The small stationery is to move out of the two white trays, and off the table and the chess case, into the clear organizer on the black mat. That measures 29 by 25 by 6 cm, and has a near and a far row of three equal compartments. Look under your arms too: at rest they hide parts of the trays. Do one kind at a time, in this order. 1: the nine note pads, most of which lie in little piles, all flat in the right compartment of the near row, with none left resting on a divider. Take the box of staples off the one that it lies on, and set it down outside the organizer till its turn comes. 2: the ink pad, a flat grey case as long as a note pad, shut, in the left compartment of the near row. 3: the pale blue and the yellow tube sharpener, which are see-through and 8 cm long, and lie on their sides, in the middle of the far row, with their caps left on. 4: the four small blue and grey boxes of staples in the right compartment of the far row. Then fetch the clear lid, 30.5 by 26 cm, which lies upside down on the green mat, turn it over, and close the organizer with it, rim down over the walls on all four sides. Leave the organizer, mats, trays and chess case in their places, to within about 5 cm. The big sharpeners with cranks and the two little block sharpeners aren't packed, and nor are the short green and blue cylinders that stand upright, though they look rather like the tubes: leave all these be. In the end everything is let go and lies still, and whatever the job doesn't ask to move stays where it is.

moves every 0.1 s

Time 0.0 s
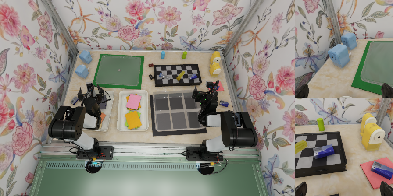C563 R589710375512528595599498488092 L415701370462506592591521536093

R500501499496498499500
R500502499493496498500
R500499499491495497500
R500494502492493497500
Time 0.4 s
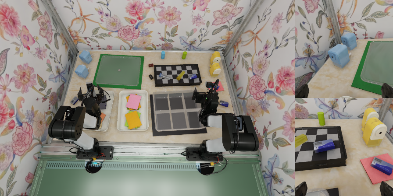C563 R589711374511534594599497490092 L415701370462506592591521536093

R500493504491492497500
R500495504490491497500
R499498503489490496500
R499499503488489496500
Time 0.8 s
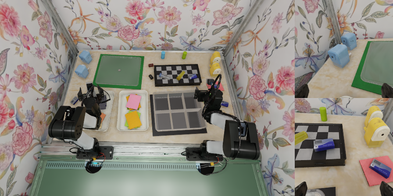C563 R590709375506541591600493496092 L415701370462506592591521536093

R501500503487489496500
R502499504487488496500
R504499504487487496500
R504501503486486495500
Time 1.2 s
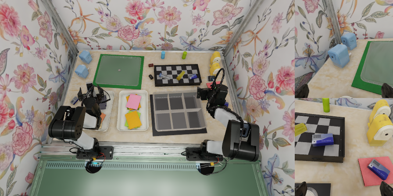C563 R593709376501552586599490505092 L415701370462506592591521536093

R504503503485486495495
R503507502484485496495
R503509501484485496500
R504509500484485496500
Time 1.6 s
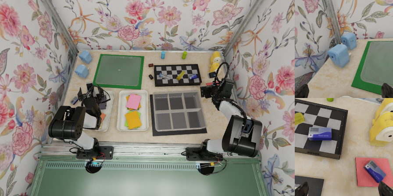C563 R596710378494564577597486519088 L415701370462506592591521536093

R503508500484485496500
R503506501484485496500
R504506500484486496495
R504506499483486497495
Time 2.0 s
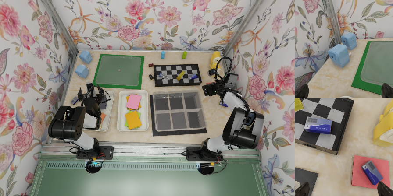C563 R599711380490574566594485532084 L415701370462506592591521536093

R505507498483486497500
R505507497483486497500
R505508496482485497500
R505508495482485497500
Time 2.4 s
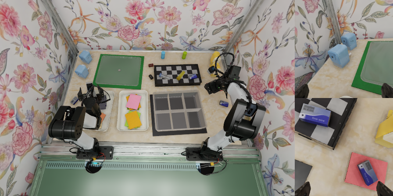C563 R602712383487584553588486545083 L415701370462506592591521536093

R506508495482485497500
R507508494481486497500
R508508494481487496494
R510508493481487496494
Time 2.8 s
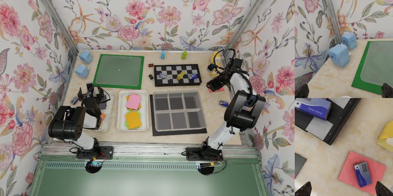C563 R606713385485591539581489557079 L415701370462506592591521536093

R510508491480487496500
R510509490480487496500
R509509489480488496500
R508509487480488496500
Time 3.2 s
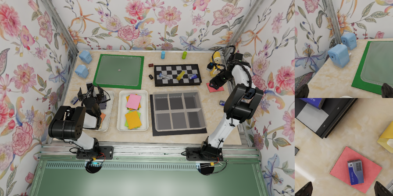C563 R610715387486596524574493567078 L415701370462506592591521536093

R507508487480489497500
R507507487481489497500
R507508489485491498500
R507508489488494500500
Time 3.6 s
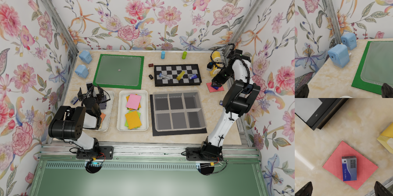C563 R613716389489599513568498574078 L415701370462506592591521536093

R507508490491496501500
R507507493494498501500
R507506494495499501500
R506506496495499501500
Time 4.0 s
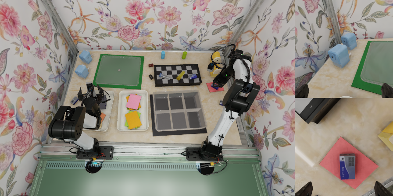C563 R616718389490599510566499575078 L415701370462506592591521536093

R506506498496499501500
R506506497496499501500
R504505494496499502500
R502504494496499502500
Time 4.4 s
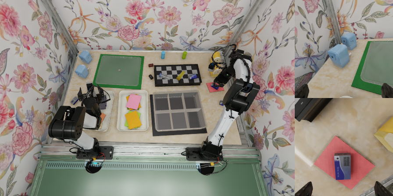C563 R617719390490599511566499575078 L415701370462506592591521536093

R500503494496499502500
R499503494496499502500
R498503494496499502500
R498504494495499502500
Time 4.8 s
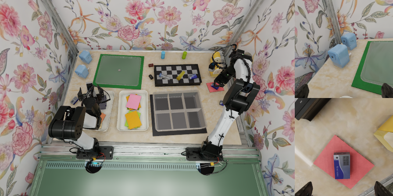C563 R618718390490599510566499575078 L415701370462506592591521536093

R498503494496499502500
R499502495497499501500
R499501495
R499500498
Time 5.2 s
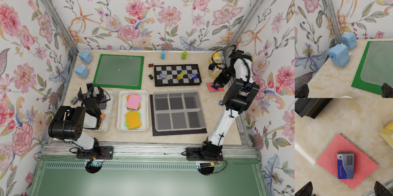C563 R617719388489599507565502576078 L415701370462506592591521536093

hold
hold
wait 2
R501507503501500500493
R502514506502500500493
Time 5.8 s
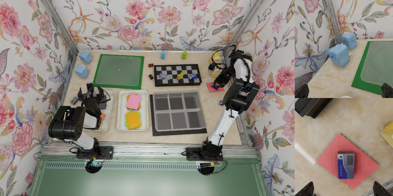C563 R617720388489599507565502576073 L415701370462506592591521536093

R502522506501499500493
R502528506
R501530504
R501530503
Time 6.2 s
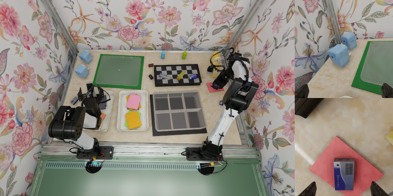C563 R618725389489599506565502576068 L415701370462506592591521536093

R500524502
R500518502501500500500
R500512502500500500476
R500508501500500500476
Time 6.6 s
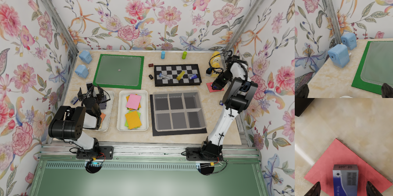C563 R617731389488599506565503576051 L415701370462506592591521536093

R500507501500500500462
R500505501500500500474
R500505500500500500487
R500505500500500500491
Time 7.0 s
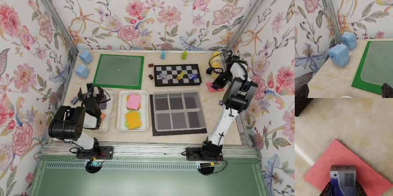C563 R617731389488599506565503576028 L415701370462506592591521536093

R499505498499500501491
R498504495497500501491
R498490495
R498476496
R498462495
R498452497500500500490
R495460490501500500490
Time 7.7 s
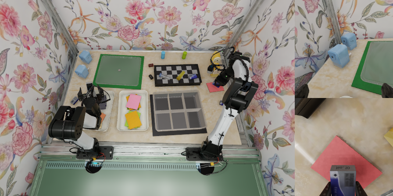C563 R618724389488599505565503576028 L415701370462506592591521536093

R492468483502500499490
R488474476503500499490
R488475475505500499490
R489480478506501498490
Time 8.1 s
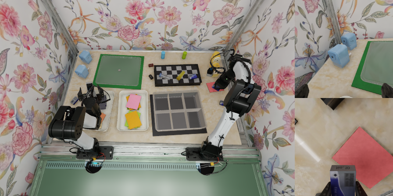C563 R615721381487599502564507576028 L415701370462506592591521536093

R490485480507501498490
R490494482506501498490
R490499483506501498490
R491506486507502498490
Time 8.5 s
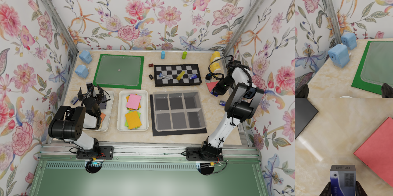C563 R610724370487599501564507576028 L415701370462506592591521536093

R491512488507502498490
R495507496507502498490
R498500505507501498490
R500495511508501497490
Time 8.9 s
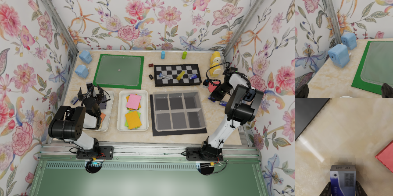C563 R608730365487599501565508576028 L415701370462506592591521536093

R500496510507501498490
R498500506505501499490
R498500505504501499490
R498498504503501499490
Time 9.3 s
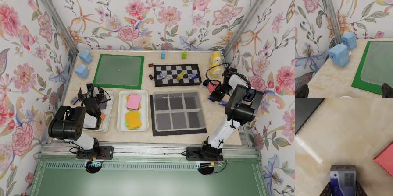C563 R609732366488599504565505576028 L415701370462506592591521536093

R497498503
R497498502502501500518
R497497502501501500518
R497496501501501500513
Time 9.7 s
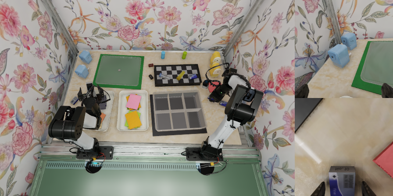C563 R609732366488599505565504576045 L415701370462506592591521536093

R496495498499501500500
R496481498
R496467498
R497453502
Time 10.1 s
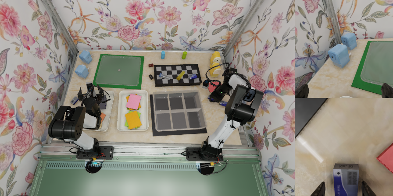C563 R608731365487599503565507575045 L415701370462506592591521536093

R499443506
R500452507502509499500
R500465505502517499500
R499478502500524500507
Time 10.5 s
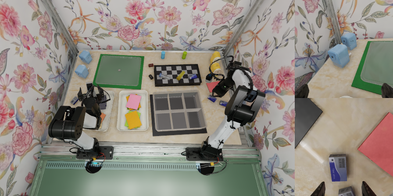C563 R610721369488599505571505570046 L415701370462506592591521536093

R499482503500527500507
R500481506500528499506
R501481508501529499500
R502482509501530498505
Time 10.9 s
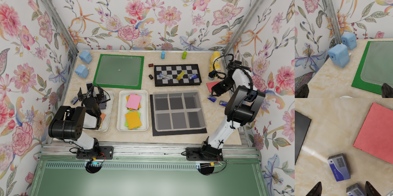C563 R610719369489599505587507549054 L415701370462506592591521536093

R502485508500530499500
R502486509500530499505
R503487510500530499500
R503490509499531499505
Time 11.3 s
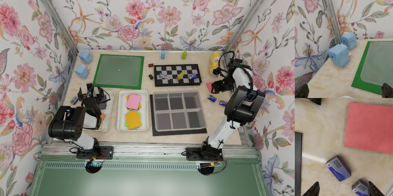C563 R611717371491599507597507524060 L415701370462506592591521536093

R502493509498531499500
R502494509498531499505
R502493509498530499500
R503492509498530499505
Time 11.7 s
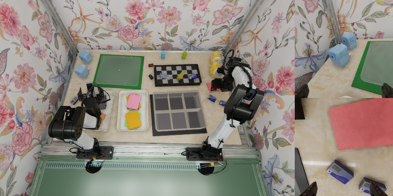C563 R612718373493600507600508496066 L415701370462506592591521536093

R504492509499531499500
R504493508499531499505
R503493508498531499500
R503493509498530499505
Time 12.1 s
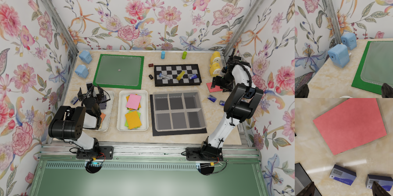C563 R613718375494600506594508468072 L415701370462506592591521536093

R503493510499530499500
R502493508499531499505
R503493508498531499500
R503493509498531498505
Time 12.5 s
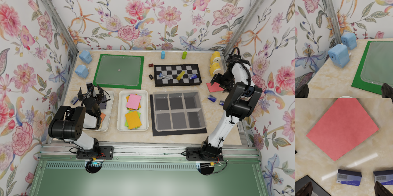C563 R614718377494600505581508442078 L415701370462506592591521536093

R503494509498531498500
R503495507498531498505
R503494506498531498500
R504494506498531498505
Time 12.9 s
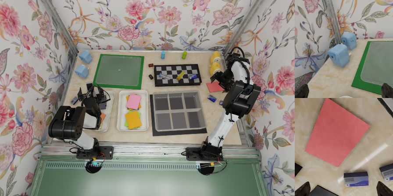C563 R614718379495600504562506422084 L415701370462506592591521536093

R503494507498531498500
R503495507498531498505
R503496506498531498500
R504497507498530498500
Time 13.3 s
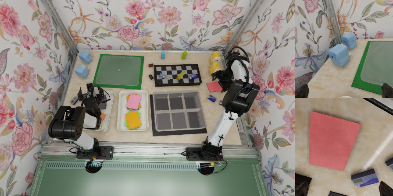C563 R615719381496600503537504407090 L415701370462506592591521536093

R505497509498529498500
R507500512498521497500
R507501512499513497500
R506502510499507497500
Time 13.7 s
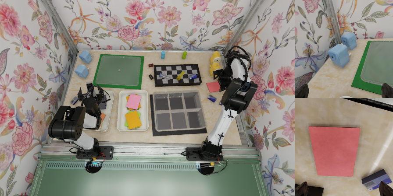C563 R616721385496600502520503402090 L415701370462506592591521536093

R506501508499504497500
R506499507500503497500
R506498507500502497500
R506498507500502497500
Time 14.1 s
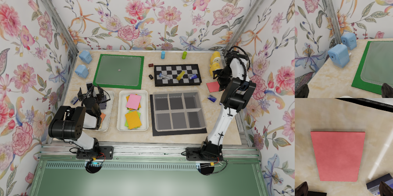C563 R617723387496600501518502402090 L415701370462506592591521536093

R507499508501502496500
R506498505500501497500
R505496503500501497500
R505495503500501496500
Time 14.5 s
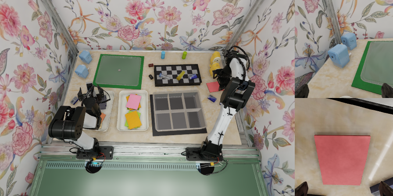C563 R618724388496600502518502402090 L415701370462506592591521536093

R504494502500501497500
R504494501500501497500
R504494501500501497500
R504495500500501497500
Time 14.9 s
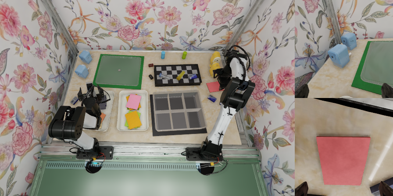C563 R618723389497600502518502402090 L415701370462506592591521536093

R502497500
R501498500
R500498500
hold
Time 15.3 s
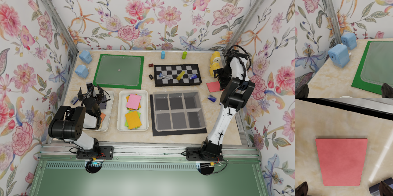C563 R619723389499600501517502401090 L415701370462506592591521536093

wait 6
R500506503
R500513506502500500500
R500521506501500500500
R499528504499499500500
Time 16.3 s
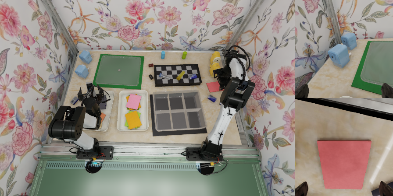C563 R619725390499600503517503401090 L415701370462506592591521536093

R498524502
R499521500
R499520499
R501520500
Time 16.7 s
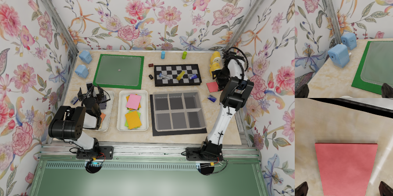C563 R619728390499600503518503402090 L415701370462506592591521536093

R501519500
R500520499
R500520498
R500520498
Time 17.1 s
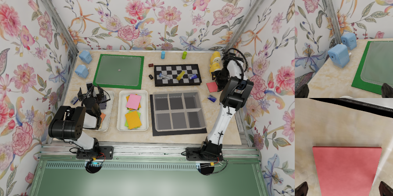C563 R619731390499600503518503402090 L415701370462506592591521536093

R500519498
R500518497
R500516497497500501500
R500514497
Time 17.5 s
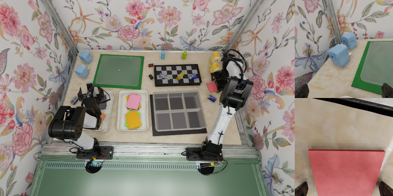C563 R619733390499600503518503402090 L415701370462506592591521536093

R500512497498500501479
R500512497498500501479
R500511497498500501488
R500510497497500501494
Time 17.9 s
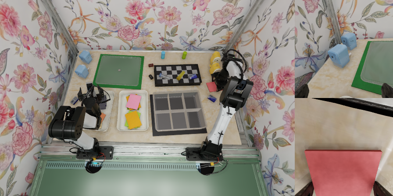C563 R619733390499600503518503402075 L415701370462506592591521536093

R499508495497500502494
R498507493496500502494
R498492493496500502504
R498479493496500502500
R498465493496500502500
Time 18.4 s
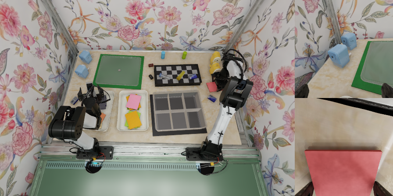C563 R618732389499600501518501402075 L415701370462506592591521536093

R499454496
R498451494
R497453491498500501500
R492465484498496501500
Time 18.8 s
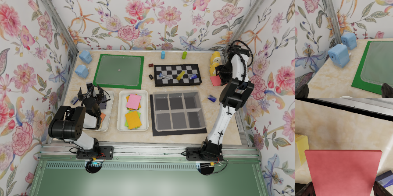C563 R619716391500600504518504402075 L415701370462506592591521536093

R489474481498491501500
R485481477499487500500
R483477478502485500500
R482475479505483499500
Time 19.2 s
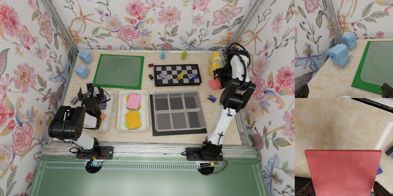C563 R614715383497600497527497404075 L415701370462506592591521536093

R483476482507482499500
R483480481506481499500
R482483479506480499500
R480483477506479499500
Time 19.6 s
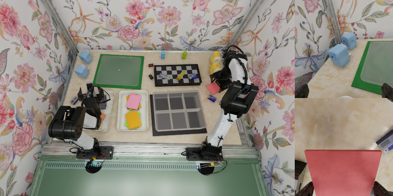C563 R608713374497600496543498410075 L415701370462506592591521536093

R478483474506477499500
R477482472506476499500
R476483470506475500500
R484485481505481500500
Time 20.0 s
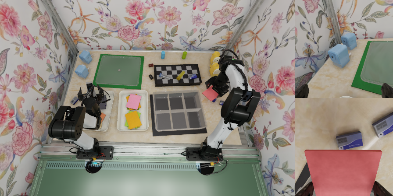C563 R601711365497600497559499419075 L415701370462506592591521536093

R484487481505481500500
R482488477505480500500
R484490478503483500500
R482486477504482500500
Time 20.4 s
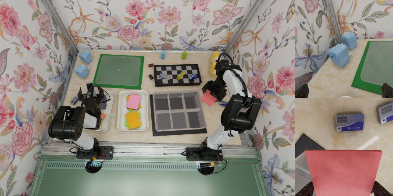C563 R596710357498600496572499431075 L415701370462506592591521536093

R481487476504480500500
R485491477503484500500
R483490475503482500500
R482489473503481501500
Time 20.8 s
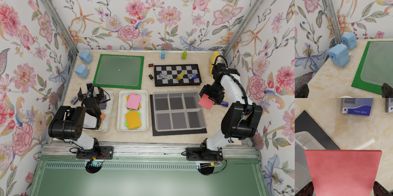C563 R590708349498600497584500445075 L415701370462506592591521536093

R476491465502477501500
R474489462502475501500
R474490462502475501500
R475491463502476501500
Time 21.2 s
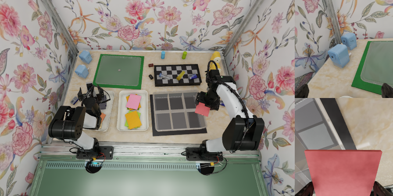C563 R581707338498600498594501467075 L415701370462506592591521536093

R484493473501483501500
R485497477502482501500
R485501481503482501500
R485503483503483501500
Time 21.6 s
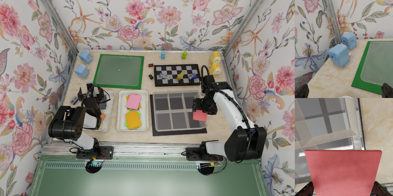C563 R576707331499600498599501484075 L415701370462506592591521536093

R491504490503486501500
R496506496503489501500
R498509498502490501500
R498508498503491501500
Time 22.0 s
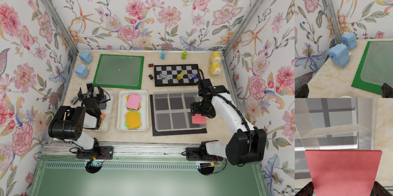C563 R575710328499600497600501494075 L415701370462506592591521536093

R498506500503491502500
R498505500503492502500
R498504500503492502500
R498505499503493502500
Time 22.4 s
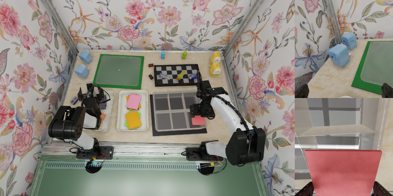C563 R575713327499600496600501500075 L415701370462506592591521536093

R498502500503494502500
R498499501503496502500
R498496502503497502500
R498496501503498502500
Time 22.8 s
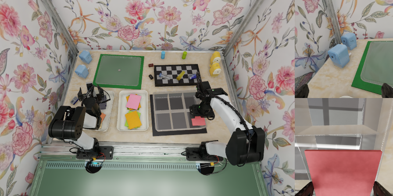C563 R575714327499600496600501503075 L415701370462506592591521536093

R498496501503498501500
R498496501503499501500
R498497500503499501500
R498498500
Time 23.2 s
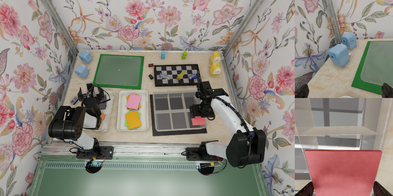C563 R575713328499600499600501504075 L415701370462506592591521536093

hold
hold
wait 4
R498503504500499500500
R496505508501498501500
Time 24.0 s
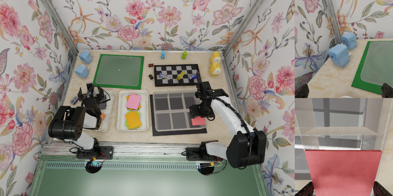C563 R574713328498600500600502505075 L415701370462506592591521536093

R496510508
R498513506
R498515503
R498515503
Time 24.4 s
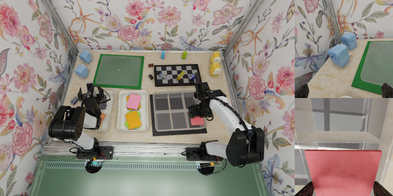C563 R574717329498600500600502506075 L415701370462506592591521536093

R499515503
R499515503
R498515502
R497515501
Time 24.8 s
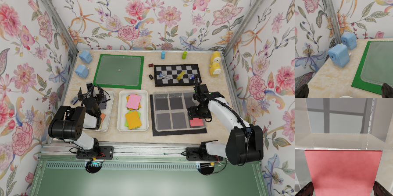C563 R574721329498600500600502507075 L415701370462506592591521536093

R498511501499500500500
R498507500
R499503501499501500514
R499501500499501500506
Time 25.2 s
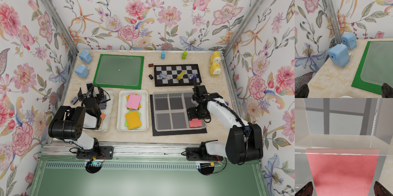C563 R573723329499600500600501507077 L415701370462506592591521536093

R500501497497501500500
R501501495496501500500
R501487495496501500500
R501472495496501500500
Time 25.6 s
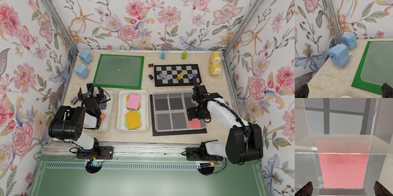C563 R573722328499600499600501507078 L415701370462506592591521536093

R491465501499502500500
R481464508502503501500
R470477512503504501500
R465488514504507501500
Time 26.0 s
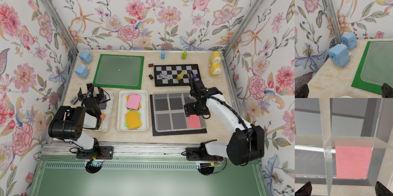C563 R568713331498600502600502509080 L415701370462506592591521536093

R474496512502508501500
R472499514503510501500
R467497519504511502500
R459497522505511502500
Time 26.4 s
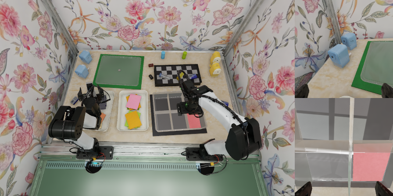C563 R556714333497600502600503506080 L415701370462506592591521536093

R456497524506511502500
R458498524506512501505
R458498524506512501505
R459498525507512501500
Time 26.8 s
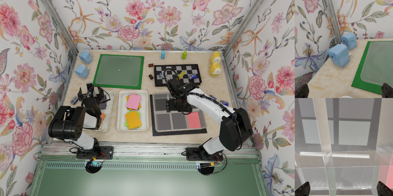C563 R542714338497600506600503501084 L415701370462506592591521536093

R459498525507512501500
R459499524507512500500
R459499524506511500500
R459500524506511500500
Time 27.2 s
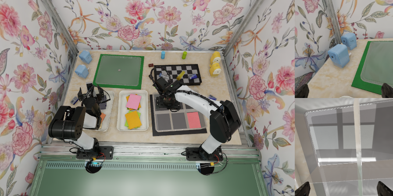C563 R529715343497599510600504495084 L415701370462506592591521536093

R460500524506511500500
R460500523507511500500
R461500523507511499500
R461500522506511499505
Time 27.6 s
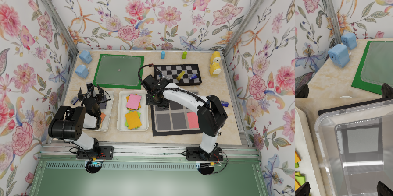C563 R514715349496599516599506489085 L415701370462506592591521536093

R462501522506510499505
R465502520505510498500
R467503519505510497500
R469503518504510497500
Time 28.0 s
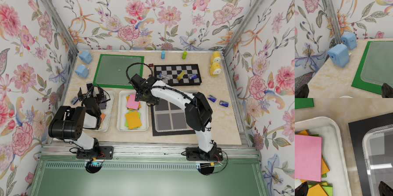C563 R500715355496598521598508483089 L415701370462506592591521536093

R472504516504509497500
R476505515504508497500
R478506514503508496500
R487506511503507496500
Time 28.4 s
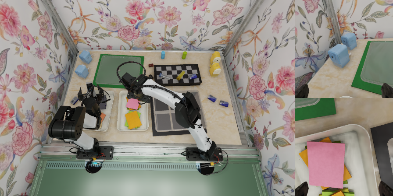C563 R490715359496597524597509479089 L415701370462506592591521536093

R490508509502506496500
R494509507501505496500
R491508510502505496500
R492509509502504497500
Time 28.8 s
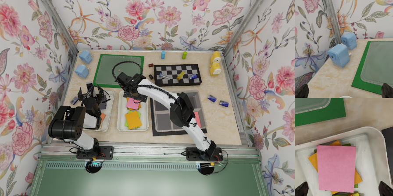C563 R485717361497597525597509476089 L415701370462506592591521536093

R495509507502503497500
R497508506501503497500
R496507508502503498500
R494507509502503498500
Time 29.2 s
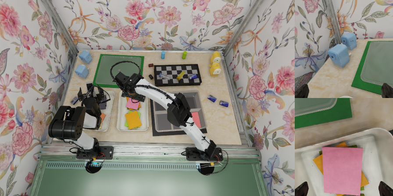C563 R483717362497597525597510476089 L415701370462506592591521536093

R495508507502502498500
R497508506502502497500
R501508504501502497500
R502506505501503497500
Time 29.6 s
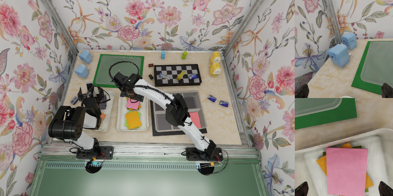C563 R481718362496597526597510476089 L415701370462506592591521536093

R503506505501503497500
R503506505502503497500
R504507505501502497500
R503506504501502498500
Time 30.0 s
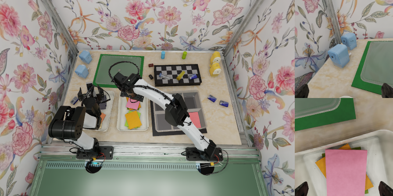C563 R481718363498596526596509475089 L415701370462506592591521536093

R502504503
R501501503
R501499502
hold
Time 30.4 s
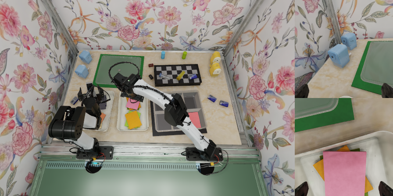C563 R482720363499596527596508474089 L415701370462506592591521536093

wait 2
R497506504502499500500
R495514507503499500500
R497522508503499498500
R500530507502498496500
R502527504501498496500
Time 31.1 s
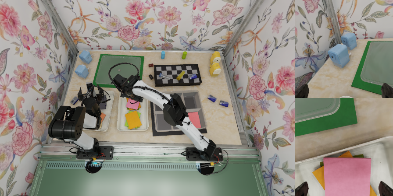C563 R481724365501596529596507474089 L415701370462506592591521536093

R503519502501498497500
R501513501
R499511502
R499509501
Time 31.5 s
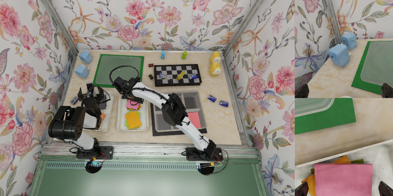C563 R482729365502595530596506474089 L415701370462506592591521536093

R499508501
R500509500
R500509500
R501508500
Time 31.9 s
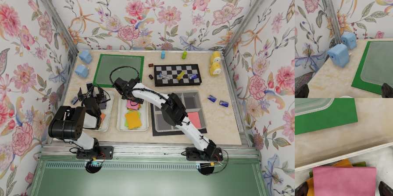C563 R482731366502595530596506474089 L415701370462506592591521536093

R502509499499498499500
R502509498
R502508498
R502508497499498498480
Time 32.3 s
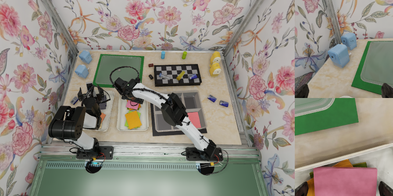C563 R482731366502595531596507474089 L415701370462506592591521536093

R502508497499498498480
R504508497498498497489
R505507496498498497493
R507506495497498496493
R508504494497498496493
R507490494497498496490
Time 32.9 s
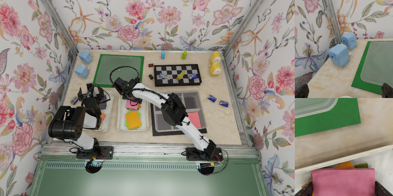C563 R481731366501595531596507474076 L415701370462506592591521536093

R507476494497498496490
R507462494498499497504
R503452497
R503452497501499501500
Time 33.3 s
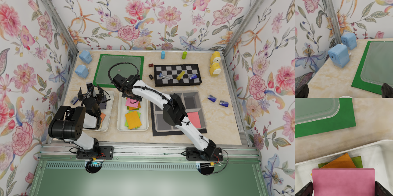C563 R481720366501595531597507475076 L415701370462506592591521536093

R504455497501500501490
R509465496501499500490
R510468496501499501504
R515478495
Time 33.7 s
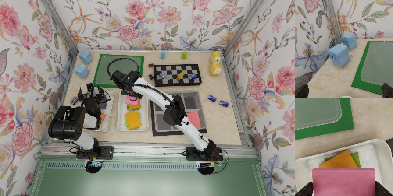C563 R483714365502595531597506476076 L415701370462506592591521536093

R518475494501498501500
R519470494502497503490
R517467498503497505490
R517470500504497506504
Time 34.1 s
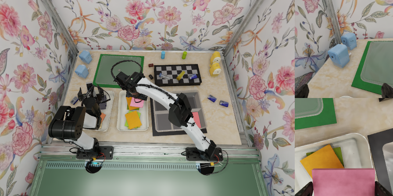C563 R491713361506596528598500478076 L415701370462506592591521536093

R516475499504497506500
R518479497503497506500
R517478497504497507490
R519477497504497507490
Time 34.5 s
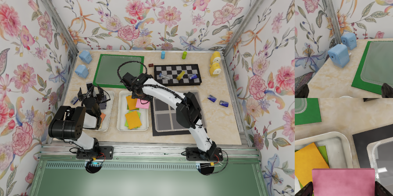C563 R499713359507596527598498480076 L415701370462506592591521536093

R521477496504497508504
R523477495504496508500
R525479494504496508500
R527480493504495507490
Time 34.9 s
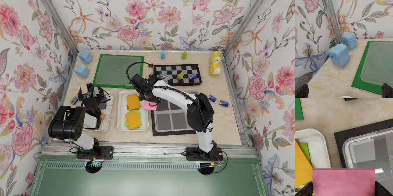C563 R510711355506596528598498483076 L415701370462506592591521536093

R529481492503495507490
R532482490503494506504
R533483490503494506500
R520484494503495506500
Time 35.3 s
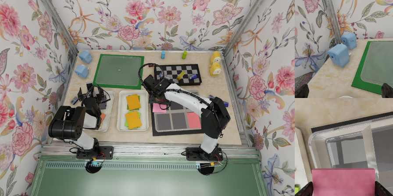C563 R523710351506596528599498486076 L415701370462506592591521536093

R520484494503495506490
R523486492502495506490
R520488492501496506504
R523486492502496506500
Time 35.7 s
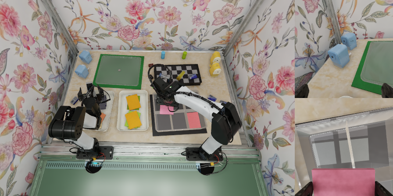C563 R532709349504596528599499489076 L415701370462506592591521536093

R524487491502495505500
R520490491501495504490
R523489490502495504490
R526489489502494505504
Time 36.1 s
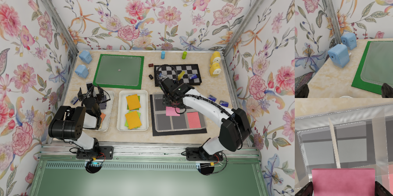C563 R539708346504596528600499491076 L415701370462506592591521536093

R521491490501495504500
R523489491502495505500
R524490490501494504490
R519493489501494504490
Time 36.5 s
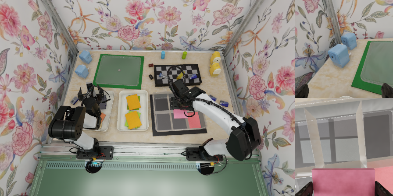C563 R551708342503596528600499494076 L415701370462506592591521536093

R523491489501494504504
R526492488501493504500
R520494489501494504500
R523493489501494504490
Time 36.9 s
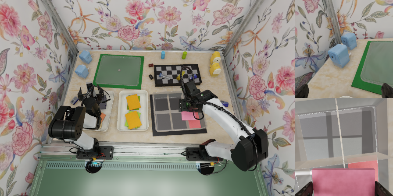C563 R560707339502596528600499496076 L415701370462506592591521536093

R524493488501493504490
R518494490501494504504
R519495492503493503500
R515497495504492504500
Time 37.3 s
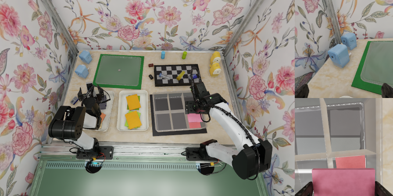C563 R569707336501596528600499499076 L415701370462506592591521536093

R515499496504493504490
R507502499504493504490
R498504501504493504504
R494507502503494504500
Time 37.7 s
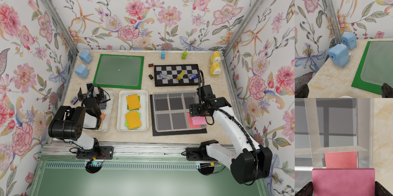C563 R574710334501596527600499502076 L415701370462506592591521536093

R494505503504496504500
R495502505505497504490
R495501505505497504490
R495501505505498505504
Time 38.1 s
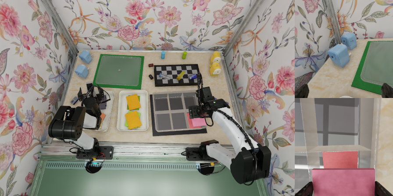C563 R574714333501597525600498505076 L415701370462506592591521536093

R495501505505498505500
R495499504505498505500
R494496505505498505490
R494493506505498505490
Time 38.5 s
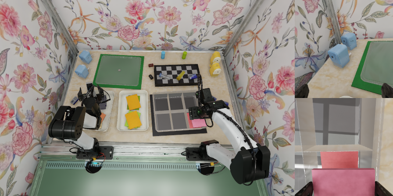C563 R574716332500597525600498506076 L415701370462506592591521536093

R494493506505499504504
R494493506505499504500
R494493506505499504500
R494494505504499504490
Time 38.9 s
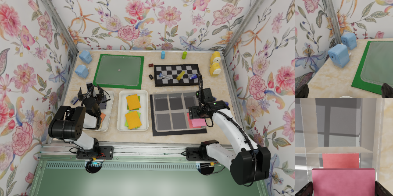C563 R574715333498596527600500506076 L415701370462506592591521536093

R496496503502499503490
R497498502501499502504
R499499501
hold
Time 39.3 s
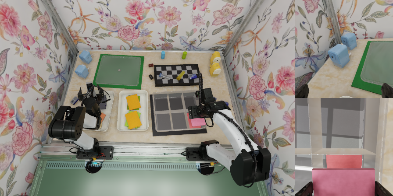C563 R573714334496596529600502507076 L415701370462506592591521536093

R501499501500501500490
hold
R500499500500500499504
R500501505501501500500
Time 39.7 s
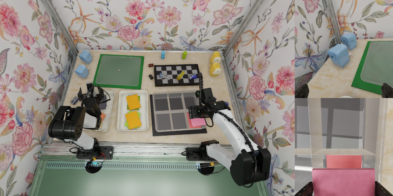C563 R573714334496596529600502507076 L415701370462506592591521536093

R500503510502502500500
R500508510502502500490
R501513508
R501517504501502500504
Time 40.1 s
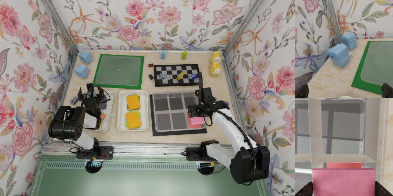C563 R572715336495595531600503507076 L415701370462506592591521536093

R502519501
R501519500499502499500
R500519500499502499490
R500515499
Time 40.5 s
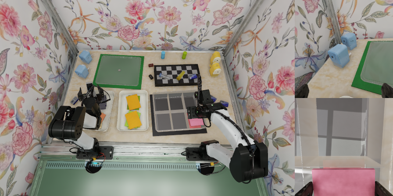C563 R573720336496595530600503506076 L415701370462506592591521536093

R500510497498501500504
R500505498498501500514
R500504498499501499505
R501504496498501499500
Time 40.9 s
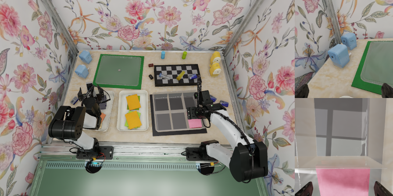C563 R573722336496595530600503506077 L415701370462506592591521536093

R502505493496501499500
R501491494496501499500
R500476494496501499500
R487471500498500499500
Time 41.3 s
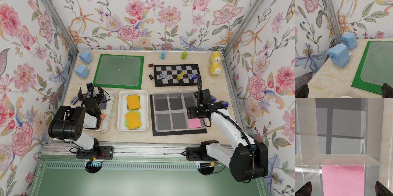C563 R572718336496596529600503506079 L415701370462506592591521536093

R475473507500499500500
R479486503
R478497504497502499500
R474501507497502498500
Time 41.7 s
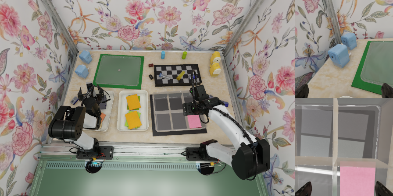C563 R564713338493595530599504510079 L415701370462506592591521536093

R477500508498502498500
R474499511500502499500
R471498512501502499500
R463499515501501498500
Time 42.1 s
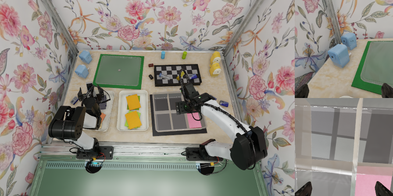C563 R554714340493596527599504513079 L415701370462506592591521536093

R458499517501500499500
R460499518501501499505
R460499517501501499505
R460500516
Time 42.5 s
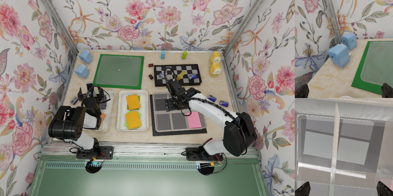C563 R540714345492596525599504517084 L415701370462506592591521536093

R460501515501501498500
R460501515501500498500
R460501515
R461502514500500498500
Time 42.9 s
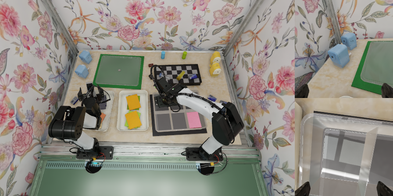C563 R527714349490596526598505519084 L415701370462506592591521536093

R462503513500500497500
R464504511499499496505
R464505510499499496505
R464505509498499495500
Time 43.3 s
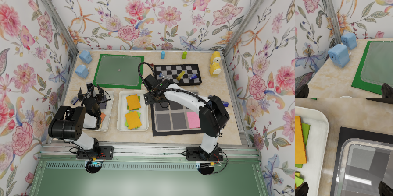C563 R511714355489596526597506523089 L415701370462506592591521536093

R465506509498499495500
R466507508498499495500
R469508507498499495500
R472508506498499495500
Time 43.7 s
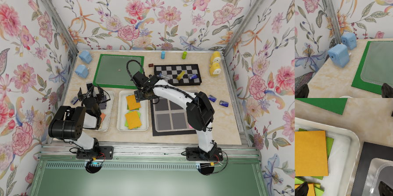C563 R498714360487596525596506526089 L415701370462506592591521536093

R473508505498499495500
R475510504498499494500
R476512503498499494500
R479515502498500494500
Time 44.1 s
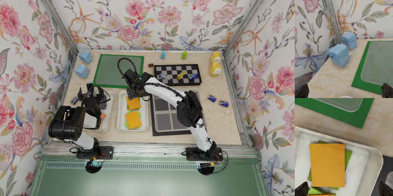C563 R487714364486596525596506528089 L415701370462506592591521536093

R484516501498500494500
R489516500498501494500
R492515499499501495500
R494514499499501495500
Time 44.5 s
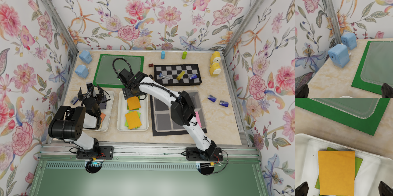C563 R482716365487596524595506529089 L415701370462506592591521536093

R494514499499501496500
R494514500500501496500
R495514499500502496500
R495514498500502496500
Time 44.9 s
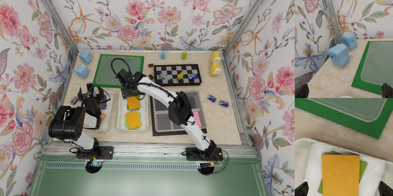C563 R479718366486596524595506529089 L415701370462506592591521536093

R494513499500501496500
R497513498500501496500
R500512498500501495500
R503511497499501495500
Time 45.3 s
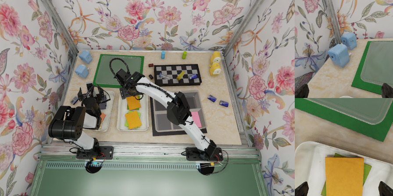C563 R478718367486596525595507529089 L415701370462506592591521536093

R503511497499501495500
R503511497500501495500
R503512497500501495500
R502511497500501496500
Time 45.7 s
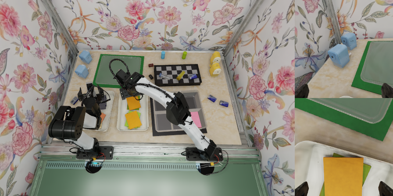C563 R478720366488596524596505529089 L415701370462506592591521536093

R502507498
R501503499
hold
hold
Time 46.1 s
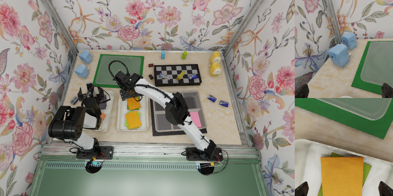C563 R478721366490596524596503528089 L415701370462506592591521536093

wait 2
R499506499499500500500
R498514498498500499500
R498521497497500498500
R498528496496500498500
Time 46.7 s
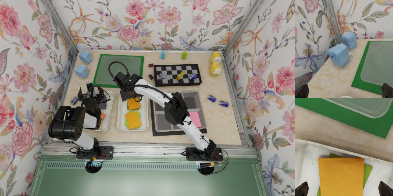C563 R479723366491597524596502528089 L415701370462506592591521536093

R497522497497500499500
R496513498
R496511498
R496512498
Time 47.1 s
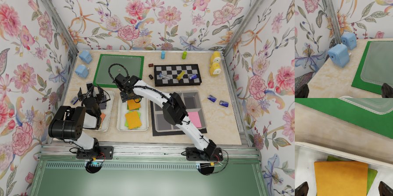C563 R478728365493597522596501527089 L415701370462506592591521536093

R498514498
R498514498
R499514498
R498514498
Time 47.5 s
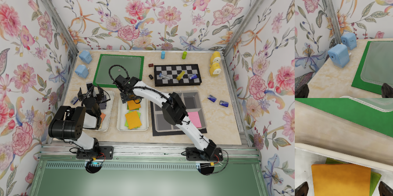C563 R478731365493597522596500527089 L415701370462506592591521536093

R499514498
R499511498
R499510498
R499509497
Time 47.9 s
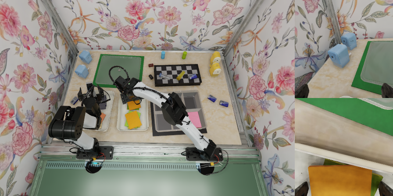C563 R479732365494597523596499528089 L415701370462506592591521536093

R499509497497499501480
R499509497497499501480
R498508497497499502489
R499508496496499501494
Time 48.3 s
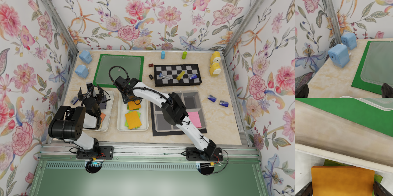C563 R479732365494597524596499528075 L415701370462506592591521536093

R501507495496499500494
R503505494496499499494
R502491493496499499504
R502478493496499499500
R502465494497499500500
R503454497499500501500
R504449499501500502500
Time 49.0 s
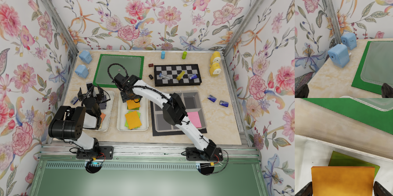C563 R477724364492598520596502528075 L415701370462506592591521536093

R505448498502500502500
R508453498503500501500
R511456498503500501500
R516465498
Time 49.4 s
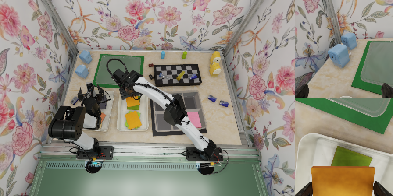C563 R477716364490597521596504528075 L415701370462506592591521536093

R519466498503501501500
R524466497503502501500
R526464498503502502500
R525466501504502503500
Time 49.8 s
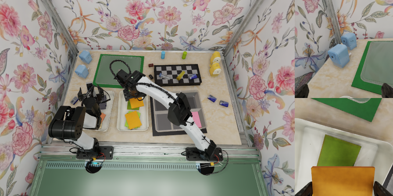C563 R485714360495598518596500527075 L415701370462506592591521536093

R523469501505502504500
R523472500505502504500
R523473499506501504500
R524472500506501505500
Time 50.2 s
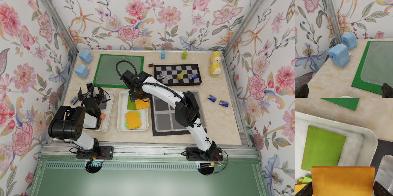C563 R492714358496599517597499525075 L415701370462506592591521536093

R526472500506501505500
R529473499506501505500
R531474498507501505500
R534475496506501504500
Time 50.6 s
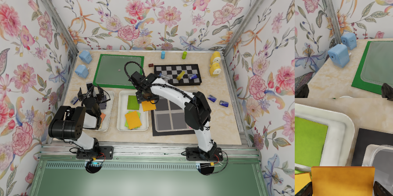C563 R504713354496599517597500523075 L415701370462506592591521536093

R535475496506501504500
R537476496506502504500
R540478494506502504500
R541479493505502503500
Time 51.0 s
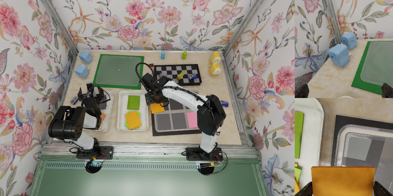C563 R517711350496598517598500519075 L415701370462506592591521536093

R540479493505501503500
R540480494505501503500
R541482492505501502500
R541483491505501502500
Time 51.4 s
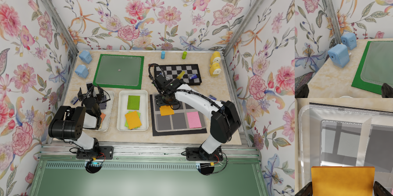C563 R530710346496598518599501516075 L415701370462506592591521536093

R541484491505500502500
R541485491504500502500
R542485491504500501500
R541486490504500501500
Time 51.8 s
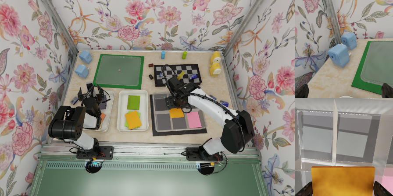C563 R542709343496598518599502513075 L415701370462506592591521536093

R542487488504499500500
R542488487503499500500
R543489487503499500500
R542490486502499500500
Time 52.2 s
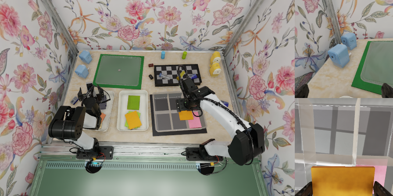C563 R557708339496598520600503509075 L415701370462506592591521536093

R542490486502499499500
R528490489502497499500
R525493492503497499500
R523496494504497500500
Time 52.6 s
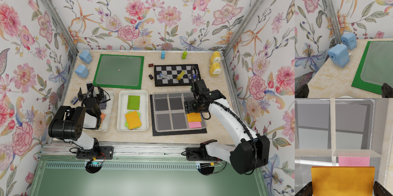C563 R567708336496598520600502507075 L415701370462506592591521536093

R523497495504498500500
R516500497504498500500
R507502499504497500500
R503504500503498500500
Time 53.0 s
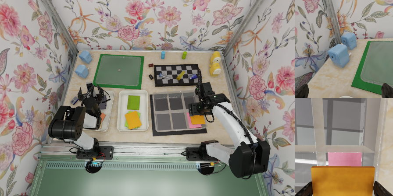C563 R572711334496598520600502507075 L415701370462506592591521536093

R503502501504499500500
R503500503505499500500
R503500502504500500500
R503499502504500500500
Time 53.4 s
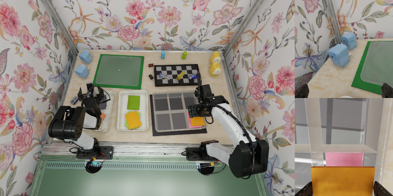C563 R573715333496598519600502507075 L415701370462506592591521536093

R503499503504500500500
R502497503504500500500
R502494503504500500500
R501492503504499500500
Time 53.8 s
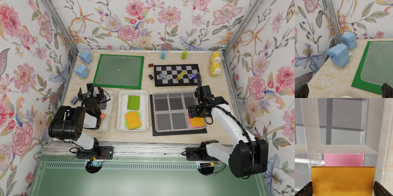C563 R573716333496598519600502507075 L415701370462506592591521536093

R502492503504499500500
R502492503504499500500
R502492502504500500500
R501493502503500500500
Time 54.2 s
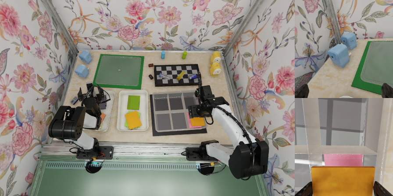C563 R573715333496598521600503507075 L415701370462506592591521536093

R501495502
R501497501
R501498501
R501498501
R501498501
R500498501
R500498501
R500498501
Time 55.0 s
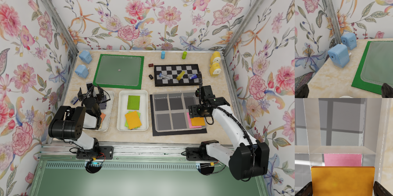C563 R573715333496598522600503507075 L415701370462506592591521536093

R500498501
hold
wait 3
R500502504501500500500
R501504507502500500500
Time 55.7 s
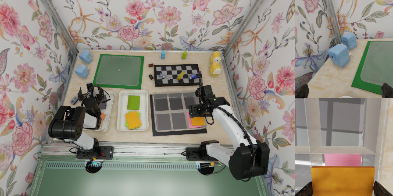C563 R573714334496597522600503507075 L415701370462506592591521536093

R501509507
R500513507
R500518504
R500522500
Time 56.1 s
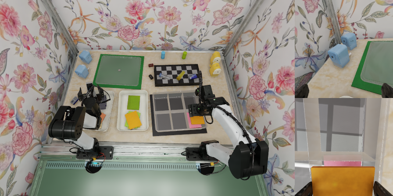C563 R573715336496597524600503507075 L415701370462506592591521536093

R500523498
R499522497
R499517497499500499500
R500513496
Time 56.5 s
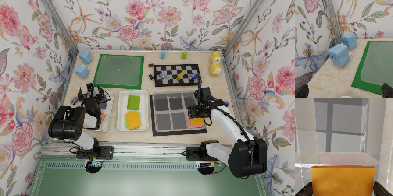C563 R573720335496597524600503507075 L415701370462506592591521536093

R500509497498500500514
R500509496498500499506
R501509494497500499500
R502509491496500499500
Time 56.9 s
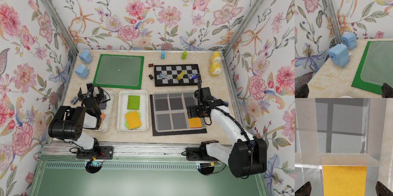C563 R573720335495597524600503507081 L415701370462506592591521536093

R501496491496500499500
R500482492496500499500
R487477499498501499500
R474477508501502500500
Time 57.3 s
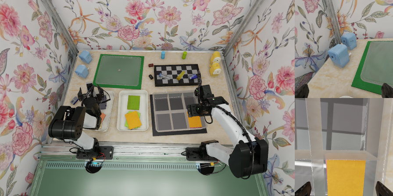C563 R572715335496597522600503507081 L415701370462506592591521536093

R463491507
R462502507498506500500
R463506507497507499500
R463505510499508500500
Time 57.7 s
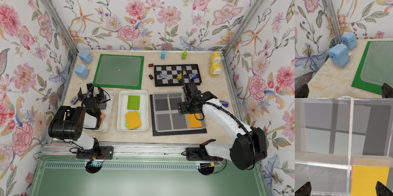C563 R557713338495598521599503510081 L415701370462506592591521536093

R462503513500509500500
R461503513501509500500
R461503514501508500500
R461503513501508500500
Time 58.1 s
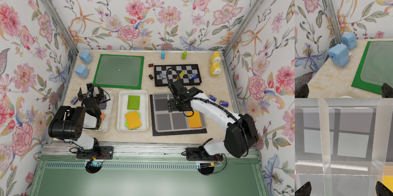C563 R544713341495598520600504507081 L415701370462506592591521536093

R461504513501508499505
R461505512501507499505
R462505511500507499500
R463506510500507499500
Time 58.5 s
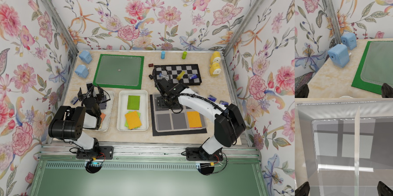C563 R530713346494598521600505503085 L415701370462506592591521536093

R463506510500507498500
R464507508499506497500
R465508508499506497500
R466508507499506496500
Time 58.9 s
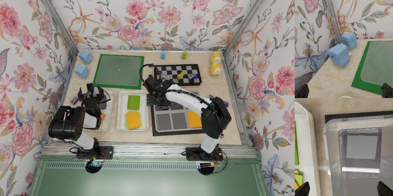C563 R517713349494598521600506501085 L415701370462506592591521536093

R467509507499505496500
R467509506499505496500
R470510506498505496505
R472510505498505495505
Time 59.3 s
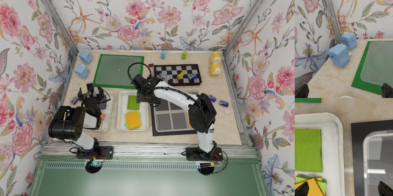C563 R502713354493597521600507498089 L415701370462506592591521536093

R474510504498505495500
R476511503498504495500
R478513502499504495500
R479515502499504495500
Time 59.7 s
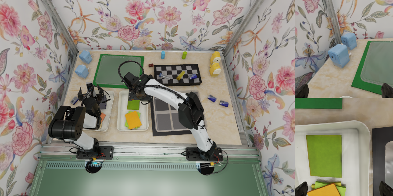C563 R491713357493597521600508495090 L415701370462506592591521536093

R481518502499504494500
R483520502499503494500
R489520501498503494500
R494520500499502494500
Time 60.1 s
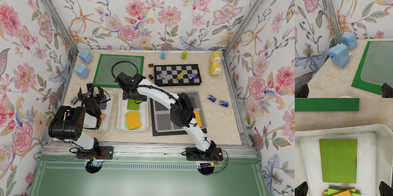C563 R484716359493598521599508494090 L415701370462506592591521536093

R496518499499502495500
R496517499500501496500
R495517499500501496500
R495518500500501496500
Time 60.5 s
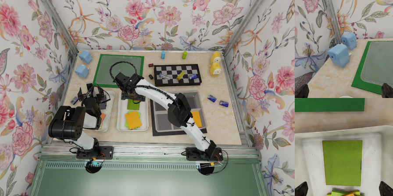C563 R481717359493598521599508493090 L415701370462506592591521536093

R495518500500501496500
R496518500500501496500
R498517499500501496500
R500515498500501496500
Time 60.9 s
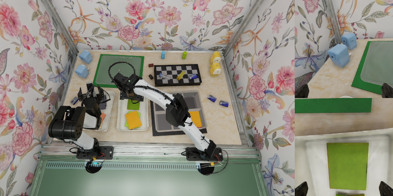C563 R479719360493597521599509494090 L415701370462506592591521536093

R502514498500501495500
R502513498500501496500
R502513498500501496500
R502514497500501495500
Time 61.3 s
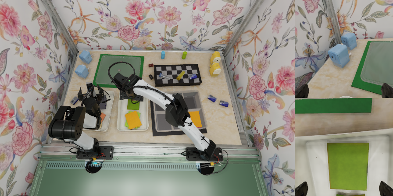C563 R479719360493597522599508493090 L415701370462506592591521536093

R503514497499501495500
R502511498499501497500
R502503500
R501496502
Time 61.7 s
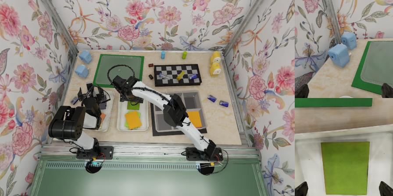C563 R480723359497598520600504493090 L415701370462506592591521536093

R501496501
R501496501
R501496501
R500496501
R500496500
R500496500
R500496500
R500497500
R499496500
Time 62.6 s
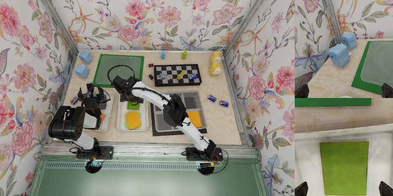C563 R480724359498598520600504492090 L415701370462506592591521536093

R499495500
R499495500
R498502501500499500500
R498511502
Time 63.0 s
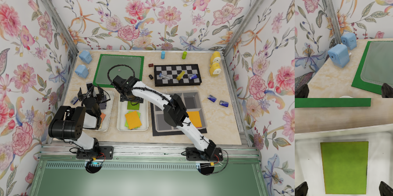C563 R480723359497598521600504492090 L415701370462506592591521536093

R499520502498498499500
R500527501497497498500
R500525500497497498500
R500523500497497498500
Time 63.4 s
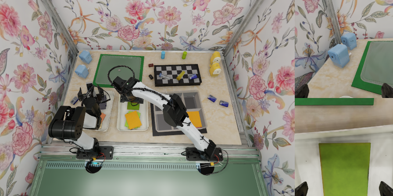C563 R480725359497598521600504493090 L415701370462506592591521536093

R499524500497498499500
R500526500497498499500
R500526499497499498500
R500524500497499498500
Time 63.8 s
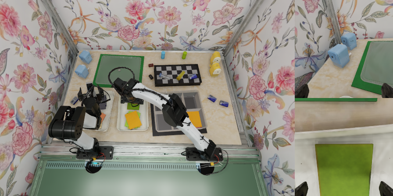C563 R480728359498598520600504494090 L415701370462506592591521536093

R499522500497499499500
R500525500497499499500
R502526499497499498500
R502526498496499498500
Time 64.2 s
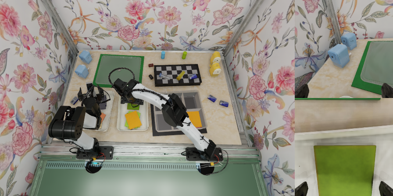C563 R480730359497598520600504494090 L415701370462506592591521536093

R501521499497499498500
R501519499497499498500
R502519499497499498478
R503519498496499497478
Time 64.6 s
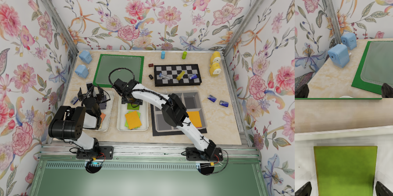C563 R480731359497598520600504494075 L415701370462506592591521536093

R503519498496499497488
R503517498496499497500
R504515497496499497500
R505511497496499496500
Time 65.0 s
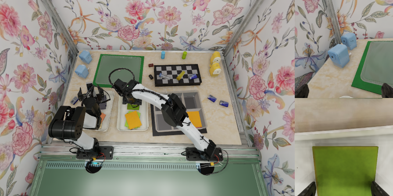C563 R480731359497598520600504495069 L415701370462506592591521536093

R505498497496499497500
R505484497496500497500
R505471497497500498500
R504464497499500499500
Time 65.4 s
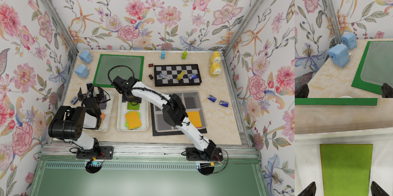C563 R479724360496598520600505495069 L415701370462506592591521536093

R506465495499500499500
R507466494500500499500
R507467495500500500500
R507467496500500501500
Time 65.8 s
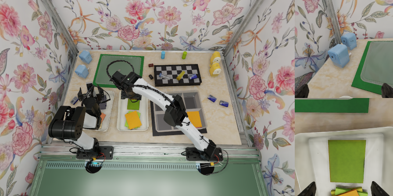C563 R480714359495598521600506495069 L415701370462506592591521536093

R510474497501499501500
R513480497
R520488494499499499500
R522487495499499500500
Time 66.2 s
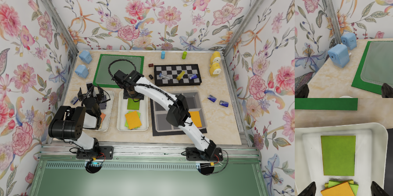C563 R485711357498598518600503495069 L415701370462506592591521536093

R523486495500498500500
R521486496
R519487495502498503500
R519488495502498503500
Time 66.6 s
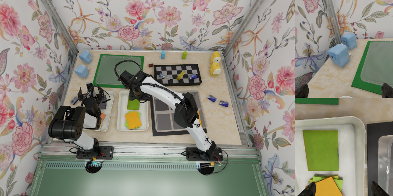C563 R493710355501599517600500496069 L415701370462506592591521536093

R519488496502498504500
R520489496502498504500
R524490494502498504500
R526490493502498504500
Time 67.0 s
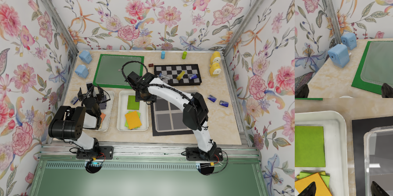C563 R502709352501599517600500497069 L415701370462506592591521536093

R528491492502497504500
R530491492502497504500
R532492491502497503500
R534492490502497503500
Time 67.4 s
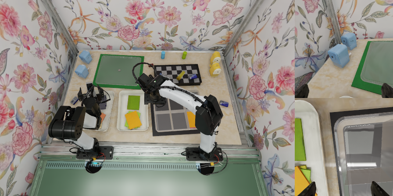C563 R515708348500599516600500498069 L415701370462506592591521536093

R536493489502497503500
R537493489502497502500
R537494489502496502500
R536495489501496502500
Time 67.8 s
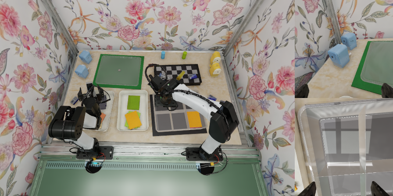C563 R528707343500599517600500499069 L415701370462506592591521536093

R537496488501496502500
R537496488501496502500
R537496487501496502500
R537497487500495501500
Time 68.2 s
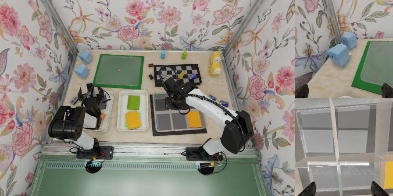C563 R541707340499599517600501499069 L415701370462506592591521536093

R537498486500495501500
R537498485499495501500
R538499484499495501500
R538498484499494501500
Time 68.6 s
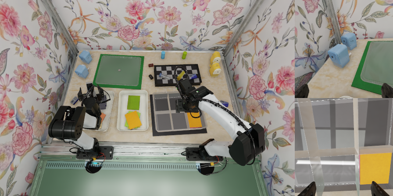C563 R555706336498598518600502500069 L415701370462506592591521536093

R538500483499494500500
R537500483499493500500
R523500487498494500500
R520502491499493501500
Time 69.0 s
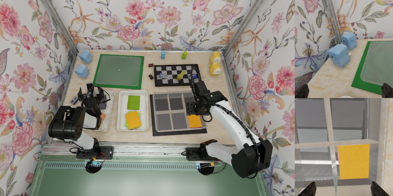C563 R567705332499598519600501501069 L415701370462506592591521536093

R519505494500494501500
R519506494501495501500
R511508496502495501500
R502510498501494502500
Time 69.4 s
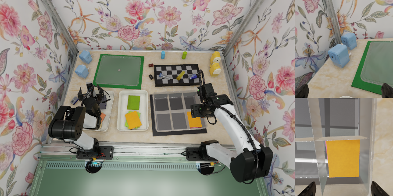C563 R574708329499598518600500503069 L415701370462506592591521536093

R499513499500495502500
R498511500500497502500
R498509501501497502500
R498509502501498502500
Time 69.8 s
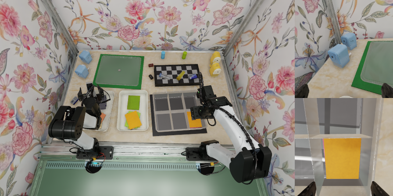C563 R574711328499599516600500506069 L415701370462506592591521536093

R498509501
R498509501
R497505501
R497502502
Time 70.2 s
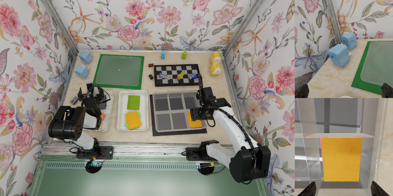C563 R575714328499599516600500506069 L415701370462506592591521536093

R497500503
R497500502
R497500501
R497500501
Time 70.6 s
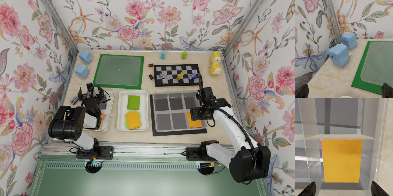C563 R574714328498599517600501507069 L415701370462506592591521536093

R497500501
hold
hold
hold
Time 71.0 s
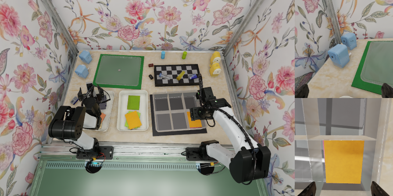C563 R574714329497598517600502507069 L415701370462506592591521536093

hold
hold
R487500505
R474500510501501500500
R463500514
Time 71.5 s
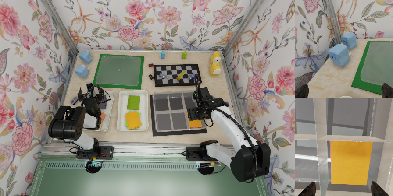C563 R569715328495599515599503510069 L415701370462506592591521536093

R459497519502505500500
R459493523504507500506
R459493524504508500506
R460494522503509500505
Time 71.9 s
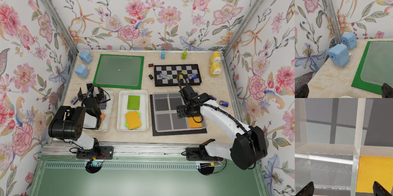C563 R555716333495599515599504511074 L415701370462506592591521536093

R460496521503509500500
R460496520503508500500
R460496520503508499500
R460496520503507499500
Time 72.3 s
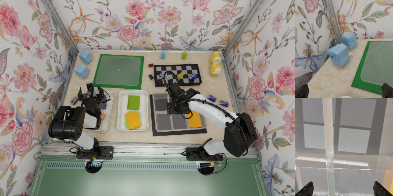C563 R542716337495599515600504507075 L415701370462506592591521536093

R459497520503507499500
R460498519503507499506
R460498518502506498506
R460498518502506498505
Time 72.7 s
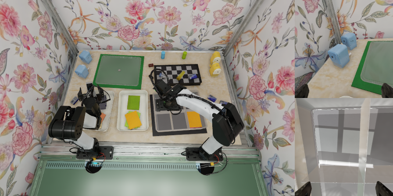C563 R528716343494599516600505505081 L415701370462506592591521536093

R461499517502506498500
R463500515501506497500
R464501513501506496500
R464501513501505496505
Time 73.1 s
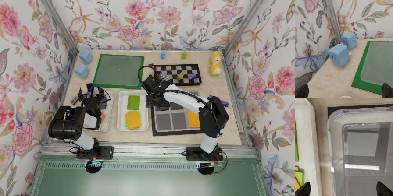C563 R515715347494598517600506503083 L415701370462506592591521536093

R465502512501505496505
R468502512500505496500
R469503511500505495500
R472503510500504495500
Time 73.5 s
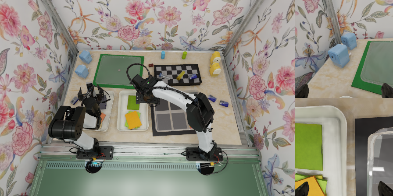C563 R501715352493598517600507500087 L415701370462506592591521536093

R474504508500504495500
R476506507500504495500
R476508508501504495500
R477513508501504495505
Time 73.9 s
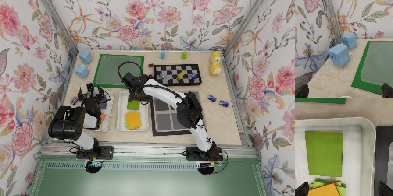C563 R490716356493598518600508499088 L415701370462506592591521536093

R480516507501504495505
R486516505501503495500
R490516504501503495500
R492514503501503496500
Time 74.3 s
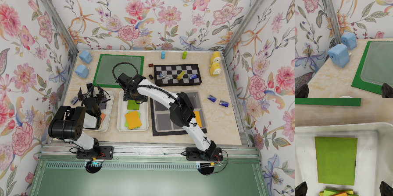C563 R484719358493598518600507497092 L415701370462506592591521536093

R493513504501503496500
R494513503501502496500
R495513502501502496500
R496513501501502496500
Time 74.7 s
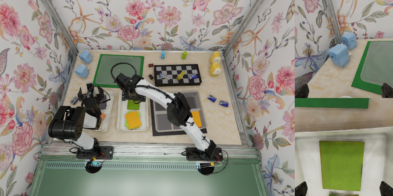C563 R482721359493598518600508496092 L415701370462506592591521536093

R495513501501502496500
R495513502502502496500
R497511501502502496500
R500510500501502496500
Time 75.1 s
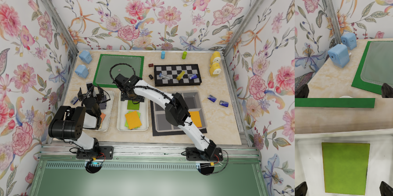C563 R480723360493598518600508496092 L415701370462506592591521536093

R500508500502502496500
R501507501502502496500
R501507501501501496500
R501507501501501496500
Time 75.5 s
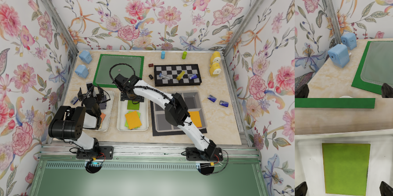C563 R480723360494598518600507495092 L415701370462506592591521536093

R501507500501501497500
R503505498501501497500
R502502499
R502502499
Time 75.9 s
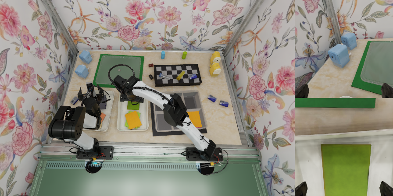C563 R480724360496598520600505495092 L415701370462506592591521536093

R502502500
R502502500
R501502500
R501502500
R501502500
R501502500
hold
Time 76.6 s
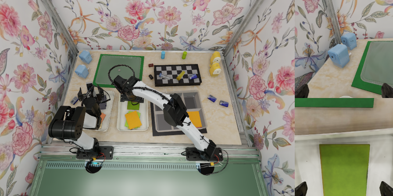C563 R480725360497598520600504495092 L415701370462506592591521536093

hold
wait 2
R499508499499499500500
R499515499
R498518499498499499500
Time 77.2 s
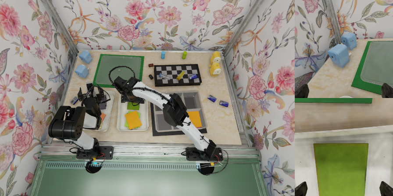C563 R481728359499598518600502495092 L415701370462506592591521536093

R496513501
R494506502
R493501503501499503500
R492500503502499504500
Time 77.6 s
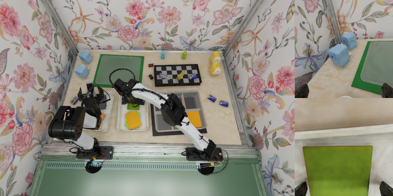C563 R482732359501599517600500495092 L415701370462506592591521536093

R493499503502499504500
R495501502501499503500
R496503502
R496506501
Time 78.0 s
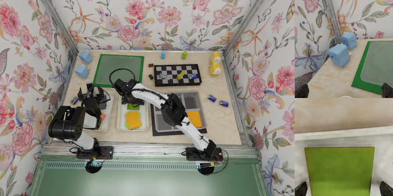C563 R481732359500598517600501495092 L415701370462506592591521536093

R496508501
R497510501
R497511500500499501500
R497511500
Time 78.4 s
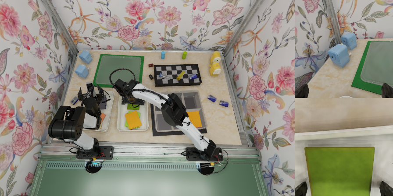C563 R481732359499598518600502495092 L415701370462506592591521536093

R497511500
R498511500
R497511500
R497511500
R498511500
R498511500
R498511500
R497511500
R497511500
R497511500
R497511500
R497511500
R497512500
R497514501
R497515500
R497516500
R497516500
R497516500
R497516500499499500479
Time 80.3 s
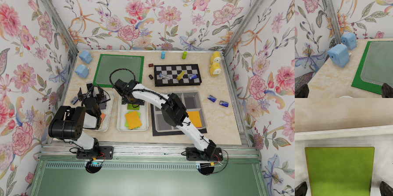C563 R481732359499598519600502495087 L415701370462506592591521536093

R497516500499499500479
R498515499498500500488
R498515499498500500494
R497515499498499500494
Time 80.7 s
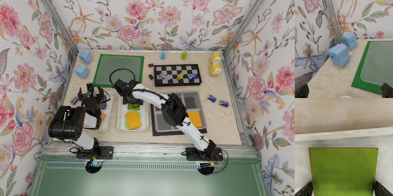C563 R481732359499598519600502495077 L415701370462506592591521536093

R497514498498499501494
R497514498498499500504
R497514498
R497514498
R498514499
R498514499
R497514499
R497515498
R497514498
R497514498
R497514499
R498514499
R498514499
R497514498
R499501497
R502487495497499498500
R502474496497500499500
R501460496
R501448497499500502500
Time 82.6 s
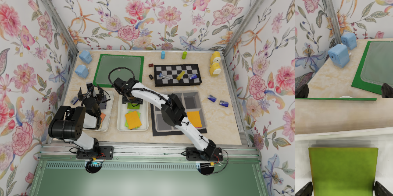C563 R481728359500598518600501495077 L415701370462506592591521536093

R501442496501499504500
R504447495501499504500
R506451494501499503500
R506451496502499505500
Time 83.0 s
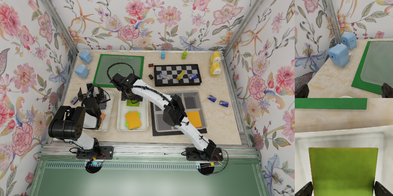C563 R481719359499598519600502495077 L415701370462506592591521536093

R507453497503499506500
R514462494502499504500
R519465492501498503500
R522466494501498504500
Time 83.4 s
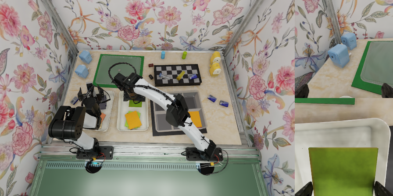C563 R486716356502599517600499496077 L415701370462506592591521536093

R523467496502498505500
R522468497503498506500
R519469497503498507500
R518470497504498508500
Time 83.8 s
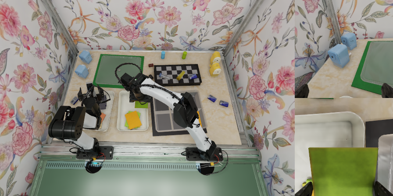C563 R495714354503599515600497496077 L415701370462506592591521536093

R518471496504498508500
R522472495504498507500
R523471496504497508500
R527472494504497507500
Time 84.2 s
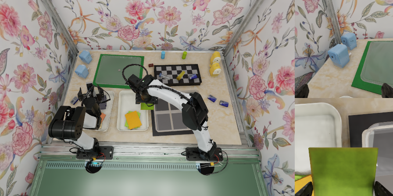C563 R504713351503599515600497497077 L415701370462506592591521536093

R530473493504497507500
R532474492504497507500
R534476491504497507500
R535477491504497507500
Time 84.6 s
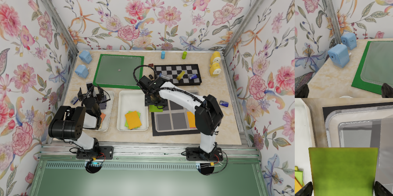C563 R517712346503599515600497498077 L415701370462506592591521536093

R536478490504496506500
R521479495504497506500
R521480494504496506500
R525482493504496506500
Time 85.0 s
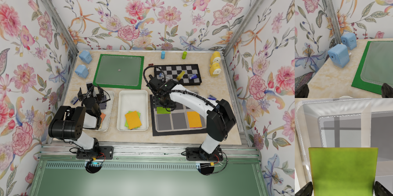C563 R526711344502599515600498499077 L415701370462506592591521536093

R536483489503497505500
R539480488503497505500
R537481488503496505500
R537484487503495504500
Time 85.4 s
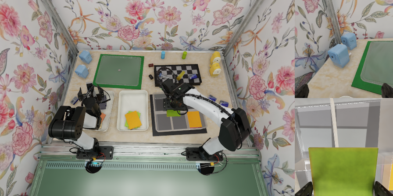C563 R541710339501599515600499500077 L415701370462506592591521536093

R538486486502495504500
R538486486502495503500
R538486486502495503500
R537487485502494503500
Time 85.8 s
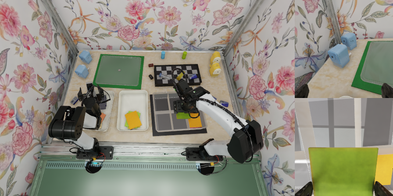C563 R555709335501599516600499500077 L415701370462506592591521536093

R538488484502494503500
R537489484502493503500
R523489488502493503500
R520492491503493503500
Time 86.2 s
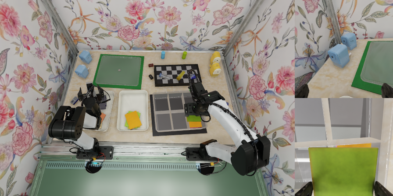C563 R567708331501599515600499500077 L415701370462506592591521536093

R518494495504493503500
R518495496505494503500
R511498498505494503500
R502500499505494503500
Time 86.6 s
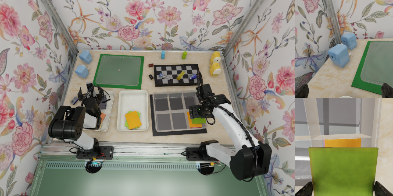C563 R574711329500599515600499504077 L415701370462506592591521536093

R498503500504495503500
R497501502504497504500
R497499503505498504500
R498498504505498504500
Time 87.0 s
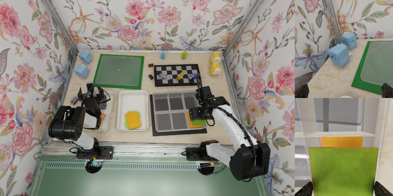C563 R574714327500599513600499506077 L415701370462506592591521536093

R497498503505498503500
R498498503505498503500
R497496503505498503500
R497493504505498503500
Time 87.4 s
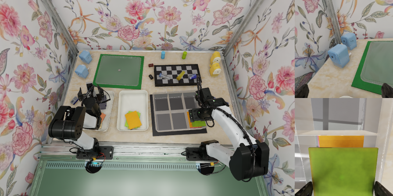C563 R575717327500599512600499507077 L415701370462506592591521536093

R496491505506499504500
R496490505506499504500
R496490504505499503500
R496490504505499503500
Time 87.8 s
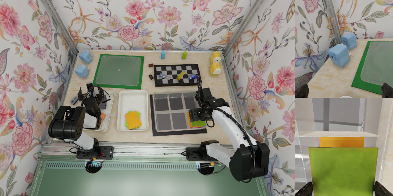C563 R574716327499599514600500507077 L415701370462506592591521536093

R497491503504499503500
R497493503503499502500
R498495503
R499497502
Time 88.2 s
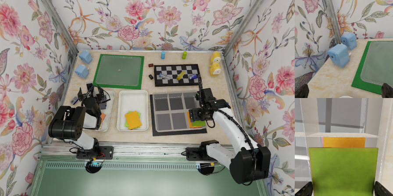C563 R574715327497599516600502508077 L415701370462506592591521536093

R499497502
R500497502
R500497502
hold
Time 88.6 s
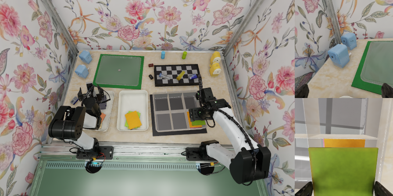C563 R574714328497598517600502508077 L415701370462506592591521536093

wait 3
R500503501500501500500
R500505503501502500500
R500509504
R500514504
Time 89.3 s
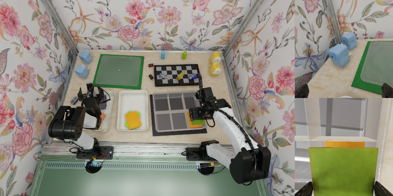C563 R573714329496598519600502508077 L415701370462506592591521536093

R501518502
R501522499
R501522498
R500522497
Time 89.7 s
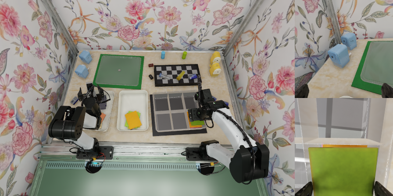C563 R573719329496598519600502508077 L415701370462506592591521536093

R500517497498501500500
R501512497
R501508498498502500514
R500507497499501500505
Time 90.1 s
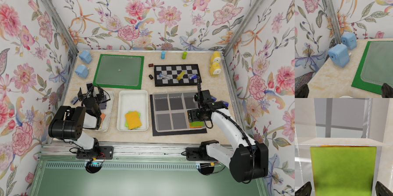C563 R573720329497598518600502508082 L415701370462506592591521536093

R501508494497501499500
R501508492496501499500
R500495492496502499500
R499481492496502499500
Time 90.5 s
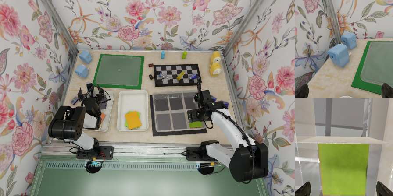C563 R574719328497598517600502508082 L415701370462506592591521536093

R485478497497500499500
R472481501499499500500
R463493499497498499500
R463502498495500498500
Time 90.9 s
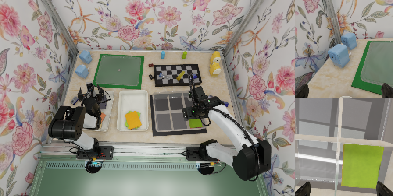C563 R563713329494598516599504515082 L415701370462506592591521536093

R463505499495501498500
R463504501497502498500
R462503502498502498500
R461503503498502498500
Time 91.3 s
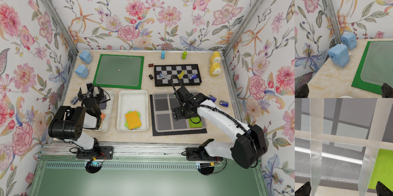C563 R549714329494599511598504520082 L415701370462506592591521536093

R461503504498502497500
R461504504498502497500
R461504503499501497505
R462504502498500497505
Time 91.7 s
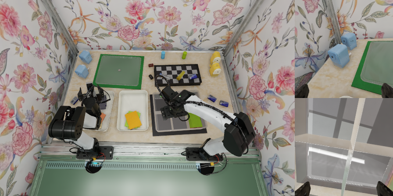C563 R535714330494599508597504523085 L415701370462506592591521536093

R462505502498500497500
R462505502498500497500
R463506500497500496500
R464506498496499496500
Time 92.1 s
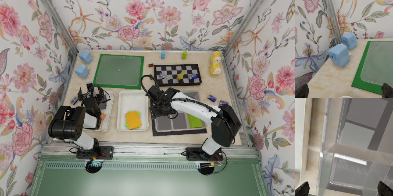C563 R522714331494600508596504527086 L415701370462506592591521536093

R464507498496499496500
R464507497495498496500
R464508496495498495500
R464508495495498495500
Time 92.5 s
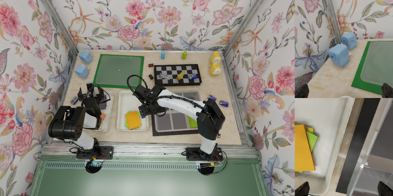C563 R506713333494600505595504531086 L415701370462506592591521536093

R467509494495498495505
R470509494495498495505
R472510495495498495500
R473511495495499494500
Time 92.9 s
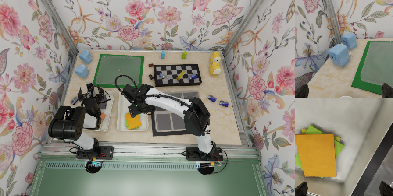C563 R493713333494600503593505535091 L415701370462506592591521536093

R475513495495499494500
R479515494495499494500
R488515493496499494500
R492516493497500495500
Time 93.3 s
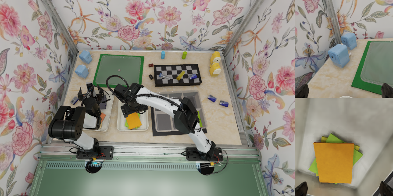C563 R484715334494600501592505538091 L415701370462506592591521536093

R494516494497501495500
R493515496498501496500
R493516497498501496500
R495516496498501496500
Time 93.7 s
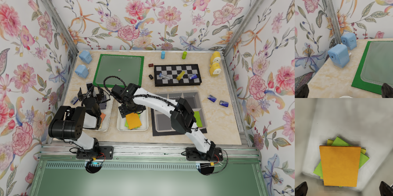C563 R481716334494600500592505538091 L415701370462506592591521536093

R495515496498502496500
R495515496498502496500
R495515496499502496500
R499515495499501496500
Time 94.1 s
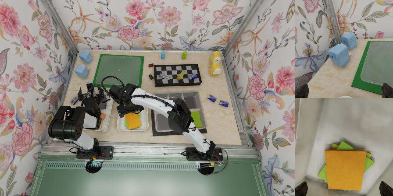C563 R478717334493600501592506538091 L415701370462506592591521536093

R502514495498501496500
R503513496498501496500
R503513496498501496500
R503513496498501496500
R503513497498501496500
R503512497499501496500
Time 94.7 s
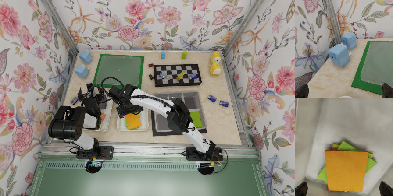C563 R478718334494600500592505538091 L415701370462506592591521536093

R503508497499501497500
R502503498
R502501499
hold
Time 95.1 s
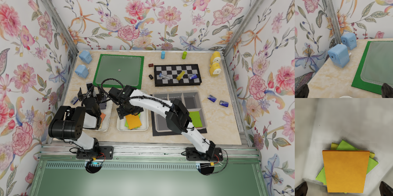C563 R478720333496600499593504537091 L415701370462506592591521536093

hold
hold
hold
hold
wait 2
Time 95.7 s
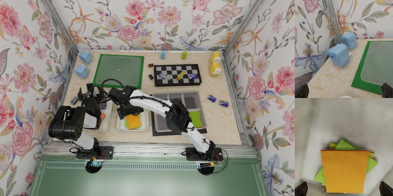C563 R479721333497600498593503537091 L415701370462506592591521536093

hold
R500498501
R498505502
R496513503
R495520504500500500500
R495525504500500499500
R496522504
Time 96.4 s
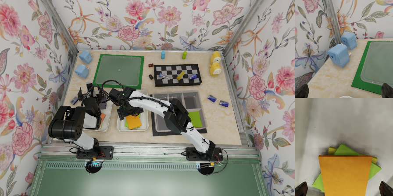C563 R478725333498600498593502537091 L415701370462506592591521536093

R498517503
R497513503
R497512503
R497513502
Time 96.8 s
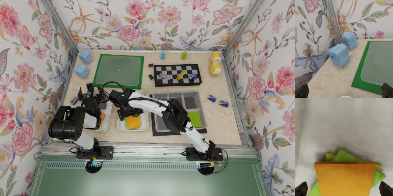C563 R478728333499600498593502537091 L415701370462506592591521536093

R498513502
R498513502
R497512502
R498512502
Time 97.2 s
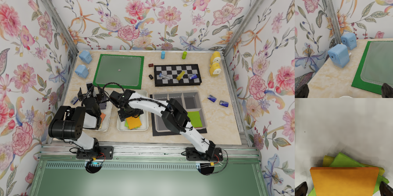C563 R479730333499600498593502537091 L415701370462506592591521536093

R498512502
R500512501499500499500
R500511501
R500511500499500499478
R500511501499500499478
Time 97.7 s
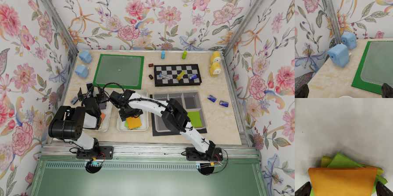C563 R479730333499600499593501537078 L415701370462506592591521536093

R500510500499501499487
R500510500498500499494
R502508498498500498494
R504506498498500498494
R503492497498500498504
R504479498497500498500
R503465498
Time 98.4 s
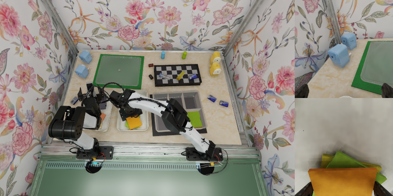C563 R479728333500600499593500537075 L415701370462506592591521536093

R501454499499500500500
R502451497500500502500
R506453496500500502500
R514462498500501502500
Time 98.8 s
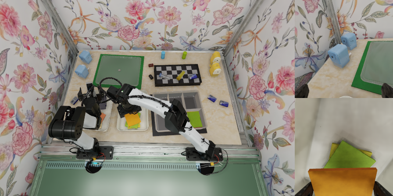C563 R478718334499600499593501537075 L415701370462506592591521536093

R518463501501502504500
R526469501500503503500
R531473503500503503500
R531478505501504504500
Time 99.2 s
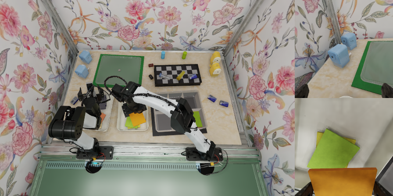C563 R487713333502600498594499534075 L415701370462506592591521536093

R530482505501503504500
R529483505502502505500
R528482505503502507500
R532482505503502507500
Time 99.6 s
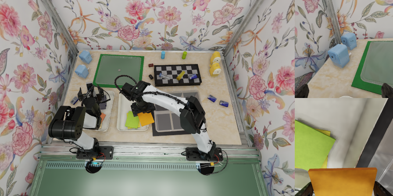C563 R499713333504600496595498530075 L415701370462506592591521536093

R534482506503503507500
R536483506503503506500
R537485505503502506500
R538486504503502505500
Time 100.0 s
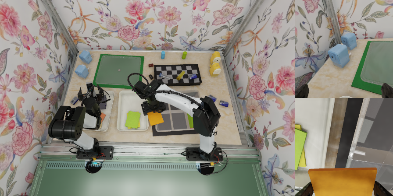C563 R511711333503600496597498525075 L415701370462506592591521536093

R538486504503502505500
R538486505503502505500
R539488504503502505500
R539488504502501504500
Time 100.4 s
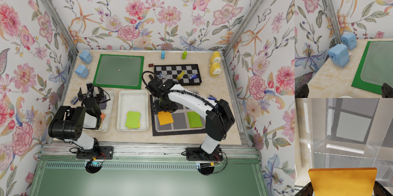C563 R528710333502600496598499519075 L415701370462506592591521536093

R539489503502501504500
R539489503502501504500
R540491501502501504500
R540490501503500504500
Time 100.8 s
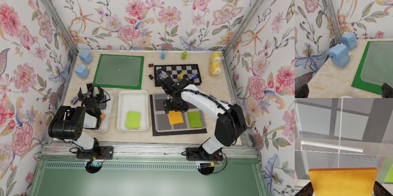C563 R542710334501600496599499514075 L415701370462506592591521536093

R539491502503500503500
R539491502503500503500
R540492502502500503500
R541492502502500503500
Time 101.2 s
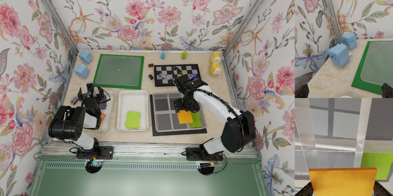C563 R554709334500600496600500510075 L415701370462506592591521536093

R541492501503499502500
R526493499502497502500
R522494500503497502500
R521496503503498502500
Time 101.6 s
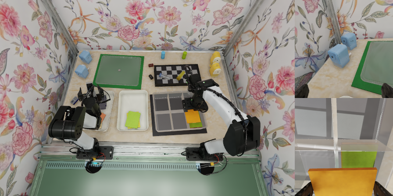C563 R566709335499600497600501507075 L415701370462506592591521536093

R523497504504499502500
R516495504505499502500
R508499503504497502500
R504502501503497502500
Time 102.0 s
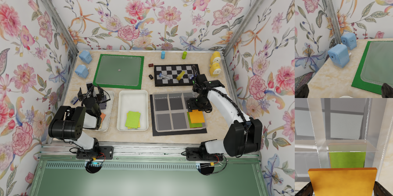C563 R571710335499600497600501506075 L415701370462506592591521536093

R503505500503497502500
R503505501503498502500
R502503502503498502500
R501502503504499502500
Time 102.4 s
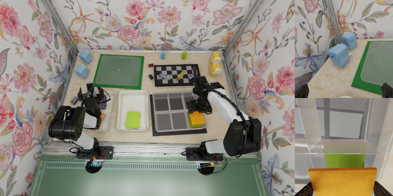C563 R572714334499600496600501507075 L415701370462506592591521536093

R501502503503499502500
R502502502503499501500
R501499503503499502500
R500498503503499502500
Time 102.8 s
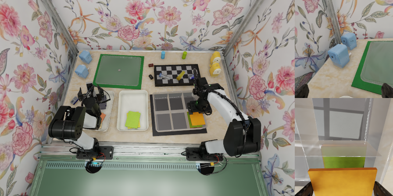C563 R573715334499600496600501507075 L415701370462506592591521536093

R500496503503499502500
R499496503503499501500
R499496502503499501500
R499496502503500501500
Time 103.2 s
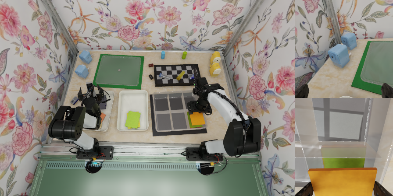C563 R573716334499600497600501507075 L415701370462506592591521536093

R500496502
R500496502
R500497501
hold
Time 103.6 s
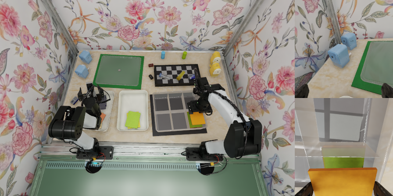C563 R573715334499600499600502507075 L415701370462506592591521536093

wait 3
R501502500
R502505500501502501500
R501509500
R501513501
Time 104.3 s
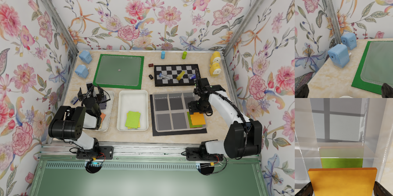C563 R574716334498600499600502506075 L415701370462506592591521536093

R499514502
R499515503
R498516501
R497518499
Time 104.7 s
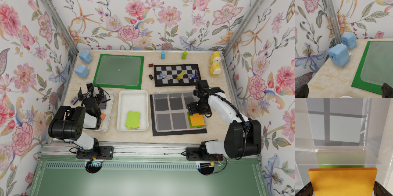C563 R574720334498600501600502506075 L415701370462506592591521536093

R497514498
R497510498498500500500
R498505499498500500514
R498504499498501500506
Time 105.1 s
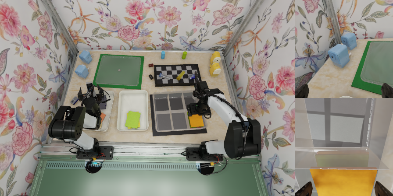C563 R574721334497600501600503506080 L415701370462506592591521536093

R499504496496501500500
R500504494495501499500
R499490494495501499500
R498476494496501499500
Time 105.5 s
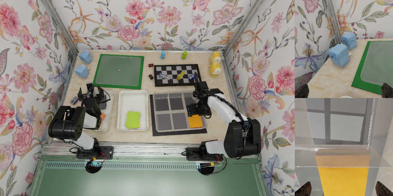C563 R574720333497600499600503506081 L415701370462506592591521536093

R486472497
R474475498500503500500
R463486494499504500500
R460494493499506500500
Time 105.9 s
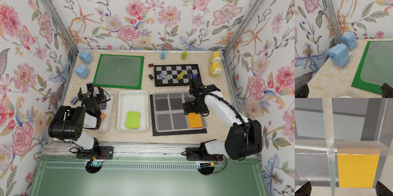C563 R567714333497600500600503508081 L415701370462506592591521536093

R459497494499508500500
R458499496499509500500
R457501497499510500500
R456501497499511500500
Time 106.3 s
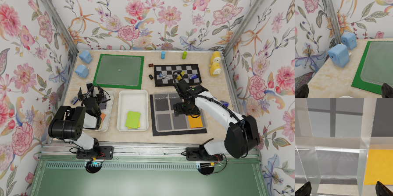C563 R552714330498600499600502506081 L415701370462506592591521536093

R455501498500511500504
R454501499500510500500
R454501499500510500500
R455501498500510500500
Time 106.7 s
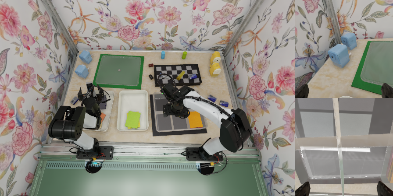C563 R540714329498600499600502502084 L415701370462506592591521536093

R455502497500510500500
R455502497500509500500
R455502496500509500500
R455503496500509500500
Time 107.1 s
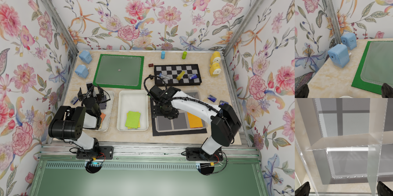C563 R524714328497600499600503496084 L415701370462506592591521536093

R455503495499509499500
R455504495499508499500
R457504493499508498505
R459504491498508498505
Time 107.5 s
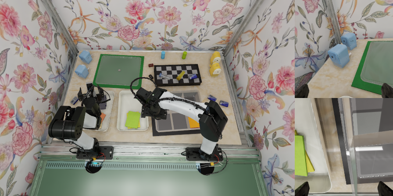C563 R509714327496600500600504492088 L415701370462506592591521536093

R460504491498508497500
R460505491498508497500
R460508491498507497500
R460509490498507497500
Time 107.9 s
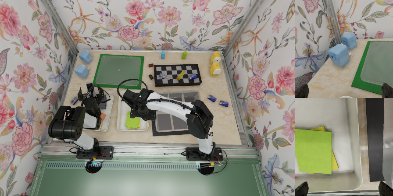C563 R495714326495600501599505487089 L415701370462506592591521536093

R475509492498506496500
R478513493498506497500
R482515493498506497500
R478517494499505497500
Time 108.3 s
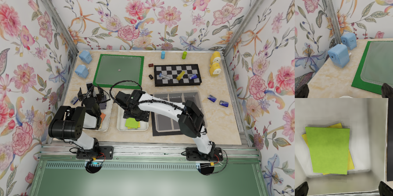C563 R487716325495600501598505483089 L415701370462506592591521536093

R482516493499503498500
R486517493499503497500
R490516495499503497500
R489516497499503498500
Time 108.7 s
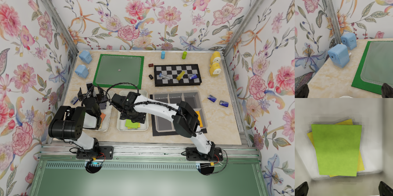C563 R483719324495600501598505481089 L415701370462506592591521536093

R490517496499503498500
R490516495499502498500
R489515495
R489515496
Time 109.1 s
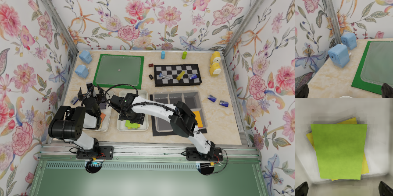C563 R481721324496600500598504480089 L415701370462506592591521536093

R490515496500502498500
R492513496
R494511496
R495509497
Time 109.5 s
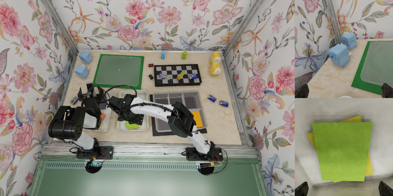C563 R480723323496600500598504479089 L415701370462506592591521536093

R496508498
R496508498
R497509497
R498508497
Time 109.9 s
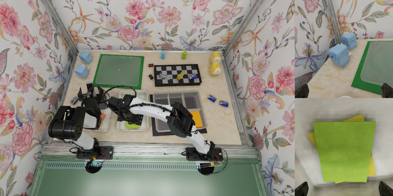C563 R479724323497600500598503479089 L415701370462506592591521536093

R499505498
hold
R500499502
R501499502
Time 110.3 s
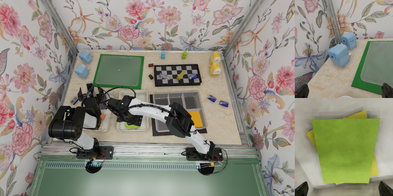C563 R478725322497600500598503478089 L415701370462506592591521536093

R502500501
R502500501
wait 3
R500507501499499499500
R499513501
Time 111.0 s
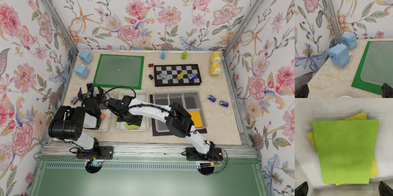C563 R478725323498600500598502478089 L415701370462506592591521536093

R499514501
R498511501
R498510501
R498511500
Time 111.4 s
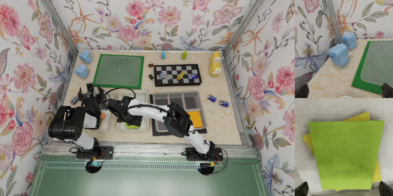C563 R478728323498600500598502478089 L415701370462506592591521536093

R499513500
R501515499
R501516499
R501515499
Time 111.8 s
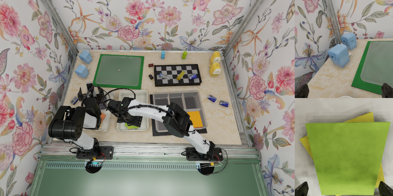C563 R478730323498600500598502478089 L415701370462506592591521536093

R501514499
R502513499
R502511499499498499500
R502510499
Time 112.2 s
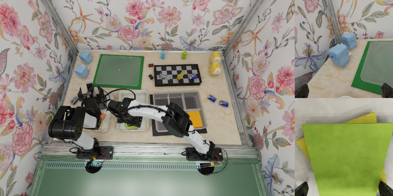C563 R478731323498600500598502478089 L415701370462506592591521536093

R502509499499498499480
R502509498499498499480
R502509499499498499489
R501508499499498499494
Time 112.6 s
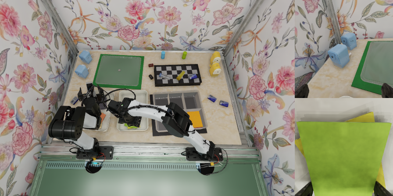C563 R478731323499600500598501479076 L415701370462506592591521536093

R504506498499498499494
R505504497498499498494
R506490497498499497504
R505477497498499498500
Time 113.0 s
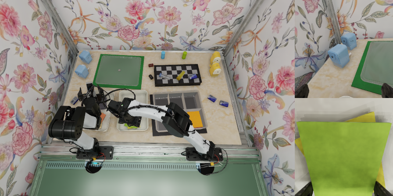C563 R479731323499600499598501480076 L415701370462506592591521536093

R505463497
R503451498
R503445498
R507444496
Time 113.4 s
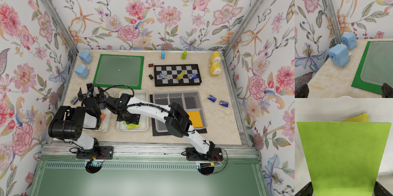C563 R477720323498600500598502481076 L415701370462506592591521536093

R514453497499500499500
R520462498500499500500
R528474498
R531474500501498502500
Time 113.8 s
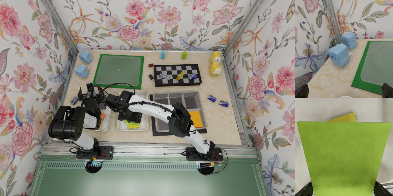C563 R482715322502600498598497482076 L415701370462506592591521536093

R531472502502498505500
R529473503502498507500
R530476503503497507500
R532478503502497506500
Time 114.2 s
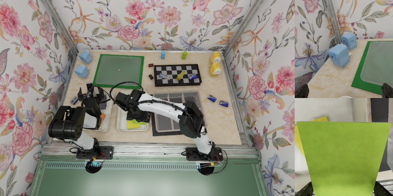C563 R494713322503600498599497484076 L415701370462506592591521536093

R535480503502496506500
R537480503502496506500
R539481502502496506500
R539481501502495506500
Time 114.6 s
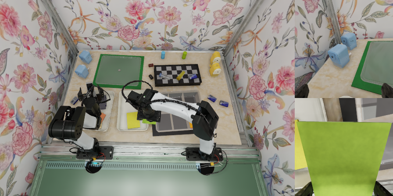C563 R507712322503600497599497487076 L415701370462506592591521536093

R539482501502495505500
R539483501502495505500
R540484501502495505500
R541485500502495504500
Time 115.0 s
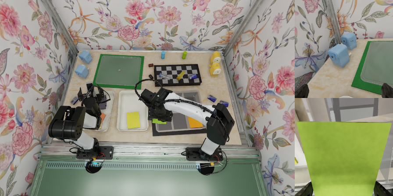C563 R520711322502600497600498490076 L415701370462506592591521536093

R541485500502495504500
R541486499502494504500
R542488499502494504500
R542488499502494503500
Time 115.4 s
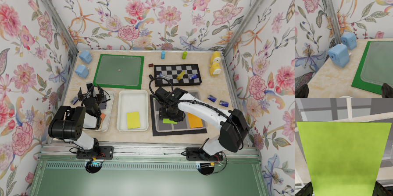C563 R534710322501600497600498493076 L415701370462506592591521536093

R542489499502494503500
R542489498501493503500
R544490496501493502500
R544490495501492502500
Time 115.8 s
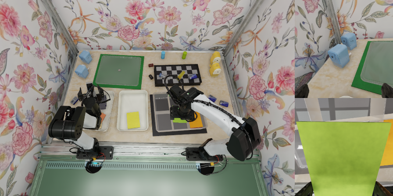C563 R549709323500600498600500497076 L415701370462506592591521536093

R542491494501492502500
R542492495501492501500
R539492495501492501500
R537493495501492501500
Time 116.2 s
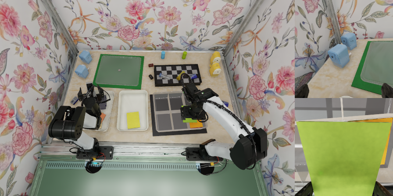C563 R563709323499600498600501500076 L415701370462506592591521536093

R534494498502492502500
R529496499503492502500
R521496500504492502500
R512500498503493501500
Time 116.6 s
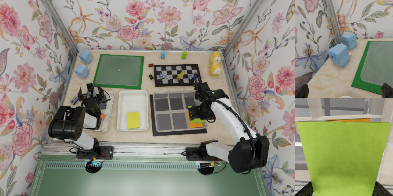C563 R572709323499600497600501504076 L415701370462506592591521536093

R506503499503495501500
R503505498503497501500
R502504499503498502500
R502502500503499502500
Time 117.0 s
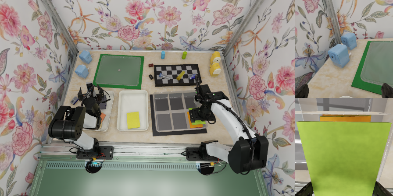C563 R574713322499600496600501508076 L415701370462506592591521536093

R502501501504500502500
R501502501504500502500
R501501500503500502500
R500498501504501502500
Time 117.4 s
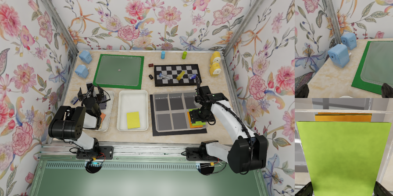C563 R575715321499600495600501508076 L415701370462506592591521536093

R499495502504501502500
R499494502504501502500
R499494501504501502500
R499494501503501502500
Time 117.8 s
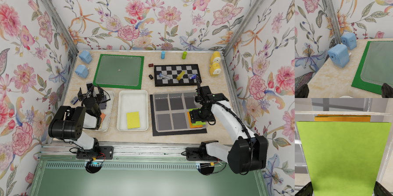C563 R575715322499600497600501508076 L415701370462506592591521536093

R499495500503501502500
R498497500
R499498500
hold
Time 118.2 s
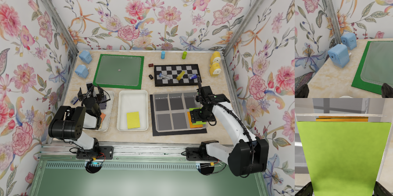C563 R575714322498600499600502508076 L415701370462506592591521536093

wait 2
R499502499 L501503498496501500500
R499504499501500500500 L501507495492502500500
R499509500 L502507493490502499500
R499514501 L502509492489503499500
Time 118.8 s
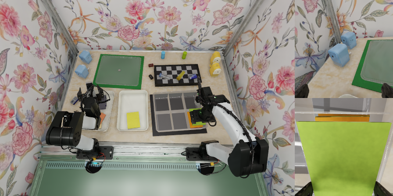C563 R575716321498600499600502508076 L415700369463509592591522535093

R499516503 L503513492487503499500
R500516504 L503517492486504499500
R499516504 L502516492486503498500
R498517503 L501515493487503498500
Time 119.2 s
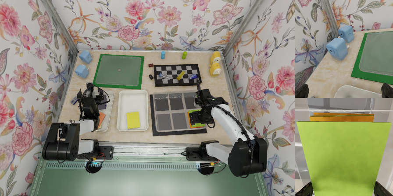C563 R575720321498600499600502508076 L416701367465516592592524530093

R498513501500500500500 L502513493487503498500
R499508500 L501510494488503498500
R499504502500500500514 L502508494488503498500
R499503501499500500505 L502507494488503498500
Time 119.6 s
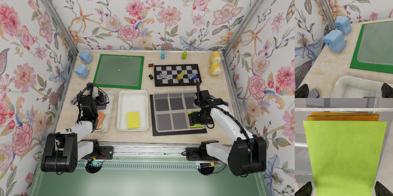C563 R575722321497600499600503508080 L416703364468527591593527525093

R500502498 L502508493487504498500
R501502496497500499500 L502508492487504498500
R500489496497500499500 L502508491487504498500
R499475496497500498500 L503508491486504498500
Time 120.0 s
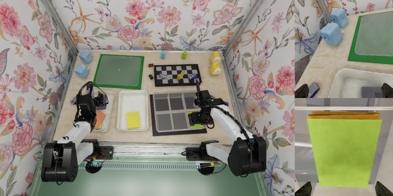C563 R575721320497600498600503507080 L416704362472537589594527519093

R486472500499500499500 L503508490486504499500
R474474505 L503507490486504499500
R465486504501501500500 L503507488485505499500
R461494504500503499500 L502507488485505499500
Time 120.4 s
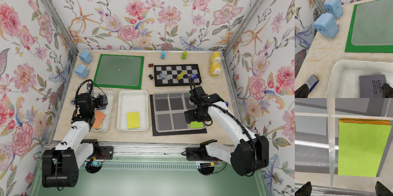C563 R566714322497600499599503512080 L417705360475548584595528513093

R459499505500505499500 L503506487485505498500
R457500507500505500500 L504507487484505498500
R457499509502506500500 L504506486484506498500
R455499510503506501500 L504506485483506498500
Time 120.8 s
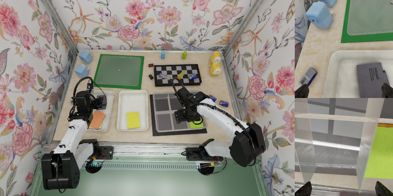C563 R555715321499600497599502513080 L418707357479558579596528506093

R454499510503505501505 L504506483483506498500
R454499510502505501505 L505506483482506498500
R454499509502505501500 L505507482481506498500
R454499508502505501500 L505507481480507498500
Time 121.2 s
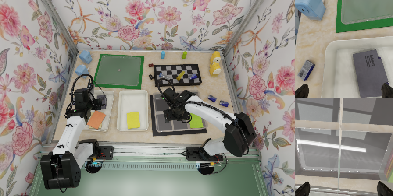C563 R540715323499600498599502513084 L418707353483571569596526496093

R454499507502504501500 L505509479479507498500
R454500507501504500500 L505509477479507497500
R454501507501503500500 L506509476478507497500
R454501506501503500500 L506508476477507497500
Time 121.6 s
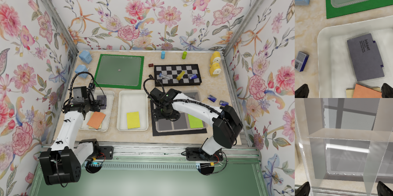C563 R525715325498600498599502512084 L419709349488582555596523486093

R456501504 L506507475477508497500
R457501504 L506507474476508497500
R458502503500502499506 L506508472476508496500
R458503502500502498506 L507508471475508496500
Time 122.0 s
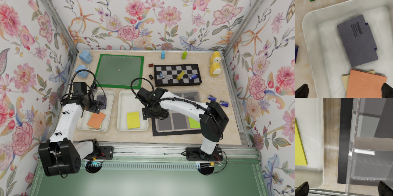C563 R512714327496600499599504512087 L420710345492591540595519476093

R459504501499502497500 L507508471475508496500
R460504500499502497500 L507507471476508496500
R461505501500502497500 L506506471476507496500
R461507501500501498500 L506506471476507496500
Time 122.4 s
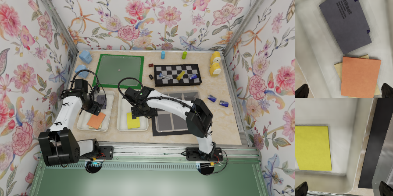C563 R496715328496600499599504512090 L421713339496598518593510466093

R464512501 L506506474480506496500
R470516500 L506506476485505497500
R477517500500501498500 L506505479489504497500
R484514499 L505503483491503498500
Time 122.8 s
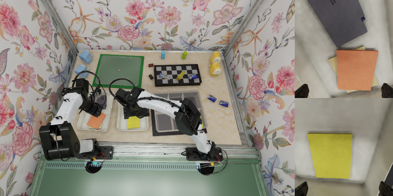C563 R487718329496600499599504513090 L422715337497600508592506461093

R487514499 L505506482492502498500
R488514499 L505508480493501498500
R489515498 L505509478493501498500
R489516499 L505507479494501498500
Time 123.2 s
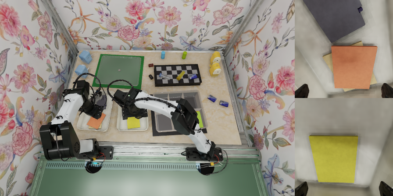C563 R485721329497600498599503512090 L422717333498600504592504461093

R488514500 L505504483496501498500
R488513500 L505503484497501498500
R488513500 L505504483496501498500
R488513500 L505504484496501498500
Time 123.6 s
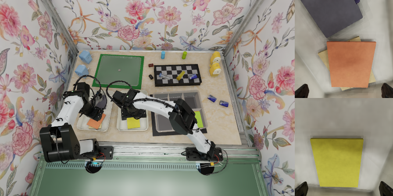C563 R483723329497600498599503512090 L422718331498600504592504461093

R490511500 L505503487497501498500
R492509500 L504502489497501498500
R493507499 L504501490497501498500
R493506499 L504500491497501498500
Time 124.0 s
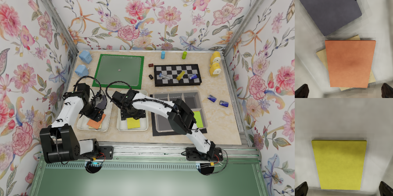C563 R482724329497600498599503512090 L422719330498600504592504461093

R494506499 L504500490497501498500
R495506499 L504500490496501498500
R498504500 L504500491497501498500
R499502502 L503501493497500499500
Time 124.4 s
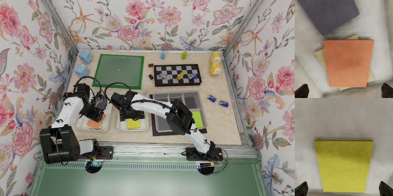C563 R481726328497600498599503512090 L423719330499600504592503460093

R500500502 L502501494
R500499502 L501500496
R501500502 L501500498
hold
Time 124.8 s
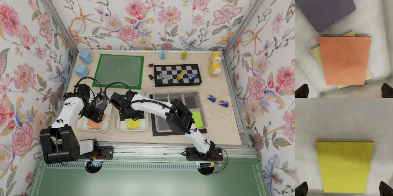C563 R481726329497600499599503512090 L423719328499600502592501460093

hold
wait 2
R499507500 L499500502501500500500
R497514500499500498500 L499500504
R497515500 L501507508502500500500
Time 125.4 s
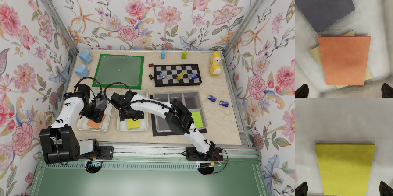C563 R480728329498600499599502512090 L423719328499600501592501460093

R498512500 L502514511
R499509499 L504521513
R498506500 L505525515
R499508499 L504522513
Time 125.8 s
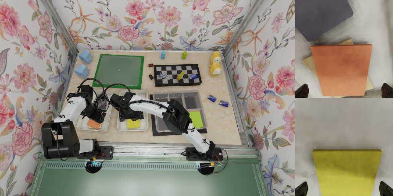C563 R479730330498600499599502512090 L425725330499600500591501459093

R500510499 L502518510
R502512498 L500513507
R504514497 L499512505
R506515496 L500511505501500500500
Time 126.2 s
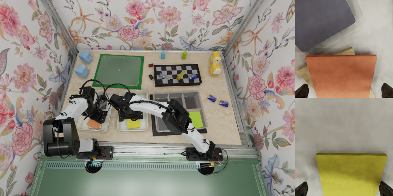C563 R478731330497600500599503512090 L425728330499600502591501460093

R506515496 L500511504
R507514495 L500508503
R508514495498500497500 L500506502499500500500
R508514495498500497478 L500505501499500500476
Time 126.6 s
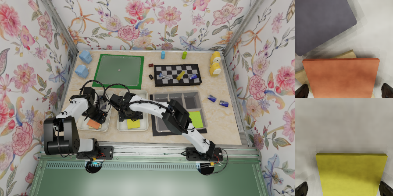C563 R478731330497600500599503512090 L425730331499600502591501460093

R508514495498500497478 L500505501499500500476
R505512495498500498488 L500504501499500499486
R503512494497500500500 L501504500499500499494
R505510493496500499500 L501503497498500499494
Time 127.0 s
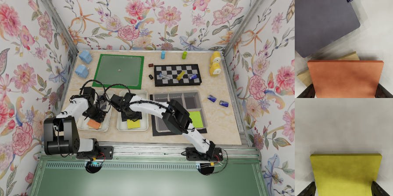C563 R480731330499600501599501512070 L425730331499600503592502460075

R507508492496500497500 L501502495496500499494
R507494492496500497500 L501488495496500499504
R507480493496500497500 L501474495497500499500
R506466493496500498500 L501461496
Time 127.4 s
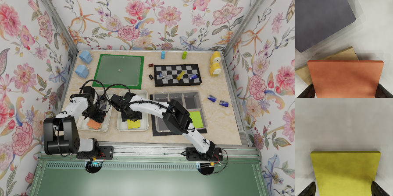C563 R480731330499600500599501512069 L425729330499600499592500460075

R505454494497500498500 L500452500
R506450494498500498500 L507457501501499500500
R509450494497500497500 L514466498500497500500
R516459494497500498500 L521480497499495500500
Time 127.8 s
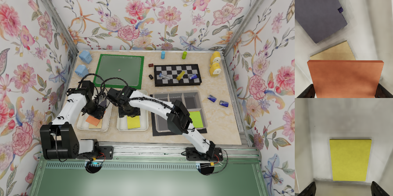C563 R478715331496600501599504512069 L428716332500600501591501459075

R522467495498500498500 L523487499500492500500
R530481495498500498500 L524490502501490501500
R531480496 L524491504502489501500
R533478499500500503500 L524491506503488501500
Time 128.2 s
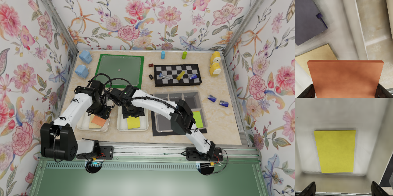C563 R486714328502600498599498511069 L437715331499600500593500463075

R530478503501500505500 L524493506502488501500
R533481502501499505500 L524494506502488500500
R534484502501499505500 L523494506502488500500
R538485500501499505500 L523494507503488500500
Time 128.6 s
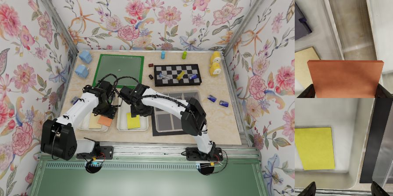C563 R496712329502600498599498510069 L444715330499600499595501470075

R540485500501499505500 L524493508503488500500
R542485500501498505500 L525494509503489500500
R542486501501498504500 L525494510503489500500
R528487500501498504500 L517494509504491500500
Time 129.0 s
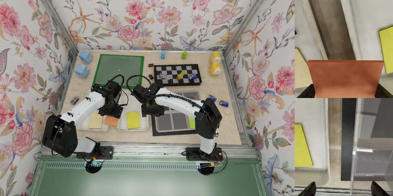C563 R511711329501600498600499508069 L453715330499600499597501478075

R529488499501498504500 L517494509504491500500
R533490498501498504500 L519494509504491500500
R528491497501498503500 L516494510503493500500
R531488499501498503500 L518494510503493500500
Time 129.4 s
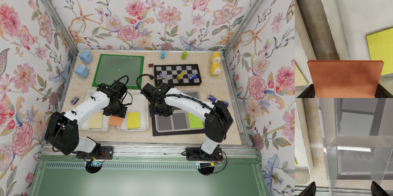C563 R521710329500600498600500508069 L458715330499600499599501483075

R533489499501497503500 L519494509503492500500
R544492497 L523494509504491500500
R548491497 L525494508504491500500
R546491497501498502500 L525494509504490500500
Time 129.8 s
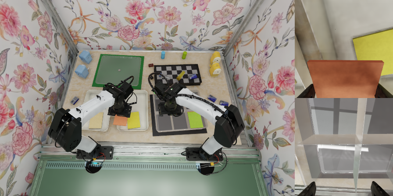C563 R534709329500600498600500507069 L465715330499600499599501489075

R545492496501497502500 L525494510503490500500
R545493496500497502500 L526495510503490500500
R546494496500497502500 L525496510504490500500
R546494495500496501500 L524498509504490500500
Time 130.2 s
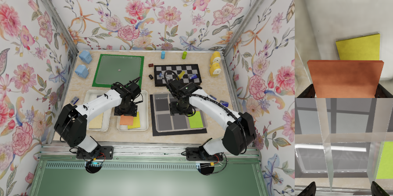C563 R548709330499600499600501504069 L473715330499600499600501496075

R546495493500495501500 L523500510504490499500
R545495493500495501500 L521503511504490499500
R545495493500495501500 L519505511504490499500
R530495492499494501500 L514502510504493499500
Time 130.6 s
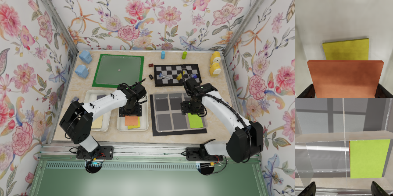C563 R563708330498600499600502502069 L479718330499600499600501504075

R526497494500494501500 L510503510504494499500
R524499495501494501500 L507504510504494498500
R526500496502496501500 L505506510504495499500
R518498497502496501500 L503506507503496500500
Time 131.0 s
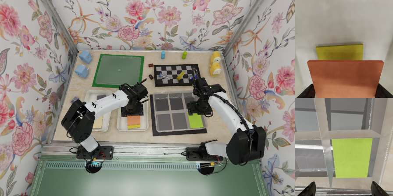C563 R571709330498600499600502504069 L481719332501600501600499509075

R509502497502495501500 L500507504502497501500
R505506496501495501500 L498507502502498502500
R505509494501497501500 L498506502501498502500
R504507495 L497506502
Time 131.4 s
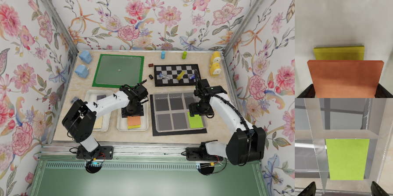C563 R572711329499600498600502506069 L481721332501600501599499510075

R503506496501498501500 L497505503
R503504498 L497505502501498502500
R503505497 L497505502501498502500
R504506496 L497505502501498502500
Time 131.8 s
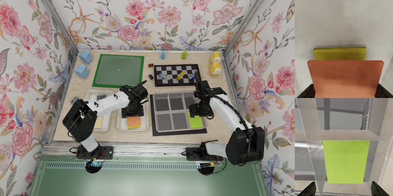C563 R573714329499600498600502507069 L481722332500600500599500512075

R503503496 L497504502
R502499498 L497502503
R500497499 L498501503
R500497498 L498501503
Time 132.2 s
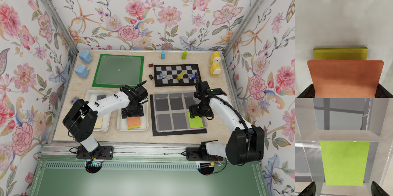C563 R574715329499600498600502507069 L481722331500600500599500512075

R500497498 L498501503
R500497497 L498501503
R501497497 L498500503
R500498497 L498500502
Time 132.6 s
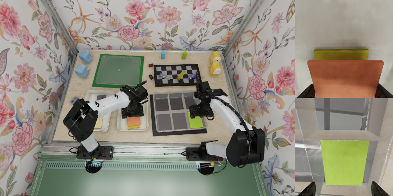C563 R574715329498600500600502508069 L481723332499600500599501513075

R500500497 L499500501
R500501497 L499499501
R500500498
hold
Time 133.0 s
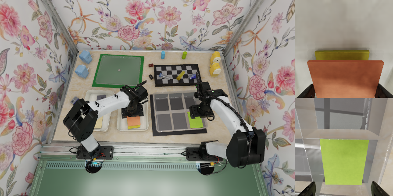C563 R574715328498600499600502508069 L481723332499600501599501513075

hold
hold
hold
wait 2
L500500499500492500500
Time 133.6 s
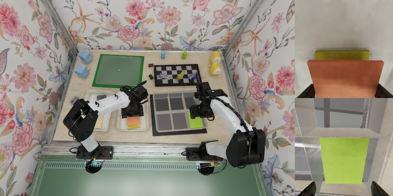C563 R574715328498600499600502508069 L481723332499600501599501513075

L499501499500485500500
L498502499500478500500
L497503499500475500500
L497504499500473499500
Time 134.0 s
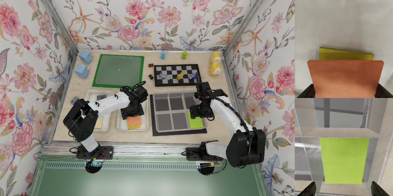C563 R574715328498600499600502508069 L480723332498600501595502531075

L498503500501473499500
R486500502500498500500 L500506501502480498500
R473500502501497500500 L502509503502487498500
R462500501501495501500 L500512502501493498500
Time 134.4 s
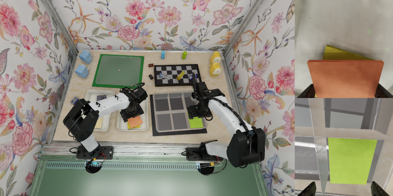C563 R570715327499600499599502513069 L480726331498600501588501547075

R459501501500497501500 L499514501501496499500
R459501503501498501506 L498512500
R458501504501499501506 L497508499499498501500
R458501504501499501505 L499504501499498500514
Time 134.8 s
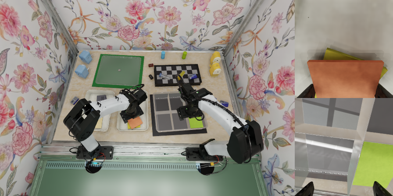C563 R558715327499600498598502520074 L480728331498600501587501549075

R458501504501499501500 L499502501500499500506
R459501503501499501500 L497502499499499501500
R459502502501499501500 L495501497498499502500
R460502502501499501500 L495487497
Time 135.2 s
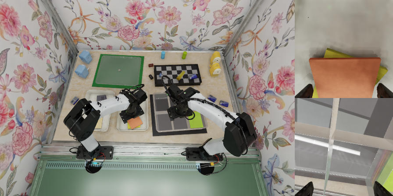C563 R544714327499600498597502526075 L479728330498600500587501549082

R460502502501499501500 L495473497
R461502502501499501506 L494460498
R462502501500498501506 L494451500
R462503501500498500505 L480459499501503499500
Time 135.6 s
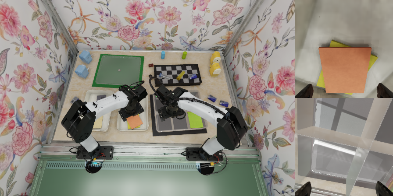C563 R532714327498600499595502531081 L479719331498600500587502550082

R463503501500498500500 L467471497500507500500
R464503499500498500500 L456485494499511501500
R466503499500497500500 L453494491498513501500
R467504498500497499500 L455498490498515501504
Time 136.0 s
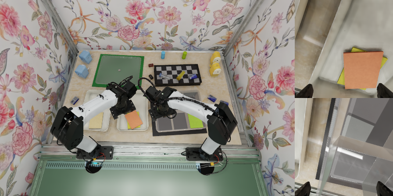C563 R522714328498600499594503535083 L469714332499600501589501546081

R468504498499497499500 L458497491499516501500
R469505497499497498505 L462496493500516500505
R470504497499497498505 L463497493500516500500
R470505496499497498500 L464498493500516500500
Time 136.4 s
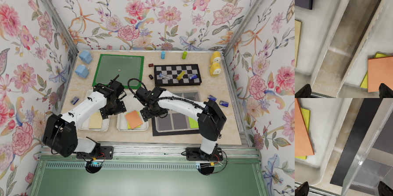C563 R511714328497600499592503539087 L455714331499600501593501537087

R471505496499497498500 L465498493500516500500
R472506496499497498500 L467498494500516500500
R473506497499497498500 L468498494500515500500
R473508497499497498500 L469499495500515500500
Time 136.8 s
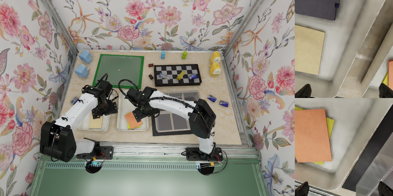C563 R499714328497600500590503544087 L443714330499600501596501527087

R474509496499497498500 L470500495500515500500
R474512496499498498505 L471502497501515500506
R474514496499498498505 L472505498502516500506
R476517497 L474510499503516500500
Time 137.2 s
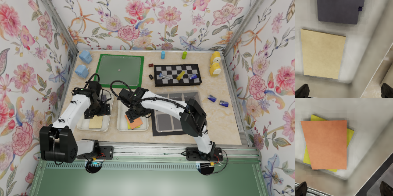C563 R492716328496600500588504547092 L434715329499600500598501520092

R480519497 L478512501503515500500
R486517497 L484510504504513500500
R490515497 L488509504504512500500
R492513497 L491510503503510500500
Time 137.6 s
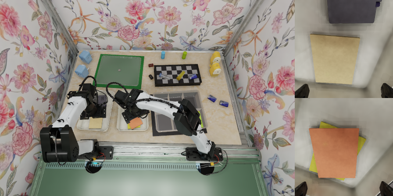C563 R486719328497600499588503548092 L427719328499600500600501509092

R493512497 L493510502502508500500
R493512496 L494509502502507499500
R493512497 L495508502501506499500
R493512497 L495508501501505499500
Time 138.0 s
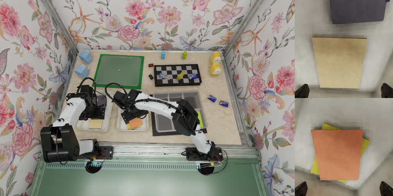C563 R485720328497600499588503548092 L425722328498600500600502504092

R493512498 L496508501501505499500
R494512497 L496508501501505499500
R494511497 L498506502501504499500
R495509498 L499503502501503499500
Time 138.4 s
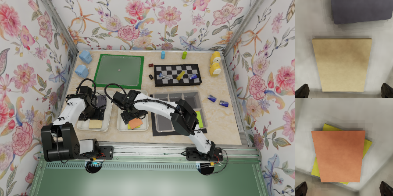C563 R484721328498600499588503548092 L424723327499600500600501501092

R495509498 L500502502
R496508498
R496509498
R496508499
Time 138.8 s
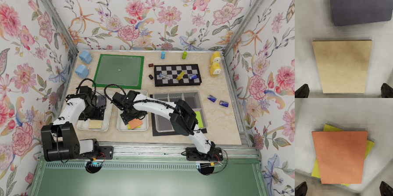C563 R484723327498600498588502547092 L424724328499600500600501500092

R497505500
R498501500
hold
hold
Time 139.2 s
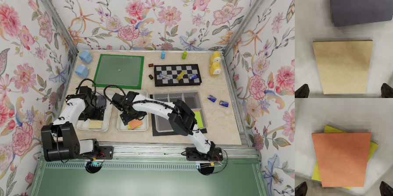C563 R483724327498600498588502547092 L423724328499600500600501500092

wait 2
R498508498 L499506505501500500500
R496518496500499500500 L497513509503499500500
R498519496 L498516508
R503519495 L499516505501500500500
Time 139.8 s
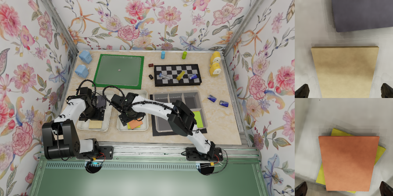C563 R481726326496600499588504548092 L423728328499600501600501500092

R506518497499500497500 L500511505
R505517499 L500509504
R505517499 L500508503
R506518498499500497500 L501508501
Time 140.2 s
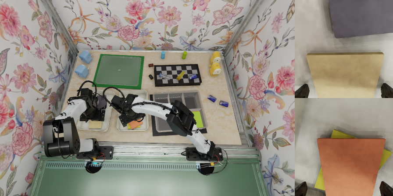C563 R481728326496600499588504548092 L423730329498600502600502500092

R508518498499500497500 L501506501499500500500
R507518498499500497500 L501505500
R507517498499500497500 L501504500499500500477
R507515498499500497500 L501504500499500500477
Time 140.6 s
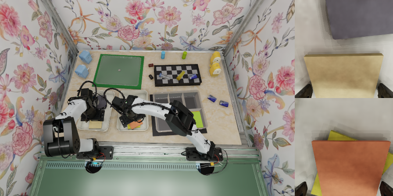C563 R481731326496600499588504548092 L423731329499600502600501500079

R508513498499500496500 L501504499499500500486
R508511497499500496500 L500503498498500500494
R508510497499500496477 L501502496497500500494
R508509497499500497477 L501501494496500500494
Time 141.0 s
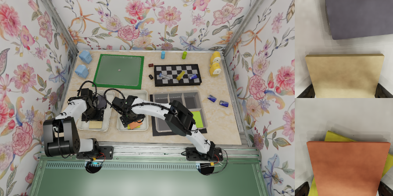C563 R481731326496600499588504548082 L423731329499600502600501500075

R508508497499500497483 L501488494497500500504
R509508497498499496490 L500474496
R511506496498499495494 L501460496
R513504495497499494494 L500450500
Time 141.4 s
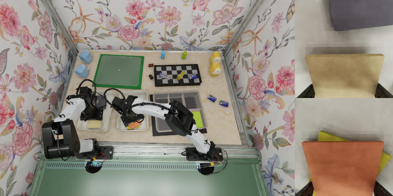C563 R481731326496600499588504547075 L423724329500600501600500500075

R500500500500500500494 L500500500
R500500500500500500504 L500500500500500500500
L500507497
L499493505
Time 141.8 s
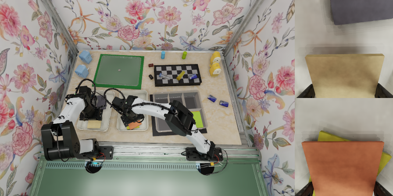C563 R481731326496600499588504547075 L423724327500600499600500500075

L499492507503500501500
L499492508504500501500
L498492508503500501500
L499493507
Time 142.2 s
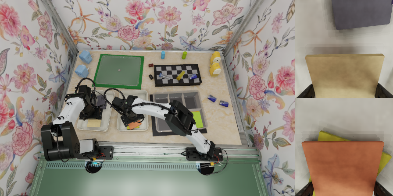C563 R481731326496600499588504547075 L423723329500600501600500500075

L499496503
hold
L501501497
L501501498
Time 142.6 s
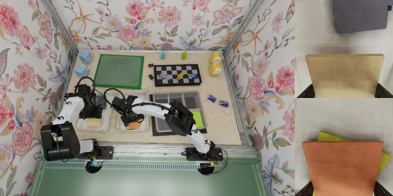C563 R481731326496600499588504547075 L423722330499600503600501500075

L501501498
hold
R503486499499500499500 L501488496
R505472498499500498500 L501474494498500499500
R505458498 L507468496498499500500
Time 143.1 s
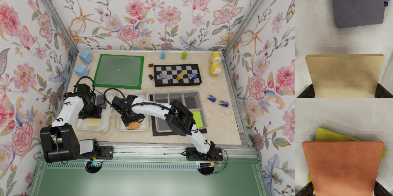C563 R482729326498600498588503547075 L423718329499600502600501500075

R502448499 L513469500499497500500
R505445499 L519482498498495500500
R509445499 L523491498498493500500
R518457499501502501500 L524496500499491500500
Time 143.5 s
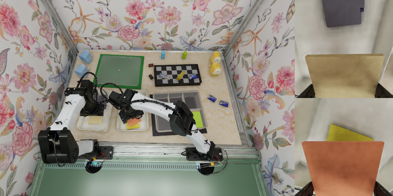C563 R481717326498600498588503547075 L429712330499600502600501501075

R525466501501503503500 L525498502501490500500
R535476501501504503500 L524498504501489500500
R536478503502505504500 L524498505501489500500
R537480507503506505500 L524498506501488500500
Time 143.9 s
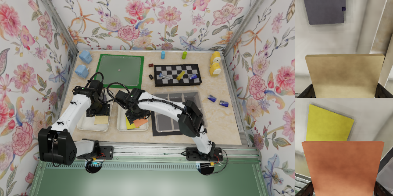C563 R492713324501600497589501545075 L437711330499600503600500507075

R537482507503506506500 L525500506501488500500
R539483506503506505500 L525501505500489500500
R540484505503506505500 L524502506501489501500
R525485505503504505500 L516501507501491501500
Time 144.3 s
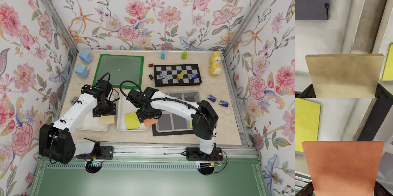C563 R505712324501600496592501539075 L445711329499600502599501512075

R526486505503503505500 L517501507501490501500
R530488505503503505500 L518501507501490501500
R527489504503503504500 L515501507501492501500
R530487504503503504500 L517501507501493501500
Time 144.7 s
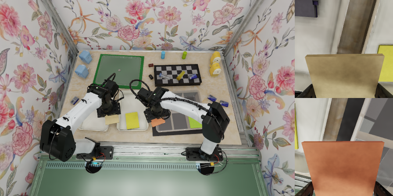C563 R515711324500600497594501534075 L451711330499600502598501519075

R530487504503503504500 L519501507501492501500
R526490502502502503500 L515501507501493501500
R530489503502503503500 L517502506501493501500
R534490502502503503500 L518502506501492501500
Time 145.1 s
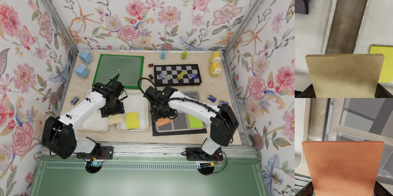C563 R524710324500600497595501531075 L456711330499600502597501523075

R544491500502504502500 L523502507502491501500
R546490501502504502500 L526502507502491501500
R545490500502504502500 L526502507502490501500
R546491499502503501500 L525502508501490501500
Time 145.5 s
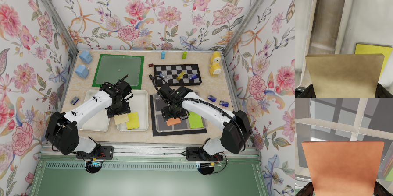C563 R537709324499600497597502525075 L463711330499600502596501528075

R547493498501503501500 L525502508501490501500
R547493497501502500500 L525502508502490501500
R547493497501502500500 L525504507502490501500
R546494496501502500500 L524506506502490501500
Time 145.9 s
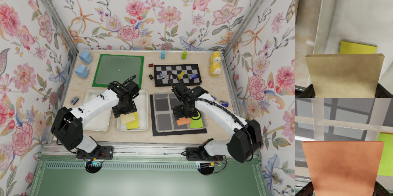C563 R551708324498600497598502518075 L471711331499600502594500534075

R546494497501502500500 L523508507502490501500
R546495497502501500500 L522509508502490501500
R532495497 L516507508502492501500
R528497498503498500500 L510511508502492501500
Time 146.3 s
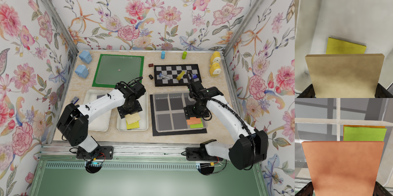C563 R565708325498600497599503510075 L478712331499600502591500540075

R525499501503498500500 L505514507502493501500
R527500502504500500500 L504516506502494502500
R520504502503500500500 L501517503501495503500
R511507501503499500500 L499518500500496504500
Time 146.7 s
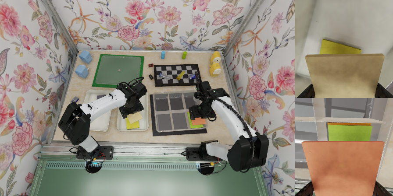C563 R573709324498600497600503509075 L480714333500600504589498546075

R506509500503499500500 L497517499499497504500
R505508501503500499500 L496515499499497504500
R505506502504501500500 L496514499499498504500
R505505503504501500500 L496514499499498504500
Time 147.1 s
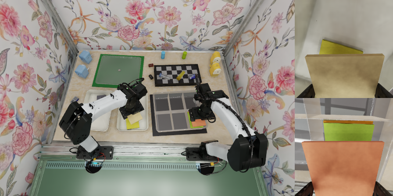C563 R573713323498600495600503510075 L480716333500600504588498547075

R505506502503501499500 L496514498499498504500
R505505502503501499500 L496515498499498504500
R504503503504501499500 L496513498499498504500
R504500503504501500500 L496511499499499504500
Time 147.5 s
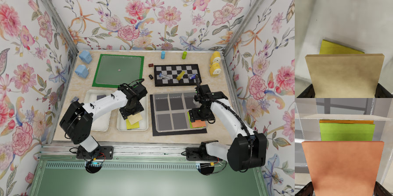C563 R574715323498600495600502509075 L480717332499600503588499548075

R504498503503501500500 L496510499499499504500
R503497503503501500500 L496510499499499504500
R503497502503500500500 L496510499499499504500
R503497502503500500500 L496508499500499503500
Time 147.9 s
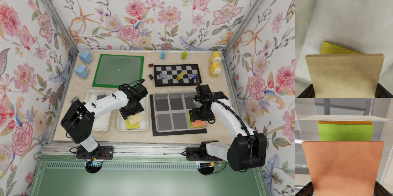C563 R574715323498600496600502508075 L480719332497600502587501549075

R502497502503500500500 L497505499
R502498501
hold
hold
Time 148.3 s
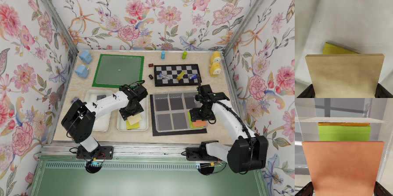C563 R575714323498600498600502508075 L479720332496600503587502549075

hold
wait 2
R499503506501501500500 L503502497499500498500
R499505511502501499500 L506504495498500496500
R499510511 L506509496498500496500
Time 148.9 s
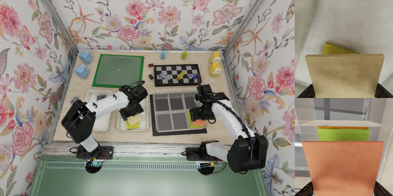C563 R575715325498600500600502509075 L479721332496600503587502549075

R499514508 L507512498499500496500
R499516504 L506514499499500496500
R499516503 L506516499499500497500
R498515502 L504517498
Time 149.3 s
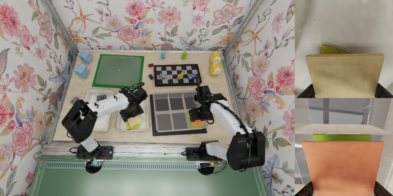C563 R575720325499600500600501509075 L479725331498600503587501549075

R497516501 L502518498498500498500
R498511500499501500500 L502512497
R499507500 L502507498497500499500
R498502501498502500514 L503502499498500499514
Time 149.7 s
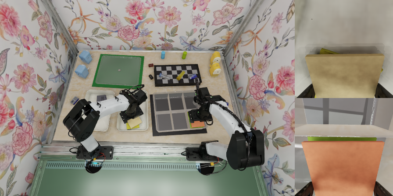C563 R575722325499600500600501508075 L479728331497600503587501549075

R498502500498501500506 L503501499498500499505
R499501497497501500500 L501500497497500499500
R500501495496501500500 L500500495496500500500
R499487495496501500500 L500486495496500500500
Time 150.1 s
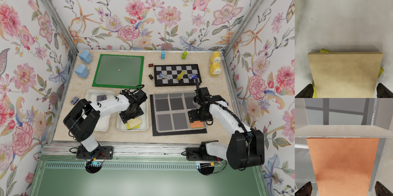C563 R575722325499600500600501508079 L479729331497600502587502549081

R498473495496501500500 L500472495496500500500
R485470497497499500500 L499459498497500499500
R472472501500498500500 L498451499
R460484499500497500500 L488459504499504498500
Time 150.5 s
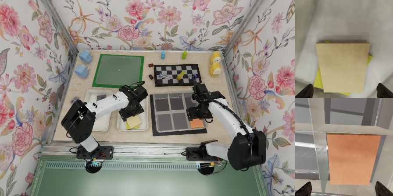C563 R572716326499600500599501511080 L479721331496600502587503549081

R457492499499498500500 L478471508498507498500
R471497500 L479485506497506499500
R470498501499502500500 L477491507497508499500
R465497502500501501500 L478492509499510498500
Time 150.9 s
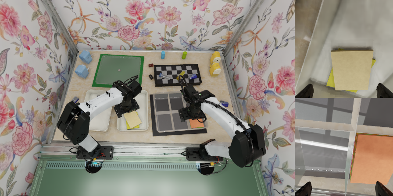C563 R560715325500600498598501517080 L472715335496600501589503546081

R455497503500499501500 L473492513499511497500
R451498504500498501500 L470493514499511497500
R451498504501499502505 L470495511499513498500
R451498504501499502505 L472496509499513498500
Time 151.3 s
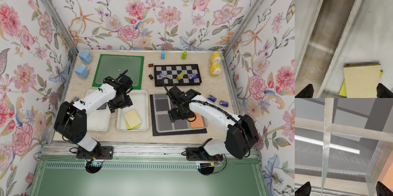C563 R546715325500600498597500525083 L462714341497600501592503540081

R451498503501499502500 L473496509499513498504
R451499503500499501500 L473495510499513498500
R451499502500499501500 L474495510499513498500
R451500501500498501500 L474495511499512498500
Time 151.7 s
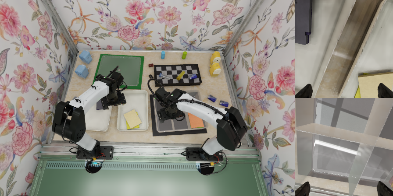C563 R533715325500600498596500529084 L454714344497600501594503533084

R452500501500498501500 L475495512500512498500
R452500500499498501500 L476495513500512498500
R452500500499498500505 L477495515500512498500
R453500498499497500505 L478496517500511498500
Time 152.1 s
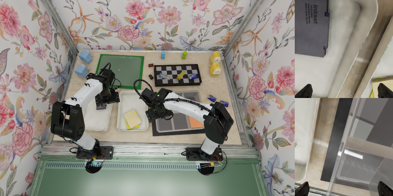C563 R516715326499600500594501535088 L444714348497600501597503525084

R455501496498497499500 L478497517500511498500
R456502495498496498500 L478499516500511498500
R456503495498496498500 L478499516501511498500
R456505495498496498500 L478500517501511498500
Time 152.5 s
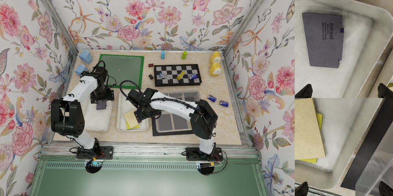C563 R501715327498600500591501541089 L437715352497600500598503518084

R460508495498497499500 L481502518502509498500
R466511496498497499500 L484503517502507498500
R473512495498498499500 L488503516503505498500
R482510495498499498500 L492500514503504498500
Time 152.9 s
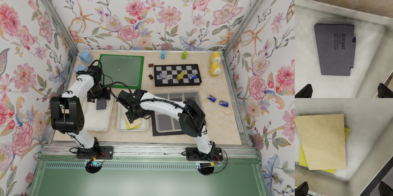C563 R491717327498600500589502545089 L431717354497600499599503513084

R485511495498499498500 L493499513503503498500
R487511494498499498500 L494499512503503498500
R487513495 L494500512502502498500
R488513494498499499500 L495500511502502498500
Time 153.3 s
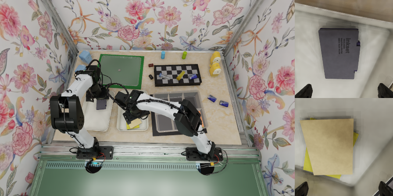C563 R487720327499600500589501546089 L430717355497600499599503512084

R489512495498499499500 L495500511502501498500
R488510495 L495499510502501498500
R486510496499498500500 L495499510502501498500
R486511495 L496499510502501498500
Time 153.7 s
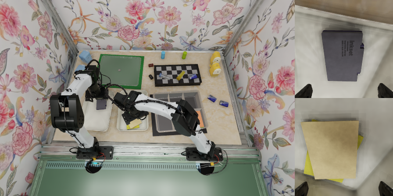C563 R486722327499600500588501547089 L428718356497600499599503512084

R488509495 L497499510503501498500
R491507496 L498498510503501498500
R492505497 L499497509503501498500
R493505497 L499497508502501498500
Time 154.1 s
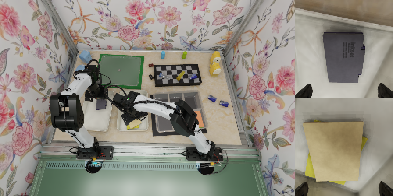C563 R485723327499600500588501547089 L428718356497600499599503511084

R493505497 L499497508
R493505497 L499497508
R494505497 L500498507
R496503497 L501499504
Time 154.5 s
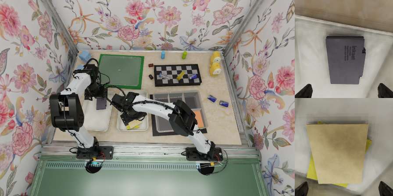C563 R484724326499600499588501548089 L427718358498600500599502511084

R498501498 L501500502
hold
hold
hold
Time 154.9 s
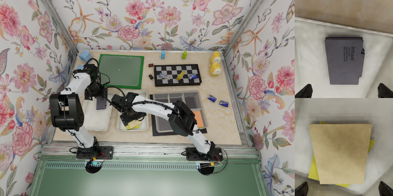C563 R483724326499600499588501548089 L427718358498600500599502510084

hold
R497508501
R493516502499500499500
R493517502
R495513501
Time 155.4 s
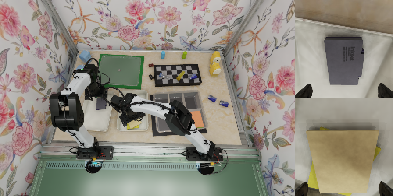C563 R482727327500600498588500548089 L427718358499600501599501510084

R498508500
R498506500
R499508500
R501510499
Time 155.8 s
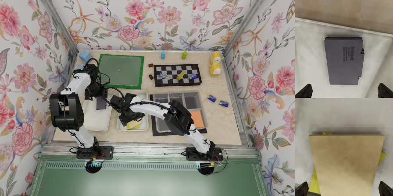C563 R480729327499600498588502548089 L427718358499600501599501510084

R503512498
R505513497
R505511497
R505510497
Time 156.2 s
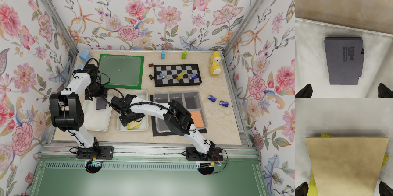C563 R481731327499600499588502548089 L427718358499600501599501510084

R505507498
R505506498
R505506497499500498480
R505506497499500498480
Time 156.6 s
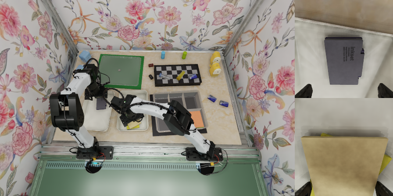C563 R481731327498600498588502548078 L427718358499600501599501510084

R505504498499500498489
R505504498499500498494
R507503497499500497494
R509502496498500496494
R509488496498500496504
R509475496498500496500
R509461496498500496500
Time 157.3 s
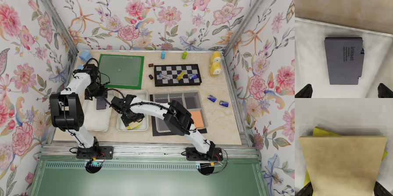C563 R483730326502600497588500548075 L427718358499600501599501510084

R503448499
R501443501
R504443500
R513455500501501501500
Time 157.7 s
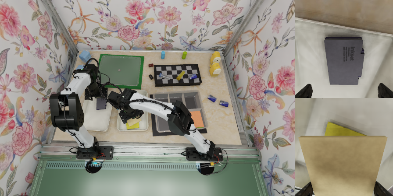C563 R481717326501600497588500548075 L427718358499600501599501510084

R520465501501503503500
R528475501502504503500
R529475503503504505500
R527474508504505507500
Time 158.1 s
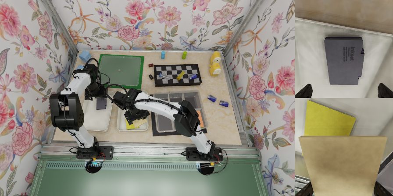C563 R491714324505600495589498547075 L427718358499600501599501510084

R528476509504506507500
R531479508504506507500
R534481507504506506500
R536481507504506506500
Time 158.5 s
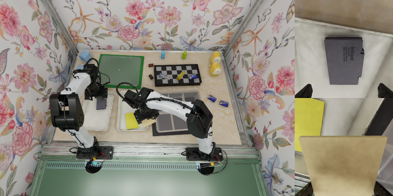C563 R502713323505600495591498542075 L427718358499600501599501510084

R536481507504505506500
R537482507504505506500
R537483506504505506500
R538483506504504505500
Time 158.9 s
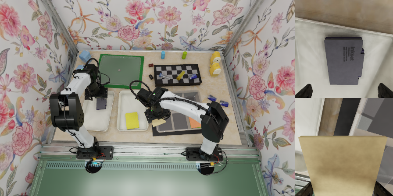C563 R518711323504600494594498534075 L427718358499600501599501510084

R538484506504504505500
R538485505504503505500
R539486505504503504500
R539486504504503504500
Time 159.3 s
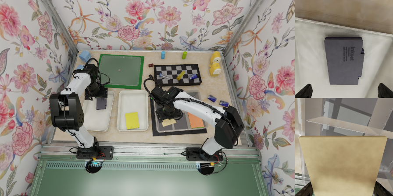C563 R531710323503600494596499529075 L427718358499600501599501510084

R539487504504503504500
R540487504503503503500
R541488503503502503500
R542488502503502502500
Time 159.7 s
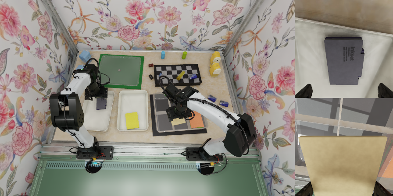C563 R544709324501600495598500522075 L427718358499600501599501510084

R543489500502502501500
R543489499502501501500
R543490499502501501500
R543491500503501501500
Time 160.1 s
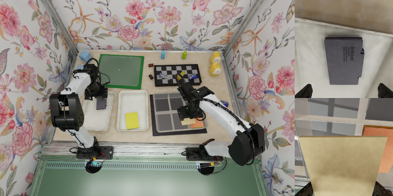C563 R558708323500600495599501515075 L427718358499600501599501510084

R542490501503500501500
R528491501503498501500
R525495502504498500500
R523498503504498500500
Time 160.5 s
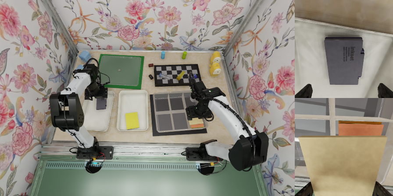C563 R568708323499600496599502511075 L427718358499600501599501510084

R523499505505500500500
R516501506506500500500
R508504506505498500500
R505505505505498500500
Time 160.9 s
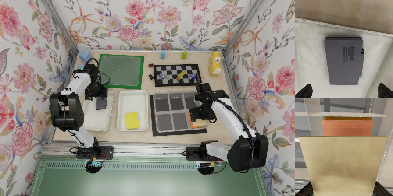C563 R574712322498600495600502509075 L427718358499600501599501510084

R504503506505499500500
R503502506505500500500
R503501506505501500500
R503501506505501500500
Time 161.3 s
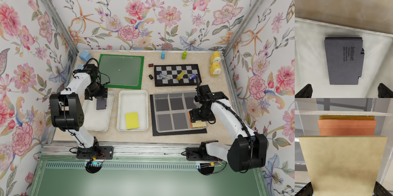C563 R574714322498600494600502509075 L427718358499600501599501510084

R503501506504501500500
R503498507505501500500
R503496507505501500500
R502495507504501500500
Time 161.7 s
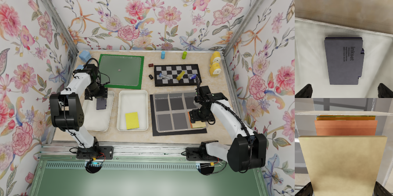C563 R575716322498600494600502509075 L427718358499600501599501510084

R502494506504500500500
R502494506504500500500
R502493506504500500500
R502494506504500500500
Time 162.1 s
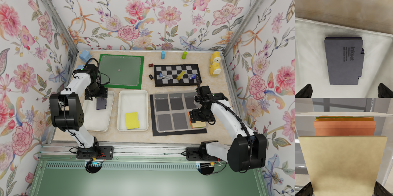C563 R575716322498600495600502508075 L427718358499600501599501510084

R501494505504500500500
R501495505
R500496504
R500497503
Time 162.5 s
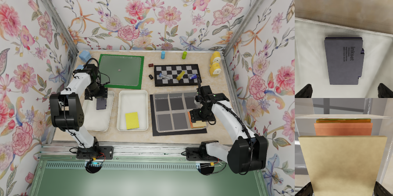C563 R575715323498600498600502508075 L427718358499600501599501510084

R500498503
R500498502
hold
hold
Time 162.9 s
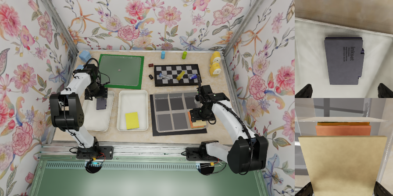C563 R575715323498600499600502508075 L427718358499600501599501510084

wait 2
R500503503
R501506506501500500500
R500510507
R500514505
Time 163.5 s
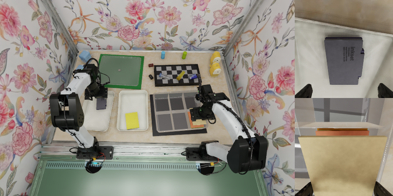C563 R575715325498600501600502508075 L427718358499600501599501510084

R500518501
R500521497
R500522494497500500500
R499522494497500500500
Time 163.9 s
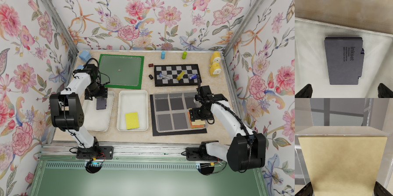C563 R575719326498600502600502508075 L427718358499600501599501510084

R499518493496500500500
R499513492496500500500
R500513490495500500514
R500513490495500500505
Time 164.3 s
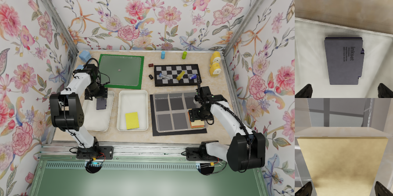C563 R575720326498600502600502508081 L427718358499600501599501510084

R500511489494500499500
R500510486493500499500
R499495487493500499500
R499481487494501499500
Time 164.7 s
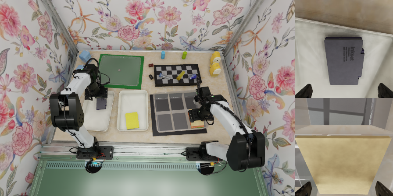C563 R575720325498600500600502508080 L427718358499600501599501510084

R487476492495501500500
R474478497498500500500
R463490495
R459500494497502500500
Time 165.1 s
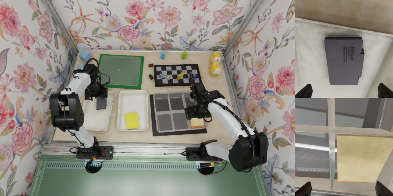C563 R567712326498600502599502513080 L427718358499600501599501510084

R458505494496504500500
R457505496497505500500
R456504500498506500500
R455503501499506501500
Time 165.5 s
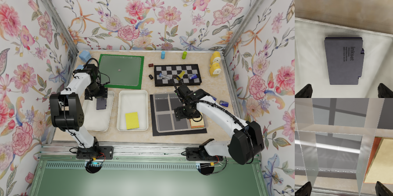C563 R553713326498600500599502515080 L427718358499600501599501510084

R455504500499506501505
R455504499499505500505
R455505499498505500500
R456505499498505500500
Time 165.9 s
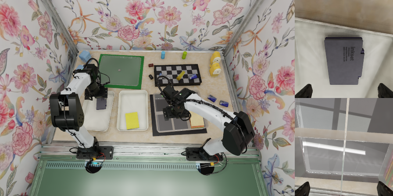C563 R540713326498600500599502515085 L427718358499600501599501510084

R457505499498504500500
R457505498498504500500
R456506497498503499500
R457507496497503499500
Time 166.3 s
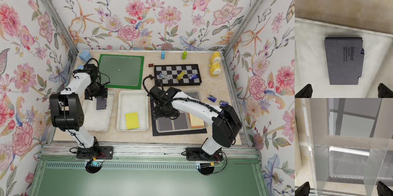C563 R526713327498600500599502515085 L427718358499600501599501510084

R458507495497503498500
R459507495497503498500
R460507494496503497505
R462508493496502497505
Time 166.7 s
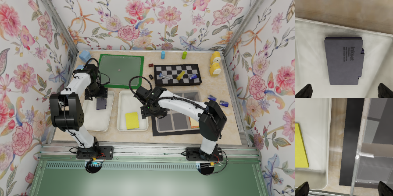C563 R509713329496600501599504515088 L427718358499600501599501510084

R463509492496502496500
R464509491496502496500
R464511491496501496500
R465512492496501496500
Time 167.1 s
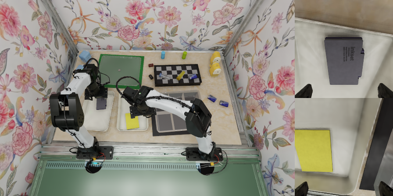C563 R494713330495600501599505516089 L427718358499600501599501510084

R469517492496501496500
R473520493497502496500
R480522492497502496500
R487519492497501496500
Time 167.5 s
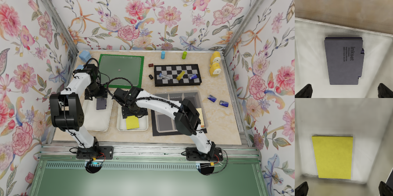C563 R484716330495600502599505516089 L427718358499600501599501510084

R492520492497501496500
R494520492497501496500
R494521492497501496500
R493521493497501496500
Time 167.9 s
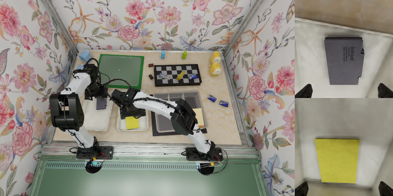C563 R482719330495600501599504516089 L427718358499600501599501510084

R493520493497501497500
R494518493497501497500
R494518492497501497500
R493518492498500497500
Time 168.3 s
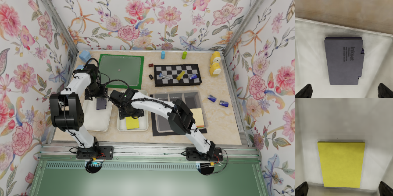C563 R480721330496600501599504516089 L427718358499600501599501510084

R496517492497500497500
R498515492497500497500
R499513493498501497500
R499512493498501497500
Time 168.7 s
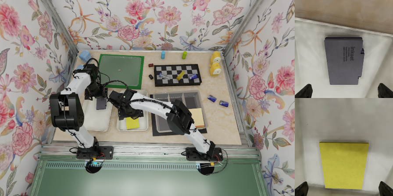C563 R479722330496600501599504516089 L427718358499600501599501510084

R500513493498501497500
R500513493498501497500
R501512494498500497500
R501508495
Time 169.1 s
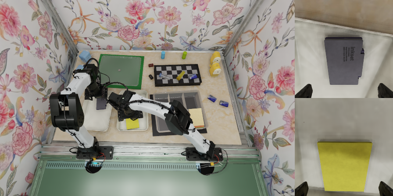C563 R479725329498600500599502516089 L427718358499600501599501510084

R501504497
hold
hold
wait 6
R504486499499500499500
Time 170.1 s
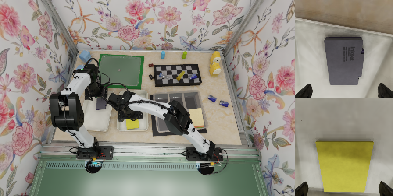C563 R479725328499600499599502515089 L427718358499600501599501510084

R506472498499500498500
R505459499
R502452500
R509459501500500500500
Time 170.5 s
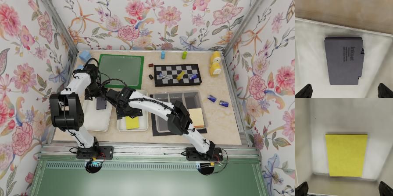C563 R478715328497600499599503515089 L427718358499600501599501510084

R516469501500500500500
R525484502499501499495
R526484503501500501495
R528481507502501504492
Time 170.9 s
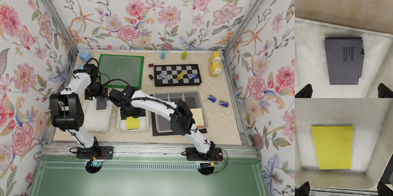C563 R484713326502600496599498515085 L427718358499600501599501510084

R525480510503500506494
R527483510503500507491
R528486510503499506493
R533488509503499506489
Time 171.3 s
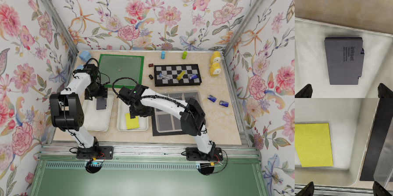C563 R497712327502600496599498513072 L427718358499600501599501510084

R534487509504499506492
R537487509504499506489
R537487510504499505492
R537489510504499505489
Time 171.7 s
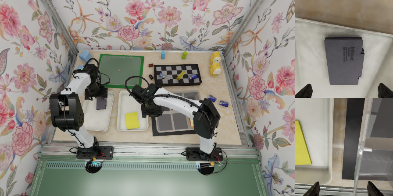C563 R510711328502600496599499512057 L427718358499600501599501510084

R539491509503499504492
R540492508503499504489
R540491508503499504492
R540492508504498504488
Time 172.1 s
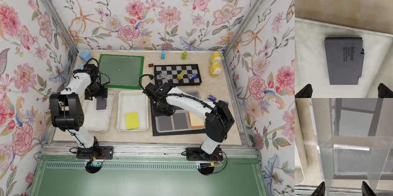C563 R525711329501600495600499509043 L427718358499600501599501510084

R540492508504498504492
R540493507503497503489
R540493508503497503492
R540494507503497502488
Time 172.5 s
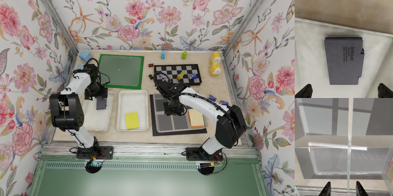C563 R539711330500600495600500508028 L427718358499600501599501510084

R541495506503497502492
R541495506503497502489
R542496506504497502492
R542496507504496502490
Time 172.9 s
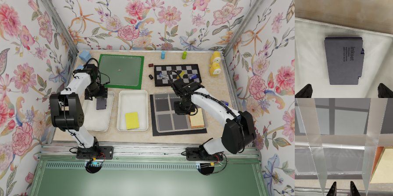C563 R553711330500600495600501505013 L427718358499600501599501510084

R541497507504496502494
R540500509505496501489
R540504510506495501493
R538510509506495501500
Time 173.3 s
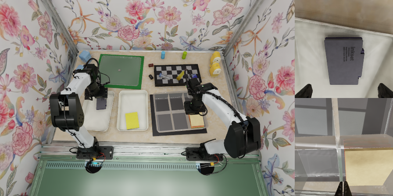C563 R566714331498600495600502504000 L427718358499600501599501510084

R537514510506494500500
R524513508505494500500
R512509508505494500500
R504506508505495500500
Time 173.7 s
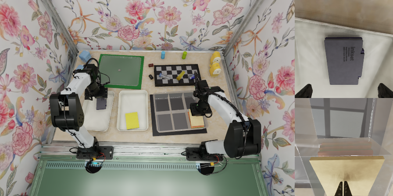C563 R574719332498600496600502506000 L427718358499600501599501510084

R502506507505496500500
R502507505504497500500
R502509504503498499500
R502508502
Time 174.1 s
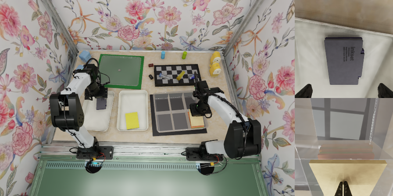C563 R574719332498600497600503507000 L427718358499600501599501510084

R503508501501499499500
R503508498
R504509496
R504509493
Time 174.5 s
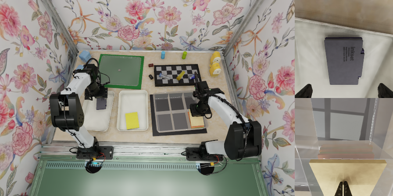C563 R574719332497600498600503507000 L427718358499600501599501510084

R504510491
R504510488
R505511487497499499500
R505511484496499498500
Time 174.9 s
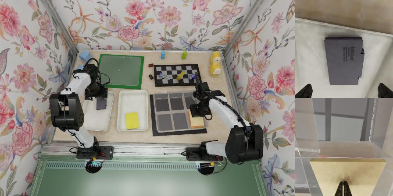C563 R574720332497600503600503508000 L427718358499600501599501510084

R505512482495499498500
R505512480494499498500
R506511478492499498500
R506504478491499498514
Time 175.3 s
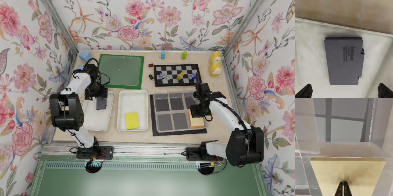C563 R574720332496600505600503508001 L427718358499600501599501510084

R506496478490499497510
R505488482491499497517
R504478493496499498508
R502478502501499499506
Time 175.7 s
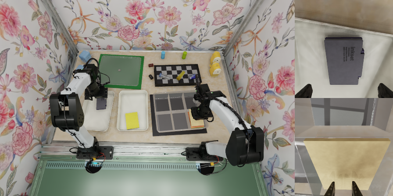C563 R574718327498600497600503507020 L427718358499600501599501510084

R502483505
R502491501
R502492502
R502492503
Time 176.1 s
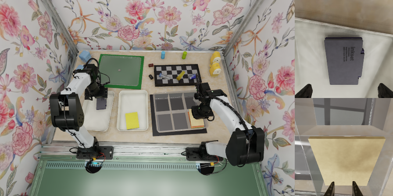C563 R574716327498600496600503507020 L427718358499600501599501510084

R502492504
R502492504
R501494504
R501497502
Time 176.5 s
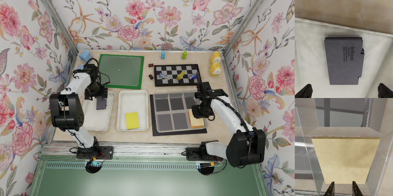C563 R575714327498600498600502509020 L427718358499600501599501510084

hold
hold
hold
R499501506500500500540
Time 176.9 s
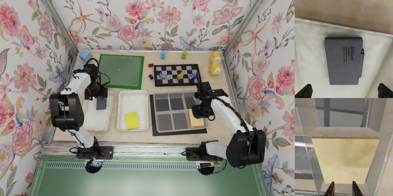C563 R575714328498600498600502509030 L427718358499600501599501510084

R499502512501500500540
R499502512501500500540
R499504513500500500522
R500505513500500500512
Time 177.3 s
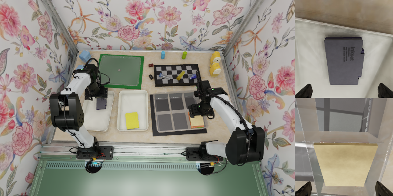C563 R574714330499600498600502509080 L427718358499600501599501510084

R500505514
R500505514
R500504513
R501505514
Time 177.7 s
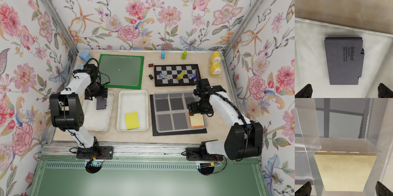C563 R574715333499600498600502510081 L427718358499600501599501510084

R501504511
R501504508
R500503505
R500503504
R500503504
R500503504
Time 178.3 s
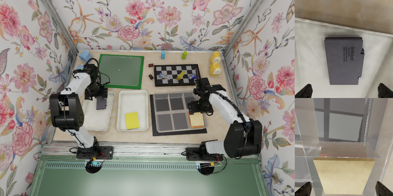C563 R574716334499600499600502510081 L427718358499600501599501510084

R500503503
R501502502
hold
hold
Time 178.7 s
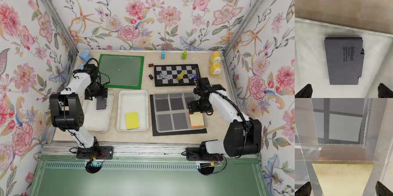C563 R575716335499600499600502509081 L427718358499600501599501510084

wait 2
R499505501
R499509503501500501500
R499513502
R499515499
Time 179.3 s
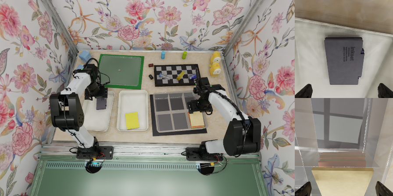C563 R575717337498600501600502509081 L427718358499600501599501510084

R500516495498500500500
R500515494
R500511494
R500508493497500500500
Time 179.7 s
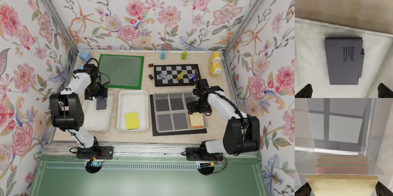C563 R575720337498600500600502509081 L427718358499600501599501510084

R500506494497500500489
R500505494497500500489
R500505494498500500493
R500504494498500500495
R500504494498500500495
R500504494498500500495
R500504494498500500505
R500504494
R500504494
R500503494
R500502491
R500502489
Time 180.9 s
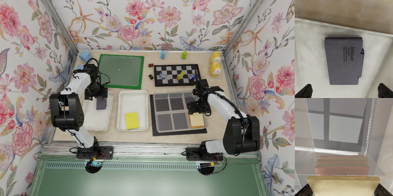C563 R575721336498600501600502509076 L427718358499600501599501510084

R500502487
R500502485
R500499492
R500497497
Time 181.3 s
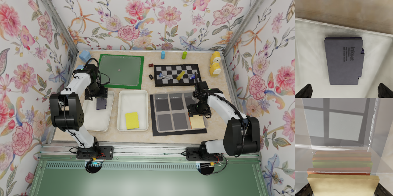C563 R575723333498600498600502509076 L427718358499600501599501510084

R500499499
R500501499
R500502499
R500502499
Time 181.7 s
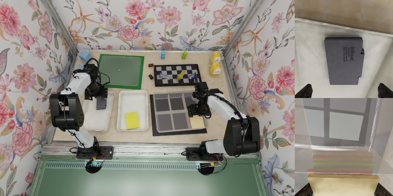C563 R575723333498600497600502509075 L427718358499600501599501510084

R500501499501500500514
R501500498501500499505
R501499496499500499500
R501499494
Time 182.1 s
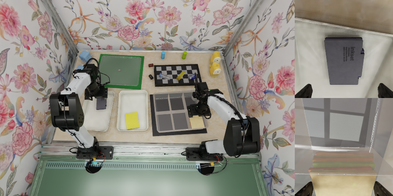C563 R575724333497600498600503508076 L427718358499600501599501510084

R502490494
R502482493498500499500
R501472496
R500463500501499499500
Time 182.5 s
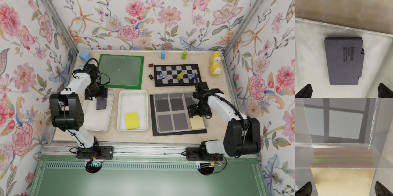C563 R575721332498600496600502508079 L427718358499600501599501510084

R499468503
R500477502
R500486500
R500489502
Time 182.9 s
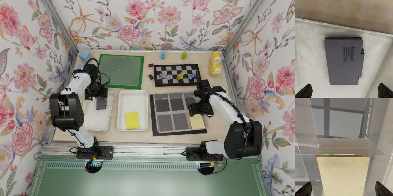C563 R575717331498600496600502508079 L427718358499600501599501510084

R499489504
R499489505
R499490505
R499493504
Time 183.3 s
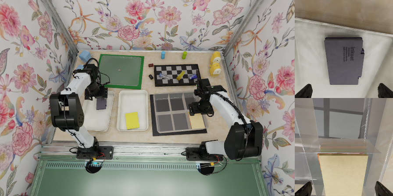C563 R575715332499600497600502509079 L427718358499600501599501510084

R500496501
hold
hold
hold
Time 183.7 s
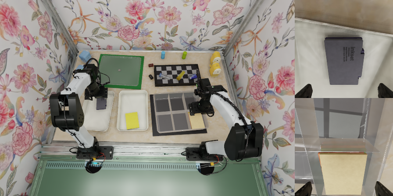C563 R575714332499600498600501509079 L427718358499600501599501510084

hold
R486500501
R472500500
R461501500
R458502499500503501500
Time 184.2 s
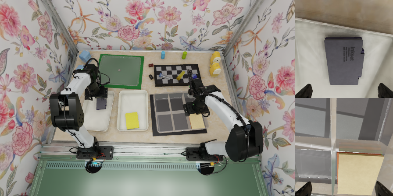C563 R566713332499600499599501515079 L427718358499600501599501510084

R459504499499505501500
R458505499499506501500
R457505501499507501505
R456505501499507501505
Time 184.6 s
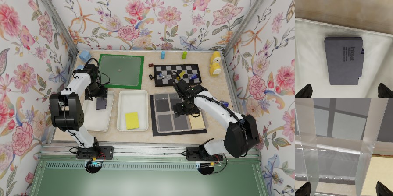C563 R552713331499600499599501516083 L427718358499600501599501510084

R456505501499506501500
R456505500499506501500
R456505499499506501500
R457506499499506501500
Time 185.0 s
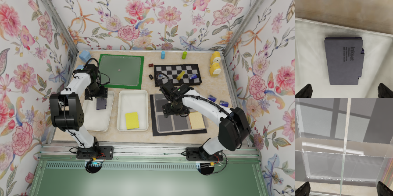C563 R540713330499600499599501517084 L427718358499600501599501510084

R457506499499506501500
R457506499499505501500
R456506498498505501500
R457507497498505500500
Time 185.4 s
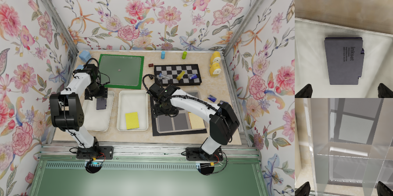C563 R524713330498600500599502517084 L427718358499600501599501510084

R458508497498505500505
R460508495497504499505
R461508495497504498500
R461508494497504497500
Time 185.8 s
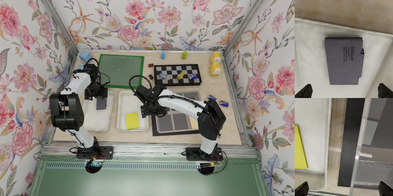C563 R511713330497600501599503517089 L427718358499600501599501510084

R462509494496504497500
R463510494496503497500
R464512495497503497500
R463513494497503497500
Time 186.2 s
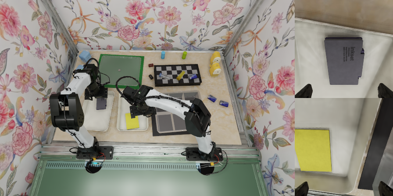C563 R494713330496600501598504517089 L427718358499600501599501510084

R466518495497503497500
R472521496497503498500
R480523497497503497500
R488520497497503497500
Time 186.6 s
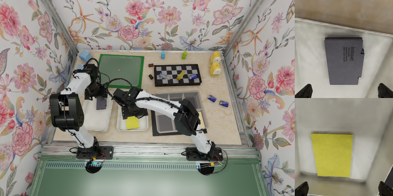C563 R485716329496600501598504517089 L427718358499600501599501510084

R490520497498503497500
R492521497498503497500
R493522497498502497500
R494522498498502497500
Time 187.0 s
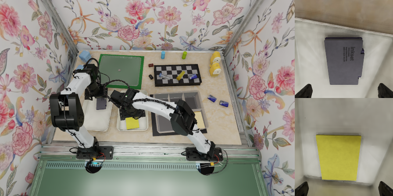C563 R482718328496600500599504517089 L427718358499600501599501510084

R494521499498502498500
R493520500498502499500
R492519500
R492519500
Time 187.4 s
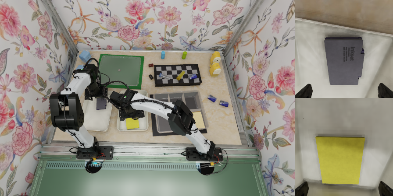C563 R481721328497600500599503517089 L427718358499600501599501510084

R493517499
R495516499
R497514499
R497513499
R497514499
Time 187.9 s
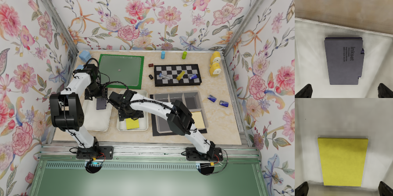C563 R480722328497600500599503517089 L427718358499600501599501510084

R497513499
R498512499
R499508499
R499502500
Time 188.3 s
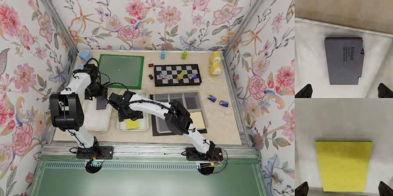C563 R479725328498600499599502515089 L427718358499600501599501510084

hold
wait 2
R500507500
R499512500500500499500
R499516500
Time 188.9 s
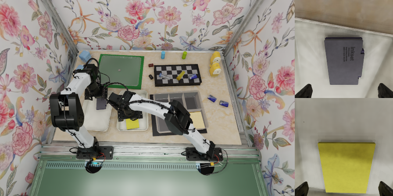C563 R478726328497600499599503515089 L427718358499600501599501510084

R501516499
R502513499
R504512499
R504513499
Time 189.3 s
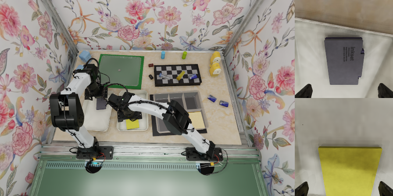C563 R477728329496600499599504515089 L427718358499600501599501510084

R505513499
R505513499
R505513499
R506513498499500497500
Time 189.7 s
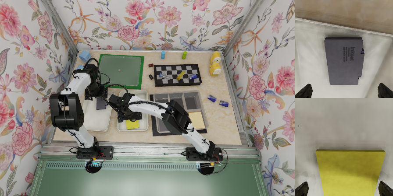C563 R477730329496600499599504515089 L427718358499600501599501510084

R506514498499500497500
R507512498499500497500
R507510498499500497500
R507510497499500497500
R507510498499500497500
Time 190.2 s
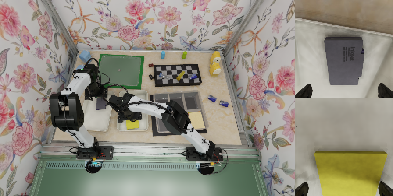C563 R477731329497600499599503515089 L427718358499600501599501510084

R507510498499500497480
R507510498499500497480
R505509497499500498489
R503507497
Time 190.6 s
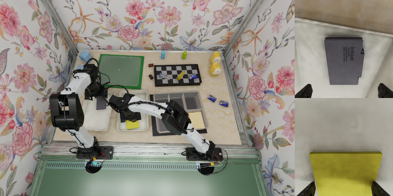C563 R478731329499600500599501515070 L427718358499600501599501510084

R503507497
R503507497
R504507497
R504507497
R504507497
R504507497
R504507497
R503507497
R504507497
R504507497
R503507497
R503507497
R504507497
R504507497
R504507497
R504507497
R504507497
R504500497
R504493497
R503490497498500498523
R502488498499500499523
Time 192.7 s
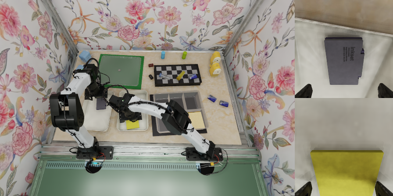C563 R478731328498600499599502515086 L427718358499600501599501510084

R503491498499500498513
R502495499
R501497500
R500499500
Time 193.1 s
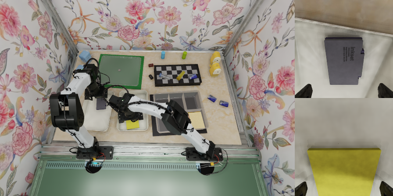C563 R479731328500600498599500515092 L427718358499600501599501510084

hold
R500497500
R500497500
R500497500
R500497500
R500497500
R500497500
R500497500
R500497500
R500497500
R500497500
R499497501
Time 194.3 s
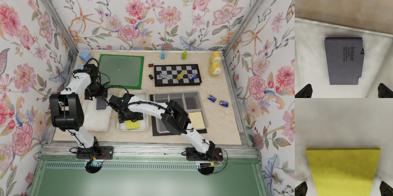C563 R479731328500600498599500515092 L427718358499600501599501510084

R499497501
R499498501
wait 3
R500503500
R501506500
R501508500
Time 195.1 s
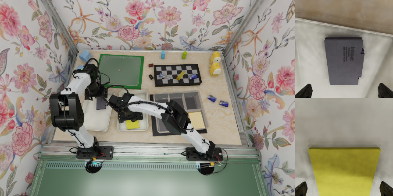C563 R479731328500600498599500515092 L427718358499600501599501510084

R501510500
R501511500
R501510500
R501509500
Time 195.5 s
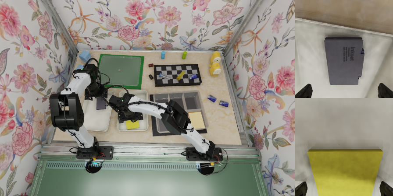C563 R479731328499600498599501515092 L427718358499600501599501510084

R502509500
R502508500500500500477
R502508500500500500477
R501505500500500500487
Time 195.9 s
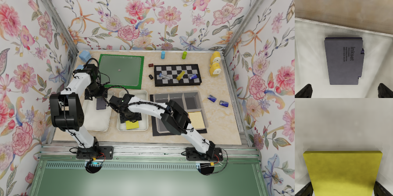C563 R479732328499600498599501515075 L427718358499600501599501510084

R502505500500500499494
R502504500500500499494
R502504500500500499494
R502504500500500499504
R502504500
R502504500
R502504500
R502504500
R502504500
R502504500
R502504500
R502504500
R502504500
R502504500
R502504500
R502504500
R502504500
R502504500
R504489499499500498500
R507475498499500497500
R506461498
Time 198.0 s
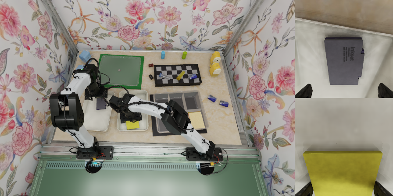C563 R480731328501600497599500515075 L427718358499600501599501510084

R504448499
R503442500
R506442498
R514452499500500500500
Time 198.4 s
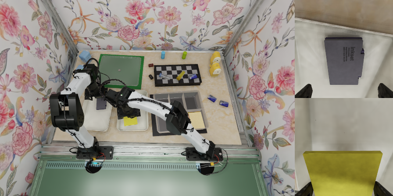C563 R477715329497600499599503515076 L427718358499600501599501510084

R521464500500500500500
R529478499
R530476501
R530474504502500504500
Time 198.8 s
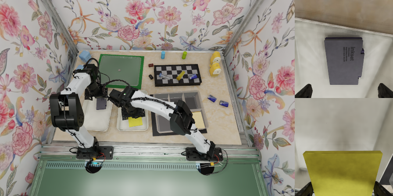C563 R486714326504600496599497514076 L427718358499600501599501510084

R529474506503500506500
R530477506503500507500
R532480506503499506500
R535481506503499506500
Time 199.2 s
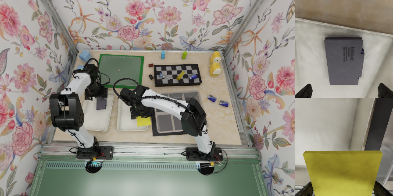C563 R498712326504600496599497513076 L427718358499600501599501510084

R537481506503499506500
R524482505504499506500
R524482505504498506500
R527484505503498505500
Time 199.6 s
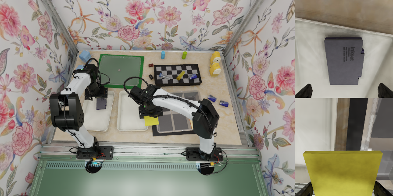C563 R509711327502600496599498512076 L427718358499600501599501510084

R524486503503498504500
R529484505503499504500
R531484504503498504500
R525485503503498504500
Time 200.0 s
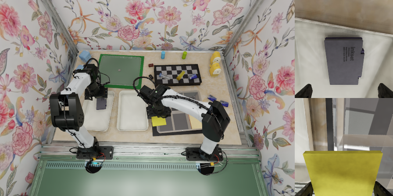C563 R519711326502600495599498511076 L427718358499600501599501510084

R529485504503499504500
R532486504503498504500
R526488502502498503500
R529487503503498503500
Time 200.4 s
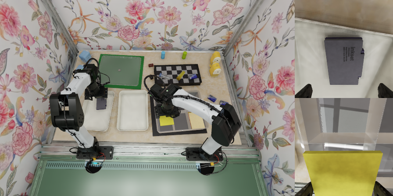C563 R529710327501600496600499510076 L427718358499600501599501510084

R532487502503498503500
R527489501502498502500
R531487503502498502500
R533488502502497502500
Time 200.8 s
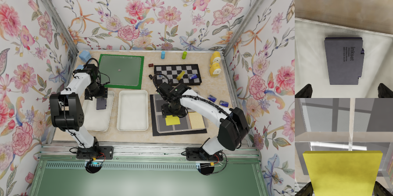C563 R537710327500600496600500509076 L427718358499600501599501510084

R528490499502497501500
R531489500502498502500
R534489500502497502500
R543491499502497501500
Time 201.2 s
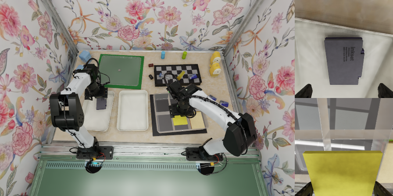C563 R549710327500600496600500508076 L427718358499600501599501510084

R546490499502497501500
R545490498502496501500
R545491499502495501500
R531491498501495500500
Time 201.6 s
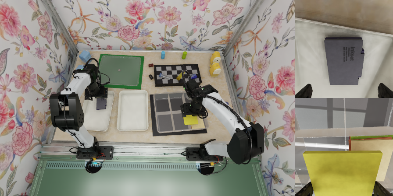C563 R564709327499600497600501504076 L427718358499600501599501510084

R527492500502494500500
R524493502503494501500
R526494503504496501500
R518493503504496501500
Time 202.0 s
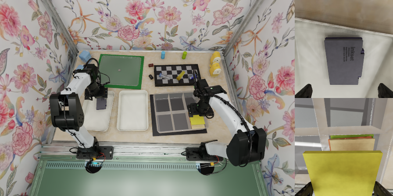C563 R572710328499600497600501505076 L427718358499600501599501510084

R509498501504495501500
R505502500503495501500
R505504500503497501500
R505502502503498501500
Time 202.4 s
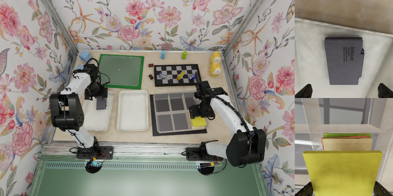C563 R574713326499600495600501508076 L427718358499600501599501510084

R504500503504498501500
R503500503504498501500
R503500503503499501500
R503500503503499501500
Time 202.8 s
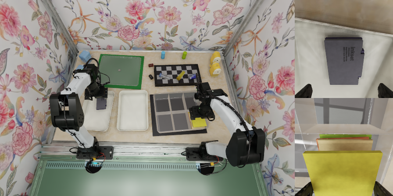C563 R575715326499600495600502509076 L427718358499600501599501510084

R503497504504499501500
R502496503503499501500
R501494503503499501500
R500493503503499501500
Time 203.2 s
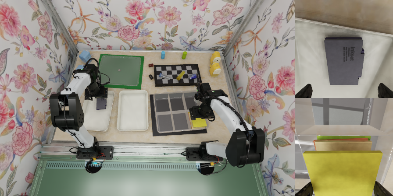C563 R575716326499600495600502509076 L427718358499600501599501510084

R500493503503499501500
R500493503503499501500
R500493503503499501500
R500494502
R500495502
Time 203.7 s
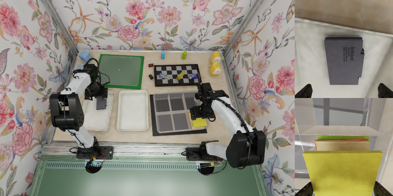C563 R576715326498600497600502510076 L427718358499600501599501510084

R500497502
R500498502
R500498501
hold
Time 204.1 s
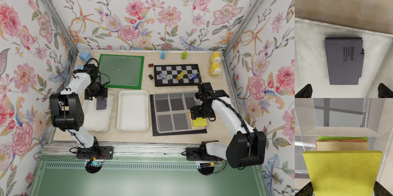C563 R576715327498600498599502510076 L427718358499600501599501510084

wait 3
R499502501501501500500 L500500501501500500500
R499505502 L500500503
R499509502501502500500 L500508504502500500500
R499513502 L500515505
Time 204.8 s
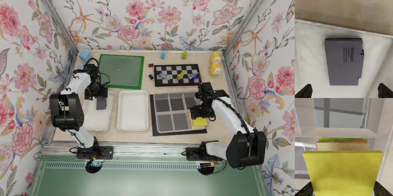C563 R576714327498600499599502510076 L427718358499600501599501510084

R499517500 L500522504502501500500
R499520499 L500526504
R499521498 L500527503
R498521497 L500525503
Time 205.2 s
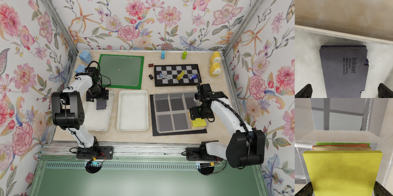C563 R576718327498600500600502510076 L427724359499600502599501510084

R498517496 L500520501500501500500
R499512496498501499500 L500517500
R499509497498501499514 L500514500
R499508497498501500505 L500513498498501500500
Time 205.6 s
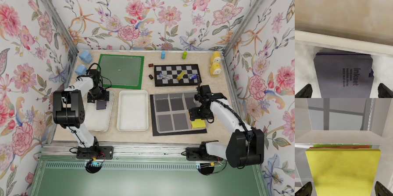C563 R576720327498600500600502509081 L427729359499600502599501510084

R499507494497501500500 L500510498498501500490
R500507492496501499500 L500507497498501500490
R500493492496501499500 L500504497498501500468
R500479493496501499500 L500504497498501500474
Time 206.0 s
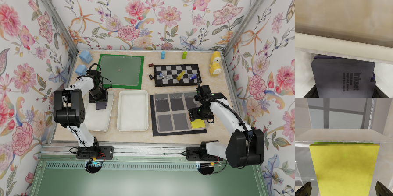C563 R576719326498600498600502509081 L427731359499600502600501510061

R497472507499504500500 L500503497498501500486
R494472522502508500500 L501503497498501500490
R495485517501507500500 L500503497498500500490
R493497521500509499500 L500502495498500500490
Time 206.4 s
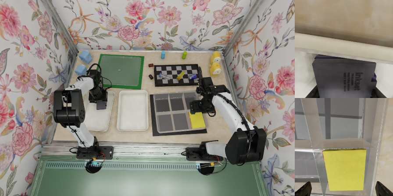C563 R575710333498600503600502504081 L427731359499600502600501510059

R492503526500511499500 L501502493497500500490
R493503523501510499500 L501502494497500500490
R493501529503511499500 L501488494497500500490
R492501531503512499500 L501474494497500500490
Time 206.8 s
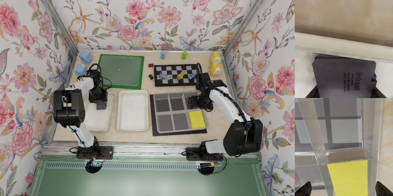C563 R573710340498600503600502495081 L427730358499600500600501510059

R491501539503513499495 L501460494
R490502540503514499495 L501449499
R491502539504515499500 L509447497
R491502539504515499500 L518450492
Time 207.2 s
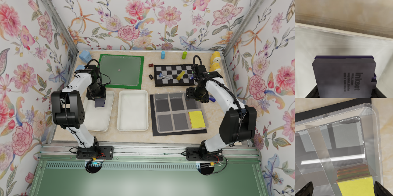C563 R571709351499600505599502485076 L427721359499600499600501510059

R491502538504515498500 L529465487502500500490
R491503538503514498500 L539477485
R491503536503514498500 L542484484502498500490
R492504535503514498500 L541489482502496500490
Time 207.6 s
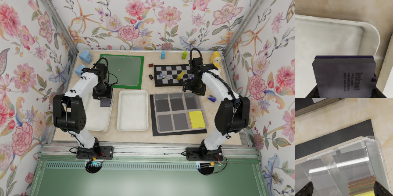C563 R568708363500600509596502472076 L438714356498600500600502505059

R492504533503514498500 L540490480502495500490
R492505533502513498500 L540490481502494500490
R492505531502513498495 L540489483502494499490
R493505529501513498495 L540489483502494499490
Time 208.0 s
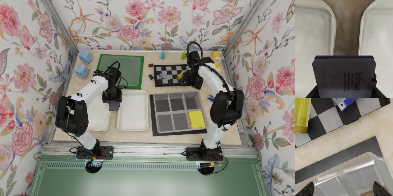C563 R566707376502599514592504460073 L454714350498600500600502504059

R494506526501512498500 L540490482502493499490
R494506525500511498500 L540489482502493499490
R494507523500511498500 L541489483502493499490
R494508522500510497500 L540489484502494499490
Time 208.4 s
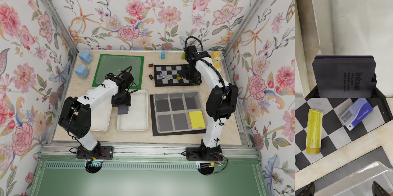C563 R564706385503599516587505451071 L467714344498600500600502505059

R494509519500510497500 L541488486502494499490
R495509517499509497500 L542490487501494499490
R495509516499508497500 L542492486500494500490
R496509516499508497500 L541493485500494500490
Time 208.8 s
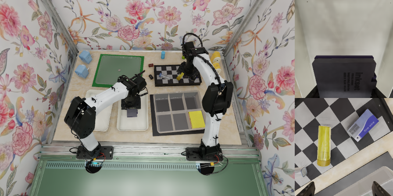C563 R563705392505598518583506445071 L481713339498600501600502505059

R496510514499507497500 L541493485500494500490
R496510512499507498500 L540492485500494500490
R496510511499506498500 L540492485500494500490
R496510511499506497500 L539492484500494500490
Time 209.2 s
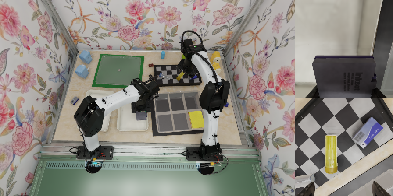C563 R562705397505598519580507441071 L495713334498600501600502506059

R496511510499506497500 L539492483500494500490
R496512509498505497500 L539493482500495500490
R496512508498505497500 L539493482500495501490
R496512508498505497500 L538493482499495501490
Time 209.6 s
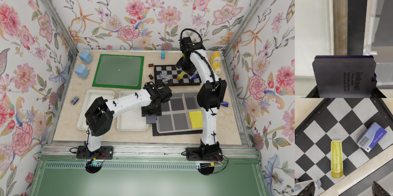C563 R561705400507598520578507437071 L509713329498600501600502506059

R497512506498504497500 L535493484499495501490
R497512504498503497495 L529493485499495502490
R497512502498503497495 L522493487499495502490
R497512503498503497500 L517493489499496502490
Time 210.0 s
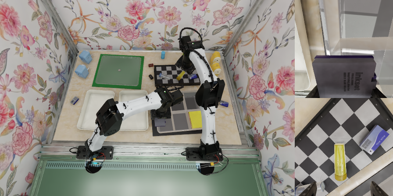C563 R561704402507598520576507436067 L520712326498600501600502508059

R497512504499502498500 L513493491500496501490
R497513504499502498500 L510493492500497501490
R497513503498502498500 L509494493
R497513503498502498500 L508494494
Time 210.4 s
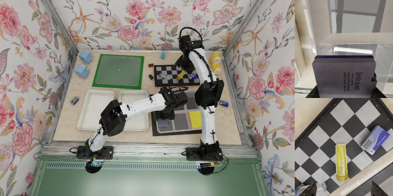C563 R561704403507598520575508435067 L524712324498600501600502509059

R497513503499502498500 L508495495500498500490
R498514501498502497500 L507495495
R498514502498502497500 L507494495
R498514501498501497500 L506494495
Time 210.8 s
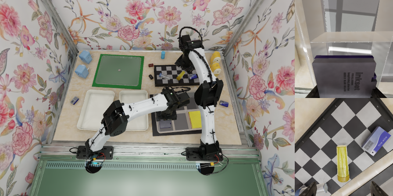C563 R561704403507598520575508434067 L526712324499600501600501509059

R497514502499501498500 L504494495
R497513501 L501494495
R498514500498501497500 L500494496
R498511501 L500495496
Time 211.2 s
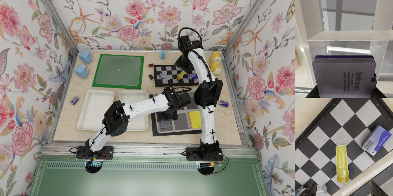C563 R560706403509598519575506434067 L527712323499600501600501509059

R499509502 L500495497
R500506502 L500496497
R501501502 L500497498
R500498501
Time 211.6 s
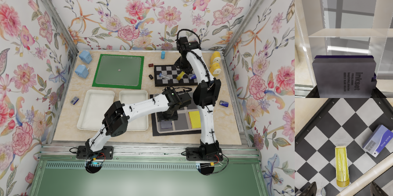C563 R560708403510598518575504434067 L527711322498600501599501510059

R500498501
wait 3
L503502503501501498490
L507505506501502497490
R500499501 L507514506501502497490
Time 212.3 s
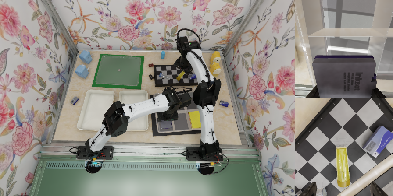C563 R560707404510598519574505433067 L527711323499600501599501511059

R500500502501500501500 L506523505
R499508504500498503494 L503530503
R499516506499495506494 L502534502
R498522507498493508490 L502530502
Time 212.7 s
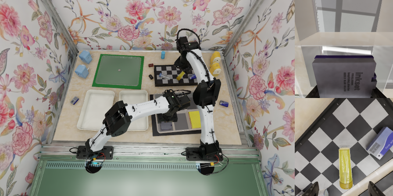C563 R559709405508598520576507435060 L528719323499600501599501510059

R497525508497491510492 L502526503501501499490
R498527507498493508500 L501519502
R498531504497495506500 L501515502
R497531499496496503500 L499511502501501500490
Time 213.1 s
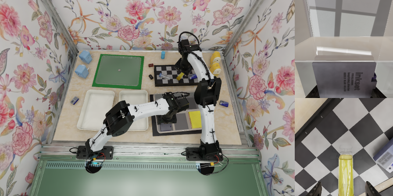C563 R560717406502599517578509438054 L528724323499600501599501510059

R497525499497497503500 L498507502
R497518499498498502500 L498505502500501500514
R498515498498498502500 L498505502500501501506
R498510498498498502483 L495505500
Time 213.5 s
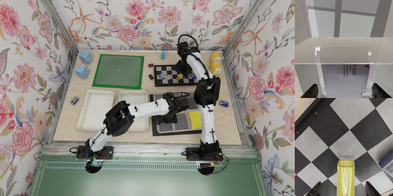C563 R559721406502599516578508438050 L528724323499600501599501510067

R499509497498498502483 L493504499499501503500
R498507497498498502466 L493490499499501503500
R498507497498498502474 L494475500
R498506497498499502487 L496462500
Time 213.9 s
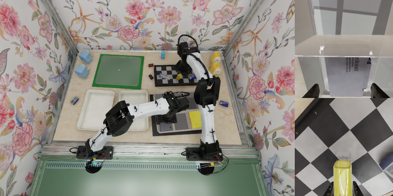C563 R559721406502599516578508438021 L527722322498600500599502510065

R498506497498499502491 L496455500
R499507494497499502492 L490456500500502501500
R500507492496499501492 L484458501
R500494492496499501490 L475471504501503501500
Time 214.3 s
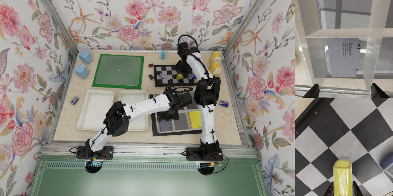C563 R559721406502599516578509439021 L528710323498600501600502509065

R500482492496499501490 L470477510502504498500
R499472492498497501490 L462484513503505497500
R499465493500496500490 L461487516504506496500
R499471492501489500490 L462489516505507495500
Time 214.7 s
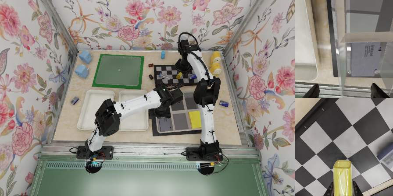C563 R559717405500599514580509440021 L517708325496600500600504507065

R497475493503482500490 L462492517505508495500
R497481490503476499490 L460493517506508495500
R496478488504473500490 L460493518506508496500
R495472490507472500490 L459493518506509496500
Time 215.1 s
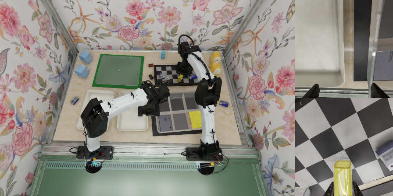C563 R559718400499600509590505456021 L503708328497600500600503502065

R495470491508472501490 L460493518506509496500
R494472490508471501490 L458495518506509497500
R494474490508471501490 L458495517506509497500
R493477490507471501490 L458496517506510498500
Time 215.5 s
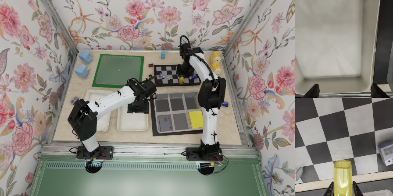C563 R558715395496599509599506484021 L488708333499600501600501496065

R493477490507471501490 L457496516506510498500
R492477490507471501490 L457497516507510498500
R491477488506471501490 L456497516507510498500
R491477488506471501490 L457497515507510498500
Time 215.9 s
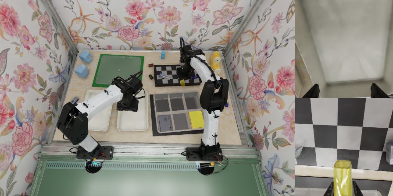C563 R558715391493599508599506511021 L474709336500600503600500491065

R490478487506471502490 L457497516506510499500
R491479486506472502490 L457498515506511499504
R491479486506472502490 L457499515506511499500
R490479487506472502490 L457499514506511499500
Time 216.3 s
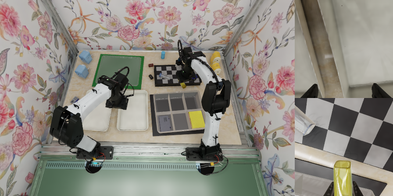C563 R557714386491599506593506536021 L459710340501600504599500486068

R490479488506472502490 L459498514506511499500
R490479487505472502490 L460499513506512499500
R491480486505472502490 L460499513506512499500
R491480485505472502490 L460499512506512499500
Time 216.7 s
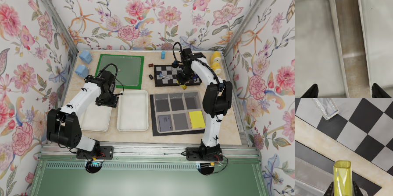C563 R555713382490599504581506559021 L445710344501600505598500480068

R491481484505472502490 L460499513506512498500
R490480484505472502490 L461499513506512498500
R491481485504473502490 L461499513506512498500
R491481485504473503490 L462500513505512499500
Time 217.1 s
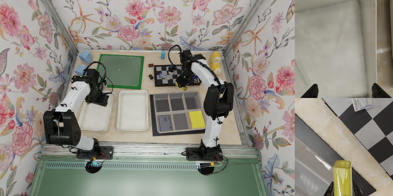C563 R554713378489599502563505578021 L431711347502600507597500475068

R491482484504473503490 L461501514505512499500
R492483481503473502490 L461501515505512499500
R491483481503473502490 L460499518506512498500
R491483481503474502490 L460498520507512498500
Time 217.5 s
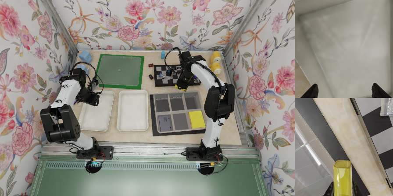C563 R553712375489599500542505591021 L418713350503600506595499469068

R492484480502474502490 L460498520507512499500
R493485480502474502490 L461498519507512499500
R493485481502474502490 L460498518506511499500
R492487481502475502490 L459498518506511499505
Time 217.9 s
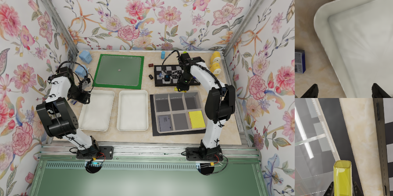C563 R552712371489599498519504598021 L404713354504600508593499463069

R492487481502476503490 L459499518506510499505
R493487484502482503490 L473498513506509499500
R493488486503485503490 L477500513506508499500
R493489487503488503490 L479500513506508499500
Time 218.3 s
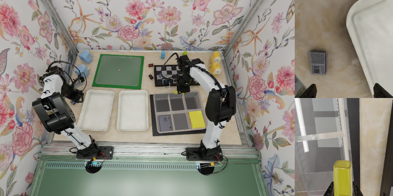C563 R551713367490599496501504600021 L394715357505599509590499457073

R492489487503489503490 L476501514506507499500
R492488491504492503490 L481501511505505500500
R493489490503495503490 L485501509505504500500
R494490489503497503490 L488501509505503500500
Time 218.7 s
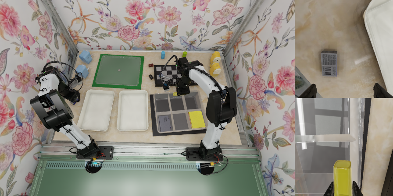C563 R550714365490599496494504600021 L389716359506599510589499454073

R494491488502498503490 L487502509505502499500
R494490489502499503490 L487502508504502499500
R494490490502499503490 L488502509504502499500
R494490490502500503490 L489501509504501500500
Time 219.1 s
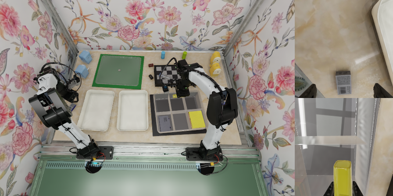C563 R549715362490599495493504600021 L386718359507599509588498453073

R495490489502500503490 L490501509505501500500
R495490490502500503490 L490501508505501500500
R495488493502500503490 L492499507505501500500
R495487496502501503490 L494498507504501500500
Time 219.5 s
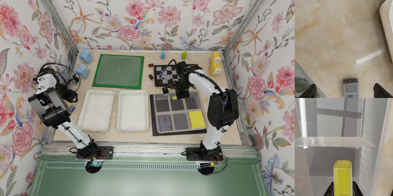C563 R549716360490599495492505600021 L384719360506599510588499453073

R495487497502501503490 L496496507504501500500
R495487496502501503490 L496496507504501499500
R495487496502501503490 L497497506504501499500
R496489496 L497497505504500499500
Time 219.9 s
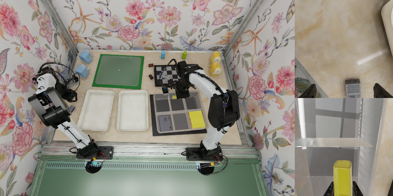C563 R549715360489599496492503600021 L383719361506599511588500452073

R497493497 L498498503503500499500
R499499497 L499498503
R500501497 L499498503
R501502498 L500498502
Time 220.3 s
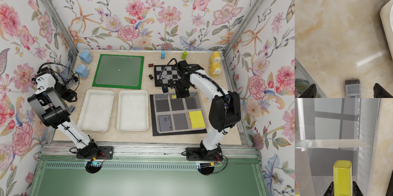C563 R548712360487599498492501600021 L383719361508599512588499452073

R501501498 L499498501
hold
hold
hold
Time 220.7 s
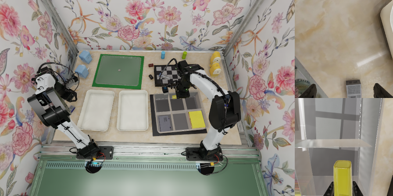C563 R548712359488599497493502600021 L383719362508599512588499452073

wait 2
R500504502
R500506504502499500490
R500518504
R500529505
R499535506
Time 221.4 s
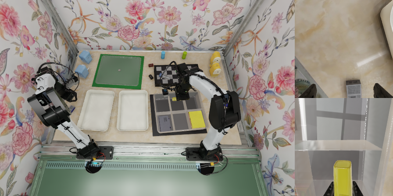C563 R548718357488599496493503600021 L383719362508599512588499452073

R498537510503500501490
R498534510503500501490
R498529510
R499521508502499501490
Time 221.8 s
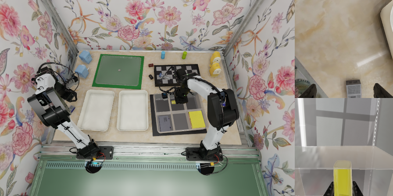C563 R549727357488599496493503600021 L383719362508599512588499452073

R499515507
R499511506
R500508504500500500490
R500506504500500500514
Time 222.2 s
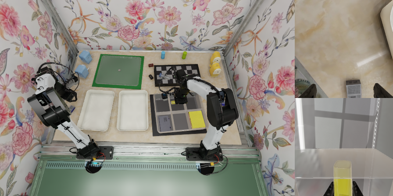C563 R548729358488599497493502600021 L383719362508599512588499452073

R500506504500499500511
R501506501499499499508
R502505499498500499500
R502491499
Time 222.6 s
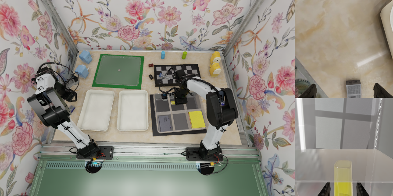C563 R548729357488599496493503600031 L383719362508599512588499452073

R502476500
R501462501
R500452503
R498452508501502501500
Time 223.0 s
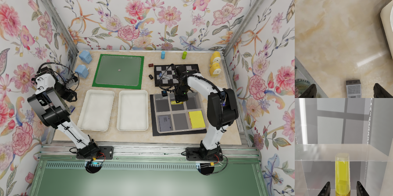C563 R548721358488599495493505600031 L383719362508599512588499452073

R497454512501504502500
R493467523502508503508
R489480530502512504508
R491495523499510503505
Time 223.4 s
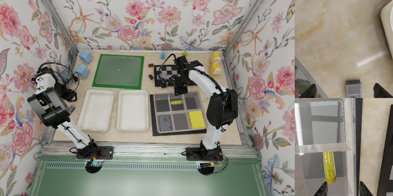C563 R544710366484599501498499600039 L383719362508599512588499452073

R491501525498512503506
R490499529499513503506
R487494539501516505509
R486493543502517505506
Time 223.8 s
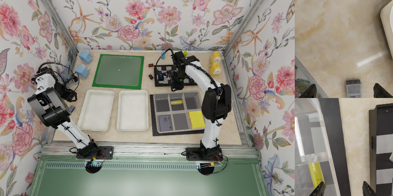C563 R540710376481598502509499600048 L383719362508599513588499452073

R488495540501517505508
R489496538500517505506
R490497535500516505508
R491497532500515505505
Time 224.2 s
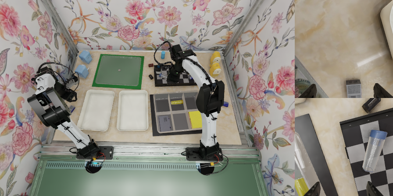C563 R536709388477597507523498597059 L383719362508599513588499452073

R495498522499511503500
R496499519499510503500
R497499518499509502500
R497500519500509502500
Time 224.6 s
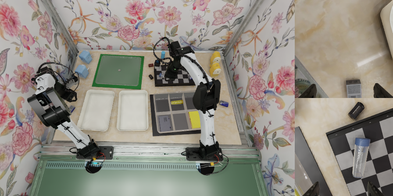C563 R533708393476597509532499595060 L383719362508599513588499452073

R499501514500507502500
R500501512500506502507
R500500512500505502507
R499500515501504502500
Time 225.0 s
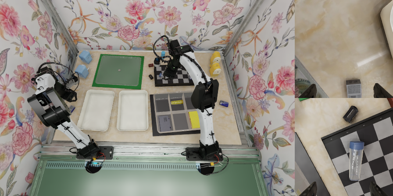C563 R532707396475596510536500593066 L383719362507599513588499452073

R499501515502504502500
R500501514501504502500
R500501514501505501500
R500500512502504501500
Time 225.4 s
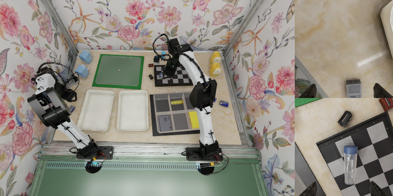C563 R531707398474596511538499593066 L383719362507599513588499452073

R502501509501503501500
R503502506
R503502506
R502502506
R503502507
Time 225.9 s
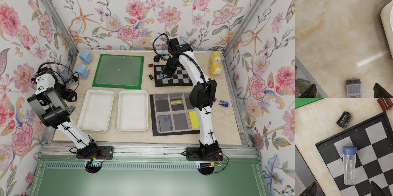C563 R532707399474596511539500592066 L383719362507599513588499452073

R502502506
R501501506
R500500504
R498498503
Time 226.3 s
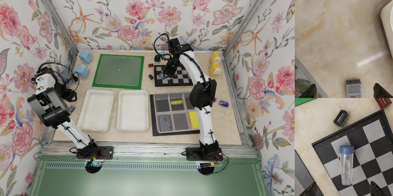C563 R532708400474596512540500592066 L383719362507599513588499452073

R498498502
R499498501
hold
hold
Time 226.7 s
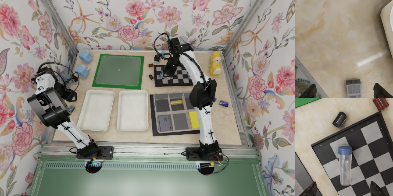C563 R532707400474596513540499592066 L383719362507599513588499452073

hold
R499507503500500501500
R498514507500500502500
R498521508500500503494
R499528507498500503494
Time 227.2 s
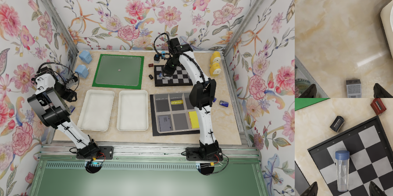C563 R531709402471595514540498592064 L383719362507599513588499452073

R501533504497500501500
R501532503
R501529500498500500500
R501524498498499500500
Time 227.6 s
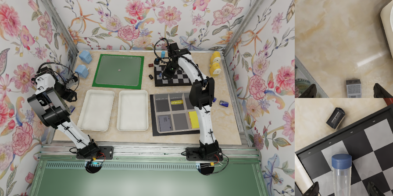C563 R531719402471595511540502591061 L383719362507599513588499452073

R501515499
R502511498499500500500
R502509497498500499476
R502504497499500499476
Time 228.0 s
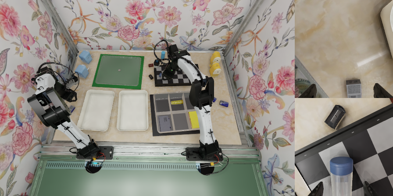C563 R531722402471595511540502591044 L383719362507599513588499452073

R502503497499500499462
R502503497499500499474
R503504497498500499487
R503504497498500499491
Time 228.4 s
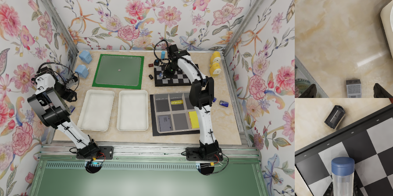C563 R531722402471595511540502591021 L383719362507599513588499452073

R503504494497500499491
R504504492496500499491
R504491492496500499490
R504478493497500499490
R504467492498499499490
R504460492
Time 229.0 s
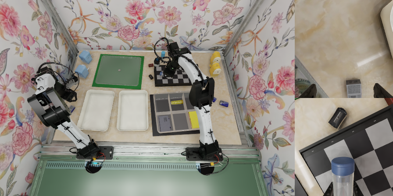C563 R531716402471595510540503591021 L383719362507599513588499452073

R506470486500496499490
R508480481501494499490
R511486474500492499490
R511479474503492500490
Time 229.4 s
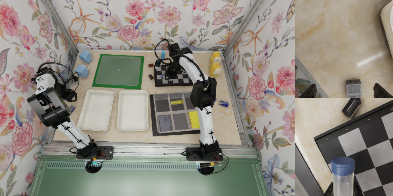C563 R534716394473596503537508593021 L383719362507599513588499452073

R510470477507491501490
R509470475508490501490
R510473471507489501490
R512476467506488500490
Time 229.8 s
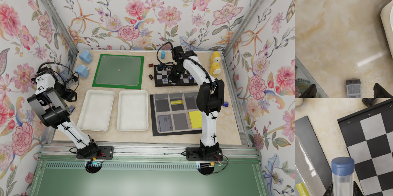C563 R538712384474596501529507595021 L383719362507599513588499452073

R513478464505487500490
R514478462505487500490
R510480475505490501490
R510481474505490501490
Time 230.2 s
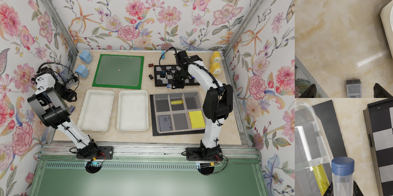C563 R542709374474597500520505598021 L383719362507599513588499452073

R512483470504489500490
R515485460503487499490
R515483459504486500490
R514488462505486500490
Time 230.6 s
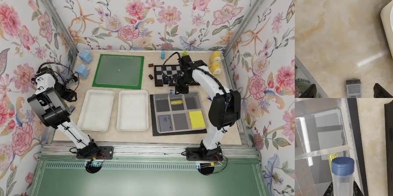C563 R545708364475597498511505599021 L383719362507599513588499452073

R513495467504486500490
R510499476504488500490
R507502483504490500490
R505502487504492500490
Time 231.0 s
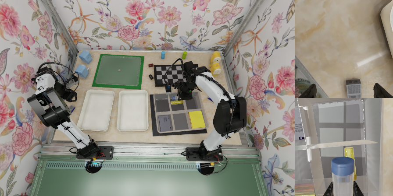C563 R549710354476597495500505600021 L383719362507599513588499452073

R505501488503493500490
R504499491503494500490
R504498492503495500490
R504497492503496500490
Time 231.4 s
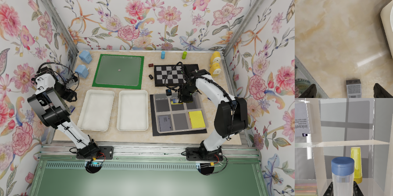C563 R549712352477597494496505600021 L383719362507599513588499452073

R504497492503496499490
R504497492503496499490
R504497493503496499490
R504495494503497499490
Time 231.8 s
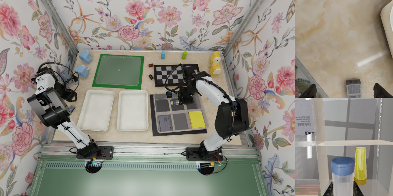C563 R550714349477597493494505600021 L383719362507599513588499452073

R503494497503498500490
R502492498503498500490
R503493498503498499490
R503493497
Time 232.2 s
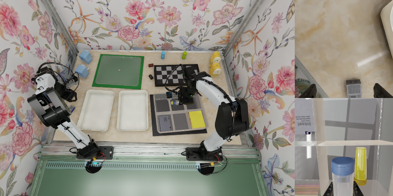C563 R550714349477597494493505600021 L383719362507599513588499452073

R503493497
R503494497
R502497497
R502500497
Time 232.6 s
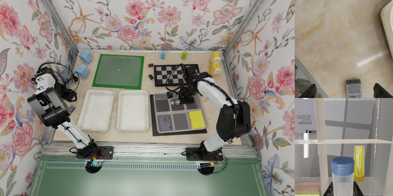C563 R550712349477597497492501600021 L383719362507599513588499452073

R501501497
R501501498
hold
hold
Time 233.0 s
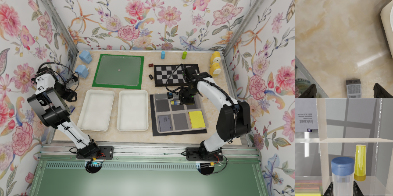C563 R551712349478597496492502600021 L383719362507599513588499452073

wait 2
R498502503
R496505505501500501490
R496513505 L500501501
R497521505 L500501501
R498527505 L497505492499499502494
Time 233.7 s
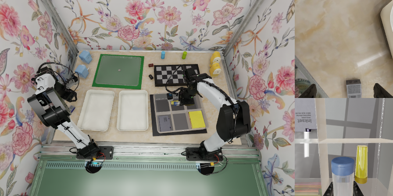C563 R551714349478597496492502600021 L383719362507599513588499452073

R497529506 L495510483496498503494
R497529508 L494514474494496504490
R496529508503500501490 L492513472494496506493
R497527508 L491512471494496506489
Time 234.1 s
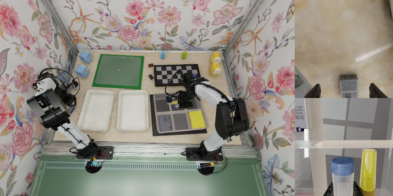C563 R551722348478597495492503600021 L382723355505600507589498455062

R497525507502500501490 L490512471494496507492
R497520506 L491508482496497506495
R498516505500500501490 L493505492498498505500
R498511503 L494507501500499504500
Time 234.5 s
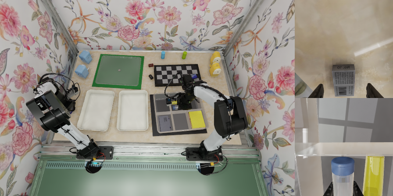C563 R551728348478597496492502600021 L381727347501600501591499458054

R498508503 L495512503
R498506502500500501514 L498514500
R498505501499500500510 L500514499499500500500
R499505499498500500507 L500511499498500499490
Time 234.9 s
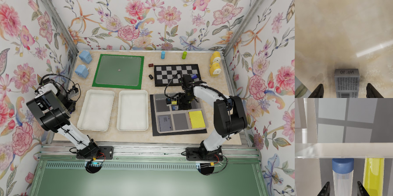C563 R551728348478597496492502600032 L380729347499600503591502458054

R500504496 L501509499498500499490
R500488497 L501508498498500499469
R500473498 L501508498498499499474
R500459498 L501508498498499499485
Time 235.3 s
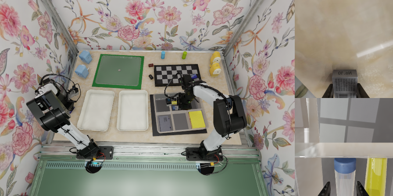C563 R551727348479597494492505600031 L380729348499600503591503458028

R500448499 L501507498498500499491
R507450501500503500500 L503507496497500498491
R516458501498506500500 L505507493496500497491
R526473503498510499508 L504493494496500497490
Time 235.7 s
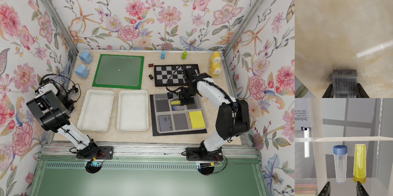C563 R552715350478597496493503600031 L380729348499600503591503458028

R533484508499513499508 L504479494496500497490
R535489509500513498509 L504465494496500497490
R535490512501513498505 L502453497
R534491514502513498508 L509452498500503500490
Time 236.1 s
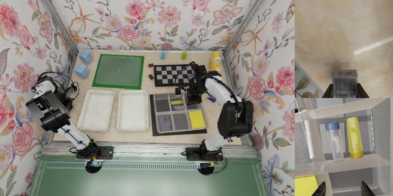C563 R564713353479598497509505599044 L380722347501600500591499458028

R534492514502513498505 L519454497500506501490
R532494513501512497507 L532467497501512501490
R532495513500512497505 L540479499501516501490
R531497513500512497507 L545489498501519500490
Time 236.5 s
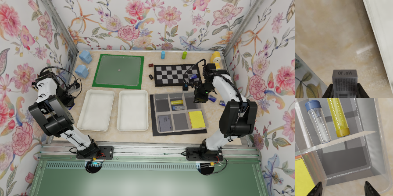C563 R573712356480598501521504598052 L387714347499600502587502451028

R531498512499512498500 L547494494499519500490
R530498511499512498506 L546495495499519500490
R528497512499512498500 L546494496500519500490
R527497511499511498505 L545494496501519500490
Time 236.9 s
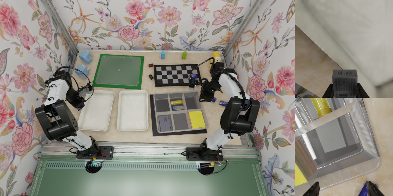C563 R583713359482598502532504595060 L402714346500600501575500434028

R526498510499511498500 L544494495501519500490
R526498509499511498505 L544494495501519500490
R525499509499511498500 L544495496501518500490
R524499509500511498505 L544495496501518500490
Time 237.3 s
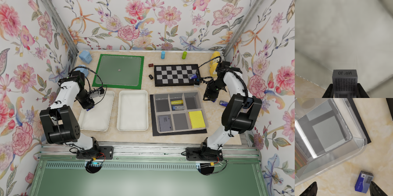C563 R591713362483599504542504591066 L419714345500600501558500418028

R523499510500510498500 L544496496501518500490
R522500510500510498500 L544496496501517500490
R521502511501510497500 L544495496501516500490
R520503510501510497500 L544495496501516499490
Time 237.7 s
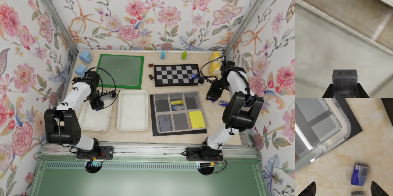C563 R597714363485599504550504587068 L433714344500600500539500408028

R519504510501510498500 L543495496501516499490
R519504511501509498505 L543496496501516499490
R518504512501509498505 L544496496501515499490
R516504512502508498500 L545496498501515499490
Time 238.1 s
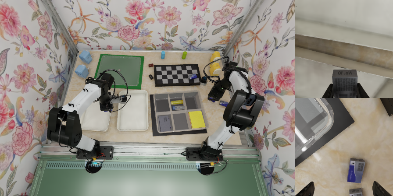C563 R602717364486599504556505583073 L447714342500600500520500402028

R514504511502508498500 L546496500501515499490
R513505510502507498500 L546495502501516499490
R512505509501507498500 L547495503502516498490
R511505508501506498500 L547496503502516498490
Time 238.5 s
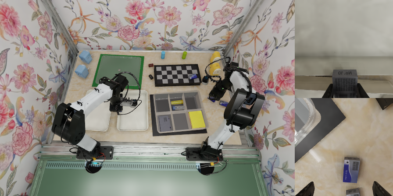C563 R604719366487599505560504580073 L462714341500600500501500400028

R511505507501506498500 L548498503502516498490
R509502506501505498500 L534498504502511498490
R508502505501505498500 L531502505502511498490
R507503504500504499500 L528504504502511497490
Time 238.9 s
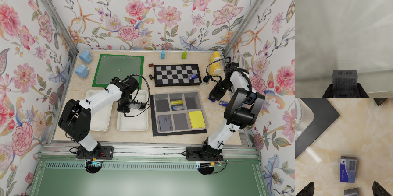C563 R606720366488599506562503578073 L472716340500600501488501401028

R507503504500504499500 L529506505502512497490
R507503503500504499500 L525503504502510497490
R506502504500504499500 L521503504502509498490
R505501504500503499500 L518503504501508498490
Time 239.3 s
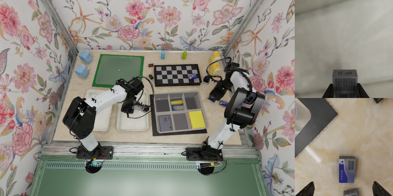C563 R606720367488599506563503577073 L477719340500600501480501402028

R505501503500503499500 L516505502501508498490
R505501503500503499500 L514505502501507498490
R505500503501503499500 L513504502501507498490
R505500503 L512505500500507499490
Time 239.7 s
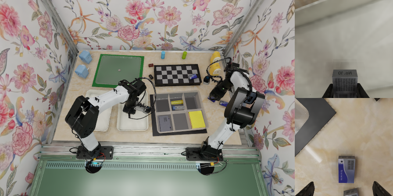C563 R607721366488599505564504577073 L480721340501600502475502403028

R504500503 L512507499499507500490
R502500503 L511506498499506500490
R501500502 L509503499500505499490
L507499501500504498490
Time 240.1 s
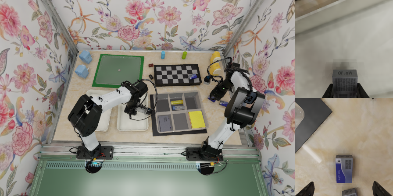C563 R608721367489599506566503576073 L482723340500600500471500404028

L506498501500503499490
L505498500
L506498500
L505498500
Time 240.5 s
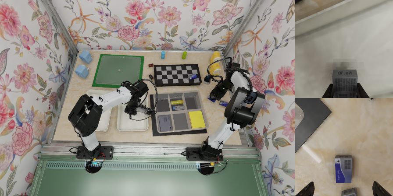C563 R608721367489599506566503576073 L482723340500600501469501405028

L504498500
L502498499
hold
hold
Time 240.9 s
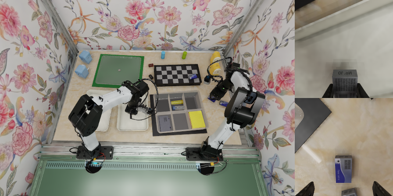C563 R608721367489599506566503576073 L483723340501600501468501405028

hold
hold
hold
hold
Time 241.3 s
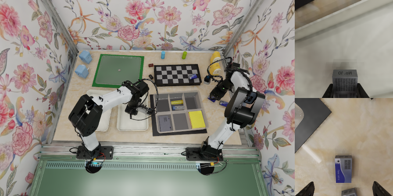C563 R608721367489599507566502575073 L483723340501600500468500405028

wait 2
R502506502 L501503502501500499490
R503513503502500499500 L502505503
R504520502502499499495 L503510503
R503526498500499499495 L502514503
R501530495 L501516501
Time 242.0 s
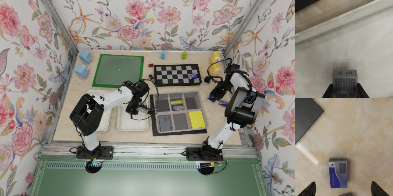C563 R609724369490599509566500575069 L484724341501600501468501405028

R500530495 L499518499
R499526494498499501500 L497514497
R498521493 L497510497
R498515493498499501475 L498506498500500500518
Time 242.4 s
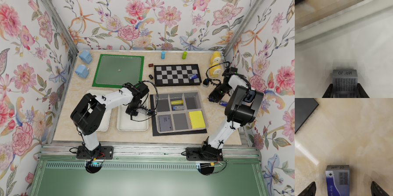C563 R609731368490599508566500575063 L483727340501600500468501405030

R497511493497499501475 L499504499500500500518
R497508494497499501462 L497503497499500501514
R497508493497499501475 L495503495
R497507494498499501487 L495489495
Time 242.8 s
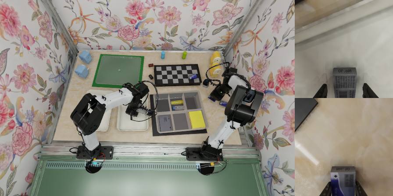C563 R609731368490599508566501575028 L483728340501600500468500405045

R497506494498499501491 L495476495
R496506491496499501491 L496462496
R495506489495499502491 L498450499
R495493489495499502490 L496454502501495499500
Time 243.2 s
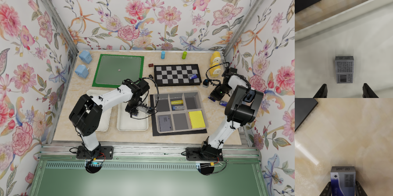C563 R609731368490599508566501575028 L483720340500600499468499405045

R495480489495499502490 L492463504500490500500
R496467489495499502490 L488478505499482501500
R498454495 L487487507500476501500
R497452499 L486493510500471500500
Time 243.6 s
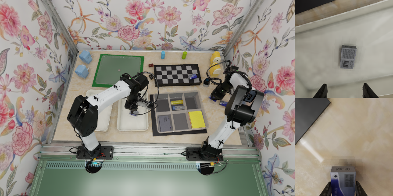C563 R609726366488599503565506575028 L482711342501600500481500402045

R496453497 L487495512501470500500
R492460495501498499490 L488496515501469500500
R491464495502496499490 L488497516501469500500
R488471496502492499490 L488499516500469500500
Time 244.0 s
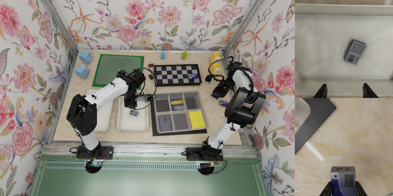C563 R608718365488599502564506576028 L479710347501600501509501400045

R486474499503488499490 L488500515500468500500
R483477500504486499490 L488500514500468500500
R482479500504485499490 L489499515500468500500
R481480499504485499490 L488499515500469501500
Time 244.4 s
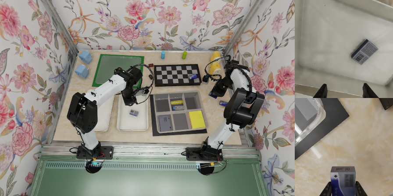C563 R604716365487599501556506583028 L476710350501600501533500406045

R480482498504485499490 L488500516500469501500
R480483497503485500490 L488500515500468501500
R480485495503485500490 L487500515501468501500
R481486493502486500490 L487500515501468501500
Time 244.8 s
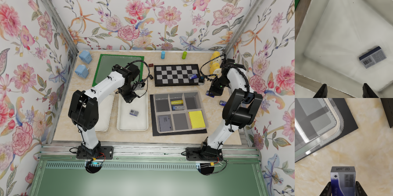C563 R599714365488599501542504591028 L473710355500600501561500421045

R480487493502486500490 L487500515501468501500
R480487493502487500490 L487500516501468501496
R481488493501487501490 L487500516501468501500
R482488492501487501490 L487500516500468501500
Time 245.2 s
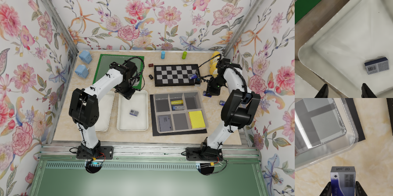C563 R594713365488599500530504595028 L471710359500600501581501441042

R482488492501488501490 L487500516500468501500
R481488493502488501490 L486500516500468501500
R481488493502488501490 L486501515501468501500
R482489492502489501490 L486501515501469501500
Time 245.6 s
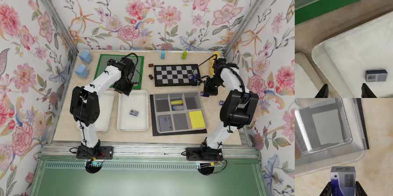C563 R589713364488599498519504598028 L468710363500600501594500466042

R482489492501489501490 L487501515501469501500
R482489492501490501490 L487500516501468501500
R482489493501490501490 L486501516500468501500
R484489493502490501490 L486501515500468502500
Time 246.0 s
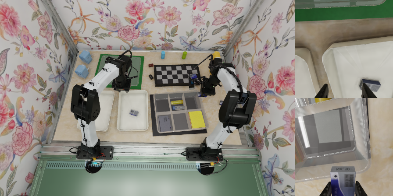C563 R585713364488599497510504599028 L465710368500600501600500494042

R485490493502490501490 L485501515500468502500
R486490492501491501490 L485502514500468502500
R486490493502491501490 L485501514500468502500
R486490493501492501490 L485502514500468502500
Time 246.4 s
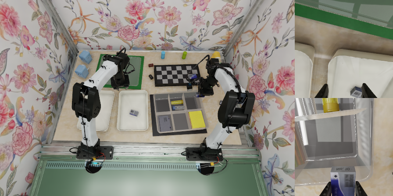C563 R582713363488599496502504600028 L463710371500600501598500519042

R487491493501492501490 L485502514500468502500
R487491494502493501490 L485502513500468502500
R488491494502494501490 L484502513500468502500
R488492494502495501490 L484502513500468502495
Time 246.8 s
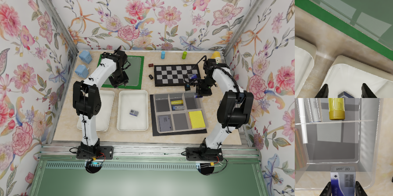C563 R579714362488599495495505600028 L461710375501600501587499548041

R488492496502497501490 L484502513500468502495
R488492496502498501490 L484502513500468502500
R488492497503499501490 L484502513499468502500
R489493497 L484502513499467502500
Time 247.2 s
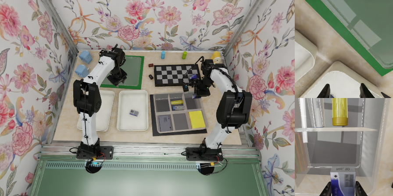C563 R577715362488599494492505600028 L458710380501600501570499571038

R489492497 L483503512499467502500
R490491498503500501490 L483504511499467502500
R490491498503501501490 L483504511499468502500
R491491498 L484504512499468502500
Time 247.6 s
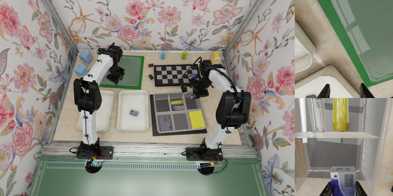C563 R575715361488599494491505599028 L456710384501600501547499588038

R492492497 L484505512499468502500
R492491498 L485507512499468502500
R493491498 L485508512500468502500
R493490498 L485511510499475502500
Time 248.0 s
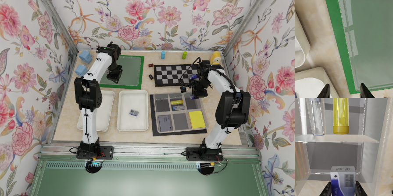C563 R574716361488599494492505600028 L454711388501600501522499598038

R494490498 L486512508499482503500
R494490498 L487512507500489503500
R495490498 L487511506500492503500
R495490498 L487510507500494503500
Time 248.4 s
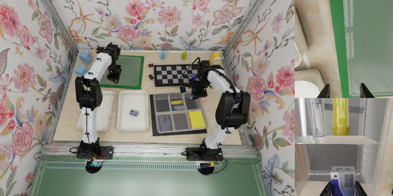C563 R573716361488599495492505600028 L453714389501600500513499599038

R496491498 L486512507500494503500
R497495498 L487514507500495503500
R498499498 L488510506500496503500
R498501498 L489507505500496503500
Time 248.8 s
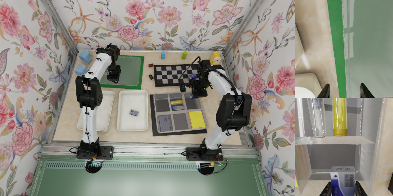C563 R573713361488599498493502600028 L452716390501600500510500599038

R498501499 L490505503500497503500
L490504503501497503500
L490503502501497503500
L490503502501497503500
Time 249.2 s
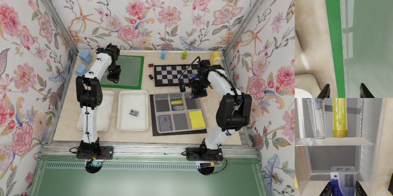C563 R572713361488599497493502600028 L452717391501600500510500600038

L490503501500497503500
L492503499499498503500
L495503498
L498503498
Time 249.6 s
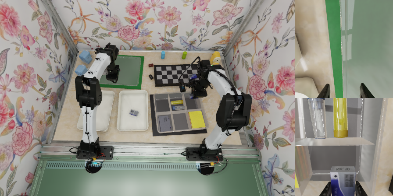C563 R572713361487599497493502600028 L450717391499600501507499600038

L499503498
L500502498
L501502499
L501502499
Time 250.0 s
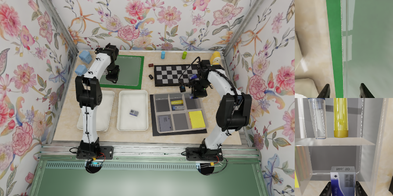C563 R572713361487599497493502600028 L450717391498600501507500600038

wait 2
L501498499
L501498499
L501498500
L501498500
L501498500
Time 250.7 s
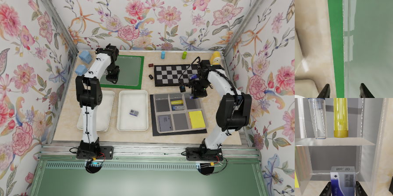C563 R572713361488599497493502600028 L449718391498600499507501600038

L501498501
L501498501
L501498501
L501498501
R499502503501499500490 L501498501
R497504506502499500490 L500498501
R497516506 L500498501
R498527505 L500498501
R500537503 L501498501
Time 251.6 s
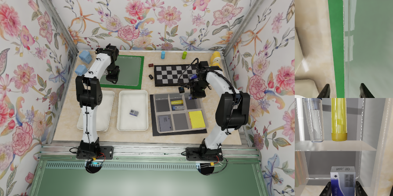C563 R571718361488599496492503600028 L449718391498600499507501600038

R500540503 L501498501
R500533505
R500526506504500500490
R500517505503500500490
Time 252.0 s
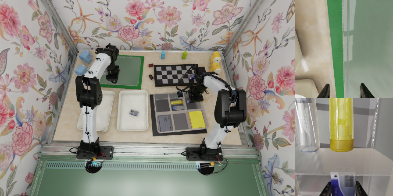C563 R571728360488599495492504600028 L449718391498600500507500600038

R501513503
R501509501
R501507499
R501505499500500500514
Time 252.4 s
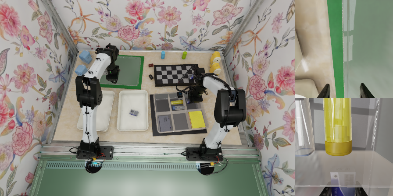C563 R571730361488599496492503600030 L449718391498600500507500600038

R501504499500500500510
R501503497499500500507
R501503494498500500500
R501489494
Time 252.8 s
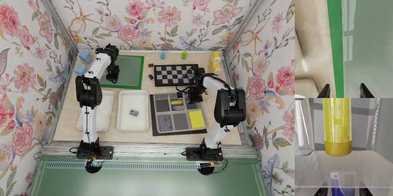C563 R571730361488599496492503600038 L449718391498600500507500600038

R501476494
R501462495
R501451499
R503446498
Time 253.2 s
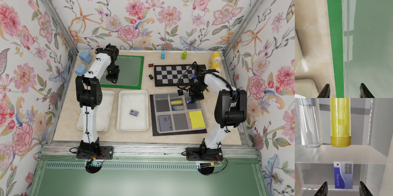C563 R571722361488599495492504600038 L449718391498600500507500600038

R505446495
R518461494500504500505
R531475494501508500505
R542488492501512500509
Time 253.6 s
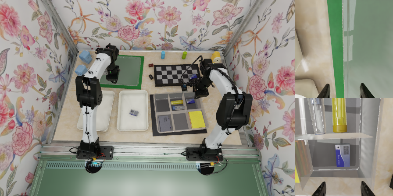C563 R576712361487599496497504600044 L449718391498600500507500600038

R545494494502512500506
R543497493502511500508
R542499492501510499505
R542500494502510499508
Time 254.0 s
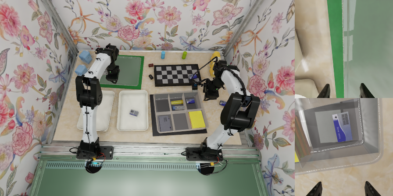C563 R590713360486599497512505599054 L449718391498600500507500600038

R543500495502510499506
R543502495502510499508
R544503495502510499506
R544505496502510499508
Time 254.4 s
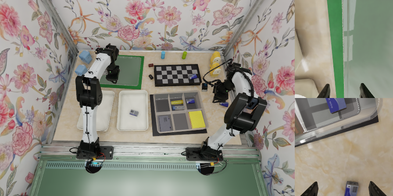C563 R602713358486599500523503597063 L450718391498600500507500600038

R544507497501510499505
R530505500501506499500
R528505503502505498506
R527504504503504498505
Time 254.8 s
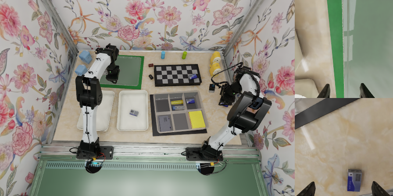C563 R614716356486599500534505594072 L450718391498600500507500600038

R528504504503505498500
R524503503503504498500
R520503503502502498500
R517503503
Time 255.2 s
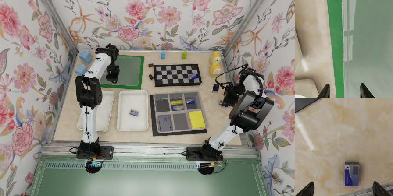C563 R619718356486599501538504592073 L450718391498600500507500600038

R516505502
R516505501
R515504501
R514504500
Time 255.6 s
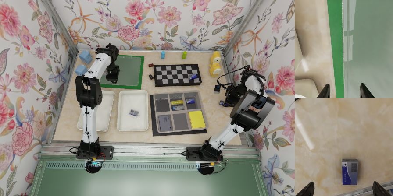C563 R622720356486599502538504592073 L450718391498600500507500600038

R514504500
R513503500
R510502500
R508501501
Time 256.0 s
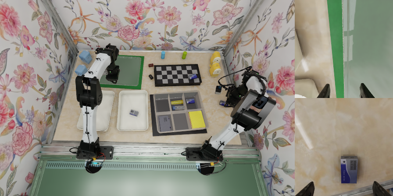C563 R624721355486599502538504592073 L450718391498600500507500600038

R507500501
R507500500
R506500500
R506500500
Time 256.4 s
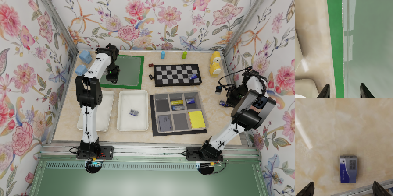C563 R624721355486599502538503593073 L450718391498600500507500600038

R505500500
R504500500
R503500500
R502499500
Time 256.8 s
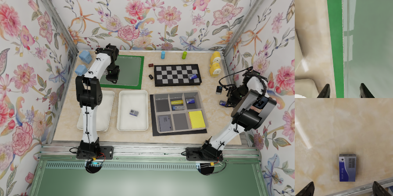C563 R625721355487599503538502593073 L450718391498600500507500600038

hold
hold
hold
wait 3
R502514505500500500495
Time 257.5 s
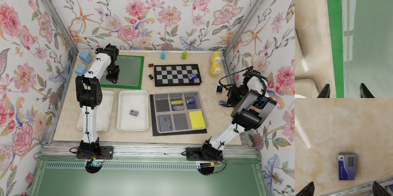C563 R626721356488599503538502593072 L450718391498600500507500600038

R505528510501499500495
R505526509
R502525505
R499521500
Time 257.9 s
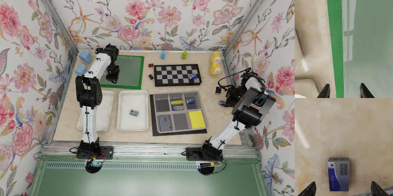C563 R627727358488599503537502593069 L450718391498600500507500600038

R497520497
R496518496499500501500
R496513496499500501475
R496509496498500501475
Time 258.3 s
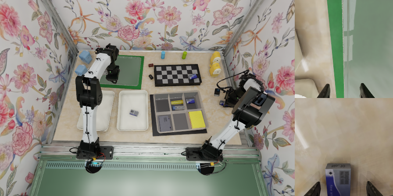C563 R627731358488599504537501593051 L450718391498600500507500600038

R496507495498500501462
R496506495498500502474
R496506495498500502487
R496505495498500502491
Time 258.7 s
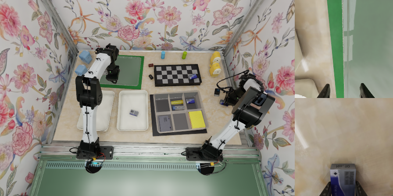C563 R627731358488599504537501593028 L450718391498600500507500600037

R494505493497500502491
R493505491496500503491
R493490491496500503490
R493476491496500503490
R493462491497500503490
R495451496
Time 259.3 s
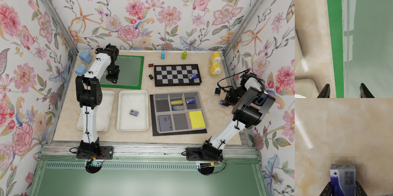C563 R626727356486599500537506593028 L450718391498600500507500600037

R486451497501497500490
R475454496502494499490
R463464494502491499490
R455472495502488500490
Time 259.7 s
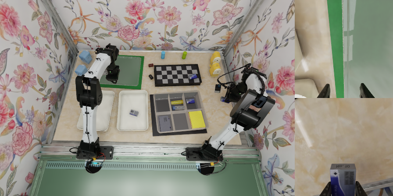C563 R621717357487599501531503595028 L450718391498600500507500600037

R451480492501487500490
R451484489500488501490
R452484489500488500490
R453483490501488500490
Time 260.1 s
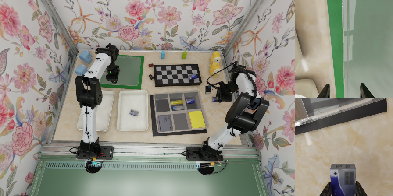C563 R606714355487599498516504599028 L450718391498600500507500600037

R454483491501489500490
R454484490501490500490
R455486490501490500490
R455486490501490500490
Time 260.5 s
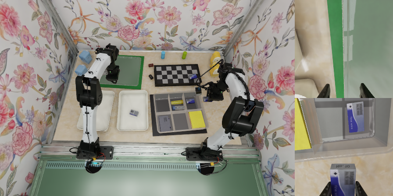C563 R591711354487599497501503600028 L450718391498600500507500600037

R458490493502491500490
R463494494503493500490
R469497495503495501490
R481496498503498501490
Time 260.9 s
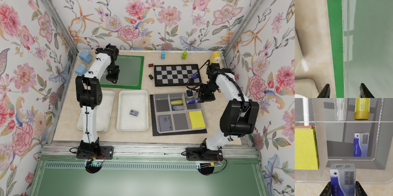C563 R580711353488599495491504600028 L450718391498600500507500600037

R486497500504501501490
R487499498503502501490
R486501497503502501490
R486499497503501501490
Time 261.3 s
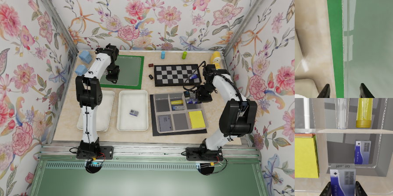C563 R577713352488599494490505599028 L450718391498600500507500600037

R488498499503502501490
R489497499503502501490
R489497499503502501490
R489498498503501501490
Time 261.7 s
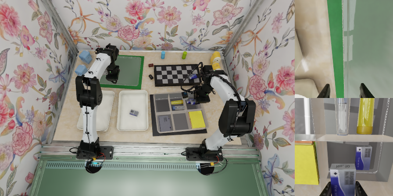C563 R574714351488599493491506599028 L450718391498600500507500600037

R491497498503501501490
R493496499503501501490
R495494500503502501490
R496493500504501501490
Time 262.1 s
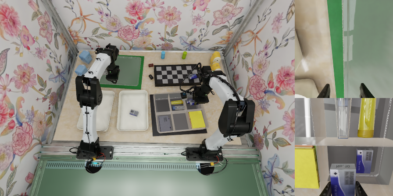C563 R573715351488599493491506599028 L450718391498600500507500600037

R496493500503501501490
R496493500503501501490
R496494500503501501490
R497496500
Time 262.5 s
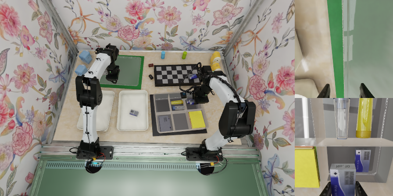C563 R573714351488599496492503600028 L450718391498600500507500600037

R498499500
hold
hold
hold
R499503503501499501490
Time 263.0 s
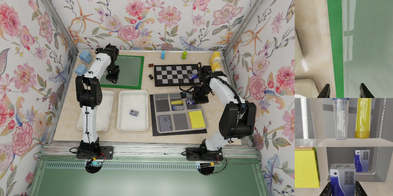C563 R572713351488599497492502600028 L450718391498600500507500600037

R500505506502499501490
R500517506
R500528505
R501537503
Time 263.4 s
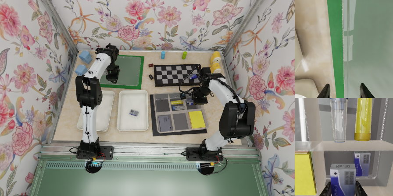C563 R572718351487599498492501600028 L450718391498600500507500600037

R501540505
R501534506
R501528507
R501519506501500500490
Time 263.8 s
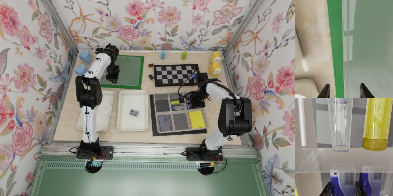C563 R572727351487599498492501600028 L450718391498600500507500600037

R501515504
R501511501499499500490
R502508499
R502507499497499499514
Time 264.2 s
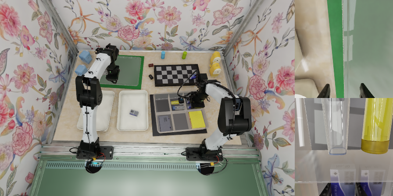C563 R572729351487599499492500600029 L450718391498600500507500600037

R502506499497500499510
R502506496496500499507
R502504494495499499500
R502489495496499500500
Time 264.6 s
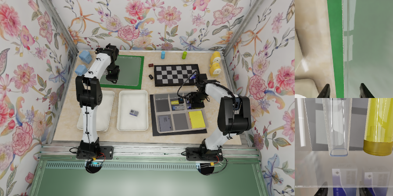C563 R572730351487599497492502600038 L450718391498600500507500600037

R502474495497499500500
R502460497497500500500
R501451499
R503456512500498500500
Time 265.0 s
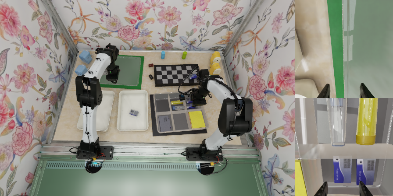C563 R572720353487599497492502600038 L450718391498600500507500600037

R505466522501497500500
R506481531501496500508
R507493535500496500508
R507500523498497500500
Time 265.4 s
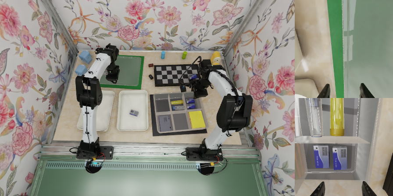C563 R573713364487599501489498599045 L450718391498600500507500600037

R507499525499496500500
R507497530500495500500
R508496539501495500508
R508498540501495500508
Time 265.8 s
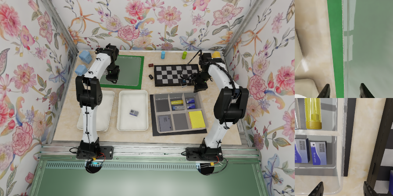C563 R574712373487599502487496599049 L450718391498600500507500600037

R508499535500496500507
R508498533500496500500
R508499530500496500505
R508499528499496500500
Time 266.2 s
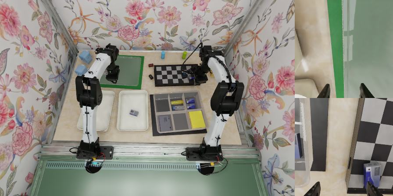C563 R576711388487599506483492598058 L450718391498600500507500600037

R508501524499496500505
R507501522498496501500
R506503512497497501500
R506503510498497500500
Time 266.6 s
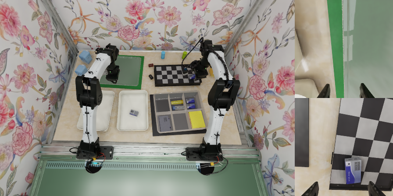C563 R577710396486599507481490598062 L450718391498600500507500600037

R505504507497498500500
R505503509498498500500
R505504510
R505505506498498500500
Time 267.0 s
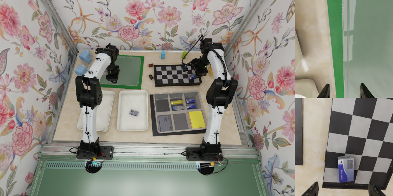C563 R577710400486599508479489597062 L450718391498600500507500600037

R505504506
R506504506499499500500
R506504507
R506506504499499500500
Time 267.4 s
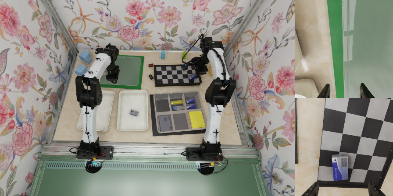C563 R577709402486599509479488597062 L450718391498600500507500600037

R505506502
R504506500
R504506500
R504506500
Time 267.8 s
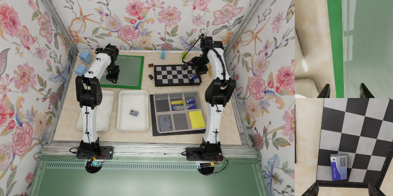C563 R578710403486599509478488597062 L450718391498600500507500600037

R504506500
R503503500
hold
hold
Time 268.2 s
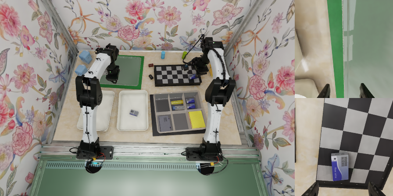C563 R579711403486599508478489597062 L450718391498600500507500600037

hold
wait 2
R500514502498500500500
R500528503497499500500
R500532503496499500500
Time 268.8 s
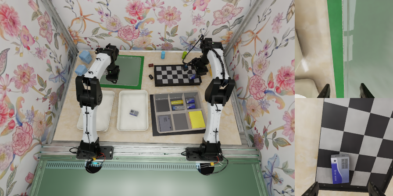C563 R579714403486599505477491597062 L450718391498600500507500600037

R500530502
R500522502
R500516501500500500500
R500509502
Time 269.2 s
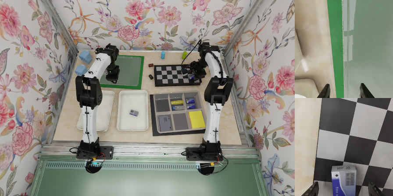C563 R579722402486599502477495597062 L450718391498600500507500600037

R500505502501500500500
R500502501501500500482
R500501501500500500482
R500501500500500500465
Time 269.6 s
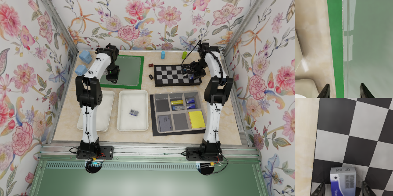C563 R579722402486599502477495597039 L450718391498600500507500600037

R500501500500500500474
R500501500500500500486
R500500500500500500491
R500501497499500500491
R500501495498500500491
R500489494
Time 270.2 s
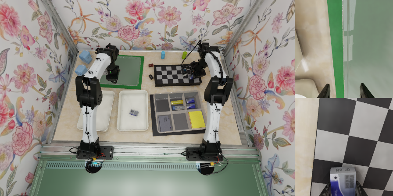C563 R579722402486599502477495597029 L450718391498600500507500600037

R500477494
R498469491500501500490
R497468488502501499490
R496477478499502499490
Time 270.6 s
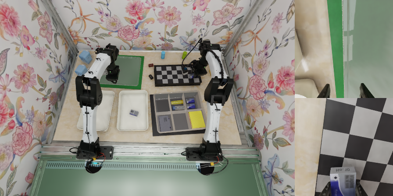C563 R579718402485599502477495597029 L450718391498600500507500600037

R496474476501503499490
R496470476503504499490
R495471476504504499490
R493473474504504499490
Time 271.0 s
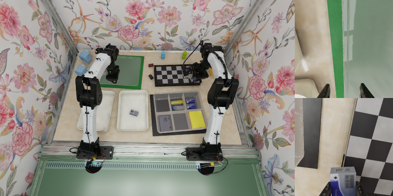C563 R578714392485599497479500598029 L450718391498600500507500600037

R491475471503504499490
R490475467503505498490
R490474465503505498490
R491477464504506498490
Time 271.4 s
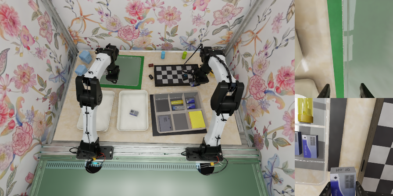C563 R575709379485599495482502598029 L450718391498600500507500600037

R492480465504506498490
R493490468503506498490
R494497475503506498490
R496501483503505498490
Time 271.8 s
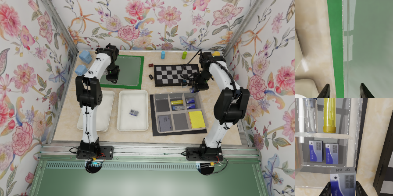C563 R573708368485599495486503599029 L450717391498600500507500600037

R498503489503505498490
R499502492504504498490
R499501493504503498490
R498499494504502498490
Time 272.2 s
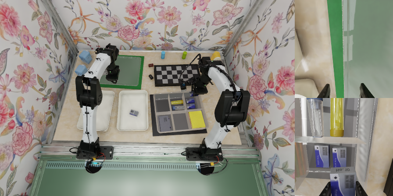C563 R572712364485599493489505599029 L450717391498600500507500600037

R499497496504502498490
R499498496503502498490
R499498495503502498490
R499498494503502498490
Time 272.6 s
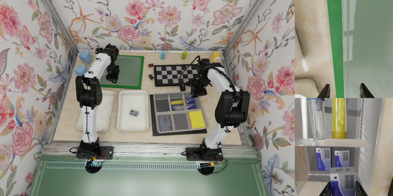C563 R572714362485599493490506599029 L450717391498600500507500600037

R499496495503502498490
R500493498504501498490
R500492500504501498490
R500492500504501498490
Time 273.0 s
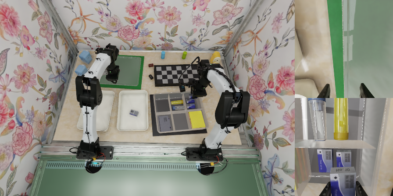C563 R571715361485599493491506599029 L450717391498600500507500600037

R500492499503501498490
R500492499503501498490
R501493499503501498490
R501496499
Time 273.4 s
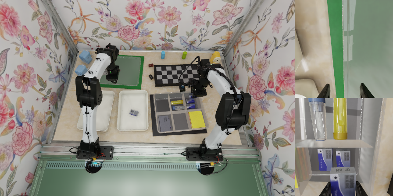C563 R571713361486599496491503600029 L450717391498600500507500600037

hold
hold
hold
hold
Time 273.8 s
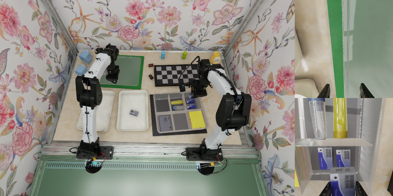C563 R572713361487599497492502600029 L450717391498600500507500600037

R501504502
R501506503502500500490
R501514503
R501522503
R501524504
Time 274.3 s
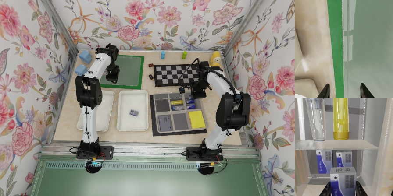C563 R572717360488599497492502600029 L450717391498600500507500600037

R501526506
R501526505
R501525504500500500490
R501522502
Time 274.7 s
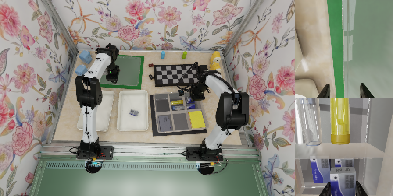C563 R572723360488599499492501600029 L450717391498600500507500600037

R501518502498500500490
R501513500
R501509500
R501508499497500500514
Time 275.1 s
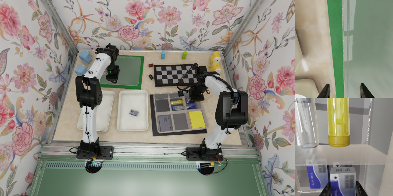C563 R572725361488599499492500600029 L450717391498600500507500600037

R501507499497500500510
R501506496496500500506
R501506494495500500500
R501491494496500500500
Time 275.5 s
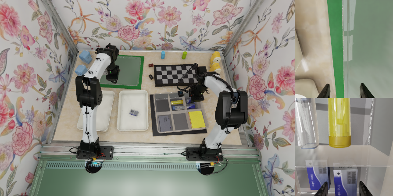C563 R572726360488599497492502600038 L450717391498600500507500600037

R501476495496500500500
R499462496497500500500
R497453498
R483462495500502500500
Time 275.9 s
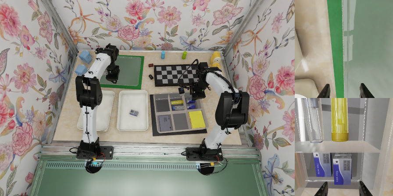C563 R571717361488599496492503600038 L450717391498600500507500600037

R470472492501504501500
R460485488500506501506
R458491489500508501506
R459494489500510501507
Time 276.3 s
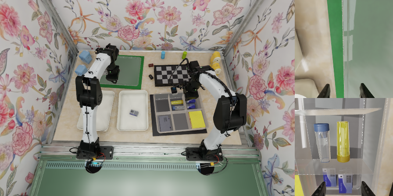C563 R558713358488599497494502600044 L450717391498600500507500600037

R460496489500511501500
R460496490501511501505
R460496491501512501500
R460496492501512501505
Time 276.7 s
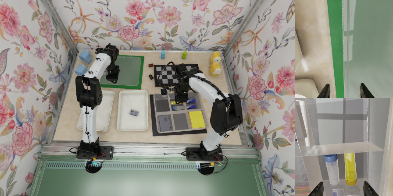C563 R546713354488599497500503600049 L450717391498600500507500600037

R460497493501512501500
R459497494502511501505
R458497496502511501500
R456497498502511501505
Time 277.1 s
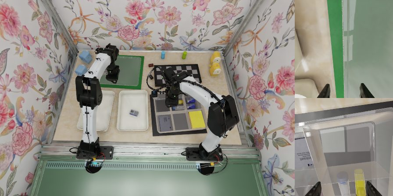C563 R532713349488599498507503600056 L450717391498600500507500600037

R455499499501512501500
R456500499501512500505
R456500498501512500500
R456500497501511500505
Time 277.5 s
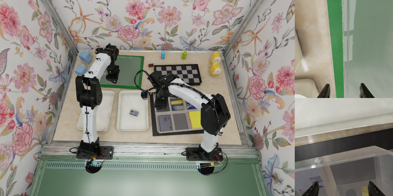C563 R519713346488599498514503599061 L450717391498600500507500600037

R457499496501511500500
R458500496500511500505
R458500495500511500500
R458501495500511500505
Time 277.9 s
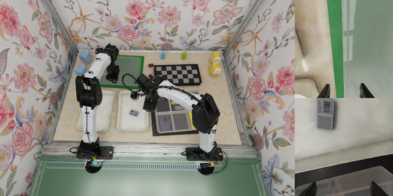C563 R503713343488599500522502597068 L450717391498600500507500600037

R458502494500510500500
R460505495500510500505
R466507497501509500500
R473508499501508500500
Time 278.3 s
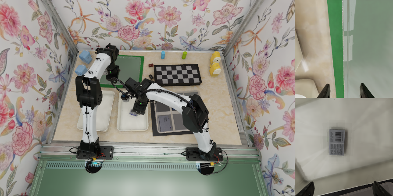C563 R492714341488599501528502596073 L450717391498600500507500600037

R482506501501506500500
R485507502501504500500
R486507503
R486508502
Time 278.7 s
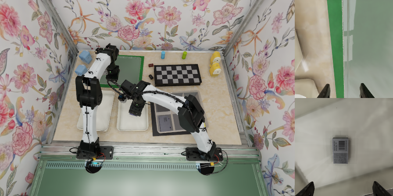C563 R488716340488599502532502595073 L450717391498600500507500600037

R486508502
R487508502
R487507503
R487506503
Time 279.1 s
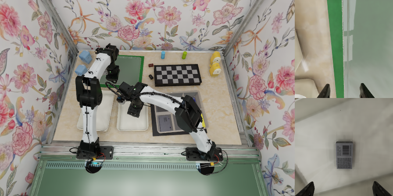C563 R485719338490599501533503595073 L450717391498600500507500600037

R486506503
R488504504
R490503505
R492502505
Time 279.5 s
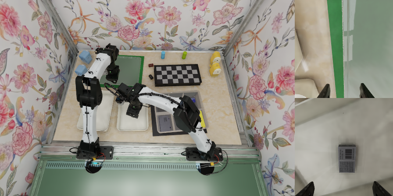C563 R484720338490599501533503594073 L450717391498600500507500600037

R492502506
R492501506
R492502506
R494501504
R496501503
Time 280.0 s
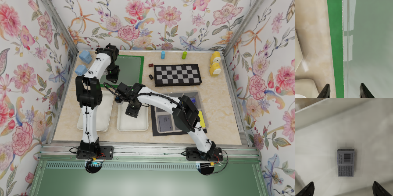C563 R483720339489599501533502594073 L450717391498600500507500600037

R498500501
hold
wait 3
R497507502
R494514504500500501500
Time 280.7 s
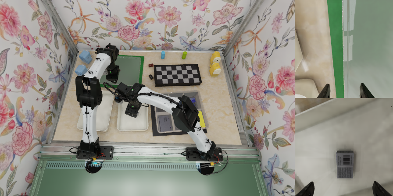C563 R482721340488599502533502594073 L450717391498600500507500600037

R493521505501500502494
R494524505501499502494
R498525503
R501527501499499499500
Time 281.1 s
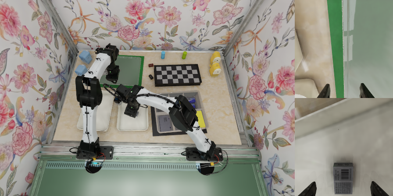C563 R479727341486599503533501594068 L450717391498600500507500600037

R504524499
R506520498
R507514498499500498476
R506508499499500498476
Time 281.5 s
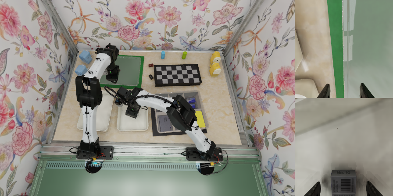C563 R480732341487599503533502594050 L450717391498600500507500600037

R504505499499500498462
R505504499499499498474
R505504499499499498487
R505503499499499498491
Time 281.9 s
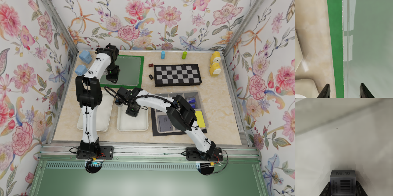C563 R480732341487599503533502594028 L450717391498600500507500600037

R507504498498500498491
R508504496498500497491
R507490496498499497490
R507476496498499497490
R507463497498499497490
R503453499
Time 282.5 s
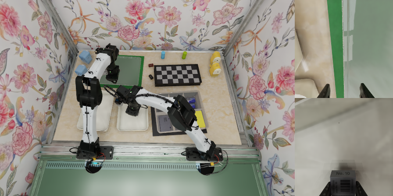C563 R481726340490599501533502594028 L450717391498600500507500600037

R504450498
R506450496
R514455498499498499490
R520460500500497500490
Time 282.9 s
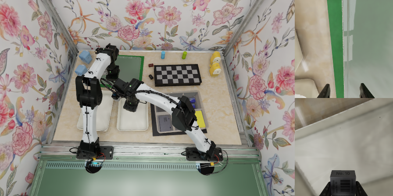C563 R480713341488599502532502595028 L450717391498600500507500600037

R529474501500496500490
R533477505502495503490
R539478506502494504490
R538480507503493505490
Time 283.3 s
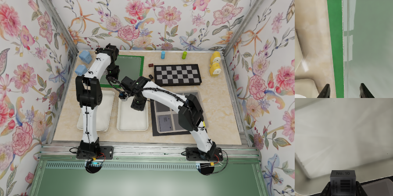C563 R490712341493600500530502595028 L450717391498600500507500600037

R537482507503492506490
R538485505502491506490
R538486505502491506490
R538486505502491506490
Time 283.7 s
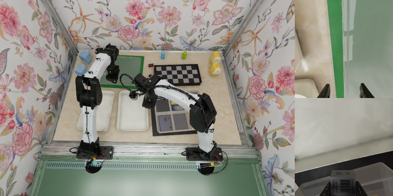C563 R504711343493600499525502597028 L450717391498600500507500600037

R538487504502490506490
R538488503501490505490
R538489503501489505490
R538489503501489505490
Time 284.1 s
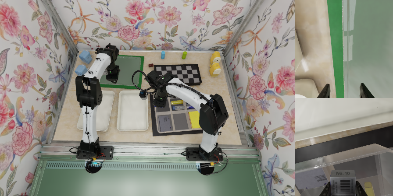C563 R518711345492600499519503598028 L450717391498600500507500600037

R539490501501489505490
R540490501501489505490
R539491500501489505490
R539491500501489505490
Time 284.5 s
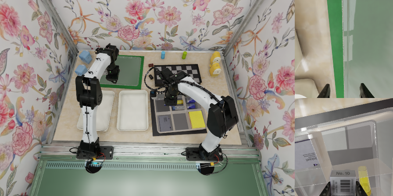C563 R534711347492600497512504599028 L450717391498600500507500600037

R538492500501489504490
R538492500501489504490
R539493499501489504490
R540493497501489504490
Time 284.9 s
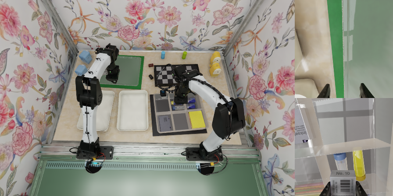C563 R548711350491600497506503600028 L450717391498600500507500600037

R540493496501488504490
R538493497501488504490
R535495496500488504490
R530497496500489504490
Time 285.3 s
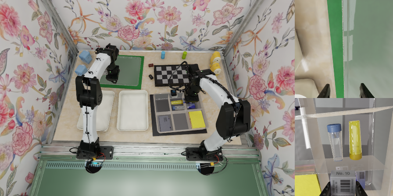C563 R561711352491600498499502600028 L450717391498600500507500600037

R523498494500490504490
R512497492500492503490
R509498492500494503490
R508498492500496503490
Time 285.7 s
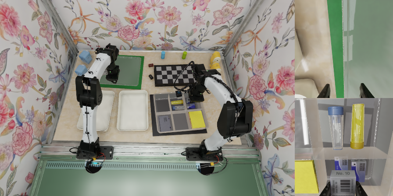C563 R567712353490599497494503600028 L450717391498600500507500600037

R509499493500497503490
R508499494500498504490
R506499495501498504490
R506499495500498503490
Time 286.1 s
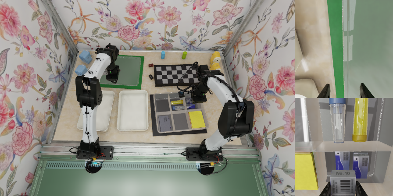C563 R571713352490599496493503600028 L450717391498600500507500600037

R505499494500498503490
R505499495500498503490
R502499494500499503490
R500498494500499503490
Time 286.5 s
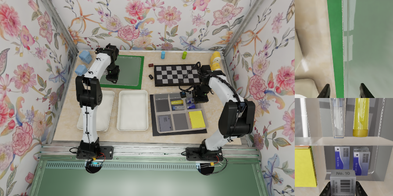C563 R573714352490599496492503600028 L450717391498600500507500600037

R498498494500499503490
R498497494500499503490
R498497494500499503490
R498497493500500503490
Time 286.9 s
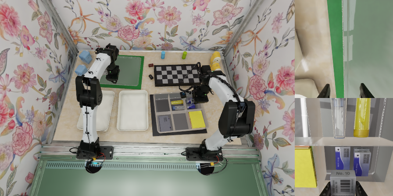C563 R573714352490599496491503600028 L450717391498600500507500600037

R498496494
R498495497
R498495499
R499498498
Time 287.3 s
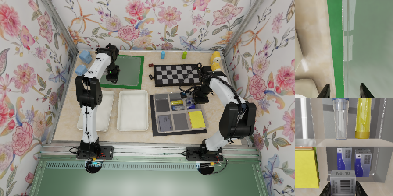C563 R572713351488599497491502600028 L450717391498600500507500600037

hold
hold
hold
hold
hold
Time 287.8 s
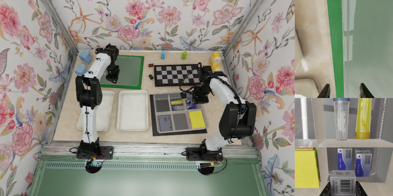C563 R572713351487599497491502600028 L450717391498600500507500600037

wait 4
R500502504
R500505507502500500490
R500514507 L500500501501500500500
R500523507 L500500502
R500529507 L499508503502500500495
R500530509 L498516505502500500495
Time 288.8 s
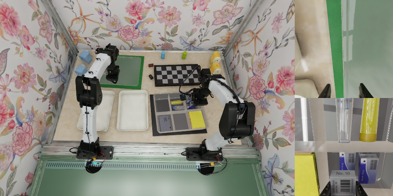C563 R572718350487599497491502600028 L450718391498600500507500600036

R500529510 L497523503501500500493
R500527509 L496524504
R500522507501500500490 L496523504501500500500
R500517506 L496521504
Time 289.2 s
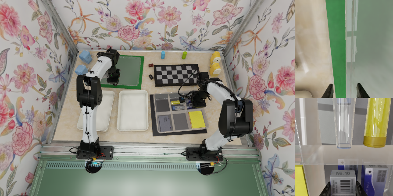C563 R572725350487599497491502600028 L449725390498600499507501600029

R500512505500500500490 L497517504500500500500
R500509504 L496517502
R500508504499500500514 L496516500
R500507503499500500510 L496517499
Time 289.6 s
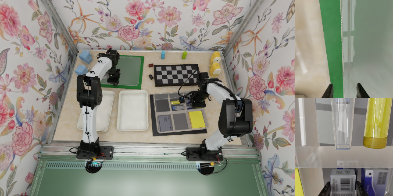C563 R572726350487599497492502600035 L449727391498600501508500600029

R500507501498500500507 L496516499
R500506498497500500500 L496513499
R500492498497500500500 L496513499498500500488
R500477499 L496512498497500500488
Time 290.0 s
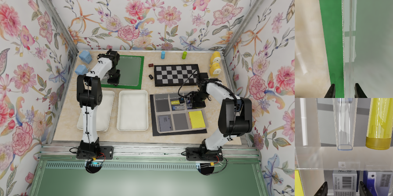C563 R572726350487599496492503600038 L449727391498600501508500600024

R499463502 L496511499498500500477
R497453504500500500500 L496510499498500500483
R493457507508499504500 L497510499498500500495
R488465508514498508500 L498509499
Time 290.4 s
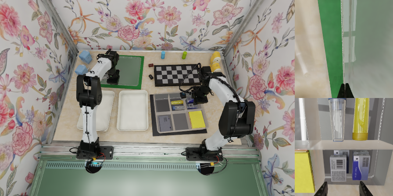C563 R572715352487599498492501600038 L449728391499600500507500600000

R482474507517497512500 L499507496497500501500
R478480508519495515500 L499507494496500501500
R475484511521494516505 L499495493496500501500
R474483514523493517505 L499484491496500501500
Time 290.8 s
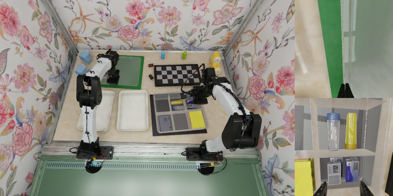C563 R567709352475596513490484598040 L449728391499600500508500600000

R473481516525492517505 L499470489496500501500
R472479517526492517500 L499457490
R472478517526491517500 L499448489
R472478516526490517500 L498444485
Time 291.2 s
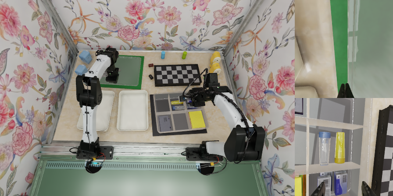C563 R560705353458586531488461591045 L448721389498600496508504600000

R472477515526488517500 L499451484501507500500
R472477514526488517500 L499454487504514499500
R472476513526488516505 L500459491505521498500
R473476511526488515505 L500464492505525498500
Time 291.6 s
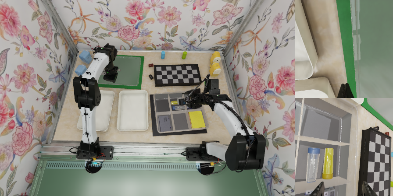C563 R553703353443572541487443581048 L448714386498600496520504598000

R474475510526488514500 L500469490504527498500
R476475509525488513500 L500472489504528497500
R476476507525487512500 L500472487504528497500
R476476506524487512500 L500471488505528497500
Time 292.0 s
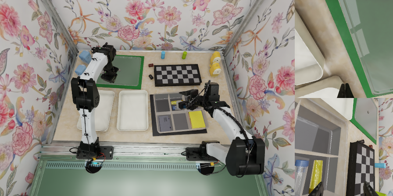C563 R548701354433559546487430570049 L447711384499600497542504591000

R477477504524487511500 L500471489505528497500
R478476503523487510500 L501472489505529497500
R479476502523488510505 L500473488505529497500
R479476501523488509505 L500474487504529497500
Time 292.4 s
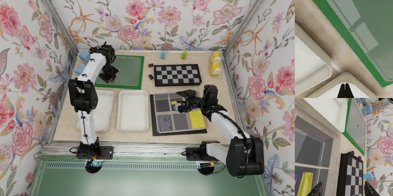C563 R543699353424545547487419558051 L447708382500600498565502576000

R480478499522488509500 L500474486505529497500
R481479499521489508500 L500474487505528497500
R482481499519489508500 L501474486505529497500
R483483498518490508500 L502474488506529497500
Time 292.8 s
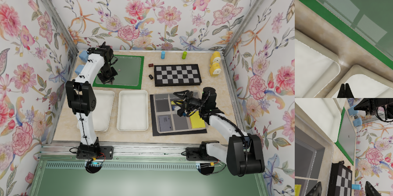C563 R538697351416532544488410542054 L446706378502600498585499553000

R484483498517490507500 L502475487505529497500
R484483497517490507500 L503475487505529497500
R485483497517490507500 L504476488505529497500
R485485496517490507500 L504477487505529497500
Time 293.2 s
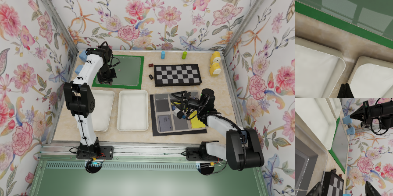C563 R534696350411522540490405530054 L446704375503600498596498528000

R486485496517490506505 L505477486505529497500
R486484495517490506505 L506477486505529497500
R486484495517491506500 L512475483505529497500
R487486494516491505500 L516474480504527497500
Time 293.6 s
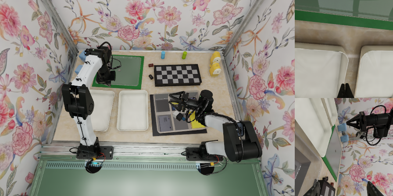C563 R532695348407515535491402520058 L446702373504600497600496506000

R489487495513493504500 L516475481504521497500
R491487496511495504500 L519476483504517497500
R492489496509496503500 L518479486504513497500
R492493497507496503500 L517481488504510498500
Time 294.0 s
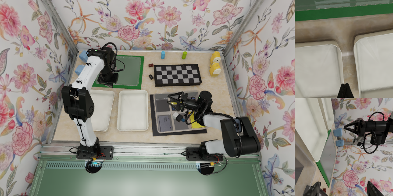C563 R529693347405510530493401511058 L449700369504600497599495487000

R493494498506497503500 L515482489504508498500
R494495498505497502500 L513482490504507498500
R495494498505498502500 L512481490504506497500
R494494498505498502500 L512481490505506497500
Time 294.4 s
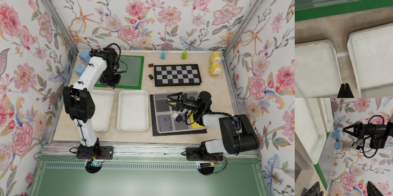C563 R528693346404508528494401508058 L453699367504600496598495480000

R494495498504498502500 L513481490505506497500
R495496499503498502500 L511482492504505497500
R497496499503499502500 L509482495505503497500
R497496500 L506483496504502498500
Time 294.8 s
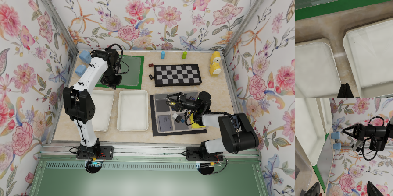C563 R527693346404507527494400506058 L454699366504600496597495476000

R497496500 L505483496504501498500
R497496500 L505483496504501498500
R498496500 L506483497505501498500
R499497501 L505484498505501498500
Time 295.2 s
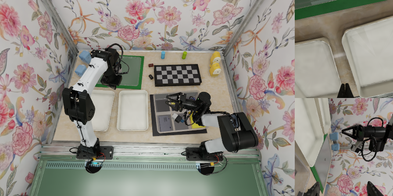C563 R527692345404506526495400504058 L455697365505600497597495475000

L504488499504500498500
L502494500
hold
L500501502
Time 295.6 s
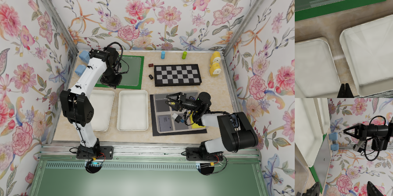C563 R527692345404505526496400503058 L456694364506600500597494475000

L500501502
L500501502
L500502502
L500502502
L500502501
L500502501
L500502501
L500502501
L499504506499493500514
L498506510499485500506
L496508513499478501506
L495510513499474501500
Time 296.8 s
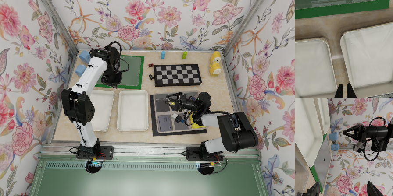C563 R527692345404505526496400504058 L456695366506600500599494487006

L493510515499472502505
L492509516499471502500
L492509517499471502505
L491509515499471502500
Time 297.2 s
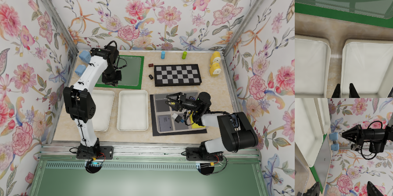C563 R527692345404505526495400504058 L455697370506600500599494514011

L491509515499470503505
L490509515499470503500
L490509515499470503505
L489510515499470504500
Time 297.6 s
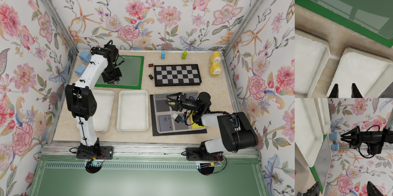C563 R527692345404505526495400504058 L455699373506600501593494537016

L488510514499470504506
L488510515498470504500
L487511514498470504506
L487511514498470505500
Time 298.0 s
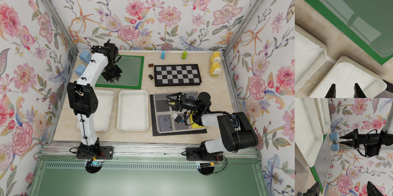C563 R527692345404505526495400504058 L454701379505600502577495564024

L487512511498470505505
L488512511498470505500
L487513511498470505505
L487513511498470505500
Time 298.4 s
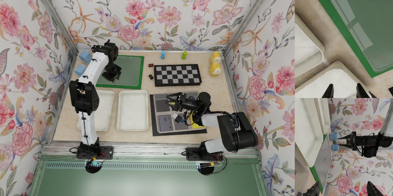C563 R527692345404505526495400504058 L453703381503600501559497581029

L487514512499470505505
L488514512499470505500
L488520516500473504500
L487526520500477504500
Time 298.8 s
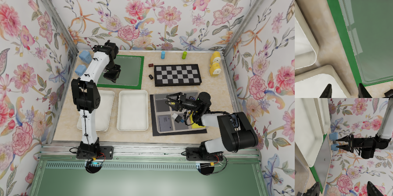C563 R527692345404505526495400504058 L452706385502600501535498594033

L487523515500484504500
L488525513500487504500
L489523510500489503500
L490524508500490503500
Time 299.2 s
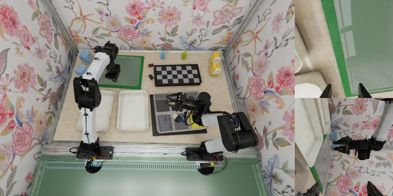C563 R527692345404505526495400504058 L452712390502600503520496598033

L489523503498492503500
L489524499497493504500
L490522498496494504500
L490522497496494504500
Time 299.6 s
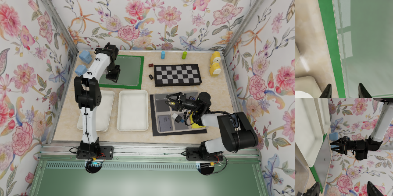C563 R527692345404505526495400504058 L451716392502600504514496599033

L490522497496495504500
L489522496496495504500
L489521496495495504500
L489521495495495504500
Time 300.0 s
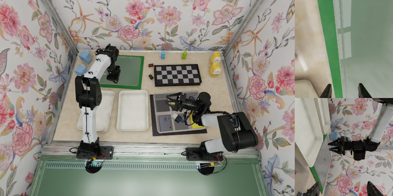C563 R527692345404505526495400504058 L451719392502600503511497599033

L489518495496496504500
L490514495496497504500
L490511494496498504500
L490511494497499504500
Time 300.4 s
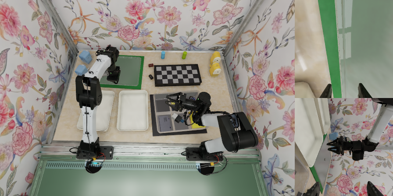C563 R527692345404505526495400504058 L451721392502600502509497600033

L490511494497499504500
L490511494496499504500
L491508495497499503500
L494505497498500503500
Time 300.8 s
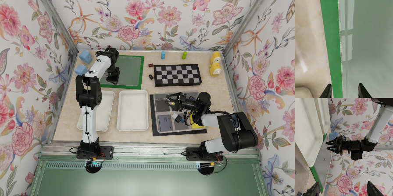C563 R527692345404505526495400504058 L449723392500600501508499600033

L496503497
L499502497
L500502497
L501502497
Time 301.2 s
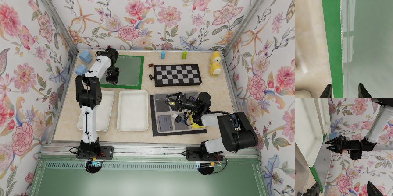C563 R527692345404505526495400504058 L448723391498600500507500600033

L501501498
L501500499
hold
hold
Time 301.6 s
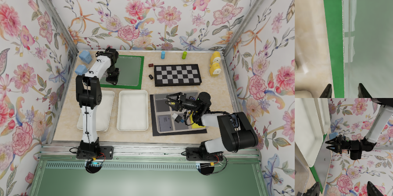C563 R527692345404505526495400504058 L448723391498600500508501600033

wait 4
L501504501
L501509502
L501514503500500499495
L501516503501500499495
L502512504
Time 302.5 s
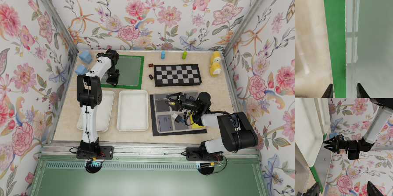C563 R527692345404505526495400504058 L448727390497600497508503600029

L502508504
L502506506
L502506505
L502506504
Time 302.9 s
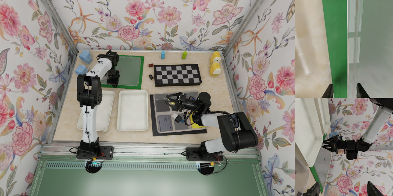C563 R527692345404505526495400504058 L448729390498600498508502600029

L502506504501500499500
L502505504
L502505503
L502505503
L502505503
L502505503
L501505503
L501505503
L502505503
L502505502
L501505501
L501505501
L501504501
L501504501
L501505501
L501504501
L501504501
L501504501
L502504501
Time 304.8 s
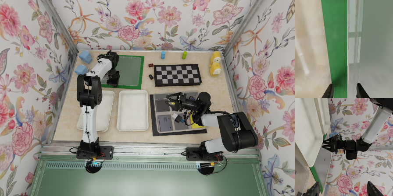C563 R527692345404505526495400504058 L448730390498600498508502600029

L501504501500500499488
L501504501500500499488
L501504500499500500477
L501503498498500500483
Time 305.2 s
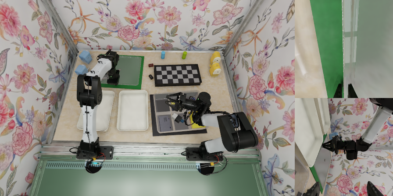C563 R527692345404505526495400504058 L448730392498600501508499600004

L500502495497500500494
L499502495497500500500
L499502495497500500500
L500501494497500500500
L500498493496500500500
L499494491495500501500
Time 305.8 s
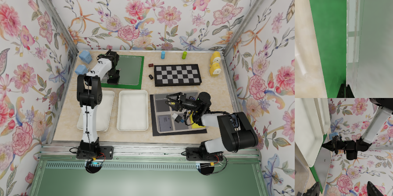C563 R527692345404505526495400504058 L448730392498600501508499600001

L499486490495500501500
L499478489495500501500
L499467490496500500500
L499457492498500500500
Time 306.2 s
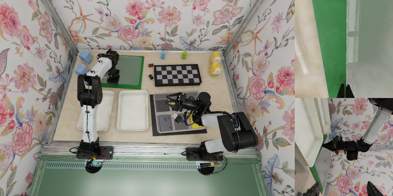C563 R527692345404505526495400504058 L448728392498600499508501600001

L499461493
L500468494
L499474495
L499474498
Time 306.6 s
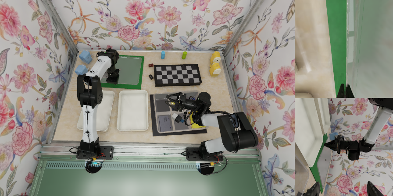C563 R527692345404505526495400504058 L448726390498600496508505600001

L500474500503500500500
L500474500503500500500
L500476501504500500500
L499479502504500500500
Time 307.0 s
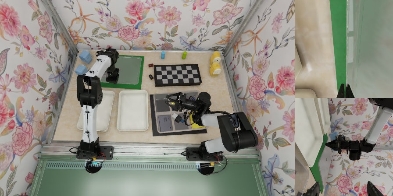C563 R527692345404505526495400504058 L448723389498600495508505600001

L499482503504500500500
L500487503504500500500
L500493503
hold
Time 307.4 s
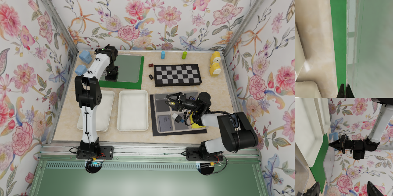C563 R527692345404505526495400504058 L448718390499600498508502600001

L499503501
L499505501
L499505501
L499505501
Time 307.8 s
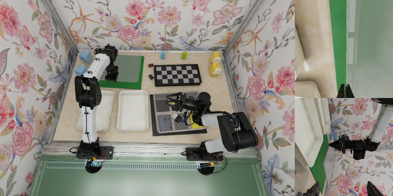C563 R527692345404505526495400504058 L448718390499600499508501600001

L499504500
L499504499
L499504499
L499503499
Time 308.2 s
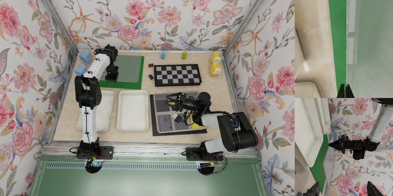C563 R527692345404505526495400504058 L448719390499600499508501600001

L500502499
L500502499
L500502499
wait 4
L499489494498500500500
L499478488497500500500
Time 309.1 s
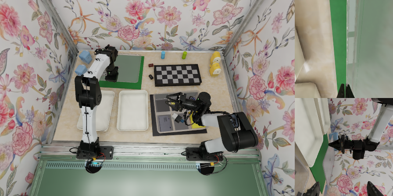C563 R527692345404505526495400504058 L448719390498600499508501600001

L499469486498503500500
L500463486501507500500
L500463489503515499500
L499466492504521498500
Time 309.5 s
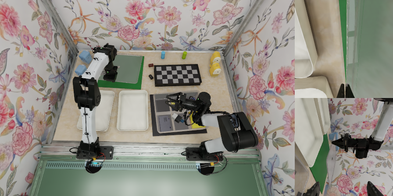C563 R527692345404505526495400504058 L447712386498600497515503599001

L499473491503525498500
L500480490502528498500
L501483488501529498500
L501483487501530498500
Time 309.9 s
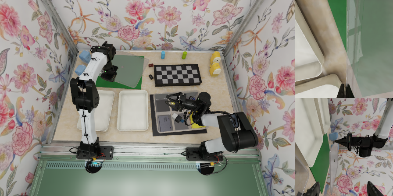C563 R527692345404505526495400504058 L447709384498600499540502592001

L501482488502530497500
L501481488502530497500
L501481487502530496500
L502482487502530496500
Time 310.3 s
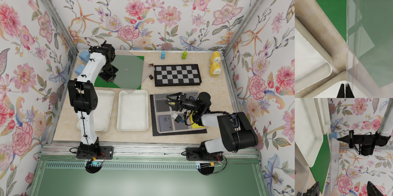C563 R527692345404505526495400504058 L446706381498600500565501576001

L502483486502529495500
L502484487502529495500
L502484487502529495500
L502484488502529495500
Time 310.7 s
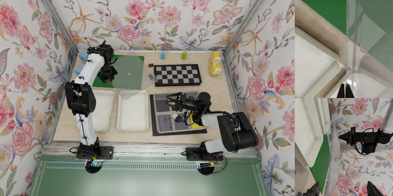C563 R527692345404505526495400504058 L446704378499600501581500558001

L503485488501529495500
L503485488501530495500
L504486487501530495500
L505486486501530495500
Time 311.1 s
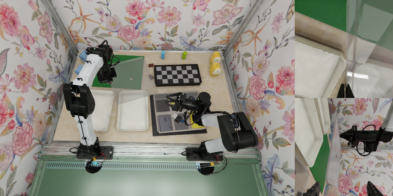C563 R527692345404505526495400504058 L445702376500600501594500533001

L506485486501530494500
L507486486501530494500
L513484481500529494500
L517484478500527494500
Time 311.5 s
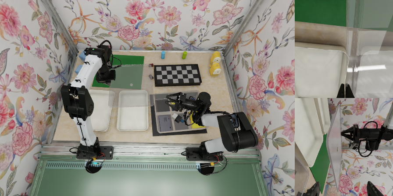C563 R527692345404505526495400504058 L446699373501600500600499502001

L517484480500521495500
L520486482500517495500
L520489486500513495500
L519491487499510495500
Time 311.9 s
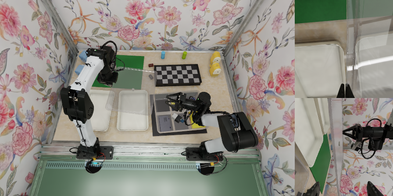C563 R527692345404505526495400504058 L449697369502600500599498485001

L517492488499508495500
L516491489500506495500
L515490489500506495500
L515490489500505495500
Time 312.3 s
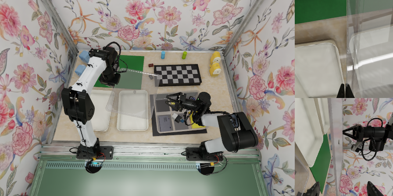C563 R527692345404505526495400504058 L452697368502600500598498480001

L515490490500505495500
L512491491500504495500
L510492491499503495500
L507492492499501495500
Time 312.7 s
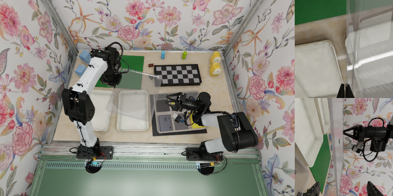C563 R527692345404505526495400504058 L454696367502600500597498475001

L507493493499501495500
L507493493499500495500
L507493493499500495500
L506493494500500495500
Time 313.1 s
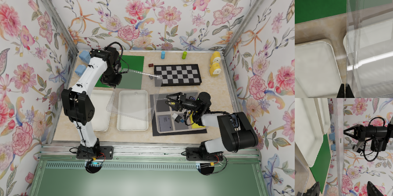C563 R527692345404505526495400504058 L455695366504600500597496475001

L505495496500500497500
L503498498
hold
L501502501
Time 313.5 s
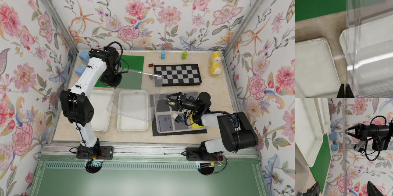C563 R527692345404505526495400504058 L456694365506600500597494475001

L500502501
L500502501
L500502501
L500502501
L500502502
L499501502
L499501502
L499501502
R491500502500500500495 L499501502
R482500504500500500495
R475501507500500500488
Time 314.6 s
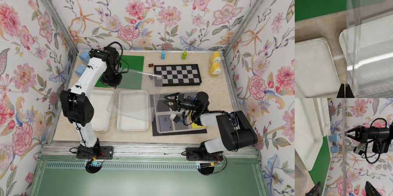C563 R524692345403505524495400503054 L456694365506600500597494475001

R473501511499502500491
R474501512499503500487
R474500513499503500491
R484500511499504500485
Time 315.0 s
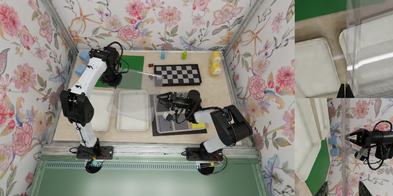C563 R514692347403506523494400503035 L456694365506600500597494475001

R493501508499504500490
R500501505499503500495
R501502503
R500502502
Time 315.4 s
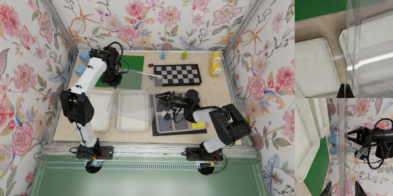C563 R513692349403506525494400503027 L456694365506600499597494475001

R500502502
R500501501499501500485
R500500501499501501485
R500499500500500501492
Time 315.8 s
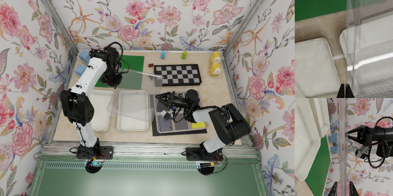C563 R513693349404507526494400504013 L456694365506600499597494475001

hold
hold
hold
R500500499500500500488
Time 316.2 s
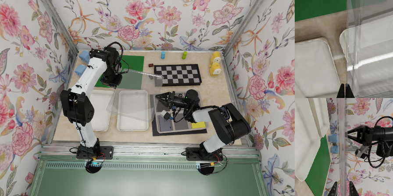C563 R513693349404506526495400504013 L456694365506600499597494475001

R500500499500500500488
R500500499500500500492
R500500499500500500492
R500500499500500500492
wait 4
L501500500500500500518
L501500499500500500518
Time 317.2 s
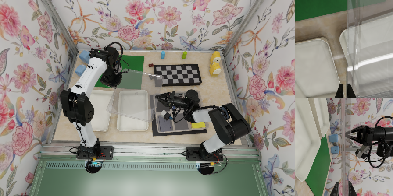C563 R513693349404506526495400504009 L456694365506600500597494475011

L500500500500500500514
hold
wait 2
L500499500500500500507
L500497500500500500507
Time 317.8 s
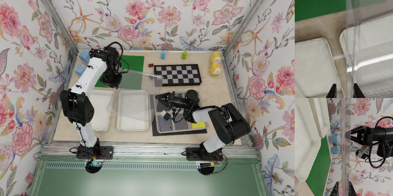C563 R512693349404506526495400505009 L456694365506600500597494475022

L500484500503500498508
L500472500507500497505
L498467496510497495506
L496466490513494492500
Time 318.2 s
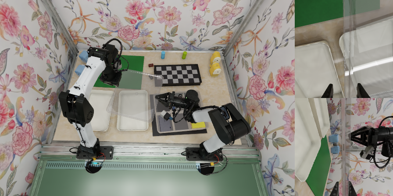C563 R512693349404506526495400505009 L456689366509599506597493475030

R509497509501506501492 L493469486515488489505
R517495518502512502492 L490477485515484487500
R525490526502518503492 L490483489514482485500
R530484532503522504492 L493487493514481483500
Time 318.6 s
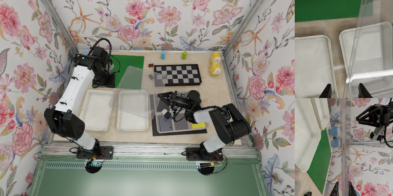C563 R516693352406506533495400505009 L453682360516597518598486485034

R529474532504525504492 L495487495514482482500
R527469530504526504492 L497486496515482480500
R524465527502525504492 L499484498515483479506
R523467526500525504492 L501484499515484478506
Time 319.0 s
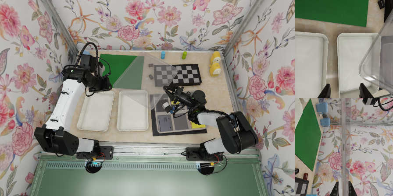C563 R524683360418499557500400499009 L450680355528589535595469503038

R521469525498525504492 L503484500515485477505
R520468526498525503492 L505484500515486477500
R514475521485517515492 L507484501514487476500
R509484515473510527492 L509484503514488475500
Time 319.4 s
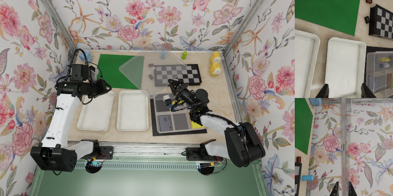C563 R530674366431497572507400503009 L450678352539578549585449512041

R504494510460503542492 L512484505514489474500
R501497507452499552492 L514485505513490473500
R499493504448497559492 L515483507513492474500
R499492504446497562492 L515482508513493475500
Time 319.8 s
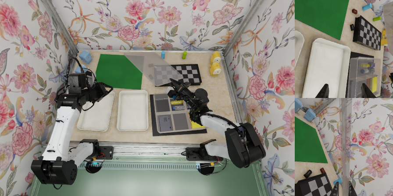C563 R531676367433499574549425544009 L453677351550563559569430517041

R499492503444496564492 L516482509512494477506
R498491503444496564492 L517483508512495478506
R498490503444496565492 L518483508511496479505
R498489503445496565492 L519484508511498479500
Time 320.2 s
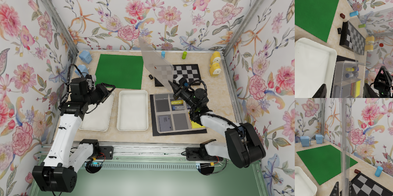C563 R531677367433500574573486567009 L457677352556551565555418518047

R498487503445496566492 L519483508511499480500
R498487503445496566492 L518483508511499481500
R498487503445496566492 L518482507511499483505
R498487503445496565492 L518481507511500483505
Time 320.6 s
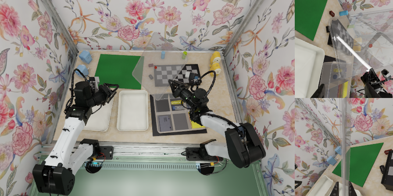C563 R531677367433499574556564552009 L462678353563540567540410516049

R498487503451496559492 L517481506511500484500
R498487503456497554492 L517482506511500484500
R498486503468498541492 L516483506511500484500
R498486503477498531492 L513484506510500485500
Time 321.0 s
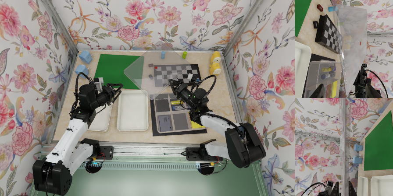C563 R531677367433498575508599510009 L469677354569527567525404513052

R498486503488499519492 L512485507510499485506
R498486503495499511492 L512483506510500486506
R498486503500499506492 L513484505510500487505
R498486503502499504492 L511483505510500488500
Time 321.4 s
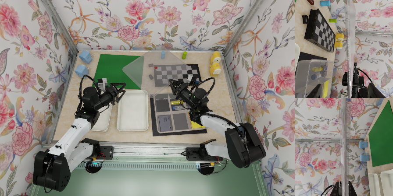C563 R531677367434498575497600500009 L473678355572519567515402511058

R498486503503499503492 L509483504509499490500
R498486503504500502492 L508484504509499491500
R498486503504500501492 L507485503509499491500
R499489503503500501492 L507488502508499492500
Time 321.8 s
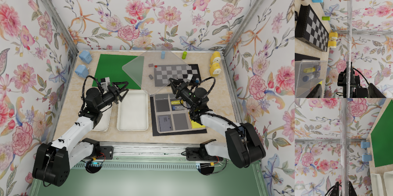C563 R531675368434496575495600501009 L477677356574511566507401508058

R499493501 L505489501507499493500
R500498500 L503487500507499494500
L500487500507498496500
L499490499506498497500
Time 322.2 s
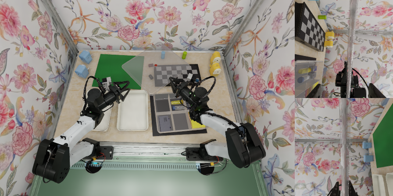C563 R531674368434495575495600502009 L478676357575507566503400507058

L498492499506498498500
L498493499505499498500
L498494499505499498500
L498494499504499498500
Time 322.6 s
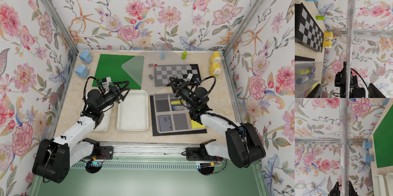C563 R531673368434495575495600502009 L478675357574505567502400505058

L499494499503499499500
L499495500
L500497500
L500497499
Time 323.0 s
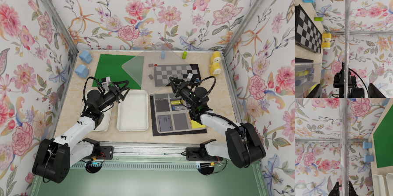C563 R531673368434495575495600502009 L478674357574503567501400503058

L500498499
hold
hold
hold
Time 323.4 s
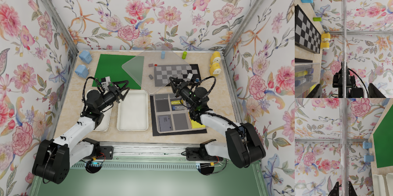C563 R531673368434495575495600502009 L478674357574502567501400502058

hold
L507501506500500500494
L514501513500500500494
L520501519500500500488
L521495524501499500491
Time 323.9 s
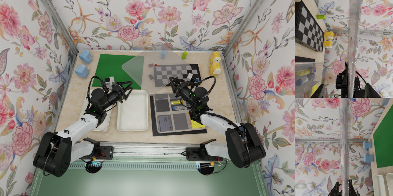C563 R531673368434495575495600502009 L483677359575506566503400506048

L521488525504498499487
L520486526505498498491
L513488519504498498485
L505490513503498499489
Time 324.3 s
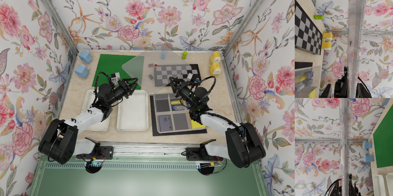C563 R531674368434495575495600502009 L489676365575505566502400505030

L500490507503498499494
L500492505
L501493504
L501493504
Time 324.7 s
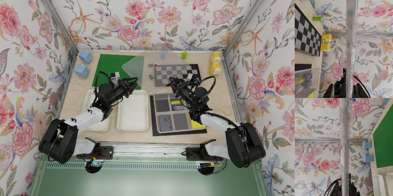C563 R531674368434495575495600502009 L489676365574504567502400504027

L501494503502500499485
L501496503502500499485
L500500502501500500492
hold
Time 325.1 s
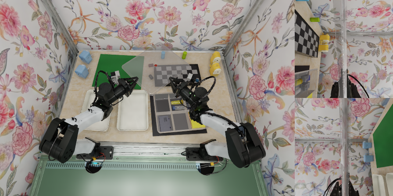C563 R531674368434495575495600502009 L489674366574502567501400502013

hold
hold
L500500500500500500488
L500500500500500500488
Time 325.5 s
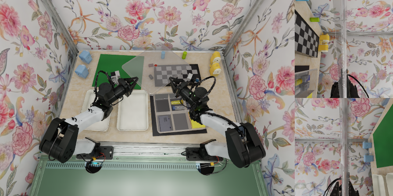C563 R531674368434495575495600502009 L489674366574502567501400502010

L500501500500500500492
L500501500500500501492
L500502499500500501492
L500502499
L500502500
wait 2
R500501500500500500514
R500500500500500500512
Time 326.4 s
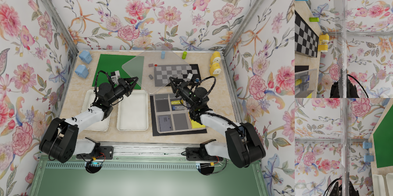C563 R531673368434494575495600503015 L489674366574502567501400502009

R500500500500500500510
hold
hold
hold
R501501499500500500514
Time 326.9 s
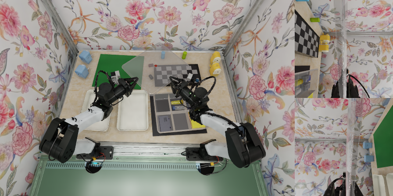C563 R531673368434494575494600503021 L489674366574502567502400502009

R502501498500500499514
R510502488500500499513
R518502478500500500506 L500498500
R527501476501502498508 L500498500
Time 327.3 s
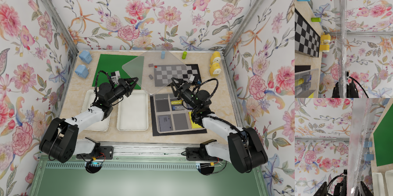C563 R534673364434493575494600504041 L489675366574503567502400502009

R531501481501504496506 L500498500
R532501497503508491505 L499498500
R532507508503512486500
R532511516503515482500 L500498499
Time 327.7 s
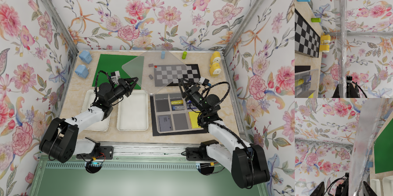C563 R545670362440491580501599512046 L489675366574503568502400503009

R534509518503517481500 L501498499
R537501518505518480500 L500498499
R540495519506519479500
R541492518506519479500
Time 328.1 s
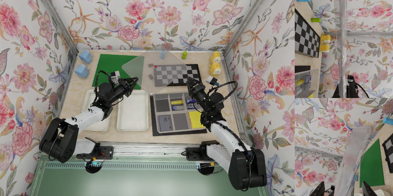C563 R555671366453496588521597515046 L489675366574503568502400503009

R542492516505520478500 L501498499
R543494513504520478505 L511502494499505501492
R544494511503520477505 L522505490498509503492
R545494509502520477500 L532509484497514505492
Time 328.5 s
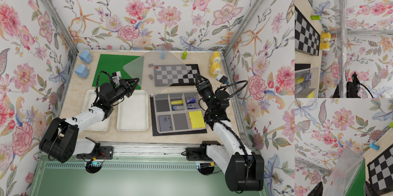C563 R568669370469499595542589515051 L492675365576504565503400503009

R545494508501519477500 L538512482496517507492
R545493505500519477500 L539513479496518508492
R545493503499519477500 L539514476497519509492
R545493500498519477505 L538515473497519509492
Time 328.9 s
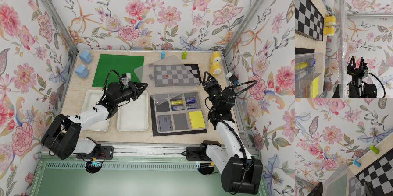C563 R581667371487501599562578507052 L503679358585512551510401506009

R545493499497519477505 L537515472497519509492
R545493496495519477500 L535515471497519508492
R544493495494518477500 L534515470497520508492
R544493492493518477500 L532512468497520508492
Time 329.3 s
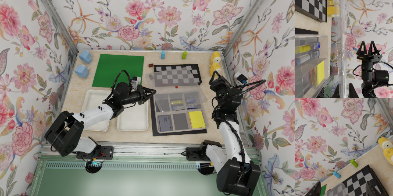C563 R594665369505504600578563494055 L514683350592519535518402506009

R544493490492518477500 L531510466496520508492
R540495488492517478500 L528510466497519507492
R534495489492515481500 L523512469497517506492
R527496490492513484500 L518515474497514506492
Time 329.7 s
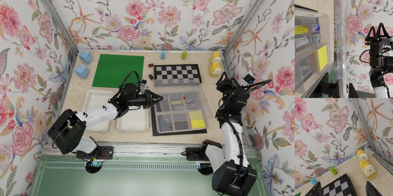C563 R605664366520507598587545479055 L522685341595525518524403504009

R519496493494510489500 L511513482497510505492
R517496493495509491505 L506506490499507503492
R517495493495508492505 L503501495500504501492
R518494492496508493500 L503499496500503501492
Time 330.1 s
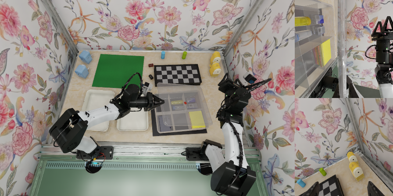C563 R609664365526509596589537472060 L524687338595528514527404504009

R517493493496507494500 L503499497500503501492
R515494493497506495500 L503500497500503500492
R513494494497506495500 L503500497500503500492
R513494494497505495500 L502501497
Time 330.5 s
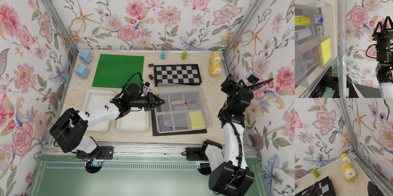C563 R613663363531510594589532467060 L524687338595528512528404504009

R512494494497505496500 L501500498
R510493495498504497500
R506494497498503498500
R504494498499503499500
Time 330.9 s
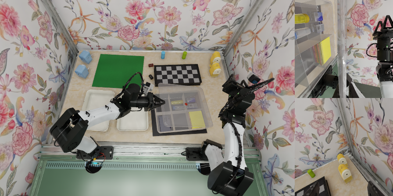C563 R615663362534510594589528465060 L524687337595528511528404504009

R504494498
R504494498
R504494498
R503495499
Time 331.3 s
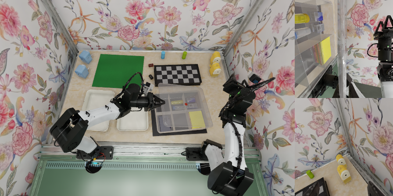C563 R615662362535510593589528463060 L524687337595528511528404504009

R502498499
hold
hold
hold
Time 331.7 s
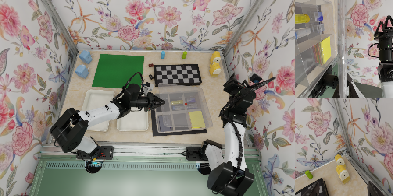C563 R616662362536511592588527462060 L524687337595528511528404504009

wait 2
L502504502
L504509504501500498492
L504514504
L503515503
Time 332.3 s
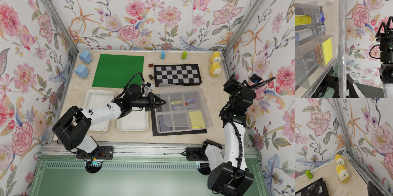C563 R616662362536511592588527462060 L525690338595528511528404504009

L501511500
L499510498
L498511498
L498514498
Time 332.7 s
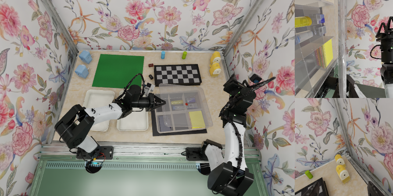C563 R616662362536511592588527462060 L526691339596527511527404502009

L498516497499500501492
L498515497
L497514497498500501492
L498512497
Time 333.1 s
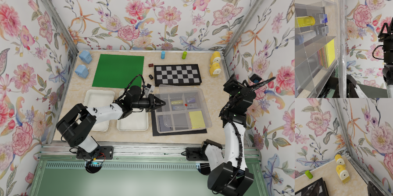C563 R616662362536511592588527462060 L526693338596527511527404503009

L498511497
L498509497
L497508497
L497508497
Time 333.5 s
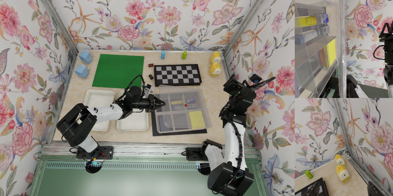C563 R616662362536511592588527462060 L525695338595528511528404503009

L498507497
L499504498
L500502499
hold
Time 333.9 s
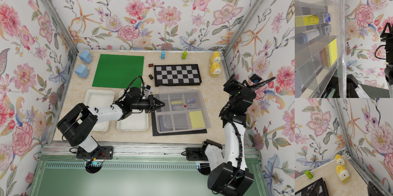C563 R616662362536511592588527462060 L525696338595528511527404504009

hold
hold
L498501499
L495502499
L492502498
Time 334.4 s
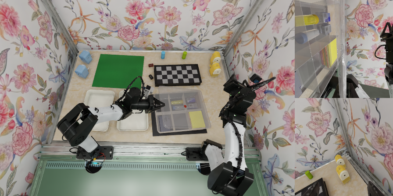C563 R616662362537511592588527462060 L525696338596527511527404504009

L489501498
L489500498
L488500499
L489500500
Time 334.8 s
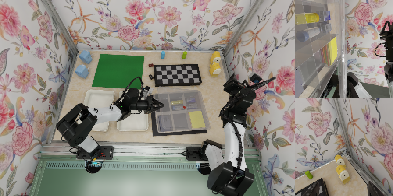C563 R616662362537511592588527462060 L523696337596526510526404503009

L490500500
L492500500
L493500500
L494499500500499502514
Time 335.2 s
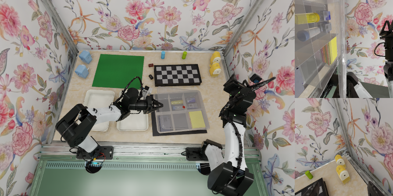C563 R616662362537511592588527462060 L523696337596526510526404503009

L494499500500499502506
L492508500500500503510
L491518501500500504500
L491526500500500505508
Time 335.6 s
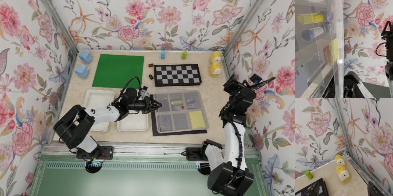C563 R616662362537511592588527462060 L520698337595528510528404504020

L492530500500500505505
L495530500500500505500
L496529501500500504500
L497525502501500503500
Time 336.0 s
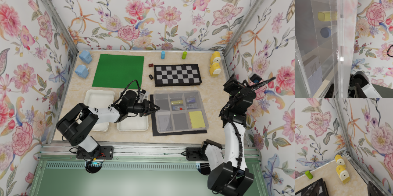C563 R616662362537511592588527462060 L517706336593534509534406506024

L497523503502500503500
L498516503502500502500
L500510503
L501505503
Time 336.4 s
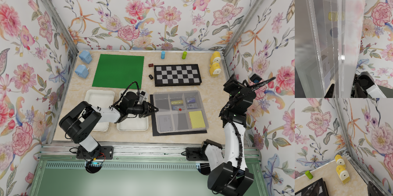C563 R616662362537511592588527462060 L516711335593537509536407506024

L501504503
L497505503
L493505502
L489506501
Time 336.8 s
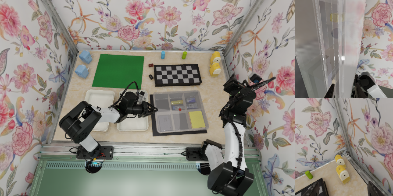C563 R616662362537511592588527462060 L515712336592537510537407506024

L488504500
L488501499501501500500
L489497499
L486493498501501500510
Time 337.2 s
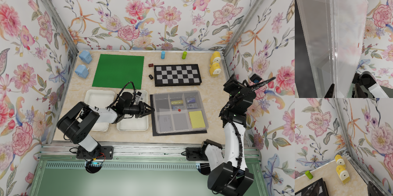C563 R616662362537511592588527462060 L510712336592537510536407506026

L482493496500501501510
L477490494499501501520
L474488493499502501515
L474487493499502501521
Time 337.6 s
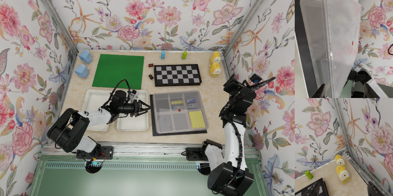C563 R616662362537511592588527462060 L504707336593535512535406505047

L475487493499503501513
L484496492498503502507
L492503492497503502500
L499507493497503502500
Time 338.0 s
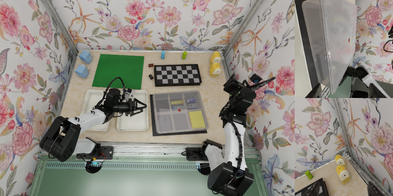C563 R616662362537511592588527462060 L498702336593535512535406503060

L500506496498502502500
L500505497
L500504498
L501503499
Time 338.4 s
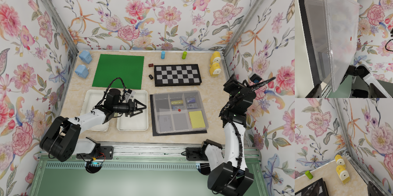C563 R616662362537511592588527462060 L498703335593536510536407504060

L501502500
hold
hold
hold
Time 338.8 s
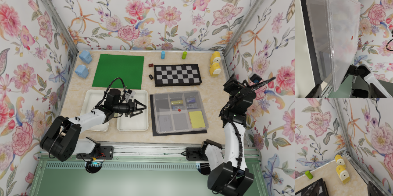C563 R616662362537511592588527462060 L498704335593537510536407504060

hold
hold
L501498501
L501498501
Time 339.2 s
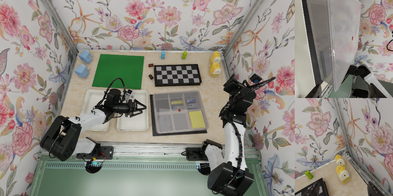C563 R616662362537511592588527462060 L498704335592537510537407505060

L501498501
L500498501
L500498501
hold
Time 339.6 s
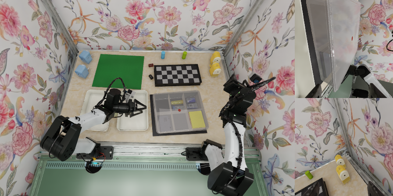C563 R616662362537511592588527462060 L498704335593537510536407504060

hold
hold
hold
hold
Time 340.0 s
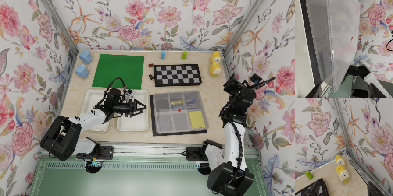C563 R616662362537511592588527462060 L498704335593537510536407504060

done
